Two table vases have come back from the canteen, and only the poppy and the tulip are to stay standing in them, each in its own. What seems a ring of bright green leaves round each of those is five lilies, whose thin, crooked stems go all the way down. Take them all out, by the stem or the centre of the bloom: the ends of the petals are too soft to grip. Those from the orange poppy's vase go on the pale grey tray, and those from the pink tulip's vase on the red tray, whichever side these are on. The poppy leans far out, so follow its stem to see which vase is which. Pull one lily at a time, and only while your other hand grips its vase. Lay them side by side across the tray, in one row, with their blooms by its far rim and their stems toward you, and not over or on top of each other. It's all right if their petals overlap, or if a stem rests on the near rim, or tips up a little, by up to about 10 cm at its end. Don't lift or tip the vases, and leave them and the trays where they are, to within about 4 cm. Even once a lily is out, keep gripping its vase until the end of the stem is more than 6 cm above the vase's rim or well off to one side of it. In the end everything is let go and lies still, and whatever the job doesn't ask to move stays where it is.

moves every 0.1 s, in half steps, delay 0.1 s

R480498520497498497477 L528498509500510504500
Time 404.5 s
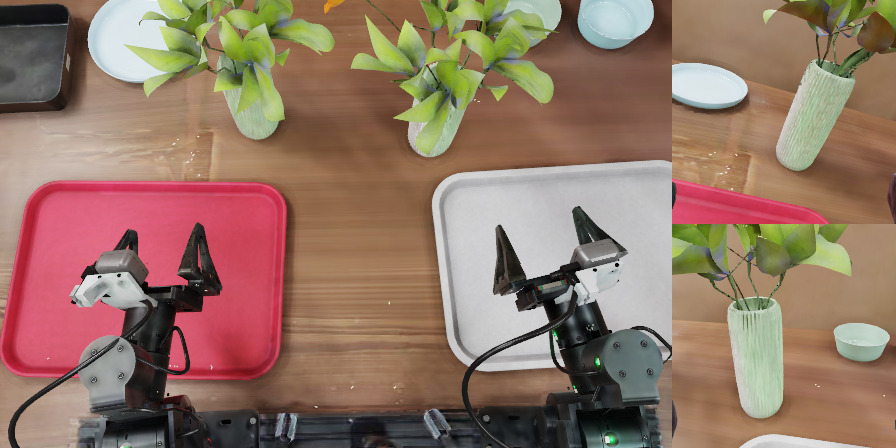C573 R557673305477502597597504523095 L443676304506508600595469497094

R462496539494496496477 L556498519499520507500
R446506557493498494460 L598498533500534515500
R447500567501502493469 L617500542501542522500
R459496560506506493472 L630510547505544526500
R473498547504508494486 L631512549513546525500
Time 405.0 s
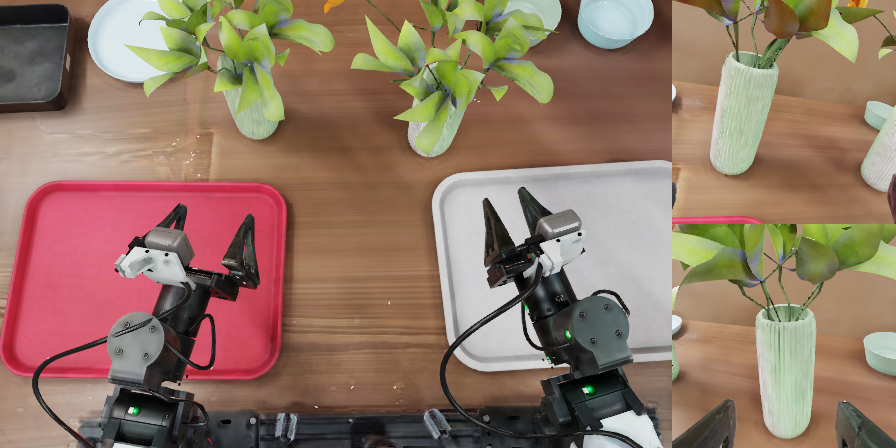C573 R547674314470503595595503530038 L462675310530505595593474472094

R489486529506508495494 L637508546520546524500
R496472519510506498500 L644506548520550524500
R499468512511504500500 L639488546521550523500
R495468509509502500500 L628474542523548518500
R495468509509500500500 L600468528524540514500
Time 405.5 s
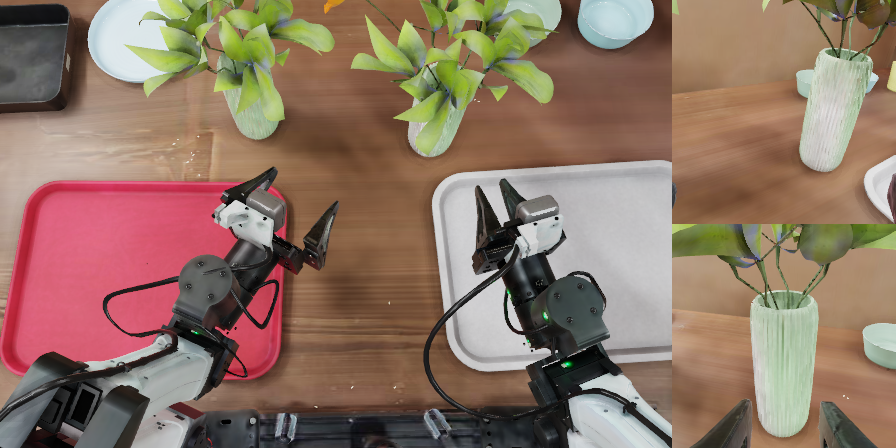C573 R545678318473505596596501527028 L489680320557507582582489444094

R495468509509500500500 L581468521522534510500
R496476506507500501500 L552468510518522505500
R497486503 L534470507514514502500
R498492501 L521472504513510501500
L518472505511508500500
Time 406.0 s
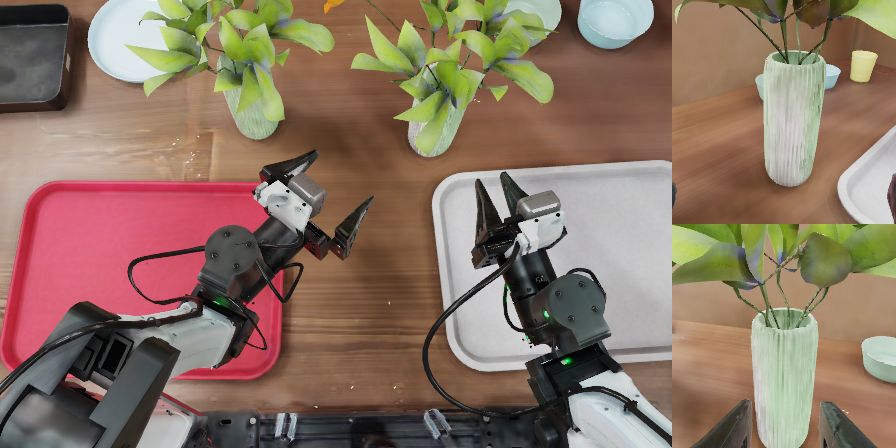C573 R544674319473502596596500527028 L499680322568506573573496432094

L517474508511506500500
L515474509510504498500
L511480506508504499500
L507488501504504500500
L504492500
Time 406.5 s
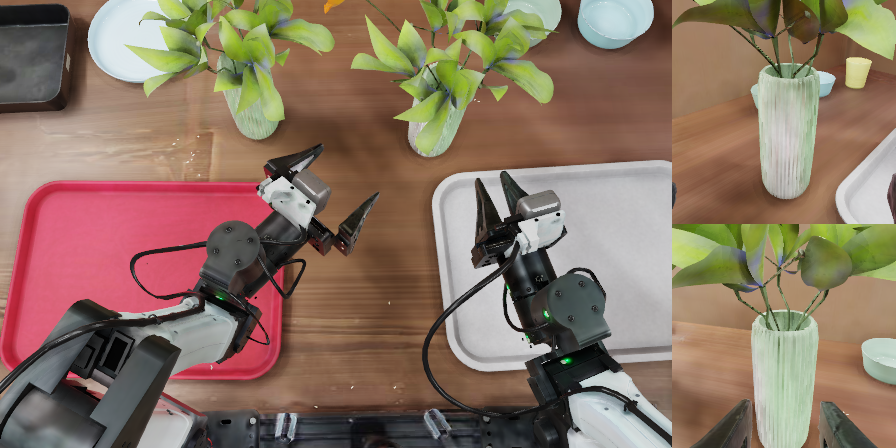C573 R544674319473502596596500527028 L501677323570503571571498430094

L503496501
hold
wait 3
L510516513
L525532526497498503500
L545560546492498506500
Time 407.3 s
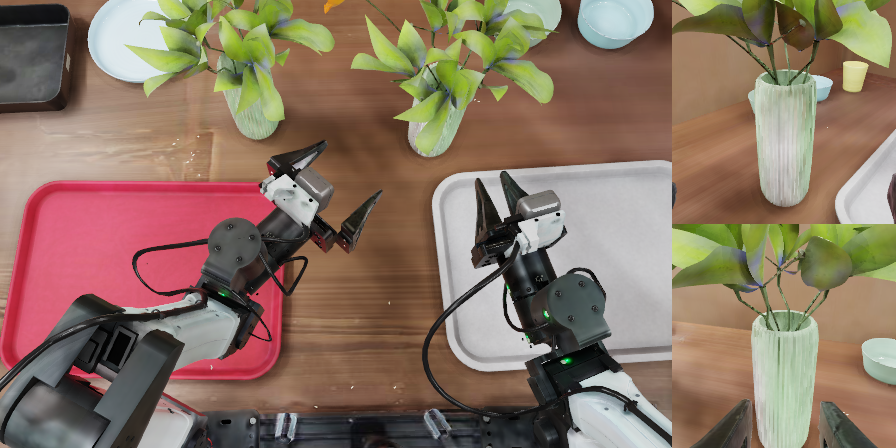C573 R544674319473502596596500527028 L503677324571503570570499429094

L553574560491496509500
L556582571491494509500
L554584572491492510500
L547572567495492509500
L541564558495492509500
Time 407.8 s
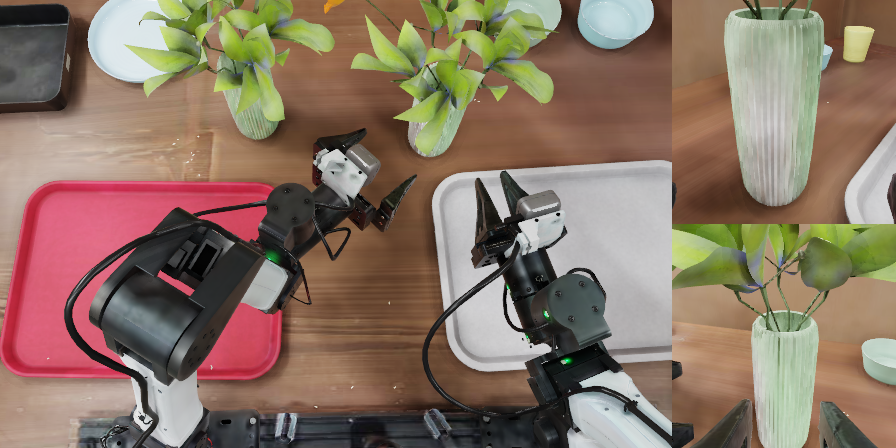C573 R544674319473501596596500527028 L516693336573511568568498427094

L527554545494492507500
L516544532496492506500
L504528518497492503500
L498520510497492503500
L494514505497494503500
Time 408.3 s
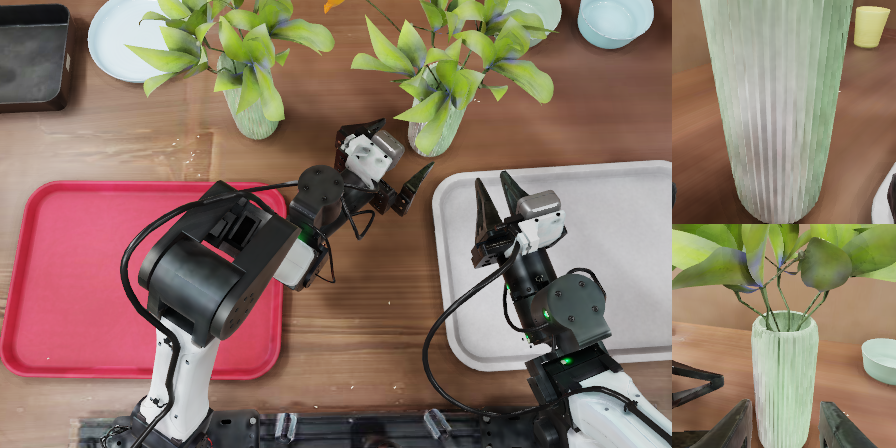C573 R544674319473501596596500527028 L522701343572514568569499428094

L494514505497494503500
L494512505497494503500
L494512505499494503500
L493510503
L496508502
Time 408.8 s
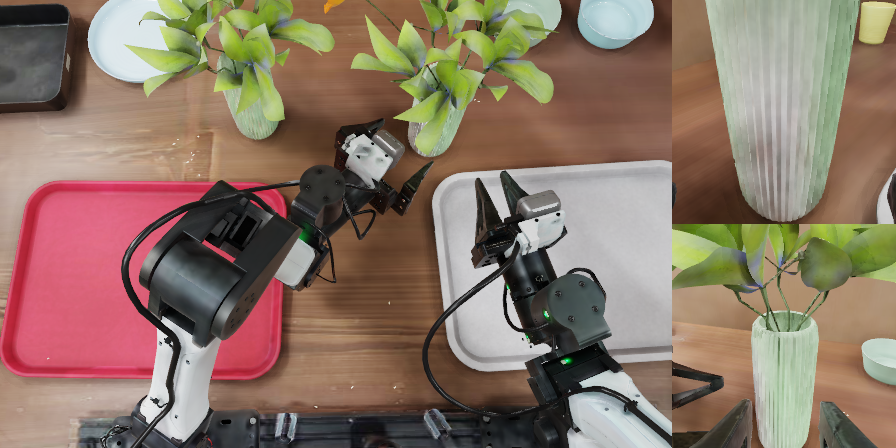C573 R544674319473501596596500527028 L522702344570516569570499429094

hold
hold
hold
hold
hold
hold
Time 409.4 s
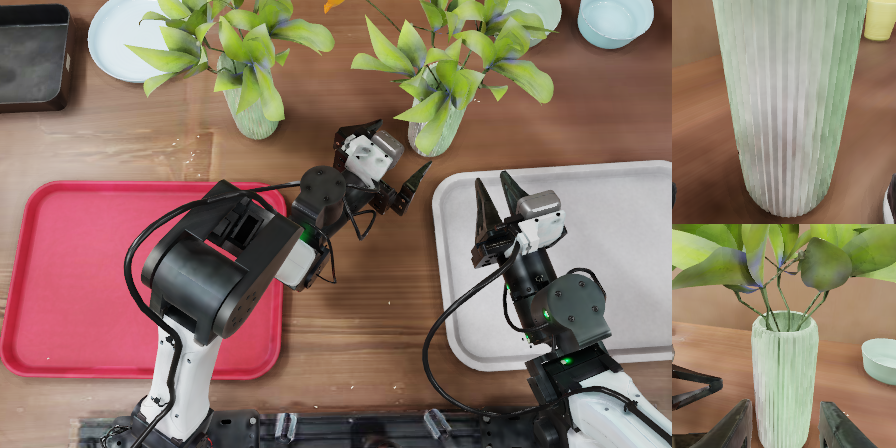C573 R544674319473501596596500527028 L522702344569516570571500430094

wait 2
L515512515
L532522532
R488500527506492495500 L539526539
R476498554514484492500 L539524539
R469516564511480486500 L530518533
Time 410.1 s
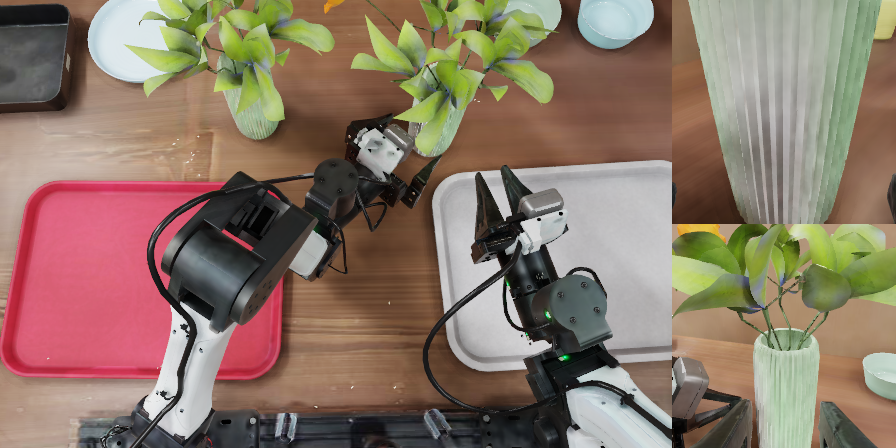C573 R543670321472495596596500528028 L527706349570516570571500429094

R466530566508478483500 L531518534497500499494
R461516565512476484500 L532520536497500499494
R467514559509478485500 L530518533
R469512553505484487500 L517512519
R472508545502490490500 L506504508
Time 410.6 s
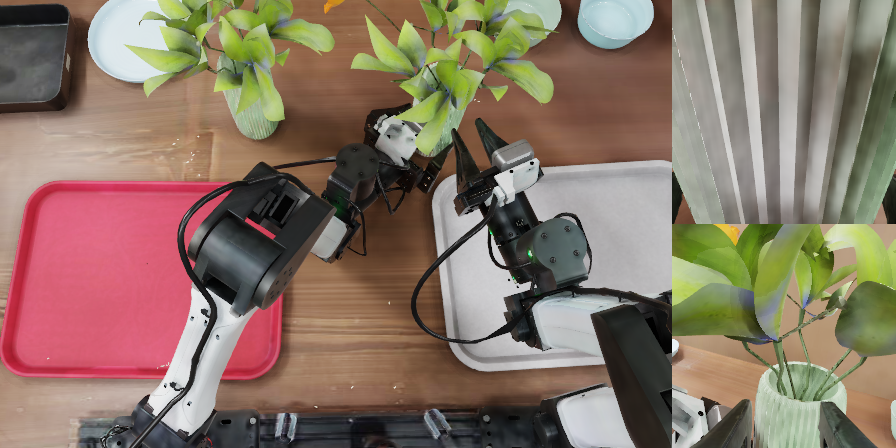C573 R537671336461489592592492538028 L533710355570516569570500429089

R477506543501494493500 L501500506
R487512525499496494500 L500502504
R488520523495496494500 L500500504497498499494
R487522521495498494500 L500502504497498499494
R488518523496498495500 L500502504497498499488
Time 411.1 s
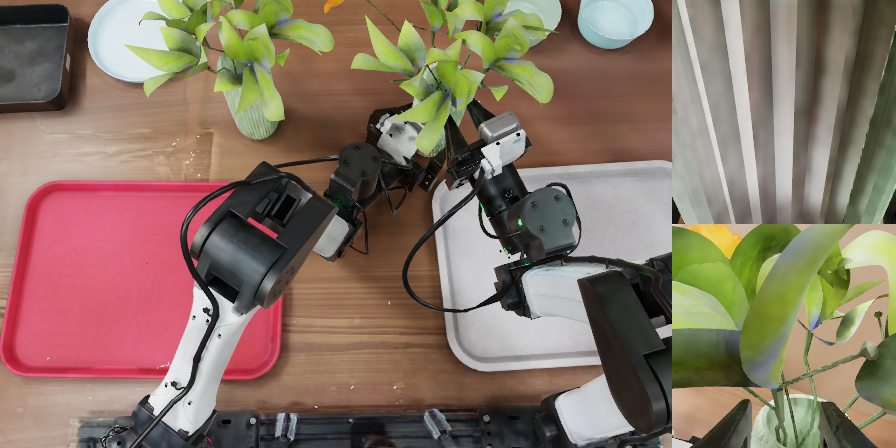C573 R533669344459487590591489540028 L534710356570516569570500429084

R488520518496498495500 L501500502497498499488
R490520517496498495500 L500502500497500499488
R489520516494498496500 L498500501497500499488
R489520516494498496500 L498500501500500500488
R490520513496498495500 L498500501500500500494
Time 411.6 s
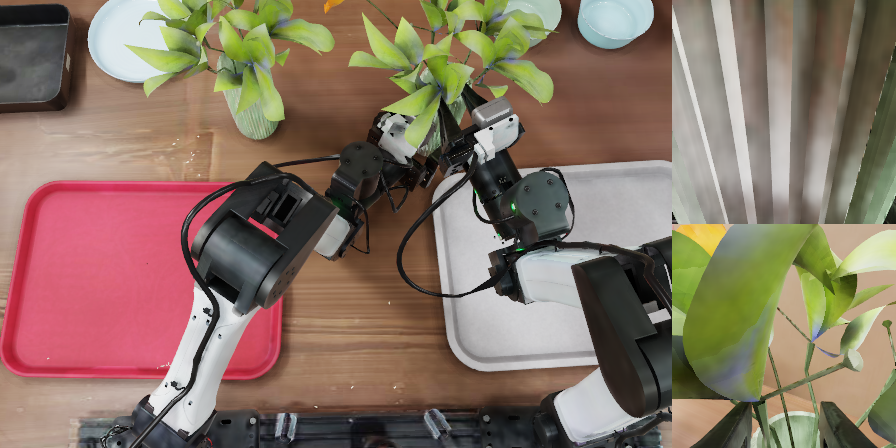C573 R532669348459487590591489540028 L534710356570516570571500429072

R494522507496500495500 L498504501500500500494
R495522504494500496500 L498506501500500500494
R496520502496500495494 L498506501500500500504
R498520501496500495494 L498506501
R498520501496500495488 L498506501
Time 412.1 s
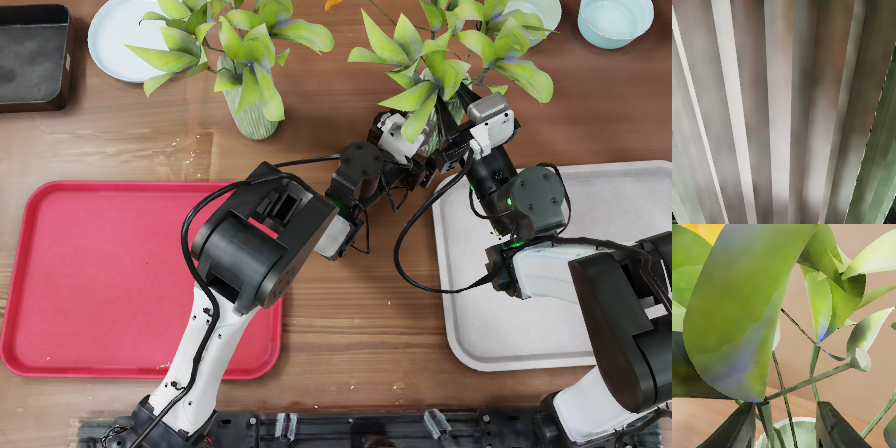C573 R531669349458487590591489541024 L534710356570516570571499429072

R498520501496500495488 L498506501
R500518500496500495490 L498506501
R500514500497500497493 L500506500
R500508500497500499495 L500506500
R500508500 L499506498
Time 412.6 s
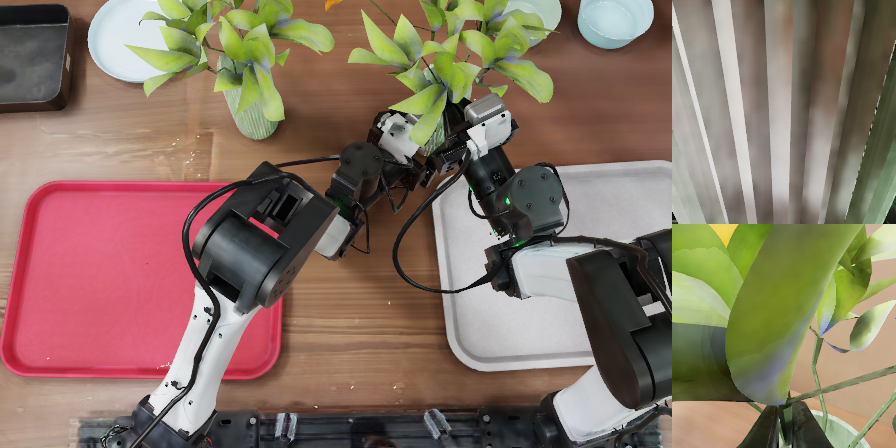C573 R530670349458488590590487541005 L534710356570516570571499429072

R500506500 L499504498
R500506500 L499506498
R502506499498500501504 L499506498
R500506500 L499504498
R500506500 L499504498
R502506499 L499504498
R502506499 L499504498
R500504500 L499504498
R500504500 L499504498
R500504500 L499504498
R500504500 L499504498
R502504499 L499504498
R502504499
L499504498
R500504500 L499504498
R500504500
R497482499
R492460497
R484414494
R481374491
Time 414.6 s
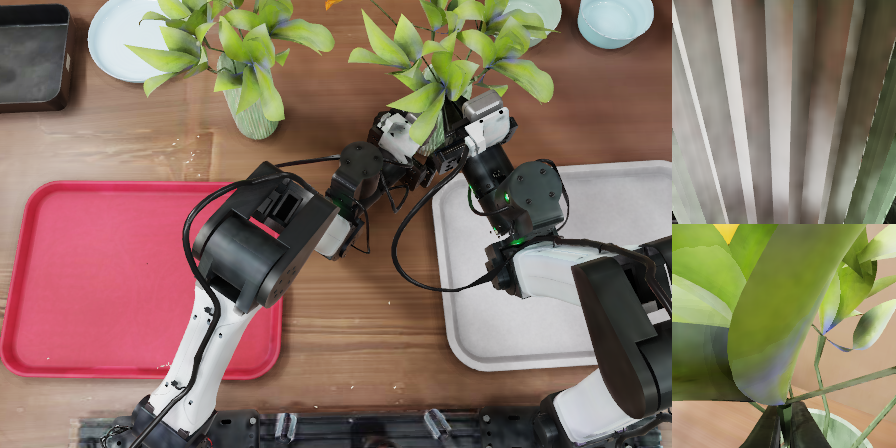C573 R530670350458493591590487541004 L534710356570516570571499429072

R478338479511498506500
R480304476521498508500
R482278469527498507500
R484274463527498507500
R493276455520500506500
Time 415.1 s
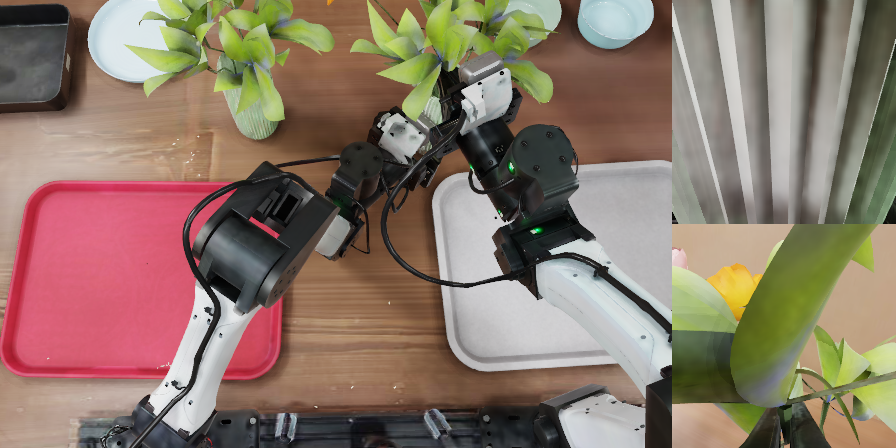C573 R526651348458501591590489542004 L534710356570515570571499429072

R499276448515500504500
R512306433500498504500
R520338417485496505500
R528424411470492511500
R530486410467490519500
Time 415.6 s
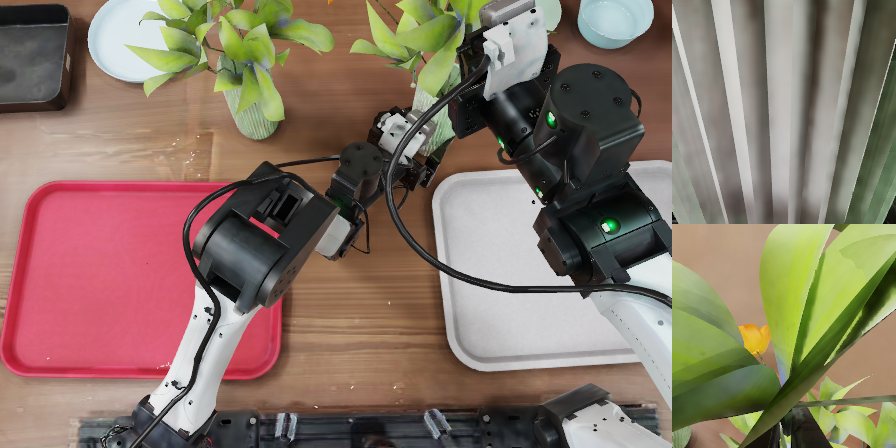C573 R528628340460519589590491542004 L534710356570515570571500429072

R532544415462488523500
R534576428461490522500
R529602432457488521500
R524608435457486521500
R521606438455484522500
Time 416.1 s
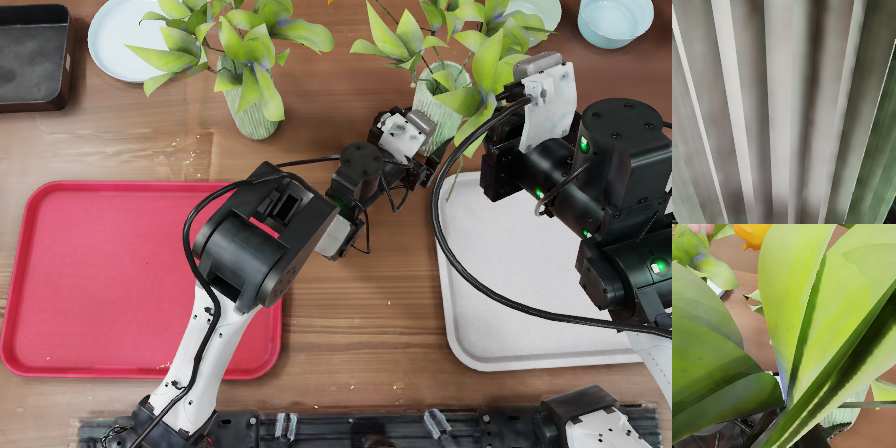C573 R536648326455547576589517542003 L534710356570515570571500429072

R517600440453484523500
R510590449451482524500
R505588458451482524500
R501580469451480524500
R501572473453480523500
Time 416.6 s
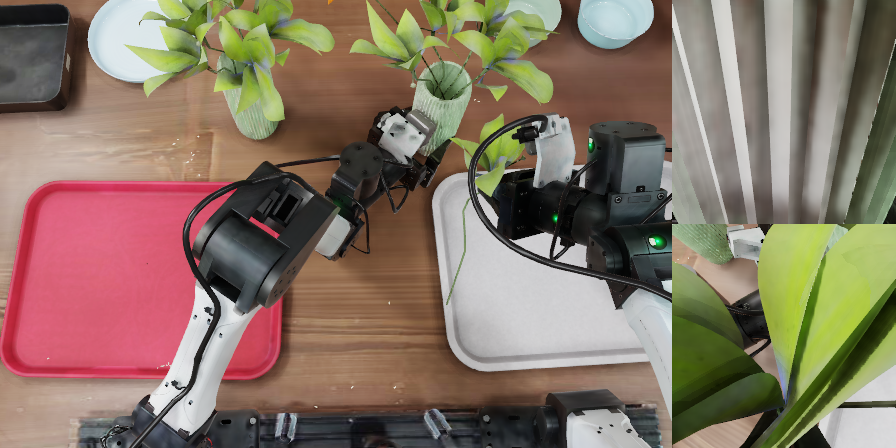C573 R542676315447570547585545529003 L534710356570515570571500429072

R500558485455478522500
R499542498460480522500
R499530513467480524500
R502528519469482523500
R502540523469484523500
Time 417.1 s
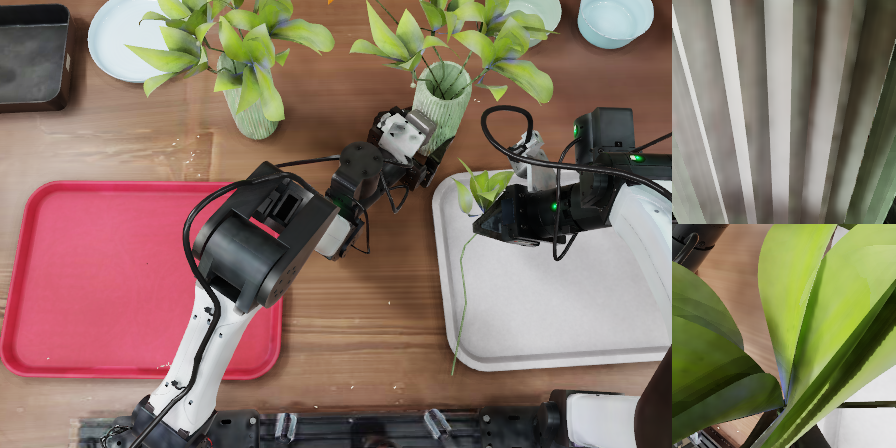C573 R544696309436577504577564504003 L534710356570515570571500429072

R504552529469486523500
R501558537482488519500
R500558544497492517500
R498544545508494514500
R497534547512496512500
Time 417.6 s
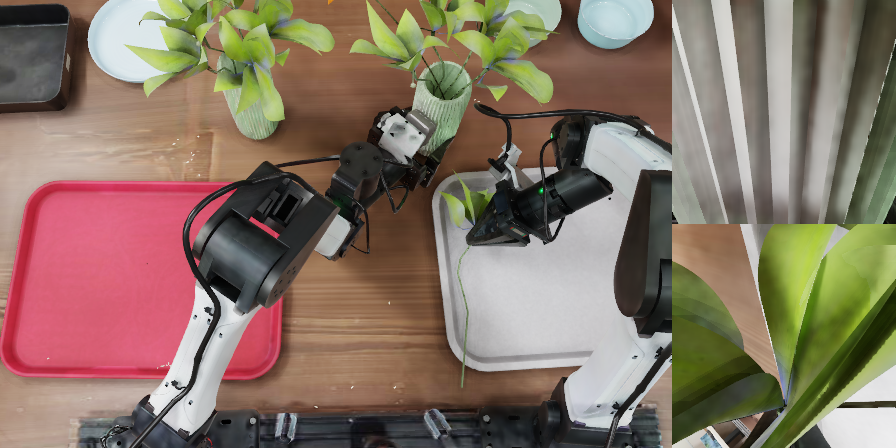C573 R544713309430567476571569486003 L534710356570515570571500429072

R498520545516498511500
R499510542517498508500
R499496538518498507500
R499492533518498507500
R501492528518498505500
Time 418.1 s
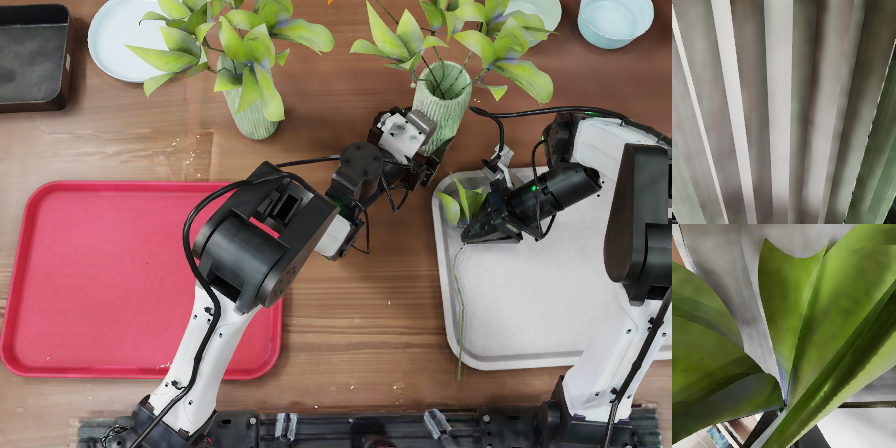C573 R544719312428565474569570485003 L534710356570515570571500429072

R501492528518498505500
R501492528518498505500
R501492528518498505500
R502492523515498504500
R502492519512498503500
R503494512510498502500
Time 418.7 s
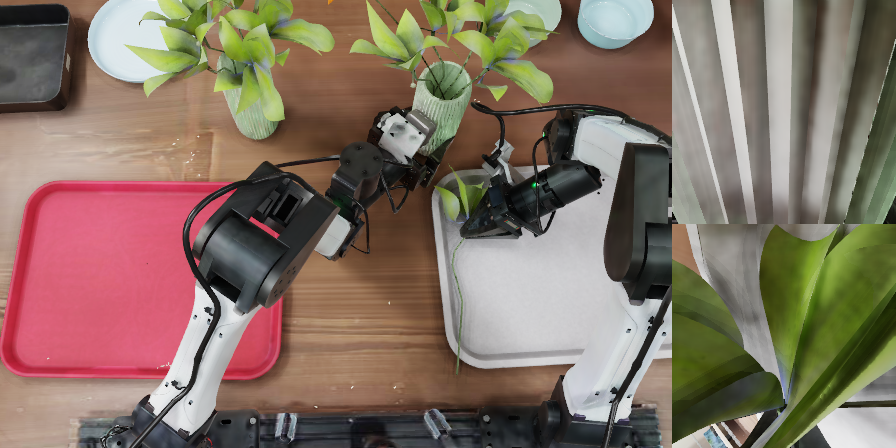C573 R544718314427565477568572488003 L534710356570515570571500429072

R503498507507498501500
R502498504
hold
hold
hold
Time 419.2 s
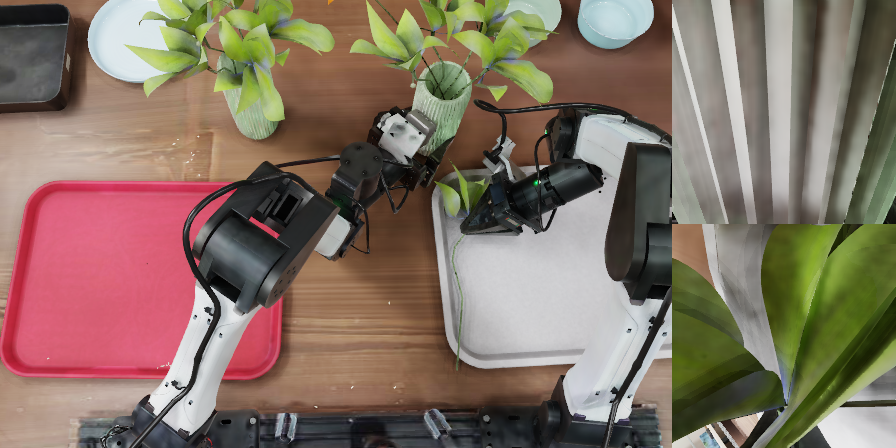C573 R544718315426564478567574490003 L534710356570515570571500429072

R503500501501500497522
R502500499501500497522
R500496496495502498512
R499496494493502499500
R498496496
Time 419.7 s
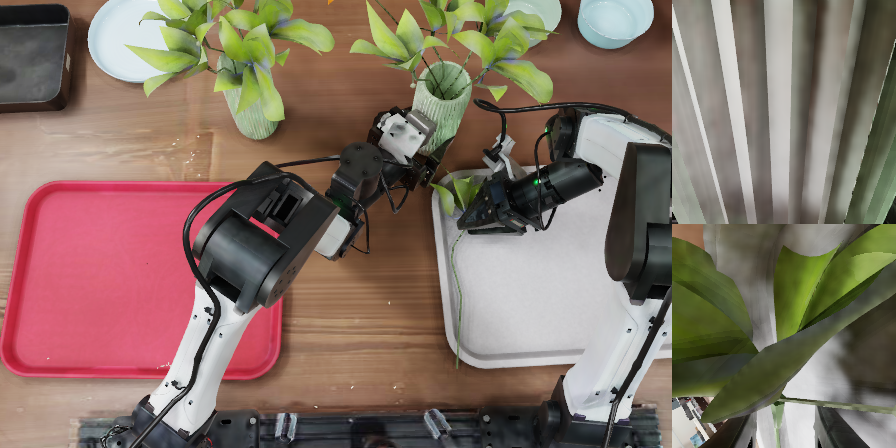C573 R544719316427565479568573494024 L534710356570515570571500429072

R498496496
R516474497504508498500
R535452500514512496500
R548422499529522491500
R545406493541528488500
R521414488547532488500
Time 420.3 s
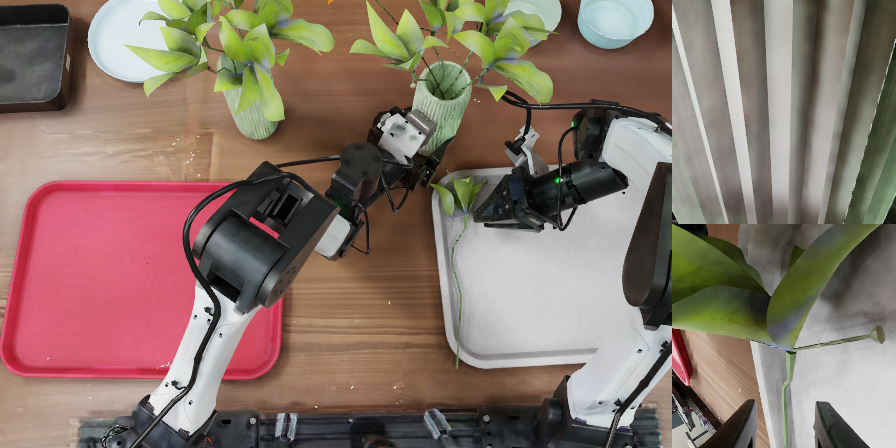C573 R550710317428569493570572496024 L534710356570515570571500429072

R501428487547534488500
R481444478542538490500
R475452474538540492500
R470456472534540493500
R471462474532542494500
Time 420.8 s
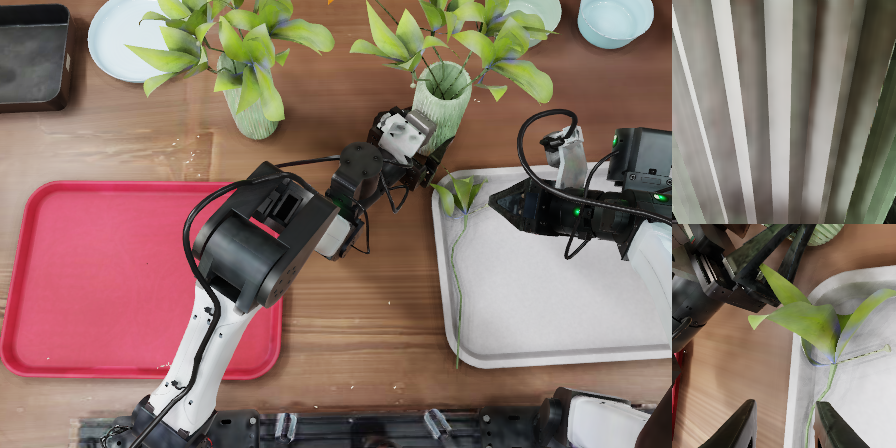C573 R550693318440568542578561512024 L534710356570515570571500429072

R475468478532546494500
R481472482532548492500
R491476491533550492500
R502478499537554490500
R510482509541556488500
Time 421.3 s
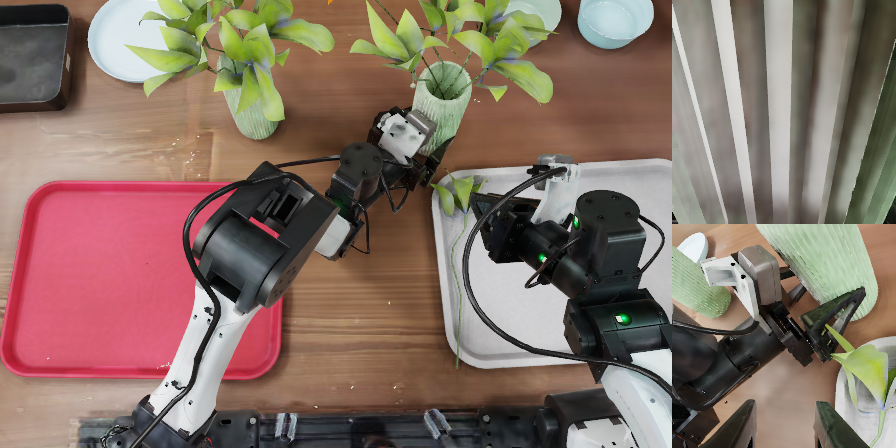C573 R542680315454549574584552518024 L534710356570515570571500429072

R517482514543558488500
R526488528544560485500
R533492536545562484500
R539508544538558481500
R541532543526552475500
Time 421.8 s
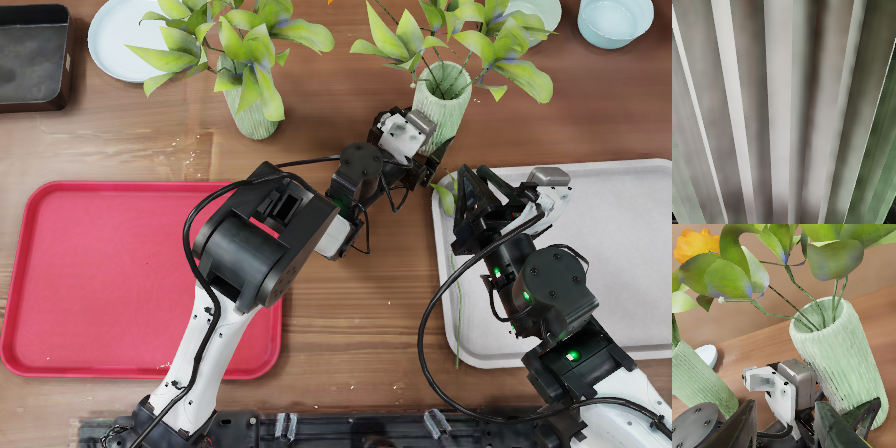C573 R538667320477512597588546515024 L534710356570515570571500429072

R536536532515540476500
R528534518509530476500
R519530504501518482500
R512530497495512485500
R508524492496506491500
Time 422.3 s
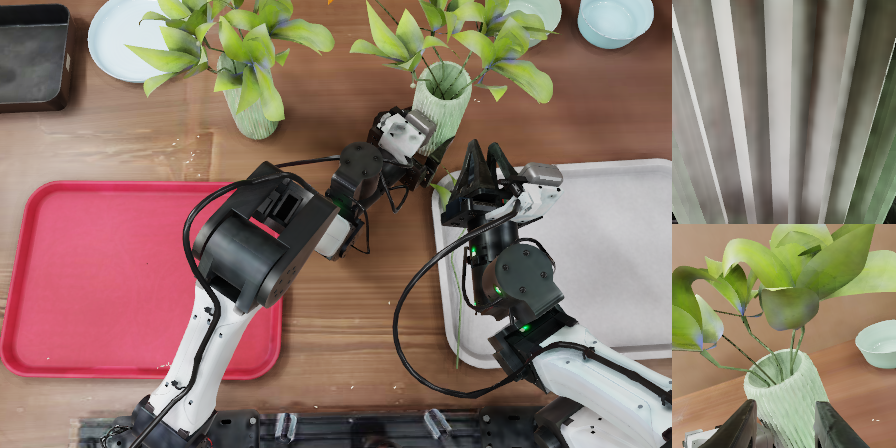C573 R542668328499499600593537502024 L534710356570515570571500429072

R503522492495504494500
R501522493495502494500
R501522493495502494500
R502520495496500495500
R500510496
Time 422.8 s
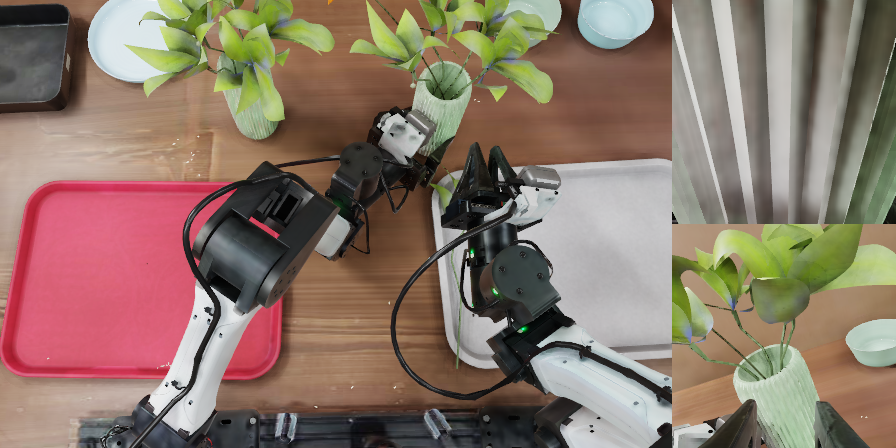C573 R542670327501501600594535499024 L534710356570515570571500429072

hold
hold
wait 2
R500504530500500504500
R500506559500500509500
R498506584499498513500
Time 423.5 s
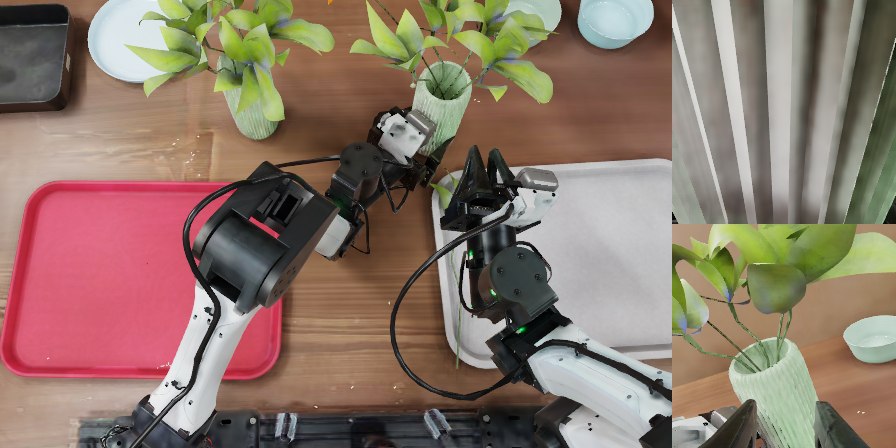C573 R543673328501502600594534498024 L534710356570515570571500429072

R492488595504494520500
R489484593506492519500
R487484580505492517500
R489482568506492513500
R491480559505494511500
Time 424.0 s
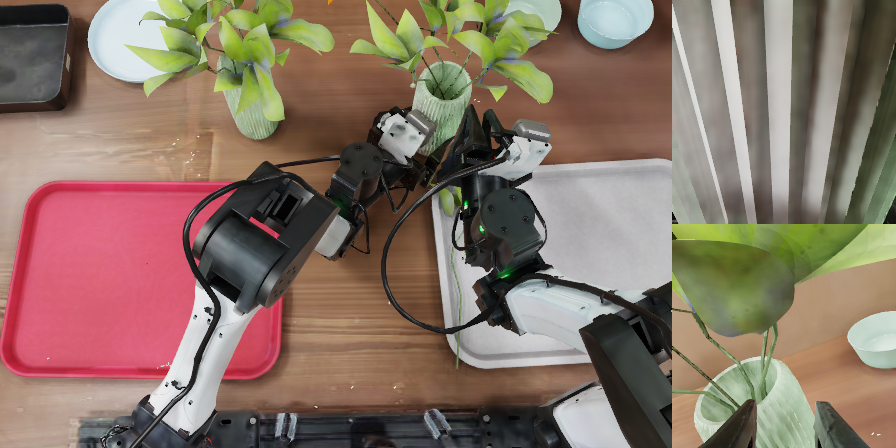C573 R543676344502504600592539497024 L534710356570515570571500429072

R495480553506494508500
R496482545505496506500
R498486536502496505500
R497484532504496505500
R499484531502498505500
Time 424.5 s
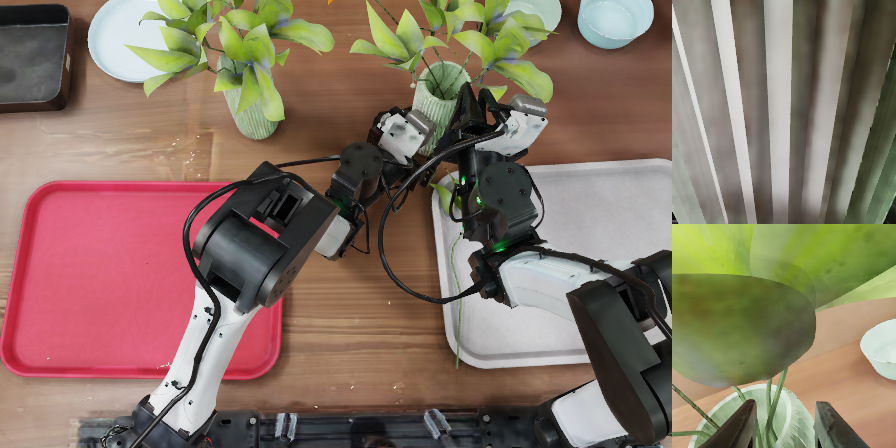C573 R542675351500503600591541498024 L534710356570515570571500429072

R500488530
R500486530
R502488530
R500490530
R502490525
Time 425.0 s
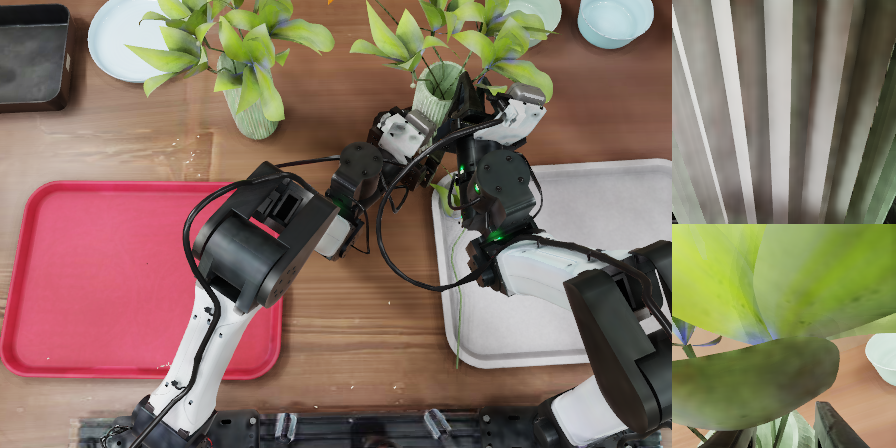C573 R542674355500502600591541499024 L534710356570515570571500429072

R503490521
R503490516502498504494
R500490515502498504494
R500490515502498504488
R501492513502498504490
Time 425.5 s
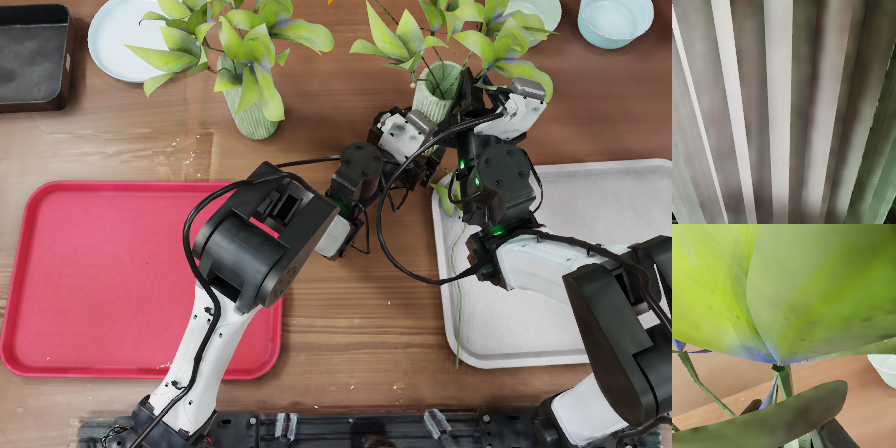C573 R542674357500502600591541499016 L534710356570515570571500429072

R501496506502498504493
R499498503501500502495
R501502502500500500495
R504504500
R504504500
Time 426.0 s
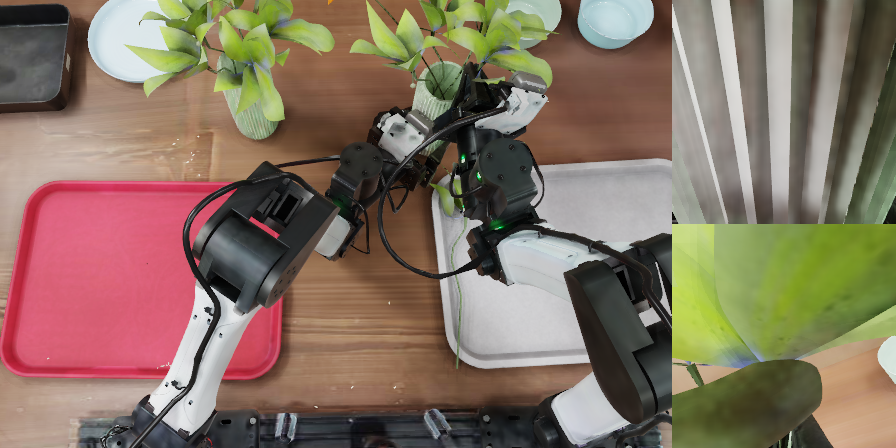C573 R541673358498501600590544501005 L534710356570515570571500429072

R506504499
R504502500499502498504
R504502500
R504502498
R504502498
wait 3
R499480494
R496456491
R495414483
R490374478
R490334478513500505500
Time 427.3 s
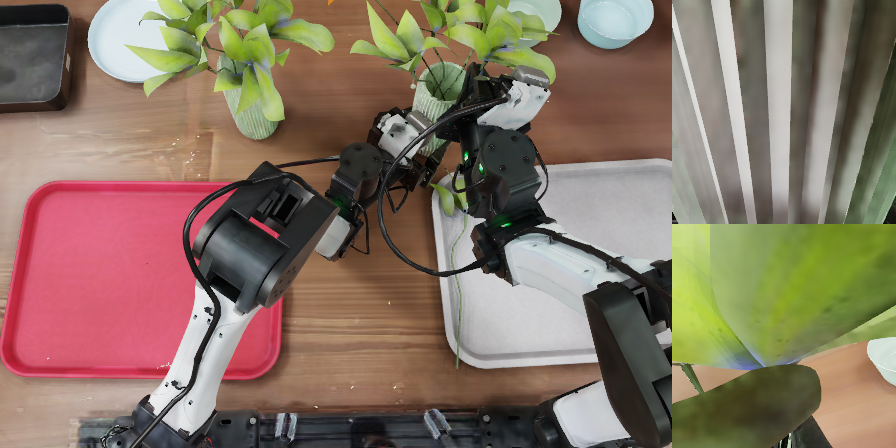C573 R542671357499509600592540497004 L534710356570515569570500429072

R496304480519502509500
R500296480520502511500
R504298481519502509500
R510296474512502508500
R511298465504500505500
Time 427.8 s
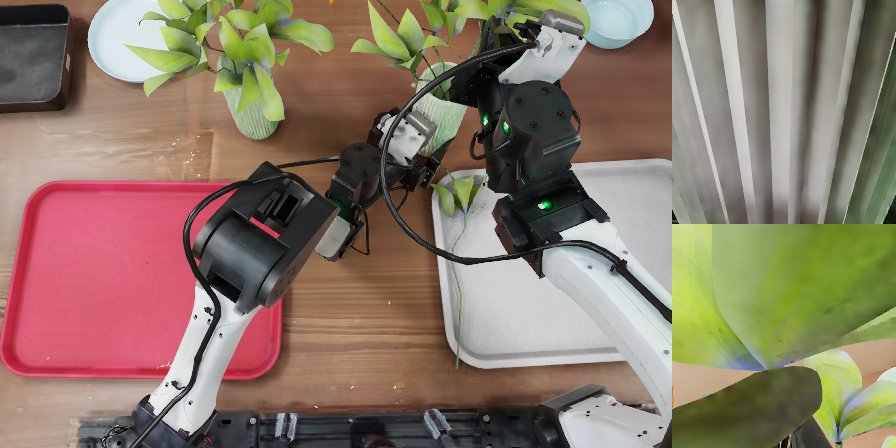C573 R542642355500510599592539496004 L534710356570515569570499429072

R528330444488498503500
R552360424474498501500
R589424414463500501500
R592468422464494507500
R590522427458488510500
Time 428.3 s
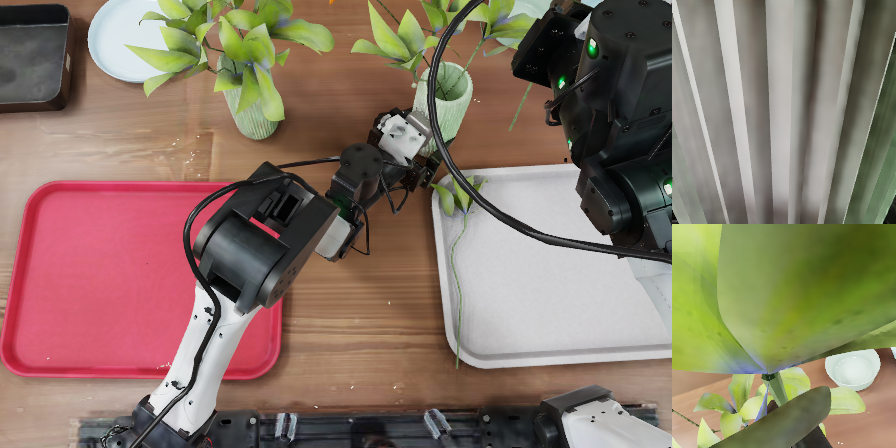C573 R555625343505539592594530482004 L534710356570515569570499429072

R578548435457484511500
R570558440458480510500
R566560447460478509500
R566570455459476507500
R565582464459476505500
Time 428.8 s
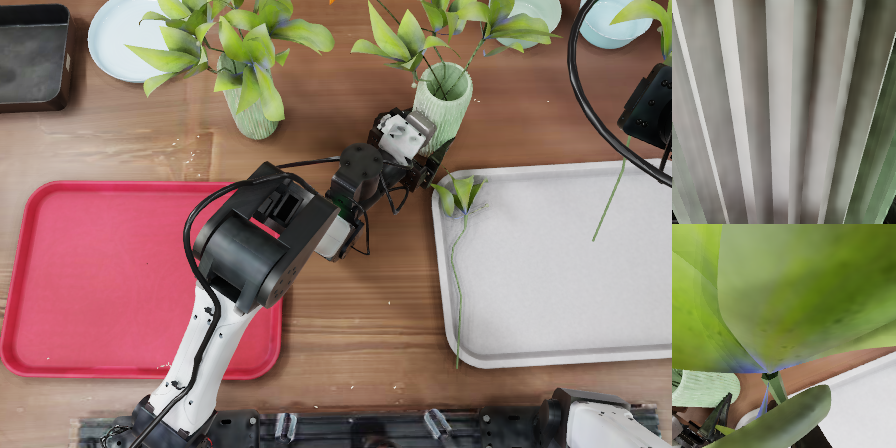C573 R581642328505573568592522469004 L534710356570515569570499429072

R565590473458476503500
R565594480460478503500
R568602485459480501500
R569608487461482500500
R568616490458484499500
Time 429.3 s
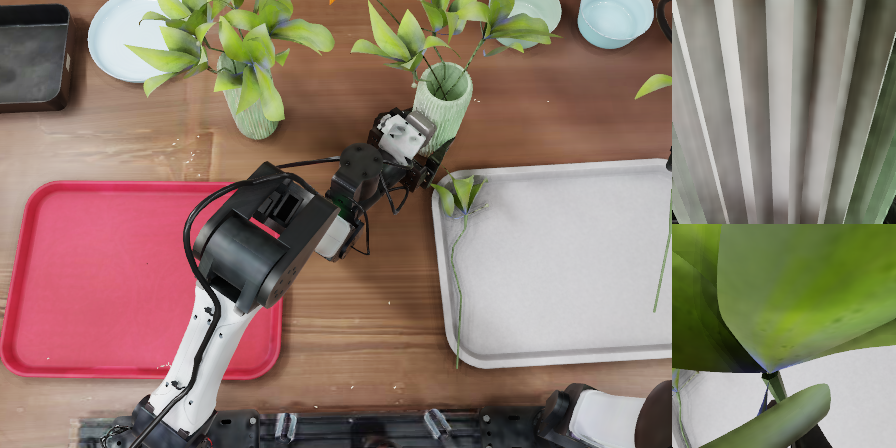C573 R599666321499593536594514468004 L534710356570515569570499429072

R571624488455486496500
R569628487455488496500
R569624489456490494500
R563610494464492492500
R560600502469494490500
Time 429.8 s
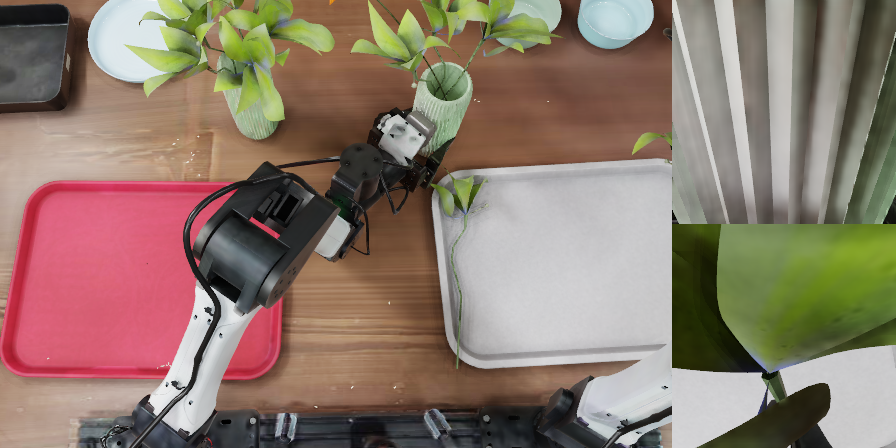C573 R613695317495600502596506472004 L534710356570515569570499429072

R546584506478496490500
R533578510485496491500
R519564509490498493500
R510558507493500494500
R502544504494500496500
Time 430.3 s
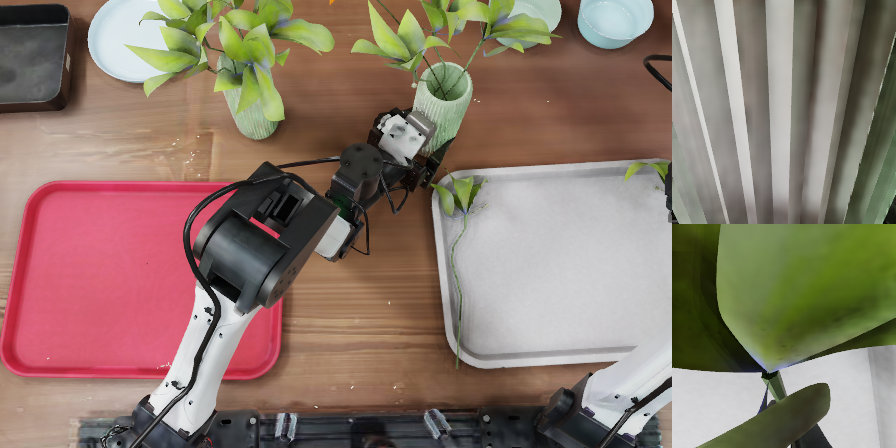C573 R621714317498599487597499475004 L534710356570515569570499429072

R494538501495500498500
R491524500
R489514500
R490508502
R490506502
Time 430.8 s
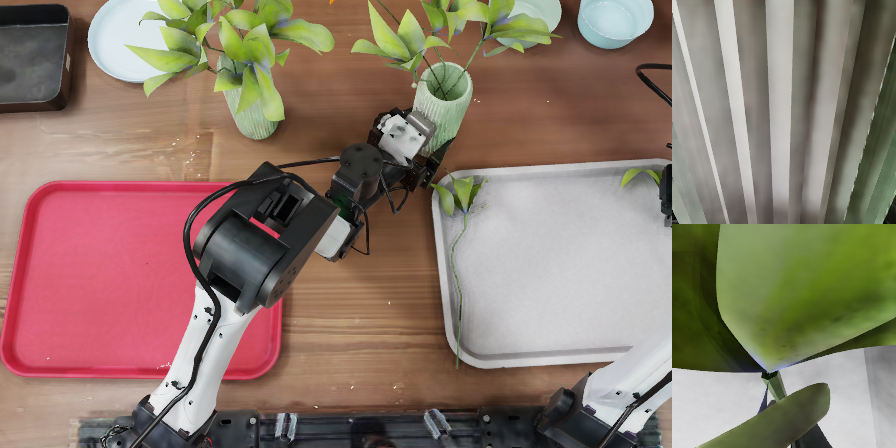C573 R622719317499599485597497475004 L534710356570515569570499429072

R490506502
R490506502
R492506501
R493504503
R493502503
R495502502
hold
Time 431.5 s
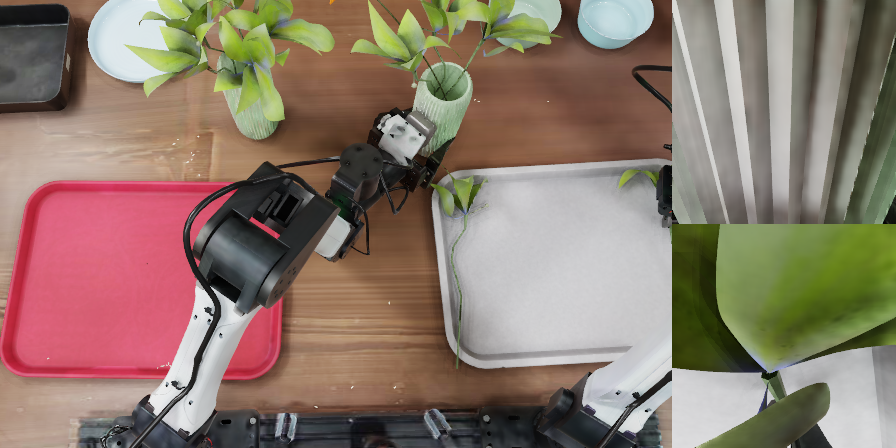C573 R621720317499599484597497475004 L534710356570515569570499429072

hold
hold
hold
R500500500500500500521
R500500500500500500521
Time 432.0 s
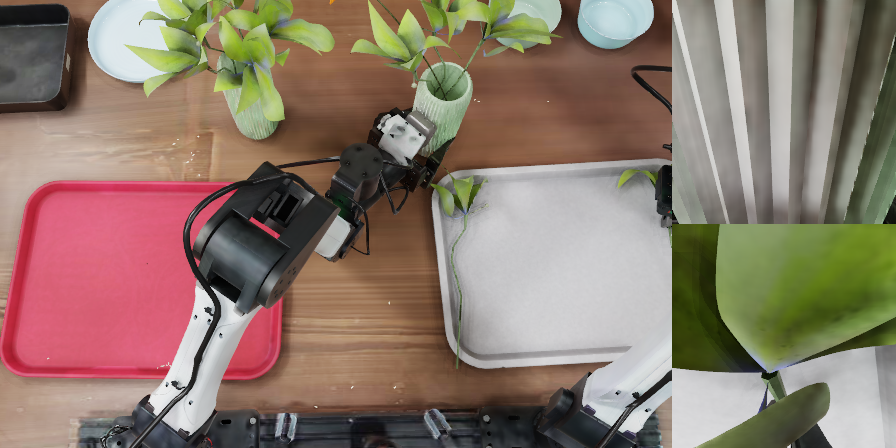C573 R621720317499599484597497475008 L534710356570515569570499429072

R500500500500500500512
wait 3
R500470500507498506500
R498440501511496510500
R489402514529490520500
R480364533547486527500
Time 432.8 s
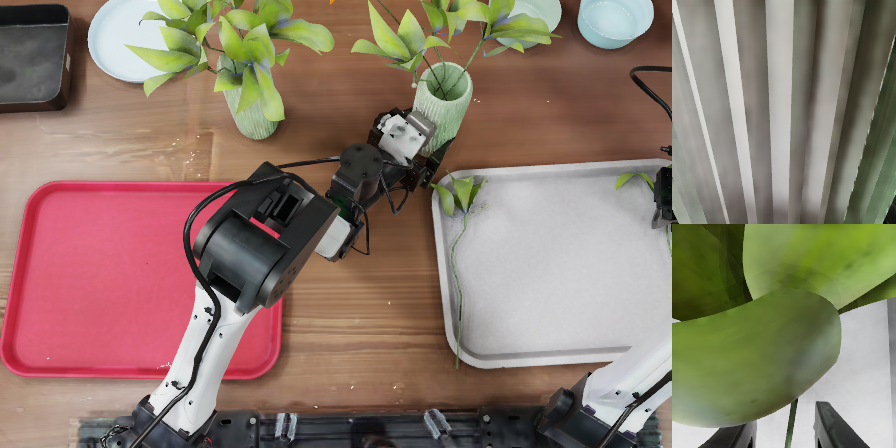C573 R619719316495598482597501476024 L534710356570515569570499429072

R464356557565484532500
R442370567572480538500
R419394569568478544500
R408406565568478549500
R402410561568478549500
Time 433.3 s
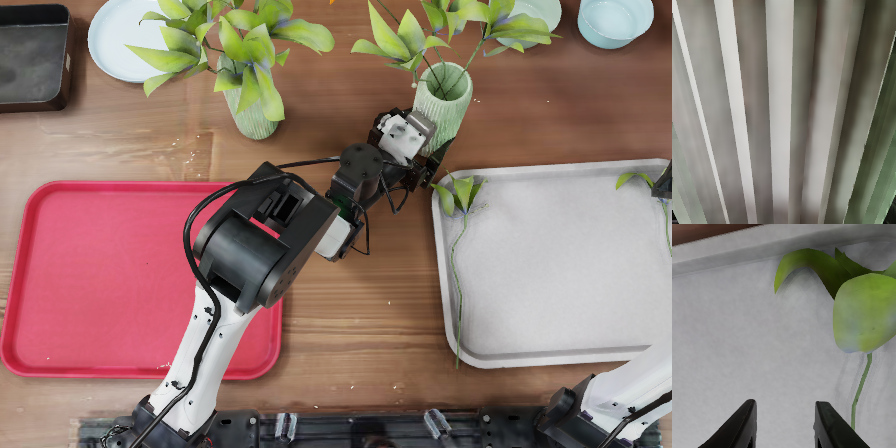C573 R610701324474596512596527489024 L534710356570515569570499429072

R397410559568478549500
R396406562570478550500
R392404561568476551500
R390402558568476551500
R394400556568476551500
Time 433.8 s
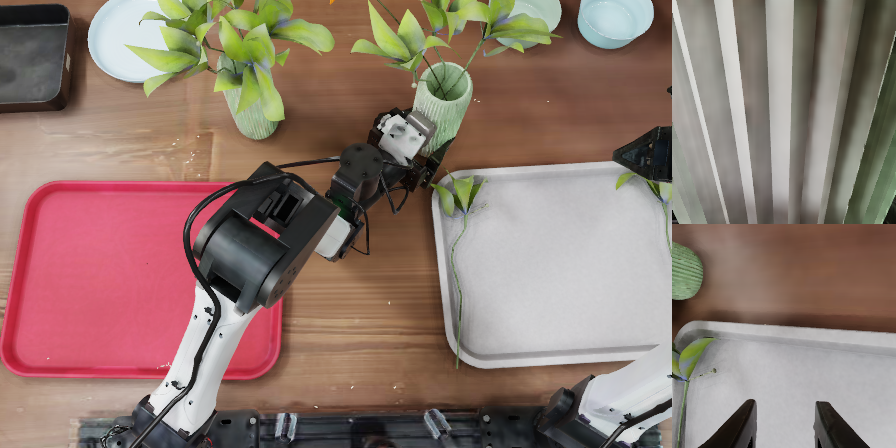C573 R593692335447575538584553513024 L534710356570515569570499429072

R395398549569476552500
R397396544567476553500
R400400536562476556500
R403402528556476558500
R414412514546478558500
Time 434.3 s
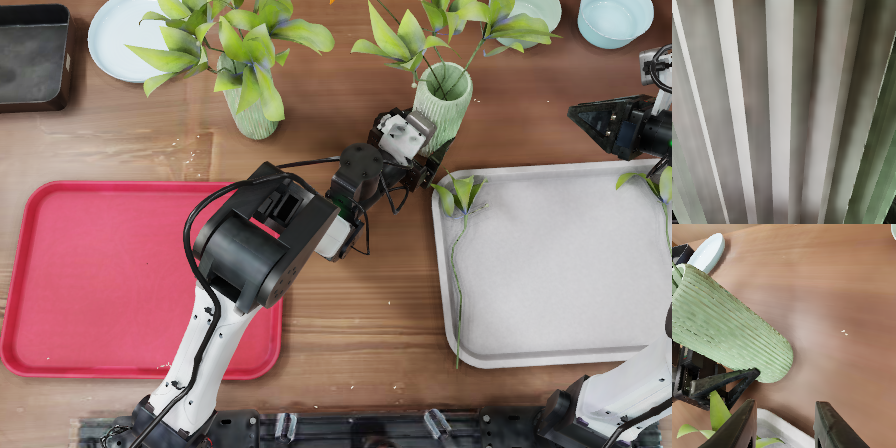C573 R576683349426538555566555551024 L534710356570515569570499429072

R424424497528476558500
R440444479499478553500
R456470474474478549500
R476504480461484539500
R488514488458490529500
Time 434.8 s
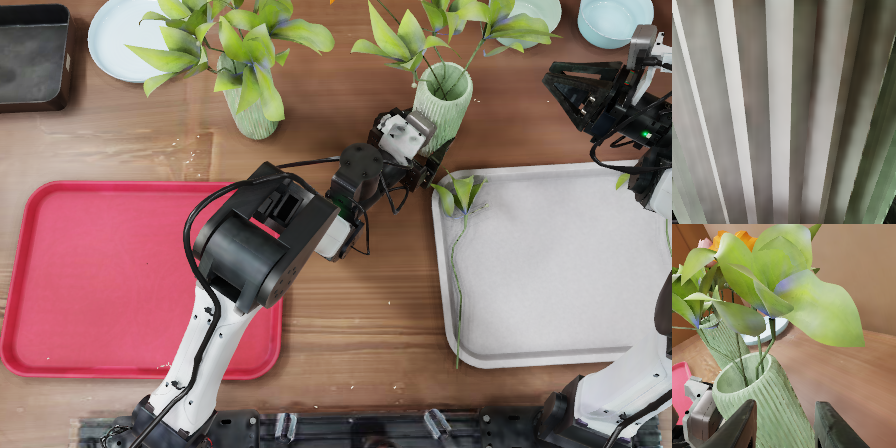C573 R565670353415501553549541577024 L534710356570515569570499429072

R495506489469492518500
R497496493486494508500
R497496493495494502500
R498496495
R498496496
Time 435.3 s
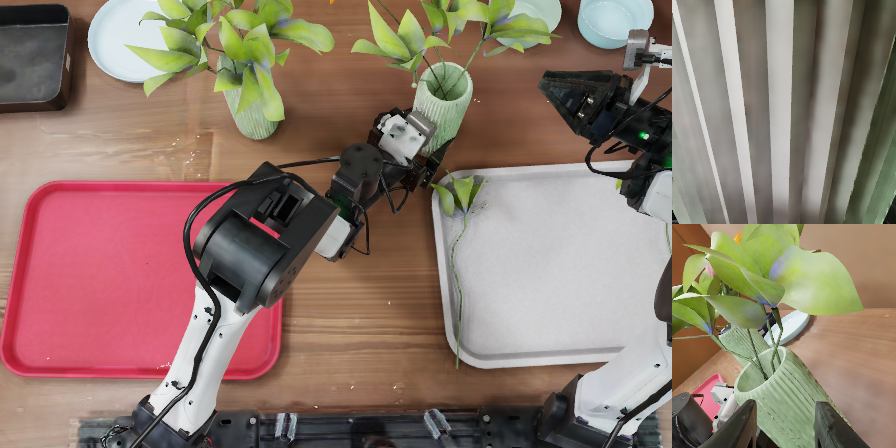C573 R564672352414500551542558570024 L534710356570515569570499429072

R499492498
R500492500
R500492500
R501492502
R501490502
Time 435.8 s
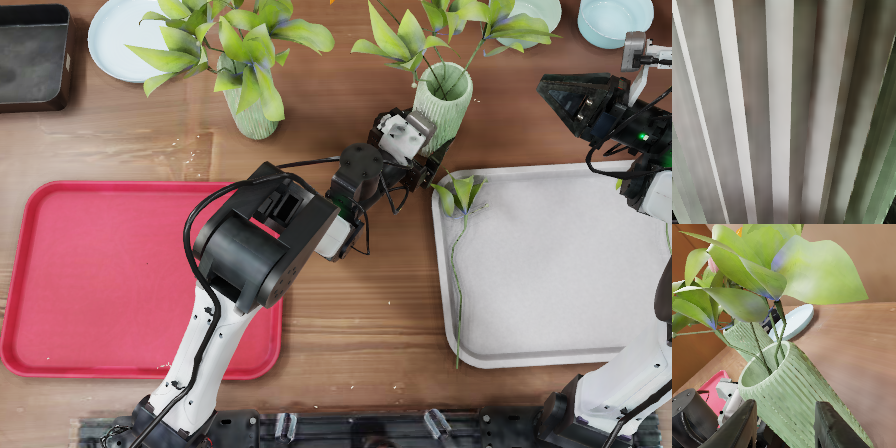C573 R563673351413501550540559570024 L534710356570515569570499429072

R501490502
R473496508506508508500
R445504514510516517500
R447530513486516528500
R451552528464518533500
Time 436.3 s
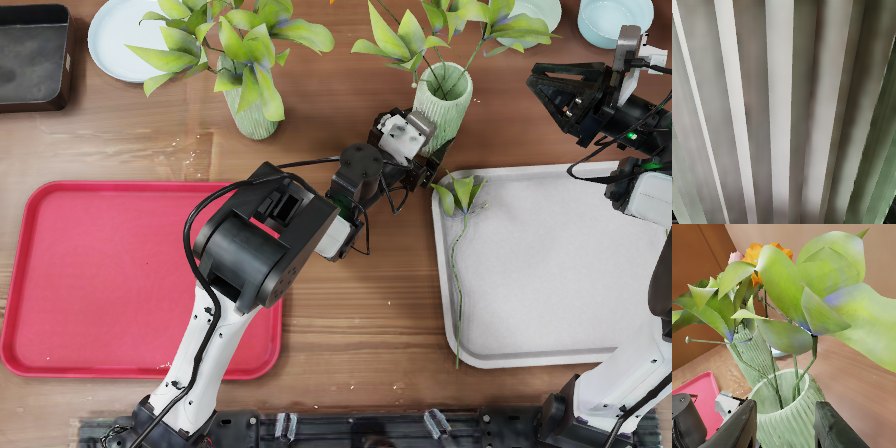C573 R557668351413494549541543580024 L534710356570515569570499429072

R456534539475520527500
R467520534486518517500
R470520535489514514500
R478516538490514511500
R475516537491512509500
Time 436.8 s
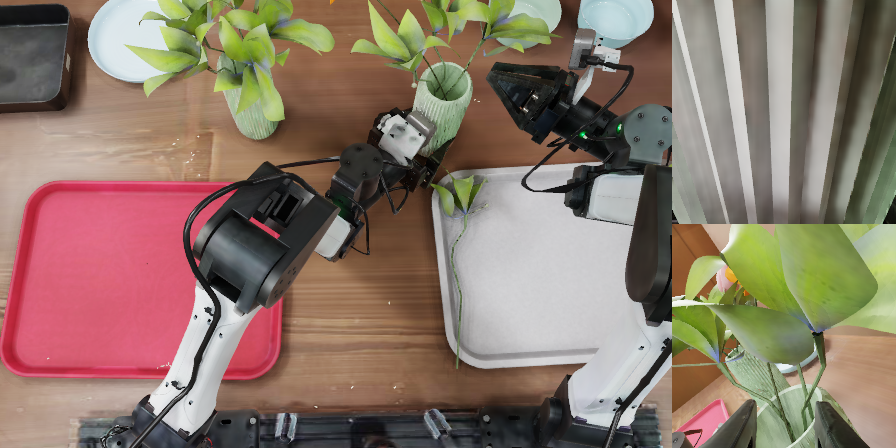C573 R546671355416489553539555574024 L534710356570515569570499429072

R486512533492510508500
R491510530495510504500
R493514529495508504500
R488514527495508504500
R489516525495508504500
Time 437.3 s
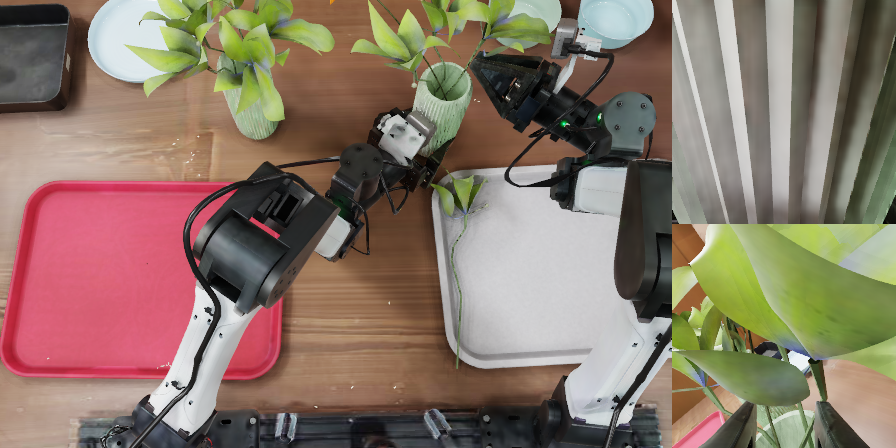C573 R542670359417488554539557572024 L534710356570515569570499429072

R491516524495508502500
R493516523495508502500
R493514523496506502500
R494514520496506502500
R499516518495506502500
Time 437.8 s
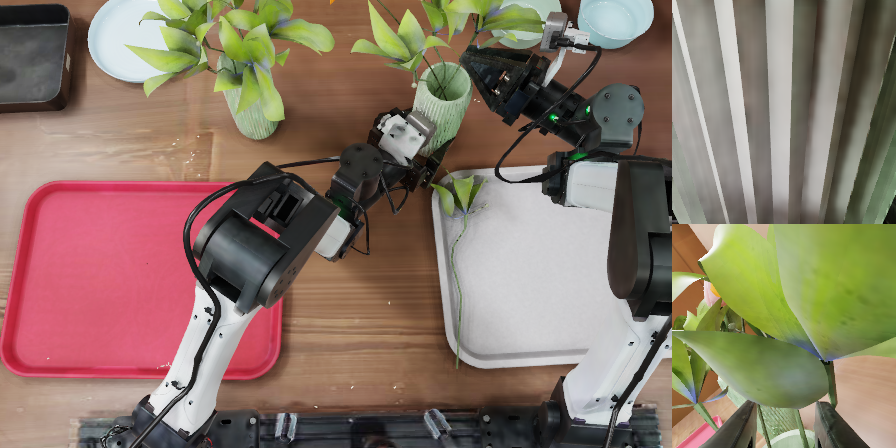C573 R539670361417488555539557572024 L534710356570515569570499429072

R502518514495506502500
R504518514495506502494
R504520514495506502494
R504520514495506502488
R504516509496506502490
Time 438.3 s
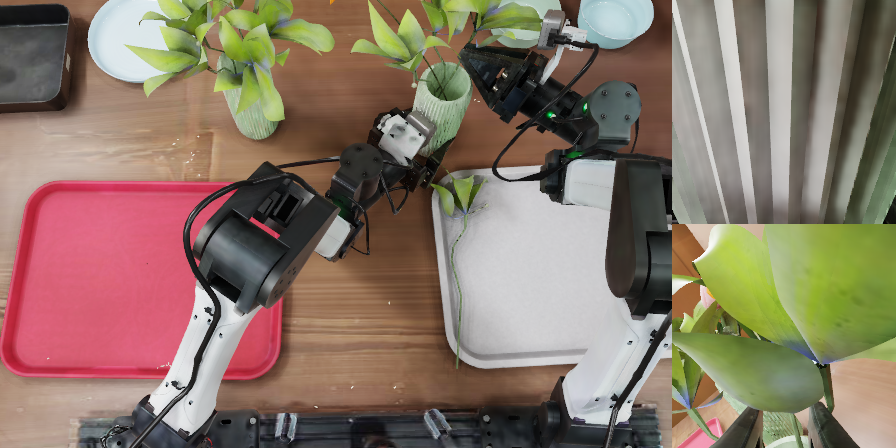C573 R538670362418488555540557571016 L534710356570515569570499429072

R502510505496504502493
R502506504498502501495
R500504500
hold
hold
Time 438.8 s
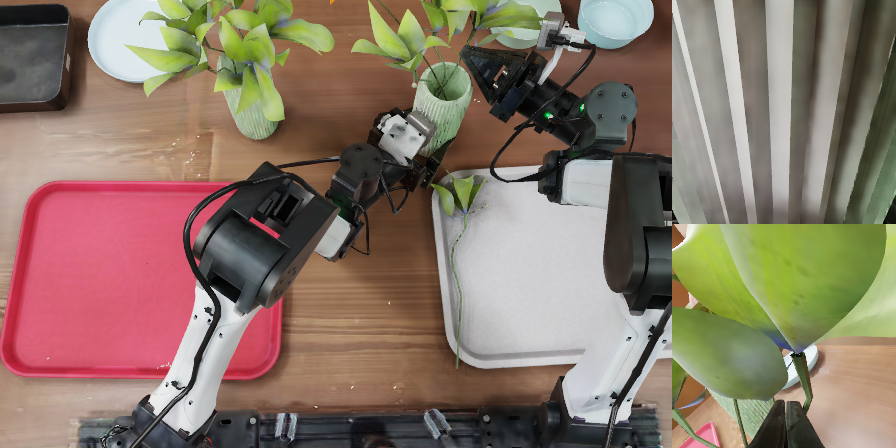C573 R539672363419489557541559570000 L534710356570515569570499429072

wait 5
R519504485
R538506472
R557510455498498501509
R575512447496500500509
R557508457496498500506
R553502452494496496510
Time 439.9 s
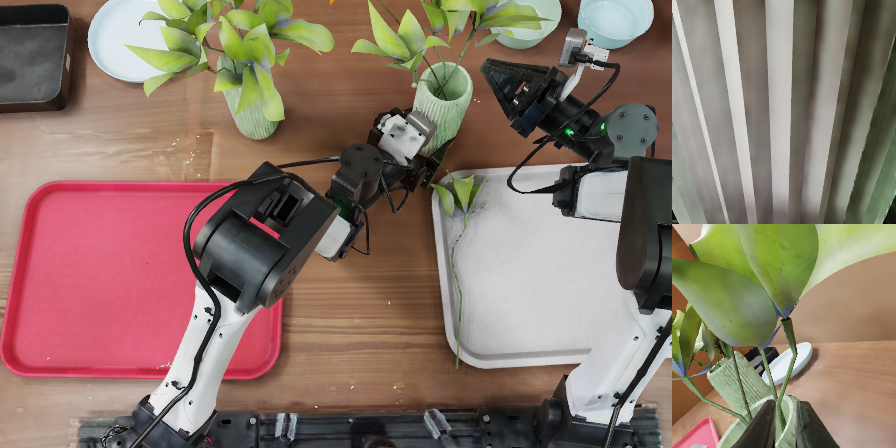C573 R547675359420488559543559569008 L534710356570515569570499429072

R550496449498494495510
R555492447499496494505
R537484460502496495500
R527482462502494495510
R523480463502494495510
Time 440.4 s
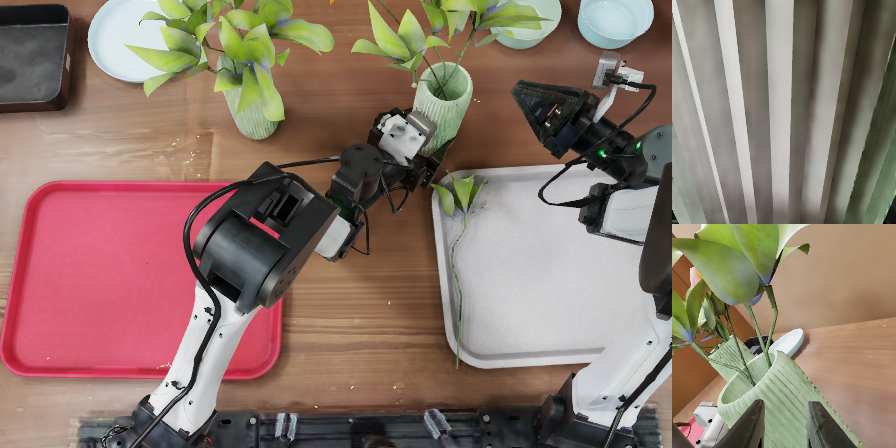C573 R557678352420492560544561566020 L534710356570515569570499429072

R530482465502496495505
R527484468502496495500
R522488471
R516488473
R516486473
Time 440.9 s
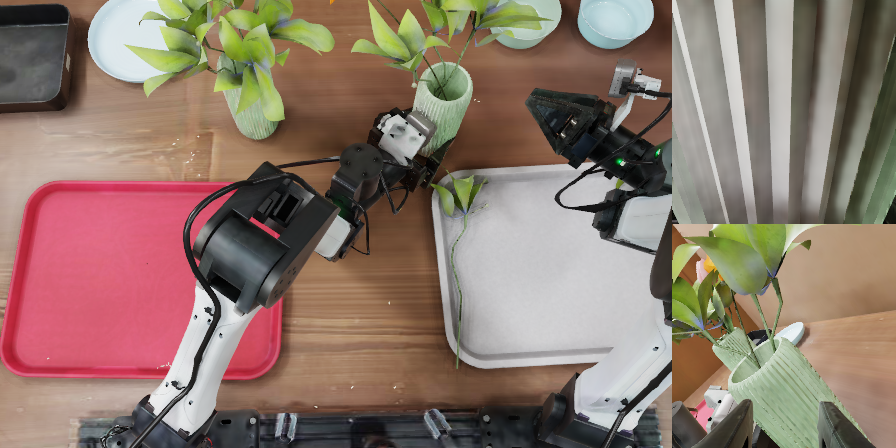C573 R561678349420494559544561566027 L534710356570515569570499429072

R517484475503498497500
R519486474
R514484478
R509484481
R504482485
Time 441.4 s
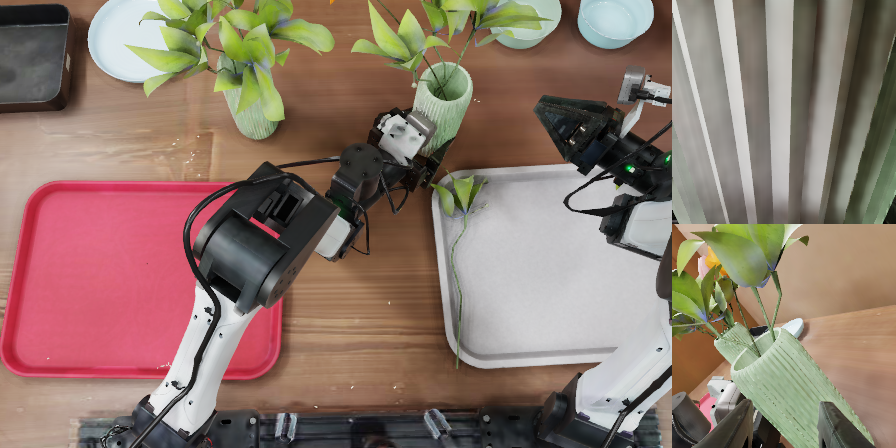C573 R564678347419495559544561566027 L534710356570515569570499429072

R504482485
R505482487
R505482487
R504484489
R503490492
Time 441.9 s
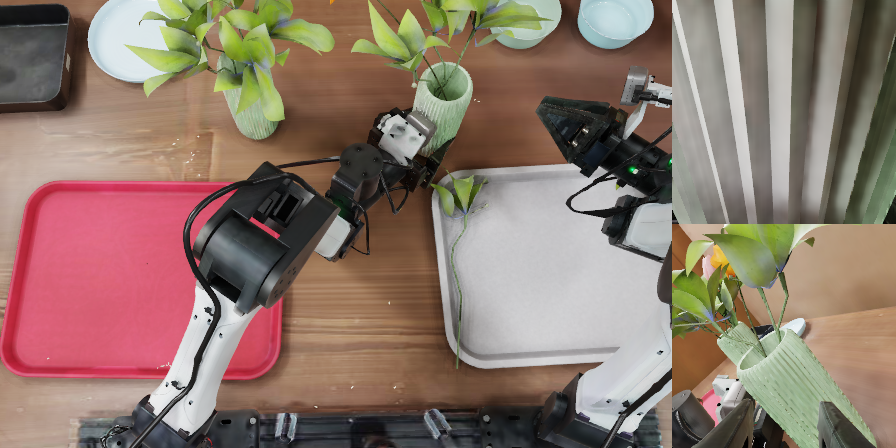C573 R564677346419495558544560567027 L534710356570515569570499429072

R500496496
hold
hold
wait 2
R487496499510498487500
R471492500519496474500
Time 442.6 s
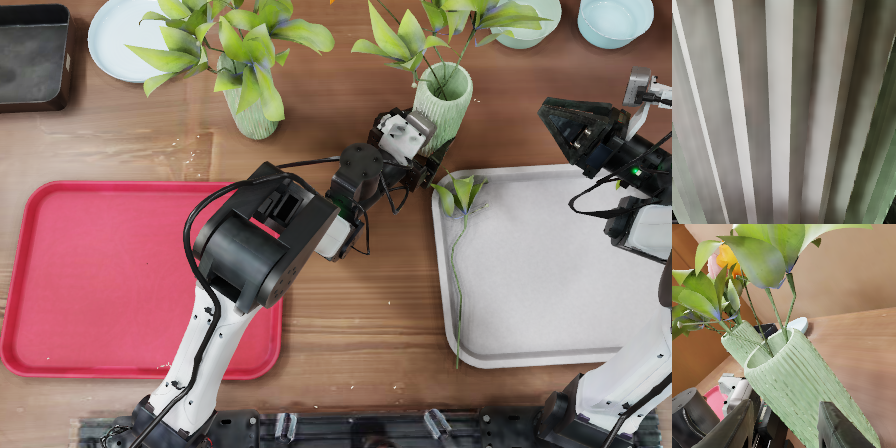C573 R564676345419495558544561566027 L534710356570515569570499429072

R458482499537494460500
R449478499552490449500
R448480501556490444500
R454476510564490443500
R456468515568490441500
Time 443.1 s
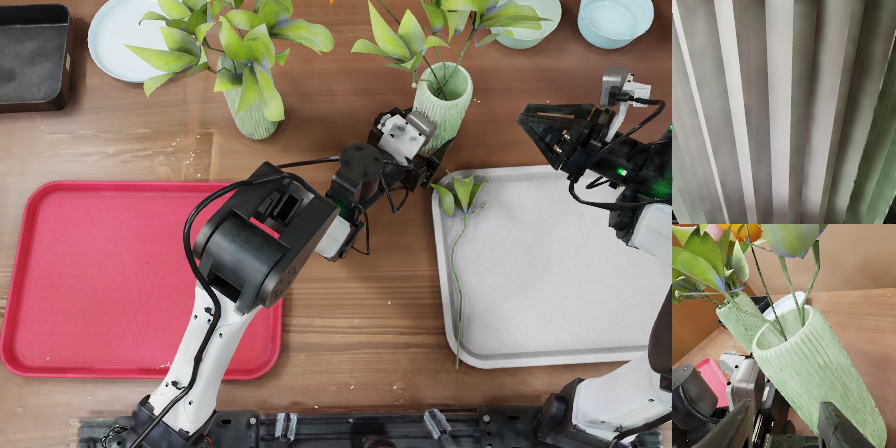C573 R557676342416507553549550571027 L534710356570515569570499429072

R457470517564490443500
R455472516561490445500
R455472518559490445500
R455474518554490445500
R457476517553492446500
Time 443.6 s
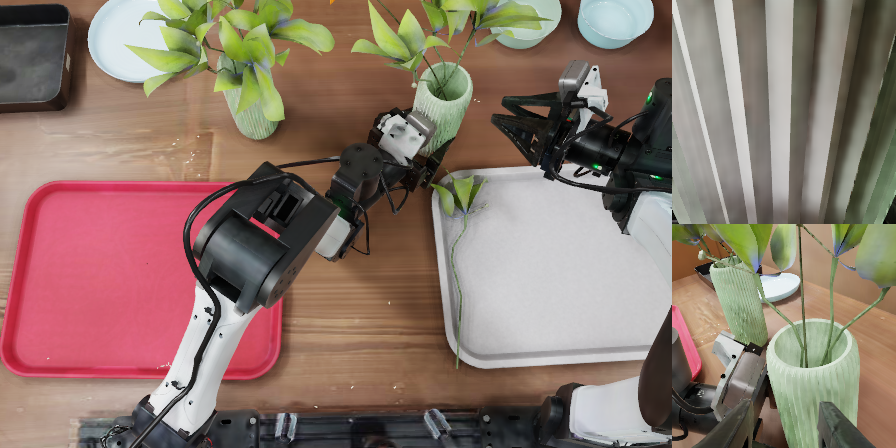C573 R548673342416519550553513584027 L534710356570515569570499429072

R457476517553492448500
R457476517550490449500
R454480519545490449500
R454480520544492452500
R467482519534494463500
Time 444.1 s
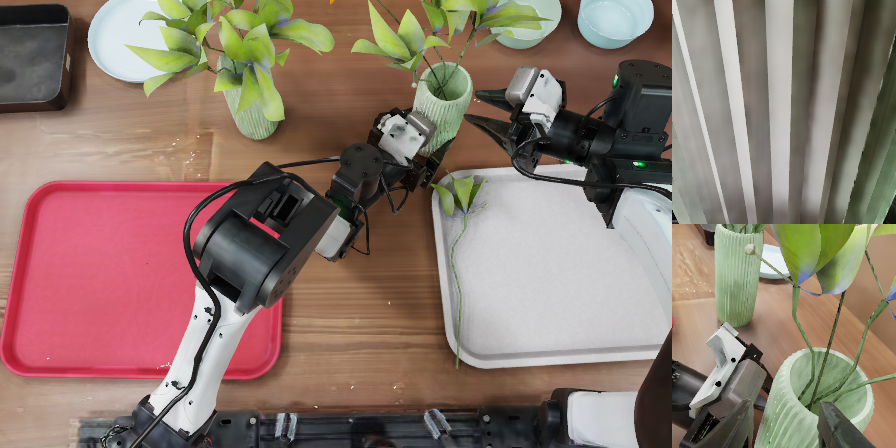C573 R539670342419531550545477586028 L534710356570515569570499429072

R475490522524498474500
R476496526517498484500
R474498525510498489500
R474498525508498492500
R476502526506498493500
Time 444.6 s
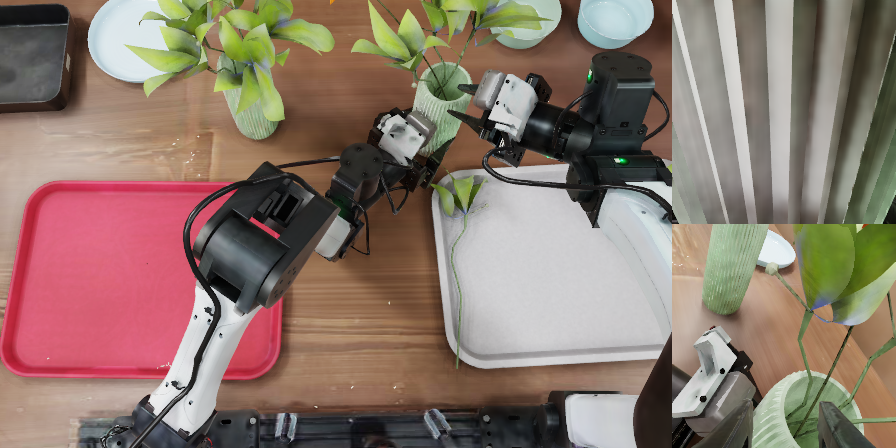C573 R534669344423535553539461583028 L534710356570515569570499429072

R476508524504498494500
R476510524502498495500
R476510524
R481508522
R484506518
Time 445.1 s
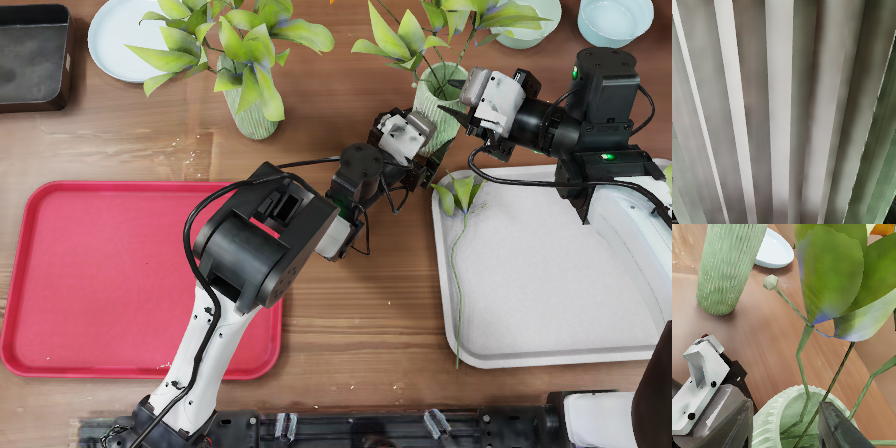C573 R531670346424536554538458583028 L534710356570515569570499429072

R488504516
R487502515
R487502515
R487502515
R490504511
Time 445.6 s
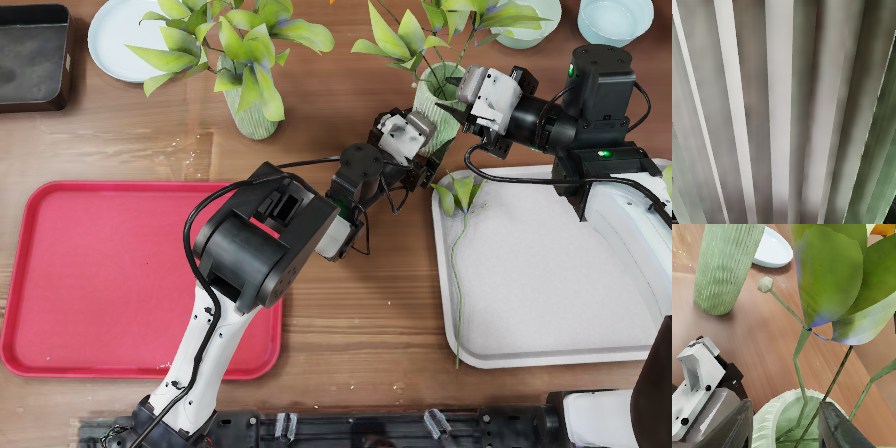C573 R530670347424536554538458582028 L534710356570515569570499429072

R494504507
hold
hold
hold
hold
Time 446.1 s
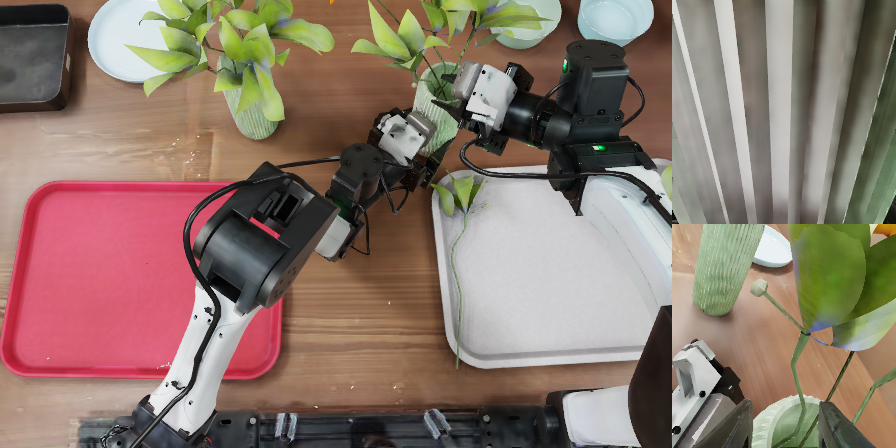C573 R530670348424537553537458583028 L534710356570515569570499429072

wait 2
R484506509502500499500
R471512519
R468518521
R478518519497502499500
R483514516
R485510515
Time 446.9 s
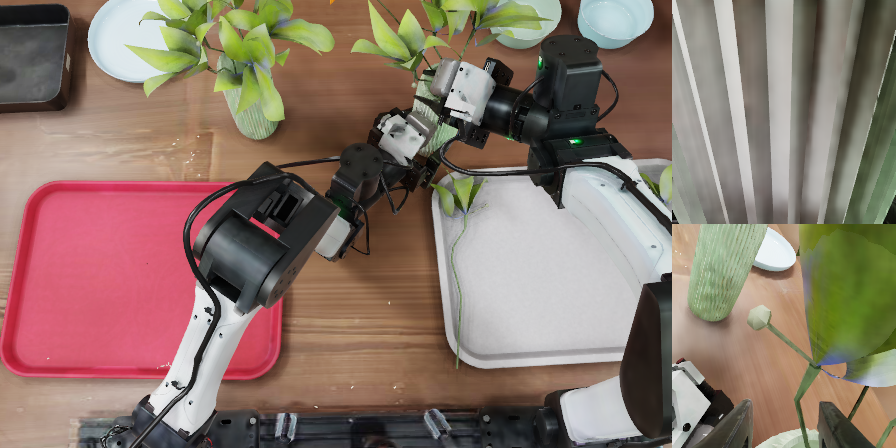C573 R524672351423536553535455582028 L534710356570515569570499429072

R488508512
R490508511
R490508511
R489508509
R491508509
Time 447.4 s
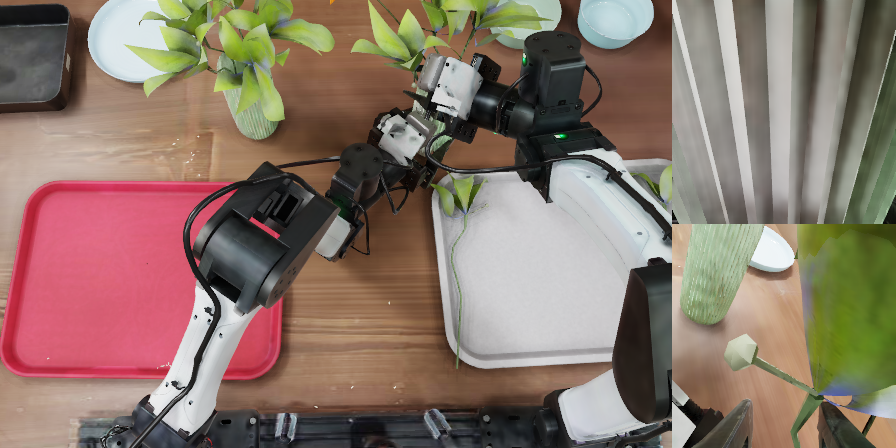C573 R521674354423536553535455582028 L534710356570515569570499429072

R494506507
R497502503
R500500500496502502494
R500500500496502502494
R501500502498500501488
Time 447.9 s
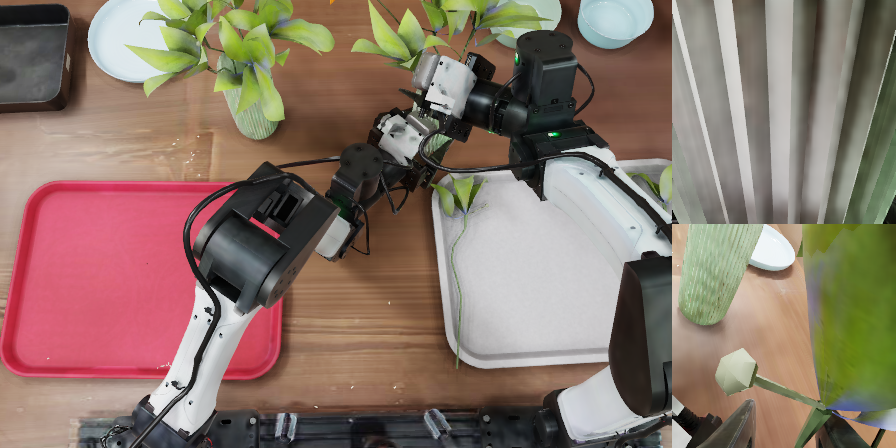C573 R520675354424537553536455582024 L534710356570515569570499429072

R500500500496500502488
R502502499496500502491
R501504497496500502494
R499506494496498502495
R499508494498498501495
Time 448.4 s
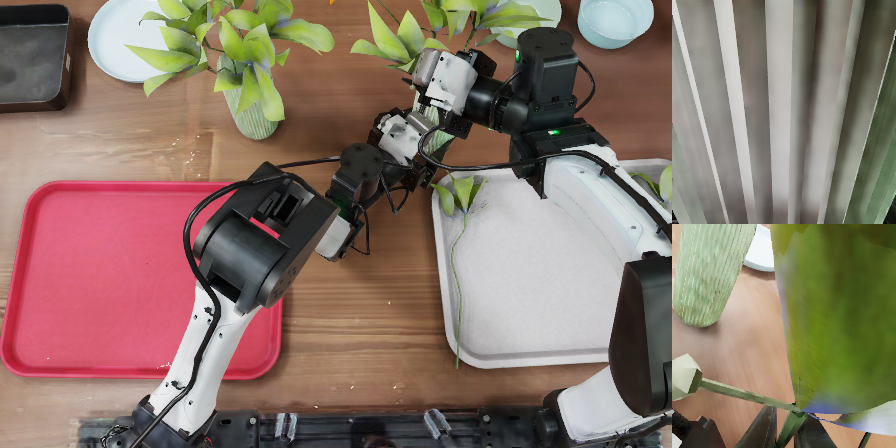C573 R520674355424536554537455582006 L534710356570515569570499429072

R500506496498498501495
R500508496
R500506496
R500506496497498499504
R500506496
R500506496
R500506496
R500506496
R501506497
R499506498
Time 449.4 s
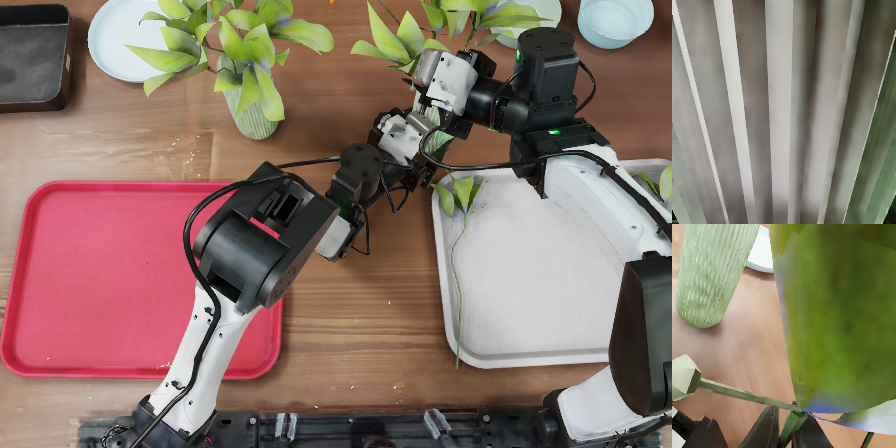C573 R520674355423536553536456582005 L534710356570515569570499429072

R499504498
R500504500
hold
R498480505502502499500
R497458508
R494416516504504500500
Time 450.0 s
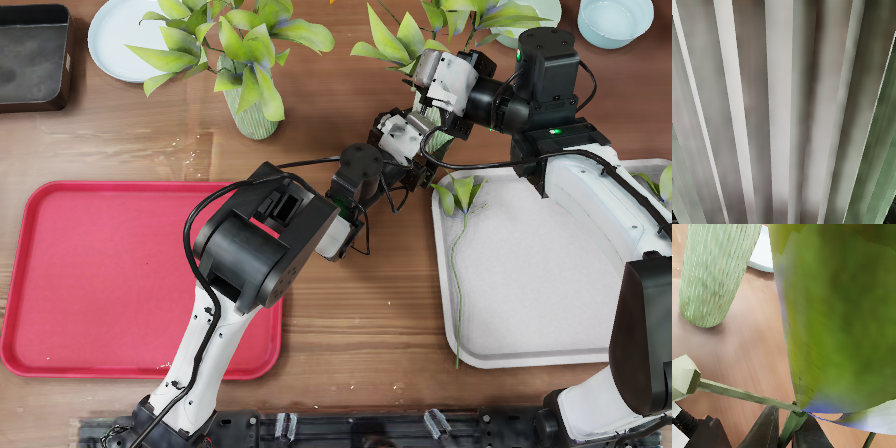C573 R520674355423537552536457583005 L534710356570515569570499429072

R493376523510508502500
R489342525515512504500
R489318525522514505500
R486298517527516506500
R484288509529516507500
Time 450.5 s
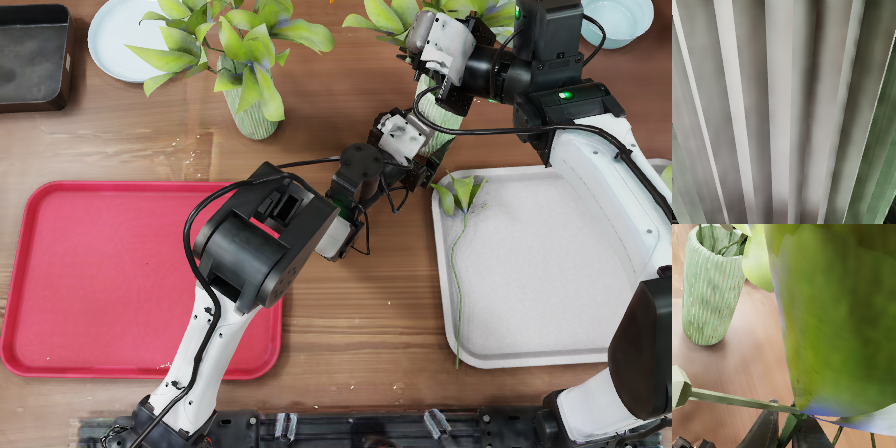C573 R517660357424541551536462585005 L534710356570515569570499429072

R484286494525516506500
R489286481519516504500
R524310454509522496500
R554334434500526491500
R587400426494536481500
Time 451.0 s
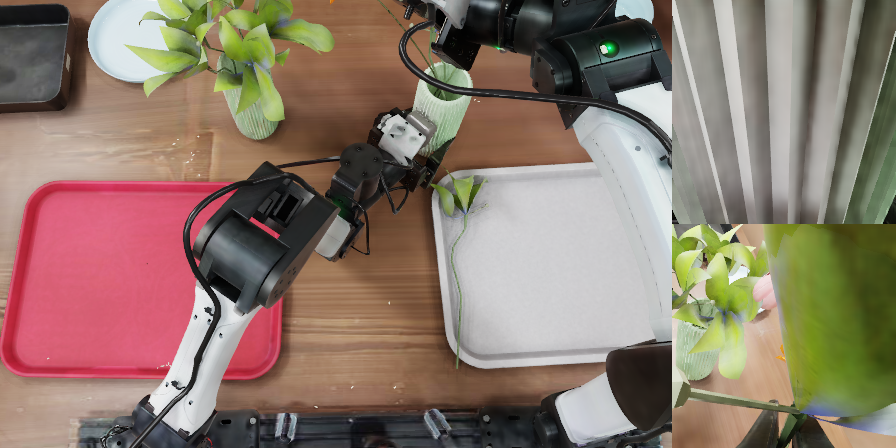C573 R515631352429545554540463584005 L534710356570515569570499429072

R609440434499546474500
R627482446500552465500
R643508456497558460500
R649534460494560457500
R648550463492560453500
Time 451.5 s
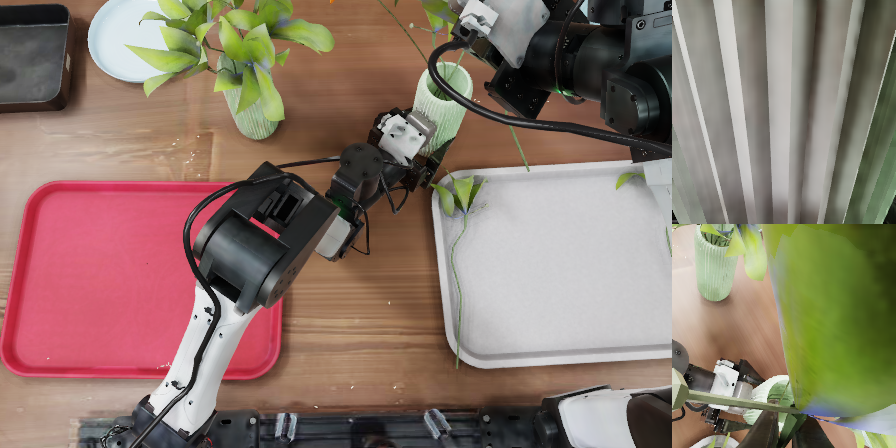C573 R533631336453567558552468579005 L534710356570515569570499429072

R648556463492560453500
R648558465491562451500
R649562466491562451500
R647566467491562451500
R646572470489562450500
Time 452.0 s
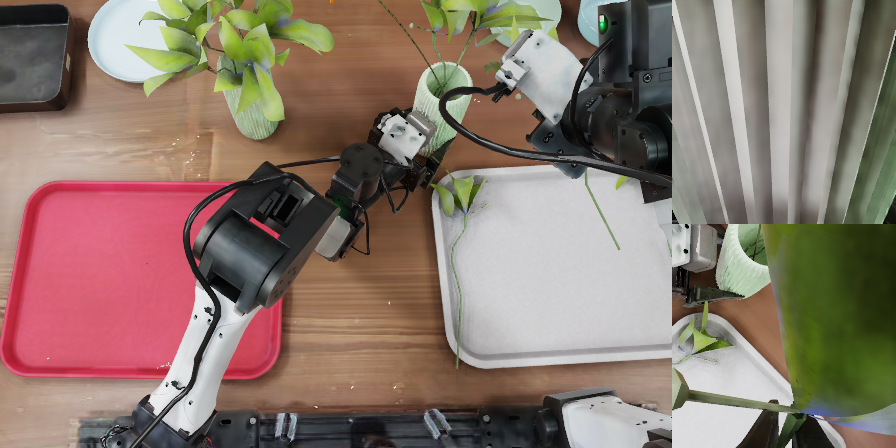C573 R556650327493585553564463567005 L534710356570515569570499429072

R644572473491560449500
R642574480492560449500
R638578486492560449500
R634586491490558448500
R630596492487558447500
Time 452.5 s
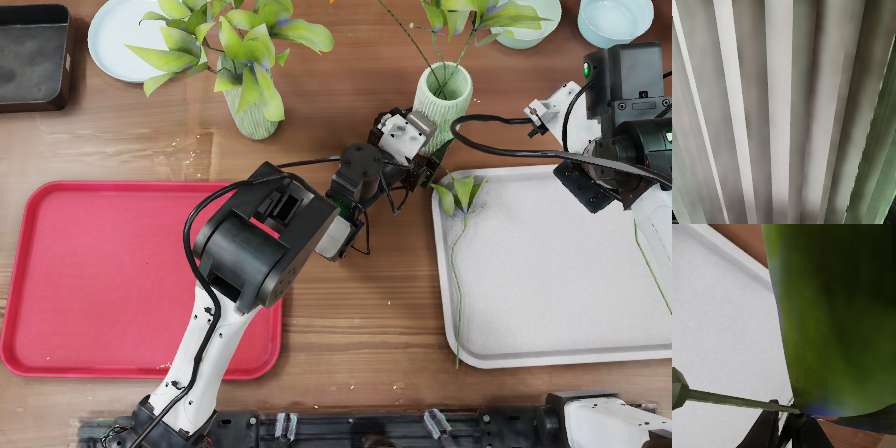C573 R579672321533589533572454553005 L534710356570515569570499429072

R624594493488554448500
R619586493491552449500
R607576494494546452500
R594572495495542454500
R571564497499534459500
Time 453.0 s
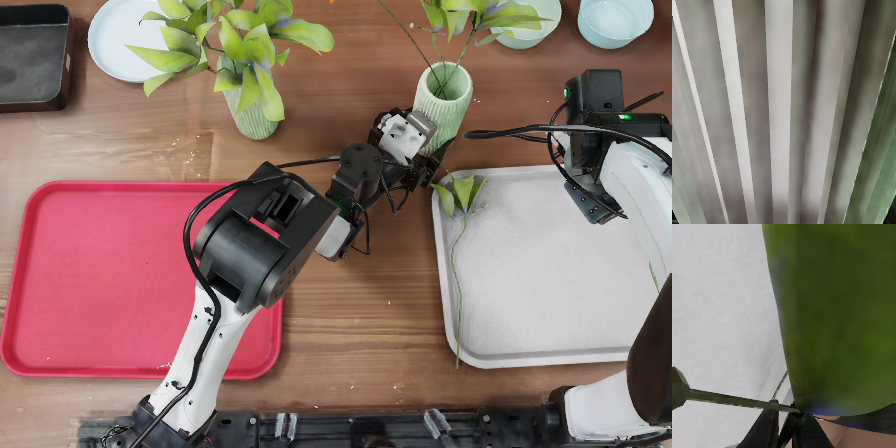C573 R598698319559580504572444541005 L534710356570515569570499429072

R555558500502528466500
R538546503507520471500
R531538506508516474500
R526522504510514478500
R522512505511510480500
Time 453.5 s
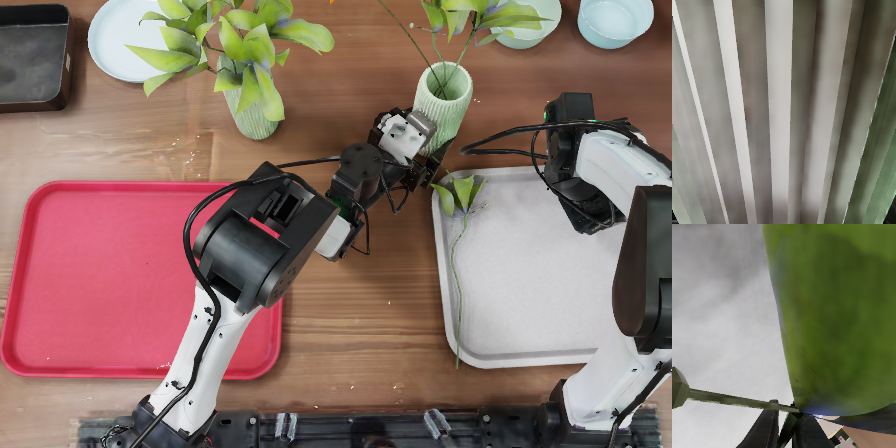C573 R603714318568573491570438536005 L534710356570515569570499429072

R522496510512508482500
R522488510511506484500
R520484511511504484500
R518482512511502486500
R518482512510502487500
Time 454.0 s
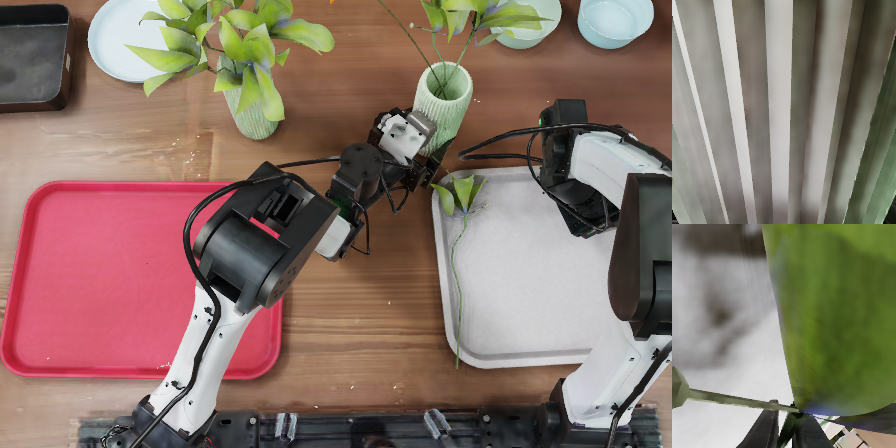C573 R604716317570571489570437533005 L534710356570515569570499429072

R518482512510502487500
R515482509508502488500
R511486506505502491500
R508490503504502494500
R504492505
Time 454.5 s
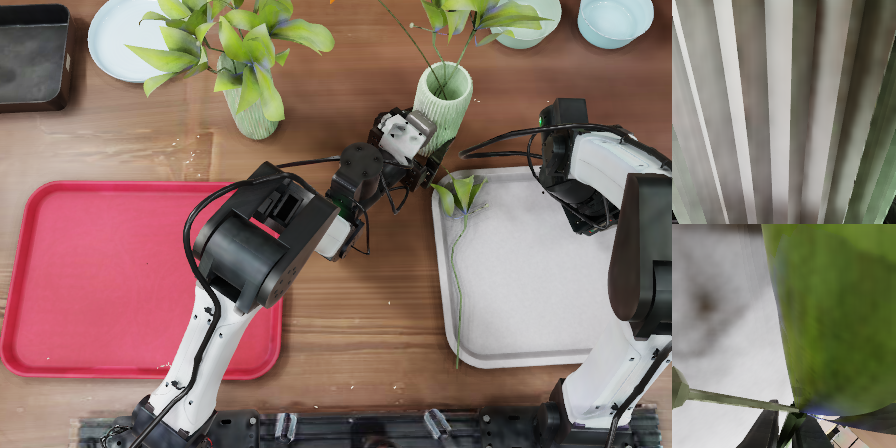C573 R606715318573567491566432531005 L534710356570515569570499429072

R502496504
R502496504
R501498502
hold
R499498503
R499498503
R499498503
R499498503
R499498503
R499498503
R499498503
R499498503501498502521
R499498503501500502520
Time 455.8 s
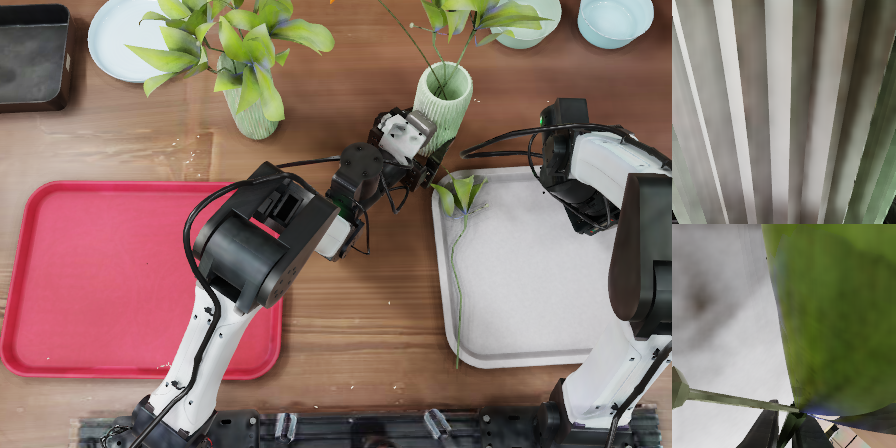C573 R606715319574567491566431530009 L534710356570515569570499429072

R499498503501500502511
hold
hold
hold
R481476502506498508500
R464456498511496515500
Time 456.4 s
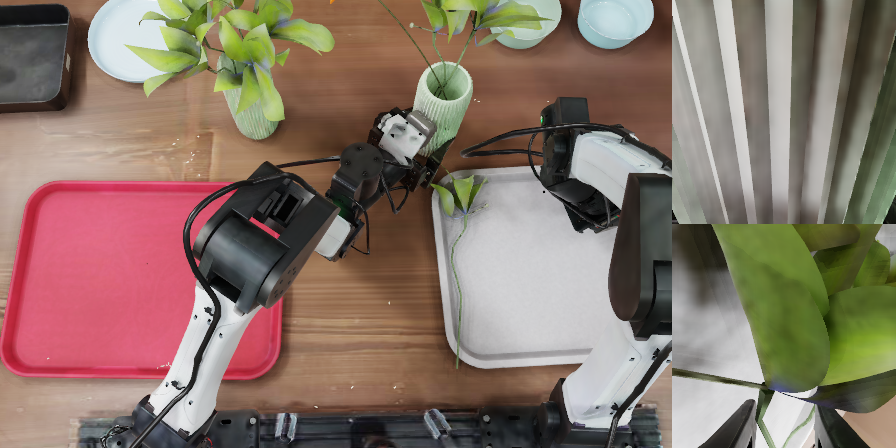C573 R606714319574567491566431530024 L534710356570515569570499429072

R440430503523492527500
R419420505532490538500
R413432506535488548500
R416450503534486553500
R419466499531484554500
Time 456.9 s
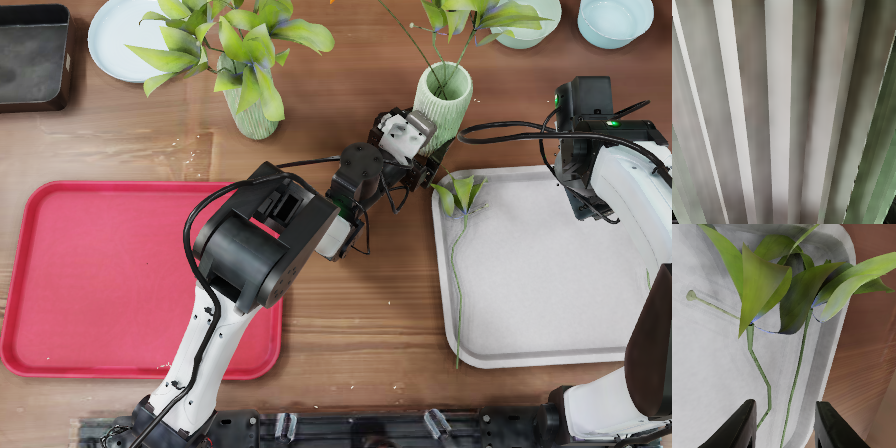C573 R596696321560579511577439518024 L534710356570515569570499429072

R418476493527482556500
R419480495525480557500
R419480499528480558500
R422480502530480557500
R424480501530480557500
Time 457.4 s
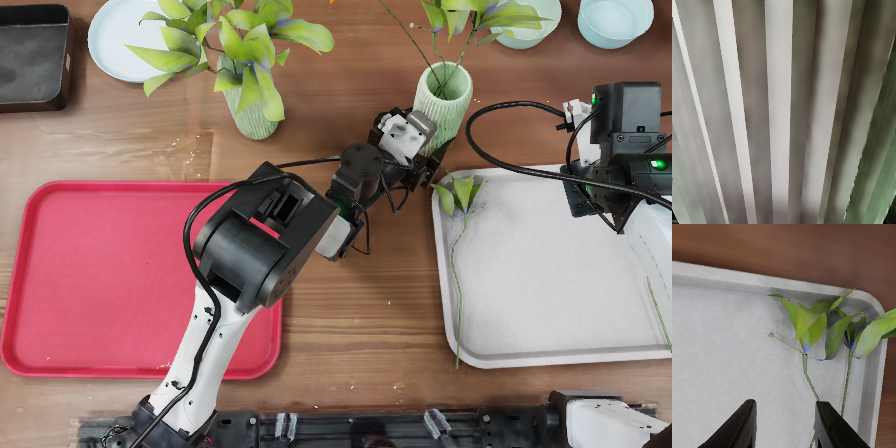C573 R584684322530587539592463512024 L534710356570515569570499429072

R422480502528478558500
R420480503529478559500
R419480505529478559500
R419478505529478561500
R421480509528478562500
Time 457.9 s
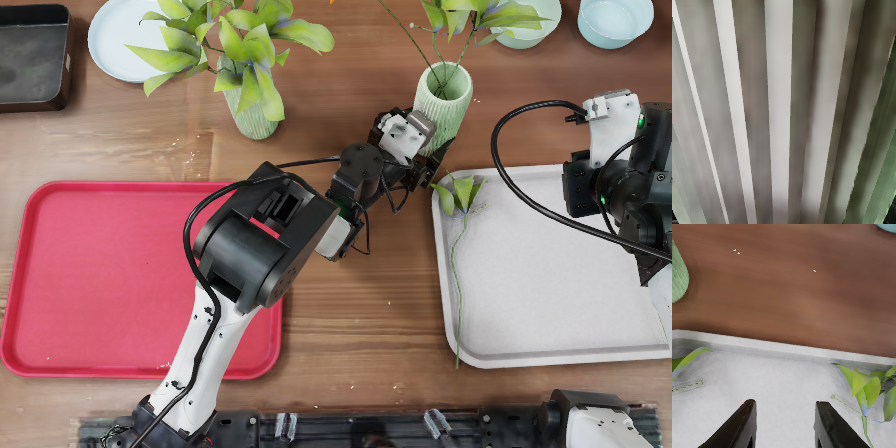C573 R573673325498576565598490516024 L534710356570515569570499429072

R423482510528478562500
R426486515526478563500
R430490520523478562500
R437500521517478558500
R445510520511480554500
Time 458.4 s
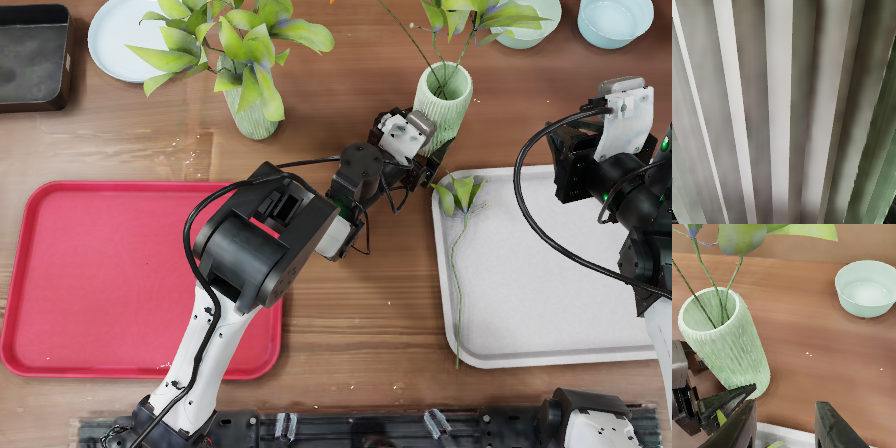C573 R562662332469545583595515528024 L534710356570515569570499429072

R456526515501482546500
R465538509492486536500
R477542502487490525500
R483540497488492516500
R487540495487494510500
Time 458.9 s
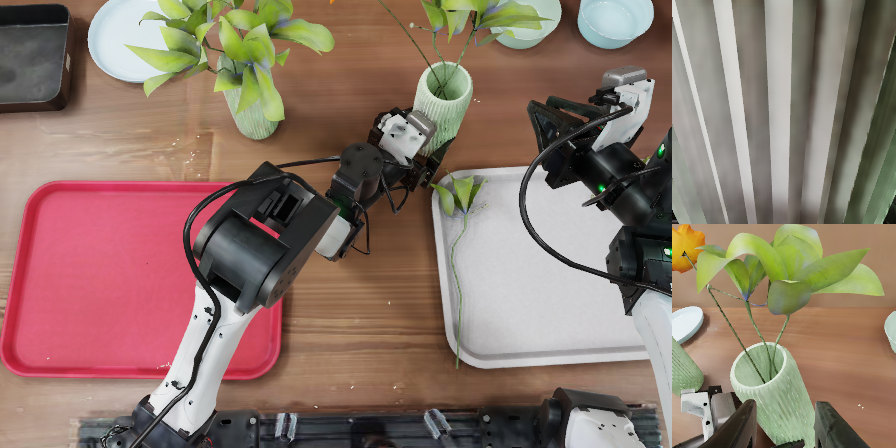C573 R557658336455528585588530537024 L534710356570515569570499429072

R489540496488494508500
R490540498487496506500
R492540497487496506500
R493534499491496504500
R495518498495496502500
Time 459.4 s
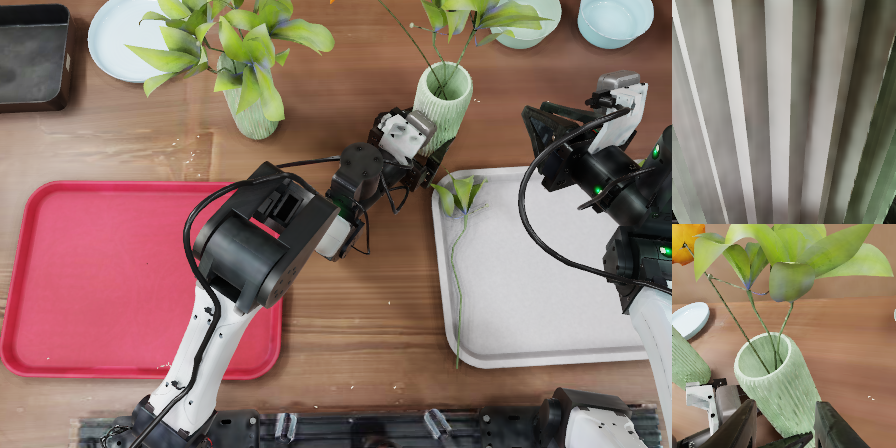C573 R556662336453530583587534537024 L534710356570515569570499429072

R496506500
hold
hold
hold
R482508523499512494500
R463516545498526490500
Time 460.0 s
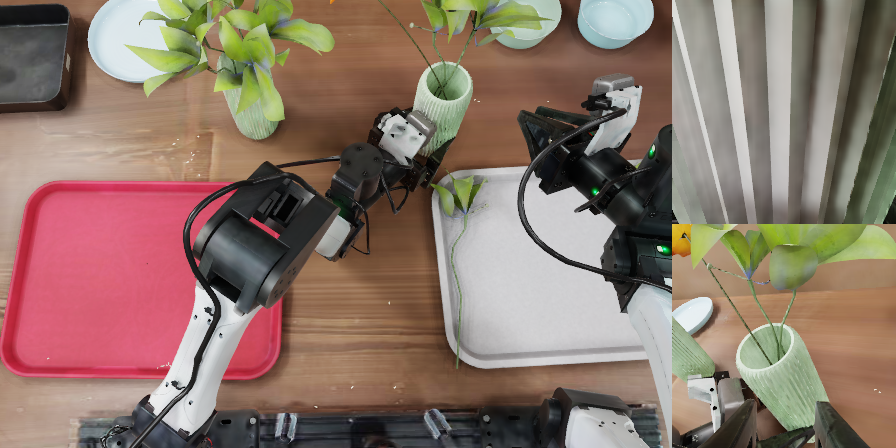C573 R555664336452531582586535537024 L534710356570515569570499429072

R467518550497530488500
R479516560498542486500
R483508569502550484500
R485496566504546485500
R496494574506544489500
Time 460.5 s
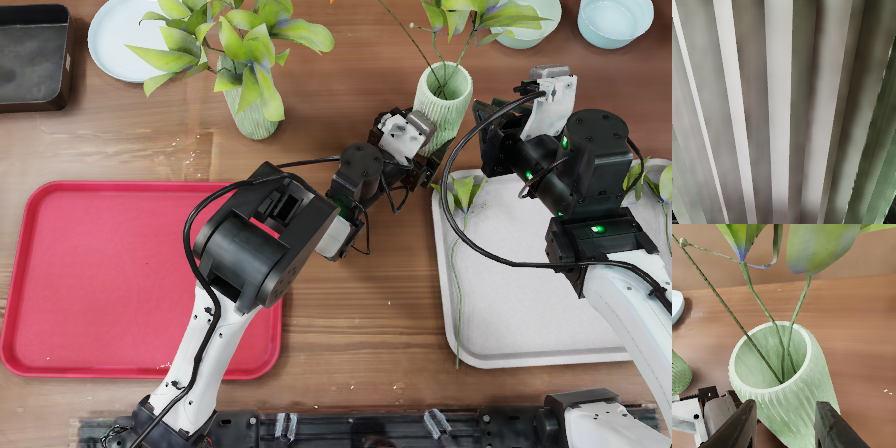C573 R543672344464539585592530526024 L534710356570515569570499429072

R503490580509538490500
R500490570508530492500
R501490561506522495500
R501484556510516498500
R500482555508510499500
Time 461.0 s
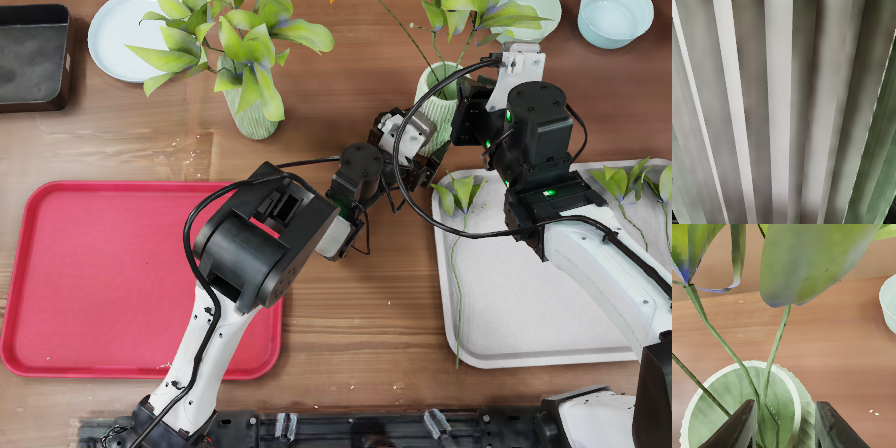C573 R541676356480541589597524511024 L534710356570515569570499429072

R498486545506508499500
R498480536509506500500
R499480531509506500500
R500480530506506499500
R500484530506506499500
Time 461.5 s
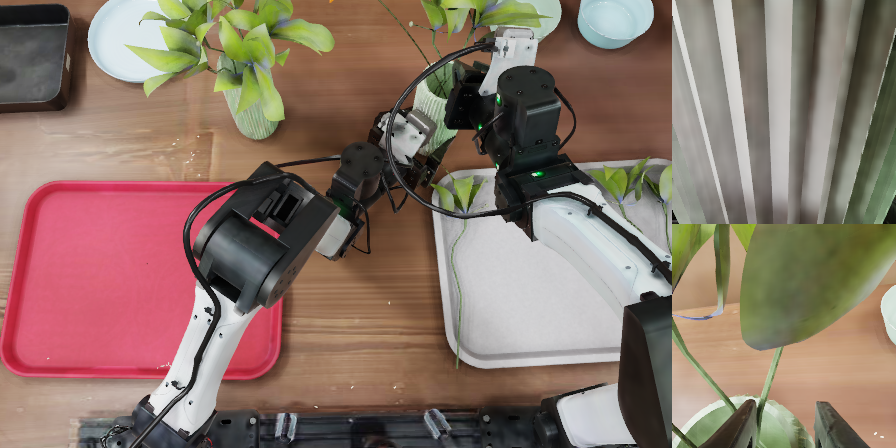C573 R540677361481540590597524510024 L534710356570515570571498429072

R501486532506506499500 L500502496
R501490532506506499500 L500504496
R502492534504506498500 L500504496
R506494528504506498500 L499504494
R507494521504506498500 L499504494502502505500
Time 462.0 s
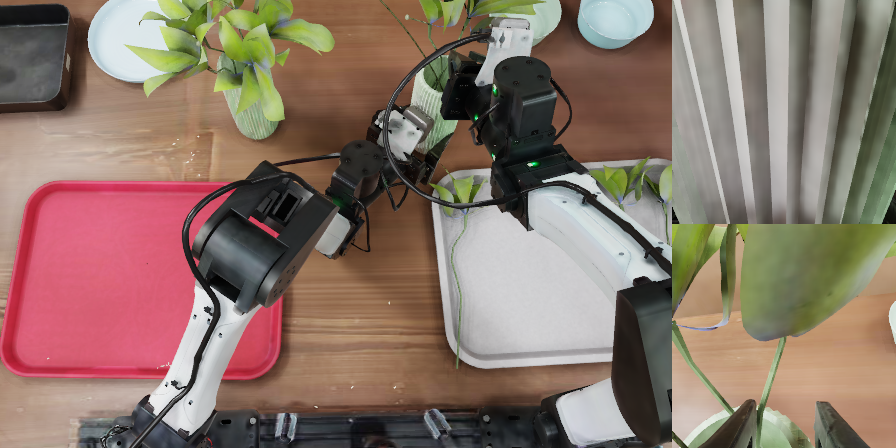C573 R539676365480539590596524511024 L533710357569515571572496431072

R505496517503506497494 L501504493502504505500
R505496515503506497494 L501504493502504505500
R507496515501508497488 L501504493502502505500
R507498516501508497490 L501504493
R510496513501508497492 L501504493
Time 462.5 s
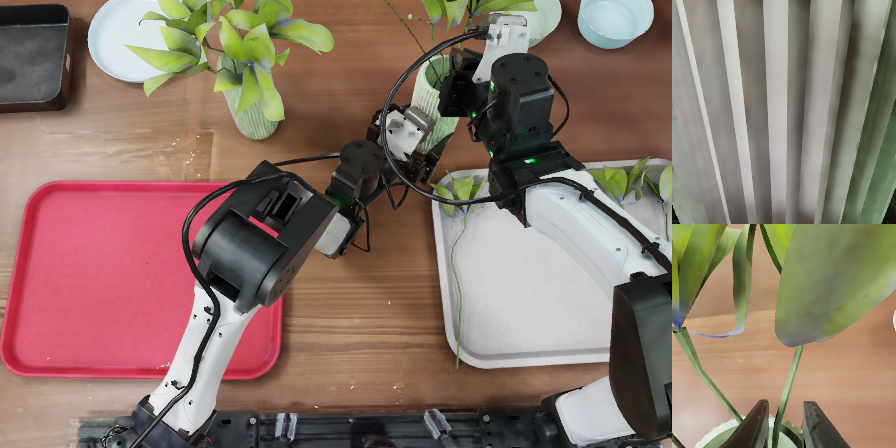C573 R538676366481538590596524510012 L534710357569516571572499430072

R506496504502504499495 L498504495
R507496501502504499495 L498504496
R507498501 L498504495
R507498501 L498504495
R507498501 L498504496
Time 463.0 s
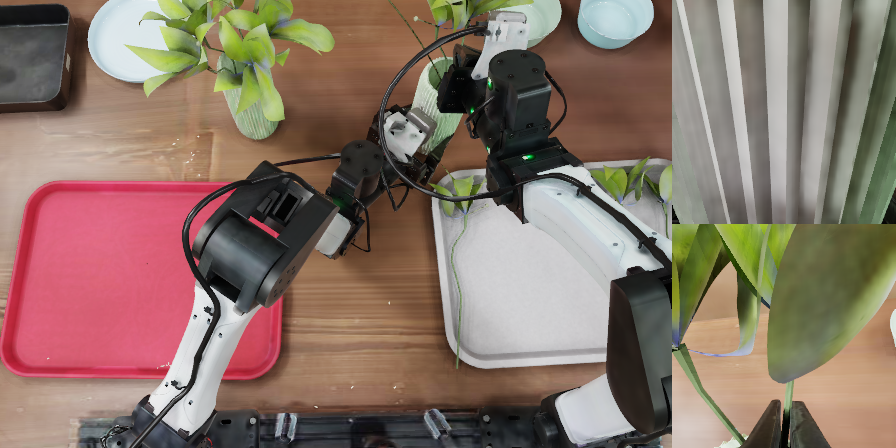C573 R538676367482538591597524510003 L534710357569516570571501430072

R507498501 L498504496
R507498501502502499504 L498504496
R507498501 L498504496
R507500501 L498504496
R504502500 L498504495
R504502500 L498504496
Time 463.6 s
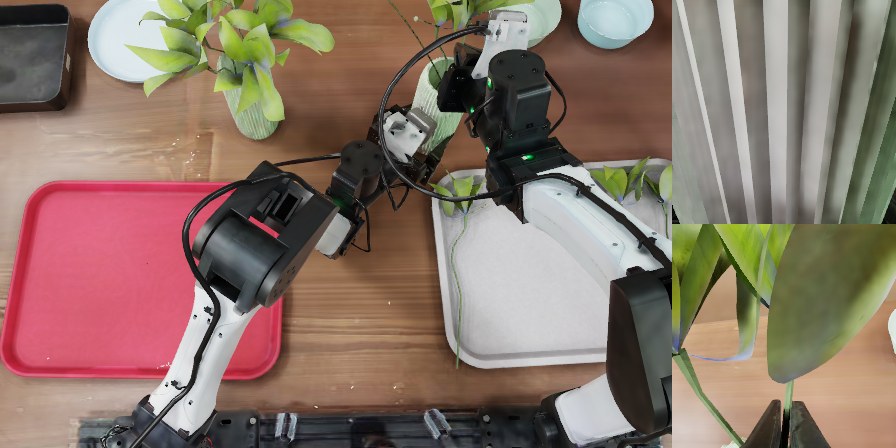C573 R538676367482537591597524509003 L534710357569516570571501430072

R504502500 L498504496
R504502498 L498504496
R504502498 L498504496
R504502498 L498504496
R504502498 L498504496
R504502498 L498504496
R504502498 L498504496
L498504496
R503480497 L498504496
R500456496 L498502496
R499414492 L498504496
R497372493507500501500 L498504496
R494330496517498503500
R488306499522496505500
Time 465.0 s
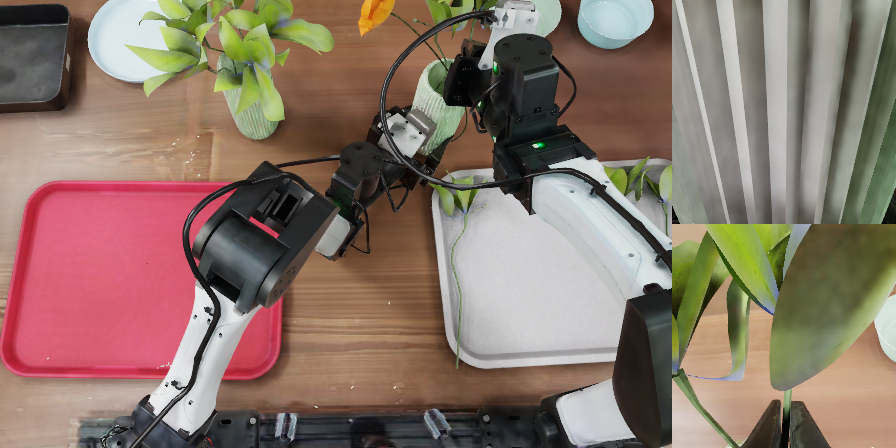C573 R540670366485543589597522505003 L534710356569515570571501430072

R487296501523492507500
R491290504523492507500
R496288491520492506500
R489292474515488504500
R497328434496486502500
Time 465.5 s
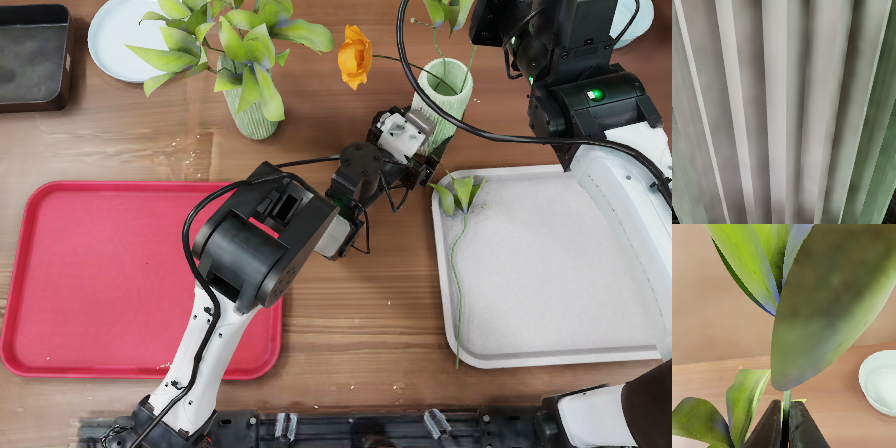C573 R544639368488540591597522504003 L534710356569515571571500430072

R511364401481488497500
R524438382468486497500
R526484377465484500500
R527528379459482501500
R522546383460480503500
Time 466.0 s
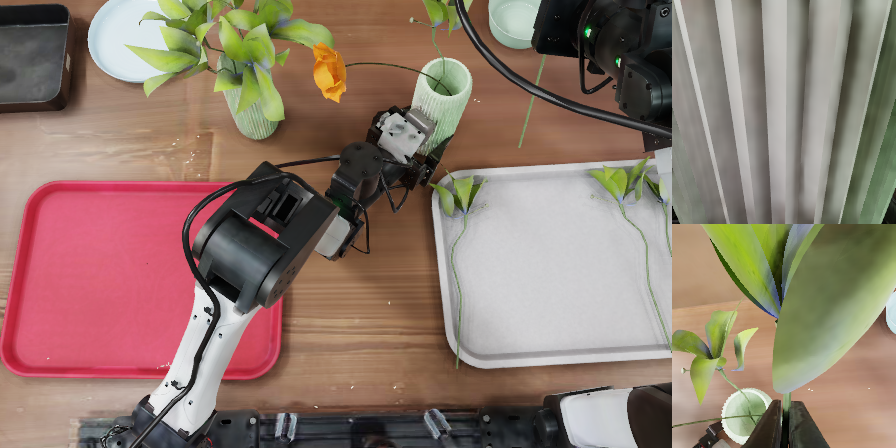C573 R556631348494566575599514495003 L533710356569515571572500430072

R517560392460478503500
R519580395455478502500
R517598409451480504500
R517610420451480504500
R514616433451480504500
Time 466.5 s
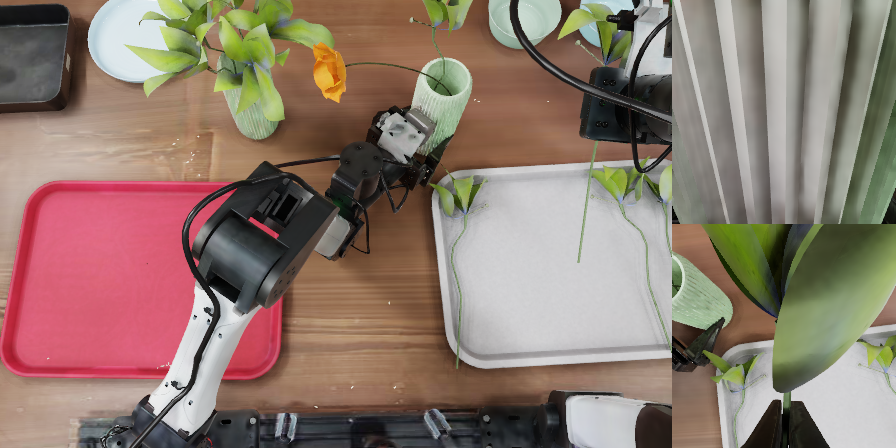C573 R570650327498589545599507492003 L533710356569516571572500430072

R514622443453482503500
R511632460453482503500
R514644472451486502500
R514644483452488501500
R518638486456490500500
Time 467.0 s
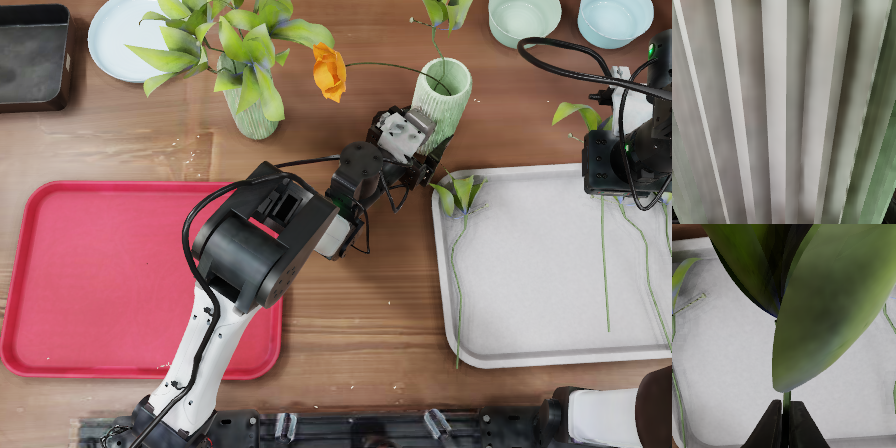C573 R579679317500599510600501494003 L533710356569516571572500430072

R512626488461490502500
R509616490466492502500
R497602493475492502500
R489592494482494504500
R481576496486494504500
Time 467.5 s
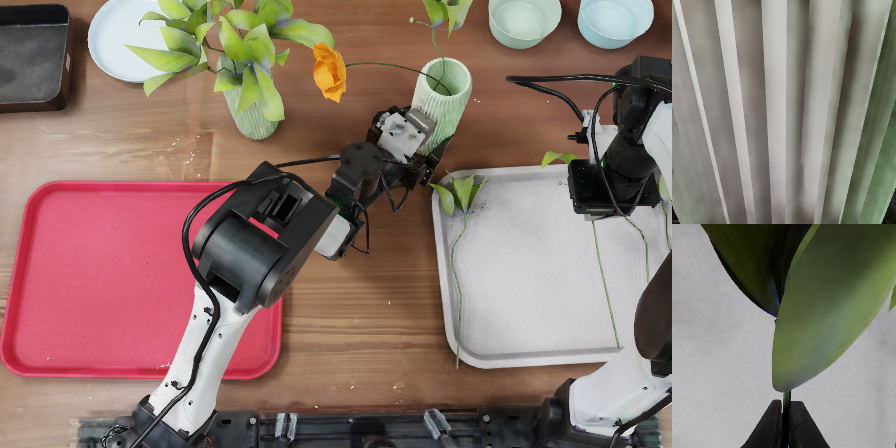C573 R586705315504599485600496497003 L533710356569516571572500430072

R476564495490496507500
R474548496494496507500
R472536497494496507500
R471520498497496508500
R471518498495498509500
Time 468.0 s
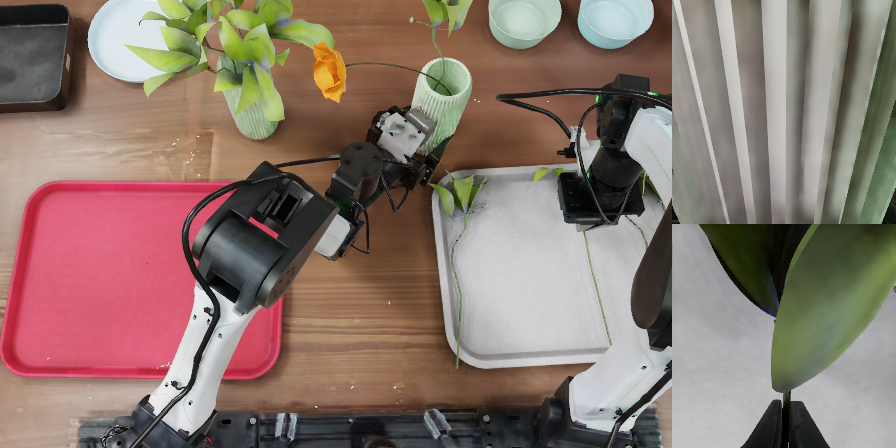C573 R587715315505598481600494498003 L533710356569516571572500430072

R470518496495498509500
R470516496495498509500
R470516496495498509500
R470516496495498509500
R472516495495498509500
R474512496497498508500
R477508497497498508500
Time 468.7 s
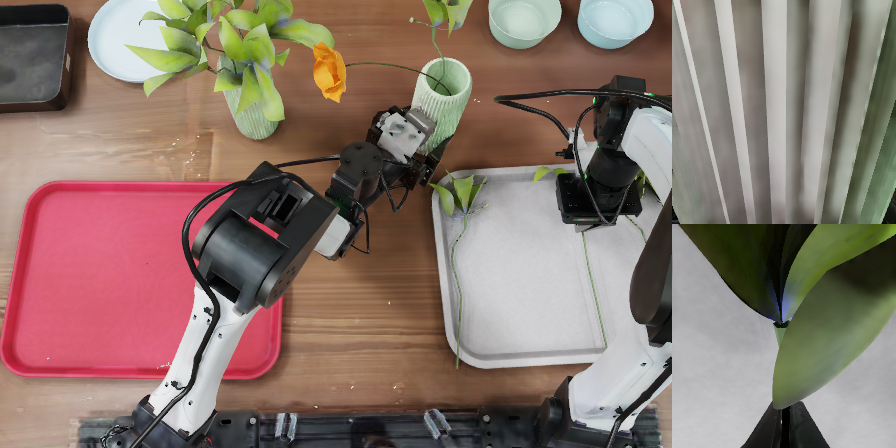C573 R587717315506598479600494498003 L533710356569516571572500430072

R481504496497498508500
R483502497499498507500
R486502498499498507500
R486502498499498507500
R488502497499498507500
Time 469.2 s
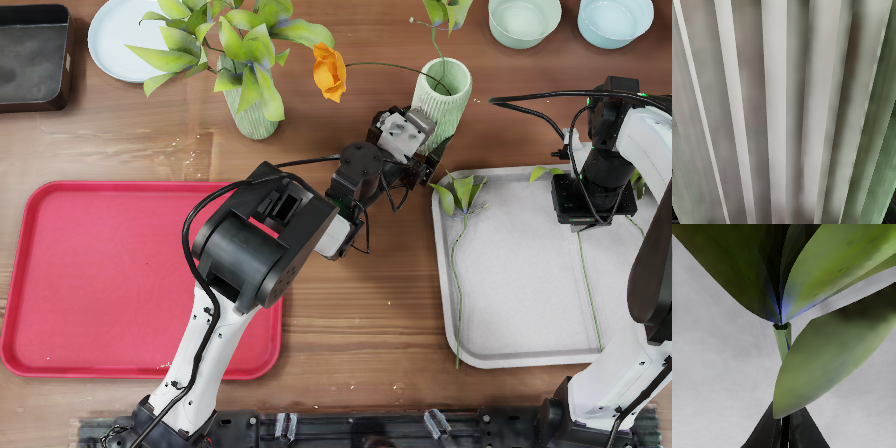C573 R585717315505598479600494498003 L533710356569516571572500430072

R492502497
R497502497
R497502497
hold
hold
R499500498499500503523
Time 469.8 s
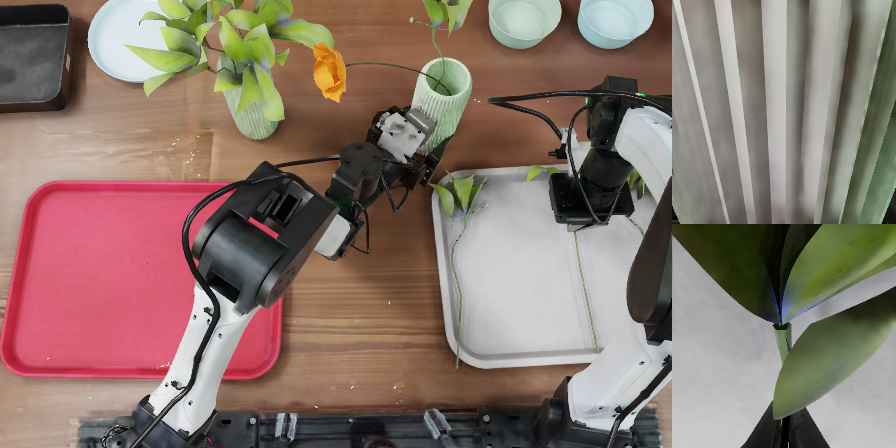C573 R584717315503598480600496498003 L533710356569516571572500430072

R499500498501500502523
R505494502501500497512
R519482513507502490500
R520482515509502490500
R520482515509502490500
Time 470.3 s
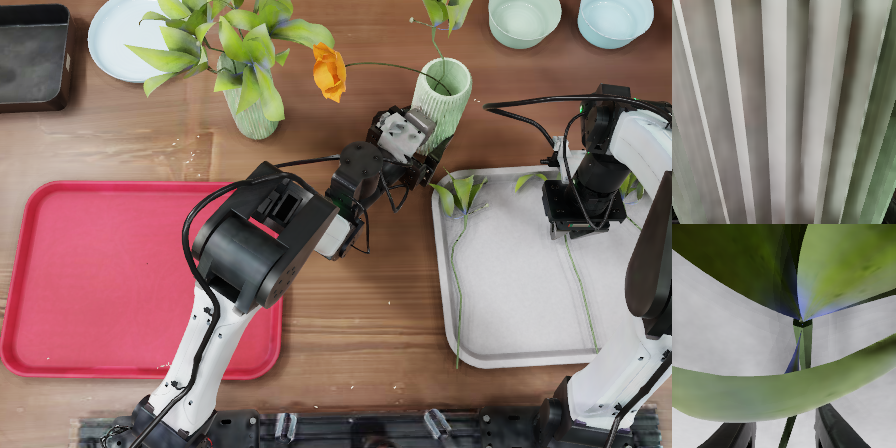C573 R581720313498597476600502500025 L533710356569516571572500430072

R517454514515498493500
R514428516519496498500
R504394520532488508500
R501378526541482514500
R491388530549476522500
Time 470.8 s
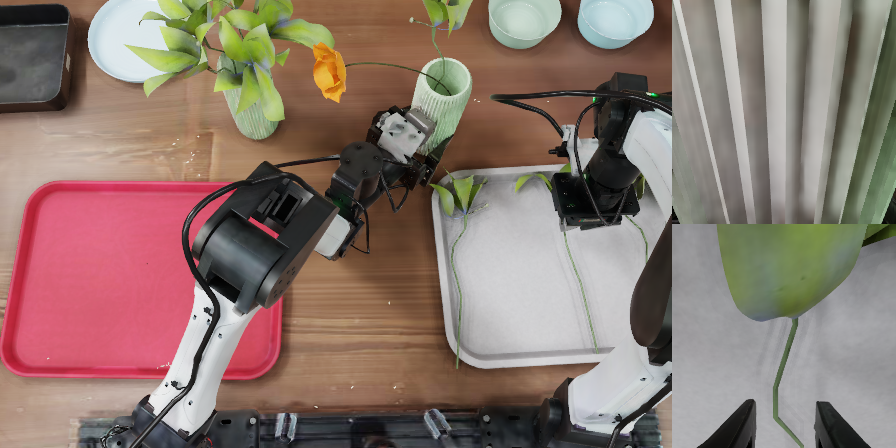C573 R582709314500599485600501504025 L533710356569516571572500430072

R481404537553472527500
R472422536553470531500
R469432538552468534500
R464438533550466534500
R460444529550464534500
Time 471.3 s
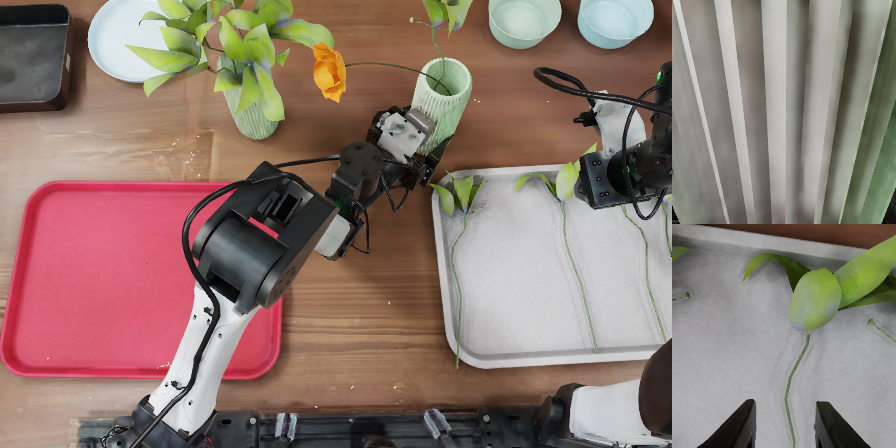C573 R580690322485597519597510521025 L533710356569516571572500430072

R459444527550464534500
R458442528553464535500
R457440530553464535500
R453438527553464535500
R451438528553464535500
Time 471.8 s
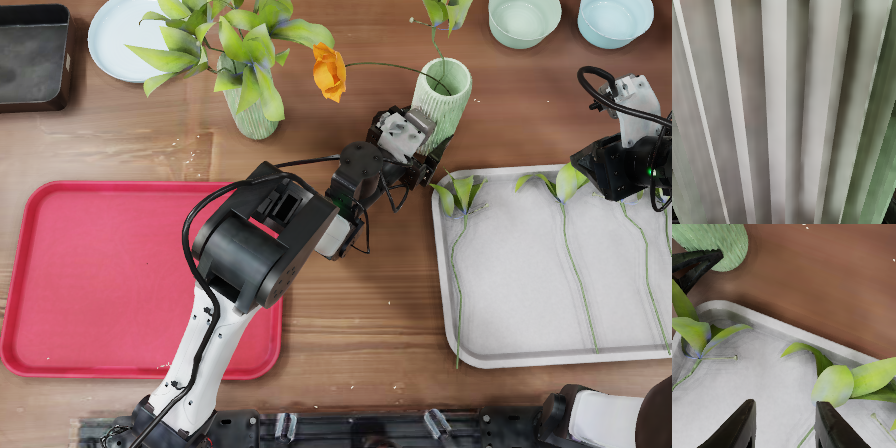C573 R575679329463581545588515545025 L533710356569516571572500430072

R449436527556464537500
R444440527554464537500
R441442524552464538500
R439450521546466534500
R439460516539470533500
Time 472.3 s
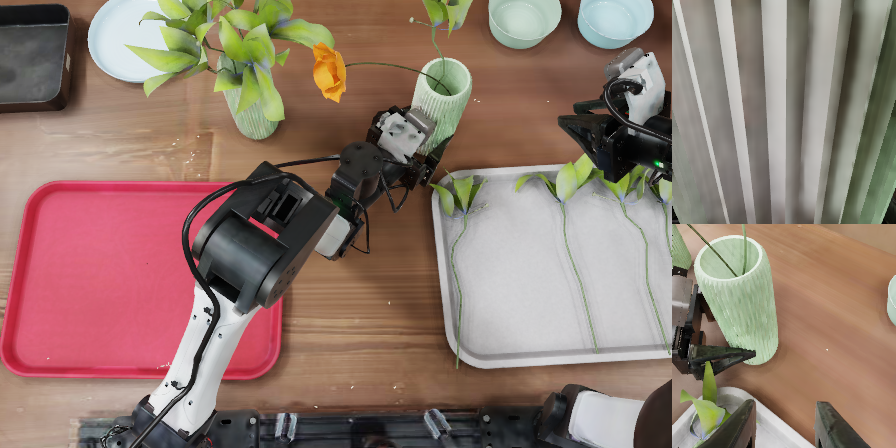C573 R568668339441552562575506566025 L533710356569516571572500430072

R448476506525476531500
R453490499510478528500
R466500493501486522500
R477506493496490515500
R485514491490494513500
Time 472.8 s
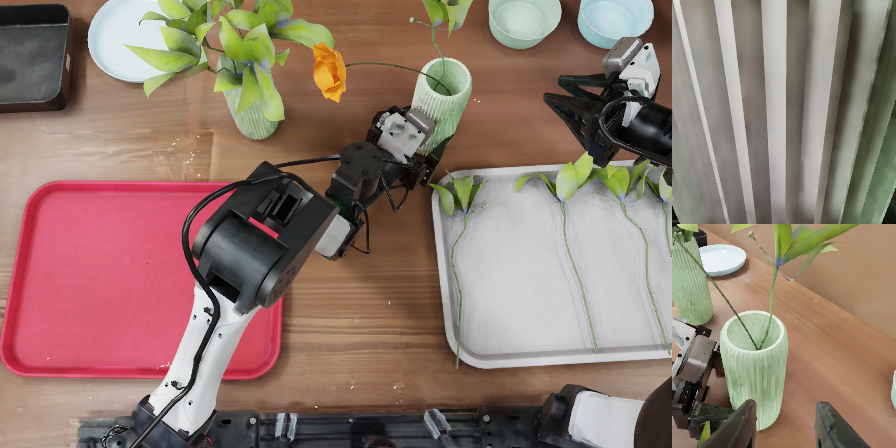C573 R562661342430533563567499575025 L533710356569516571572500430072

R488514492491494510500
R490514493493494510500
R490514493493496510500
R491514495492496508500
R494510496495498504500
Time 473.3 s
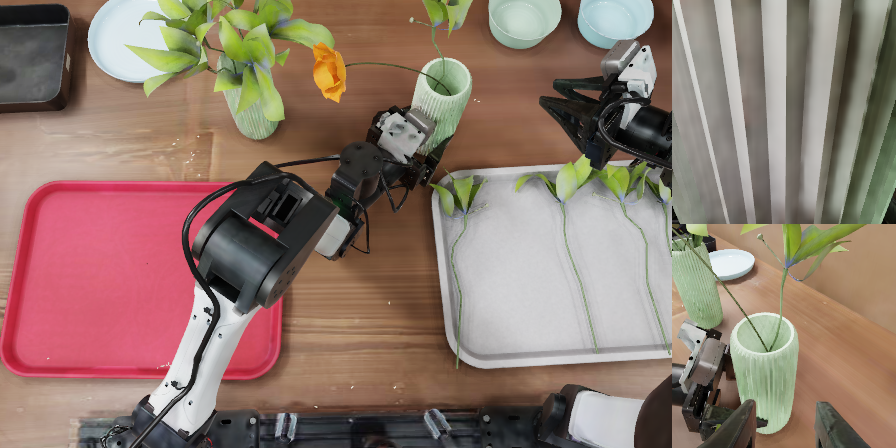C573 R561662341428532561565503576025 L533710356569516571572500430072

R497504499
hold
hold
hold
R478506521
R456514539497500499500
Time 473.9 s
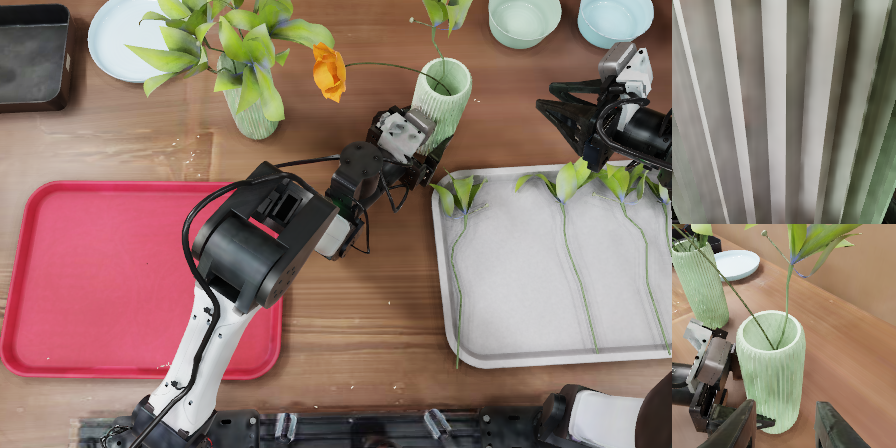C573 R560663342426531560564504577025 L533710356569516571572499430072

R442524552490504498500
R467524539488508499500
R472516545491512495500
R468510556495512494500
R453514567495510494500
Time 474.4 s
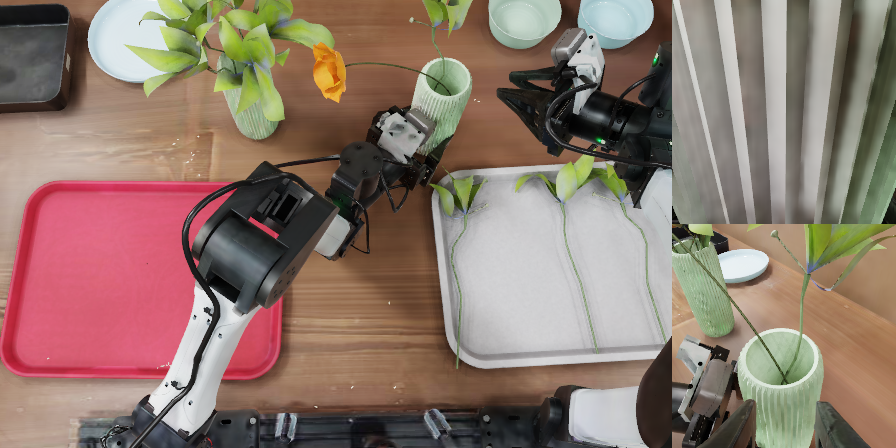C573 R548667348424533556562507579025 L533710356569516571572499430072

R452510574498512495500
R456506574499514494500
R467502563500514496500
R475500557502512495500
R482496554505512496500
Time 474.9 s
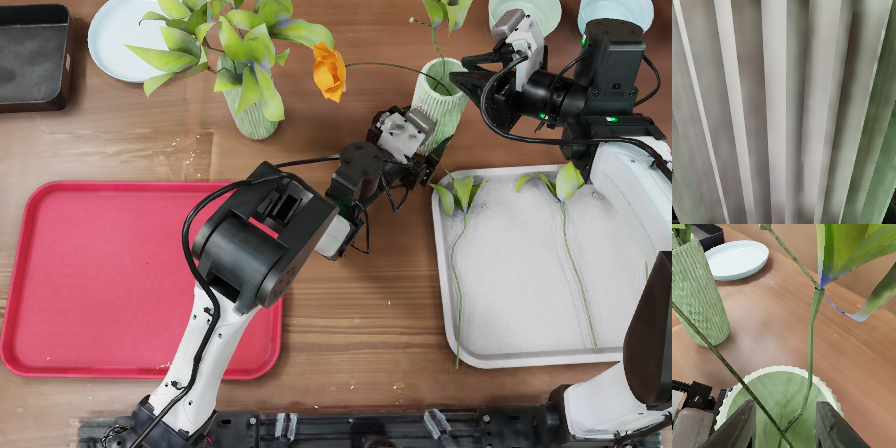C573 R536673358425537555562509578025 L533710356569516571572499430072

R485494550506510495500
R488492542507510497500
R495488537507508497500
R496486535505508498500
R498484534507508497500
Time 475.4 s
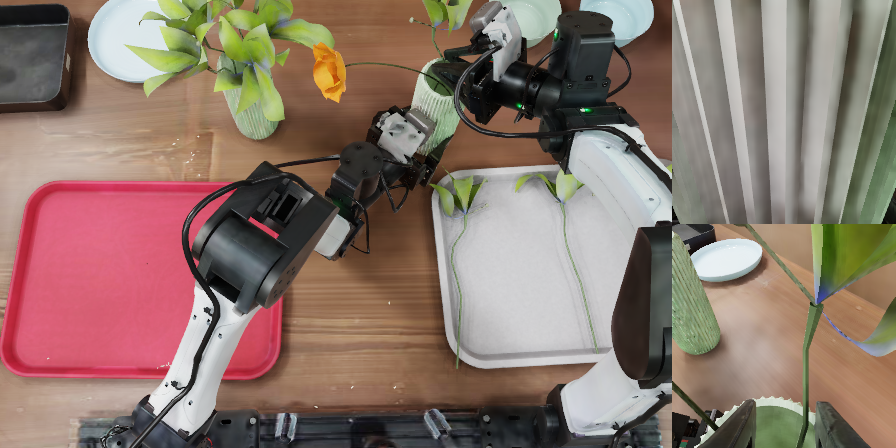C573 R531676362426538556563509577025 L533710356569516571572499430072

R497484532507508497500
R496486530507506497500
R497488532507506497500
R494490531507506497500
R500490529505508498500
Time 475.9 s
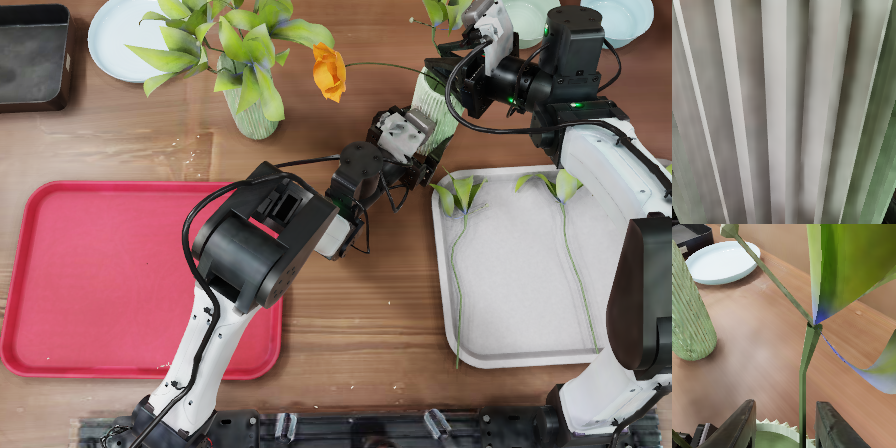C573 R529677365426537556563509577025 L533710356569516571572499430072

R502490523505508496500
R505490522503508497494
R507490521505506496494
R507488521505506498488
R506488519505506498490
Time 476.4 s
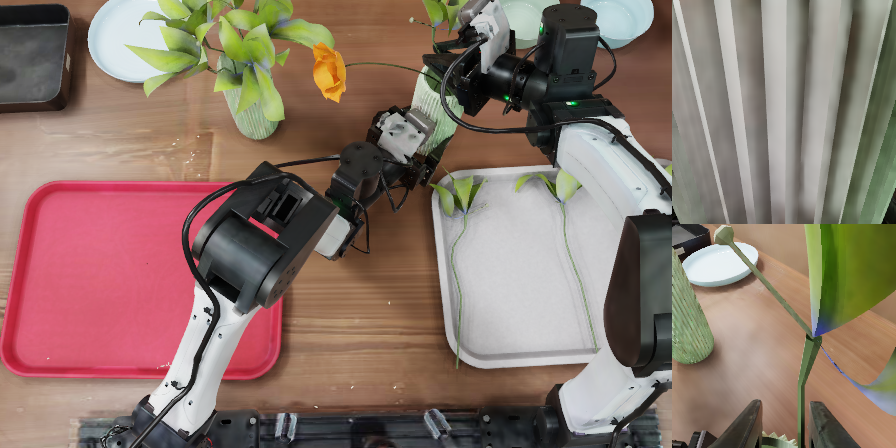C573 R528677366427537557564508577017 L533710356569516571572499430072

R507490515504506498492
R505490511504504498495
R503492507
R503494507
R502496505
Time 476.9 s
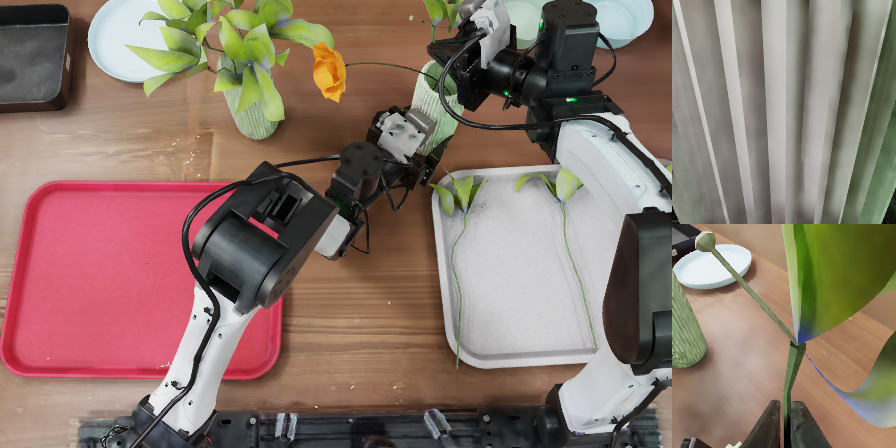C573 R529676367428537559565507576004 L533710356569516571572499430072

R503496503
R503498503500500500504
hold
hold
hold
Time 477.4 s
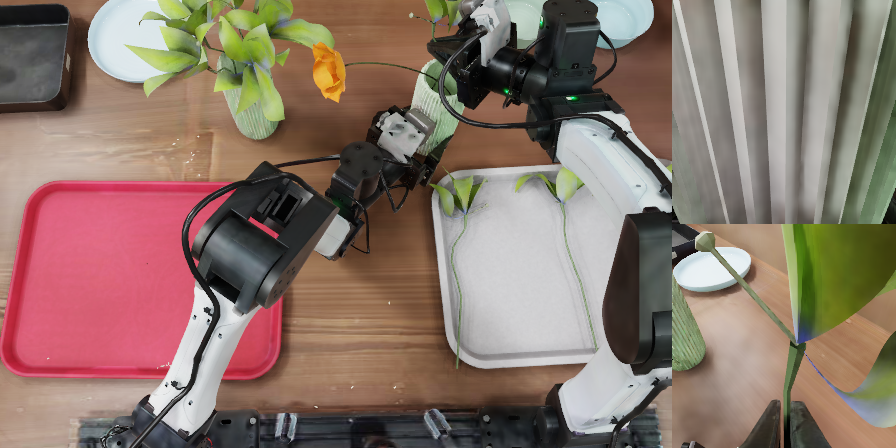C573 R529675368428536559565507576004 L533710357569516571572499430072

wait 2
R503480501500502500500
R505458502
R510416507504504500500
R512380508509504500500
R512350508514504502500
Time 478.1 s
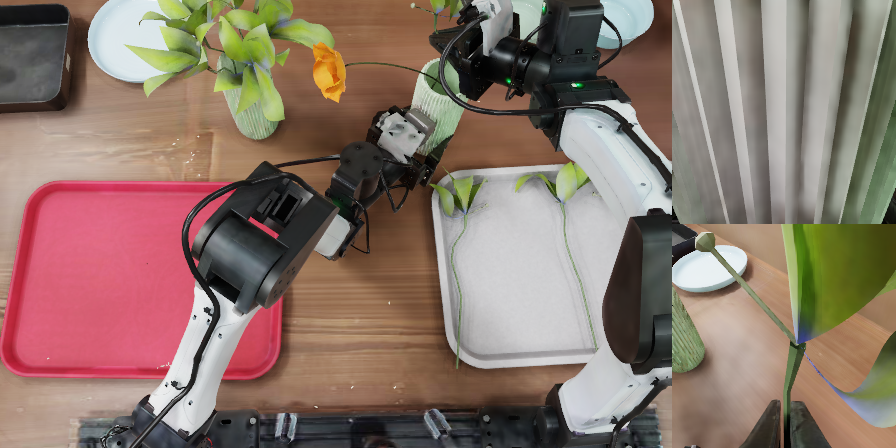C573 R529671369429540559566509574004 L533710356569516571572499430072

R513328505517504503500
R511314506519506504500
R507314506519508504500
R508314492513508505500
R509324481506508504500
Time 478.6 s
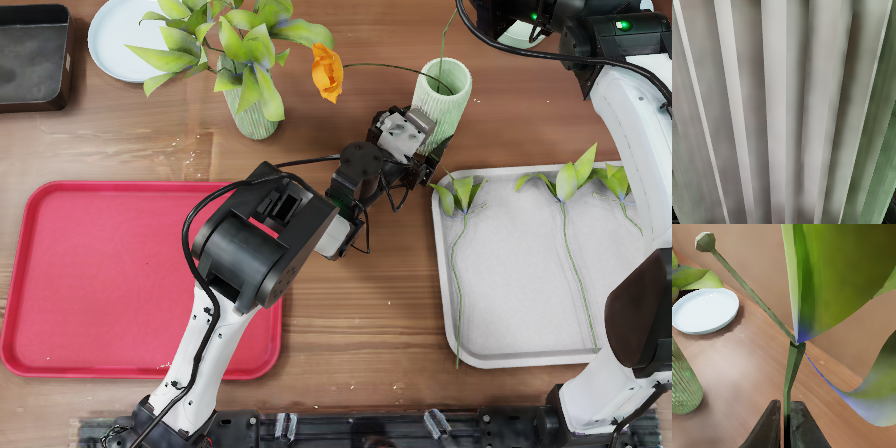C573 R531642373432537563569505572004 L533710356569516571572499430072

R519366439490506498500
R532412409476506491500
R544486388464510483500
R554520384467514475500
R556554379467514471500
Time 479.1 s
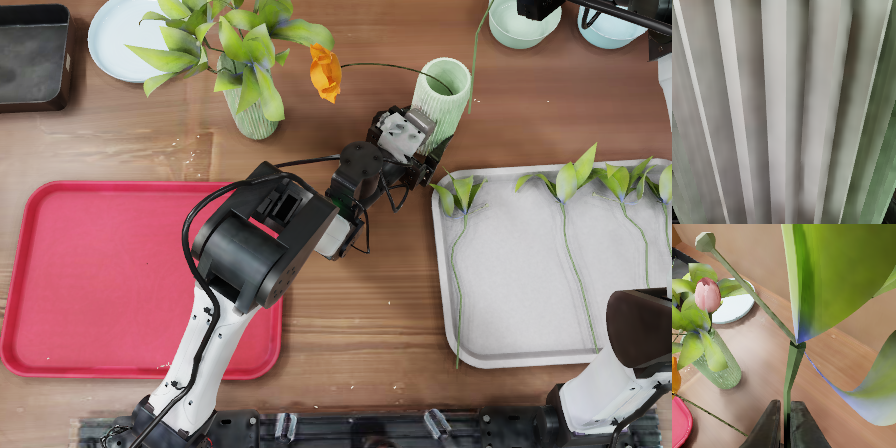C573 R536624357438553558574515565004 L533710356569516571572499430072

R558566374469514470500
R558582380466514469500
R559596386464516468500
R557612398461516467500
R558624404459518466500
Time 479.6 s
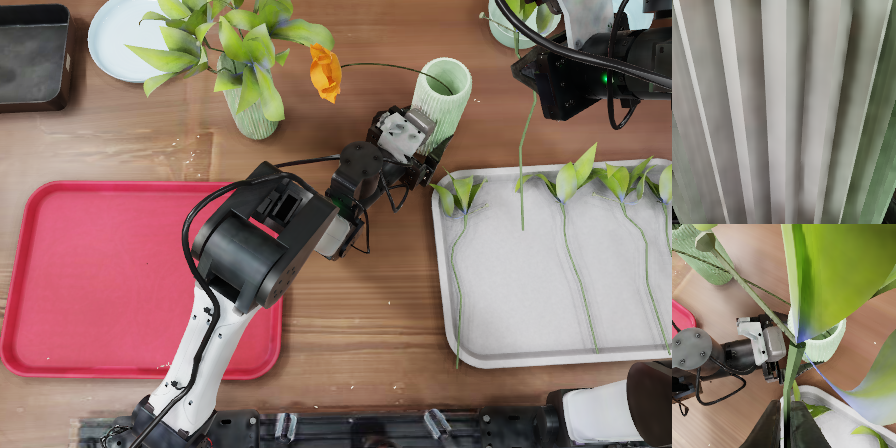C573 R546641334457579544583516553004 L533710356569516571572499430072

R557632418457518467500
R555638427457518467500
R551646442456518469500
R547648453458518470500
R543648468461518471500
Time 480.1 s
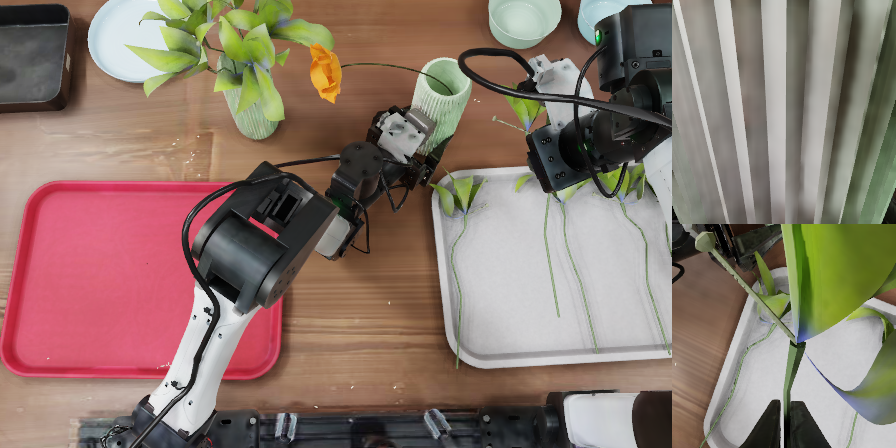C573 R557669320480596520591511539004 L533710356569516571572499430072

R542656471457518473500
R535648471461516476500
R529634472466514478500
R519614474475512483500
R511604475479510487500
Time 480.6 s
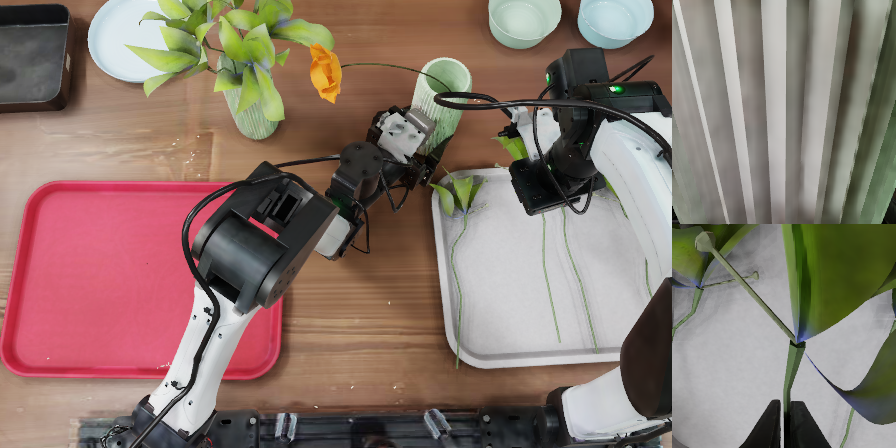C573 R564698318497600498596504529004 L533710356569516571572499430072

R504588474483506492500
R499578474487504495500
R498558475489504496500
R495546474490502498500
R494530476493502499500
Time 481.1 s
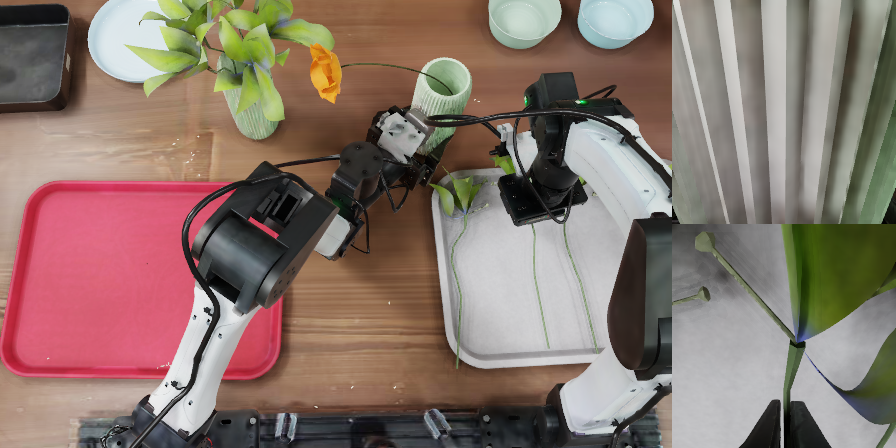C573 R565713318502600491597500525004 L533710356569516571572499430072

R496522476494502501500
R495516478
R495516478
R496516480
R496514480
R495510485
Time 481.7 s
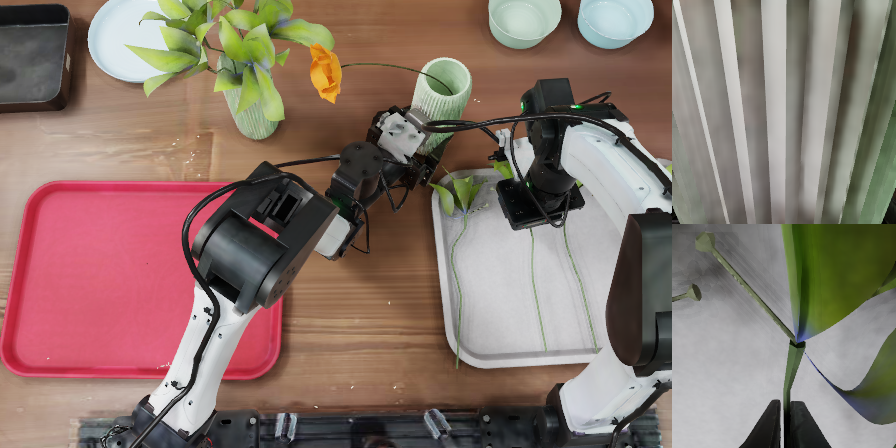C573 R566715316502599489597500524004 L533710356569516571572499430072

R493506490
R495502494
hold
hold
hold
R499498498500500500522 L500500500500502500517
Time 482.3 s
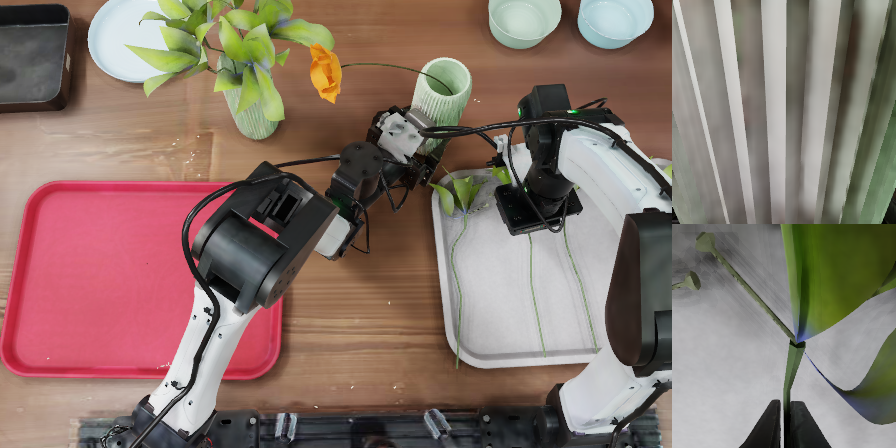C573 R565716315503599488597500524004 L533710356569516571572499430072

R499498498500500500522 L500500500500502500517
R498498501500500500512 L499486503505500496510
L500460509510498493500
L500458511510496493500
L500466509508496494500
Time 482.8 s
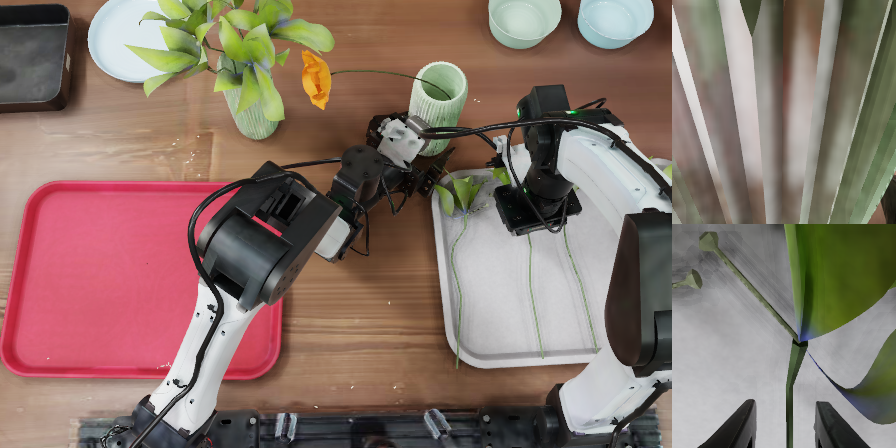C573 R565716315503599488597500524025 L534716355570520569570498429088

R499470503507498506500 L481456491506494495500
R499442503515496509500 L464448472505492498500
R481404511531492517505 L437432447505488498500
R463380514544486524505 L418414434509482496500
R431398513551484530513 L400414433509474496494
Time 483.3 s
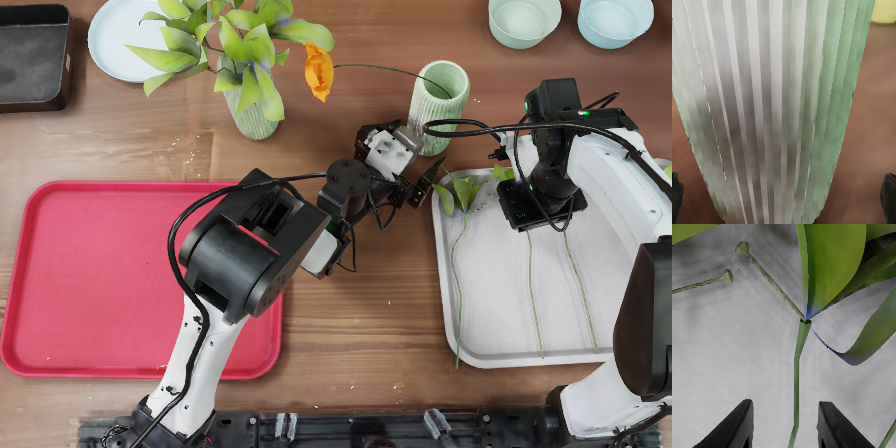C573 R563707316498600499597502526028 L527709347569519570571499430088

R406426511552480534511 L389422438509468496494
R386450509550480534516 L379432444507462497488
R381456509547482536511 L372438450507458497488
R381458507547486536516 L369438451506454495488
R383460508547488536512 L361440454508450494488
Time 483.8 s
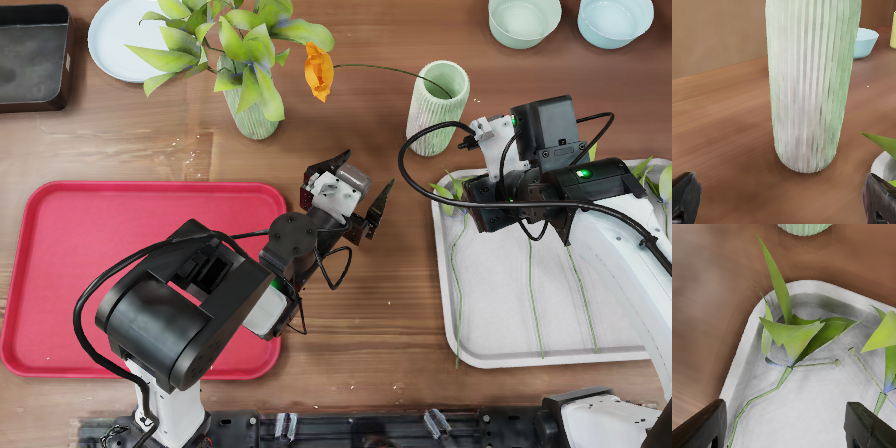C573 R543693321476590536591507542053 L506695331557514581582501443070

R389462506544488535516 L358440456508448494488
R393464506543488533511 L355442460509446496488
R398466506543488533515 L353440465509442496488
R402468506542490531510 L350440468509440496488
R413472510543492529513 L377446500511440495488
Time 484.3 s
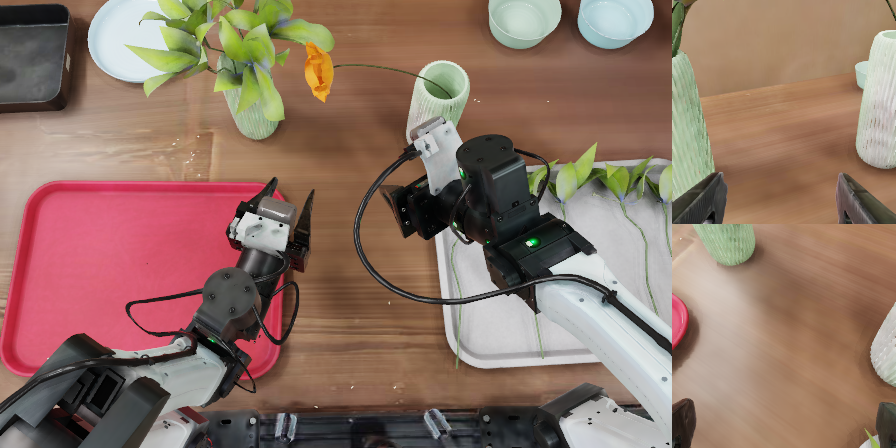C573 R517684325449560562581510557080 L480682320530508595595502469047

R420480516543494527509 L406452531513442494488
R436500520541494523508 L443480549504452498488
R446508522540494521500 L463476556505460498492
R466514522534494518500 L477474541507472497500
R478518521530494513500 L480482524504482498500
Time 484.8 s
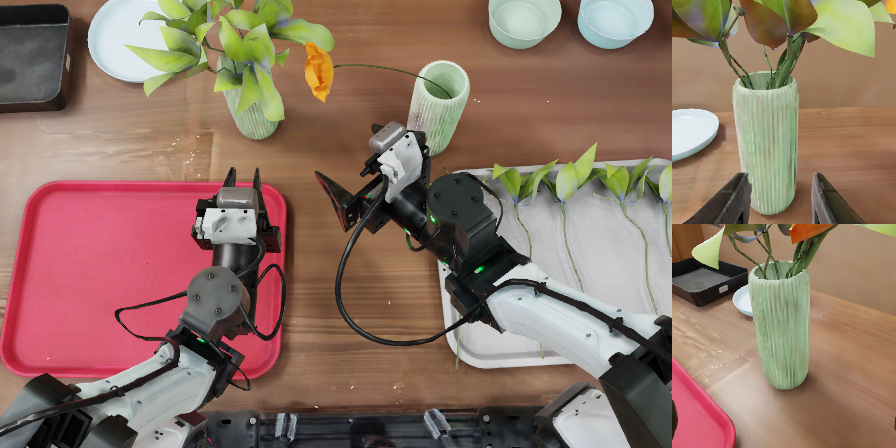C573 R499676330432517572573506568094 L467676324504503600600502496028

R489516514523494507500 L485486515504488498500
R491516510517494503500 L489484514504490498500
R499514507510496498500 L492484512504492498500
R502512505505498496500 L493484514504492498500
R504506505 L494490511502494499500
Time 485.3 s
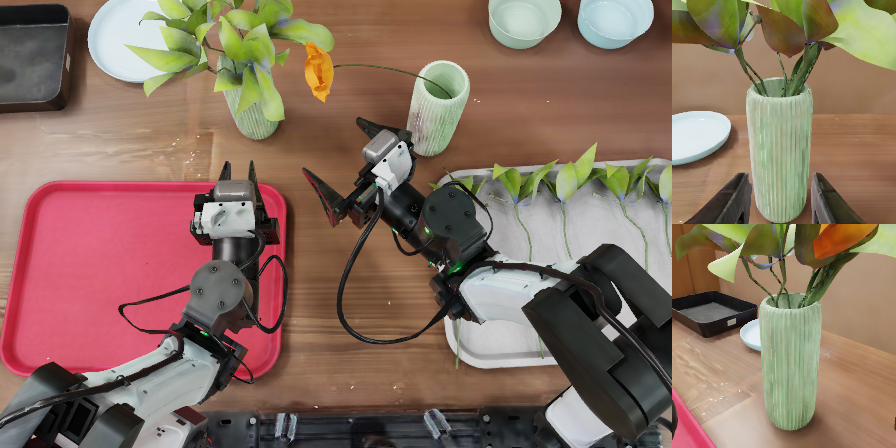C573 R495677332429502570570502571094 L466675326499502600600501501027

R505502506 L496496506
R505504506
R505504506
R505502506
R507502506
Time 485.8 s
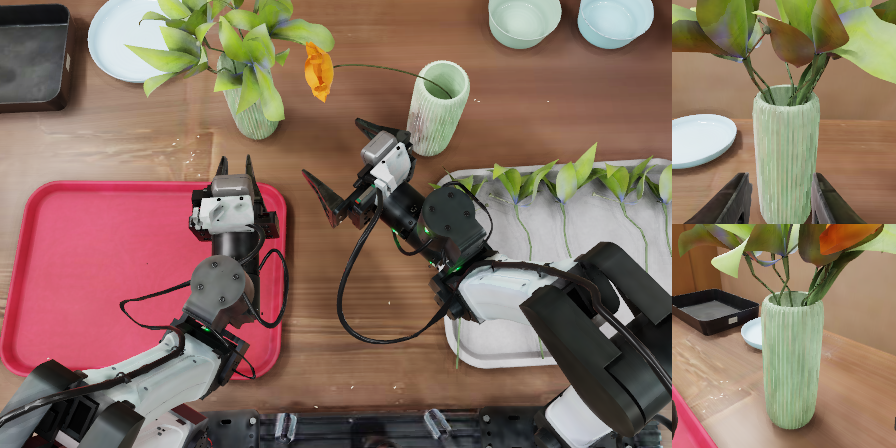C573 R495678332428502570570501572094 L465674327497501600600501503027

R504500505
hold
hold
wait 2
R488514512497500499500
R474528525497500497500
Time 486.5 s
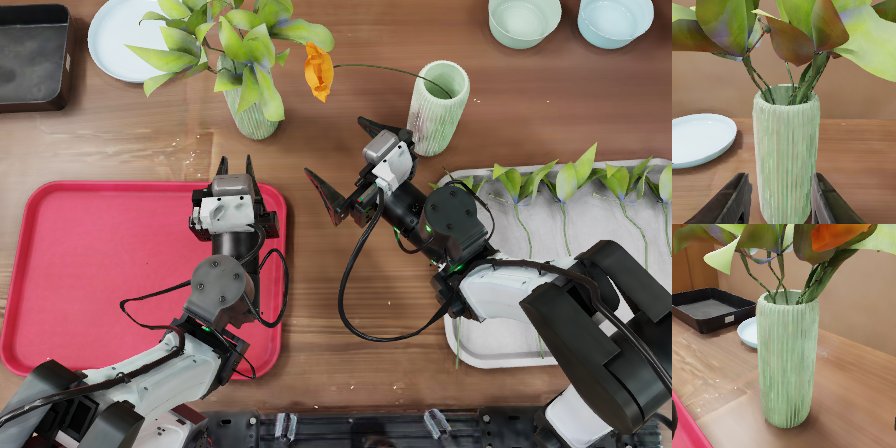C573 R495678333429502570570500571094 L465674327497501600600501503027

R453548547494500496500
R437554561496502495500
R430562568495502494500
R424566565495502494500
R431560557495502494500
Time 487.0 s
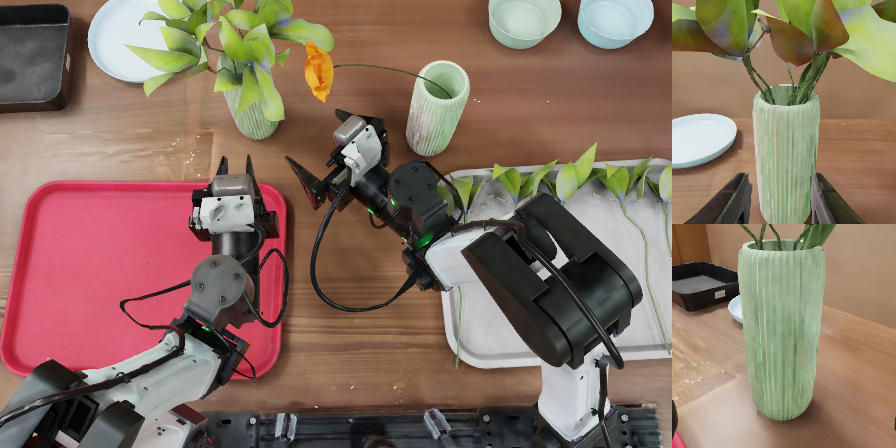C573 R486692343429510570570501571094 L465674327497501600600501503027

R440554551495502494500
R454536538496502495500
R462522528
R473508514
R481502506
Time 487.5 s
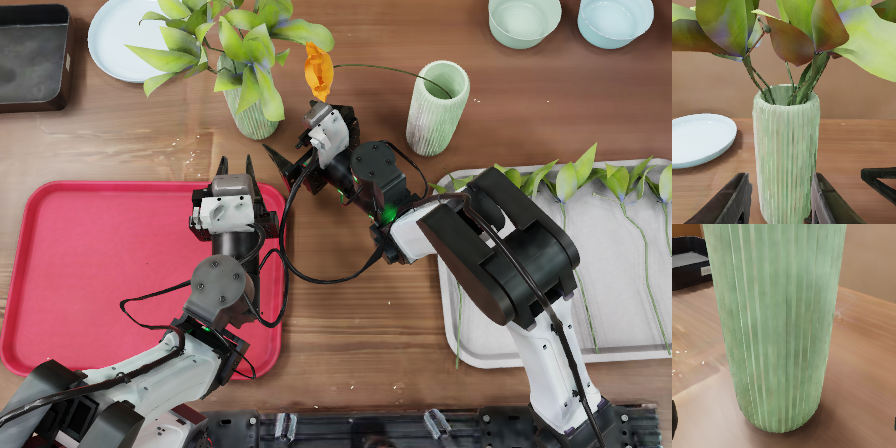C573 R478702352429515569570501571094 L465674327497501600600501503027

R486500502
R485498500
R485500500
R489500500
R496502500
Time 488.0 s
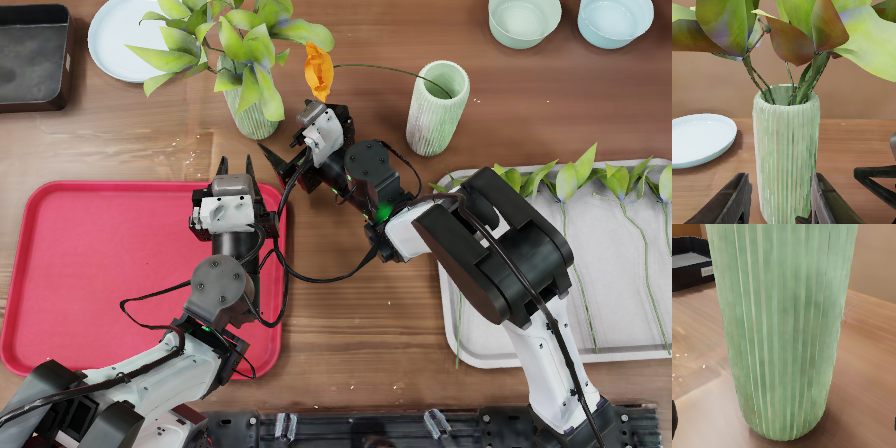C573 R476702353429515569570501571094 L465674327497501600600501503027

hold
hold
hold
hold
R483510516499500498500 L485502524507512497500
R466520533 L471502548515524493500
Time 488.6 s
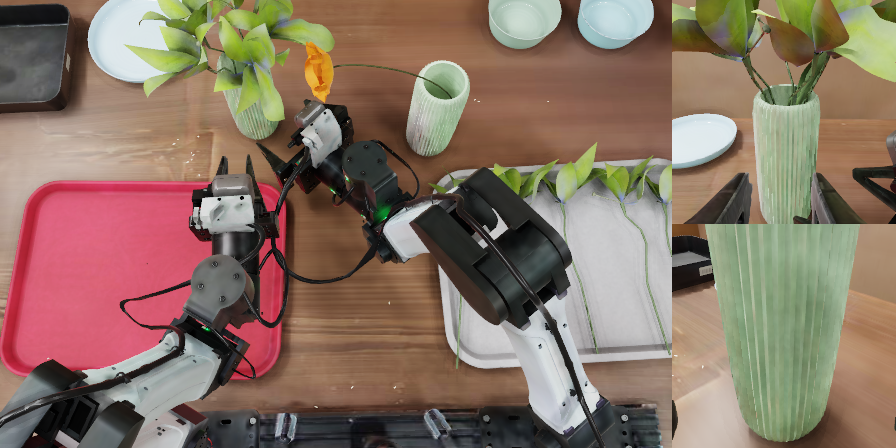C573 R475703353430515570571501571094 L464674327496500600600500504027

R457526541 L470514566511538495500
R459528540 L487520569506552495500
R473518527 L511510545504548494500
R473516527500500500495 L523506547503548492500
R466516533500500500495 L521500556503546492500
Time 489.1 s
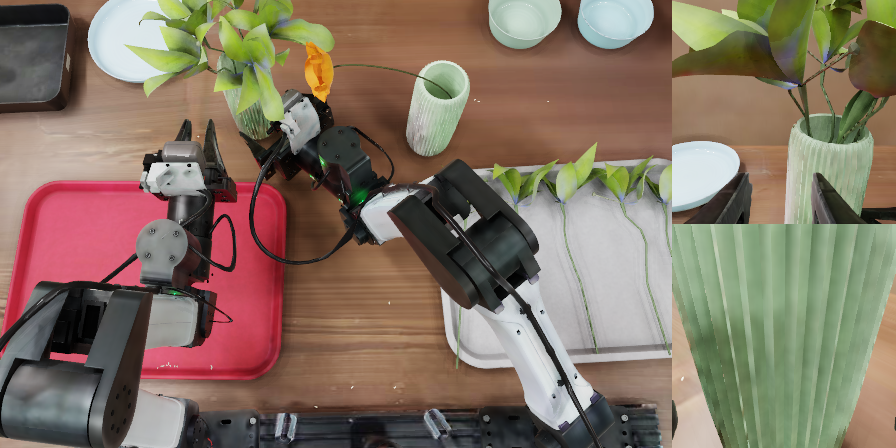C573 R468709361430517570571501571093 L453674340508492599600497492027

R473514527 L511502550501536493500
R486508513 L523502542501526493500
R497502503 L533504540502520495500
L528506542502512495500
R500498500500502500494 L523506536502508495500
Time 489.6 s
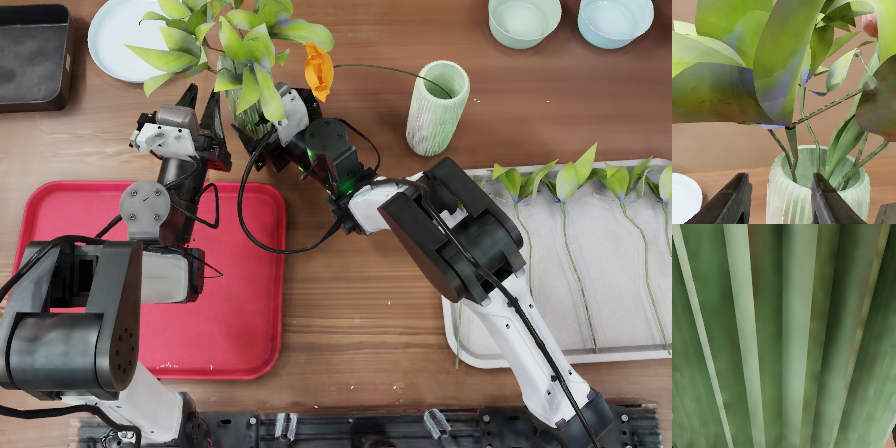C573 R464711365430517570571501571090 L454672352522487597597496478027

R500498500500502500494 L521504528502506495500
R500498500500500500488 L517504523500506496500
R501498502500500500488 L515506519500504496500
R501498502500500500488 L512508517499504494500
R501498502500500500488 L514514516498504495500
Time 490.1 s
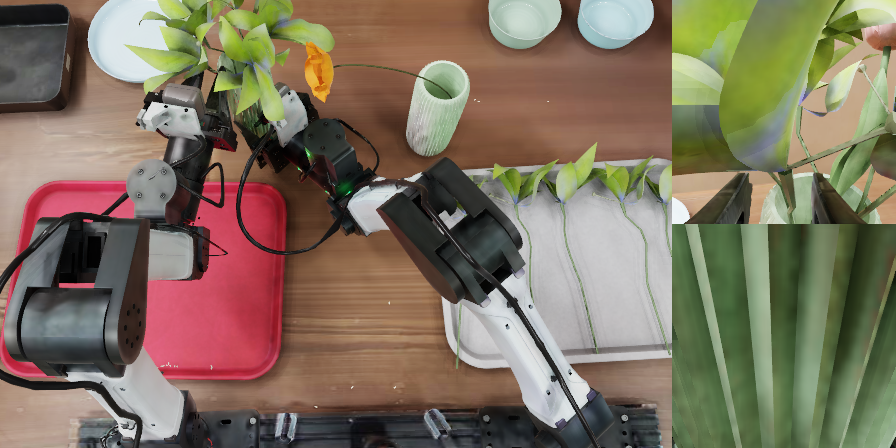C573 R463711364430517570571500571073 L456671358524484596597496476027

R503498503500500500488 L512510517498502495500
R503498503500500500494 L512510512
R503500503500500500494 L510512507
R503502501500500500494 L505516502496502495500
R501502502500500500504 L505516502496502495494
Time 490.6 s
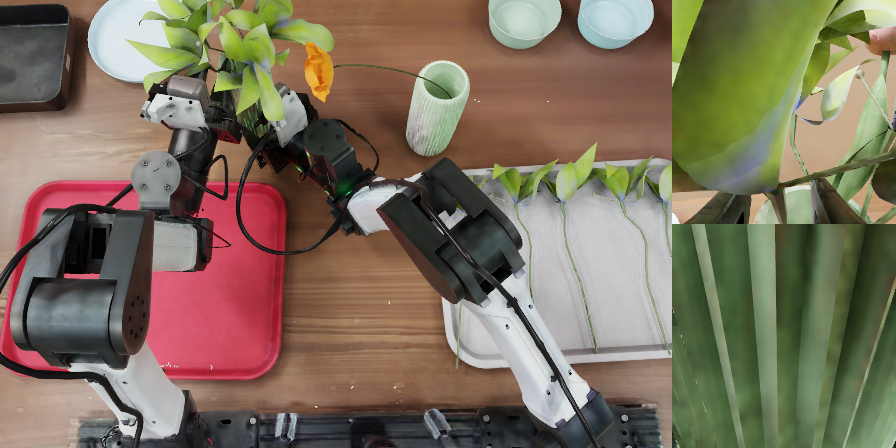C573 R463711364430517570571500571072 L458670360525483595597496474027

L505516502496502495494
L505514502496502495488
L504510500498502496488
L502504499499502498490
L502502499499500498493
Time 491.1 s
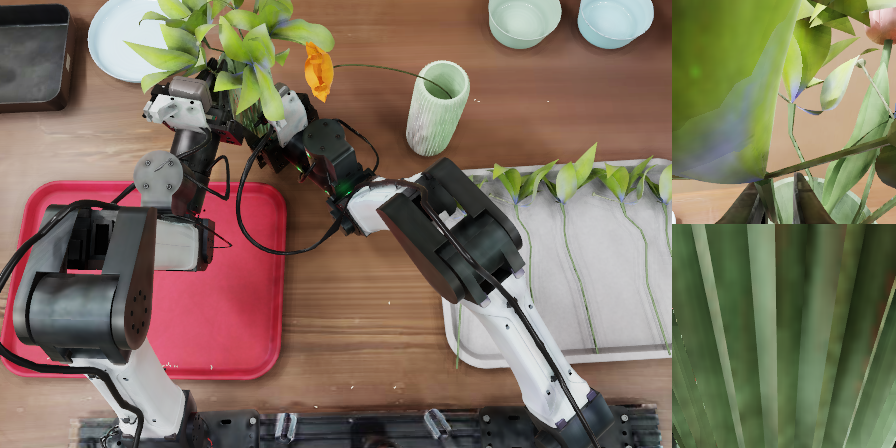C573 R463711364430517570571500571072 L458672361525484596596494474009

L502500499500500500495
hold
hold
hold
L499502498500500500504
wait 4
L496480500
L492458501
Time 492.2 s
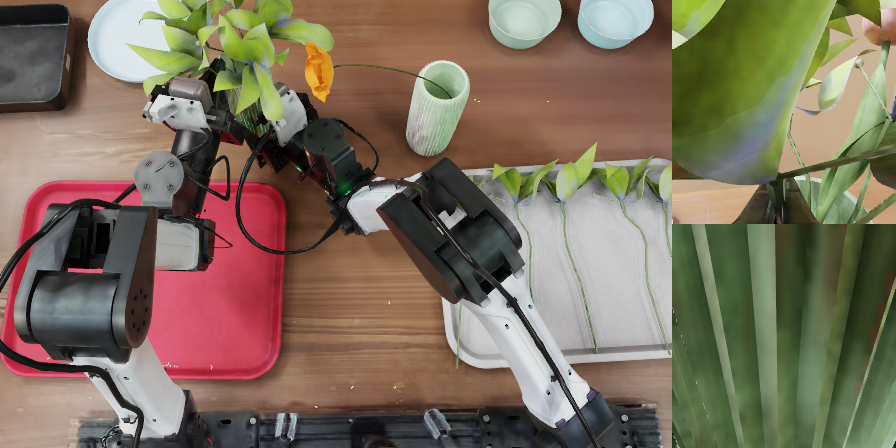C573 R463711365430517570571500571072 L458672361525484595596493474003

L487414499
L481374497506500499500
L476332491515500500500
L472316486517500499500
L474318476515502500500
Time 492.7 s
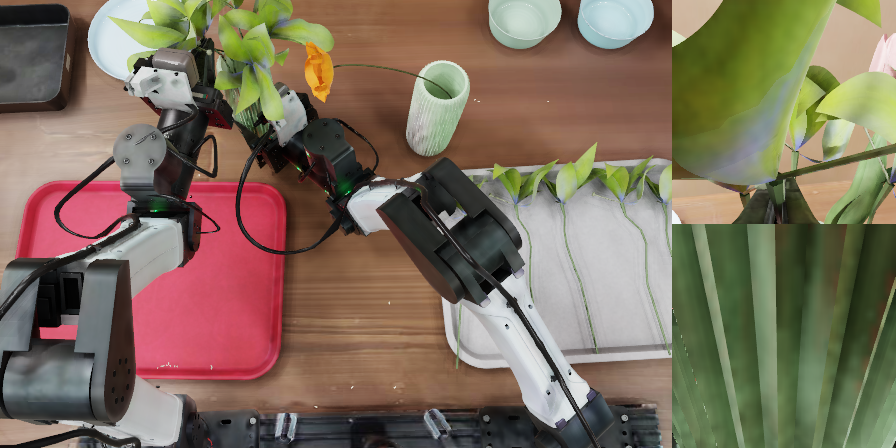C573 R463711365430517570571500571072 L456659361524490597596492475003

L475320469515502500500
L477318462509504500500
L479316457503504501500
L473332440490500507500
L469350426480498513500
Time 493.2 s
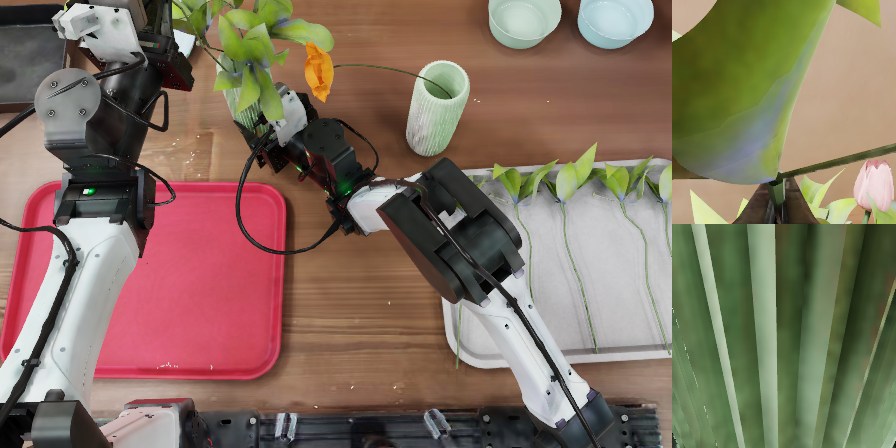C573 R463711365430517570571500571072 L451631357524497597597490476003

L451408419471492524500
L441452421470488531500
L430504426466484537500
L425528430465484540500
L417538432465482544500
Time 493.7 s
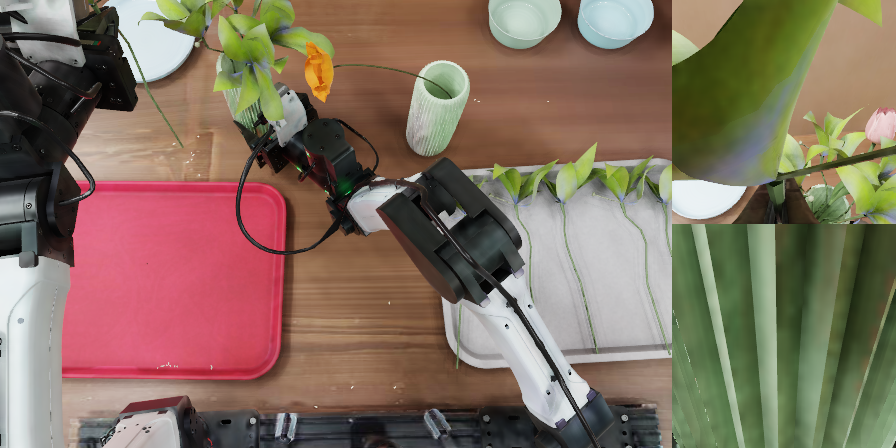C573 R463711365430517570571500571072 L441626343515534593599495486003

L413540433466480546500
L412546434465478549500
L408554436462478548500
L405564439458478549500
L405574444456476548500
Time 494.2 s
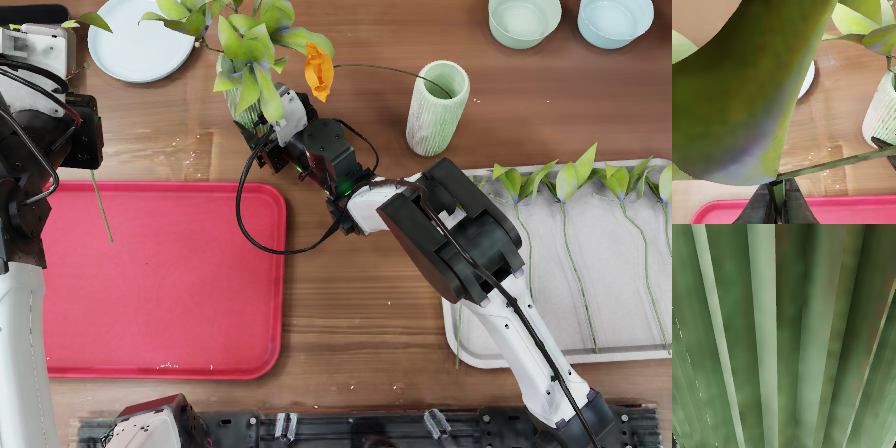C573 R463711365430517570571500571072 L426642330493564577599516496003

L407596447450476546500
L405622448443474543500
L405640448438472543500
L407640449436472544500
L406640452438472543500
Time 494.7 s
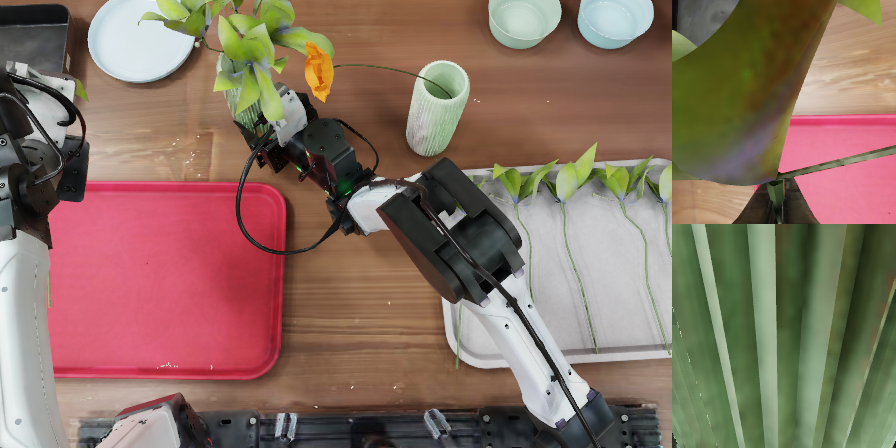C573 R463711365430517570571500571072 L410663323465579550591541499003

L405638455439472545500
L412636454441472544500
L415632452442472541500
L424618453447474539500
L433608453453476536500
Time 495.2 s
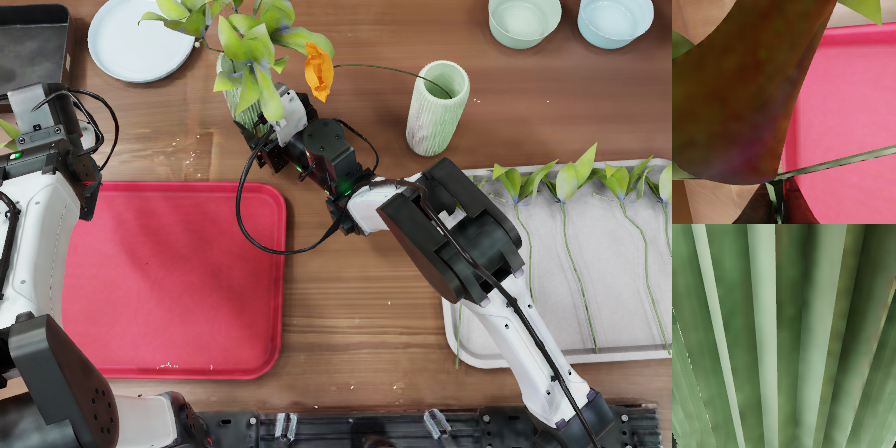C573 R463711365430517570571500571072 L395693320441580513580560493003

L451594458463480530500
L466586463471484524500
L478570466480486518500
L485562467485488515500
L490544472488490512500
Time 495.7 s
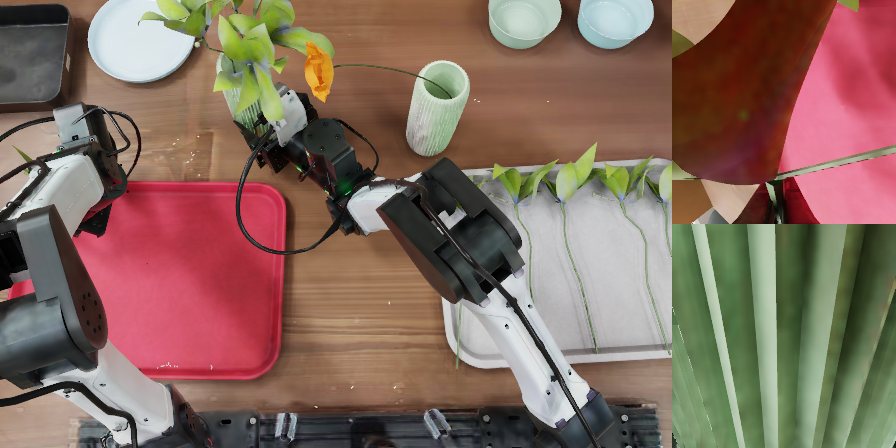C573 R463711365430517570571500571072 L388713317431572492572568485003

L492534473490490511500
L493518475492492508500
L496508480496494506500
L496504482497496503500
L497504484497496503500
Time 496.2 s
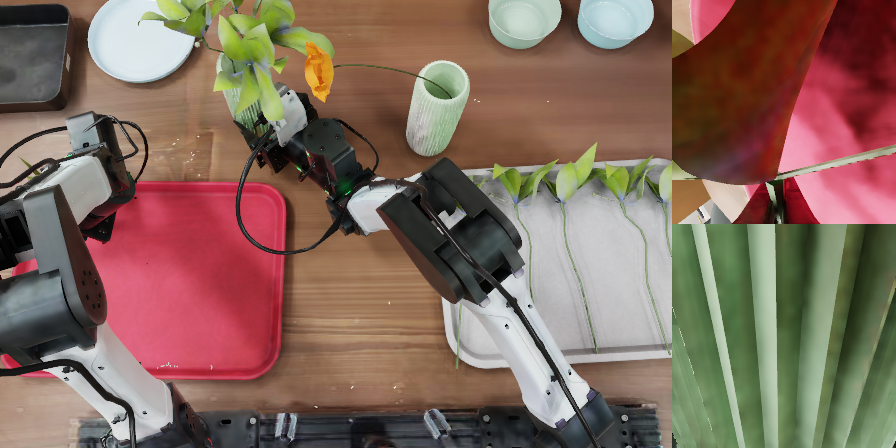C573 R463711365430517570571500571072 L387718316428569488570570485003

L496504482497496503500
L496504482497496503500
L497504484497496503500
L497502488
L499500494
L500500496
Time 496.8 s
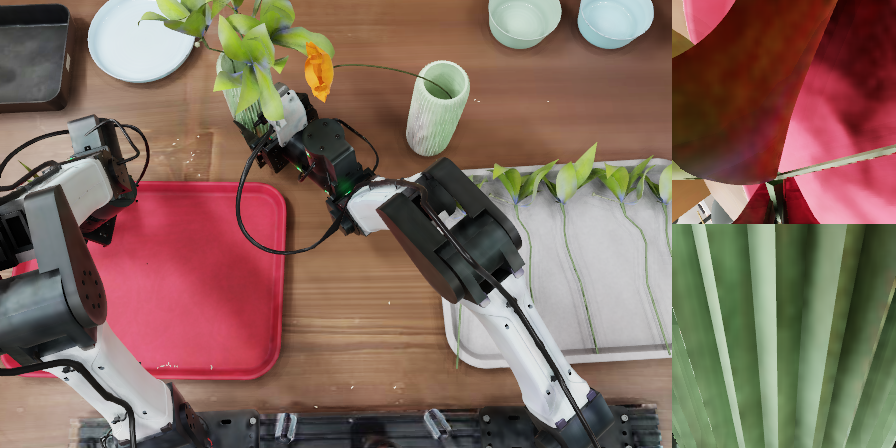C573 R463711365430517570571500571072 L387718314428568487569571485003

hold
hold
hold
hold
L499502498499500498522
L499502498499500498522
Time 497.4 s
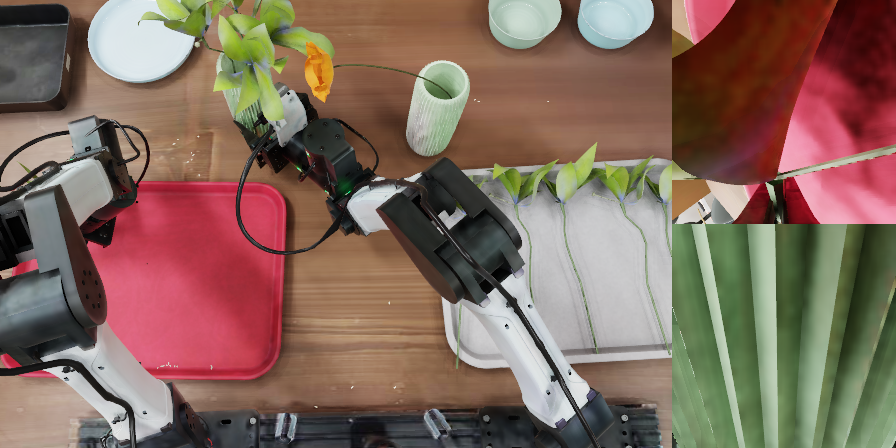C573 R463711365430517570571500571072 L387718314427567486569571486007

L500502500500500500512
hold
hold
hold
L518478501506504493500
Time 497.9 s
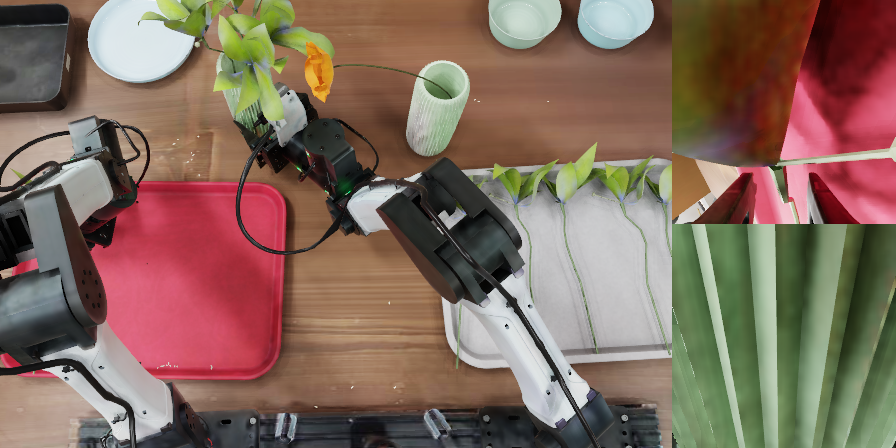C573 R463711365430517570571500571072 L387718314427567486569571486024

L537456503514506487500
L560428511532510475500
L577404531551514466500
L585410539558516459500
L587430538558518454500
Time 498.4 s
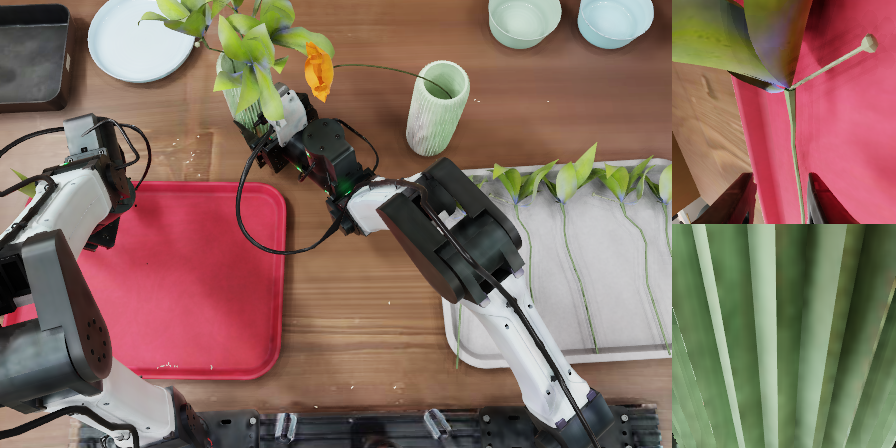C573 R463711365430517570571500571072 L394708313434575498575566491024

L589450533554520450500
L592454534553522448500
L591452538558524448500
L590448541558524448500
L591448538558526448500
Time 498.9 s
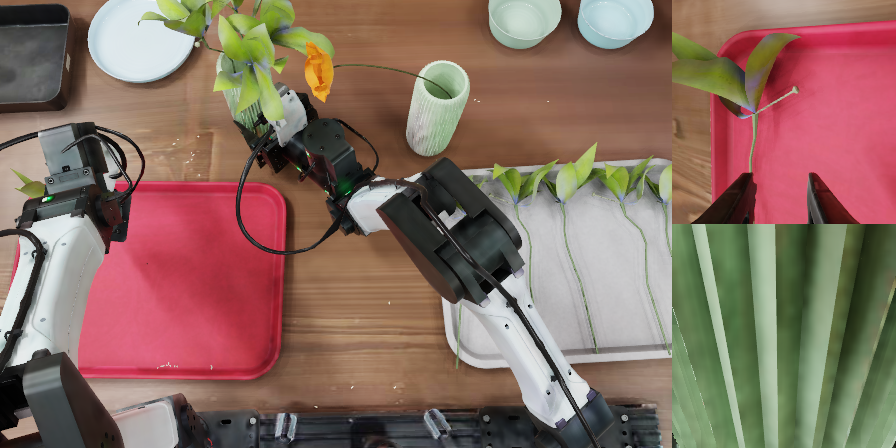C573 R463711365430517570571500571072 L408697317456585531589545502024

L591448538558526448500
L592446534555526447500
L590444530555526447500
L588442531555526447500
L590440530555528447500
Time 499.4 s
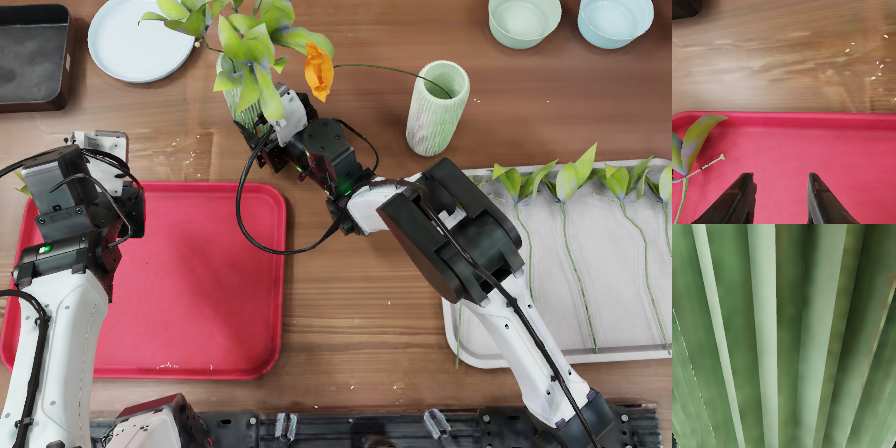C573 R463711365430517570571500571072 L421689323484575564598519503024

L587442529553528448500
L588442525552530449500
L583446524552530449500
L580446523549530448500
L573454527547530448500
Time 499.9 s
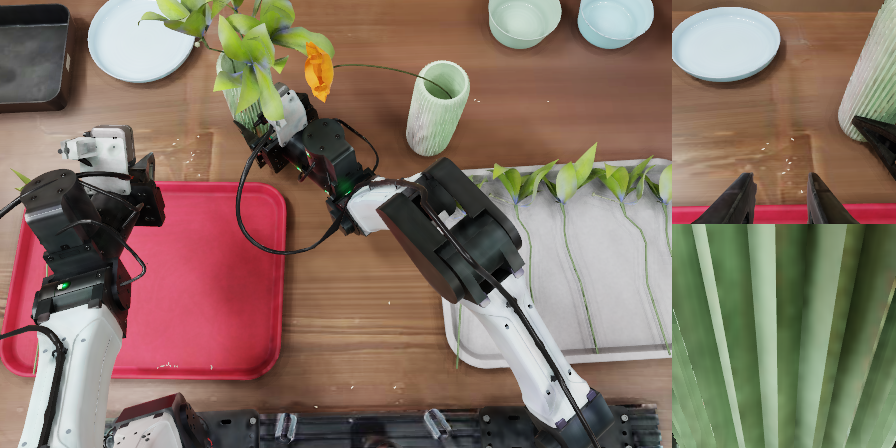C573 R463711365430517570571500571072 L434679331510546588599493492024

L566466530543532448500
L558486527533532450500
L552496523524530456500
L542498516517526464500
L535498511509522472500
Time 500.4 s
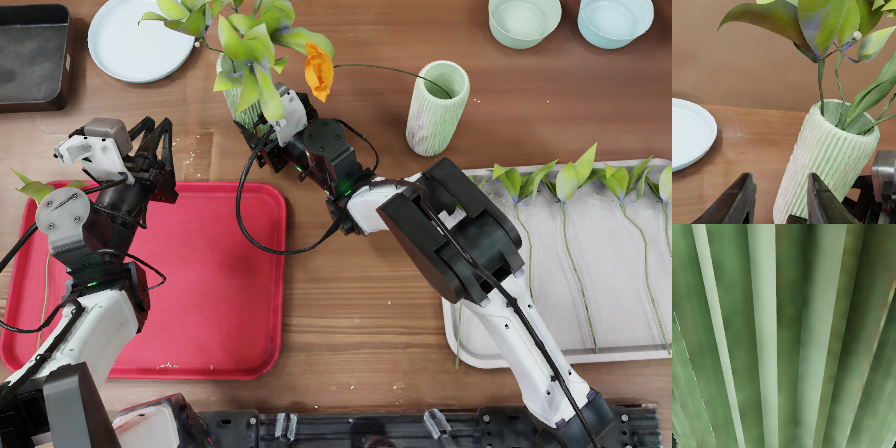C573 R463711365430517570571500571072 L440673340528509596593473475024

L529496502505518482500
L527494497502516490500
L524490494503514497500
L522488495504512498500
L522490495504512500500
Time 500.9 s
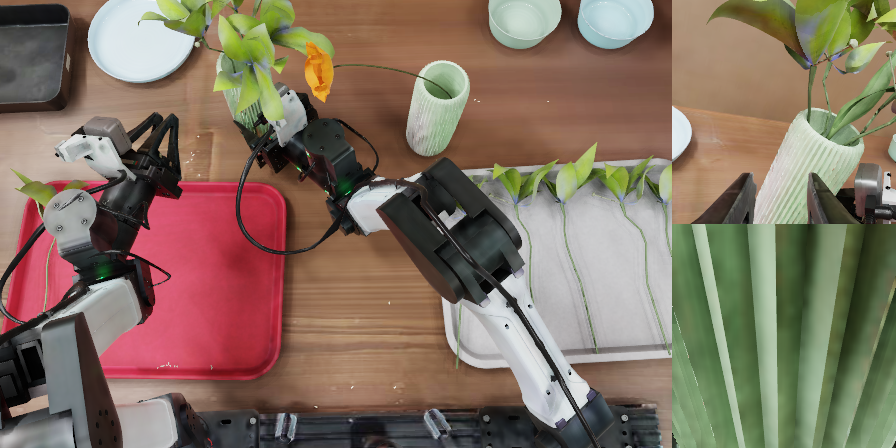C573 R463711365430517570571500571072 L442674341532504595589464471024

L519490494504510500500
L517492495503510501500
L512496497501506502500
L505494498
L502494499
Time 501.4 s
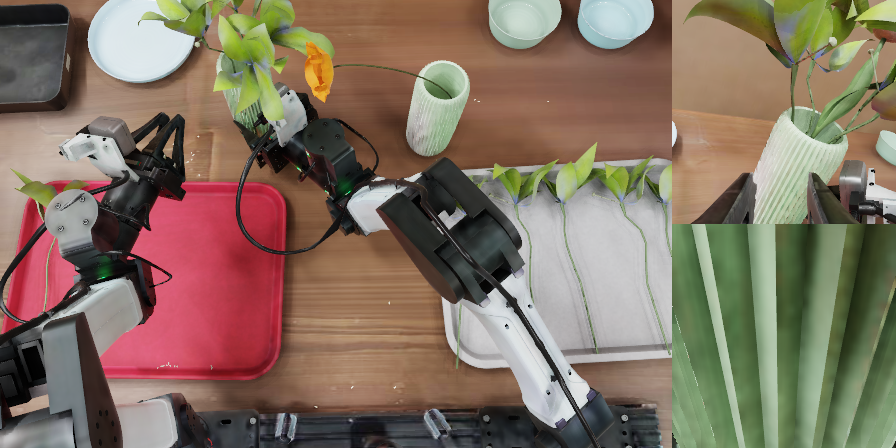C573 R463711365430517570571500571072 L444673341536503593587464467024

L500494500
L498492501
L498492501
L498492501
L498494501
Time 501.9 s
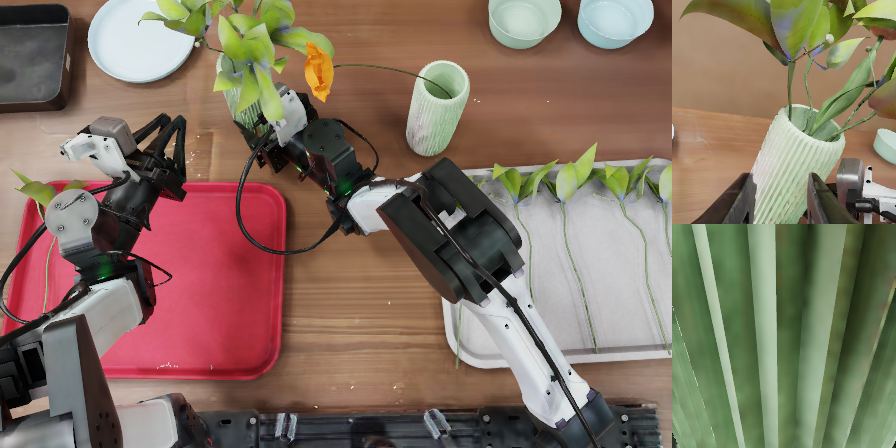C573 R463711365430517570571500571072 L444673341537503593587464467024

L498496501
hold
hold
hold
hold
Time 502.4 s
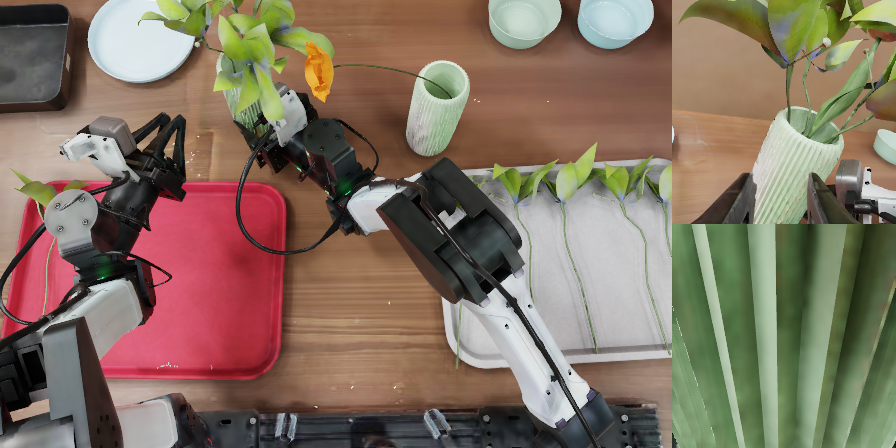C573 R463711365430517570571500571072 L444672340537503593587465466024

L510496528496498502507
L523492556489498505507
L522482569492498506500
L515476579497494508500
L515490583494492507500
L512500571494492505500
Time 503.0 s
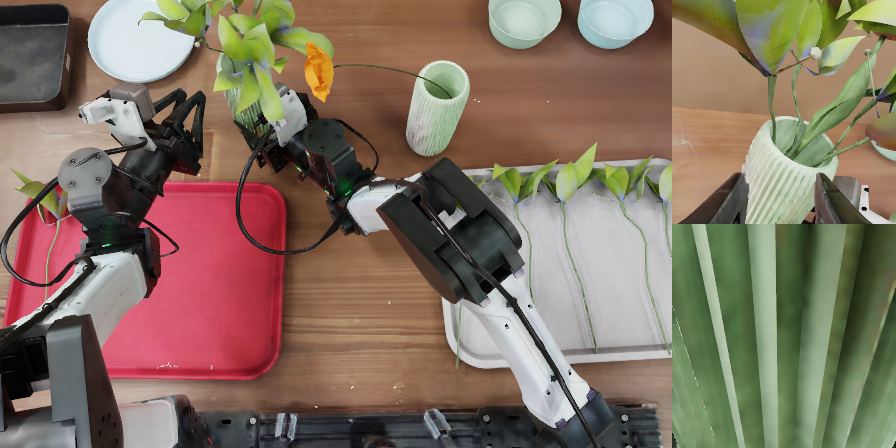C573 R463711365430517570571500571072 L451671350540510591587464466030

L507502565497492503500
L505504561499492503500
L506510558498494501500
L502508543498494501500
L498508536498494501500
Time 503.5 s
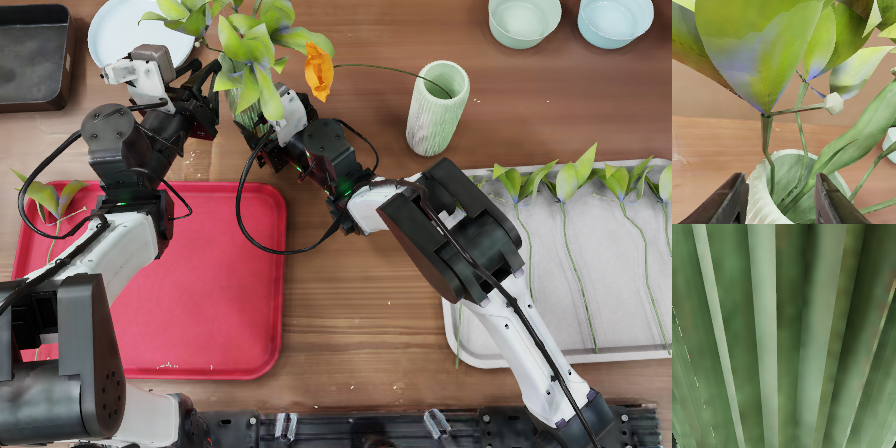C573 R463711365430517570571500571072 L455672360539513591588465468030

L500506535
L501506537
L502508534
L501508532
L500510530
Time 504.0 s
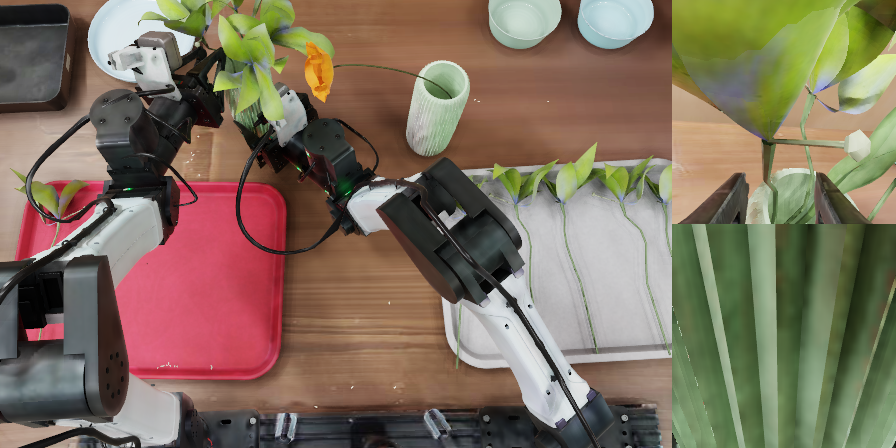C573 R463711365430517570571500571072 L456672365538514592588465469030

L500510530
L499510527
L499506522
L497506517
L496506515499496498494
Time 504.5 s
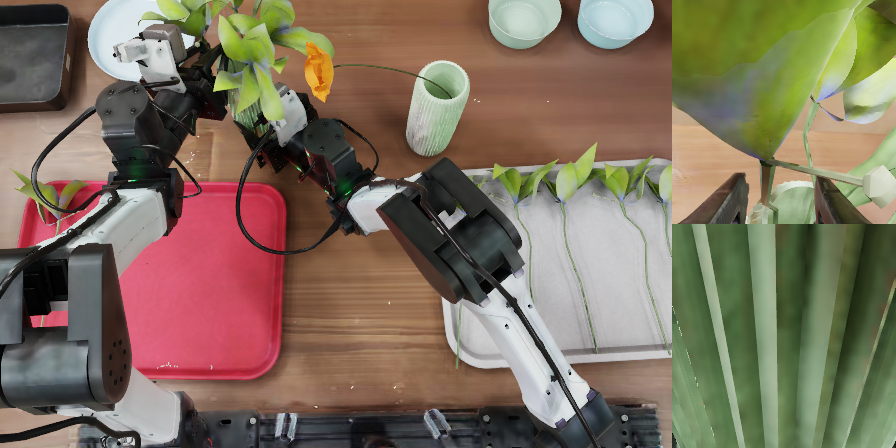C573 R463711365430517570571500571072 L457672367538514592589466469030

L496508515499496498494
L496508515499498498488
L497506512499498498488
L497498508502498499489
L497496503502498499491
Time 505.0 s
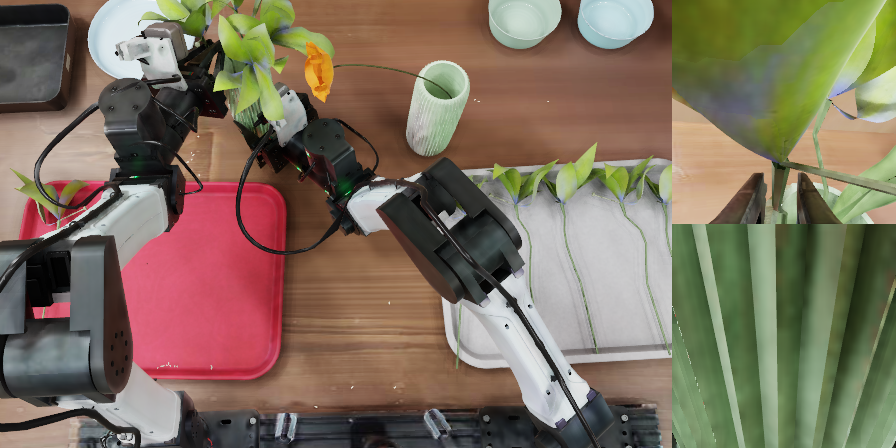C573 R463711365430517570571500571072 L457674369537515592589465470013

L499498503502500499493
L501500502499500498495
hold
hold
hold
L498500501500500500504
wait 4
L497478503
L497456508
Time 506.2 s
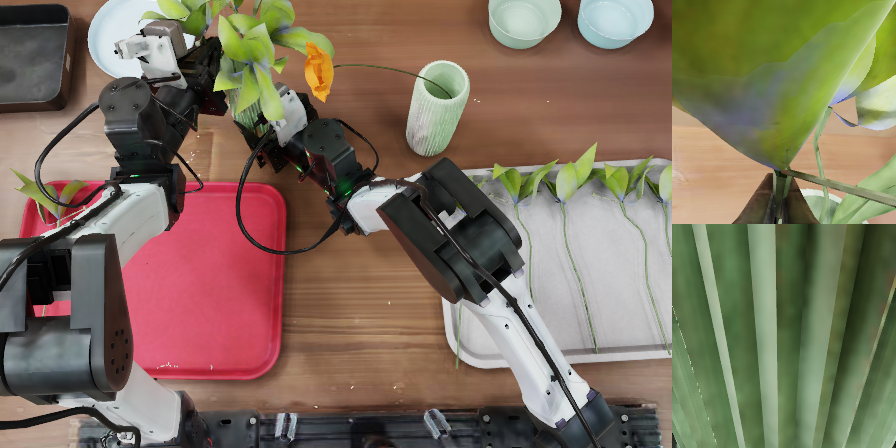C573 R463711365430517570571500571072 L457673369537514592589465470003

L493414514
L488376516
L482338514513498499500
L479316512515498500500
L473316503515498500500
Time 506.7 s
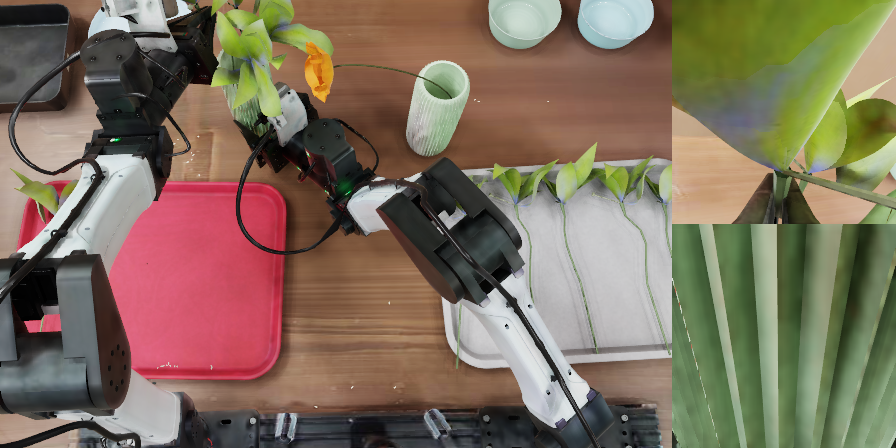C573 R463711365430517570571501570072 L456660374537520591589463472003

L471320500513500501500
L472322486507500501500
L477318473500502504500
L475348434484506509500
L470378404473510514500
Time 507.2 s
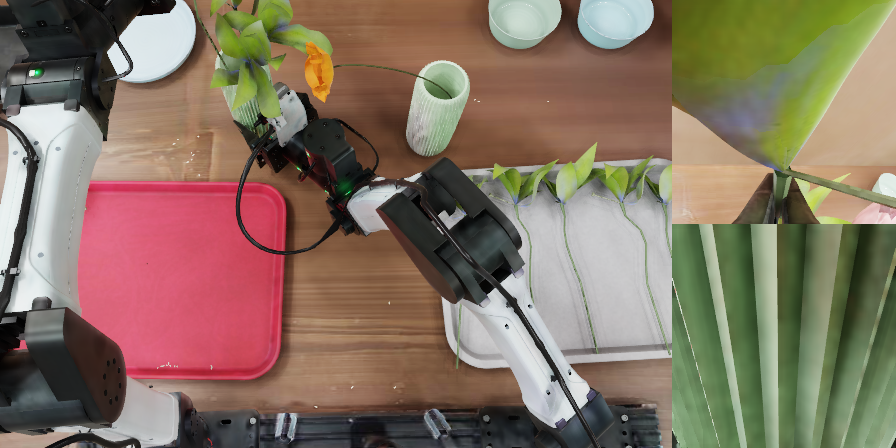C573 R463711365430517570571500571072 L450631375534528590589461478003

L457454383468516516500
L452500381470520520500
L452550381467524519500
L456562386469526518500
L458566392473528519500
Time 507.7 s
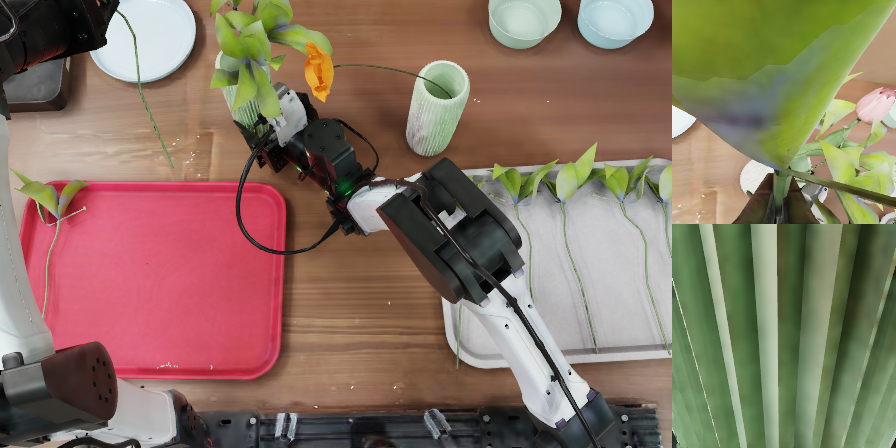C573 R463711365430517570571500571072 L438633352535562571591460490003

L459572393475528518500
L461592402472530517500
L458612407467528515500
L458626420465528515500
L455638428462526517500
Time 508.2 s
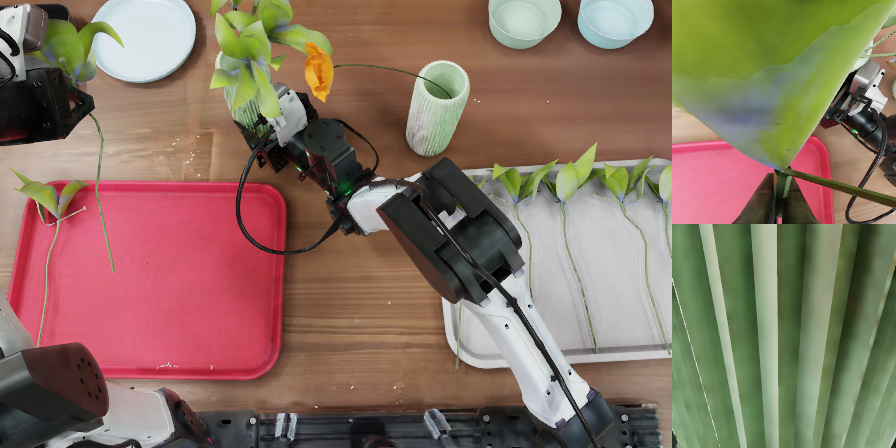C573 R463711365430517570571500571072 L427651332536580547593464491003

L454652437456524515500
L454664442454522514500
L456666445453520512500
L456660450456518513500
L463646455461516511500
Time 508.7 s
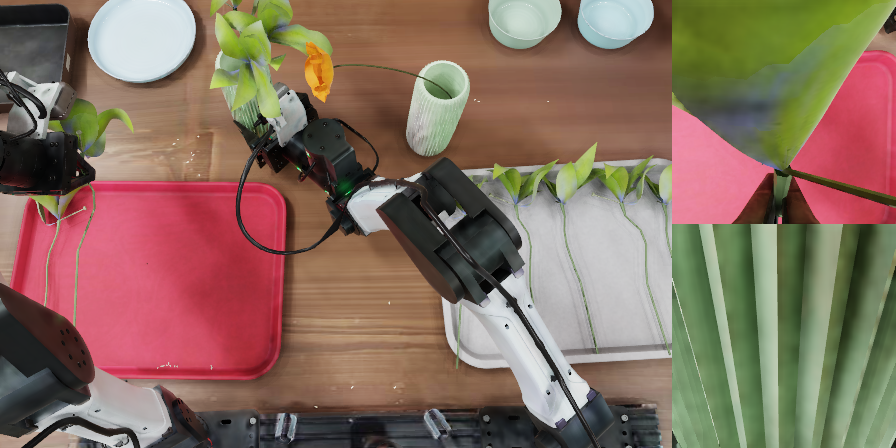C573 R463711365430517570571500571072 L417680322532593519595470490003

L468636457463514510500
L479616468470512507500
L487604475475510502500
L496588486480508500500
L505582491484506498500
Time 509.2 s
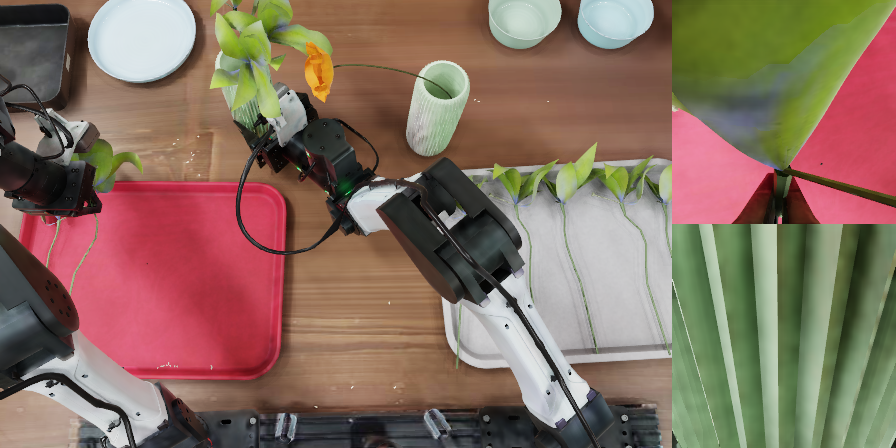C573 R463711365430517570571500571072 L410704320526597499596474489003

L508570494487504499500
L513562494488504497500
L517548490489504496500
L516540491492502497500
L513524490495502498500
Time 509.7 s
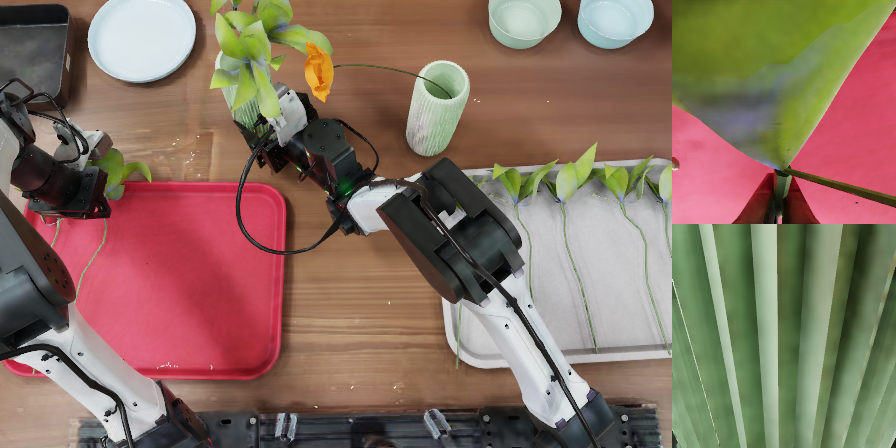C573 R463711365430517570571500571072 L409715322525597494596474489003

L515518485494502496500
L516516482493500494500
L517516484493500494500
L517516484494500496500
L515514485494500496500
L515512485494502496500
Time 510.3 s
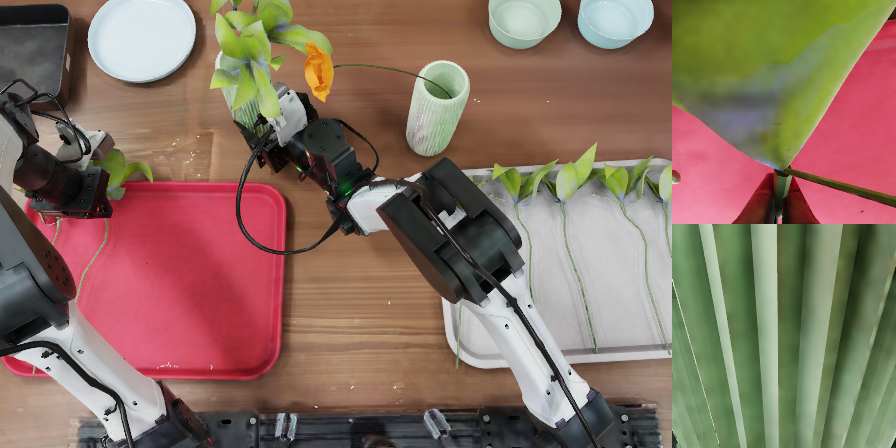C573 R463711365430517570571500571072 L409716322525597493596475488003

L510508489
L506506493
L505504496
L503502497
L503502497
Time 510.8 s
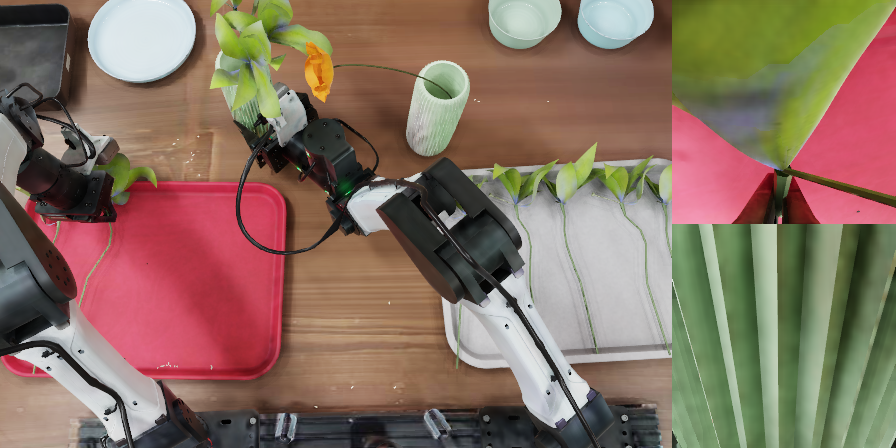C573 R463711365430517570571500571072 L410717321526596492596474489003

hold
L502502499499500498522
L502500499500500500522
L501500502500500500512
hold
L497496503
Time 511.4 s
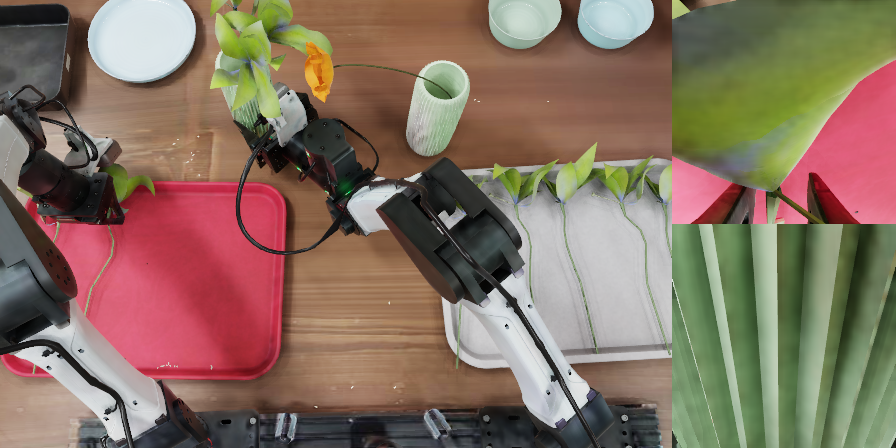C573 R463711365430517570571500571072 L411718321526596491596473489024

L497496503
L491468504510502498500
L486440504518504496500
L491402510537512494500
L492368521558516494500
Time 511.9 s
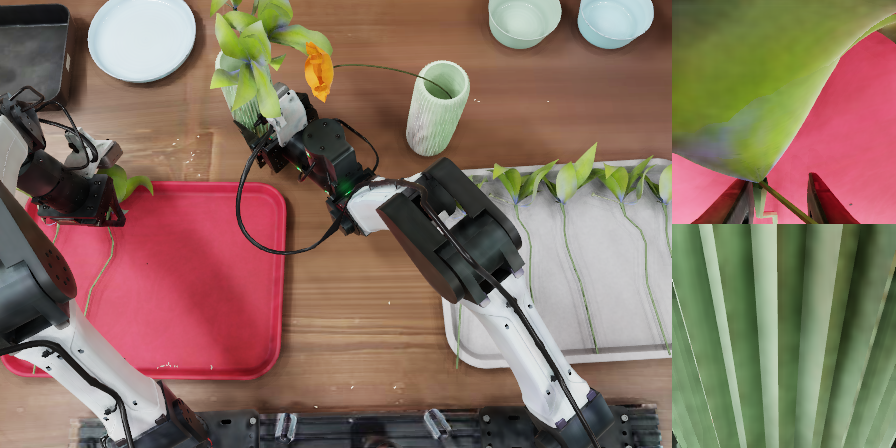C573 R463711365430517570571500571072 L411716320528596491595471487024

L515368524570520491500
L539392520573524487500
L558422518571528483500
L566430515571530482500
L570428515572528481500
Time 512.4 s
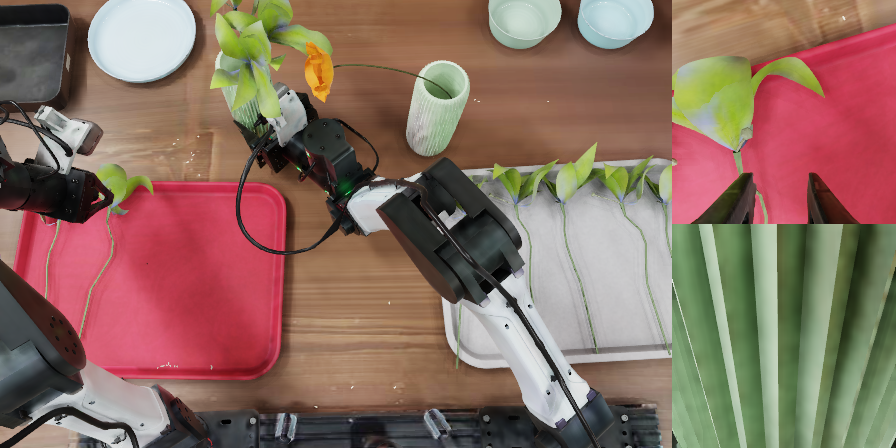C573 R463711365430517570571500571072 L415698323533591527591477466024

L571426517572528481500
L573424516572528481500
L573424516572528481500
L576424512572528481500
L577424512572530479500
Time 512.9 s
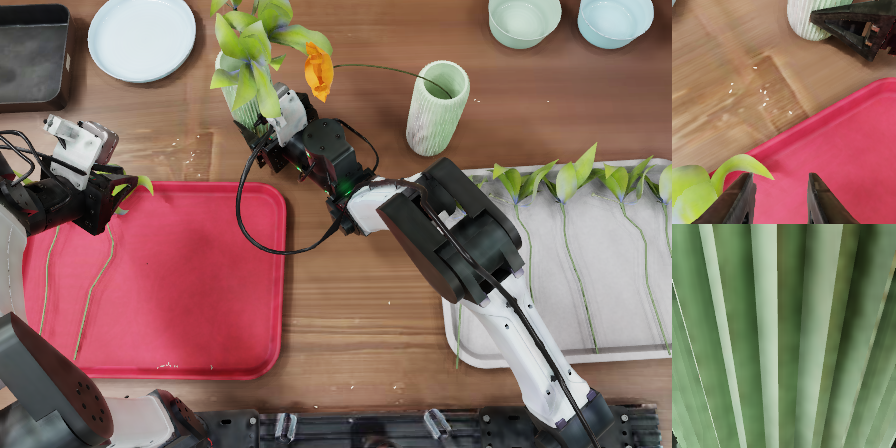C573 R463711365430517570571500571072 L426689328546568558583491445024

L579428511569530478500
L583430509566532477500
L583436509563530474500
L581442510558530472500
L575458506542530471500
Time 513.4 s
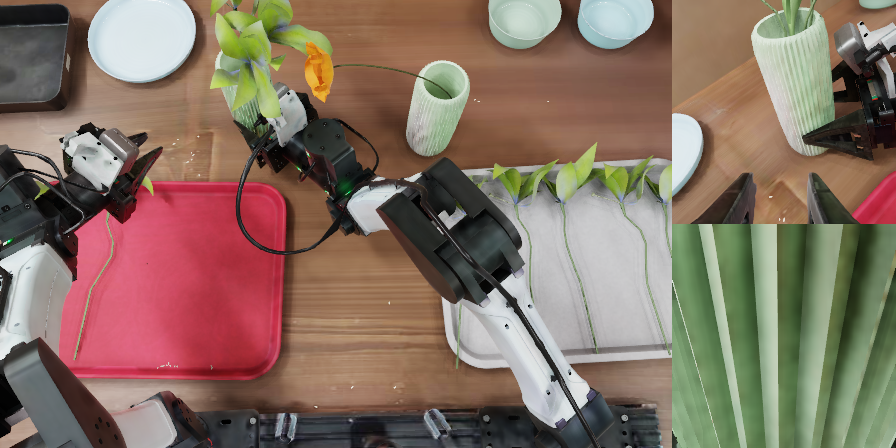C573 R463711365430517570571500571072 L438677335559528576572525435024

L564482506525528467500
L547502503509522470500
L535510500495516474500
L518506496489510481500
L511502495491506489500
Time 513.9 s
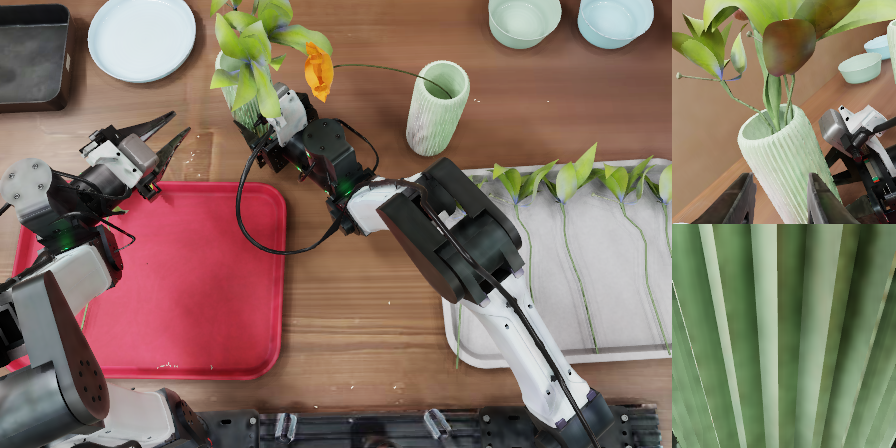C573 R463711365430517570571500571072 L447672339571502570565536433024

L506500495494504492500
L505498496
L504500494
L504500494
L503500497
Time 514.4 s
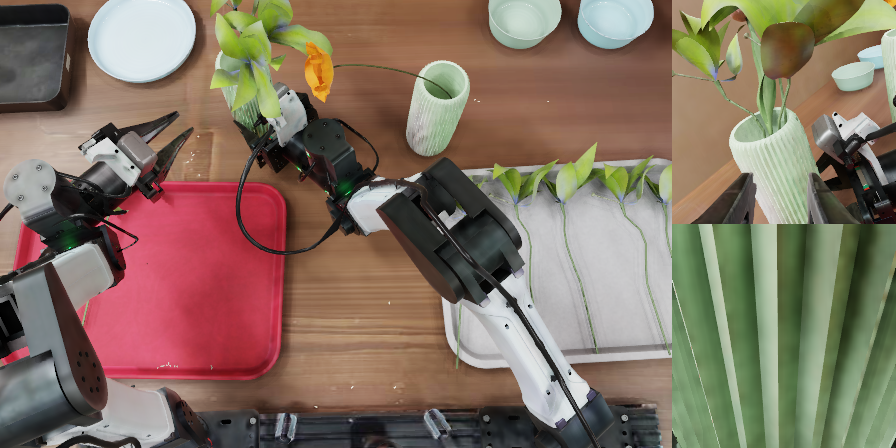C573 R463711365430517570571500571072 L448672338572501569566531431024

hold
hold
hold
hold
L521500522505498506500
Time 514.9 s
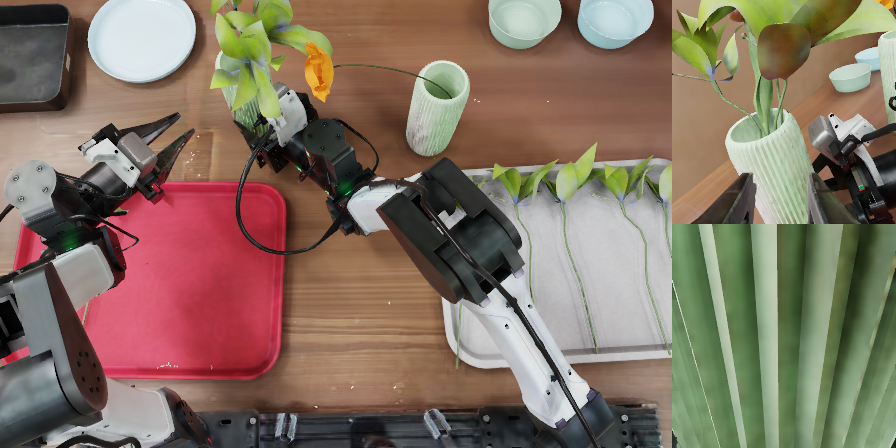C573 R463711365430517570571500571072 L448672338573501569565530430024

L543502542507498510500
L552502562511496515500
L544494579514490516500
L535486583518486516500
L526486574516486512500
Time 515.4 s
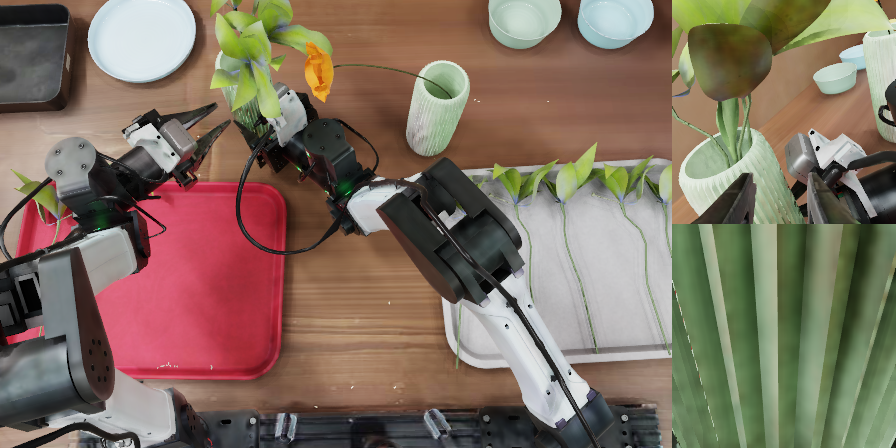C573 R463711365430517570571500571072 L461675344577503564560533427024

L519488566511486510500
L514486562510488509500
L512484556510488507500
L507486550509490505500
L500486539508490503500
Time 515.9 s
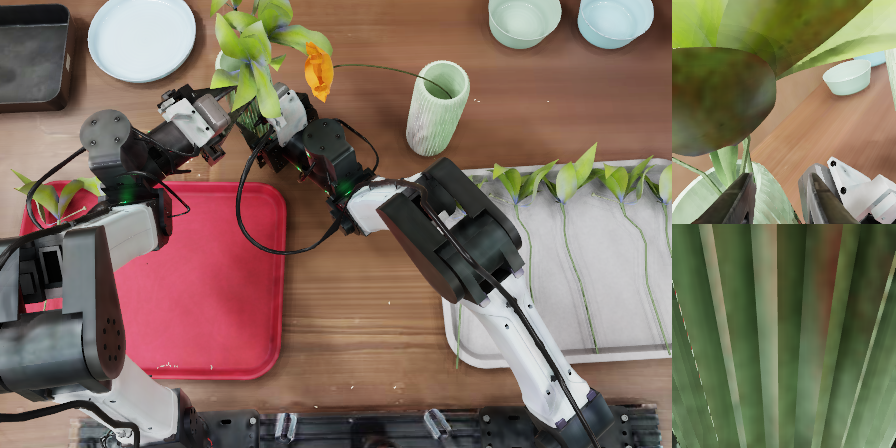C573 R463711365430517570571500571072 L468675352575504566560537429024

L499486538508490503500
L500484535508492503500
L500482535508492503500
L500480535508492503500
L502482534508492503500
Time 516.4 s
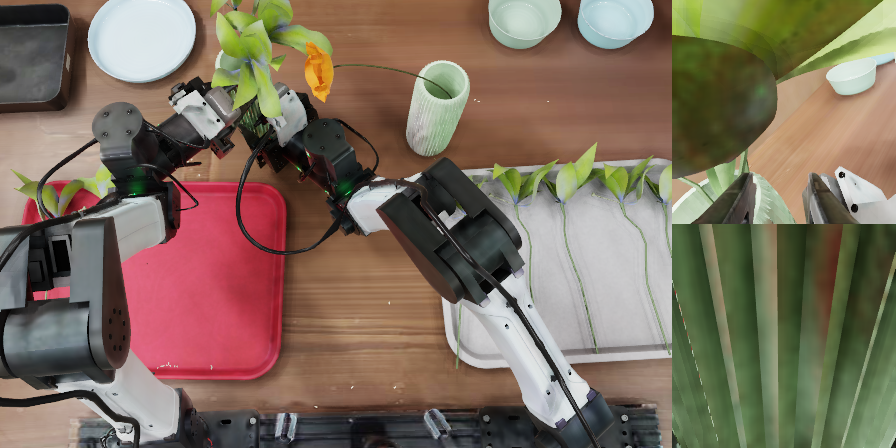C573 R463711365430517570571500571072 L470676355575505566560537430024

L502484534508492503500
L499484531506492504500
L493484527506492504500
L490482526508492503494
L489480525508494503494
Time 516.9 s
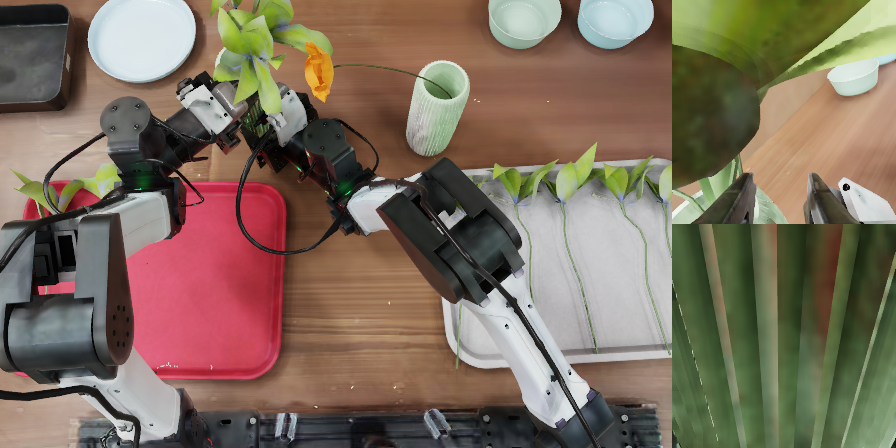C573 R463711365430517570571500571072 L472676356574505567561537430022

L491482524508494503488
L491482524508494503490
L492488517505494502492
L494494511503496503495
L496498506
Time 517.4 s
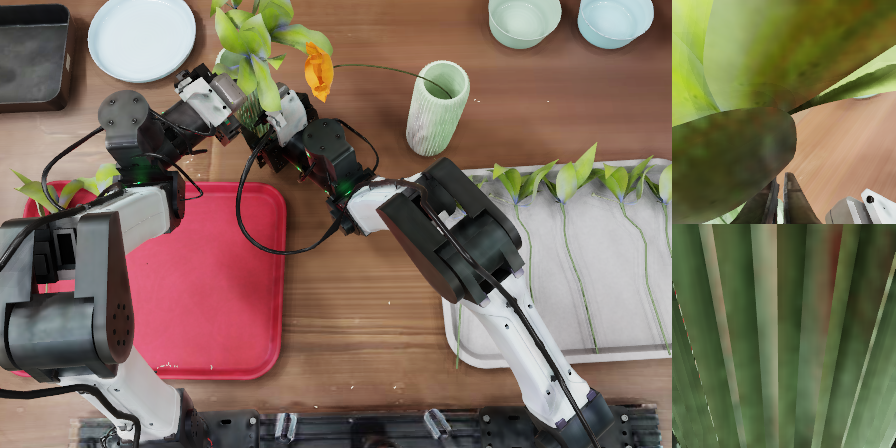C573 R463711365430517570571500571072 L471674359573504568562540432002

L497500503
hold
hold
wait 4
L481498482
L462498464
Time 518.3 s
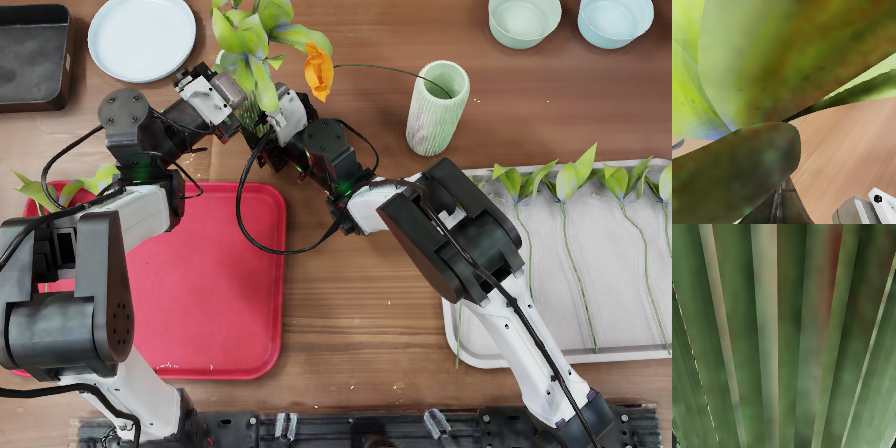C573 R463711365430517570571500571072 L471674359572504569562541433000

L446498443499500498512
L445494426500504500512
L458486425502508499507
L481486443504510500500
L489496446502510499516
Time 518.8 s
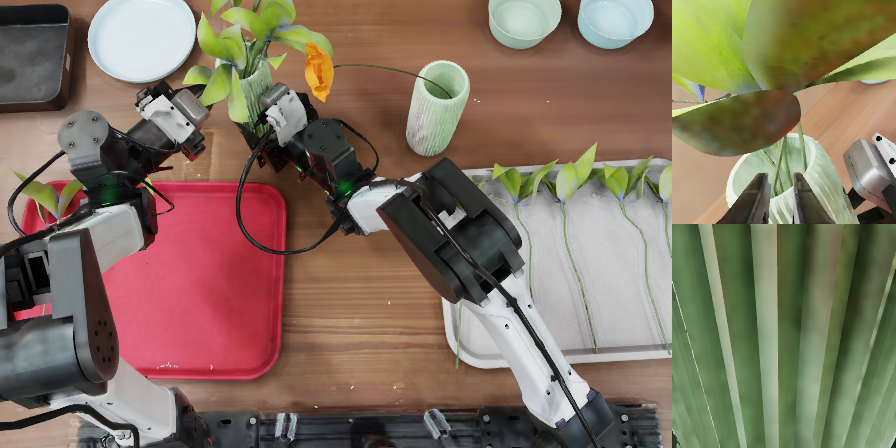C573 R463711365430517570571500571072 L458673353569504572565540435011

L490498448500510500516
L485496446500508500507
L489492450502508499500
L495498454500508500500
L499500459500508500500
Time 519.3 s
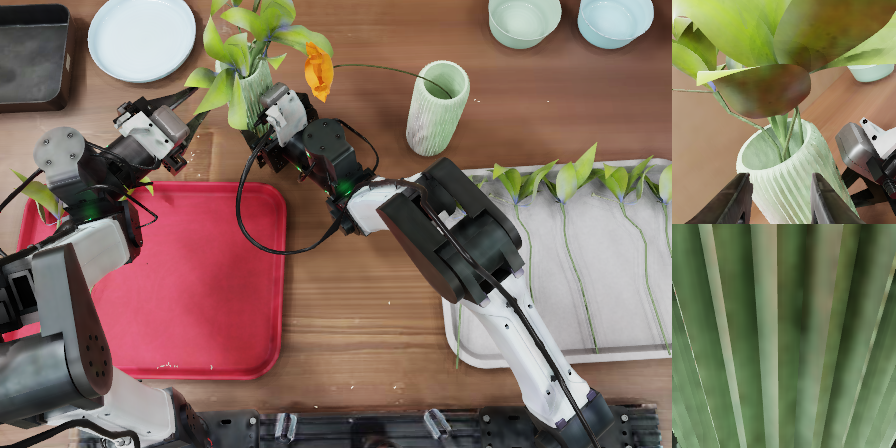C573 R463711365430517570571500571072 L454673348570504571564540435027

L500496461502508499500
L498498461500506500500
L498498461500506500500
L499498463500506500500
L505500467499506498500
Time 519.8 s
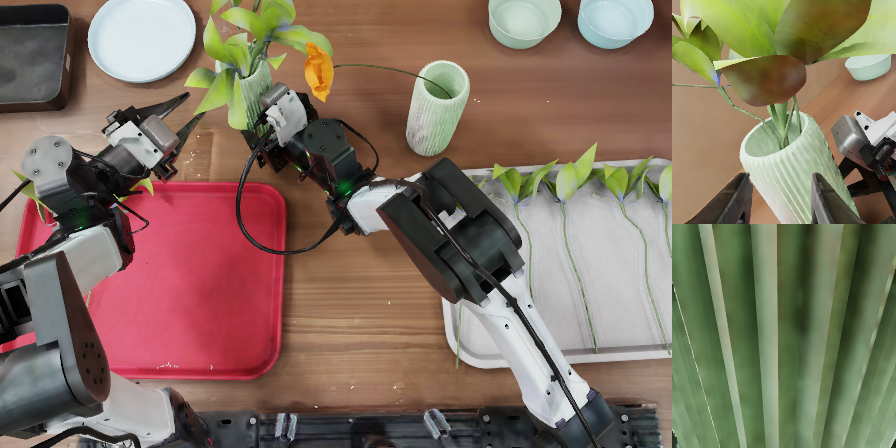C573 R463711365430517570571500571072 L451673345570503571564541435027

L509502470499506498500
L510500474499506498500
L508500474499506498500
L509500476
L509500476
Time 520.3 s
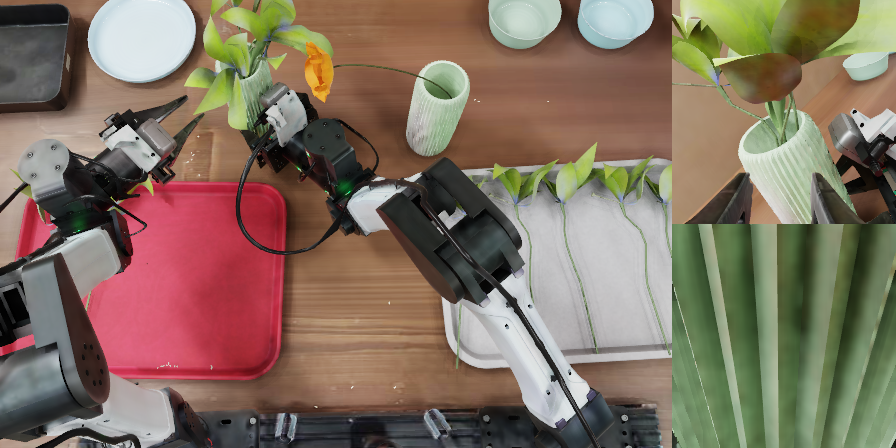C573 R463711365430517570571500571072 L451673344571503571564541434027

L507498482
L504496489
L502498495
hold
hold
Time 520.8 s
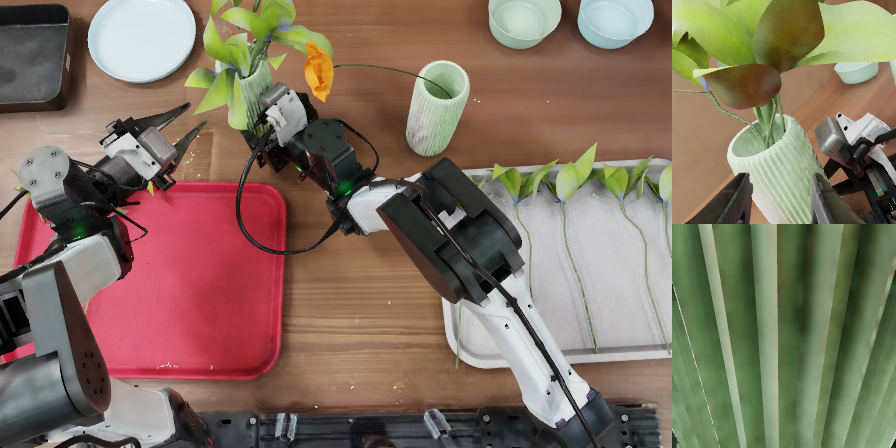C573 R463711365430517570571500571072 L452673341572503569562541433027

hold
hold
L503506521503512492500
L508514542506524484500
L521530563497530477500
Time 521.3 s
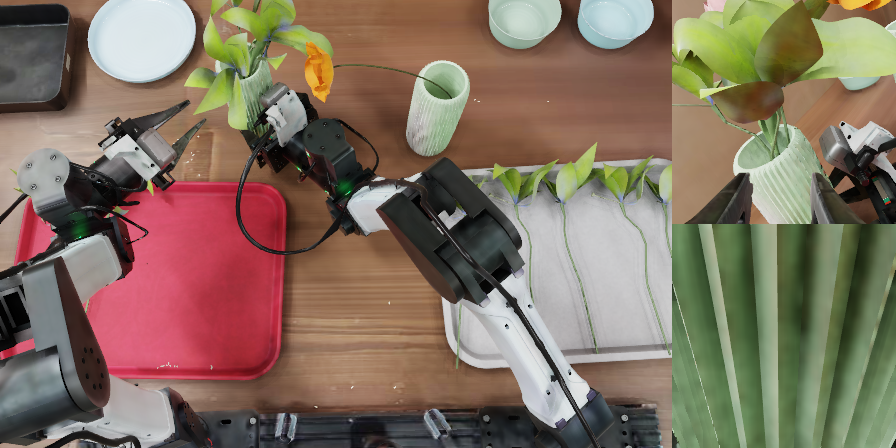C573 R463711365430517570571500571072 L452671342574498567560546435027

L534532566487530475500
L535518548486522482500
L537510538485514487500
L537502534492506492500
L538504536496504495500
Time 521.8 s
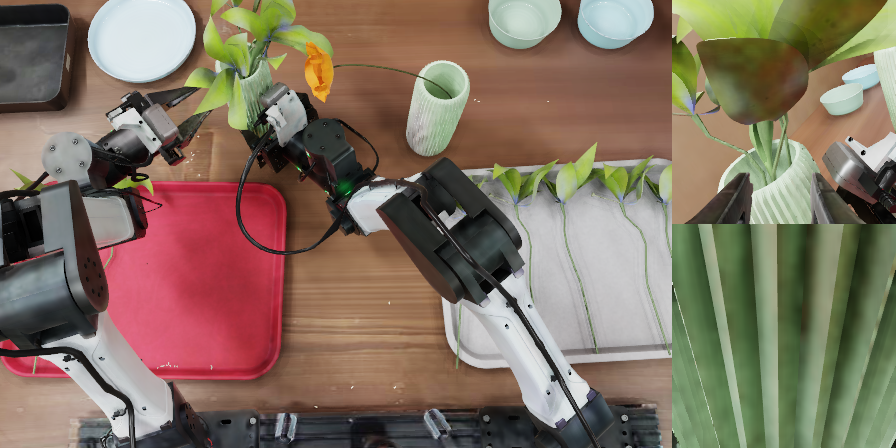C573 R463711365430517570571500571072 L457674351583491556554539426027

L532506538
L518508536
L514506536499494498500
L514508536499492498500
L514506536500494500500
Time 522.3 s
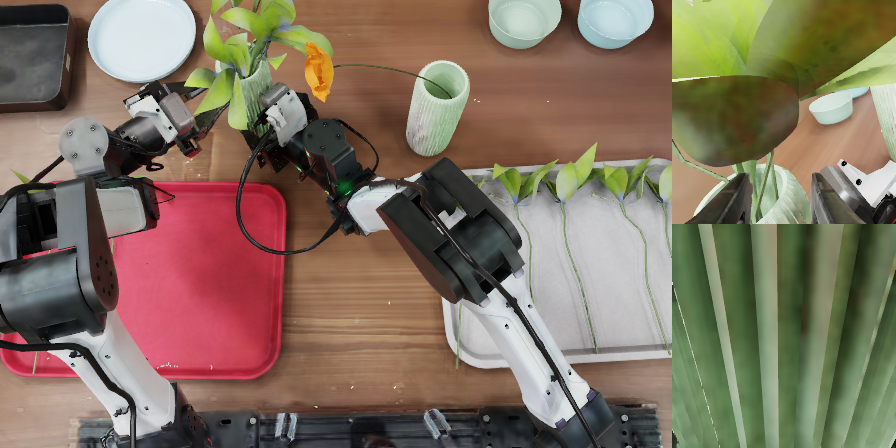C573 R463711365430517570571500571072 L462673353584491553552536423027

L514506536502494499500
L513504534504494500500
L515506533503494501500
L509508531503494501500
L504506529503494501500
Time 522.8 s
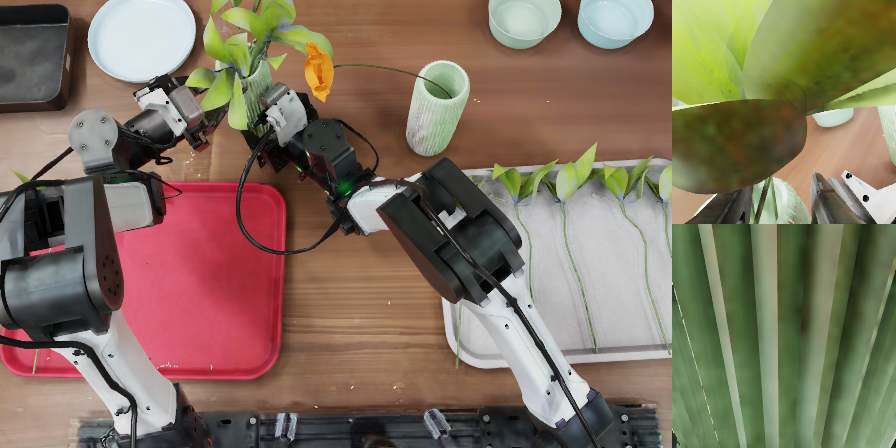C573 R463711365430517570571500571072 L465673355584491553552535422027

L501506526504494500500
L502508525503494501500
L502508525503494501500
L502508525503494501500
L502508519
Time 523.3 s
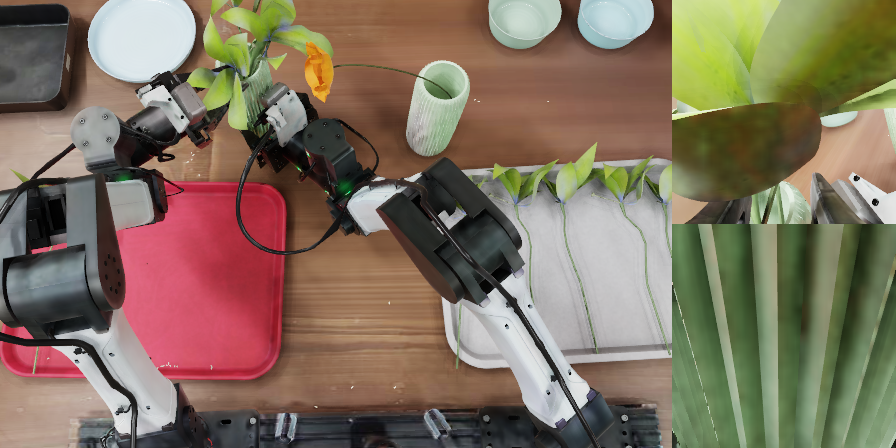C573 R463711365430517570571500571072 L465673356584491554553536423027

L500506511
L501502506
hold
hold
hold
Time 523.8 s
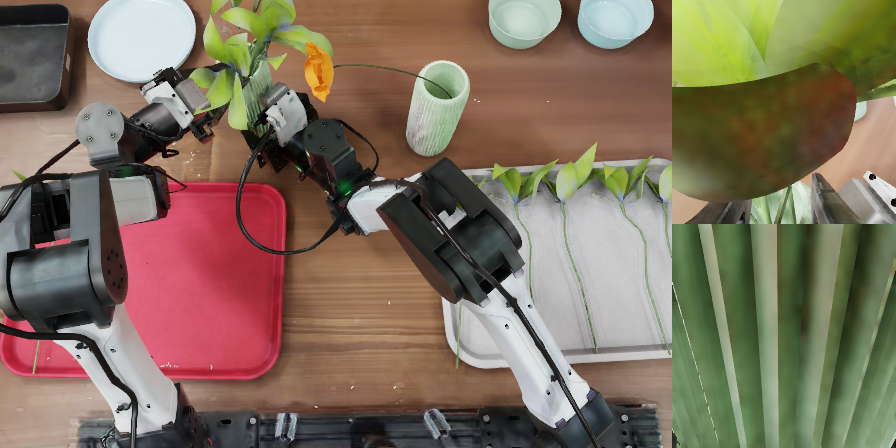C573 R463711365430517570571500571072 L465674358583491556555537425027

hold
L499500498500502500494
L499500498500502500494
L501500497500502500488
L501500497500502500488
L501500497500502500491
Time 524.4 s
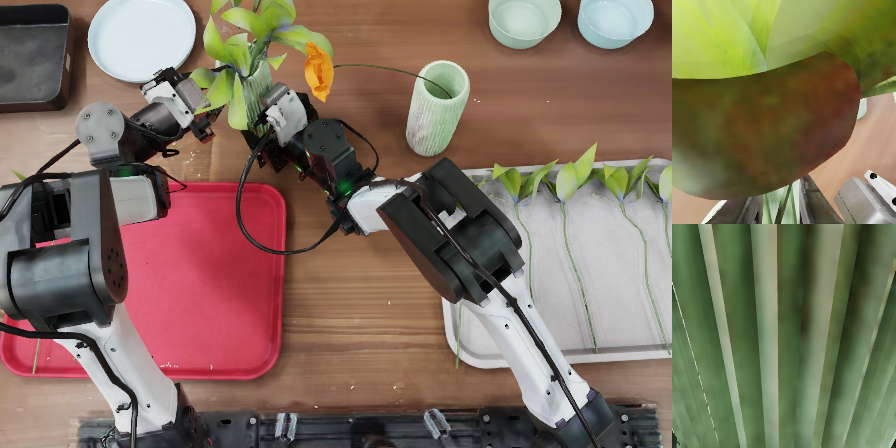C573 R463711365430517570571500571072 L465674358583491556555537425014

L501500497500502500493
L501500497500502500494
L501504497497502499495
L501504497497500499495
L501502497
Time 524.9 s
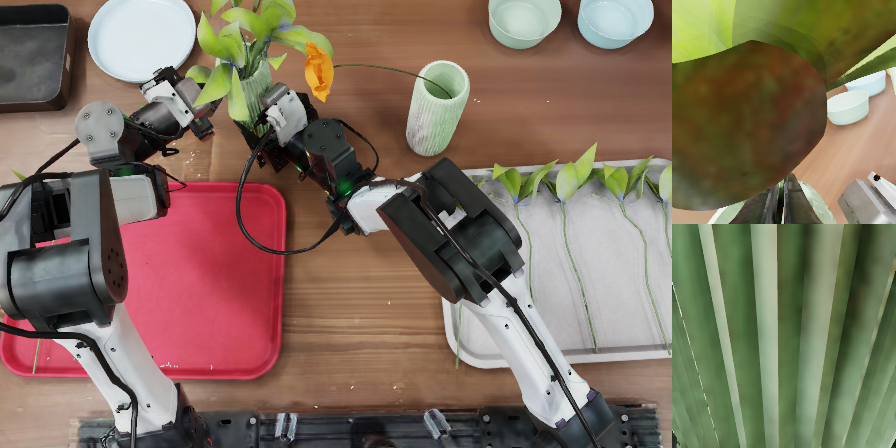C573 R463711365430517570571500571072 L465674359582491556555538425004

L499502498497500499504
L501504497
hold
L501504497
L499502498
L499502498
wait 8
L495480498
L490458498
L482416495
L477378493507502501500
L473336488517502503500
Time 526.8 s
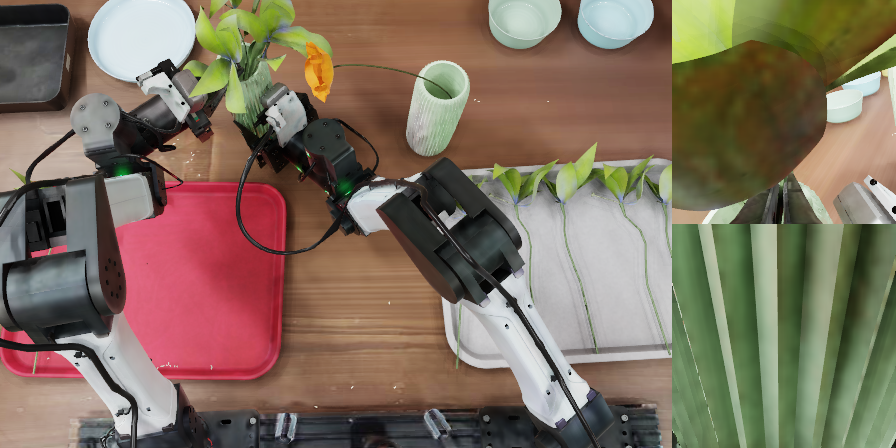C573 R463711364430517570570499571072 L465672358582494556555529422004

L472310486521502504500
L477300484524502505500
L486302478522502505500
L489304470516502506500
L487300462512500508500
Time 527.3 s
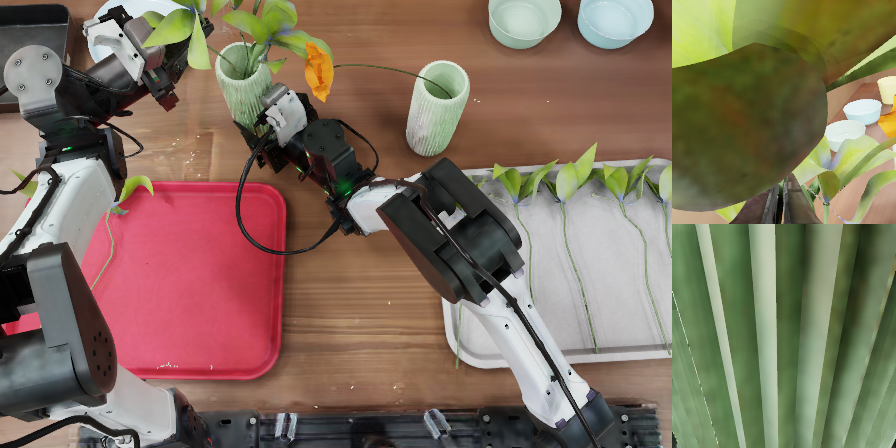C573 R463711364430517570571500571072 L460645357582495557556527421004

L493318440498500514500
L500336417484502518500
L511390397481502526500
L515428397491502535500
L506484416495494542500
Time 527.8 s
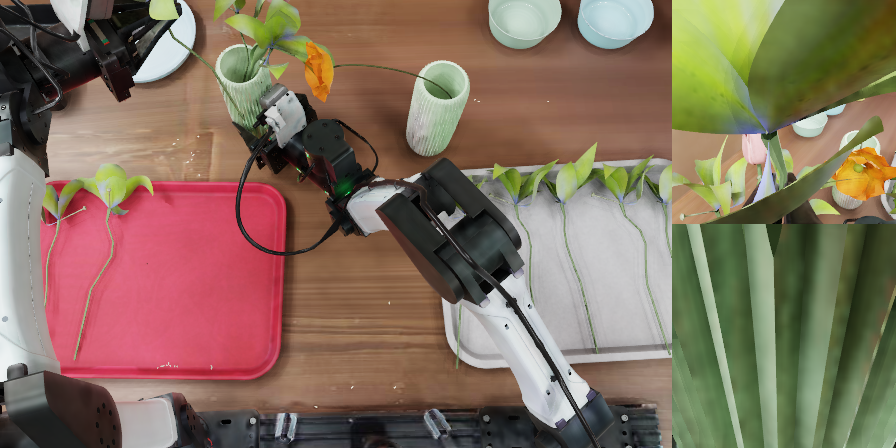C573 R463711364430517569570501571072 L458626344580519556558497419004

L499518433493488547500
L496540438484486549500
L498548437480486548500
L496560443475484548500
L493576444468482547500
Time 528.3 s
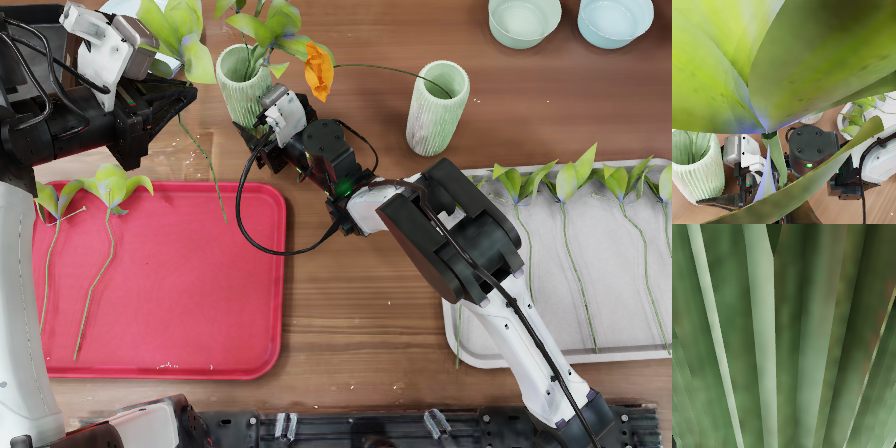C573 R463711364430517569570501571072 L461637327570551550564486425004

L491600449459480545500
L489610457453478541500
L488620464452476539500
L486624469451476537500
L485634476449474538500
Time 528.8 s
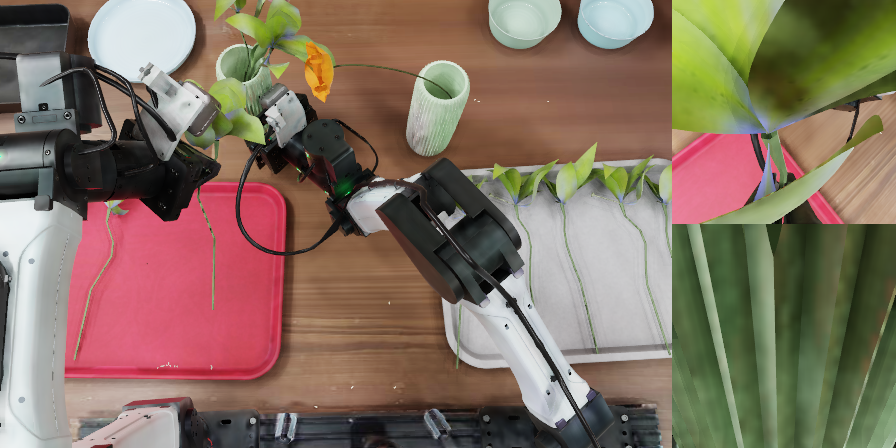C573 R463711364430517569570501571072 L462661316551580531574478437004

L485642485446474537500
L486646493448474536500
L486644498450476535500
L488630499457478532500
L489620500465480529500
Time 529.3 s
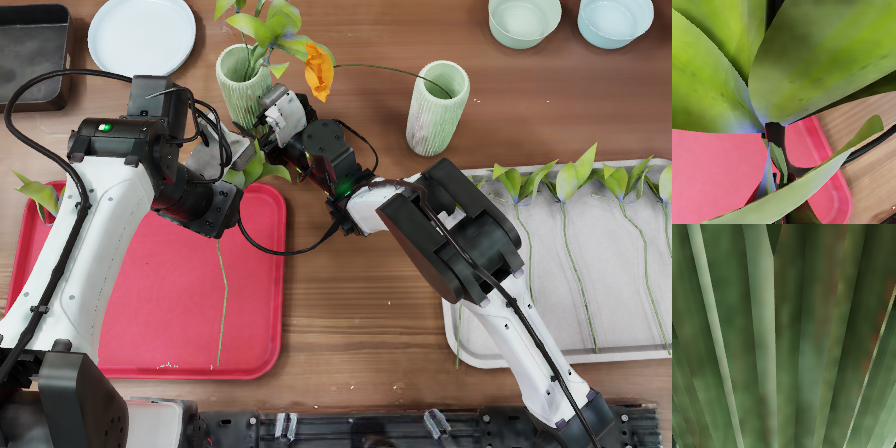C573 R463711364430517569570501571072 L462692310529596499587473458004

L490604502475486522500
L492592506484490518500
L494576507490494513500
L496564506493496510500
L497546508497498508500
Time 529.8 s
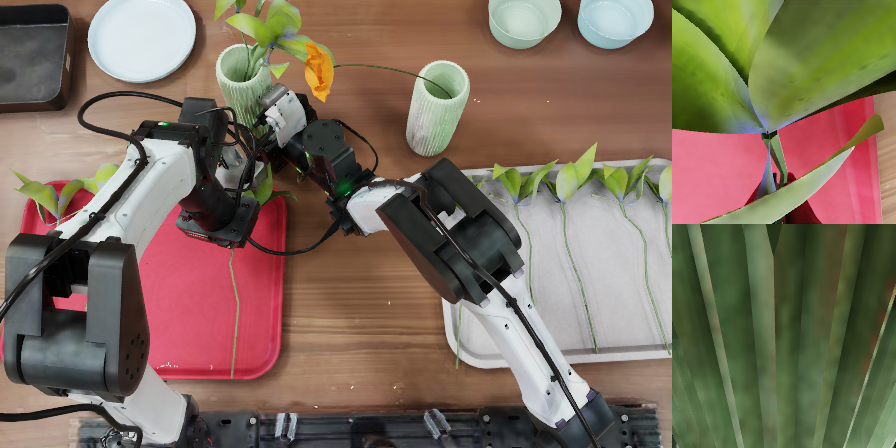C573 R463711364430517569570501571072 L461713309519597483593476471004

L497534508499500507500
L498518510
L499510513504502505500
L500504515506504504500
L500504515505504502500
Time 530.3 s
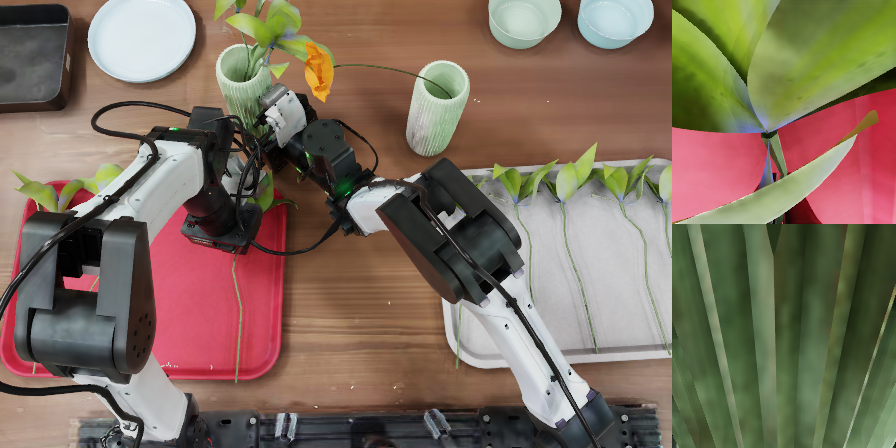C573 R463711364430517569570501571072 L461718308518596480594477473004

L500504515505504502500
L500502515505504502500
L499500513505504502500
L499498513507502501500
L499498513506502499500
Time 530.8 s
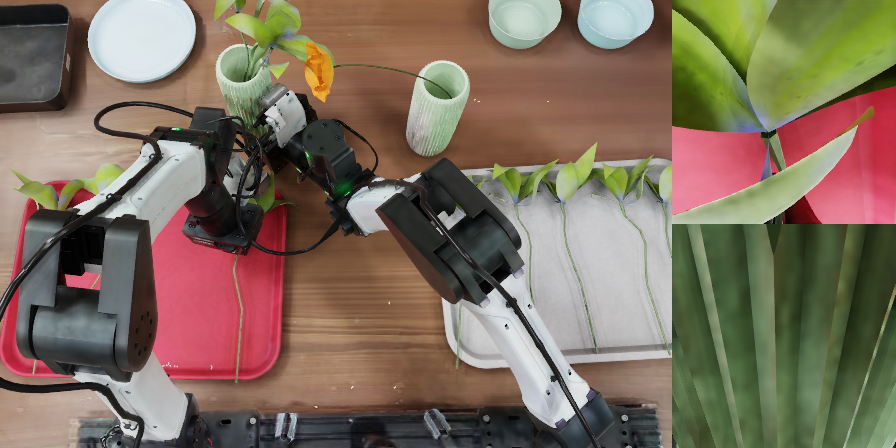C573 R463711364430517569570501571072 L461719308517596480594477473004

L499498512
L499498507
L499498507
L498498505
L498496505
L498498505
L498498505
L500498504
L499496503
L499498503
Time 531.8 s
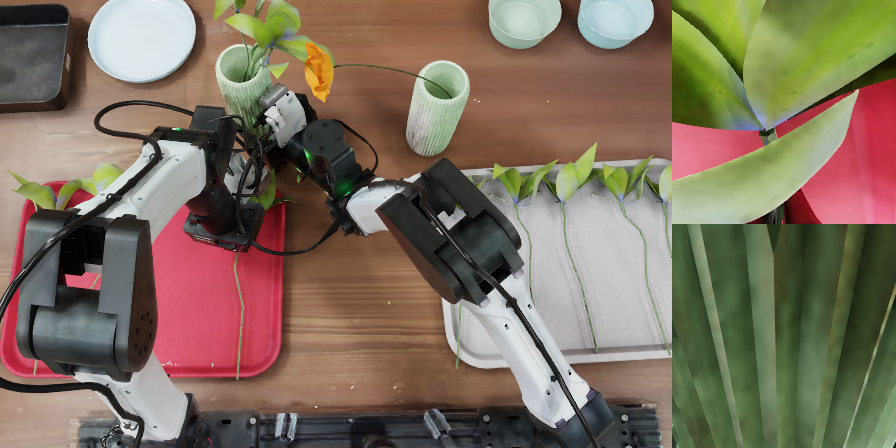C573 R463711364430517569570501571072 L461719309517597481593478472004

L499498503
L499498503
L499498503
L499498503
L501498502501500502521
L501498502501500502521
L501498497498498501512
L503500492
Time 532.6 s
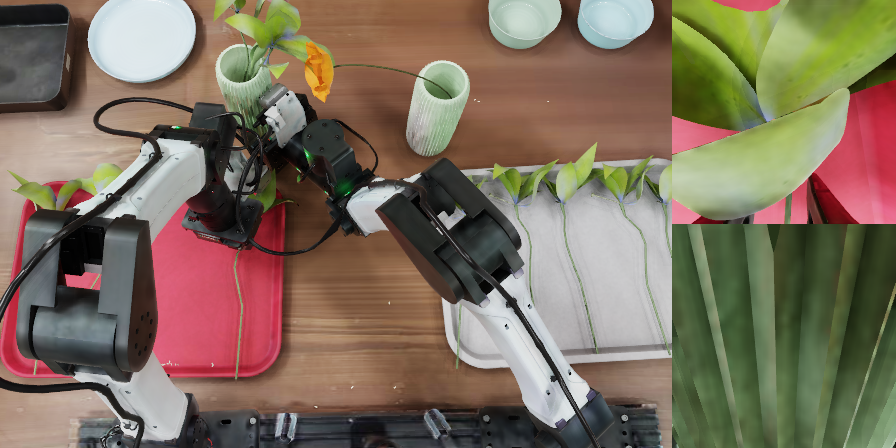C573 R463711364430517569570500571072 L460719311515597483593480470023

L503500492
L503500492
L500474496503496497500
L498448495506494495500
L486404504521492488500
L480372518534492483500
L468366536547490477500
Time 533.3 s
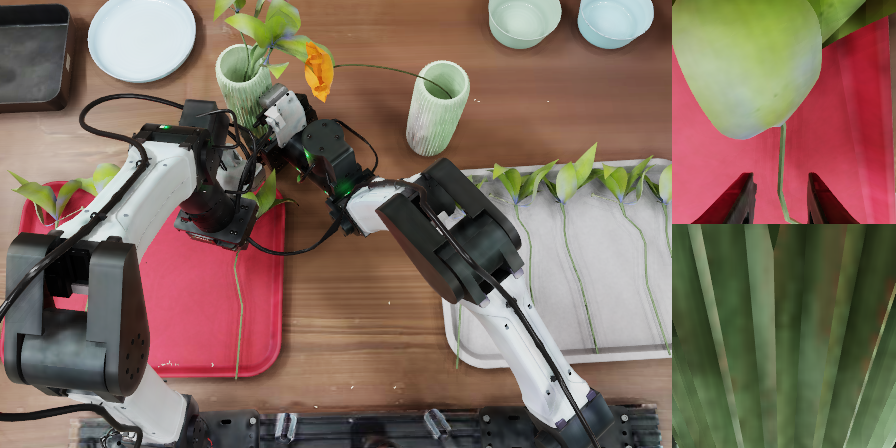C573 R463711364430517569570500571072 L459710310517598488594480471024

L464378547553492472500
L459392547554494469500
L459400547554496469500
L464398551559500469500
L469394553560500469500
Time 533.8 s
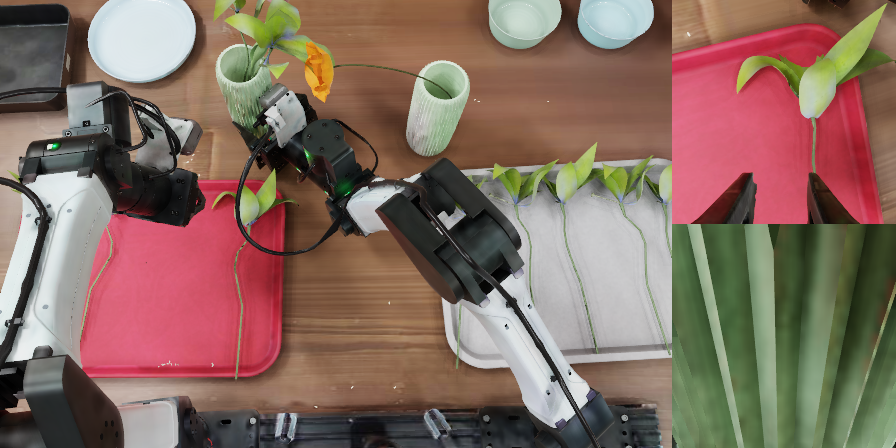C573 R463711364430517569570500571072 L447688319530592524594476474024

L473394553560500469500
L478392554560500469500
L491396554560502469500
L503398556560502469500
L526416550552502468500
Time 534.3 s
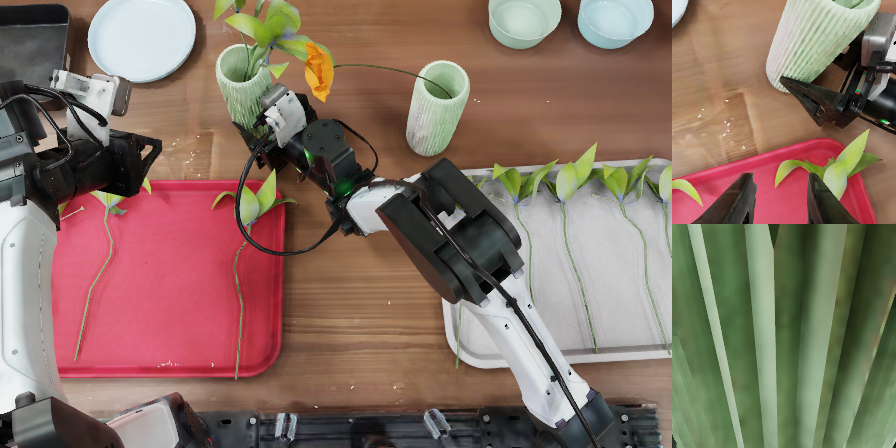C573 R463711364430517569570500571072 L438669333539569561592476469024

L541444539537500466500
L546480519520500467500
L543496509509500470500
L532506494498502477500
L523508488495502483500
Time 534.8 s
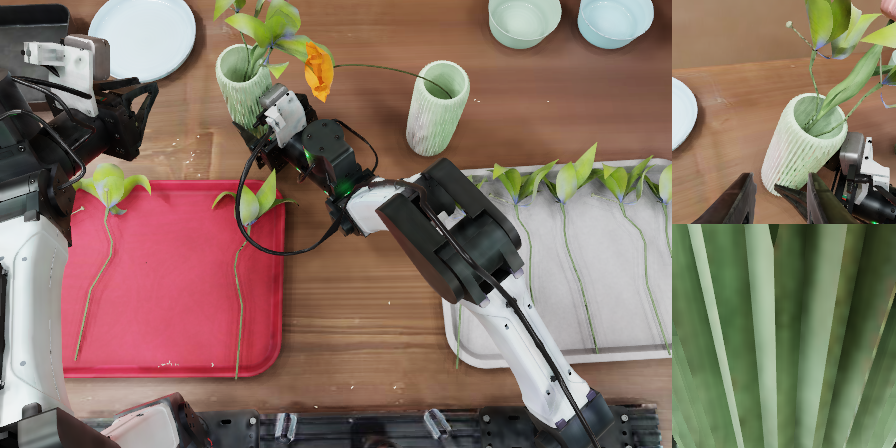C573 R463711364430517569570500571072 L440658344544543579590476464024

L518510486495504489500
L518510486497504493500
L518508486498506495500
L518510486498506495500
L513506490498504495500
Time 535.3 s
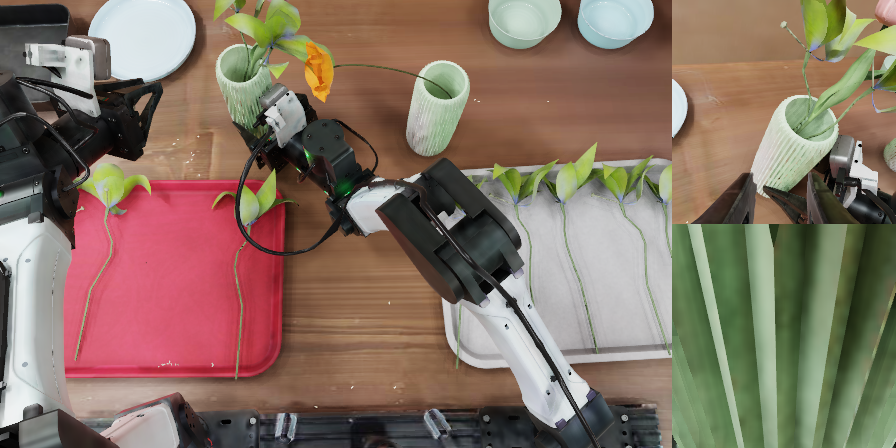C573 R463711364430517569570500571072 L442658343545542579589471464024

L508504494
L505502498
hold
hold
hold
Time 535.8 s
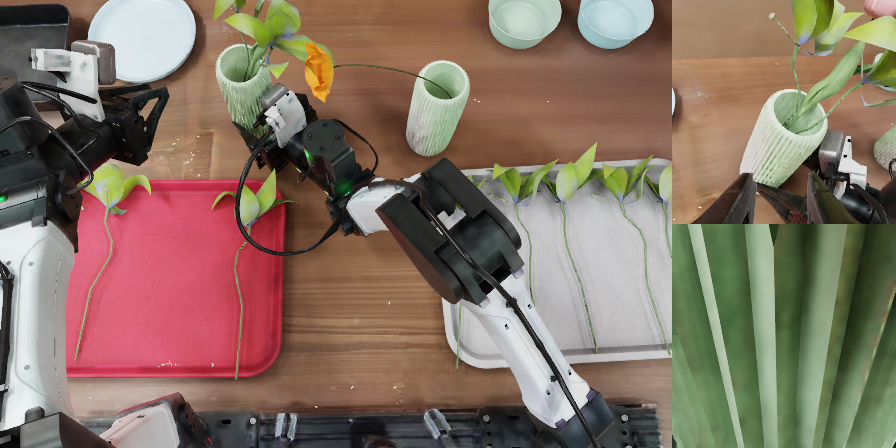C573 R463711364430517569570500571072 L443659342547542577588469463024

hold
L513510525497500499500
L528518549493502494500
L533530564488500492500
L526532578486496493500
L523516586489494494500
L521510587491492495500
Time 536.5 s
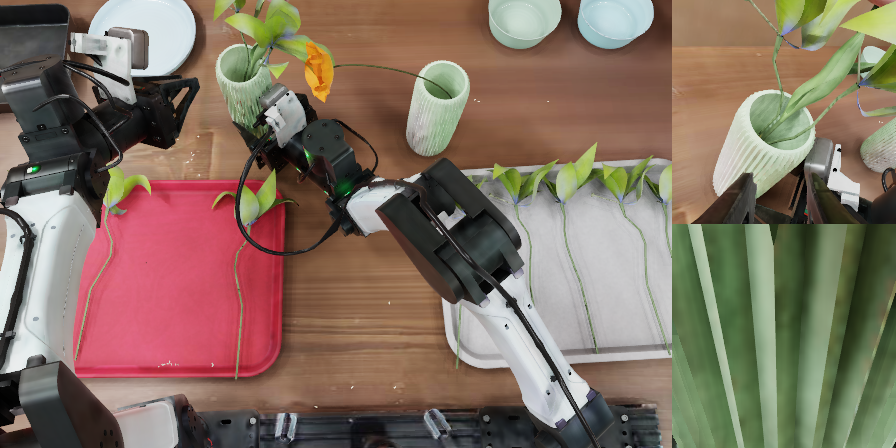C573 R463711364430517569570500571072 L452664350553544572584462461024

L523514586492492497500
L526520587492492497500
L518516575495492498500
L515518568497492499500
L511516563501490502500
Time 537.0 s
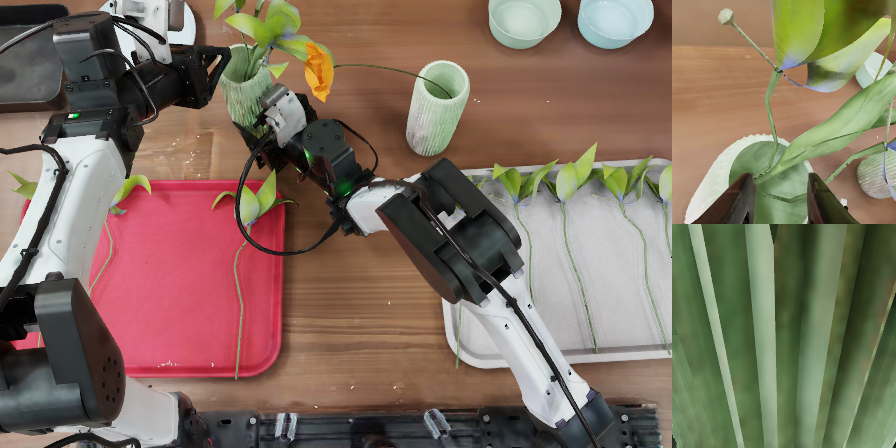C573 R463711364430517569570500571072 L460669363556546569582456463024

L512516561502492504500
L503512547500492504500
L499510542502492504500
L499504542503492503500
L502506543502492504500
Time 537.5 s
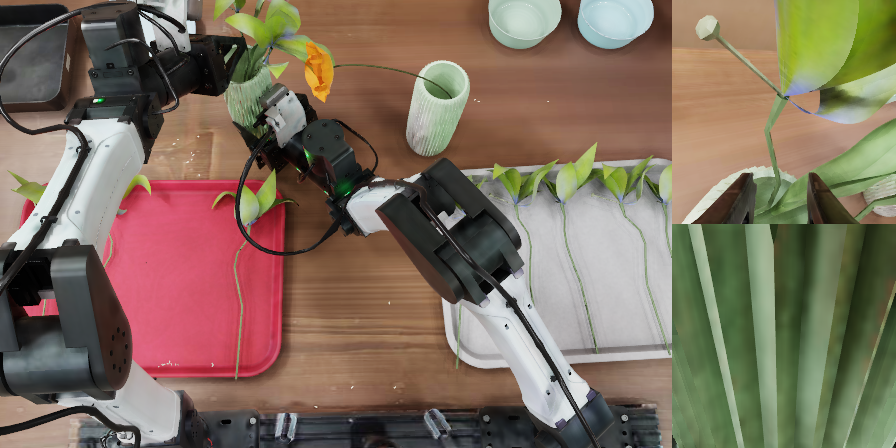C573 R463711364430517569570500571072 L464673369555547569582456464024

L501508541502494504500
L498506540502494504500
L497506538502494504500
L497504538502494505500
L498504536504494505500
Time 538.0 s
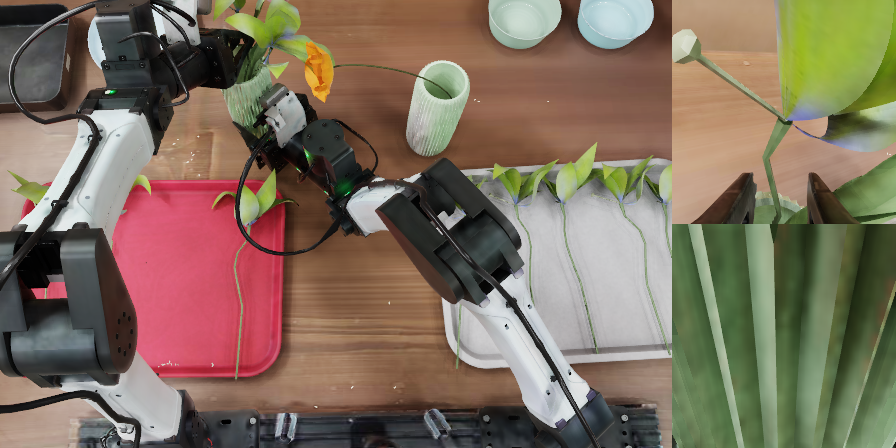C573 R463711364430517569570500571072 L466675372555547569582455464024

L495502533504494505500
L493502527502494504500
L490500526502494504494
L490500526502494504494
L489500525502494504488
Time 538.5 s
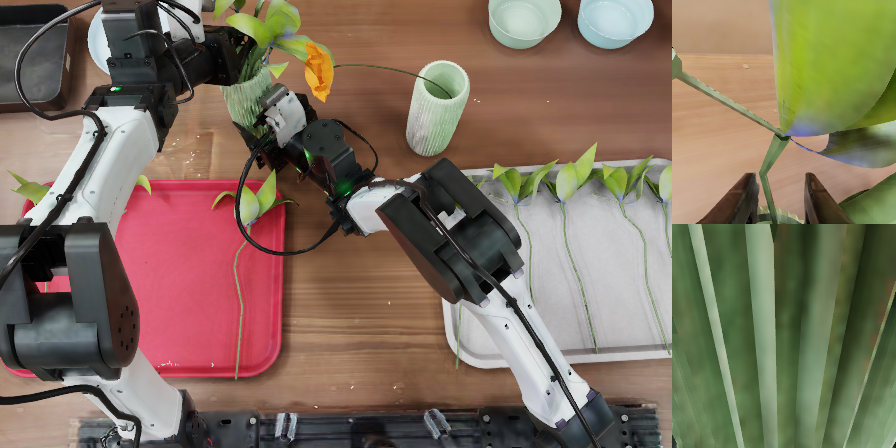C573 R463711364430517569570500571072 L467675373555547569582456464020

L489502525502494504490
L492504517502494504492
L494502511501496502495
L494500507501498502495
L496500506501498502495
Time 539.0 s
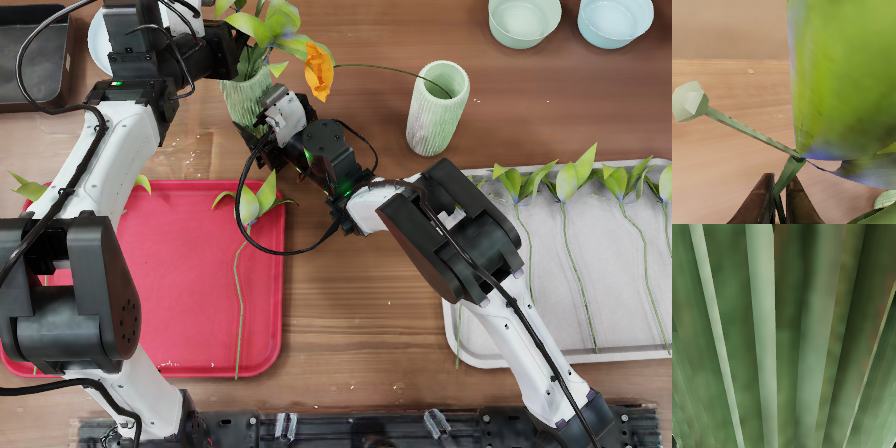C573 R463711364430517570571501571072 L466675375554547570583457465005

L495500504501498502495
L495500504501498502504
L495500504
L496500502
L496502502
L496502502
L496502502
L496502502
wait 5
L503478501
L507456501502496499500
L512414501506494499500
L521382497509496496500
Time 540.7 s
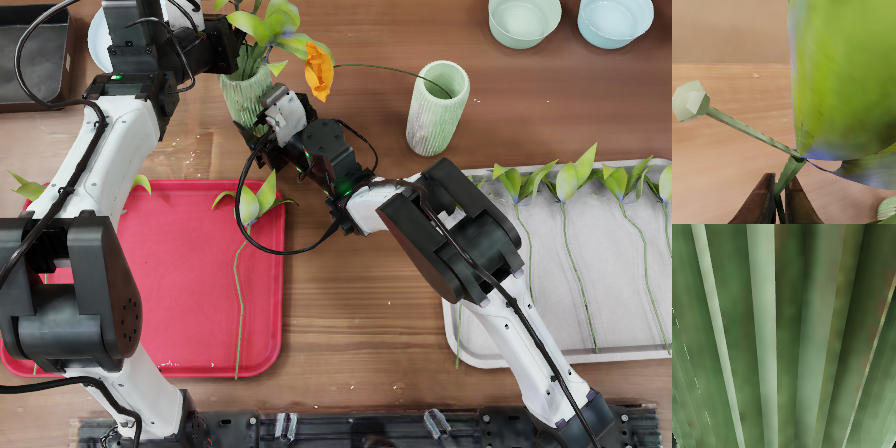C573 R463711364430517570571500571072 L466673377551548571585458468005

L524346494515496493500
L526320489519498489500
L522300486524496489500
L517290484526496489500
L509286470526496489500
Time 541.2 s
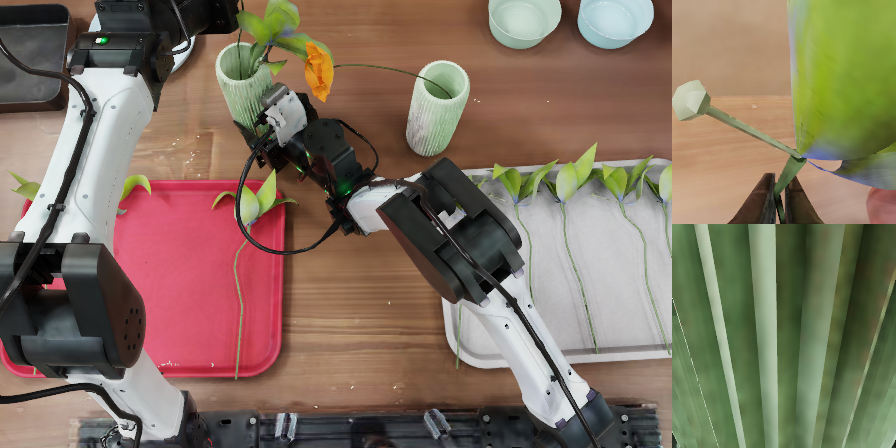C573 R463711365430517570571500571072 L467653380545546576587460473005

L505296452519496489500
L502330407504502489500
L498358374493508490500
L493420348479514487500
L490464340472518482500
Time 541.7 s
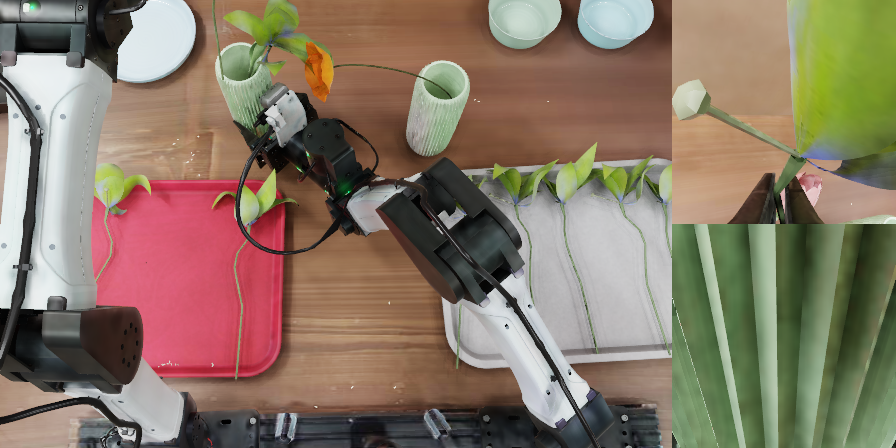C573 R463711365430517570571500571072 L464626369540549577589459479005

L488516341462520480500
L494554345457524477500
L503582354452528475500
L504592360451528474500
L507596372452528471500
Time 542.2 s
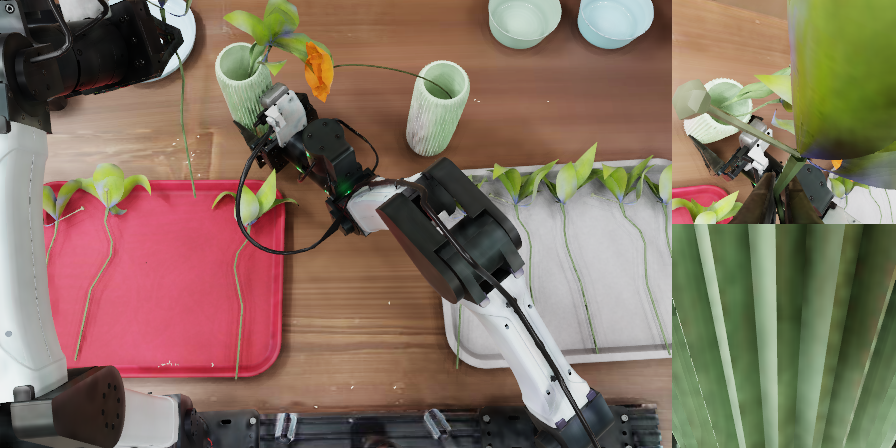C573 R463711365430517570571500571072 L455636341546569557586449493005

L505598379454528470500
L505604397456528469500
L504610411456526469500
L504622435456522469500
L502636451451520469500
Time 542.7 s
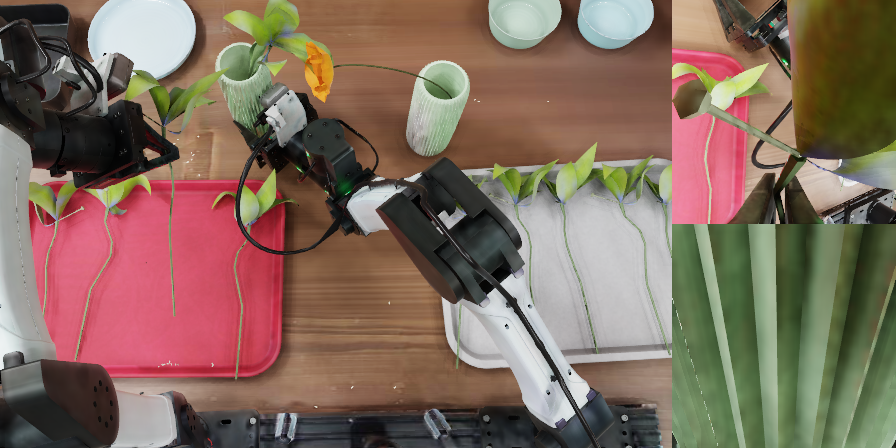C573 R463711365430517570571500571072 L449662320556580521581441508005

L502638460451516469500
L500636465452514471500
L501624467457510473500
L502614471463508477500
L507598477473504479500
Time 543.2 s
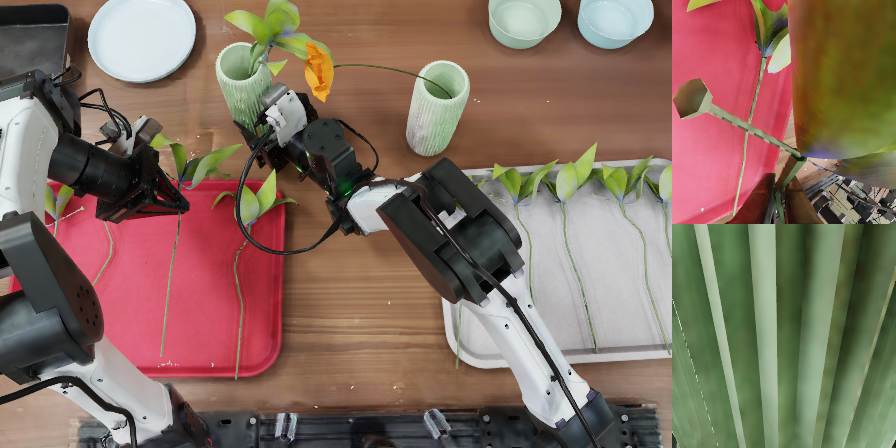C573 R463711365430517570571500571072 L445693315565575487576438522005

L513586481481502482500
L518566481486498482500
L520554482486496484500
L520536482489494485500
L521524484491494484500
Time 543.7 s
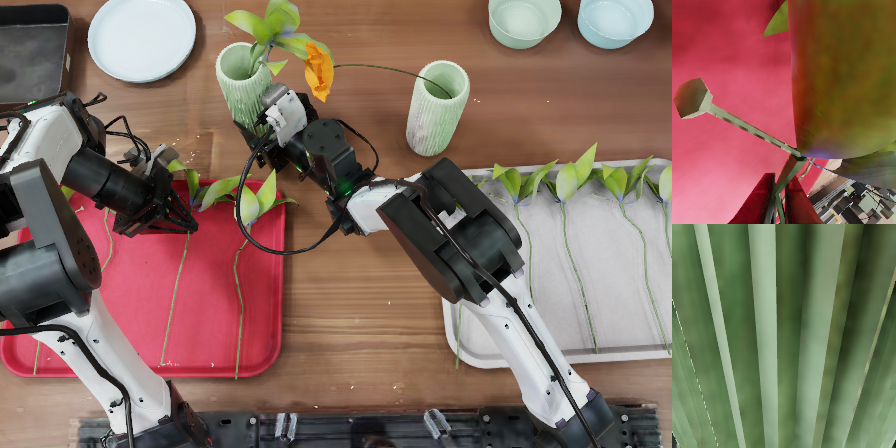C573 R463711365430517570571500571072 L444711314566572477575439525005

L523506483493494485500
L522498486495494485500
L522492486495492485500
L522492486495492485500
L522492486493492485500
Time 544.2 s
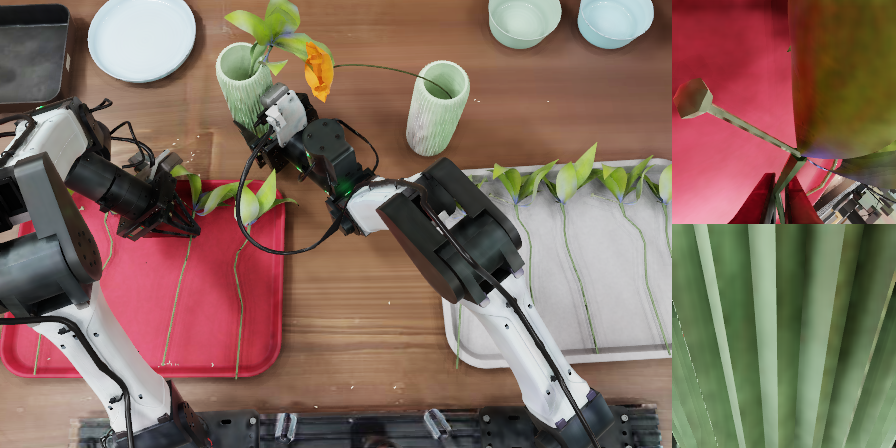C573 R463711365430517570571500571072 L443714314566571475575439525005

L522490486493492485500
L520490491496492486500
L516488497500492489500
L513488501500494491500
L508490503502496495500
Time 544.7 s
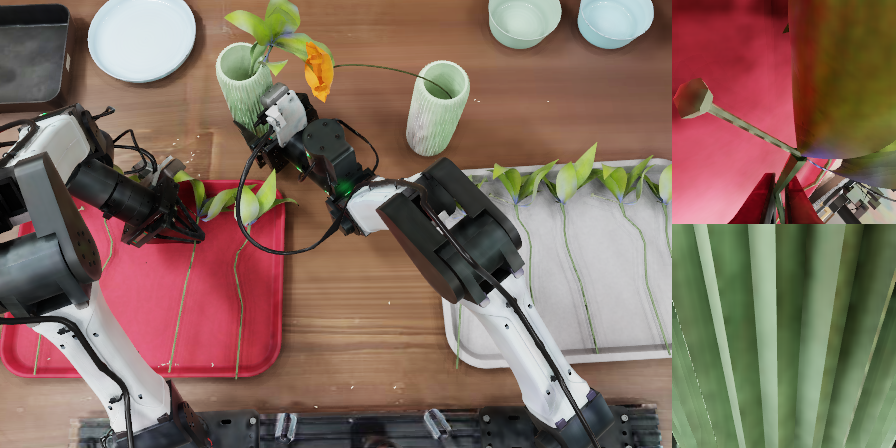C573 R463711365430517570571500571072 L445715312569567475572437529005

L503492503
L501494502
L498496501
L498496501
L498496501
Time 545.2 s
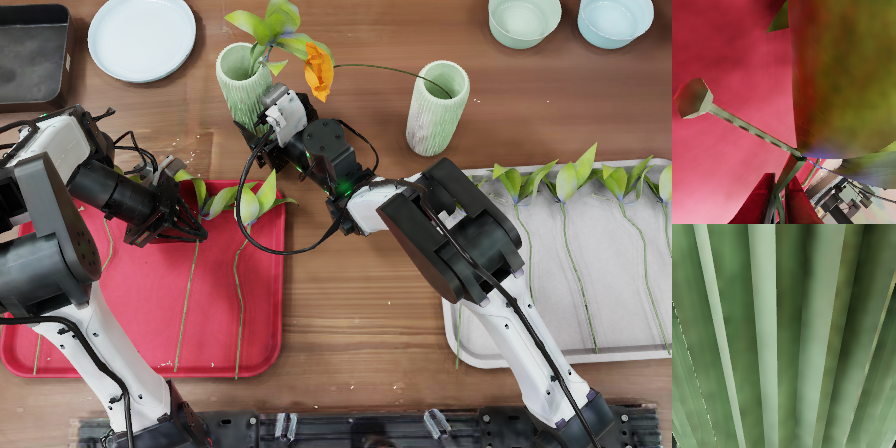C573 R463711365430517570571500571072 L446714312571566476570435530005

hold
L498496501
hold
hold
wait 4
L500500500498502501519
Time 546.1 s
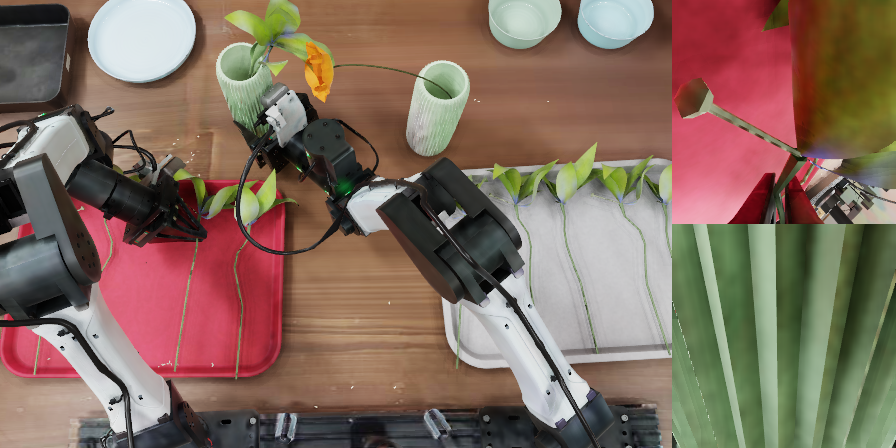C573 R463711365430517570571500571072 L446713312571566477570435529005

L500500500498502501519
L498502501500502500512
hold
hold
hold
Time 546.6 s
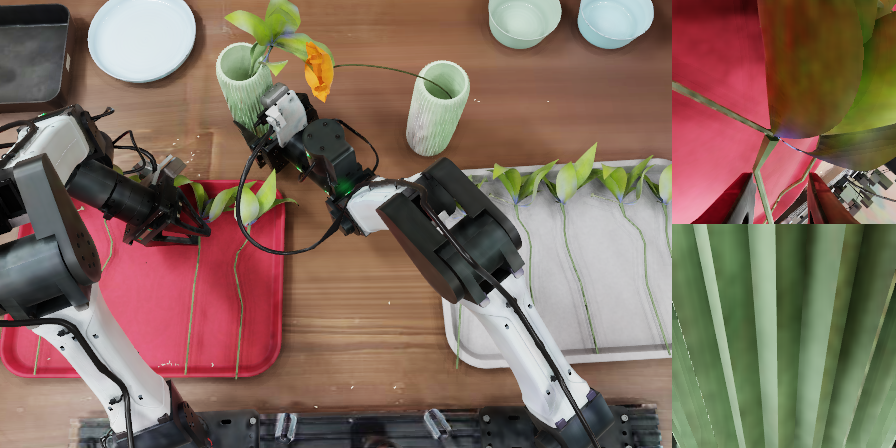C573 R463711365430517570571500571072 L446713312571566476570435529024

L481478502510502502500
L463454501519504503500
L447426513541510504500
L440408527561516504500
L454410538571520503500
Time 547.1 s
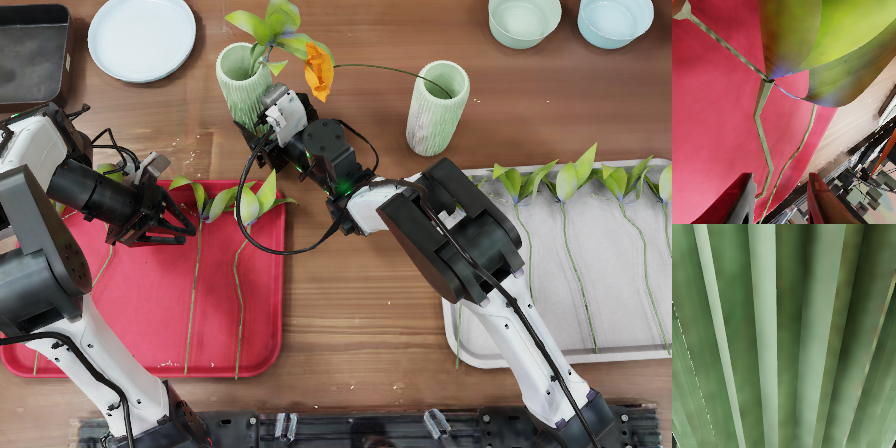C573 R463711365430517570571500571072 L441706311571568481570432522024

L469422542576522503500
L484430547575524502500
L490432552576522499500
L493430558578522498500
L496428559579520495500
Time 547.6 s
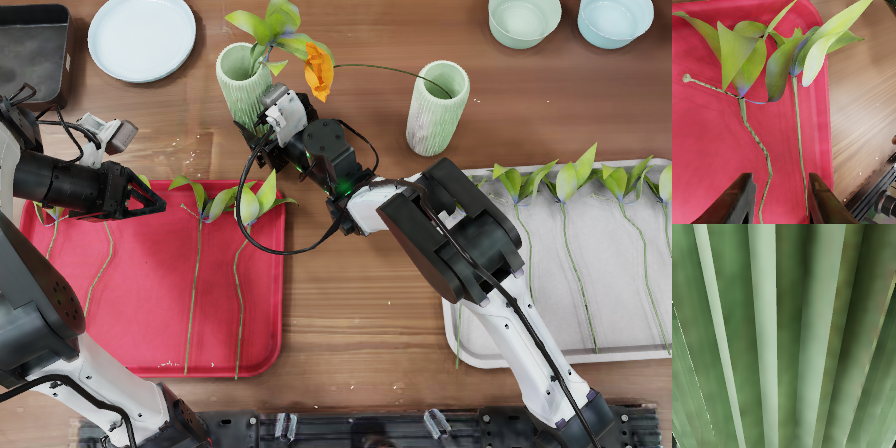C573 R463711365430517570571500571072 L435692318568573503573434482024

L498424560582520496500
L500422559582520496500
L504420557581522495500
L507420556581522495500
L510422557581522495500
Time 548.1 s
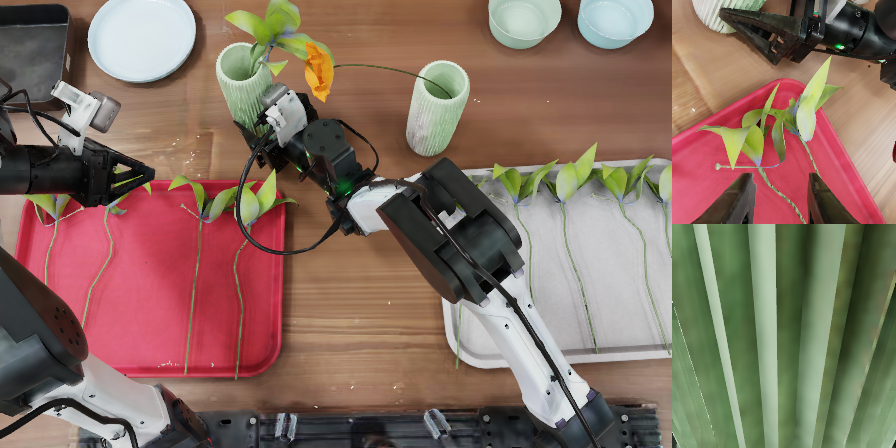C573 R463711365430517570571500571072 L434681327569566527568451445024

L515420553581522495500
L526422550581522495500
L536426547578522494500
L550440533566520490500
L563454522555522486500
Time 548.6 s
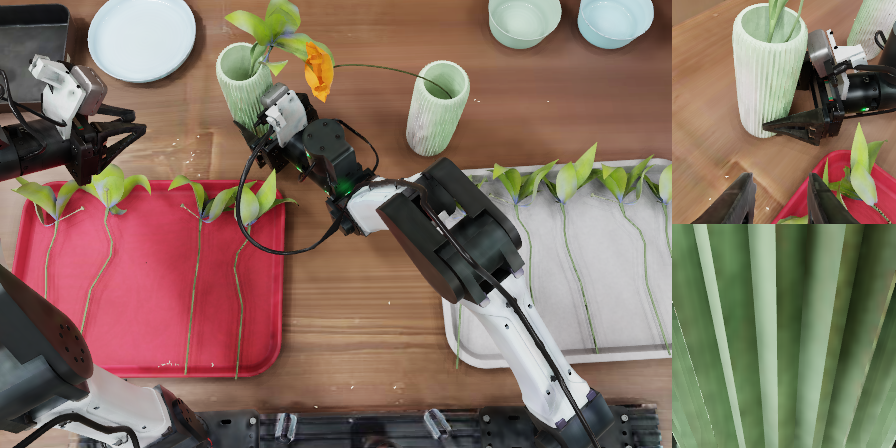C573 R463711365430517570571500571072 L435669339571549550561491421024

L558468512537518486500
L547474503526514484500
L533482496511510486500
L525486493502506486500
L519490494499504487500
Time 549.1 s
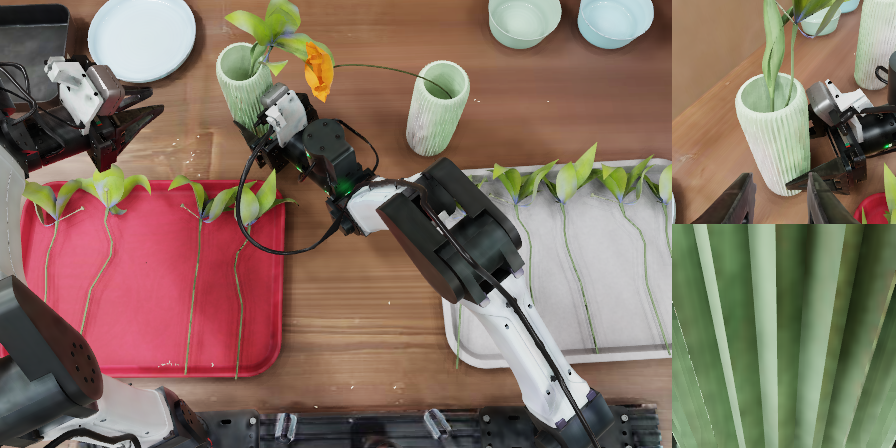C573 R463711365430517570571500571072 L441665343576536554554511417024

L516492493500504489500
L516494493500504489500
L516494493500504491500
L513494494499504492500
L507494497
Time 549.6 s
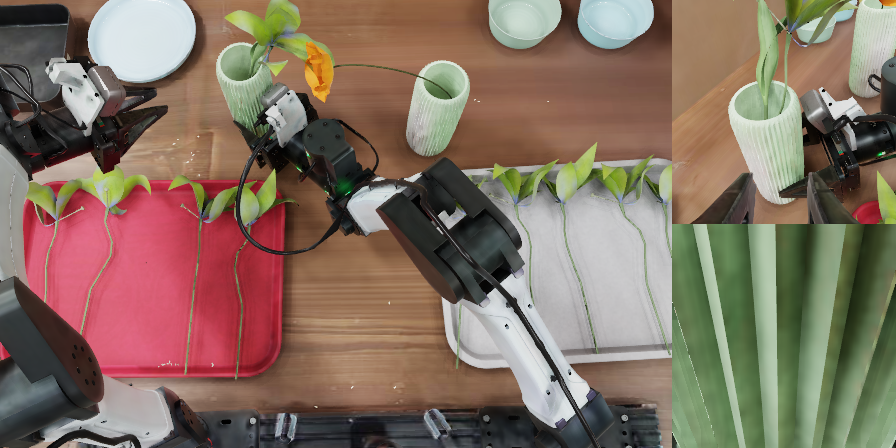C573 R463711365430517570571500571072 L442665342578533553553509416024

L504496498
hold
hold
hold
hold
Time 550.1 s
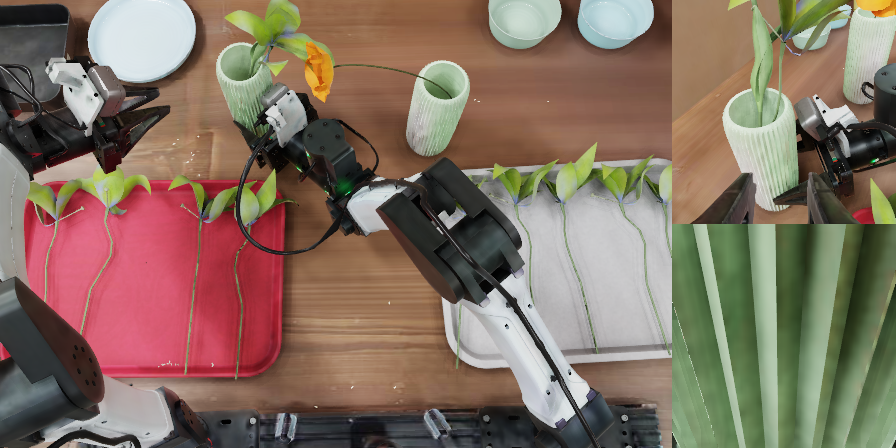C573 R463711365430517570571500571072 L443664342579532552553508415024

hold
L523508518504498505500
L548516533505496506500
L565528532497492503500
L565540532487488501500
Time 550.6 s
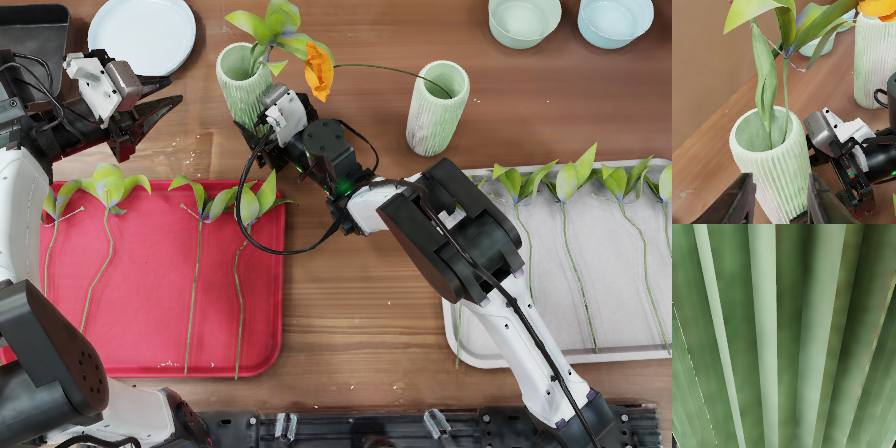C573 R463711365430517570571500571072 L449663346579529553550518416024

L560544537484482503500
L555544539484482503500
L550546543486482504500
L542550545486482504500
L529556542484482503500
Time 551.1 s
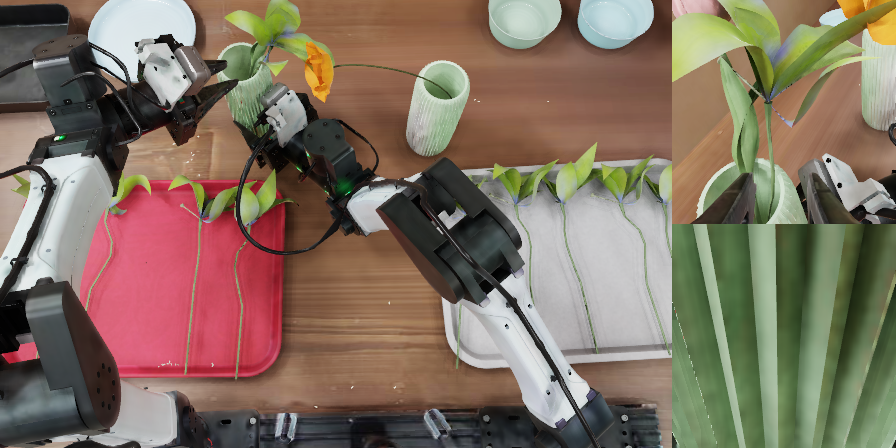C573 R463711365430517570571500571072 L465665352578529555551522417024

L522564539484484503500
L514558537486486502500
L513554534488488503500
L509546531490488502500
L501536528493488503500
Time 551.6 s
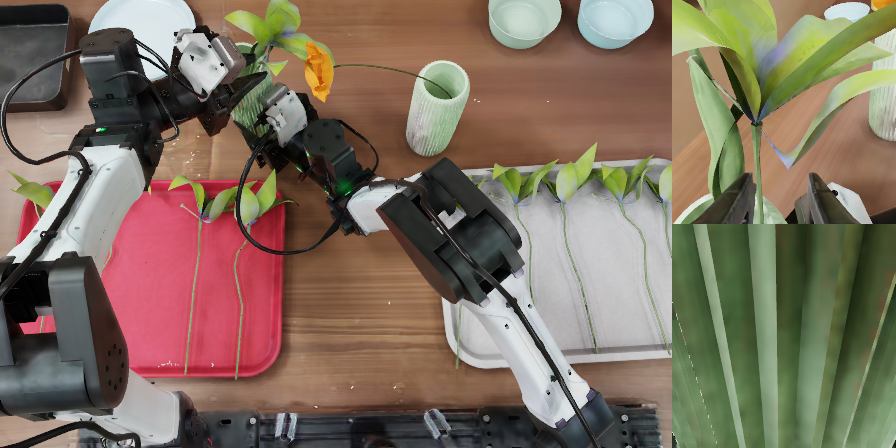C573 R463711365430517570571500571072 L472671357577531556553518417024

L498532525493490503500
L499530527495490504500
L499526527497492503500
L501524528497492503500
L500522530497492503500
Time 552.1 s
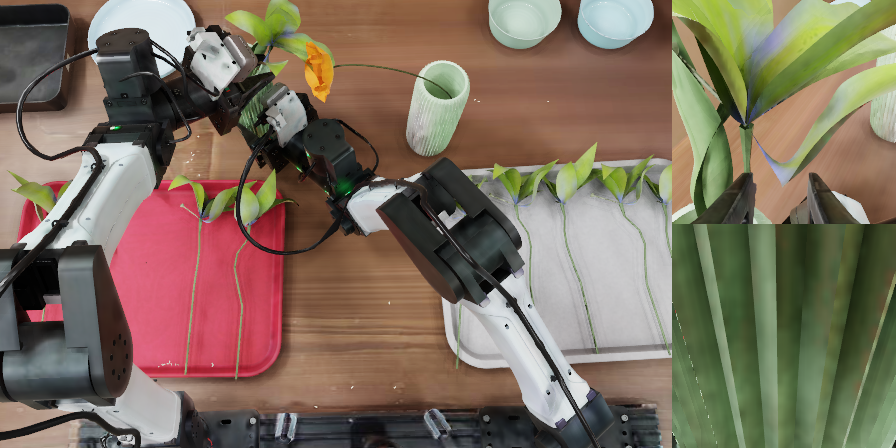C573 R463711365430517570571500571072 L474673359576533556554516417024

L503522531498492505500
L501522528498492505500
L500522524498492505500
L491514524500492504500
L489512525502492504500
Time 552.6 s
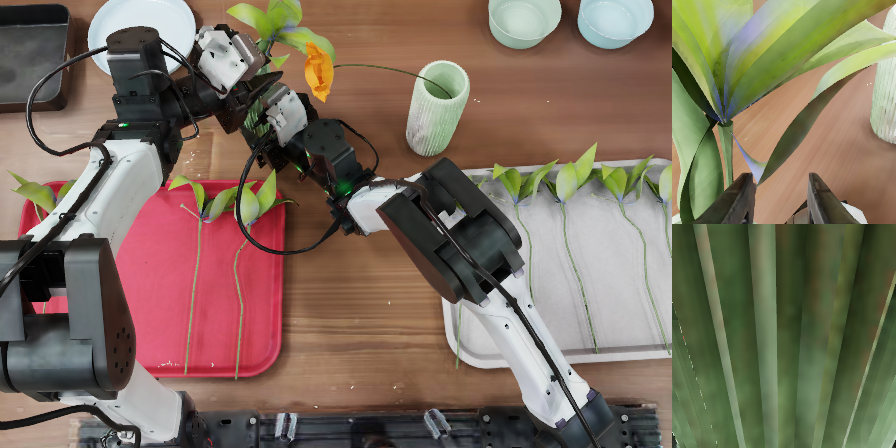C573 R463711365430517570571501571072 L476675360576534556554516417024

L488510523502492504500
L490510522502492504500
L491508519499494503500
L493502514
L495498509
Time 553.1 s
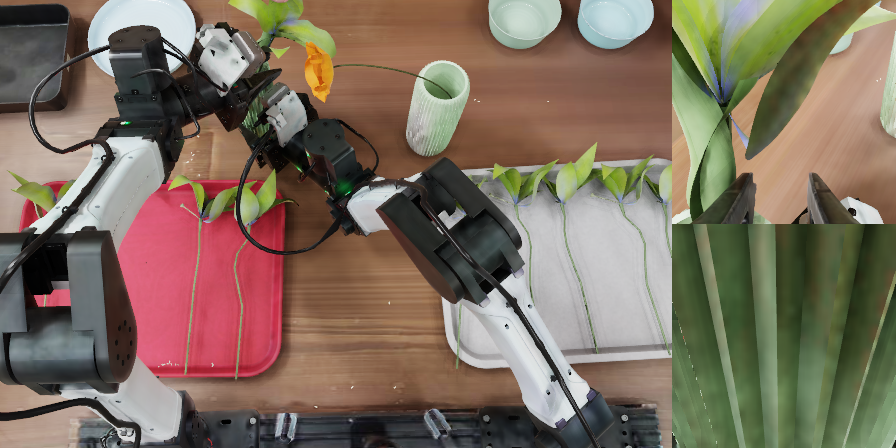C573 R463711365430517570571501571072 L475676362574534558556516419024

L496500502
hold
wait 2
L484494488
L469486474
L472484475
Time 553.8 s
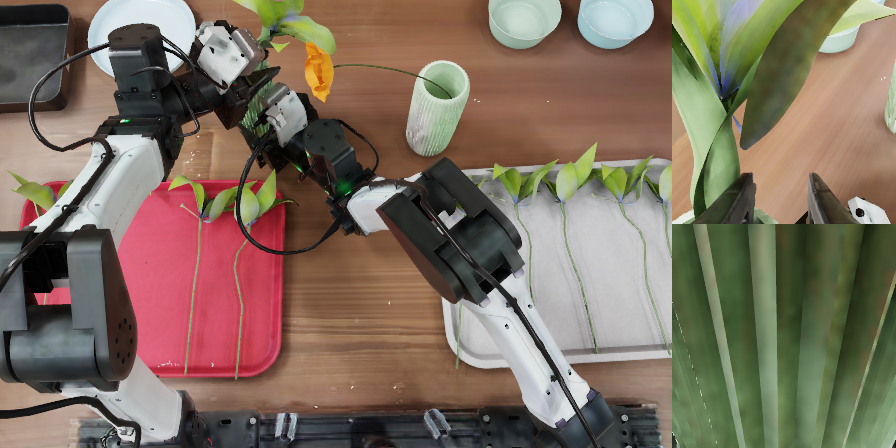C573 R463711365430517570571501571072 L474677362573535558557515419024

L473472468506502499500
L478470461507506501500
L480472456506506499500
L483478457506508499500
L488488459504508498500
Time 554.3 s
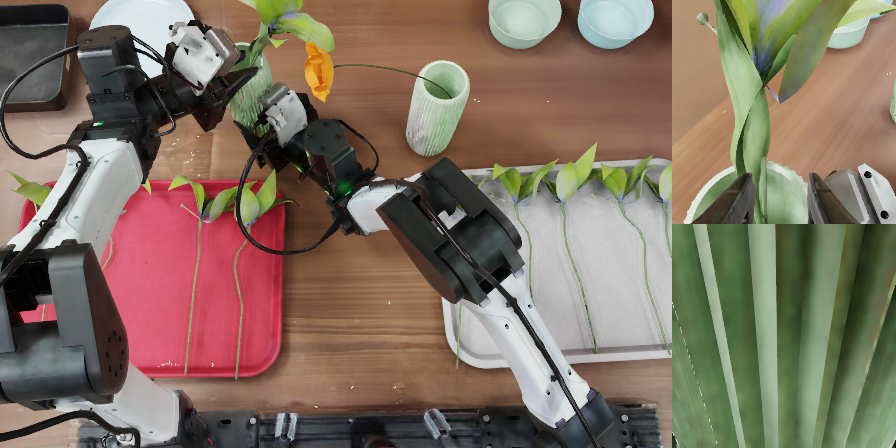C573 R463711365430517570571500571072 L467673361572535560559516421024

L493492459502508499500
L494492461502508499500
L494488461504508500500
L494488461504508500500
L497490464504506500500
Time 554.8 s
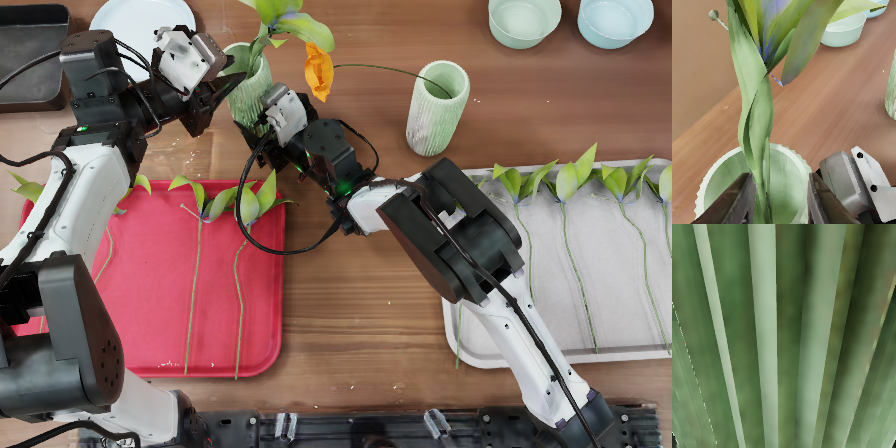C573 R463711365430517570571500571072 L464672358572536560559515420024

L501492469504506498500
L505496472504506498500
L506496473502506499500
L506496473502506499500
L506494473504506498500
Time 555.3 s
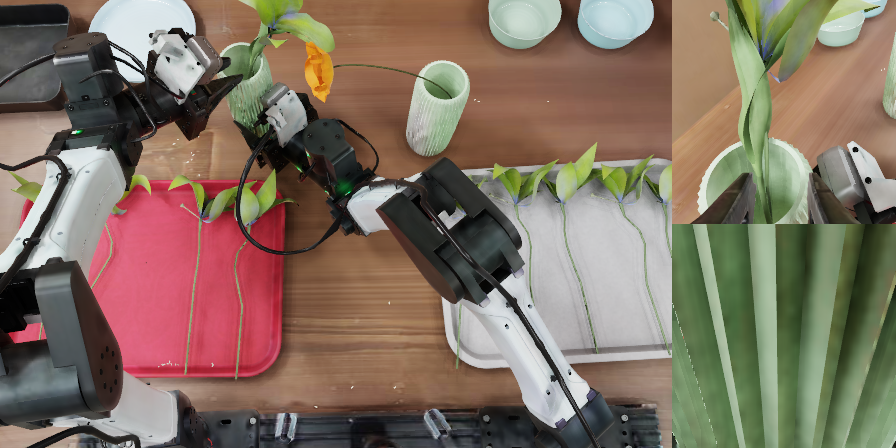C573 R463711365430517570571500571072 L464672357572536560558516420024

L504494481504506498500
L503498488
L502500495
hold
hold
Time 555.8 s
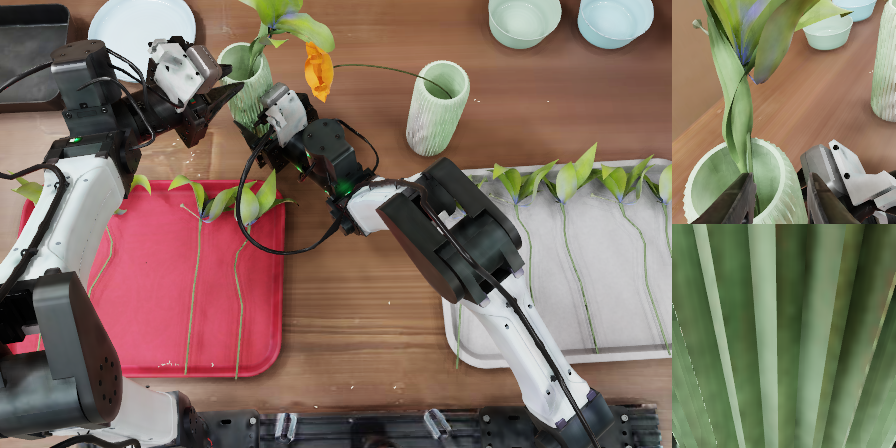C573 R463711365430517570571500571072 L464671354574534558556516419024

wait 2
L503456503490496493494
L509410505484492488494
L520368520484490483488
L527342536490486483489
L550386548492488486492
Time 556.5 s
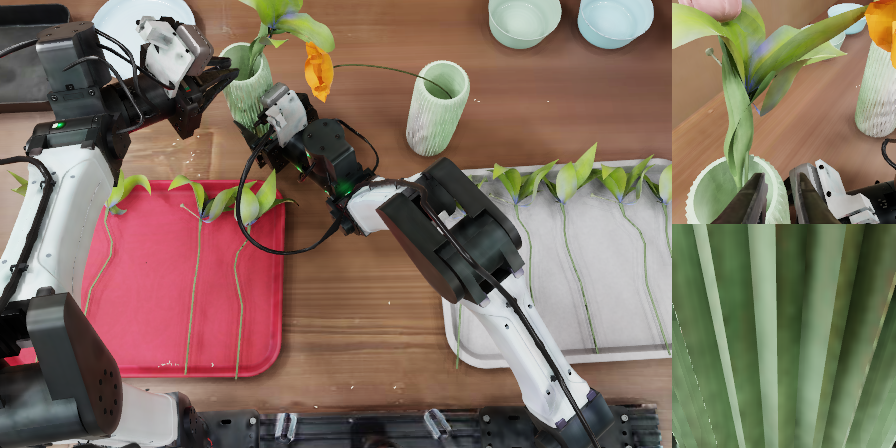C573 R463711365430517570571500571072 L465660353575535556559505419011

L565436557490490491495
L558474555489490494495
L555502565488488497500
L558516571488488499500
L554514568493490499500
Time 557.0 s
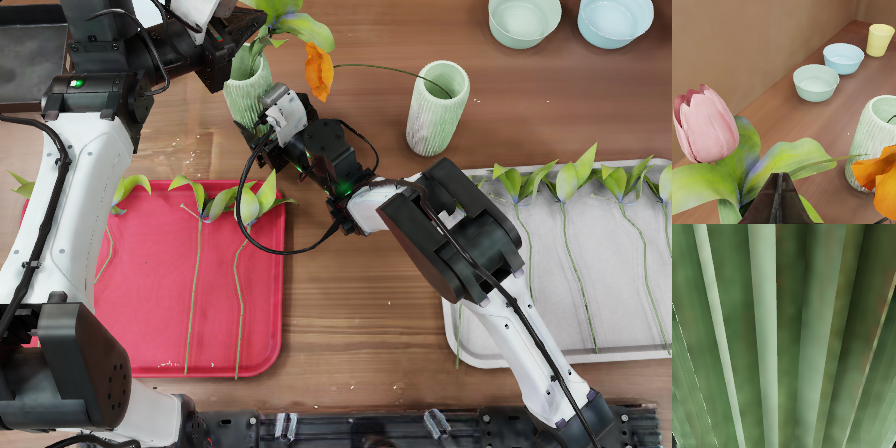C573 R463711365430517570571500571072 L478648360576533556559500420000

L540510570496490500504
L522506573496490500500
L499504572496490500500
L484506562496492502500
L472508556496494502500
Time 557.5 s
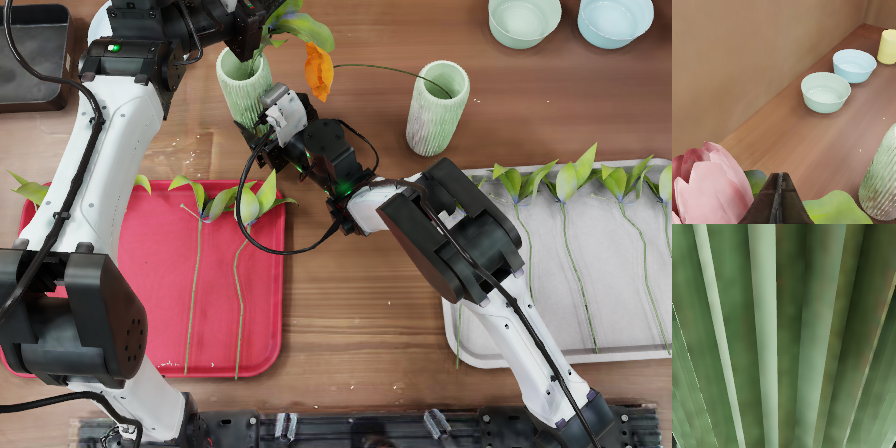C573 R463711365430517570571500571072 L484649370575534557561499420000

L465506555
L461506555
L464508551
L459504516502500499514
L452500482502502499507
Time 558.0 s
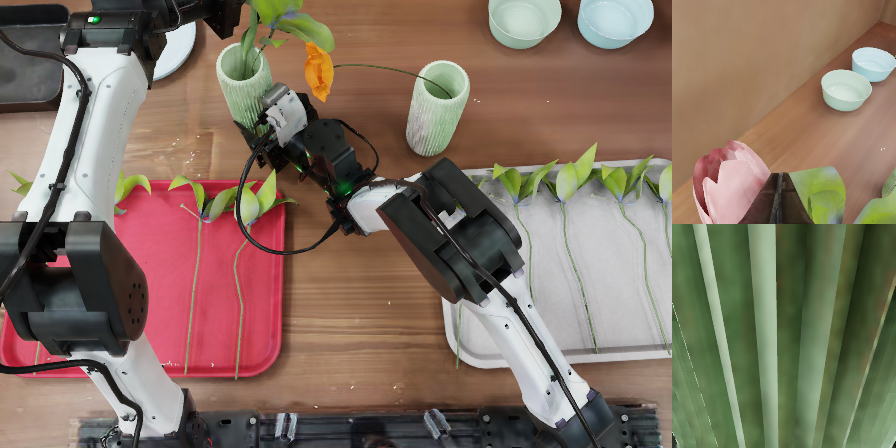C573 R463711365430517570571500571072 L476650378573535558563498422002

L450500457
L449492440
L452484432504504500505
L453486433505506502505
L461516443503510503512
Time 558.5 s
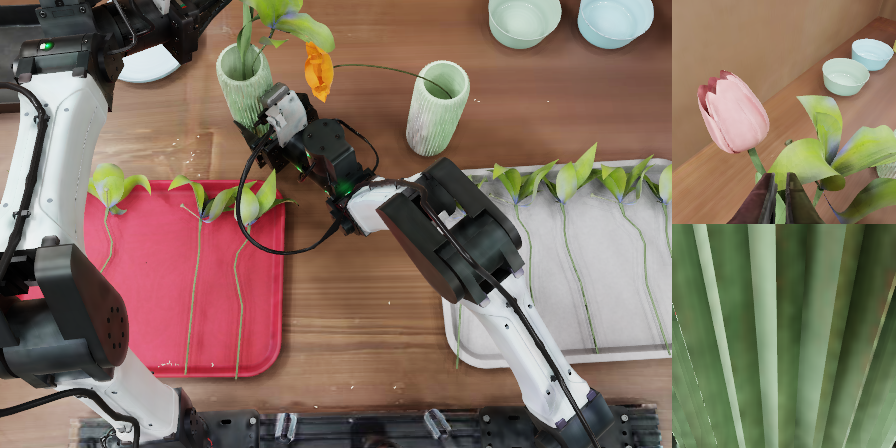C573 R463711365430517570571500571072 L464650369573535559564496423007

L473544453503512503510
L482562460501514502500
L492544473501512502500
L500532485505510502509
L504532489505510502509
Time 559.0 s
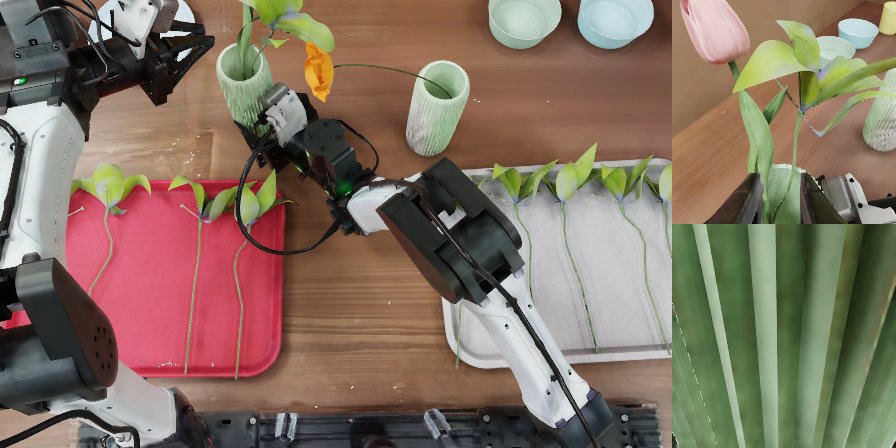C573 R463711365430517570571500571072 L458658360575536555560497420020

L505538491503510501505
L502534495503508501500
L502532499500506500500
L503534501
L501534502497504499500
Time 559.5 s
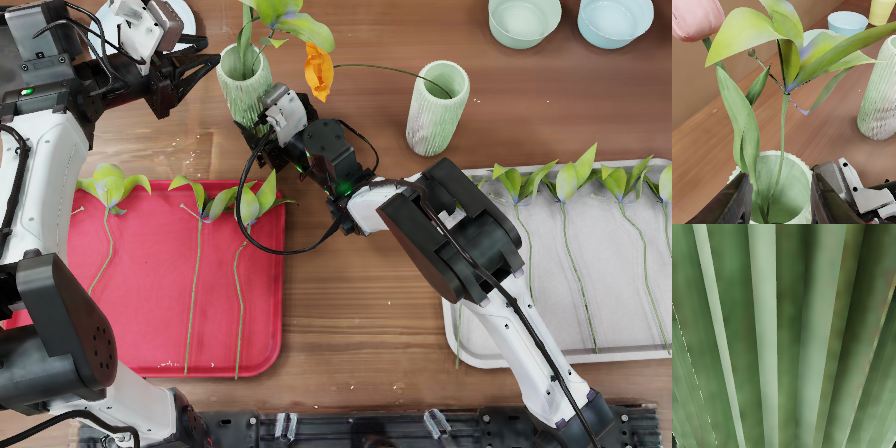C573 R463711365430517570571500571072 L458662358578535553556499417027

L501538502496504500500
L501540502496504500500
L500542504496504500500
L500538504495504498500
L501534506495502498500
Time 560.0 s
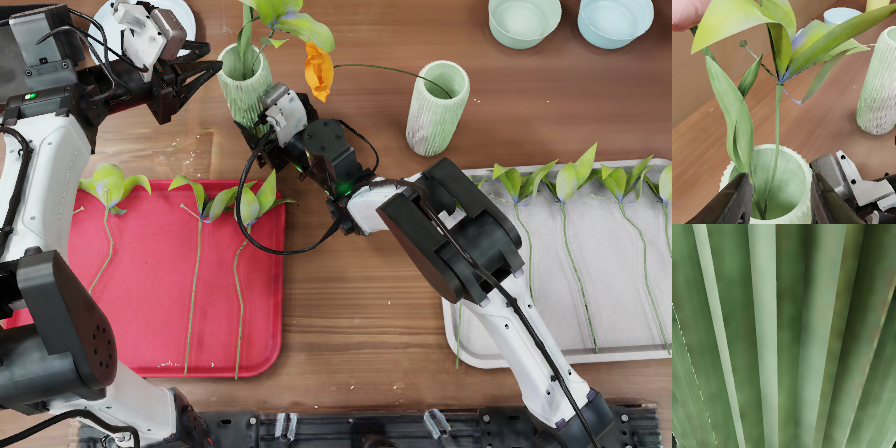C573 R463711365430517570571500571072 L458664357578535551555501416027

L501530506493502499500
L501528506493502499500
L501528506493502499500
L501526508492500497500
L501520506495500498500
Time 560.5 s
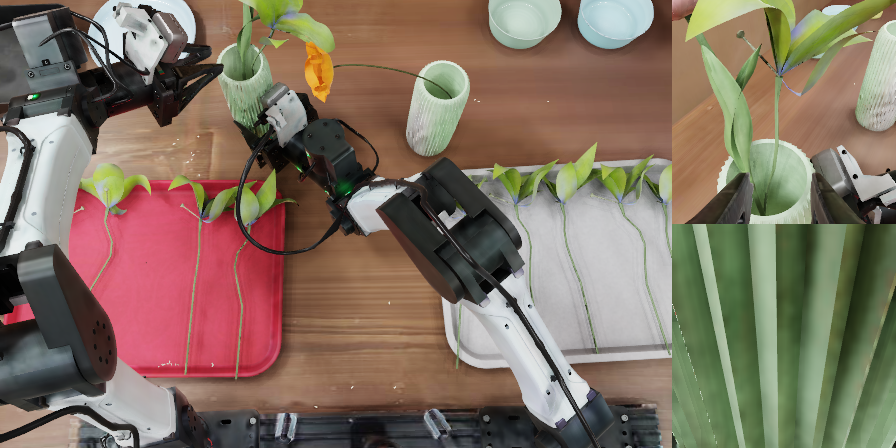C573 R463711365430517570571500571072 L458666357579535551554500416027

L500508504
hold
hold
hold
hold
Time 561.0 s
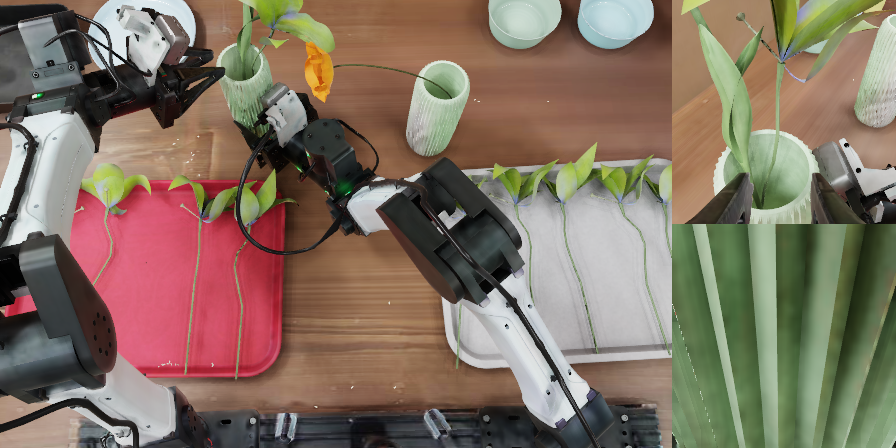C573 R463711365430517570571500571072 L458669358579536550554499416027

hold
L525506517
L549518531501500502500
L561530534495498504500
L545530522491496504500
L531528521491492504500
L524522524495492504500
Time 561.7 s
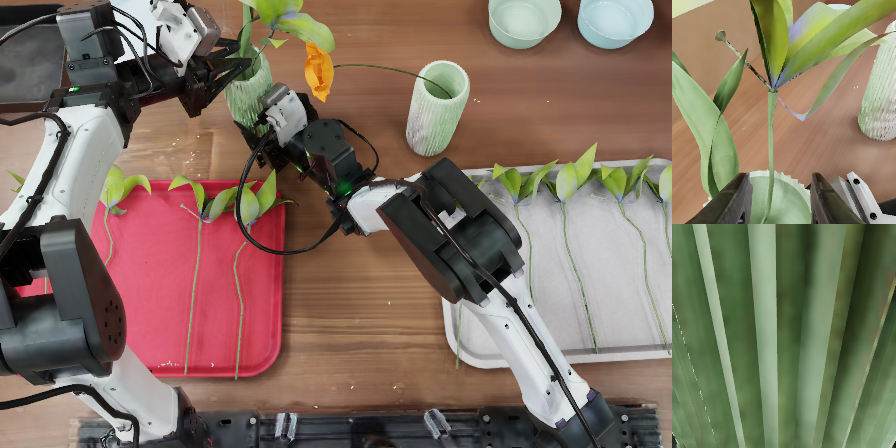C573 R463711365430517570571500571072 L467671363580534549552501415027

L530526524493494503500
L529526522493494503500
L518516520497494503500
L513506518500494504500
L512504517500494504500
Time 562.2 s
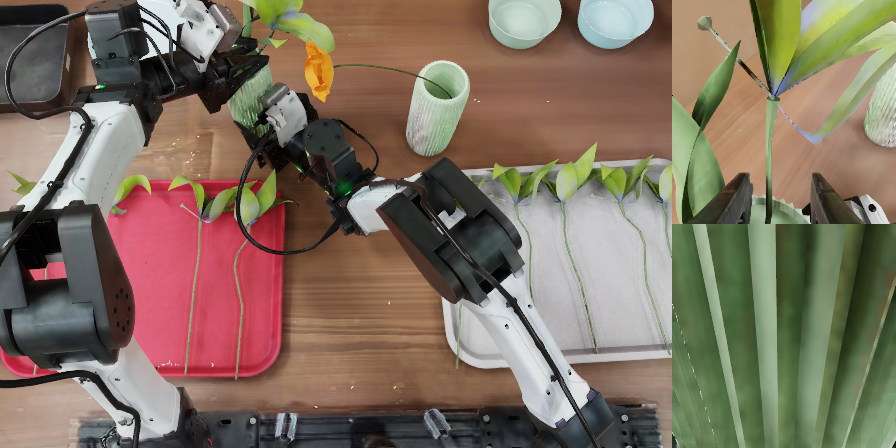C573 R463711365430517570571500571072 L472675366580536549553499415027

L514504518500496504500
L514502518500496504500
L513500520502496504500
L514496522504494505500
L511496519503496503500
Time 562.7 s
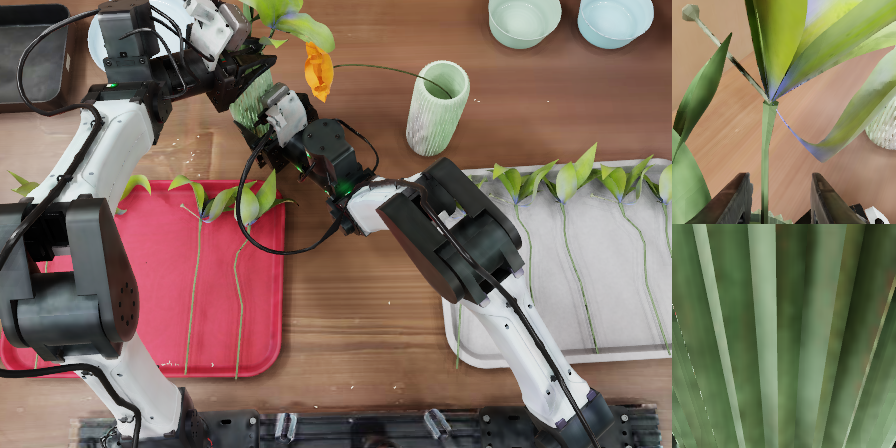C573 R463711365430517570571500571072 L474677367579536549553498415027

L507496515502496504500
L501496513502496504494
L500496511502496504494
L502496510502496504488
L502496510502496504488
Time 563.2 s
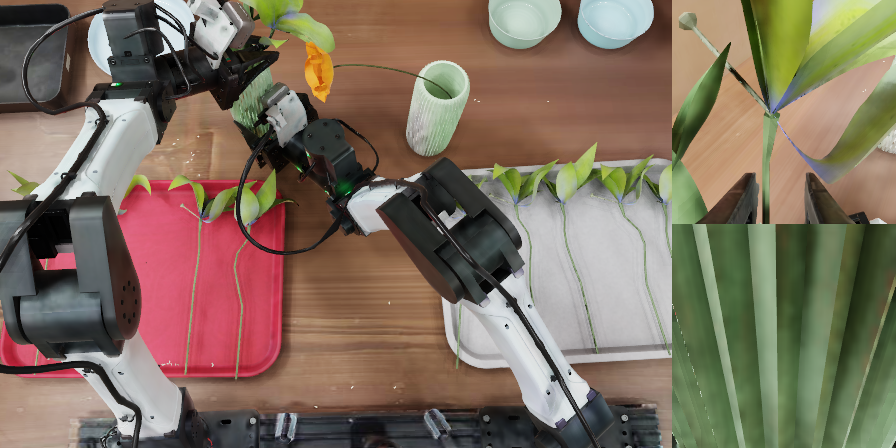C573 R463711365430517570571500571072 L475677368579536549553499415019

L502496510502496504490
L501496506502498504493
L502496504501498502495
hold
hold
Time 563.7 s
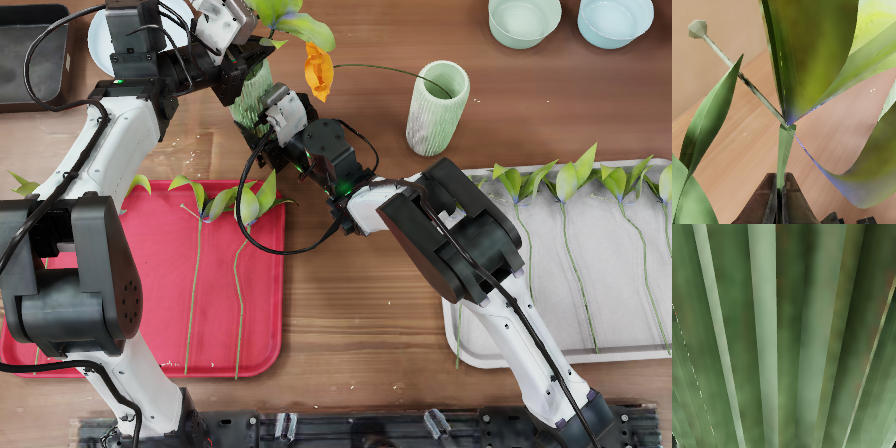C573 R463711365430517570571500571072 L475676369578537551555500416003

hold
L499498498500500500504
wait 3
L501476497
L505454496
L508414494506496499500
L511376495513494499500
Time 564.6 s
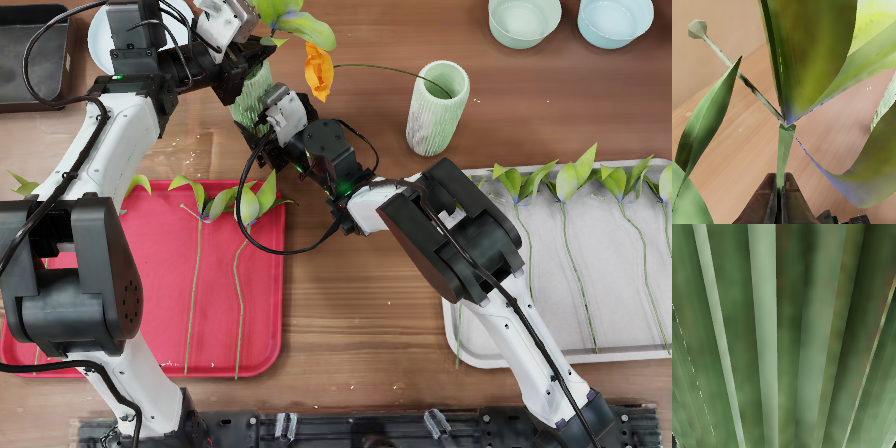C573 R463711365430517570571500571072 L476676369577539550555497417003

L513342494514492498500
L514322496517492499500
L519322498517490499500
L522330499516488497500
L517334490513486499500
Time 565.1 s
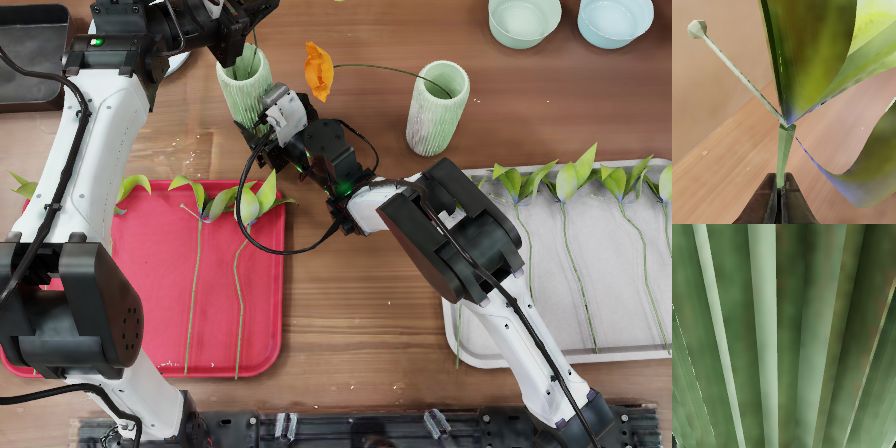C573 R463711365430517570571500571072 L480650369576537554558500418003

L513334481508486499500
L490348448497486503500
L470366417485486507500
L441432397475478513500
L422478394475472518500
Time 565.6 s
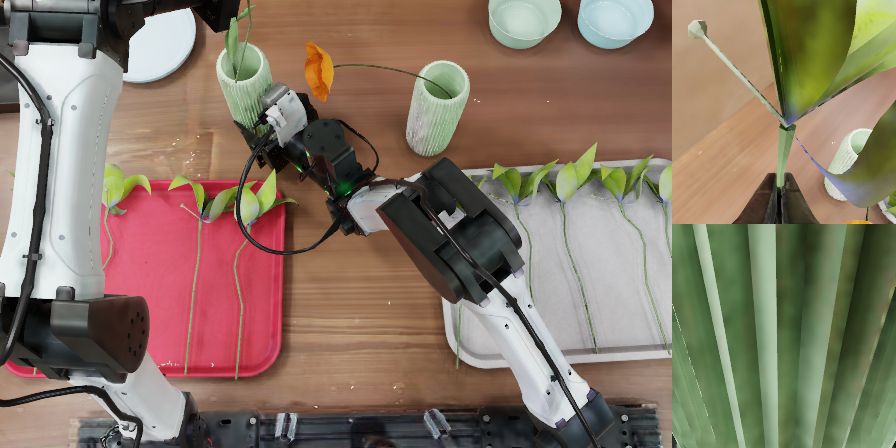C573 R463711365430517570571500571072 L481626359571546553563492423003

L407528395470466522500
L402560399465464524500
L402586403460464524500
L403598410459466525500
L403608414459466527500
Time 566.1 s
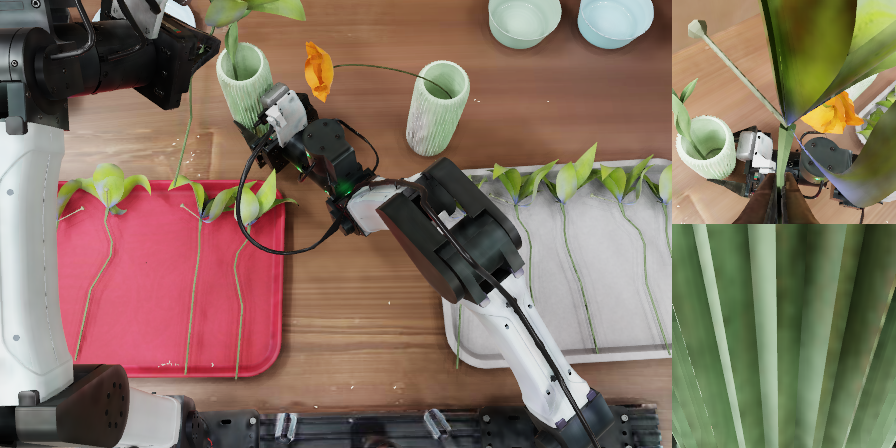C573 R463711365430517570571500571072 L465633337554568550578482441003

L406610417459466527500
L408618425459468527500
L407624430458466528500
L410632440457466526500
L412638445455466527500
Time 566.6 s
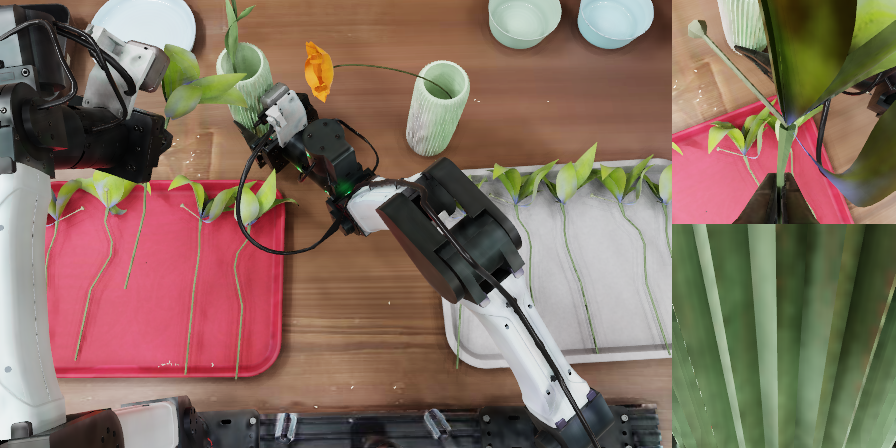C573 R463711365430517570571500571072 L448656322532588536591481464003

L414640455457466526500
L417644465459468525500
L421648470455468522500
L424652468454470520500
L433640468461472520500
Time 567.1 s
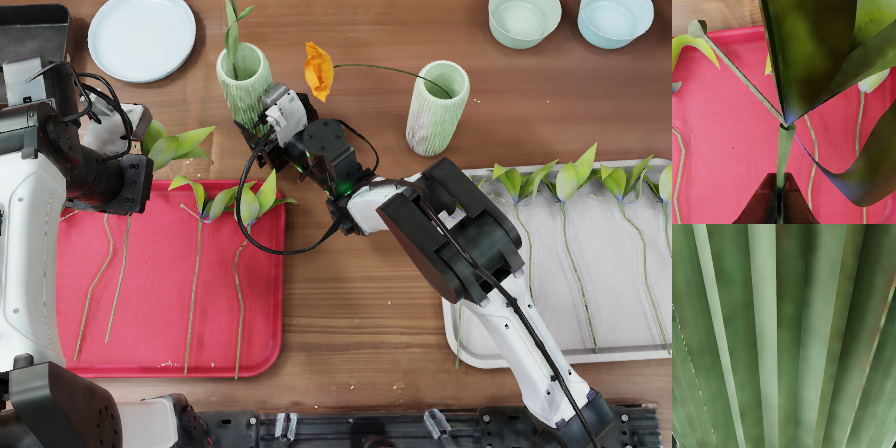C573 R463711365430517570571500571072 L433683316514598515598488488003

L441628467464474518500
L459614468470480516500
L472606471474484511500
L483592471480488509500
L490580472484490507500
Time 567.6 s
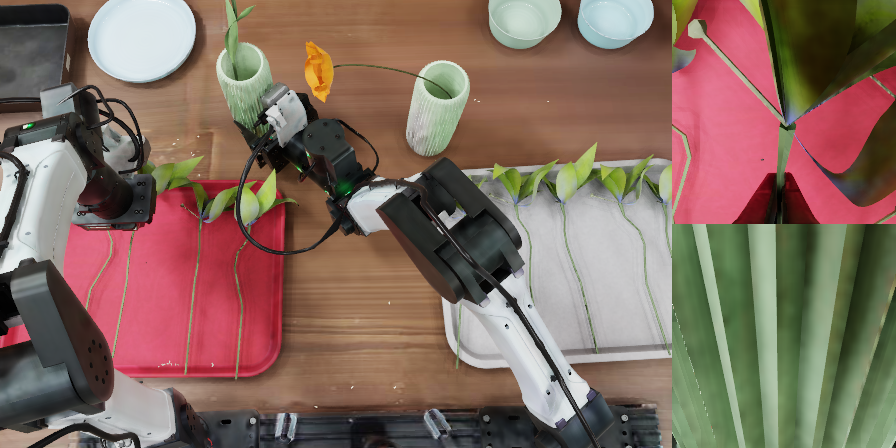C573 R463711365430517570571500571072 L426706315505600499600495501003

L494562472487492506500
L494550472488494503500
L495534474490494502500
L495524474490496502500
L496520476493496503500
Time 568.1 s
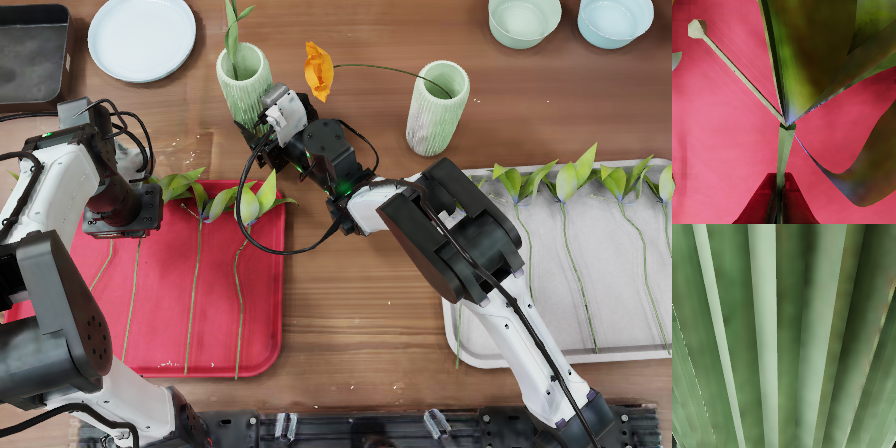C573 R463711365430517570571500571072 L425714315503600495600497505003

L496518476493498503500
L496518476492498501500
L498518475492498501500
L498514481494498501500
L498508490
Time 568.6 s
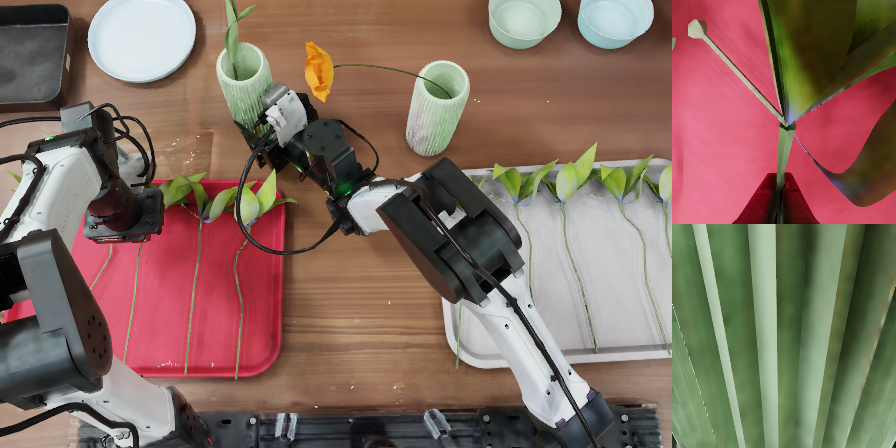C573 R463711365430517570571500571072 L425715313503600493600498505003

L498504496
hold
hold
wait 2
R500500500500500500518 L500500500500500500522
R500502500500500500518 L500500500500500500522
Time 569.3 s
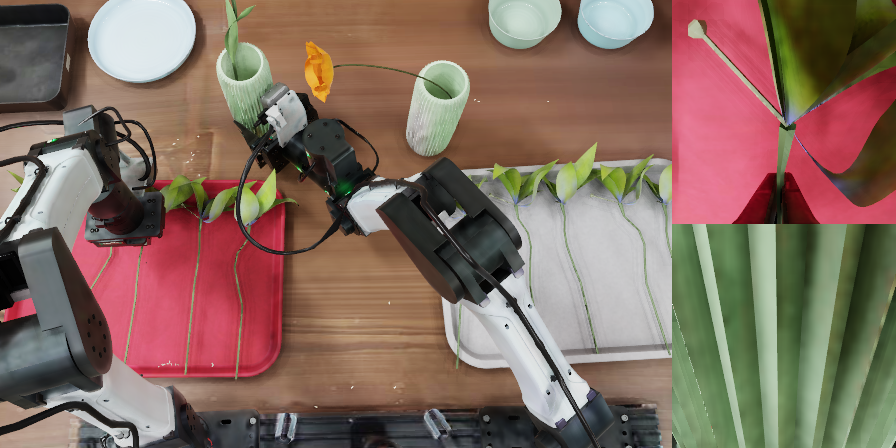C573 R463711365430517570571500571076 L425716312502600492600498506007

R500498500501500502510 L500500500500500500512
hold
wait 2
R510496489 L499474498
R522494479 L499448498
R537486464 L497404503507500501500
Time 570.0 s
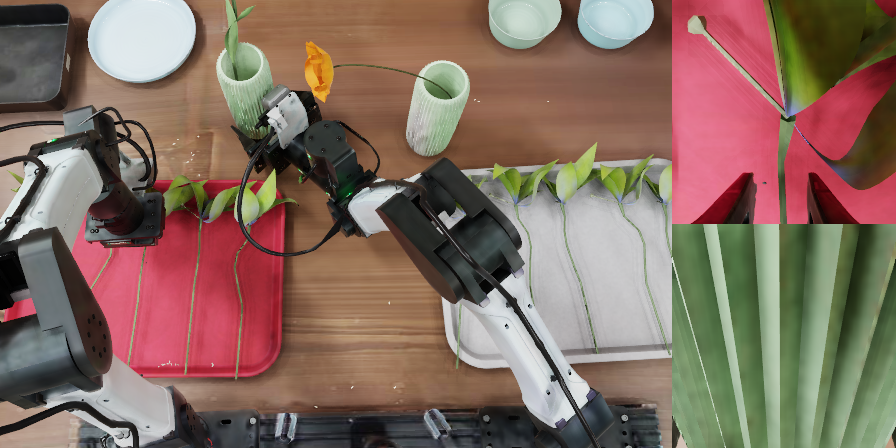C573 R464713363430518570571501571089 L425716310503599489600498506023

R544460456 L492362521519500504500
R549418452507500506500 L490336517537500505500
R545380454510498509500 L492336506546500506500
R540368458513498510500 L496354491545502504500
R540372462514496511500 L500370489543504503500
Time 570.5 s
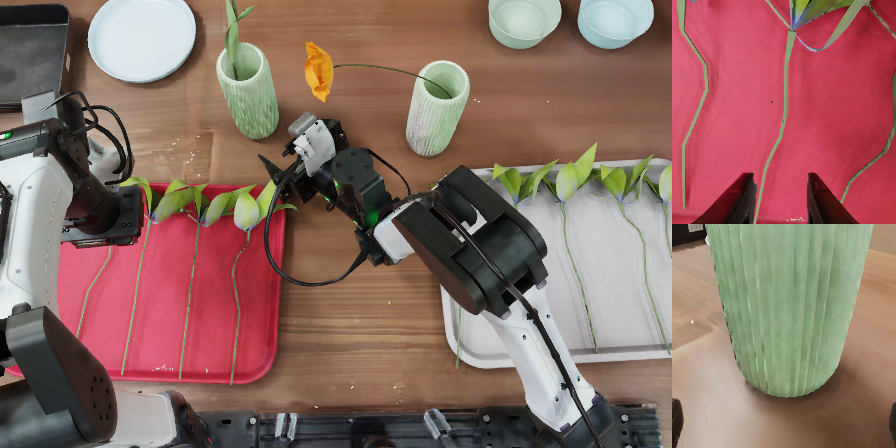C573 R475712352432523570572501570089 L424693306501600498600499508023

R533398472510496509506 L506398493536506502500
R525420478510496507506 L507418497530508500500
R512438488510498507500 L508444503522508499500
R504452494507498506500 L506458508516508497500
R502456499507498506500 L507466510512506497500
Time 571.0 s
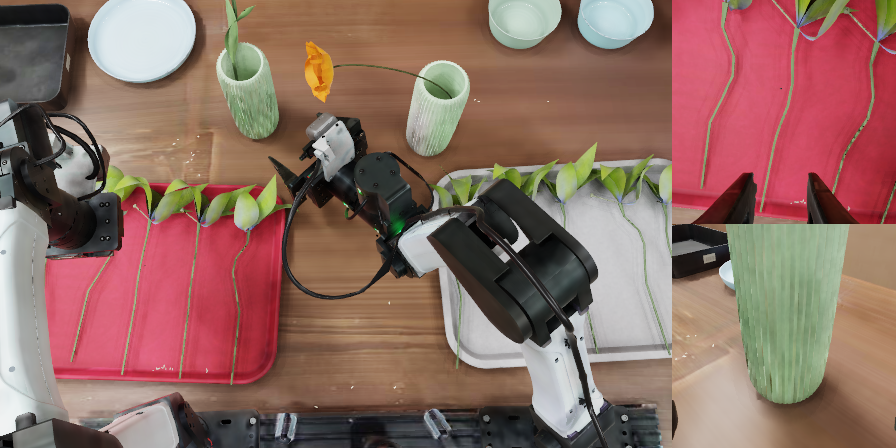C573 R481702347431520570571501570094 L424680302499599512600500508023

R500454500507498506500 L507466510513506499500
R500454500507498506500 L508468512513506499500
R500452500507498506500 L508468512513506499500
R501460502507498506500 L507472510511506500500
R501480502 L505482506506504499500
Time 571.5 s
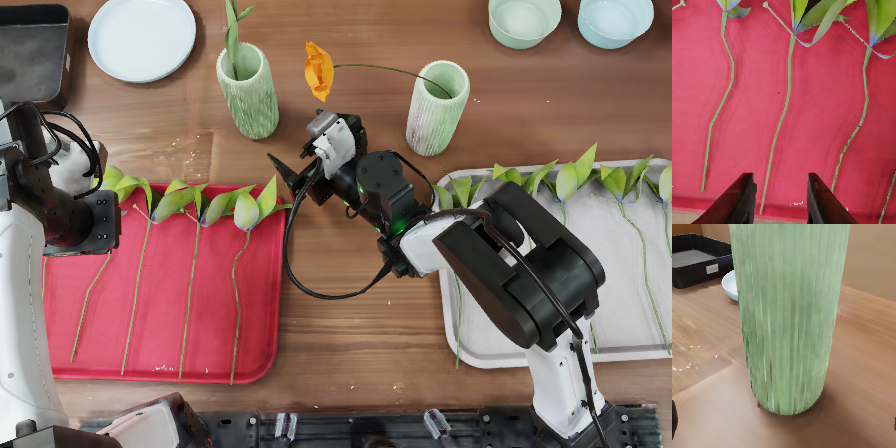C573 R481697347430516570571501570094 L424678303500599515600499507023

L503492503
hold
hold
hold
hold
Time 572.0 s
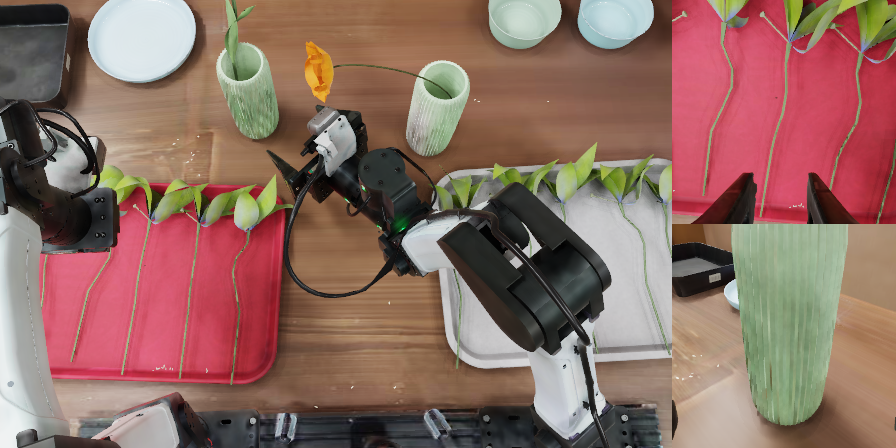C573 R481696347430515570571501571094 L424676304500599517600499505023

hold
hold
hold
hold
hold
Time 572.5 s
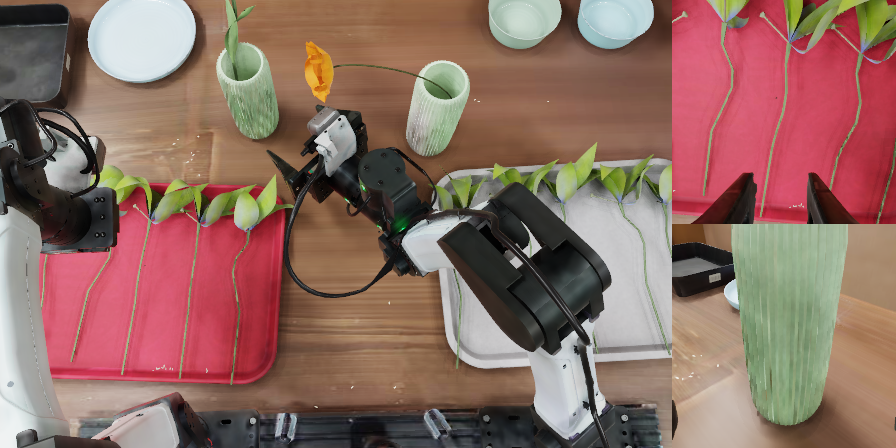C573 R481696347430515570571501571094 L424676304500598517600499505023

hold
hold
hold
hold
hold
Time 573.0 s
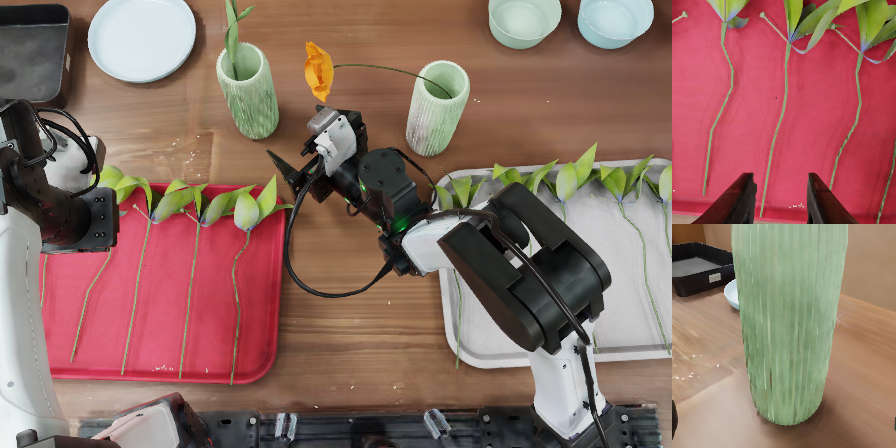C573 R481696347430515570571501571094 L424676304500598517600499505023

done
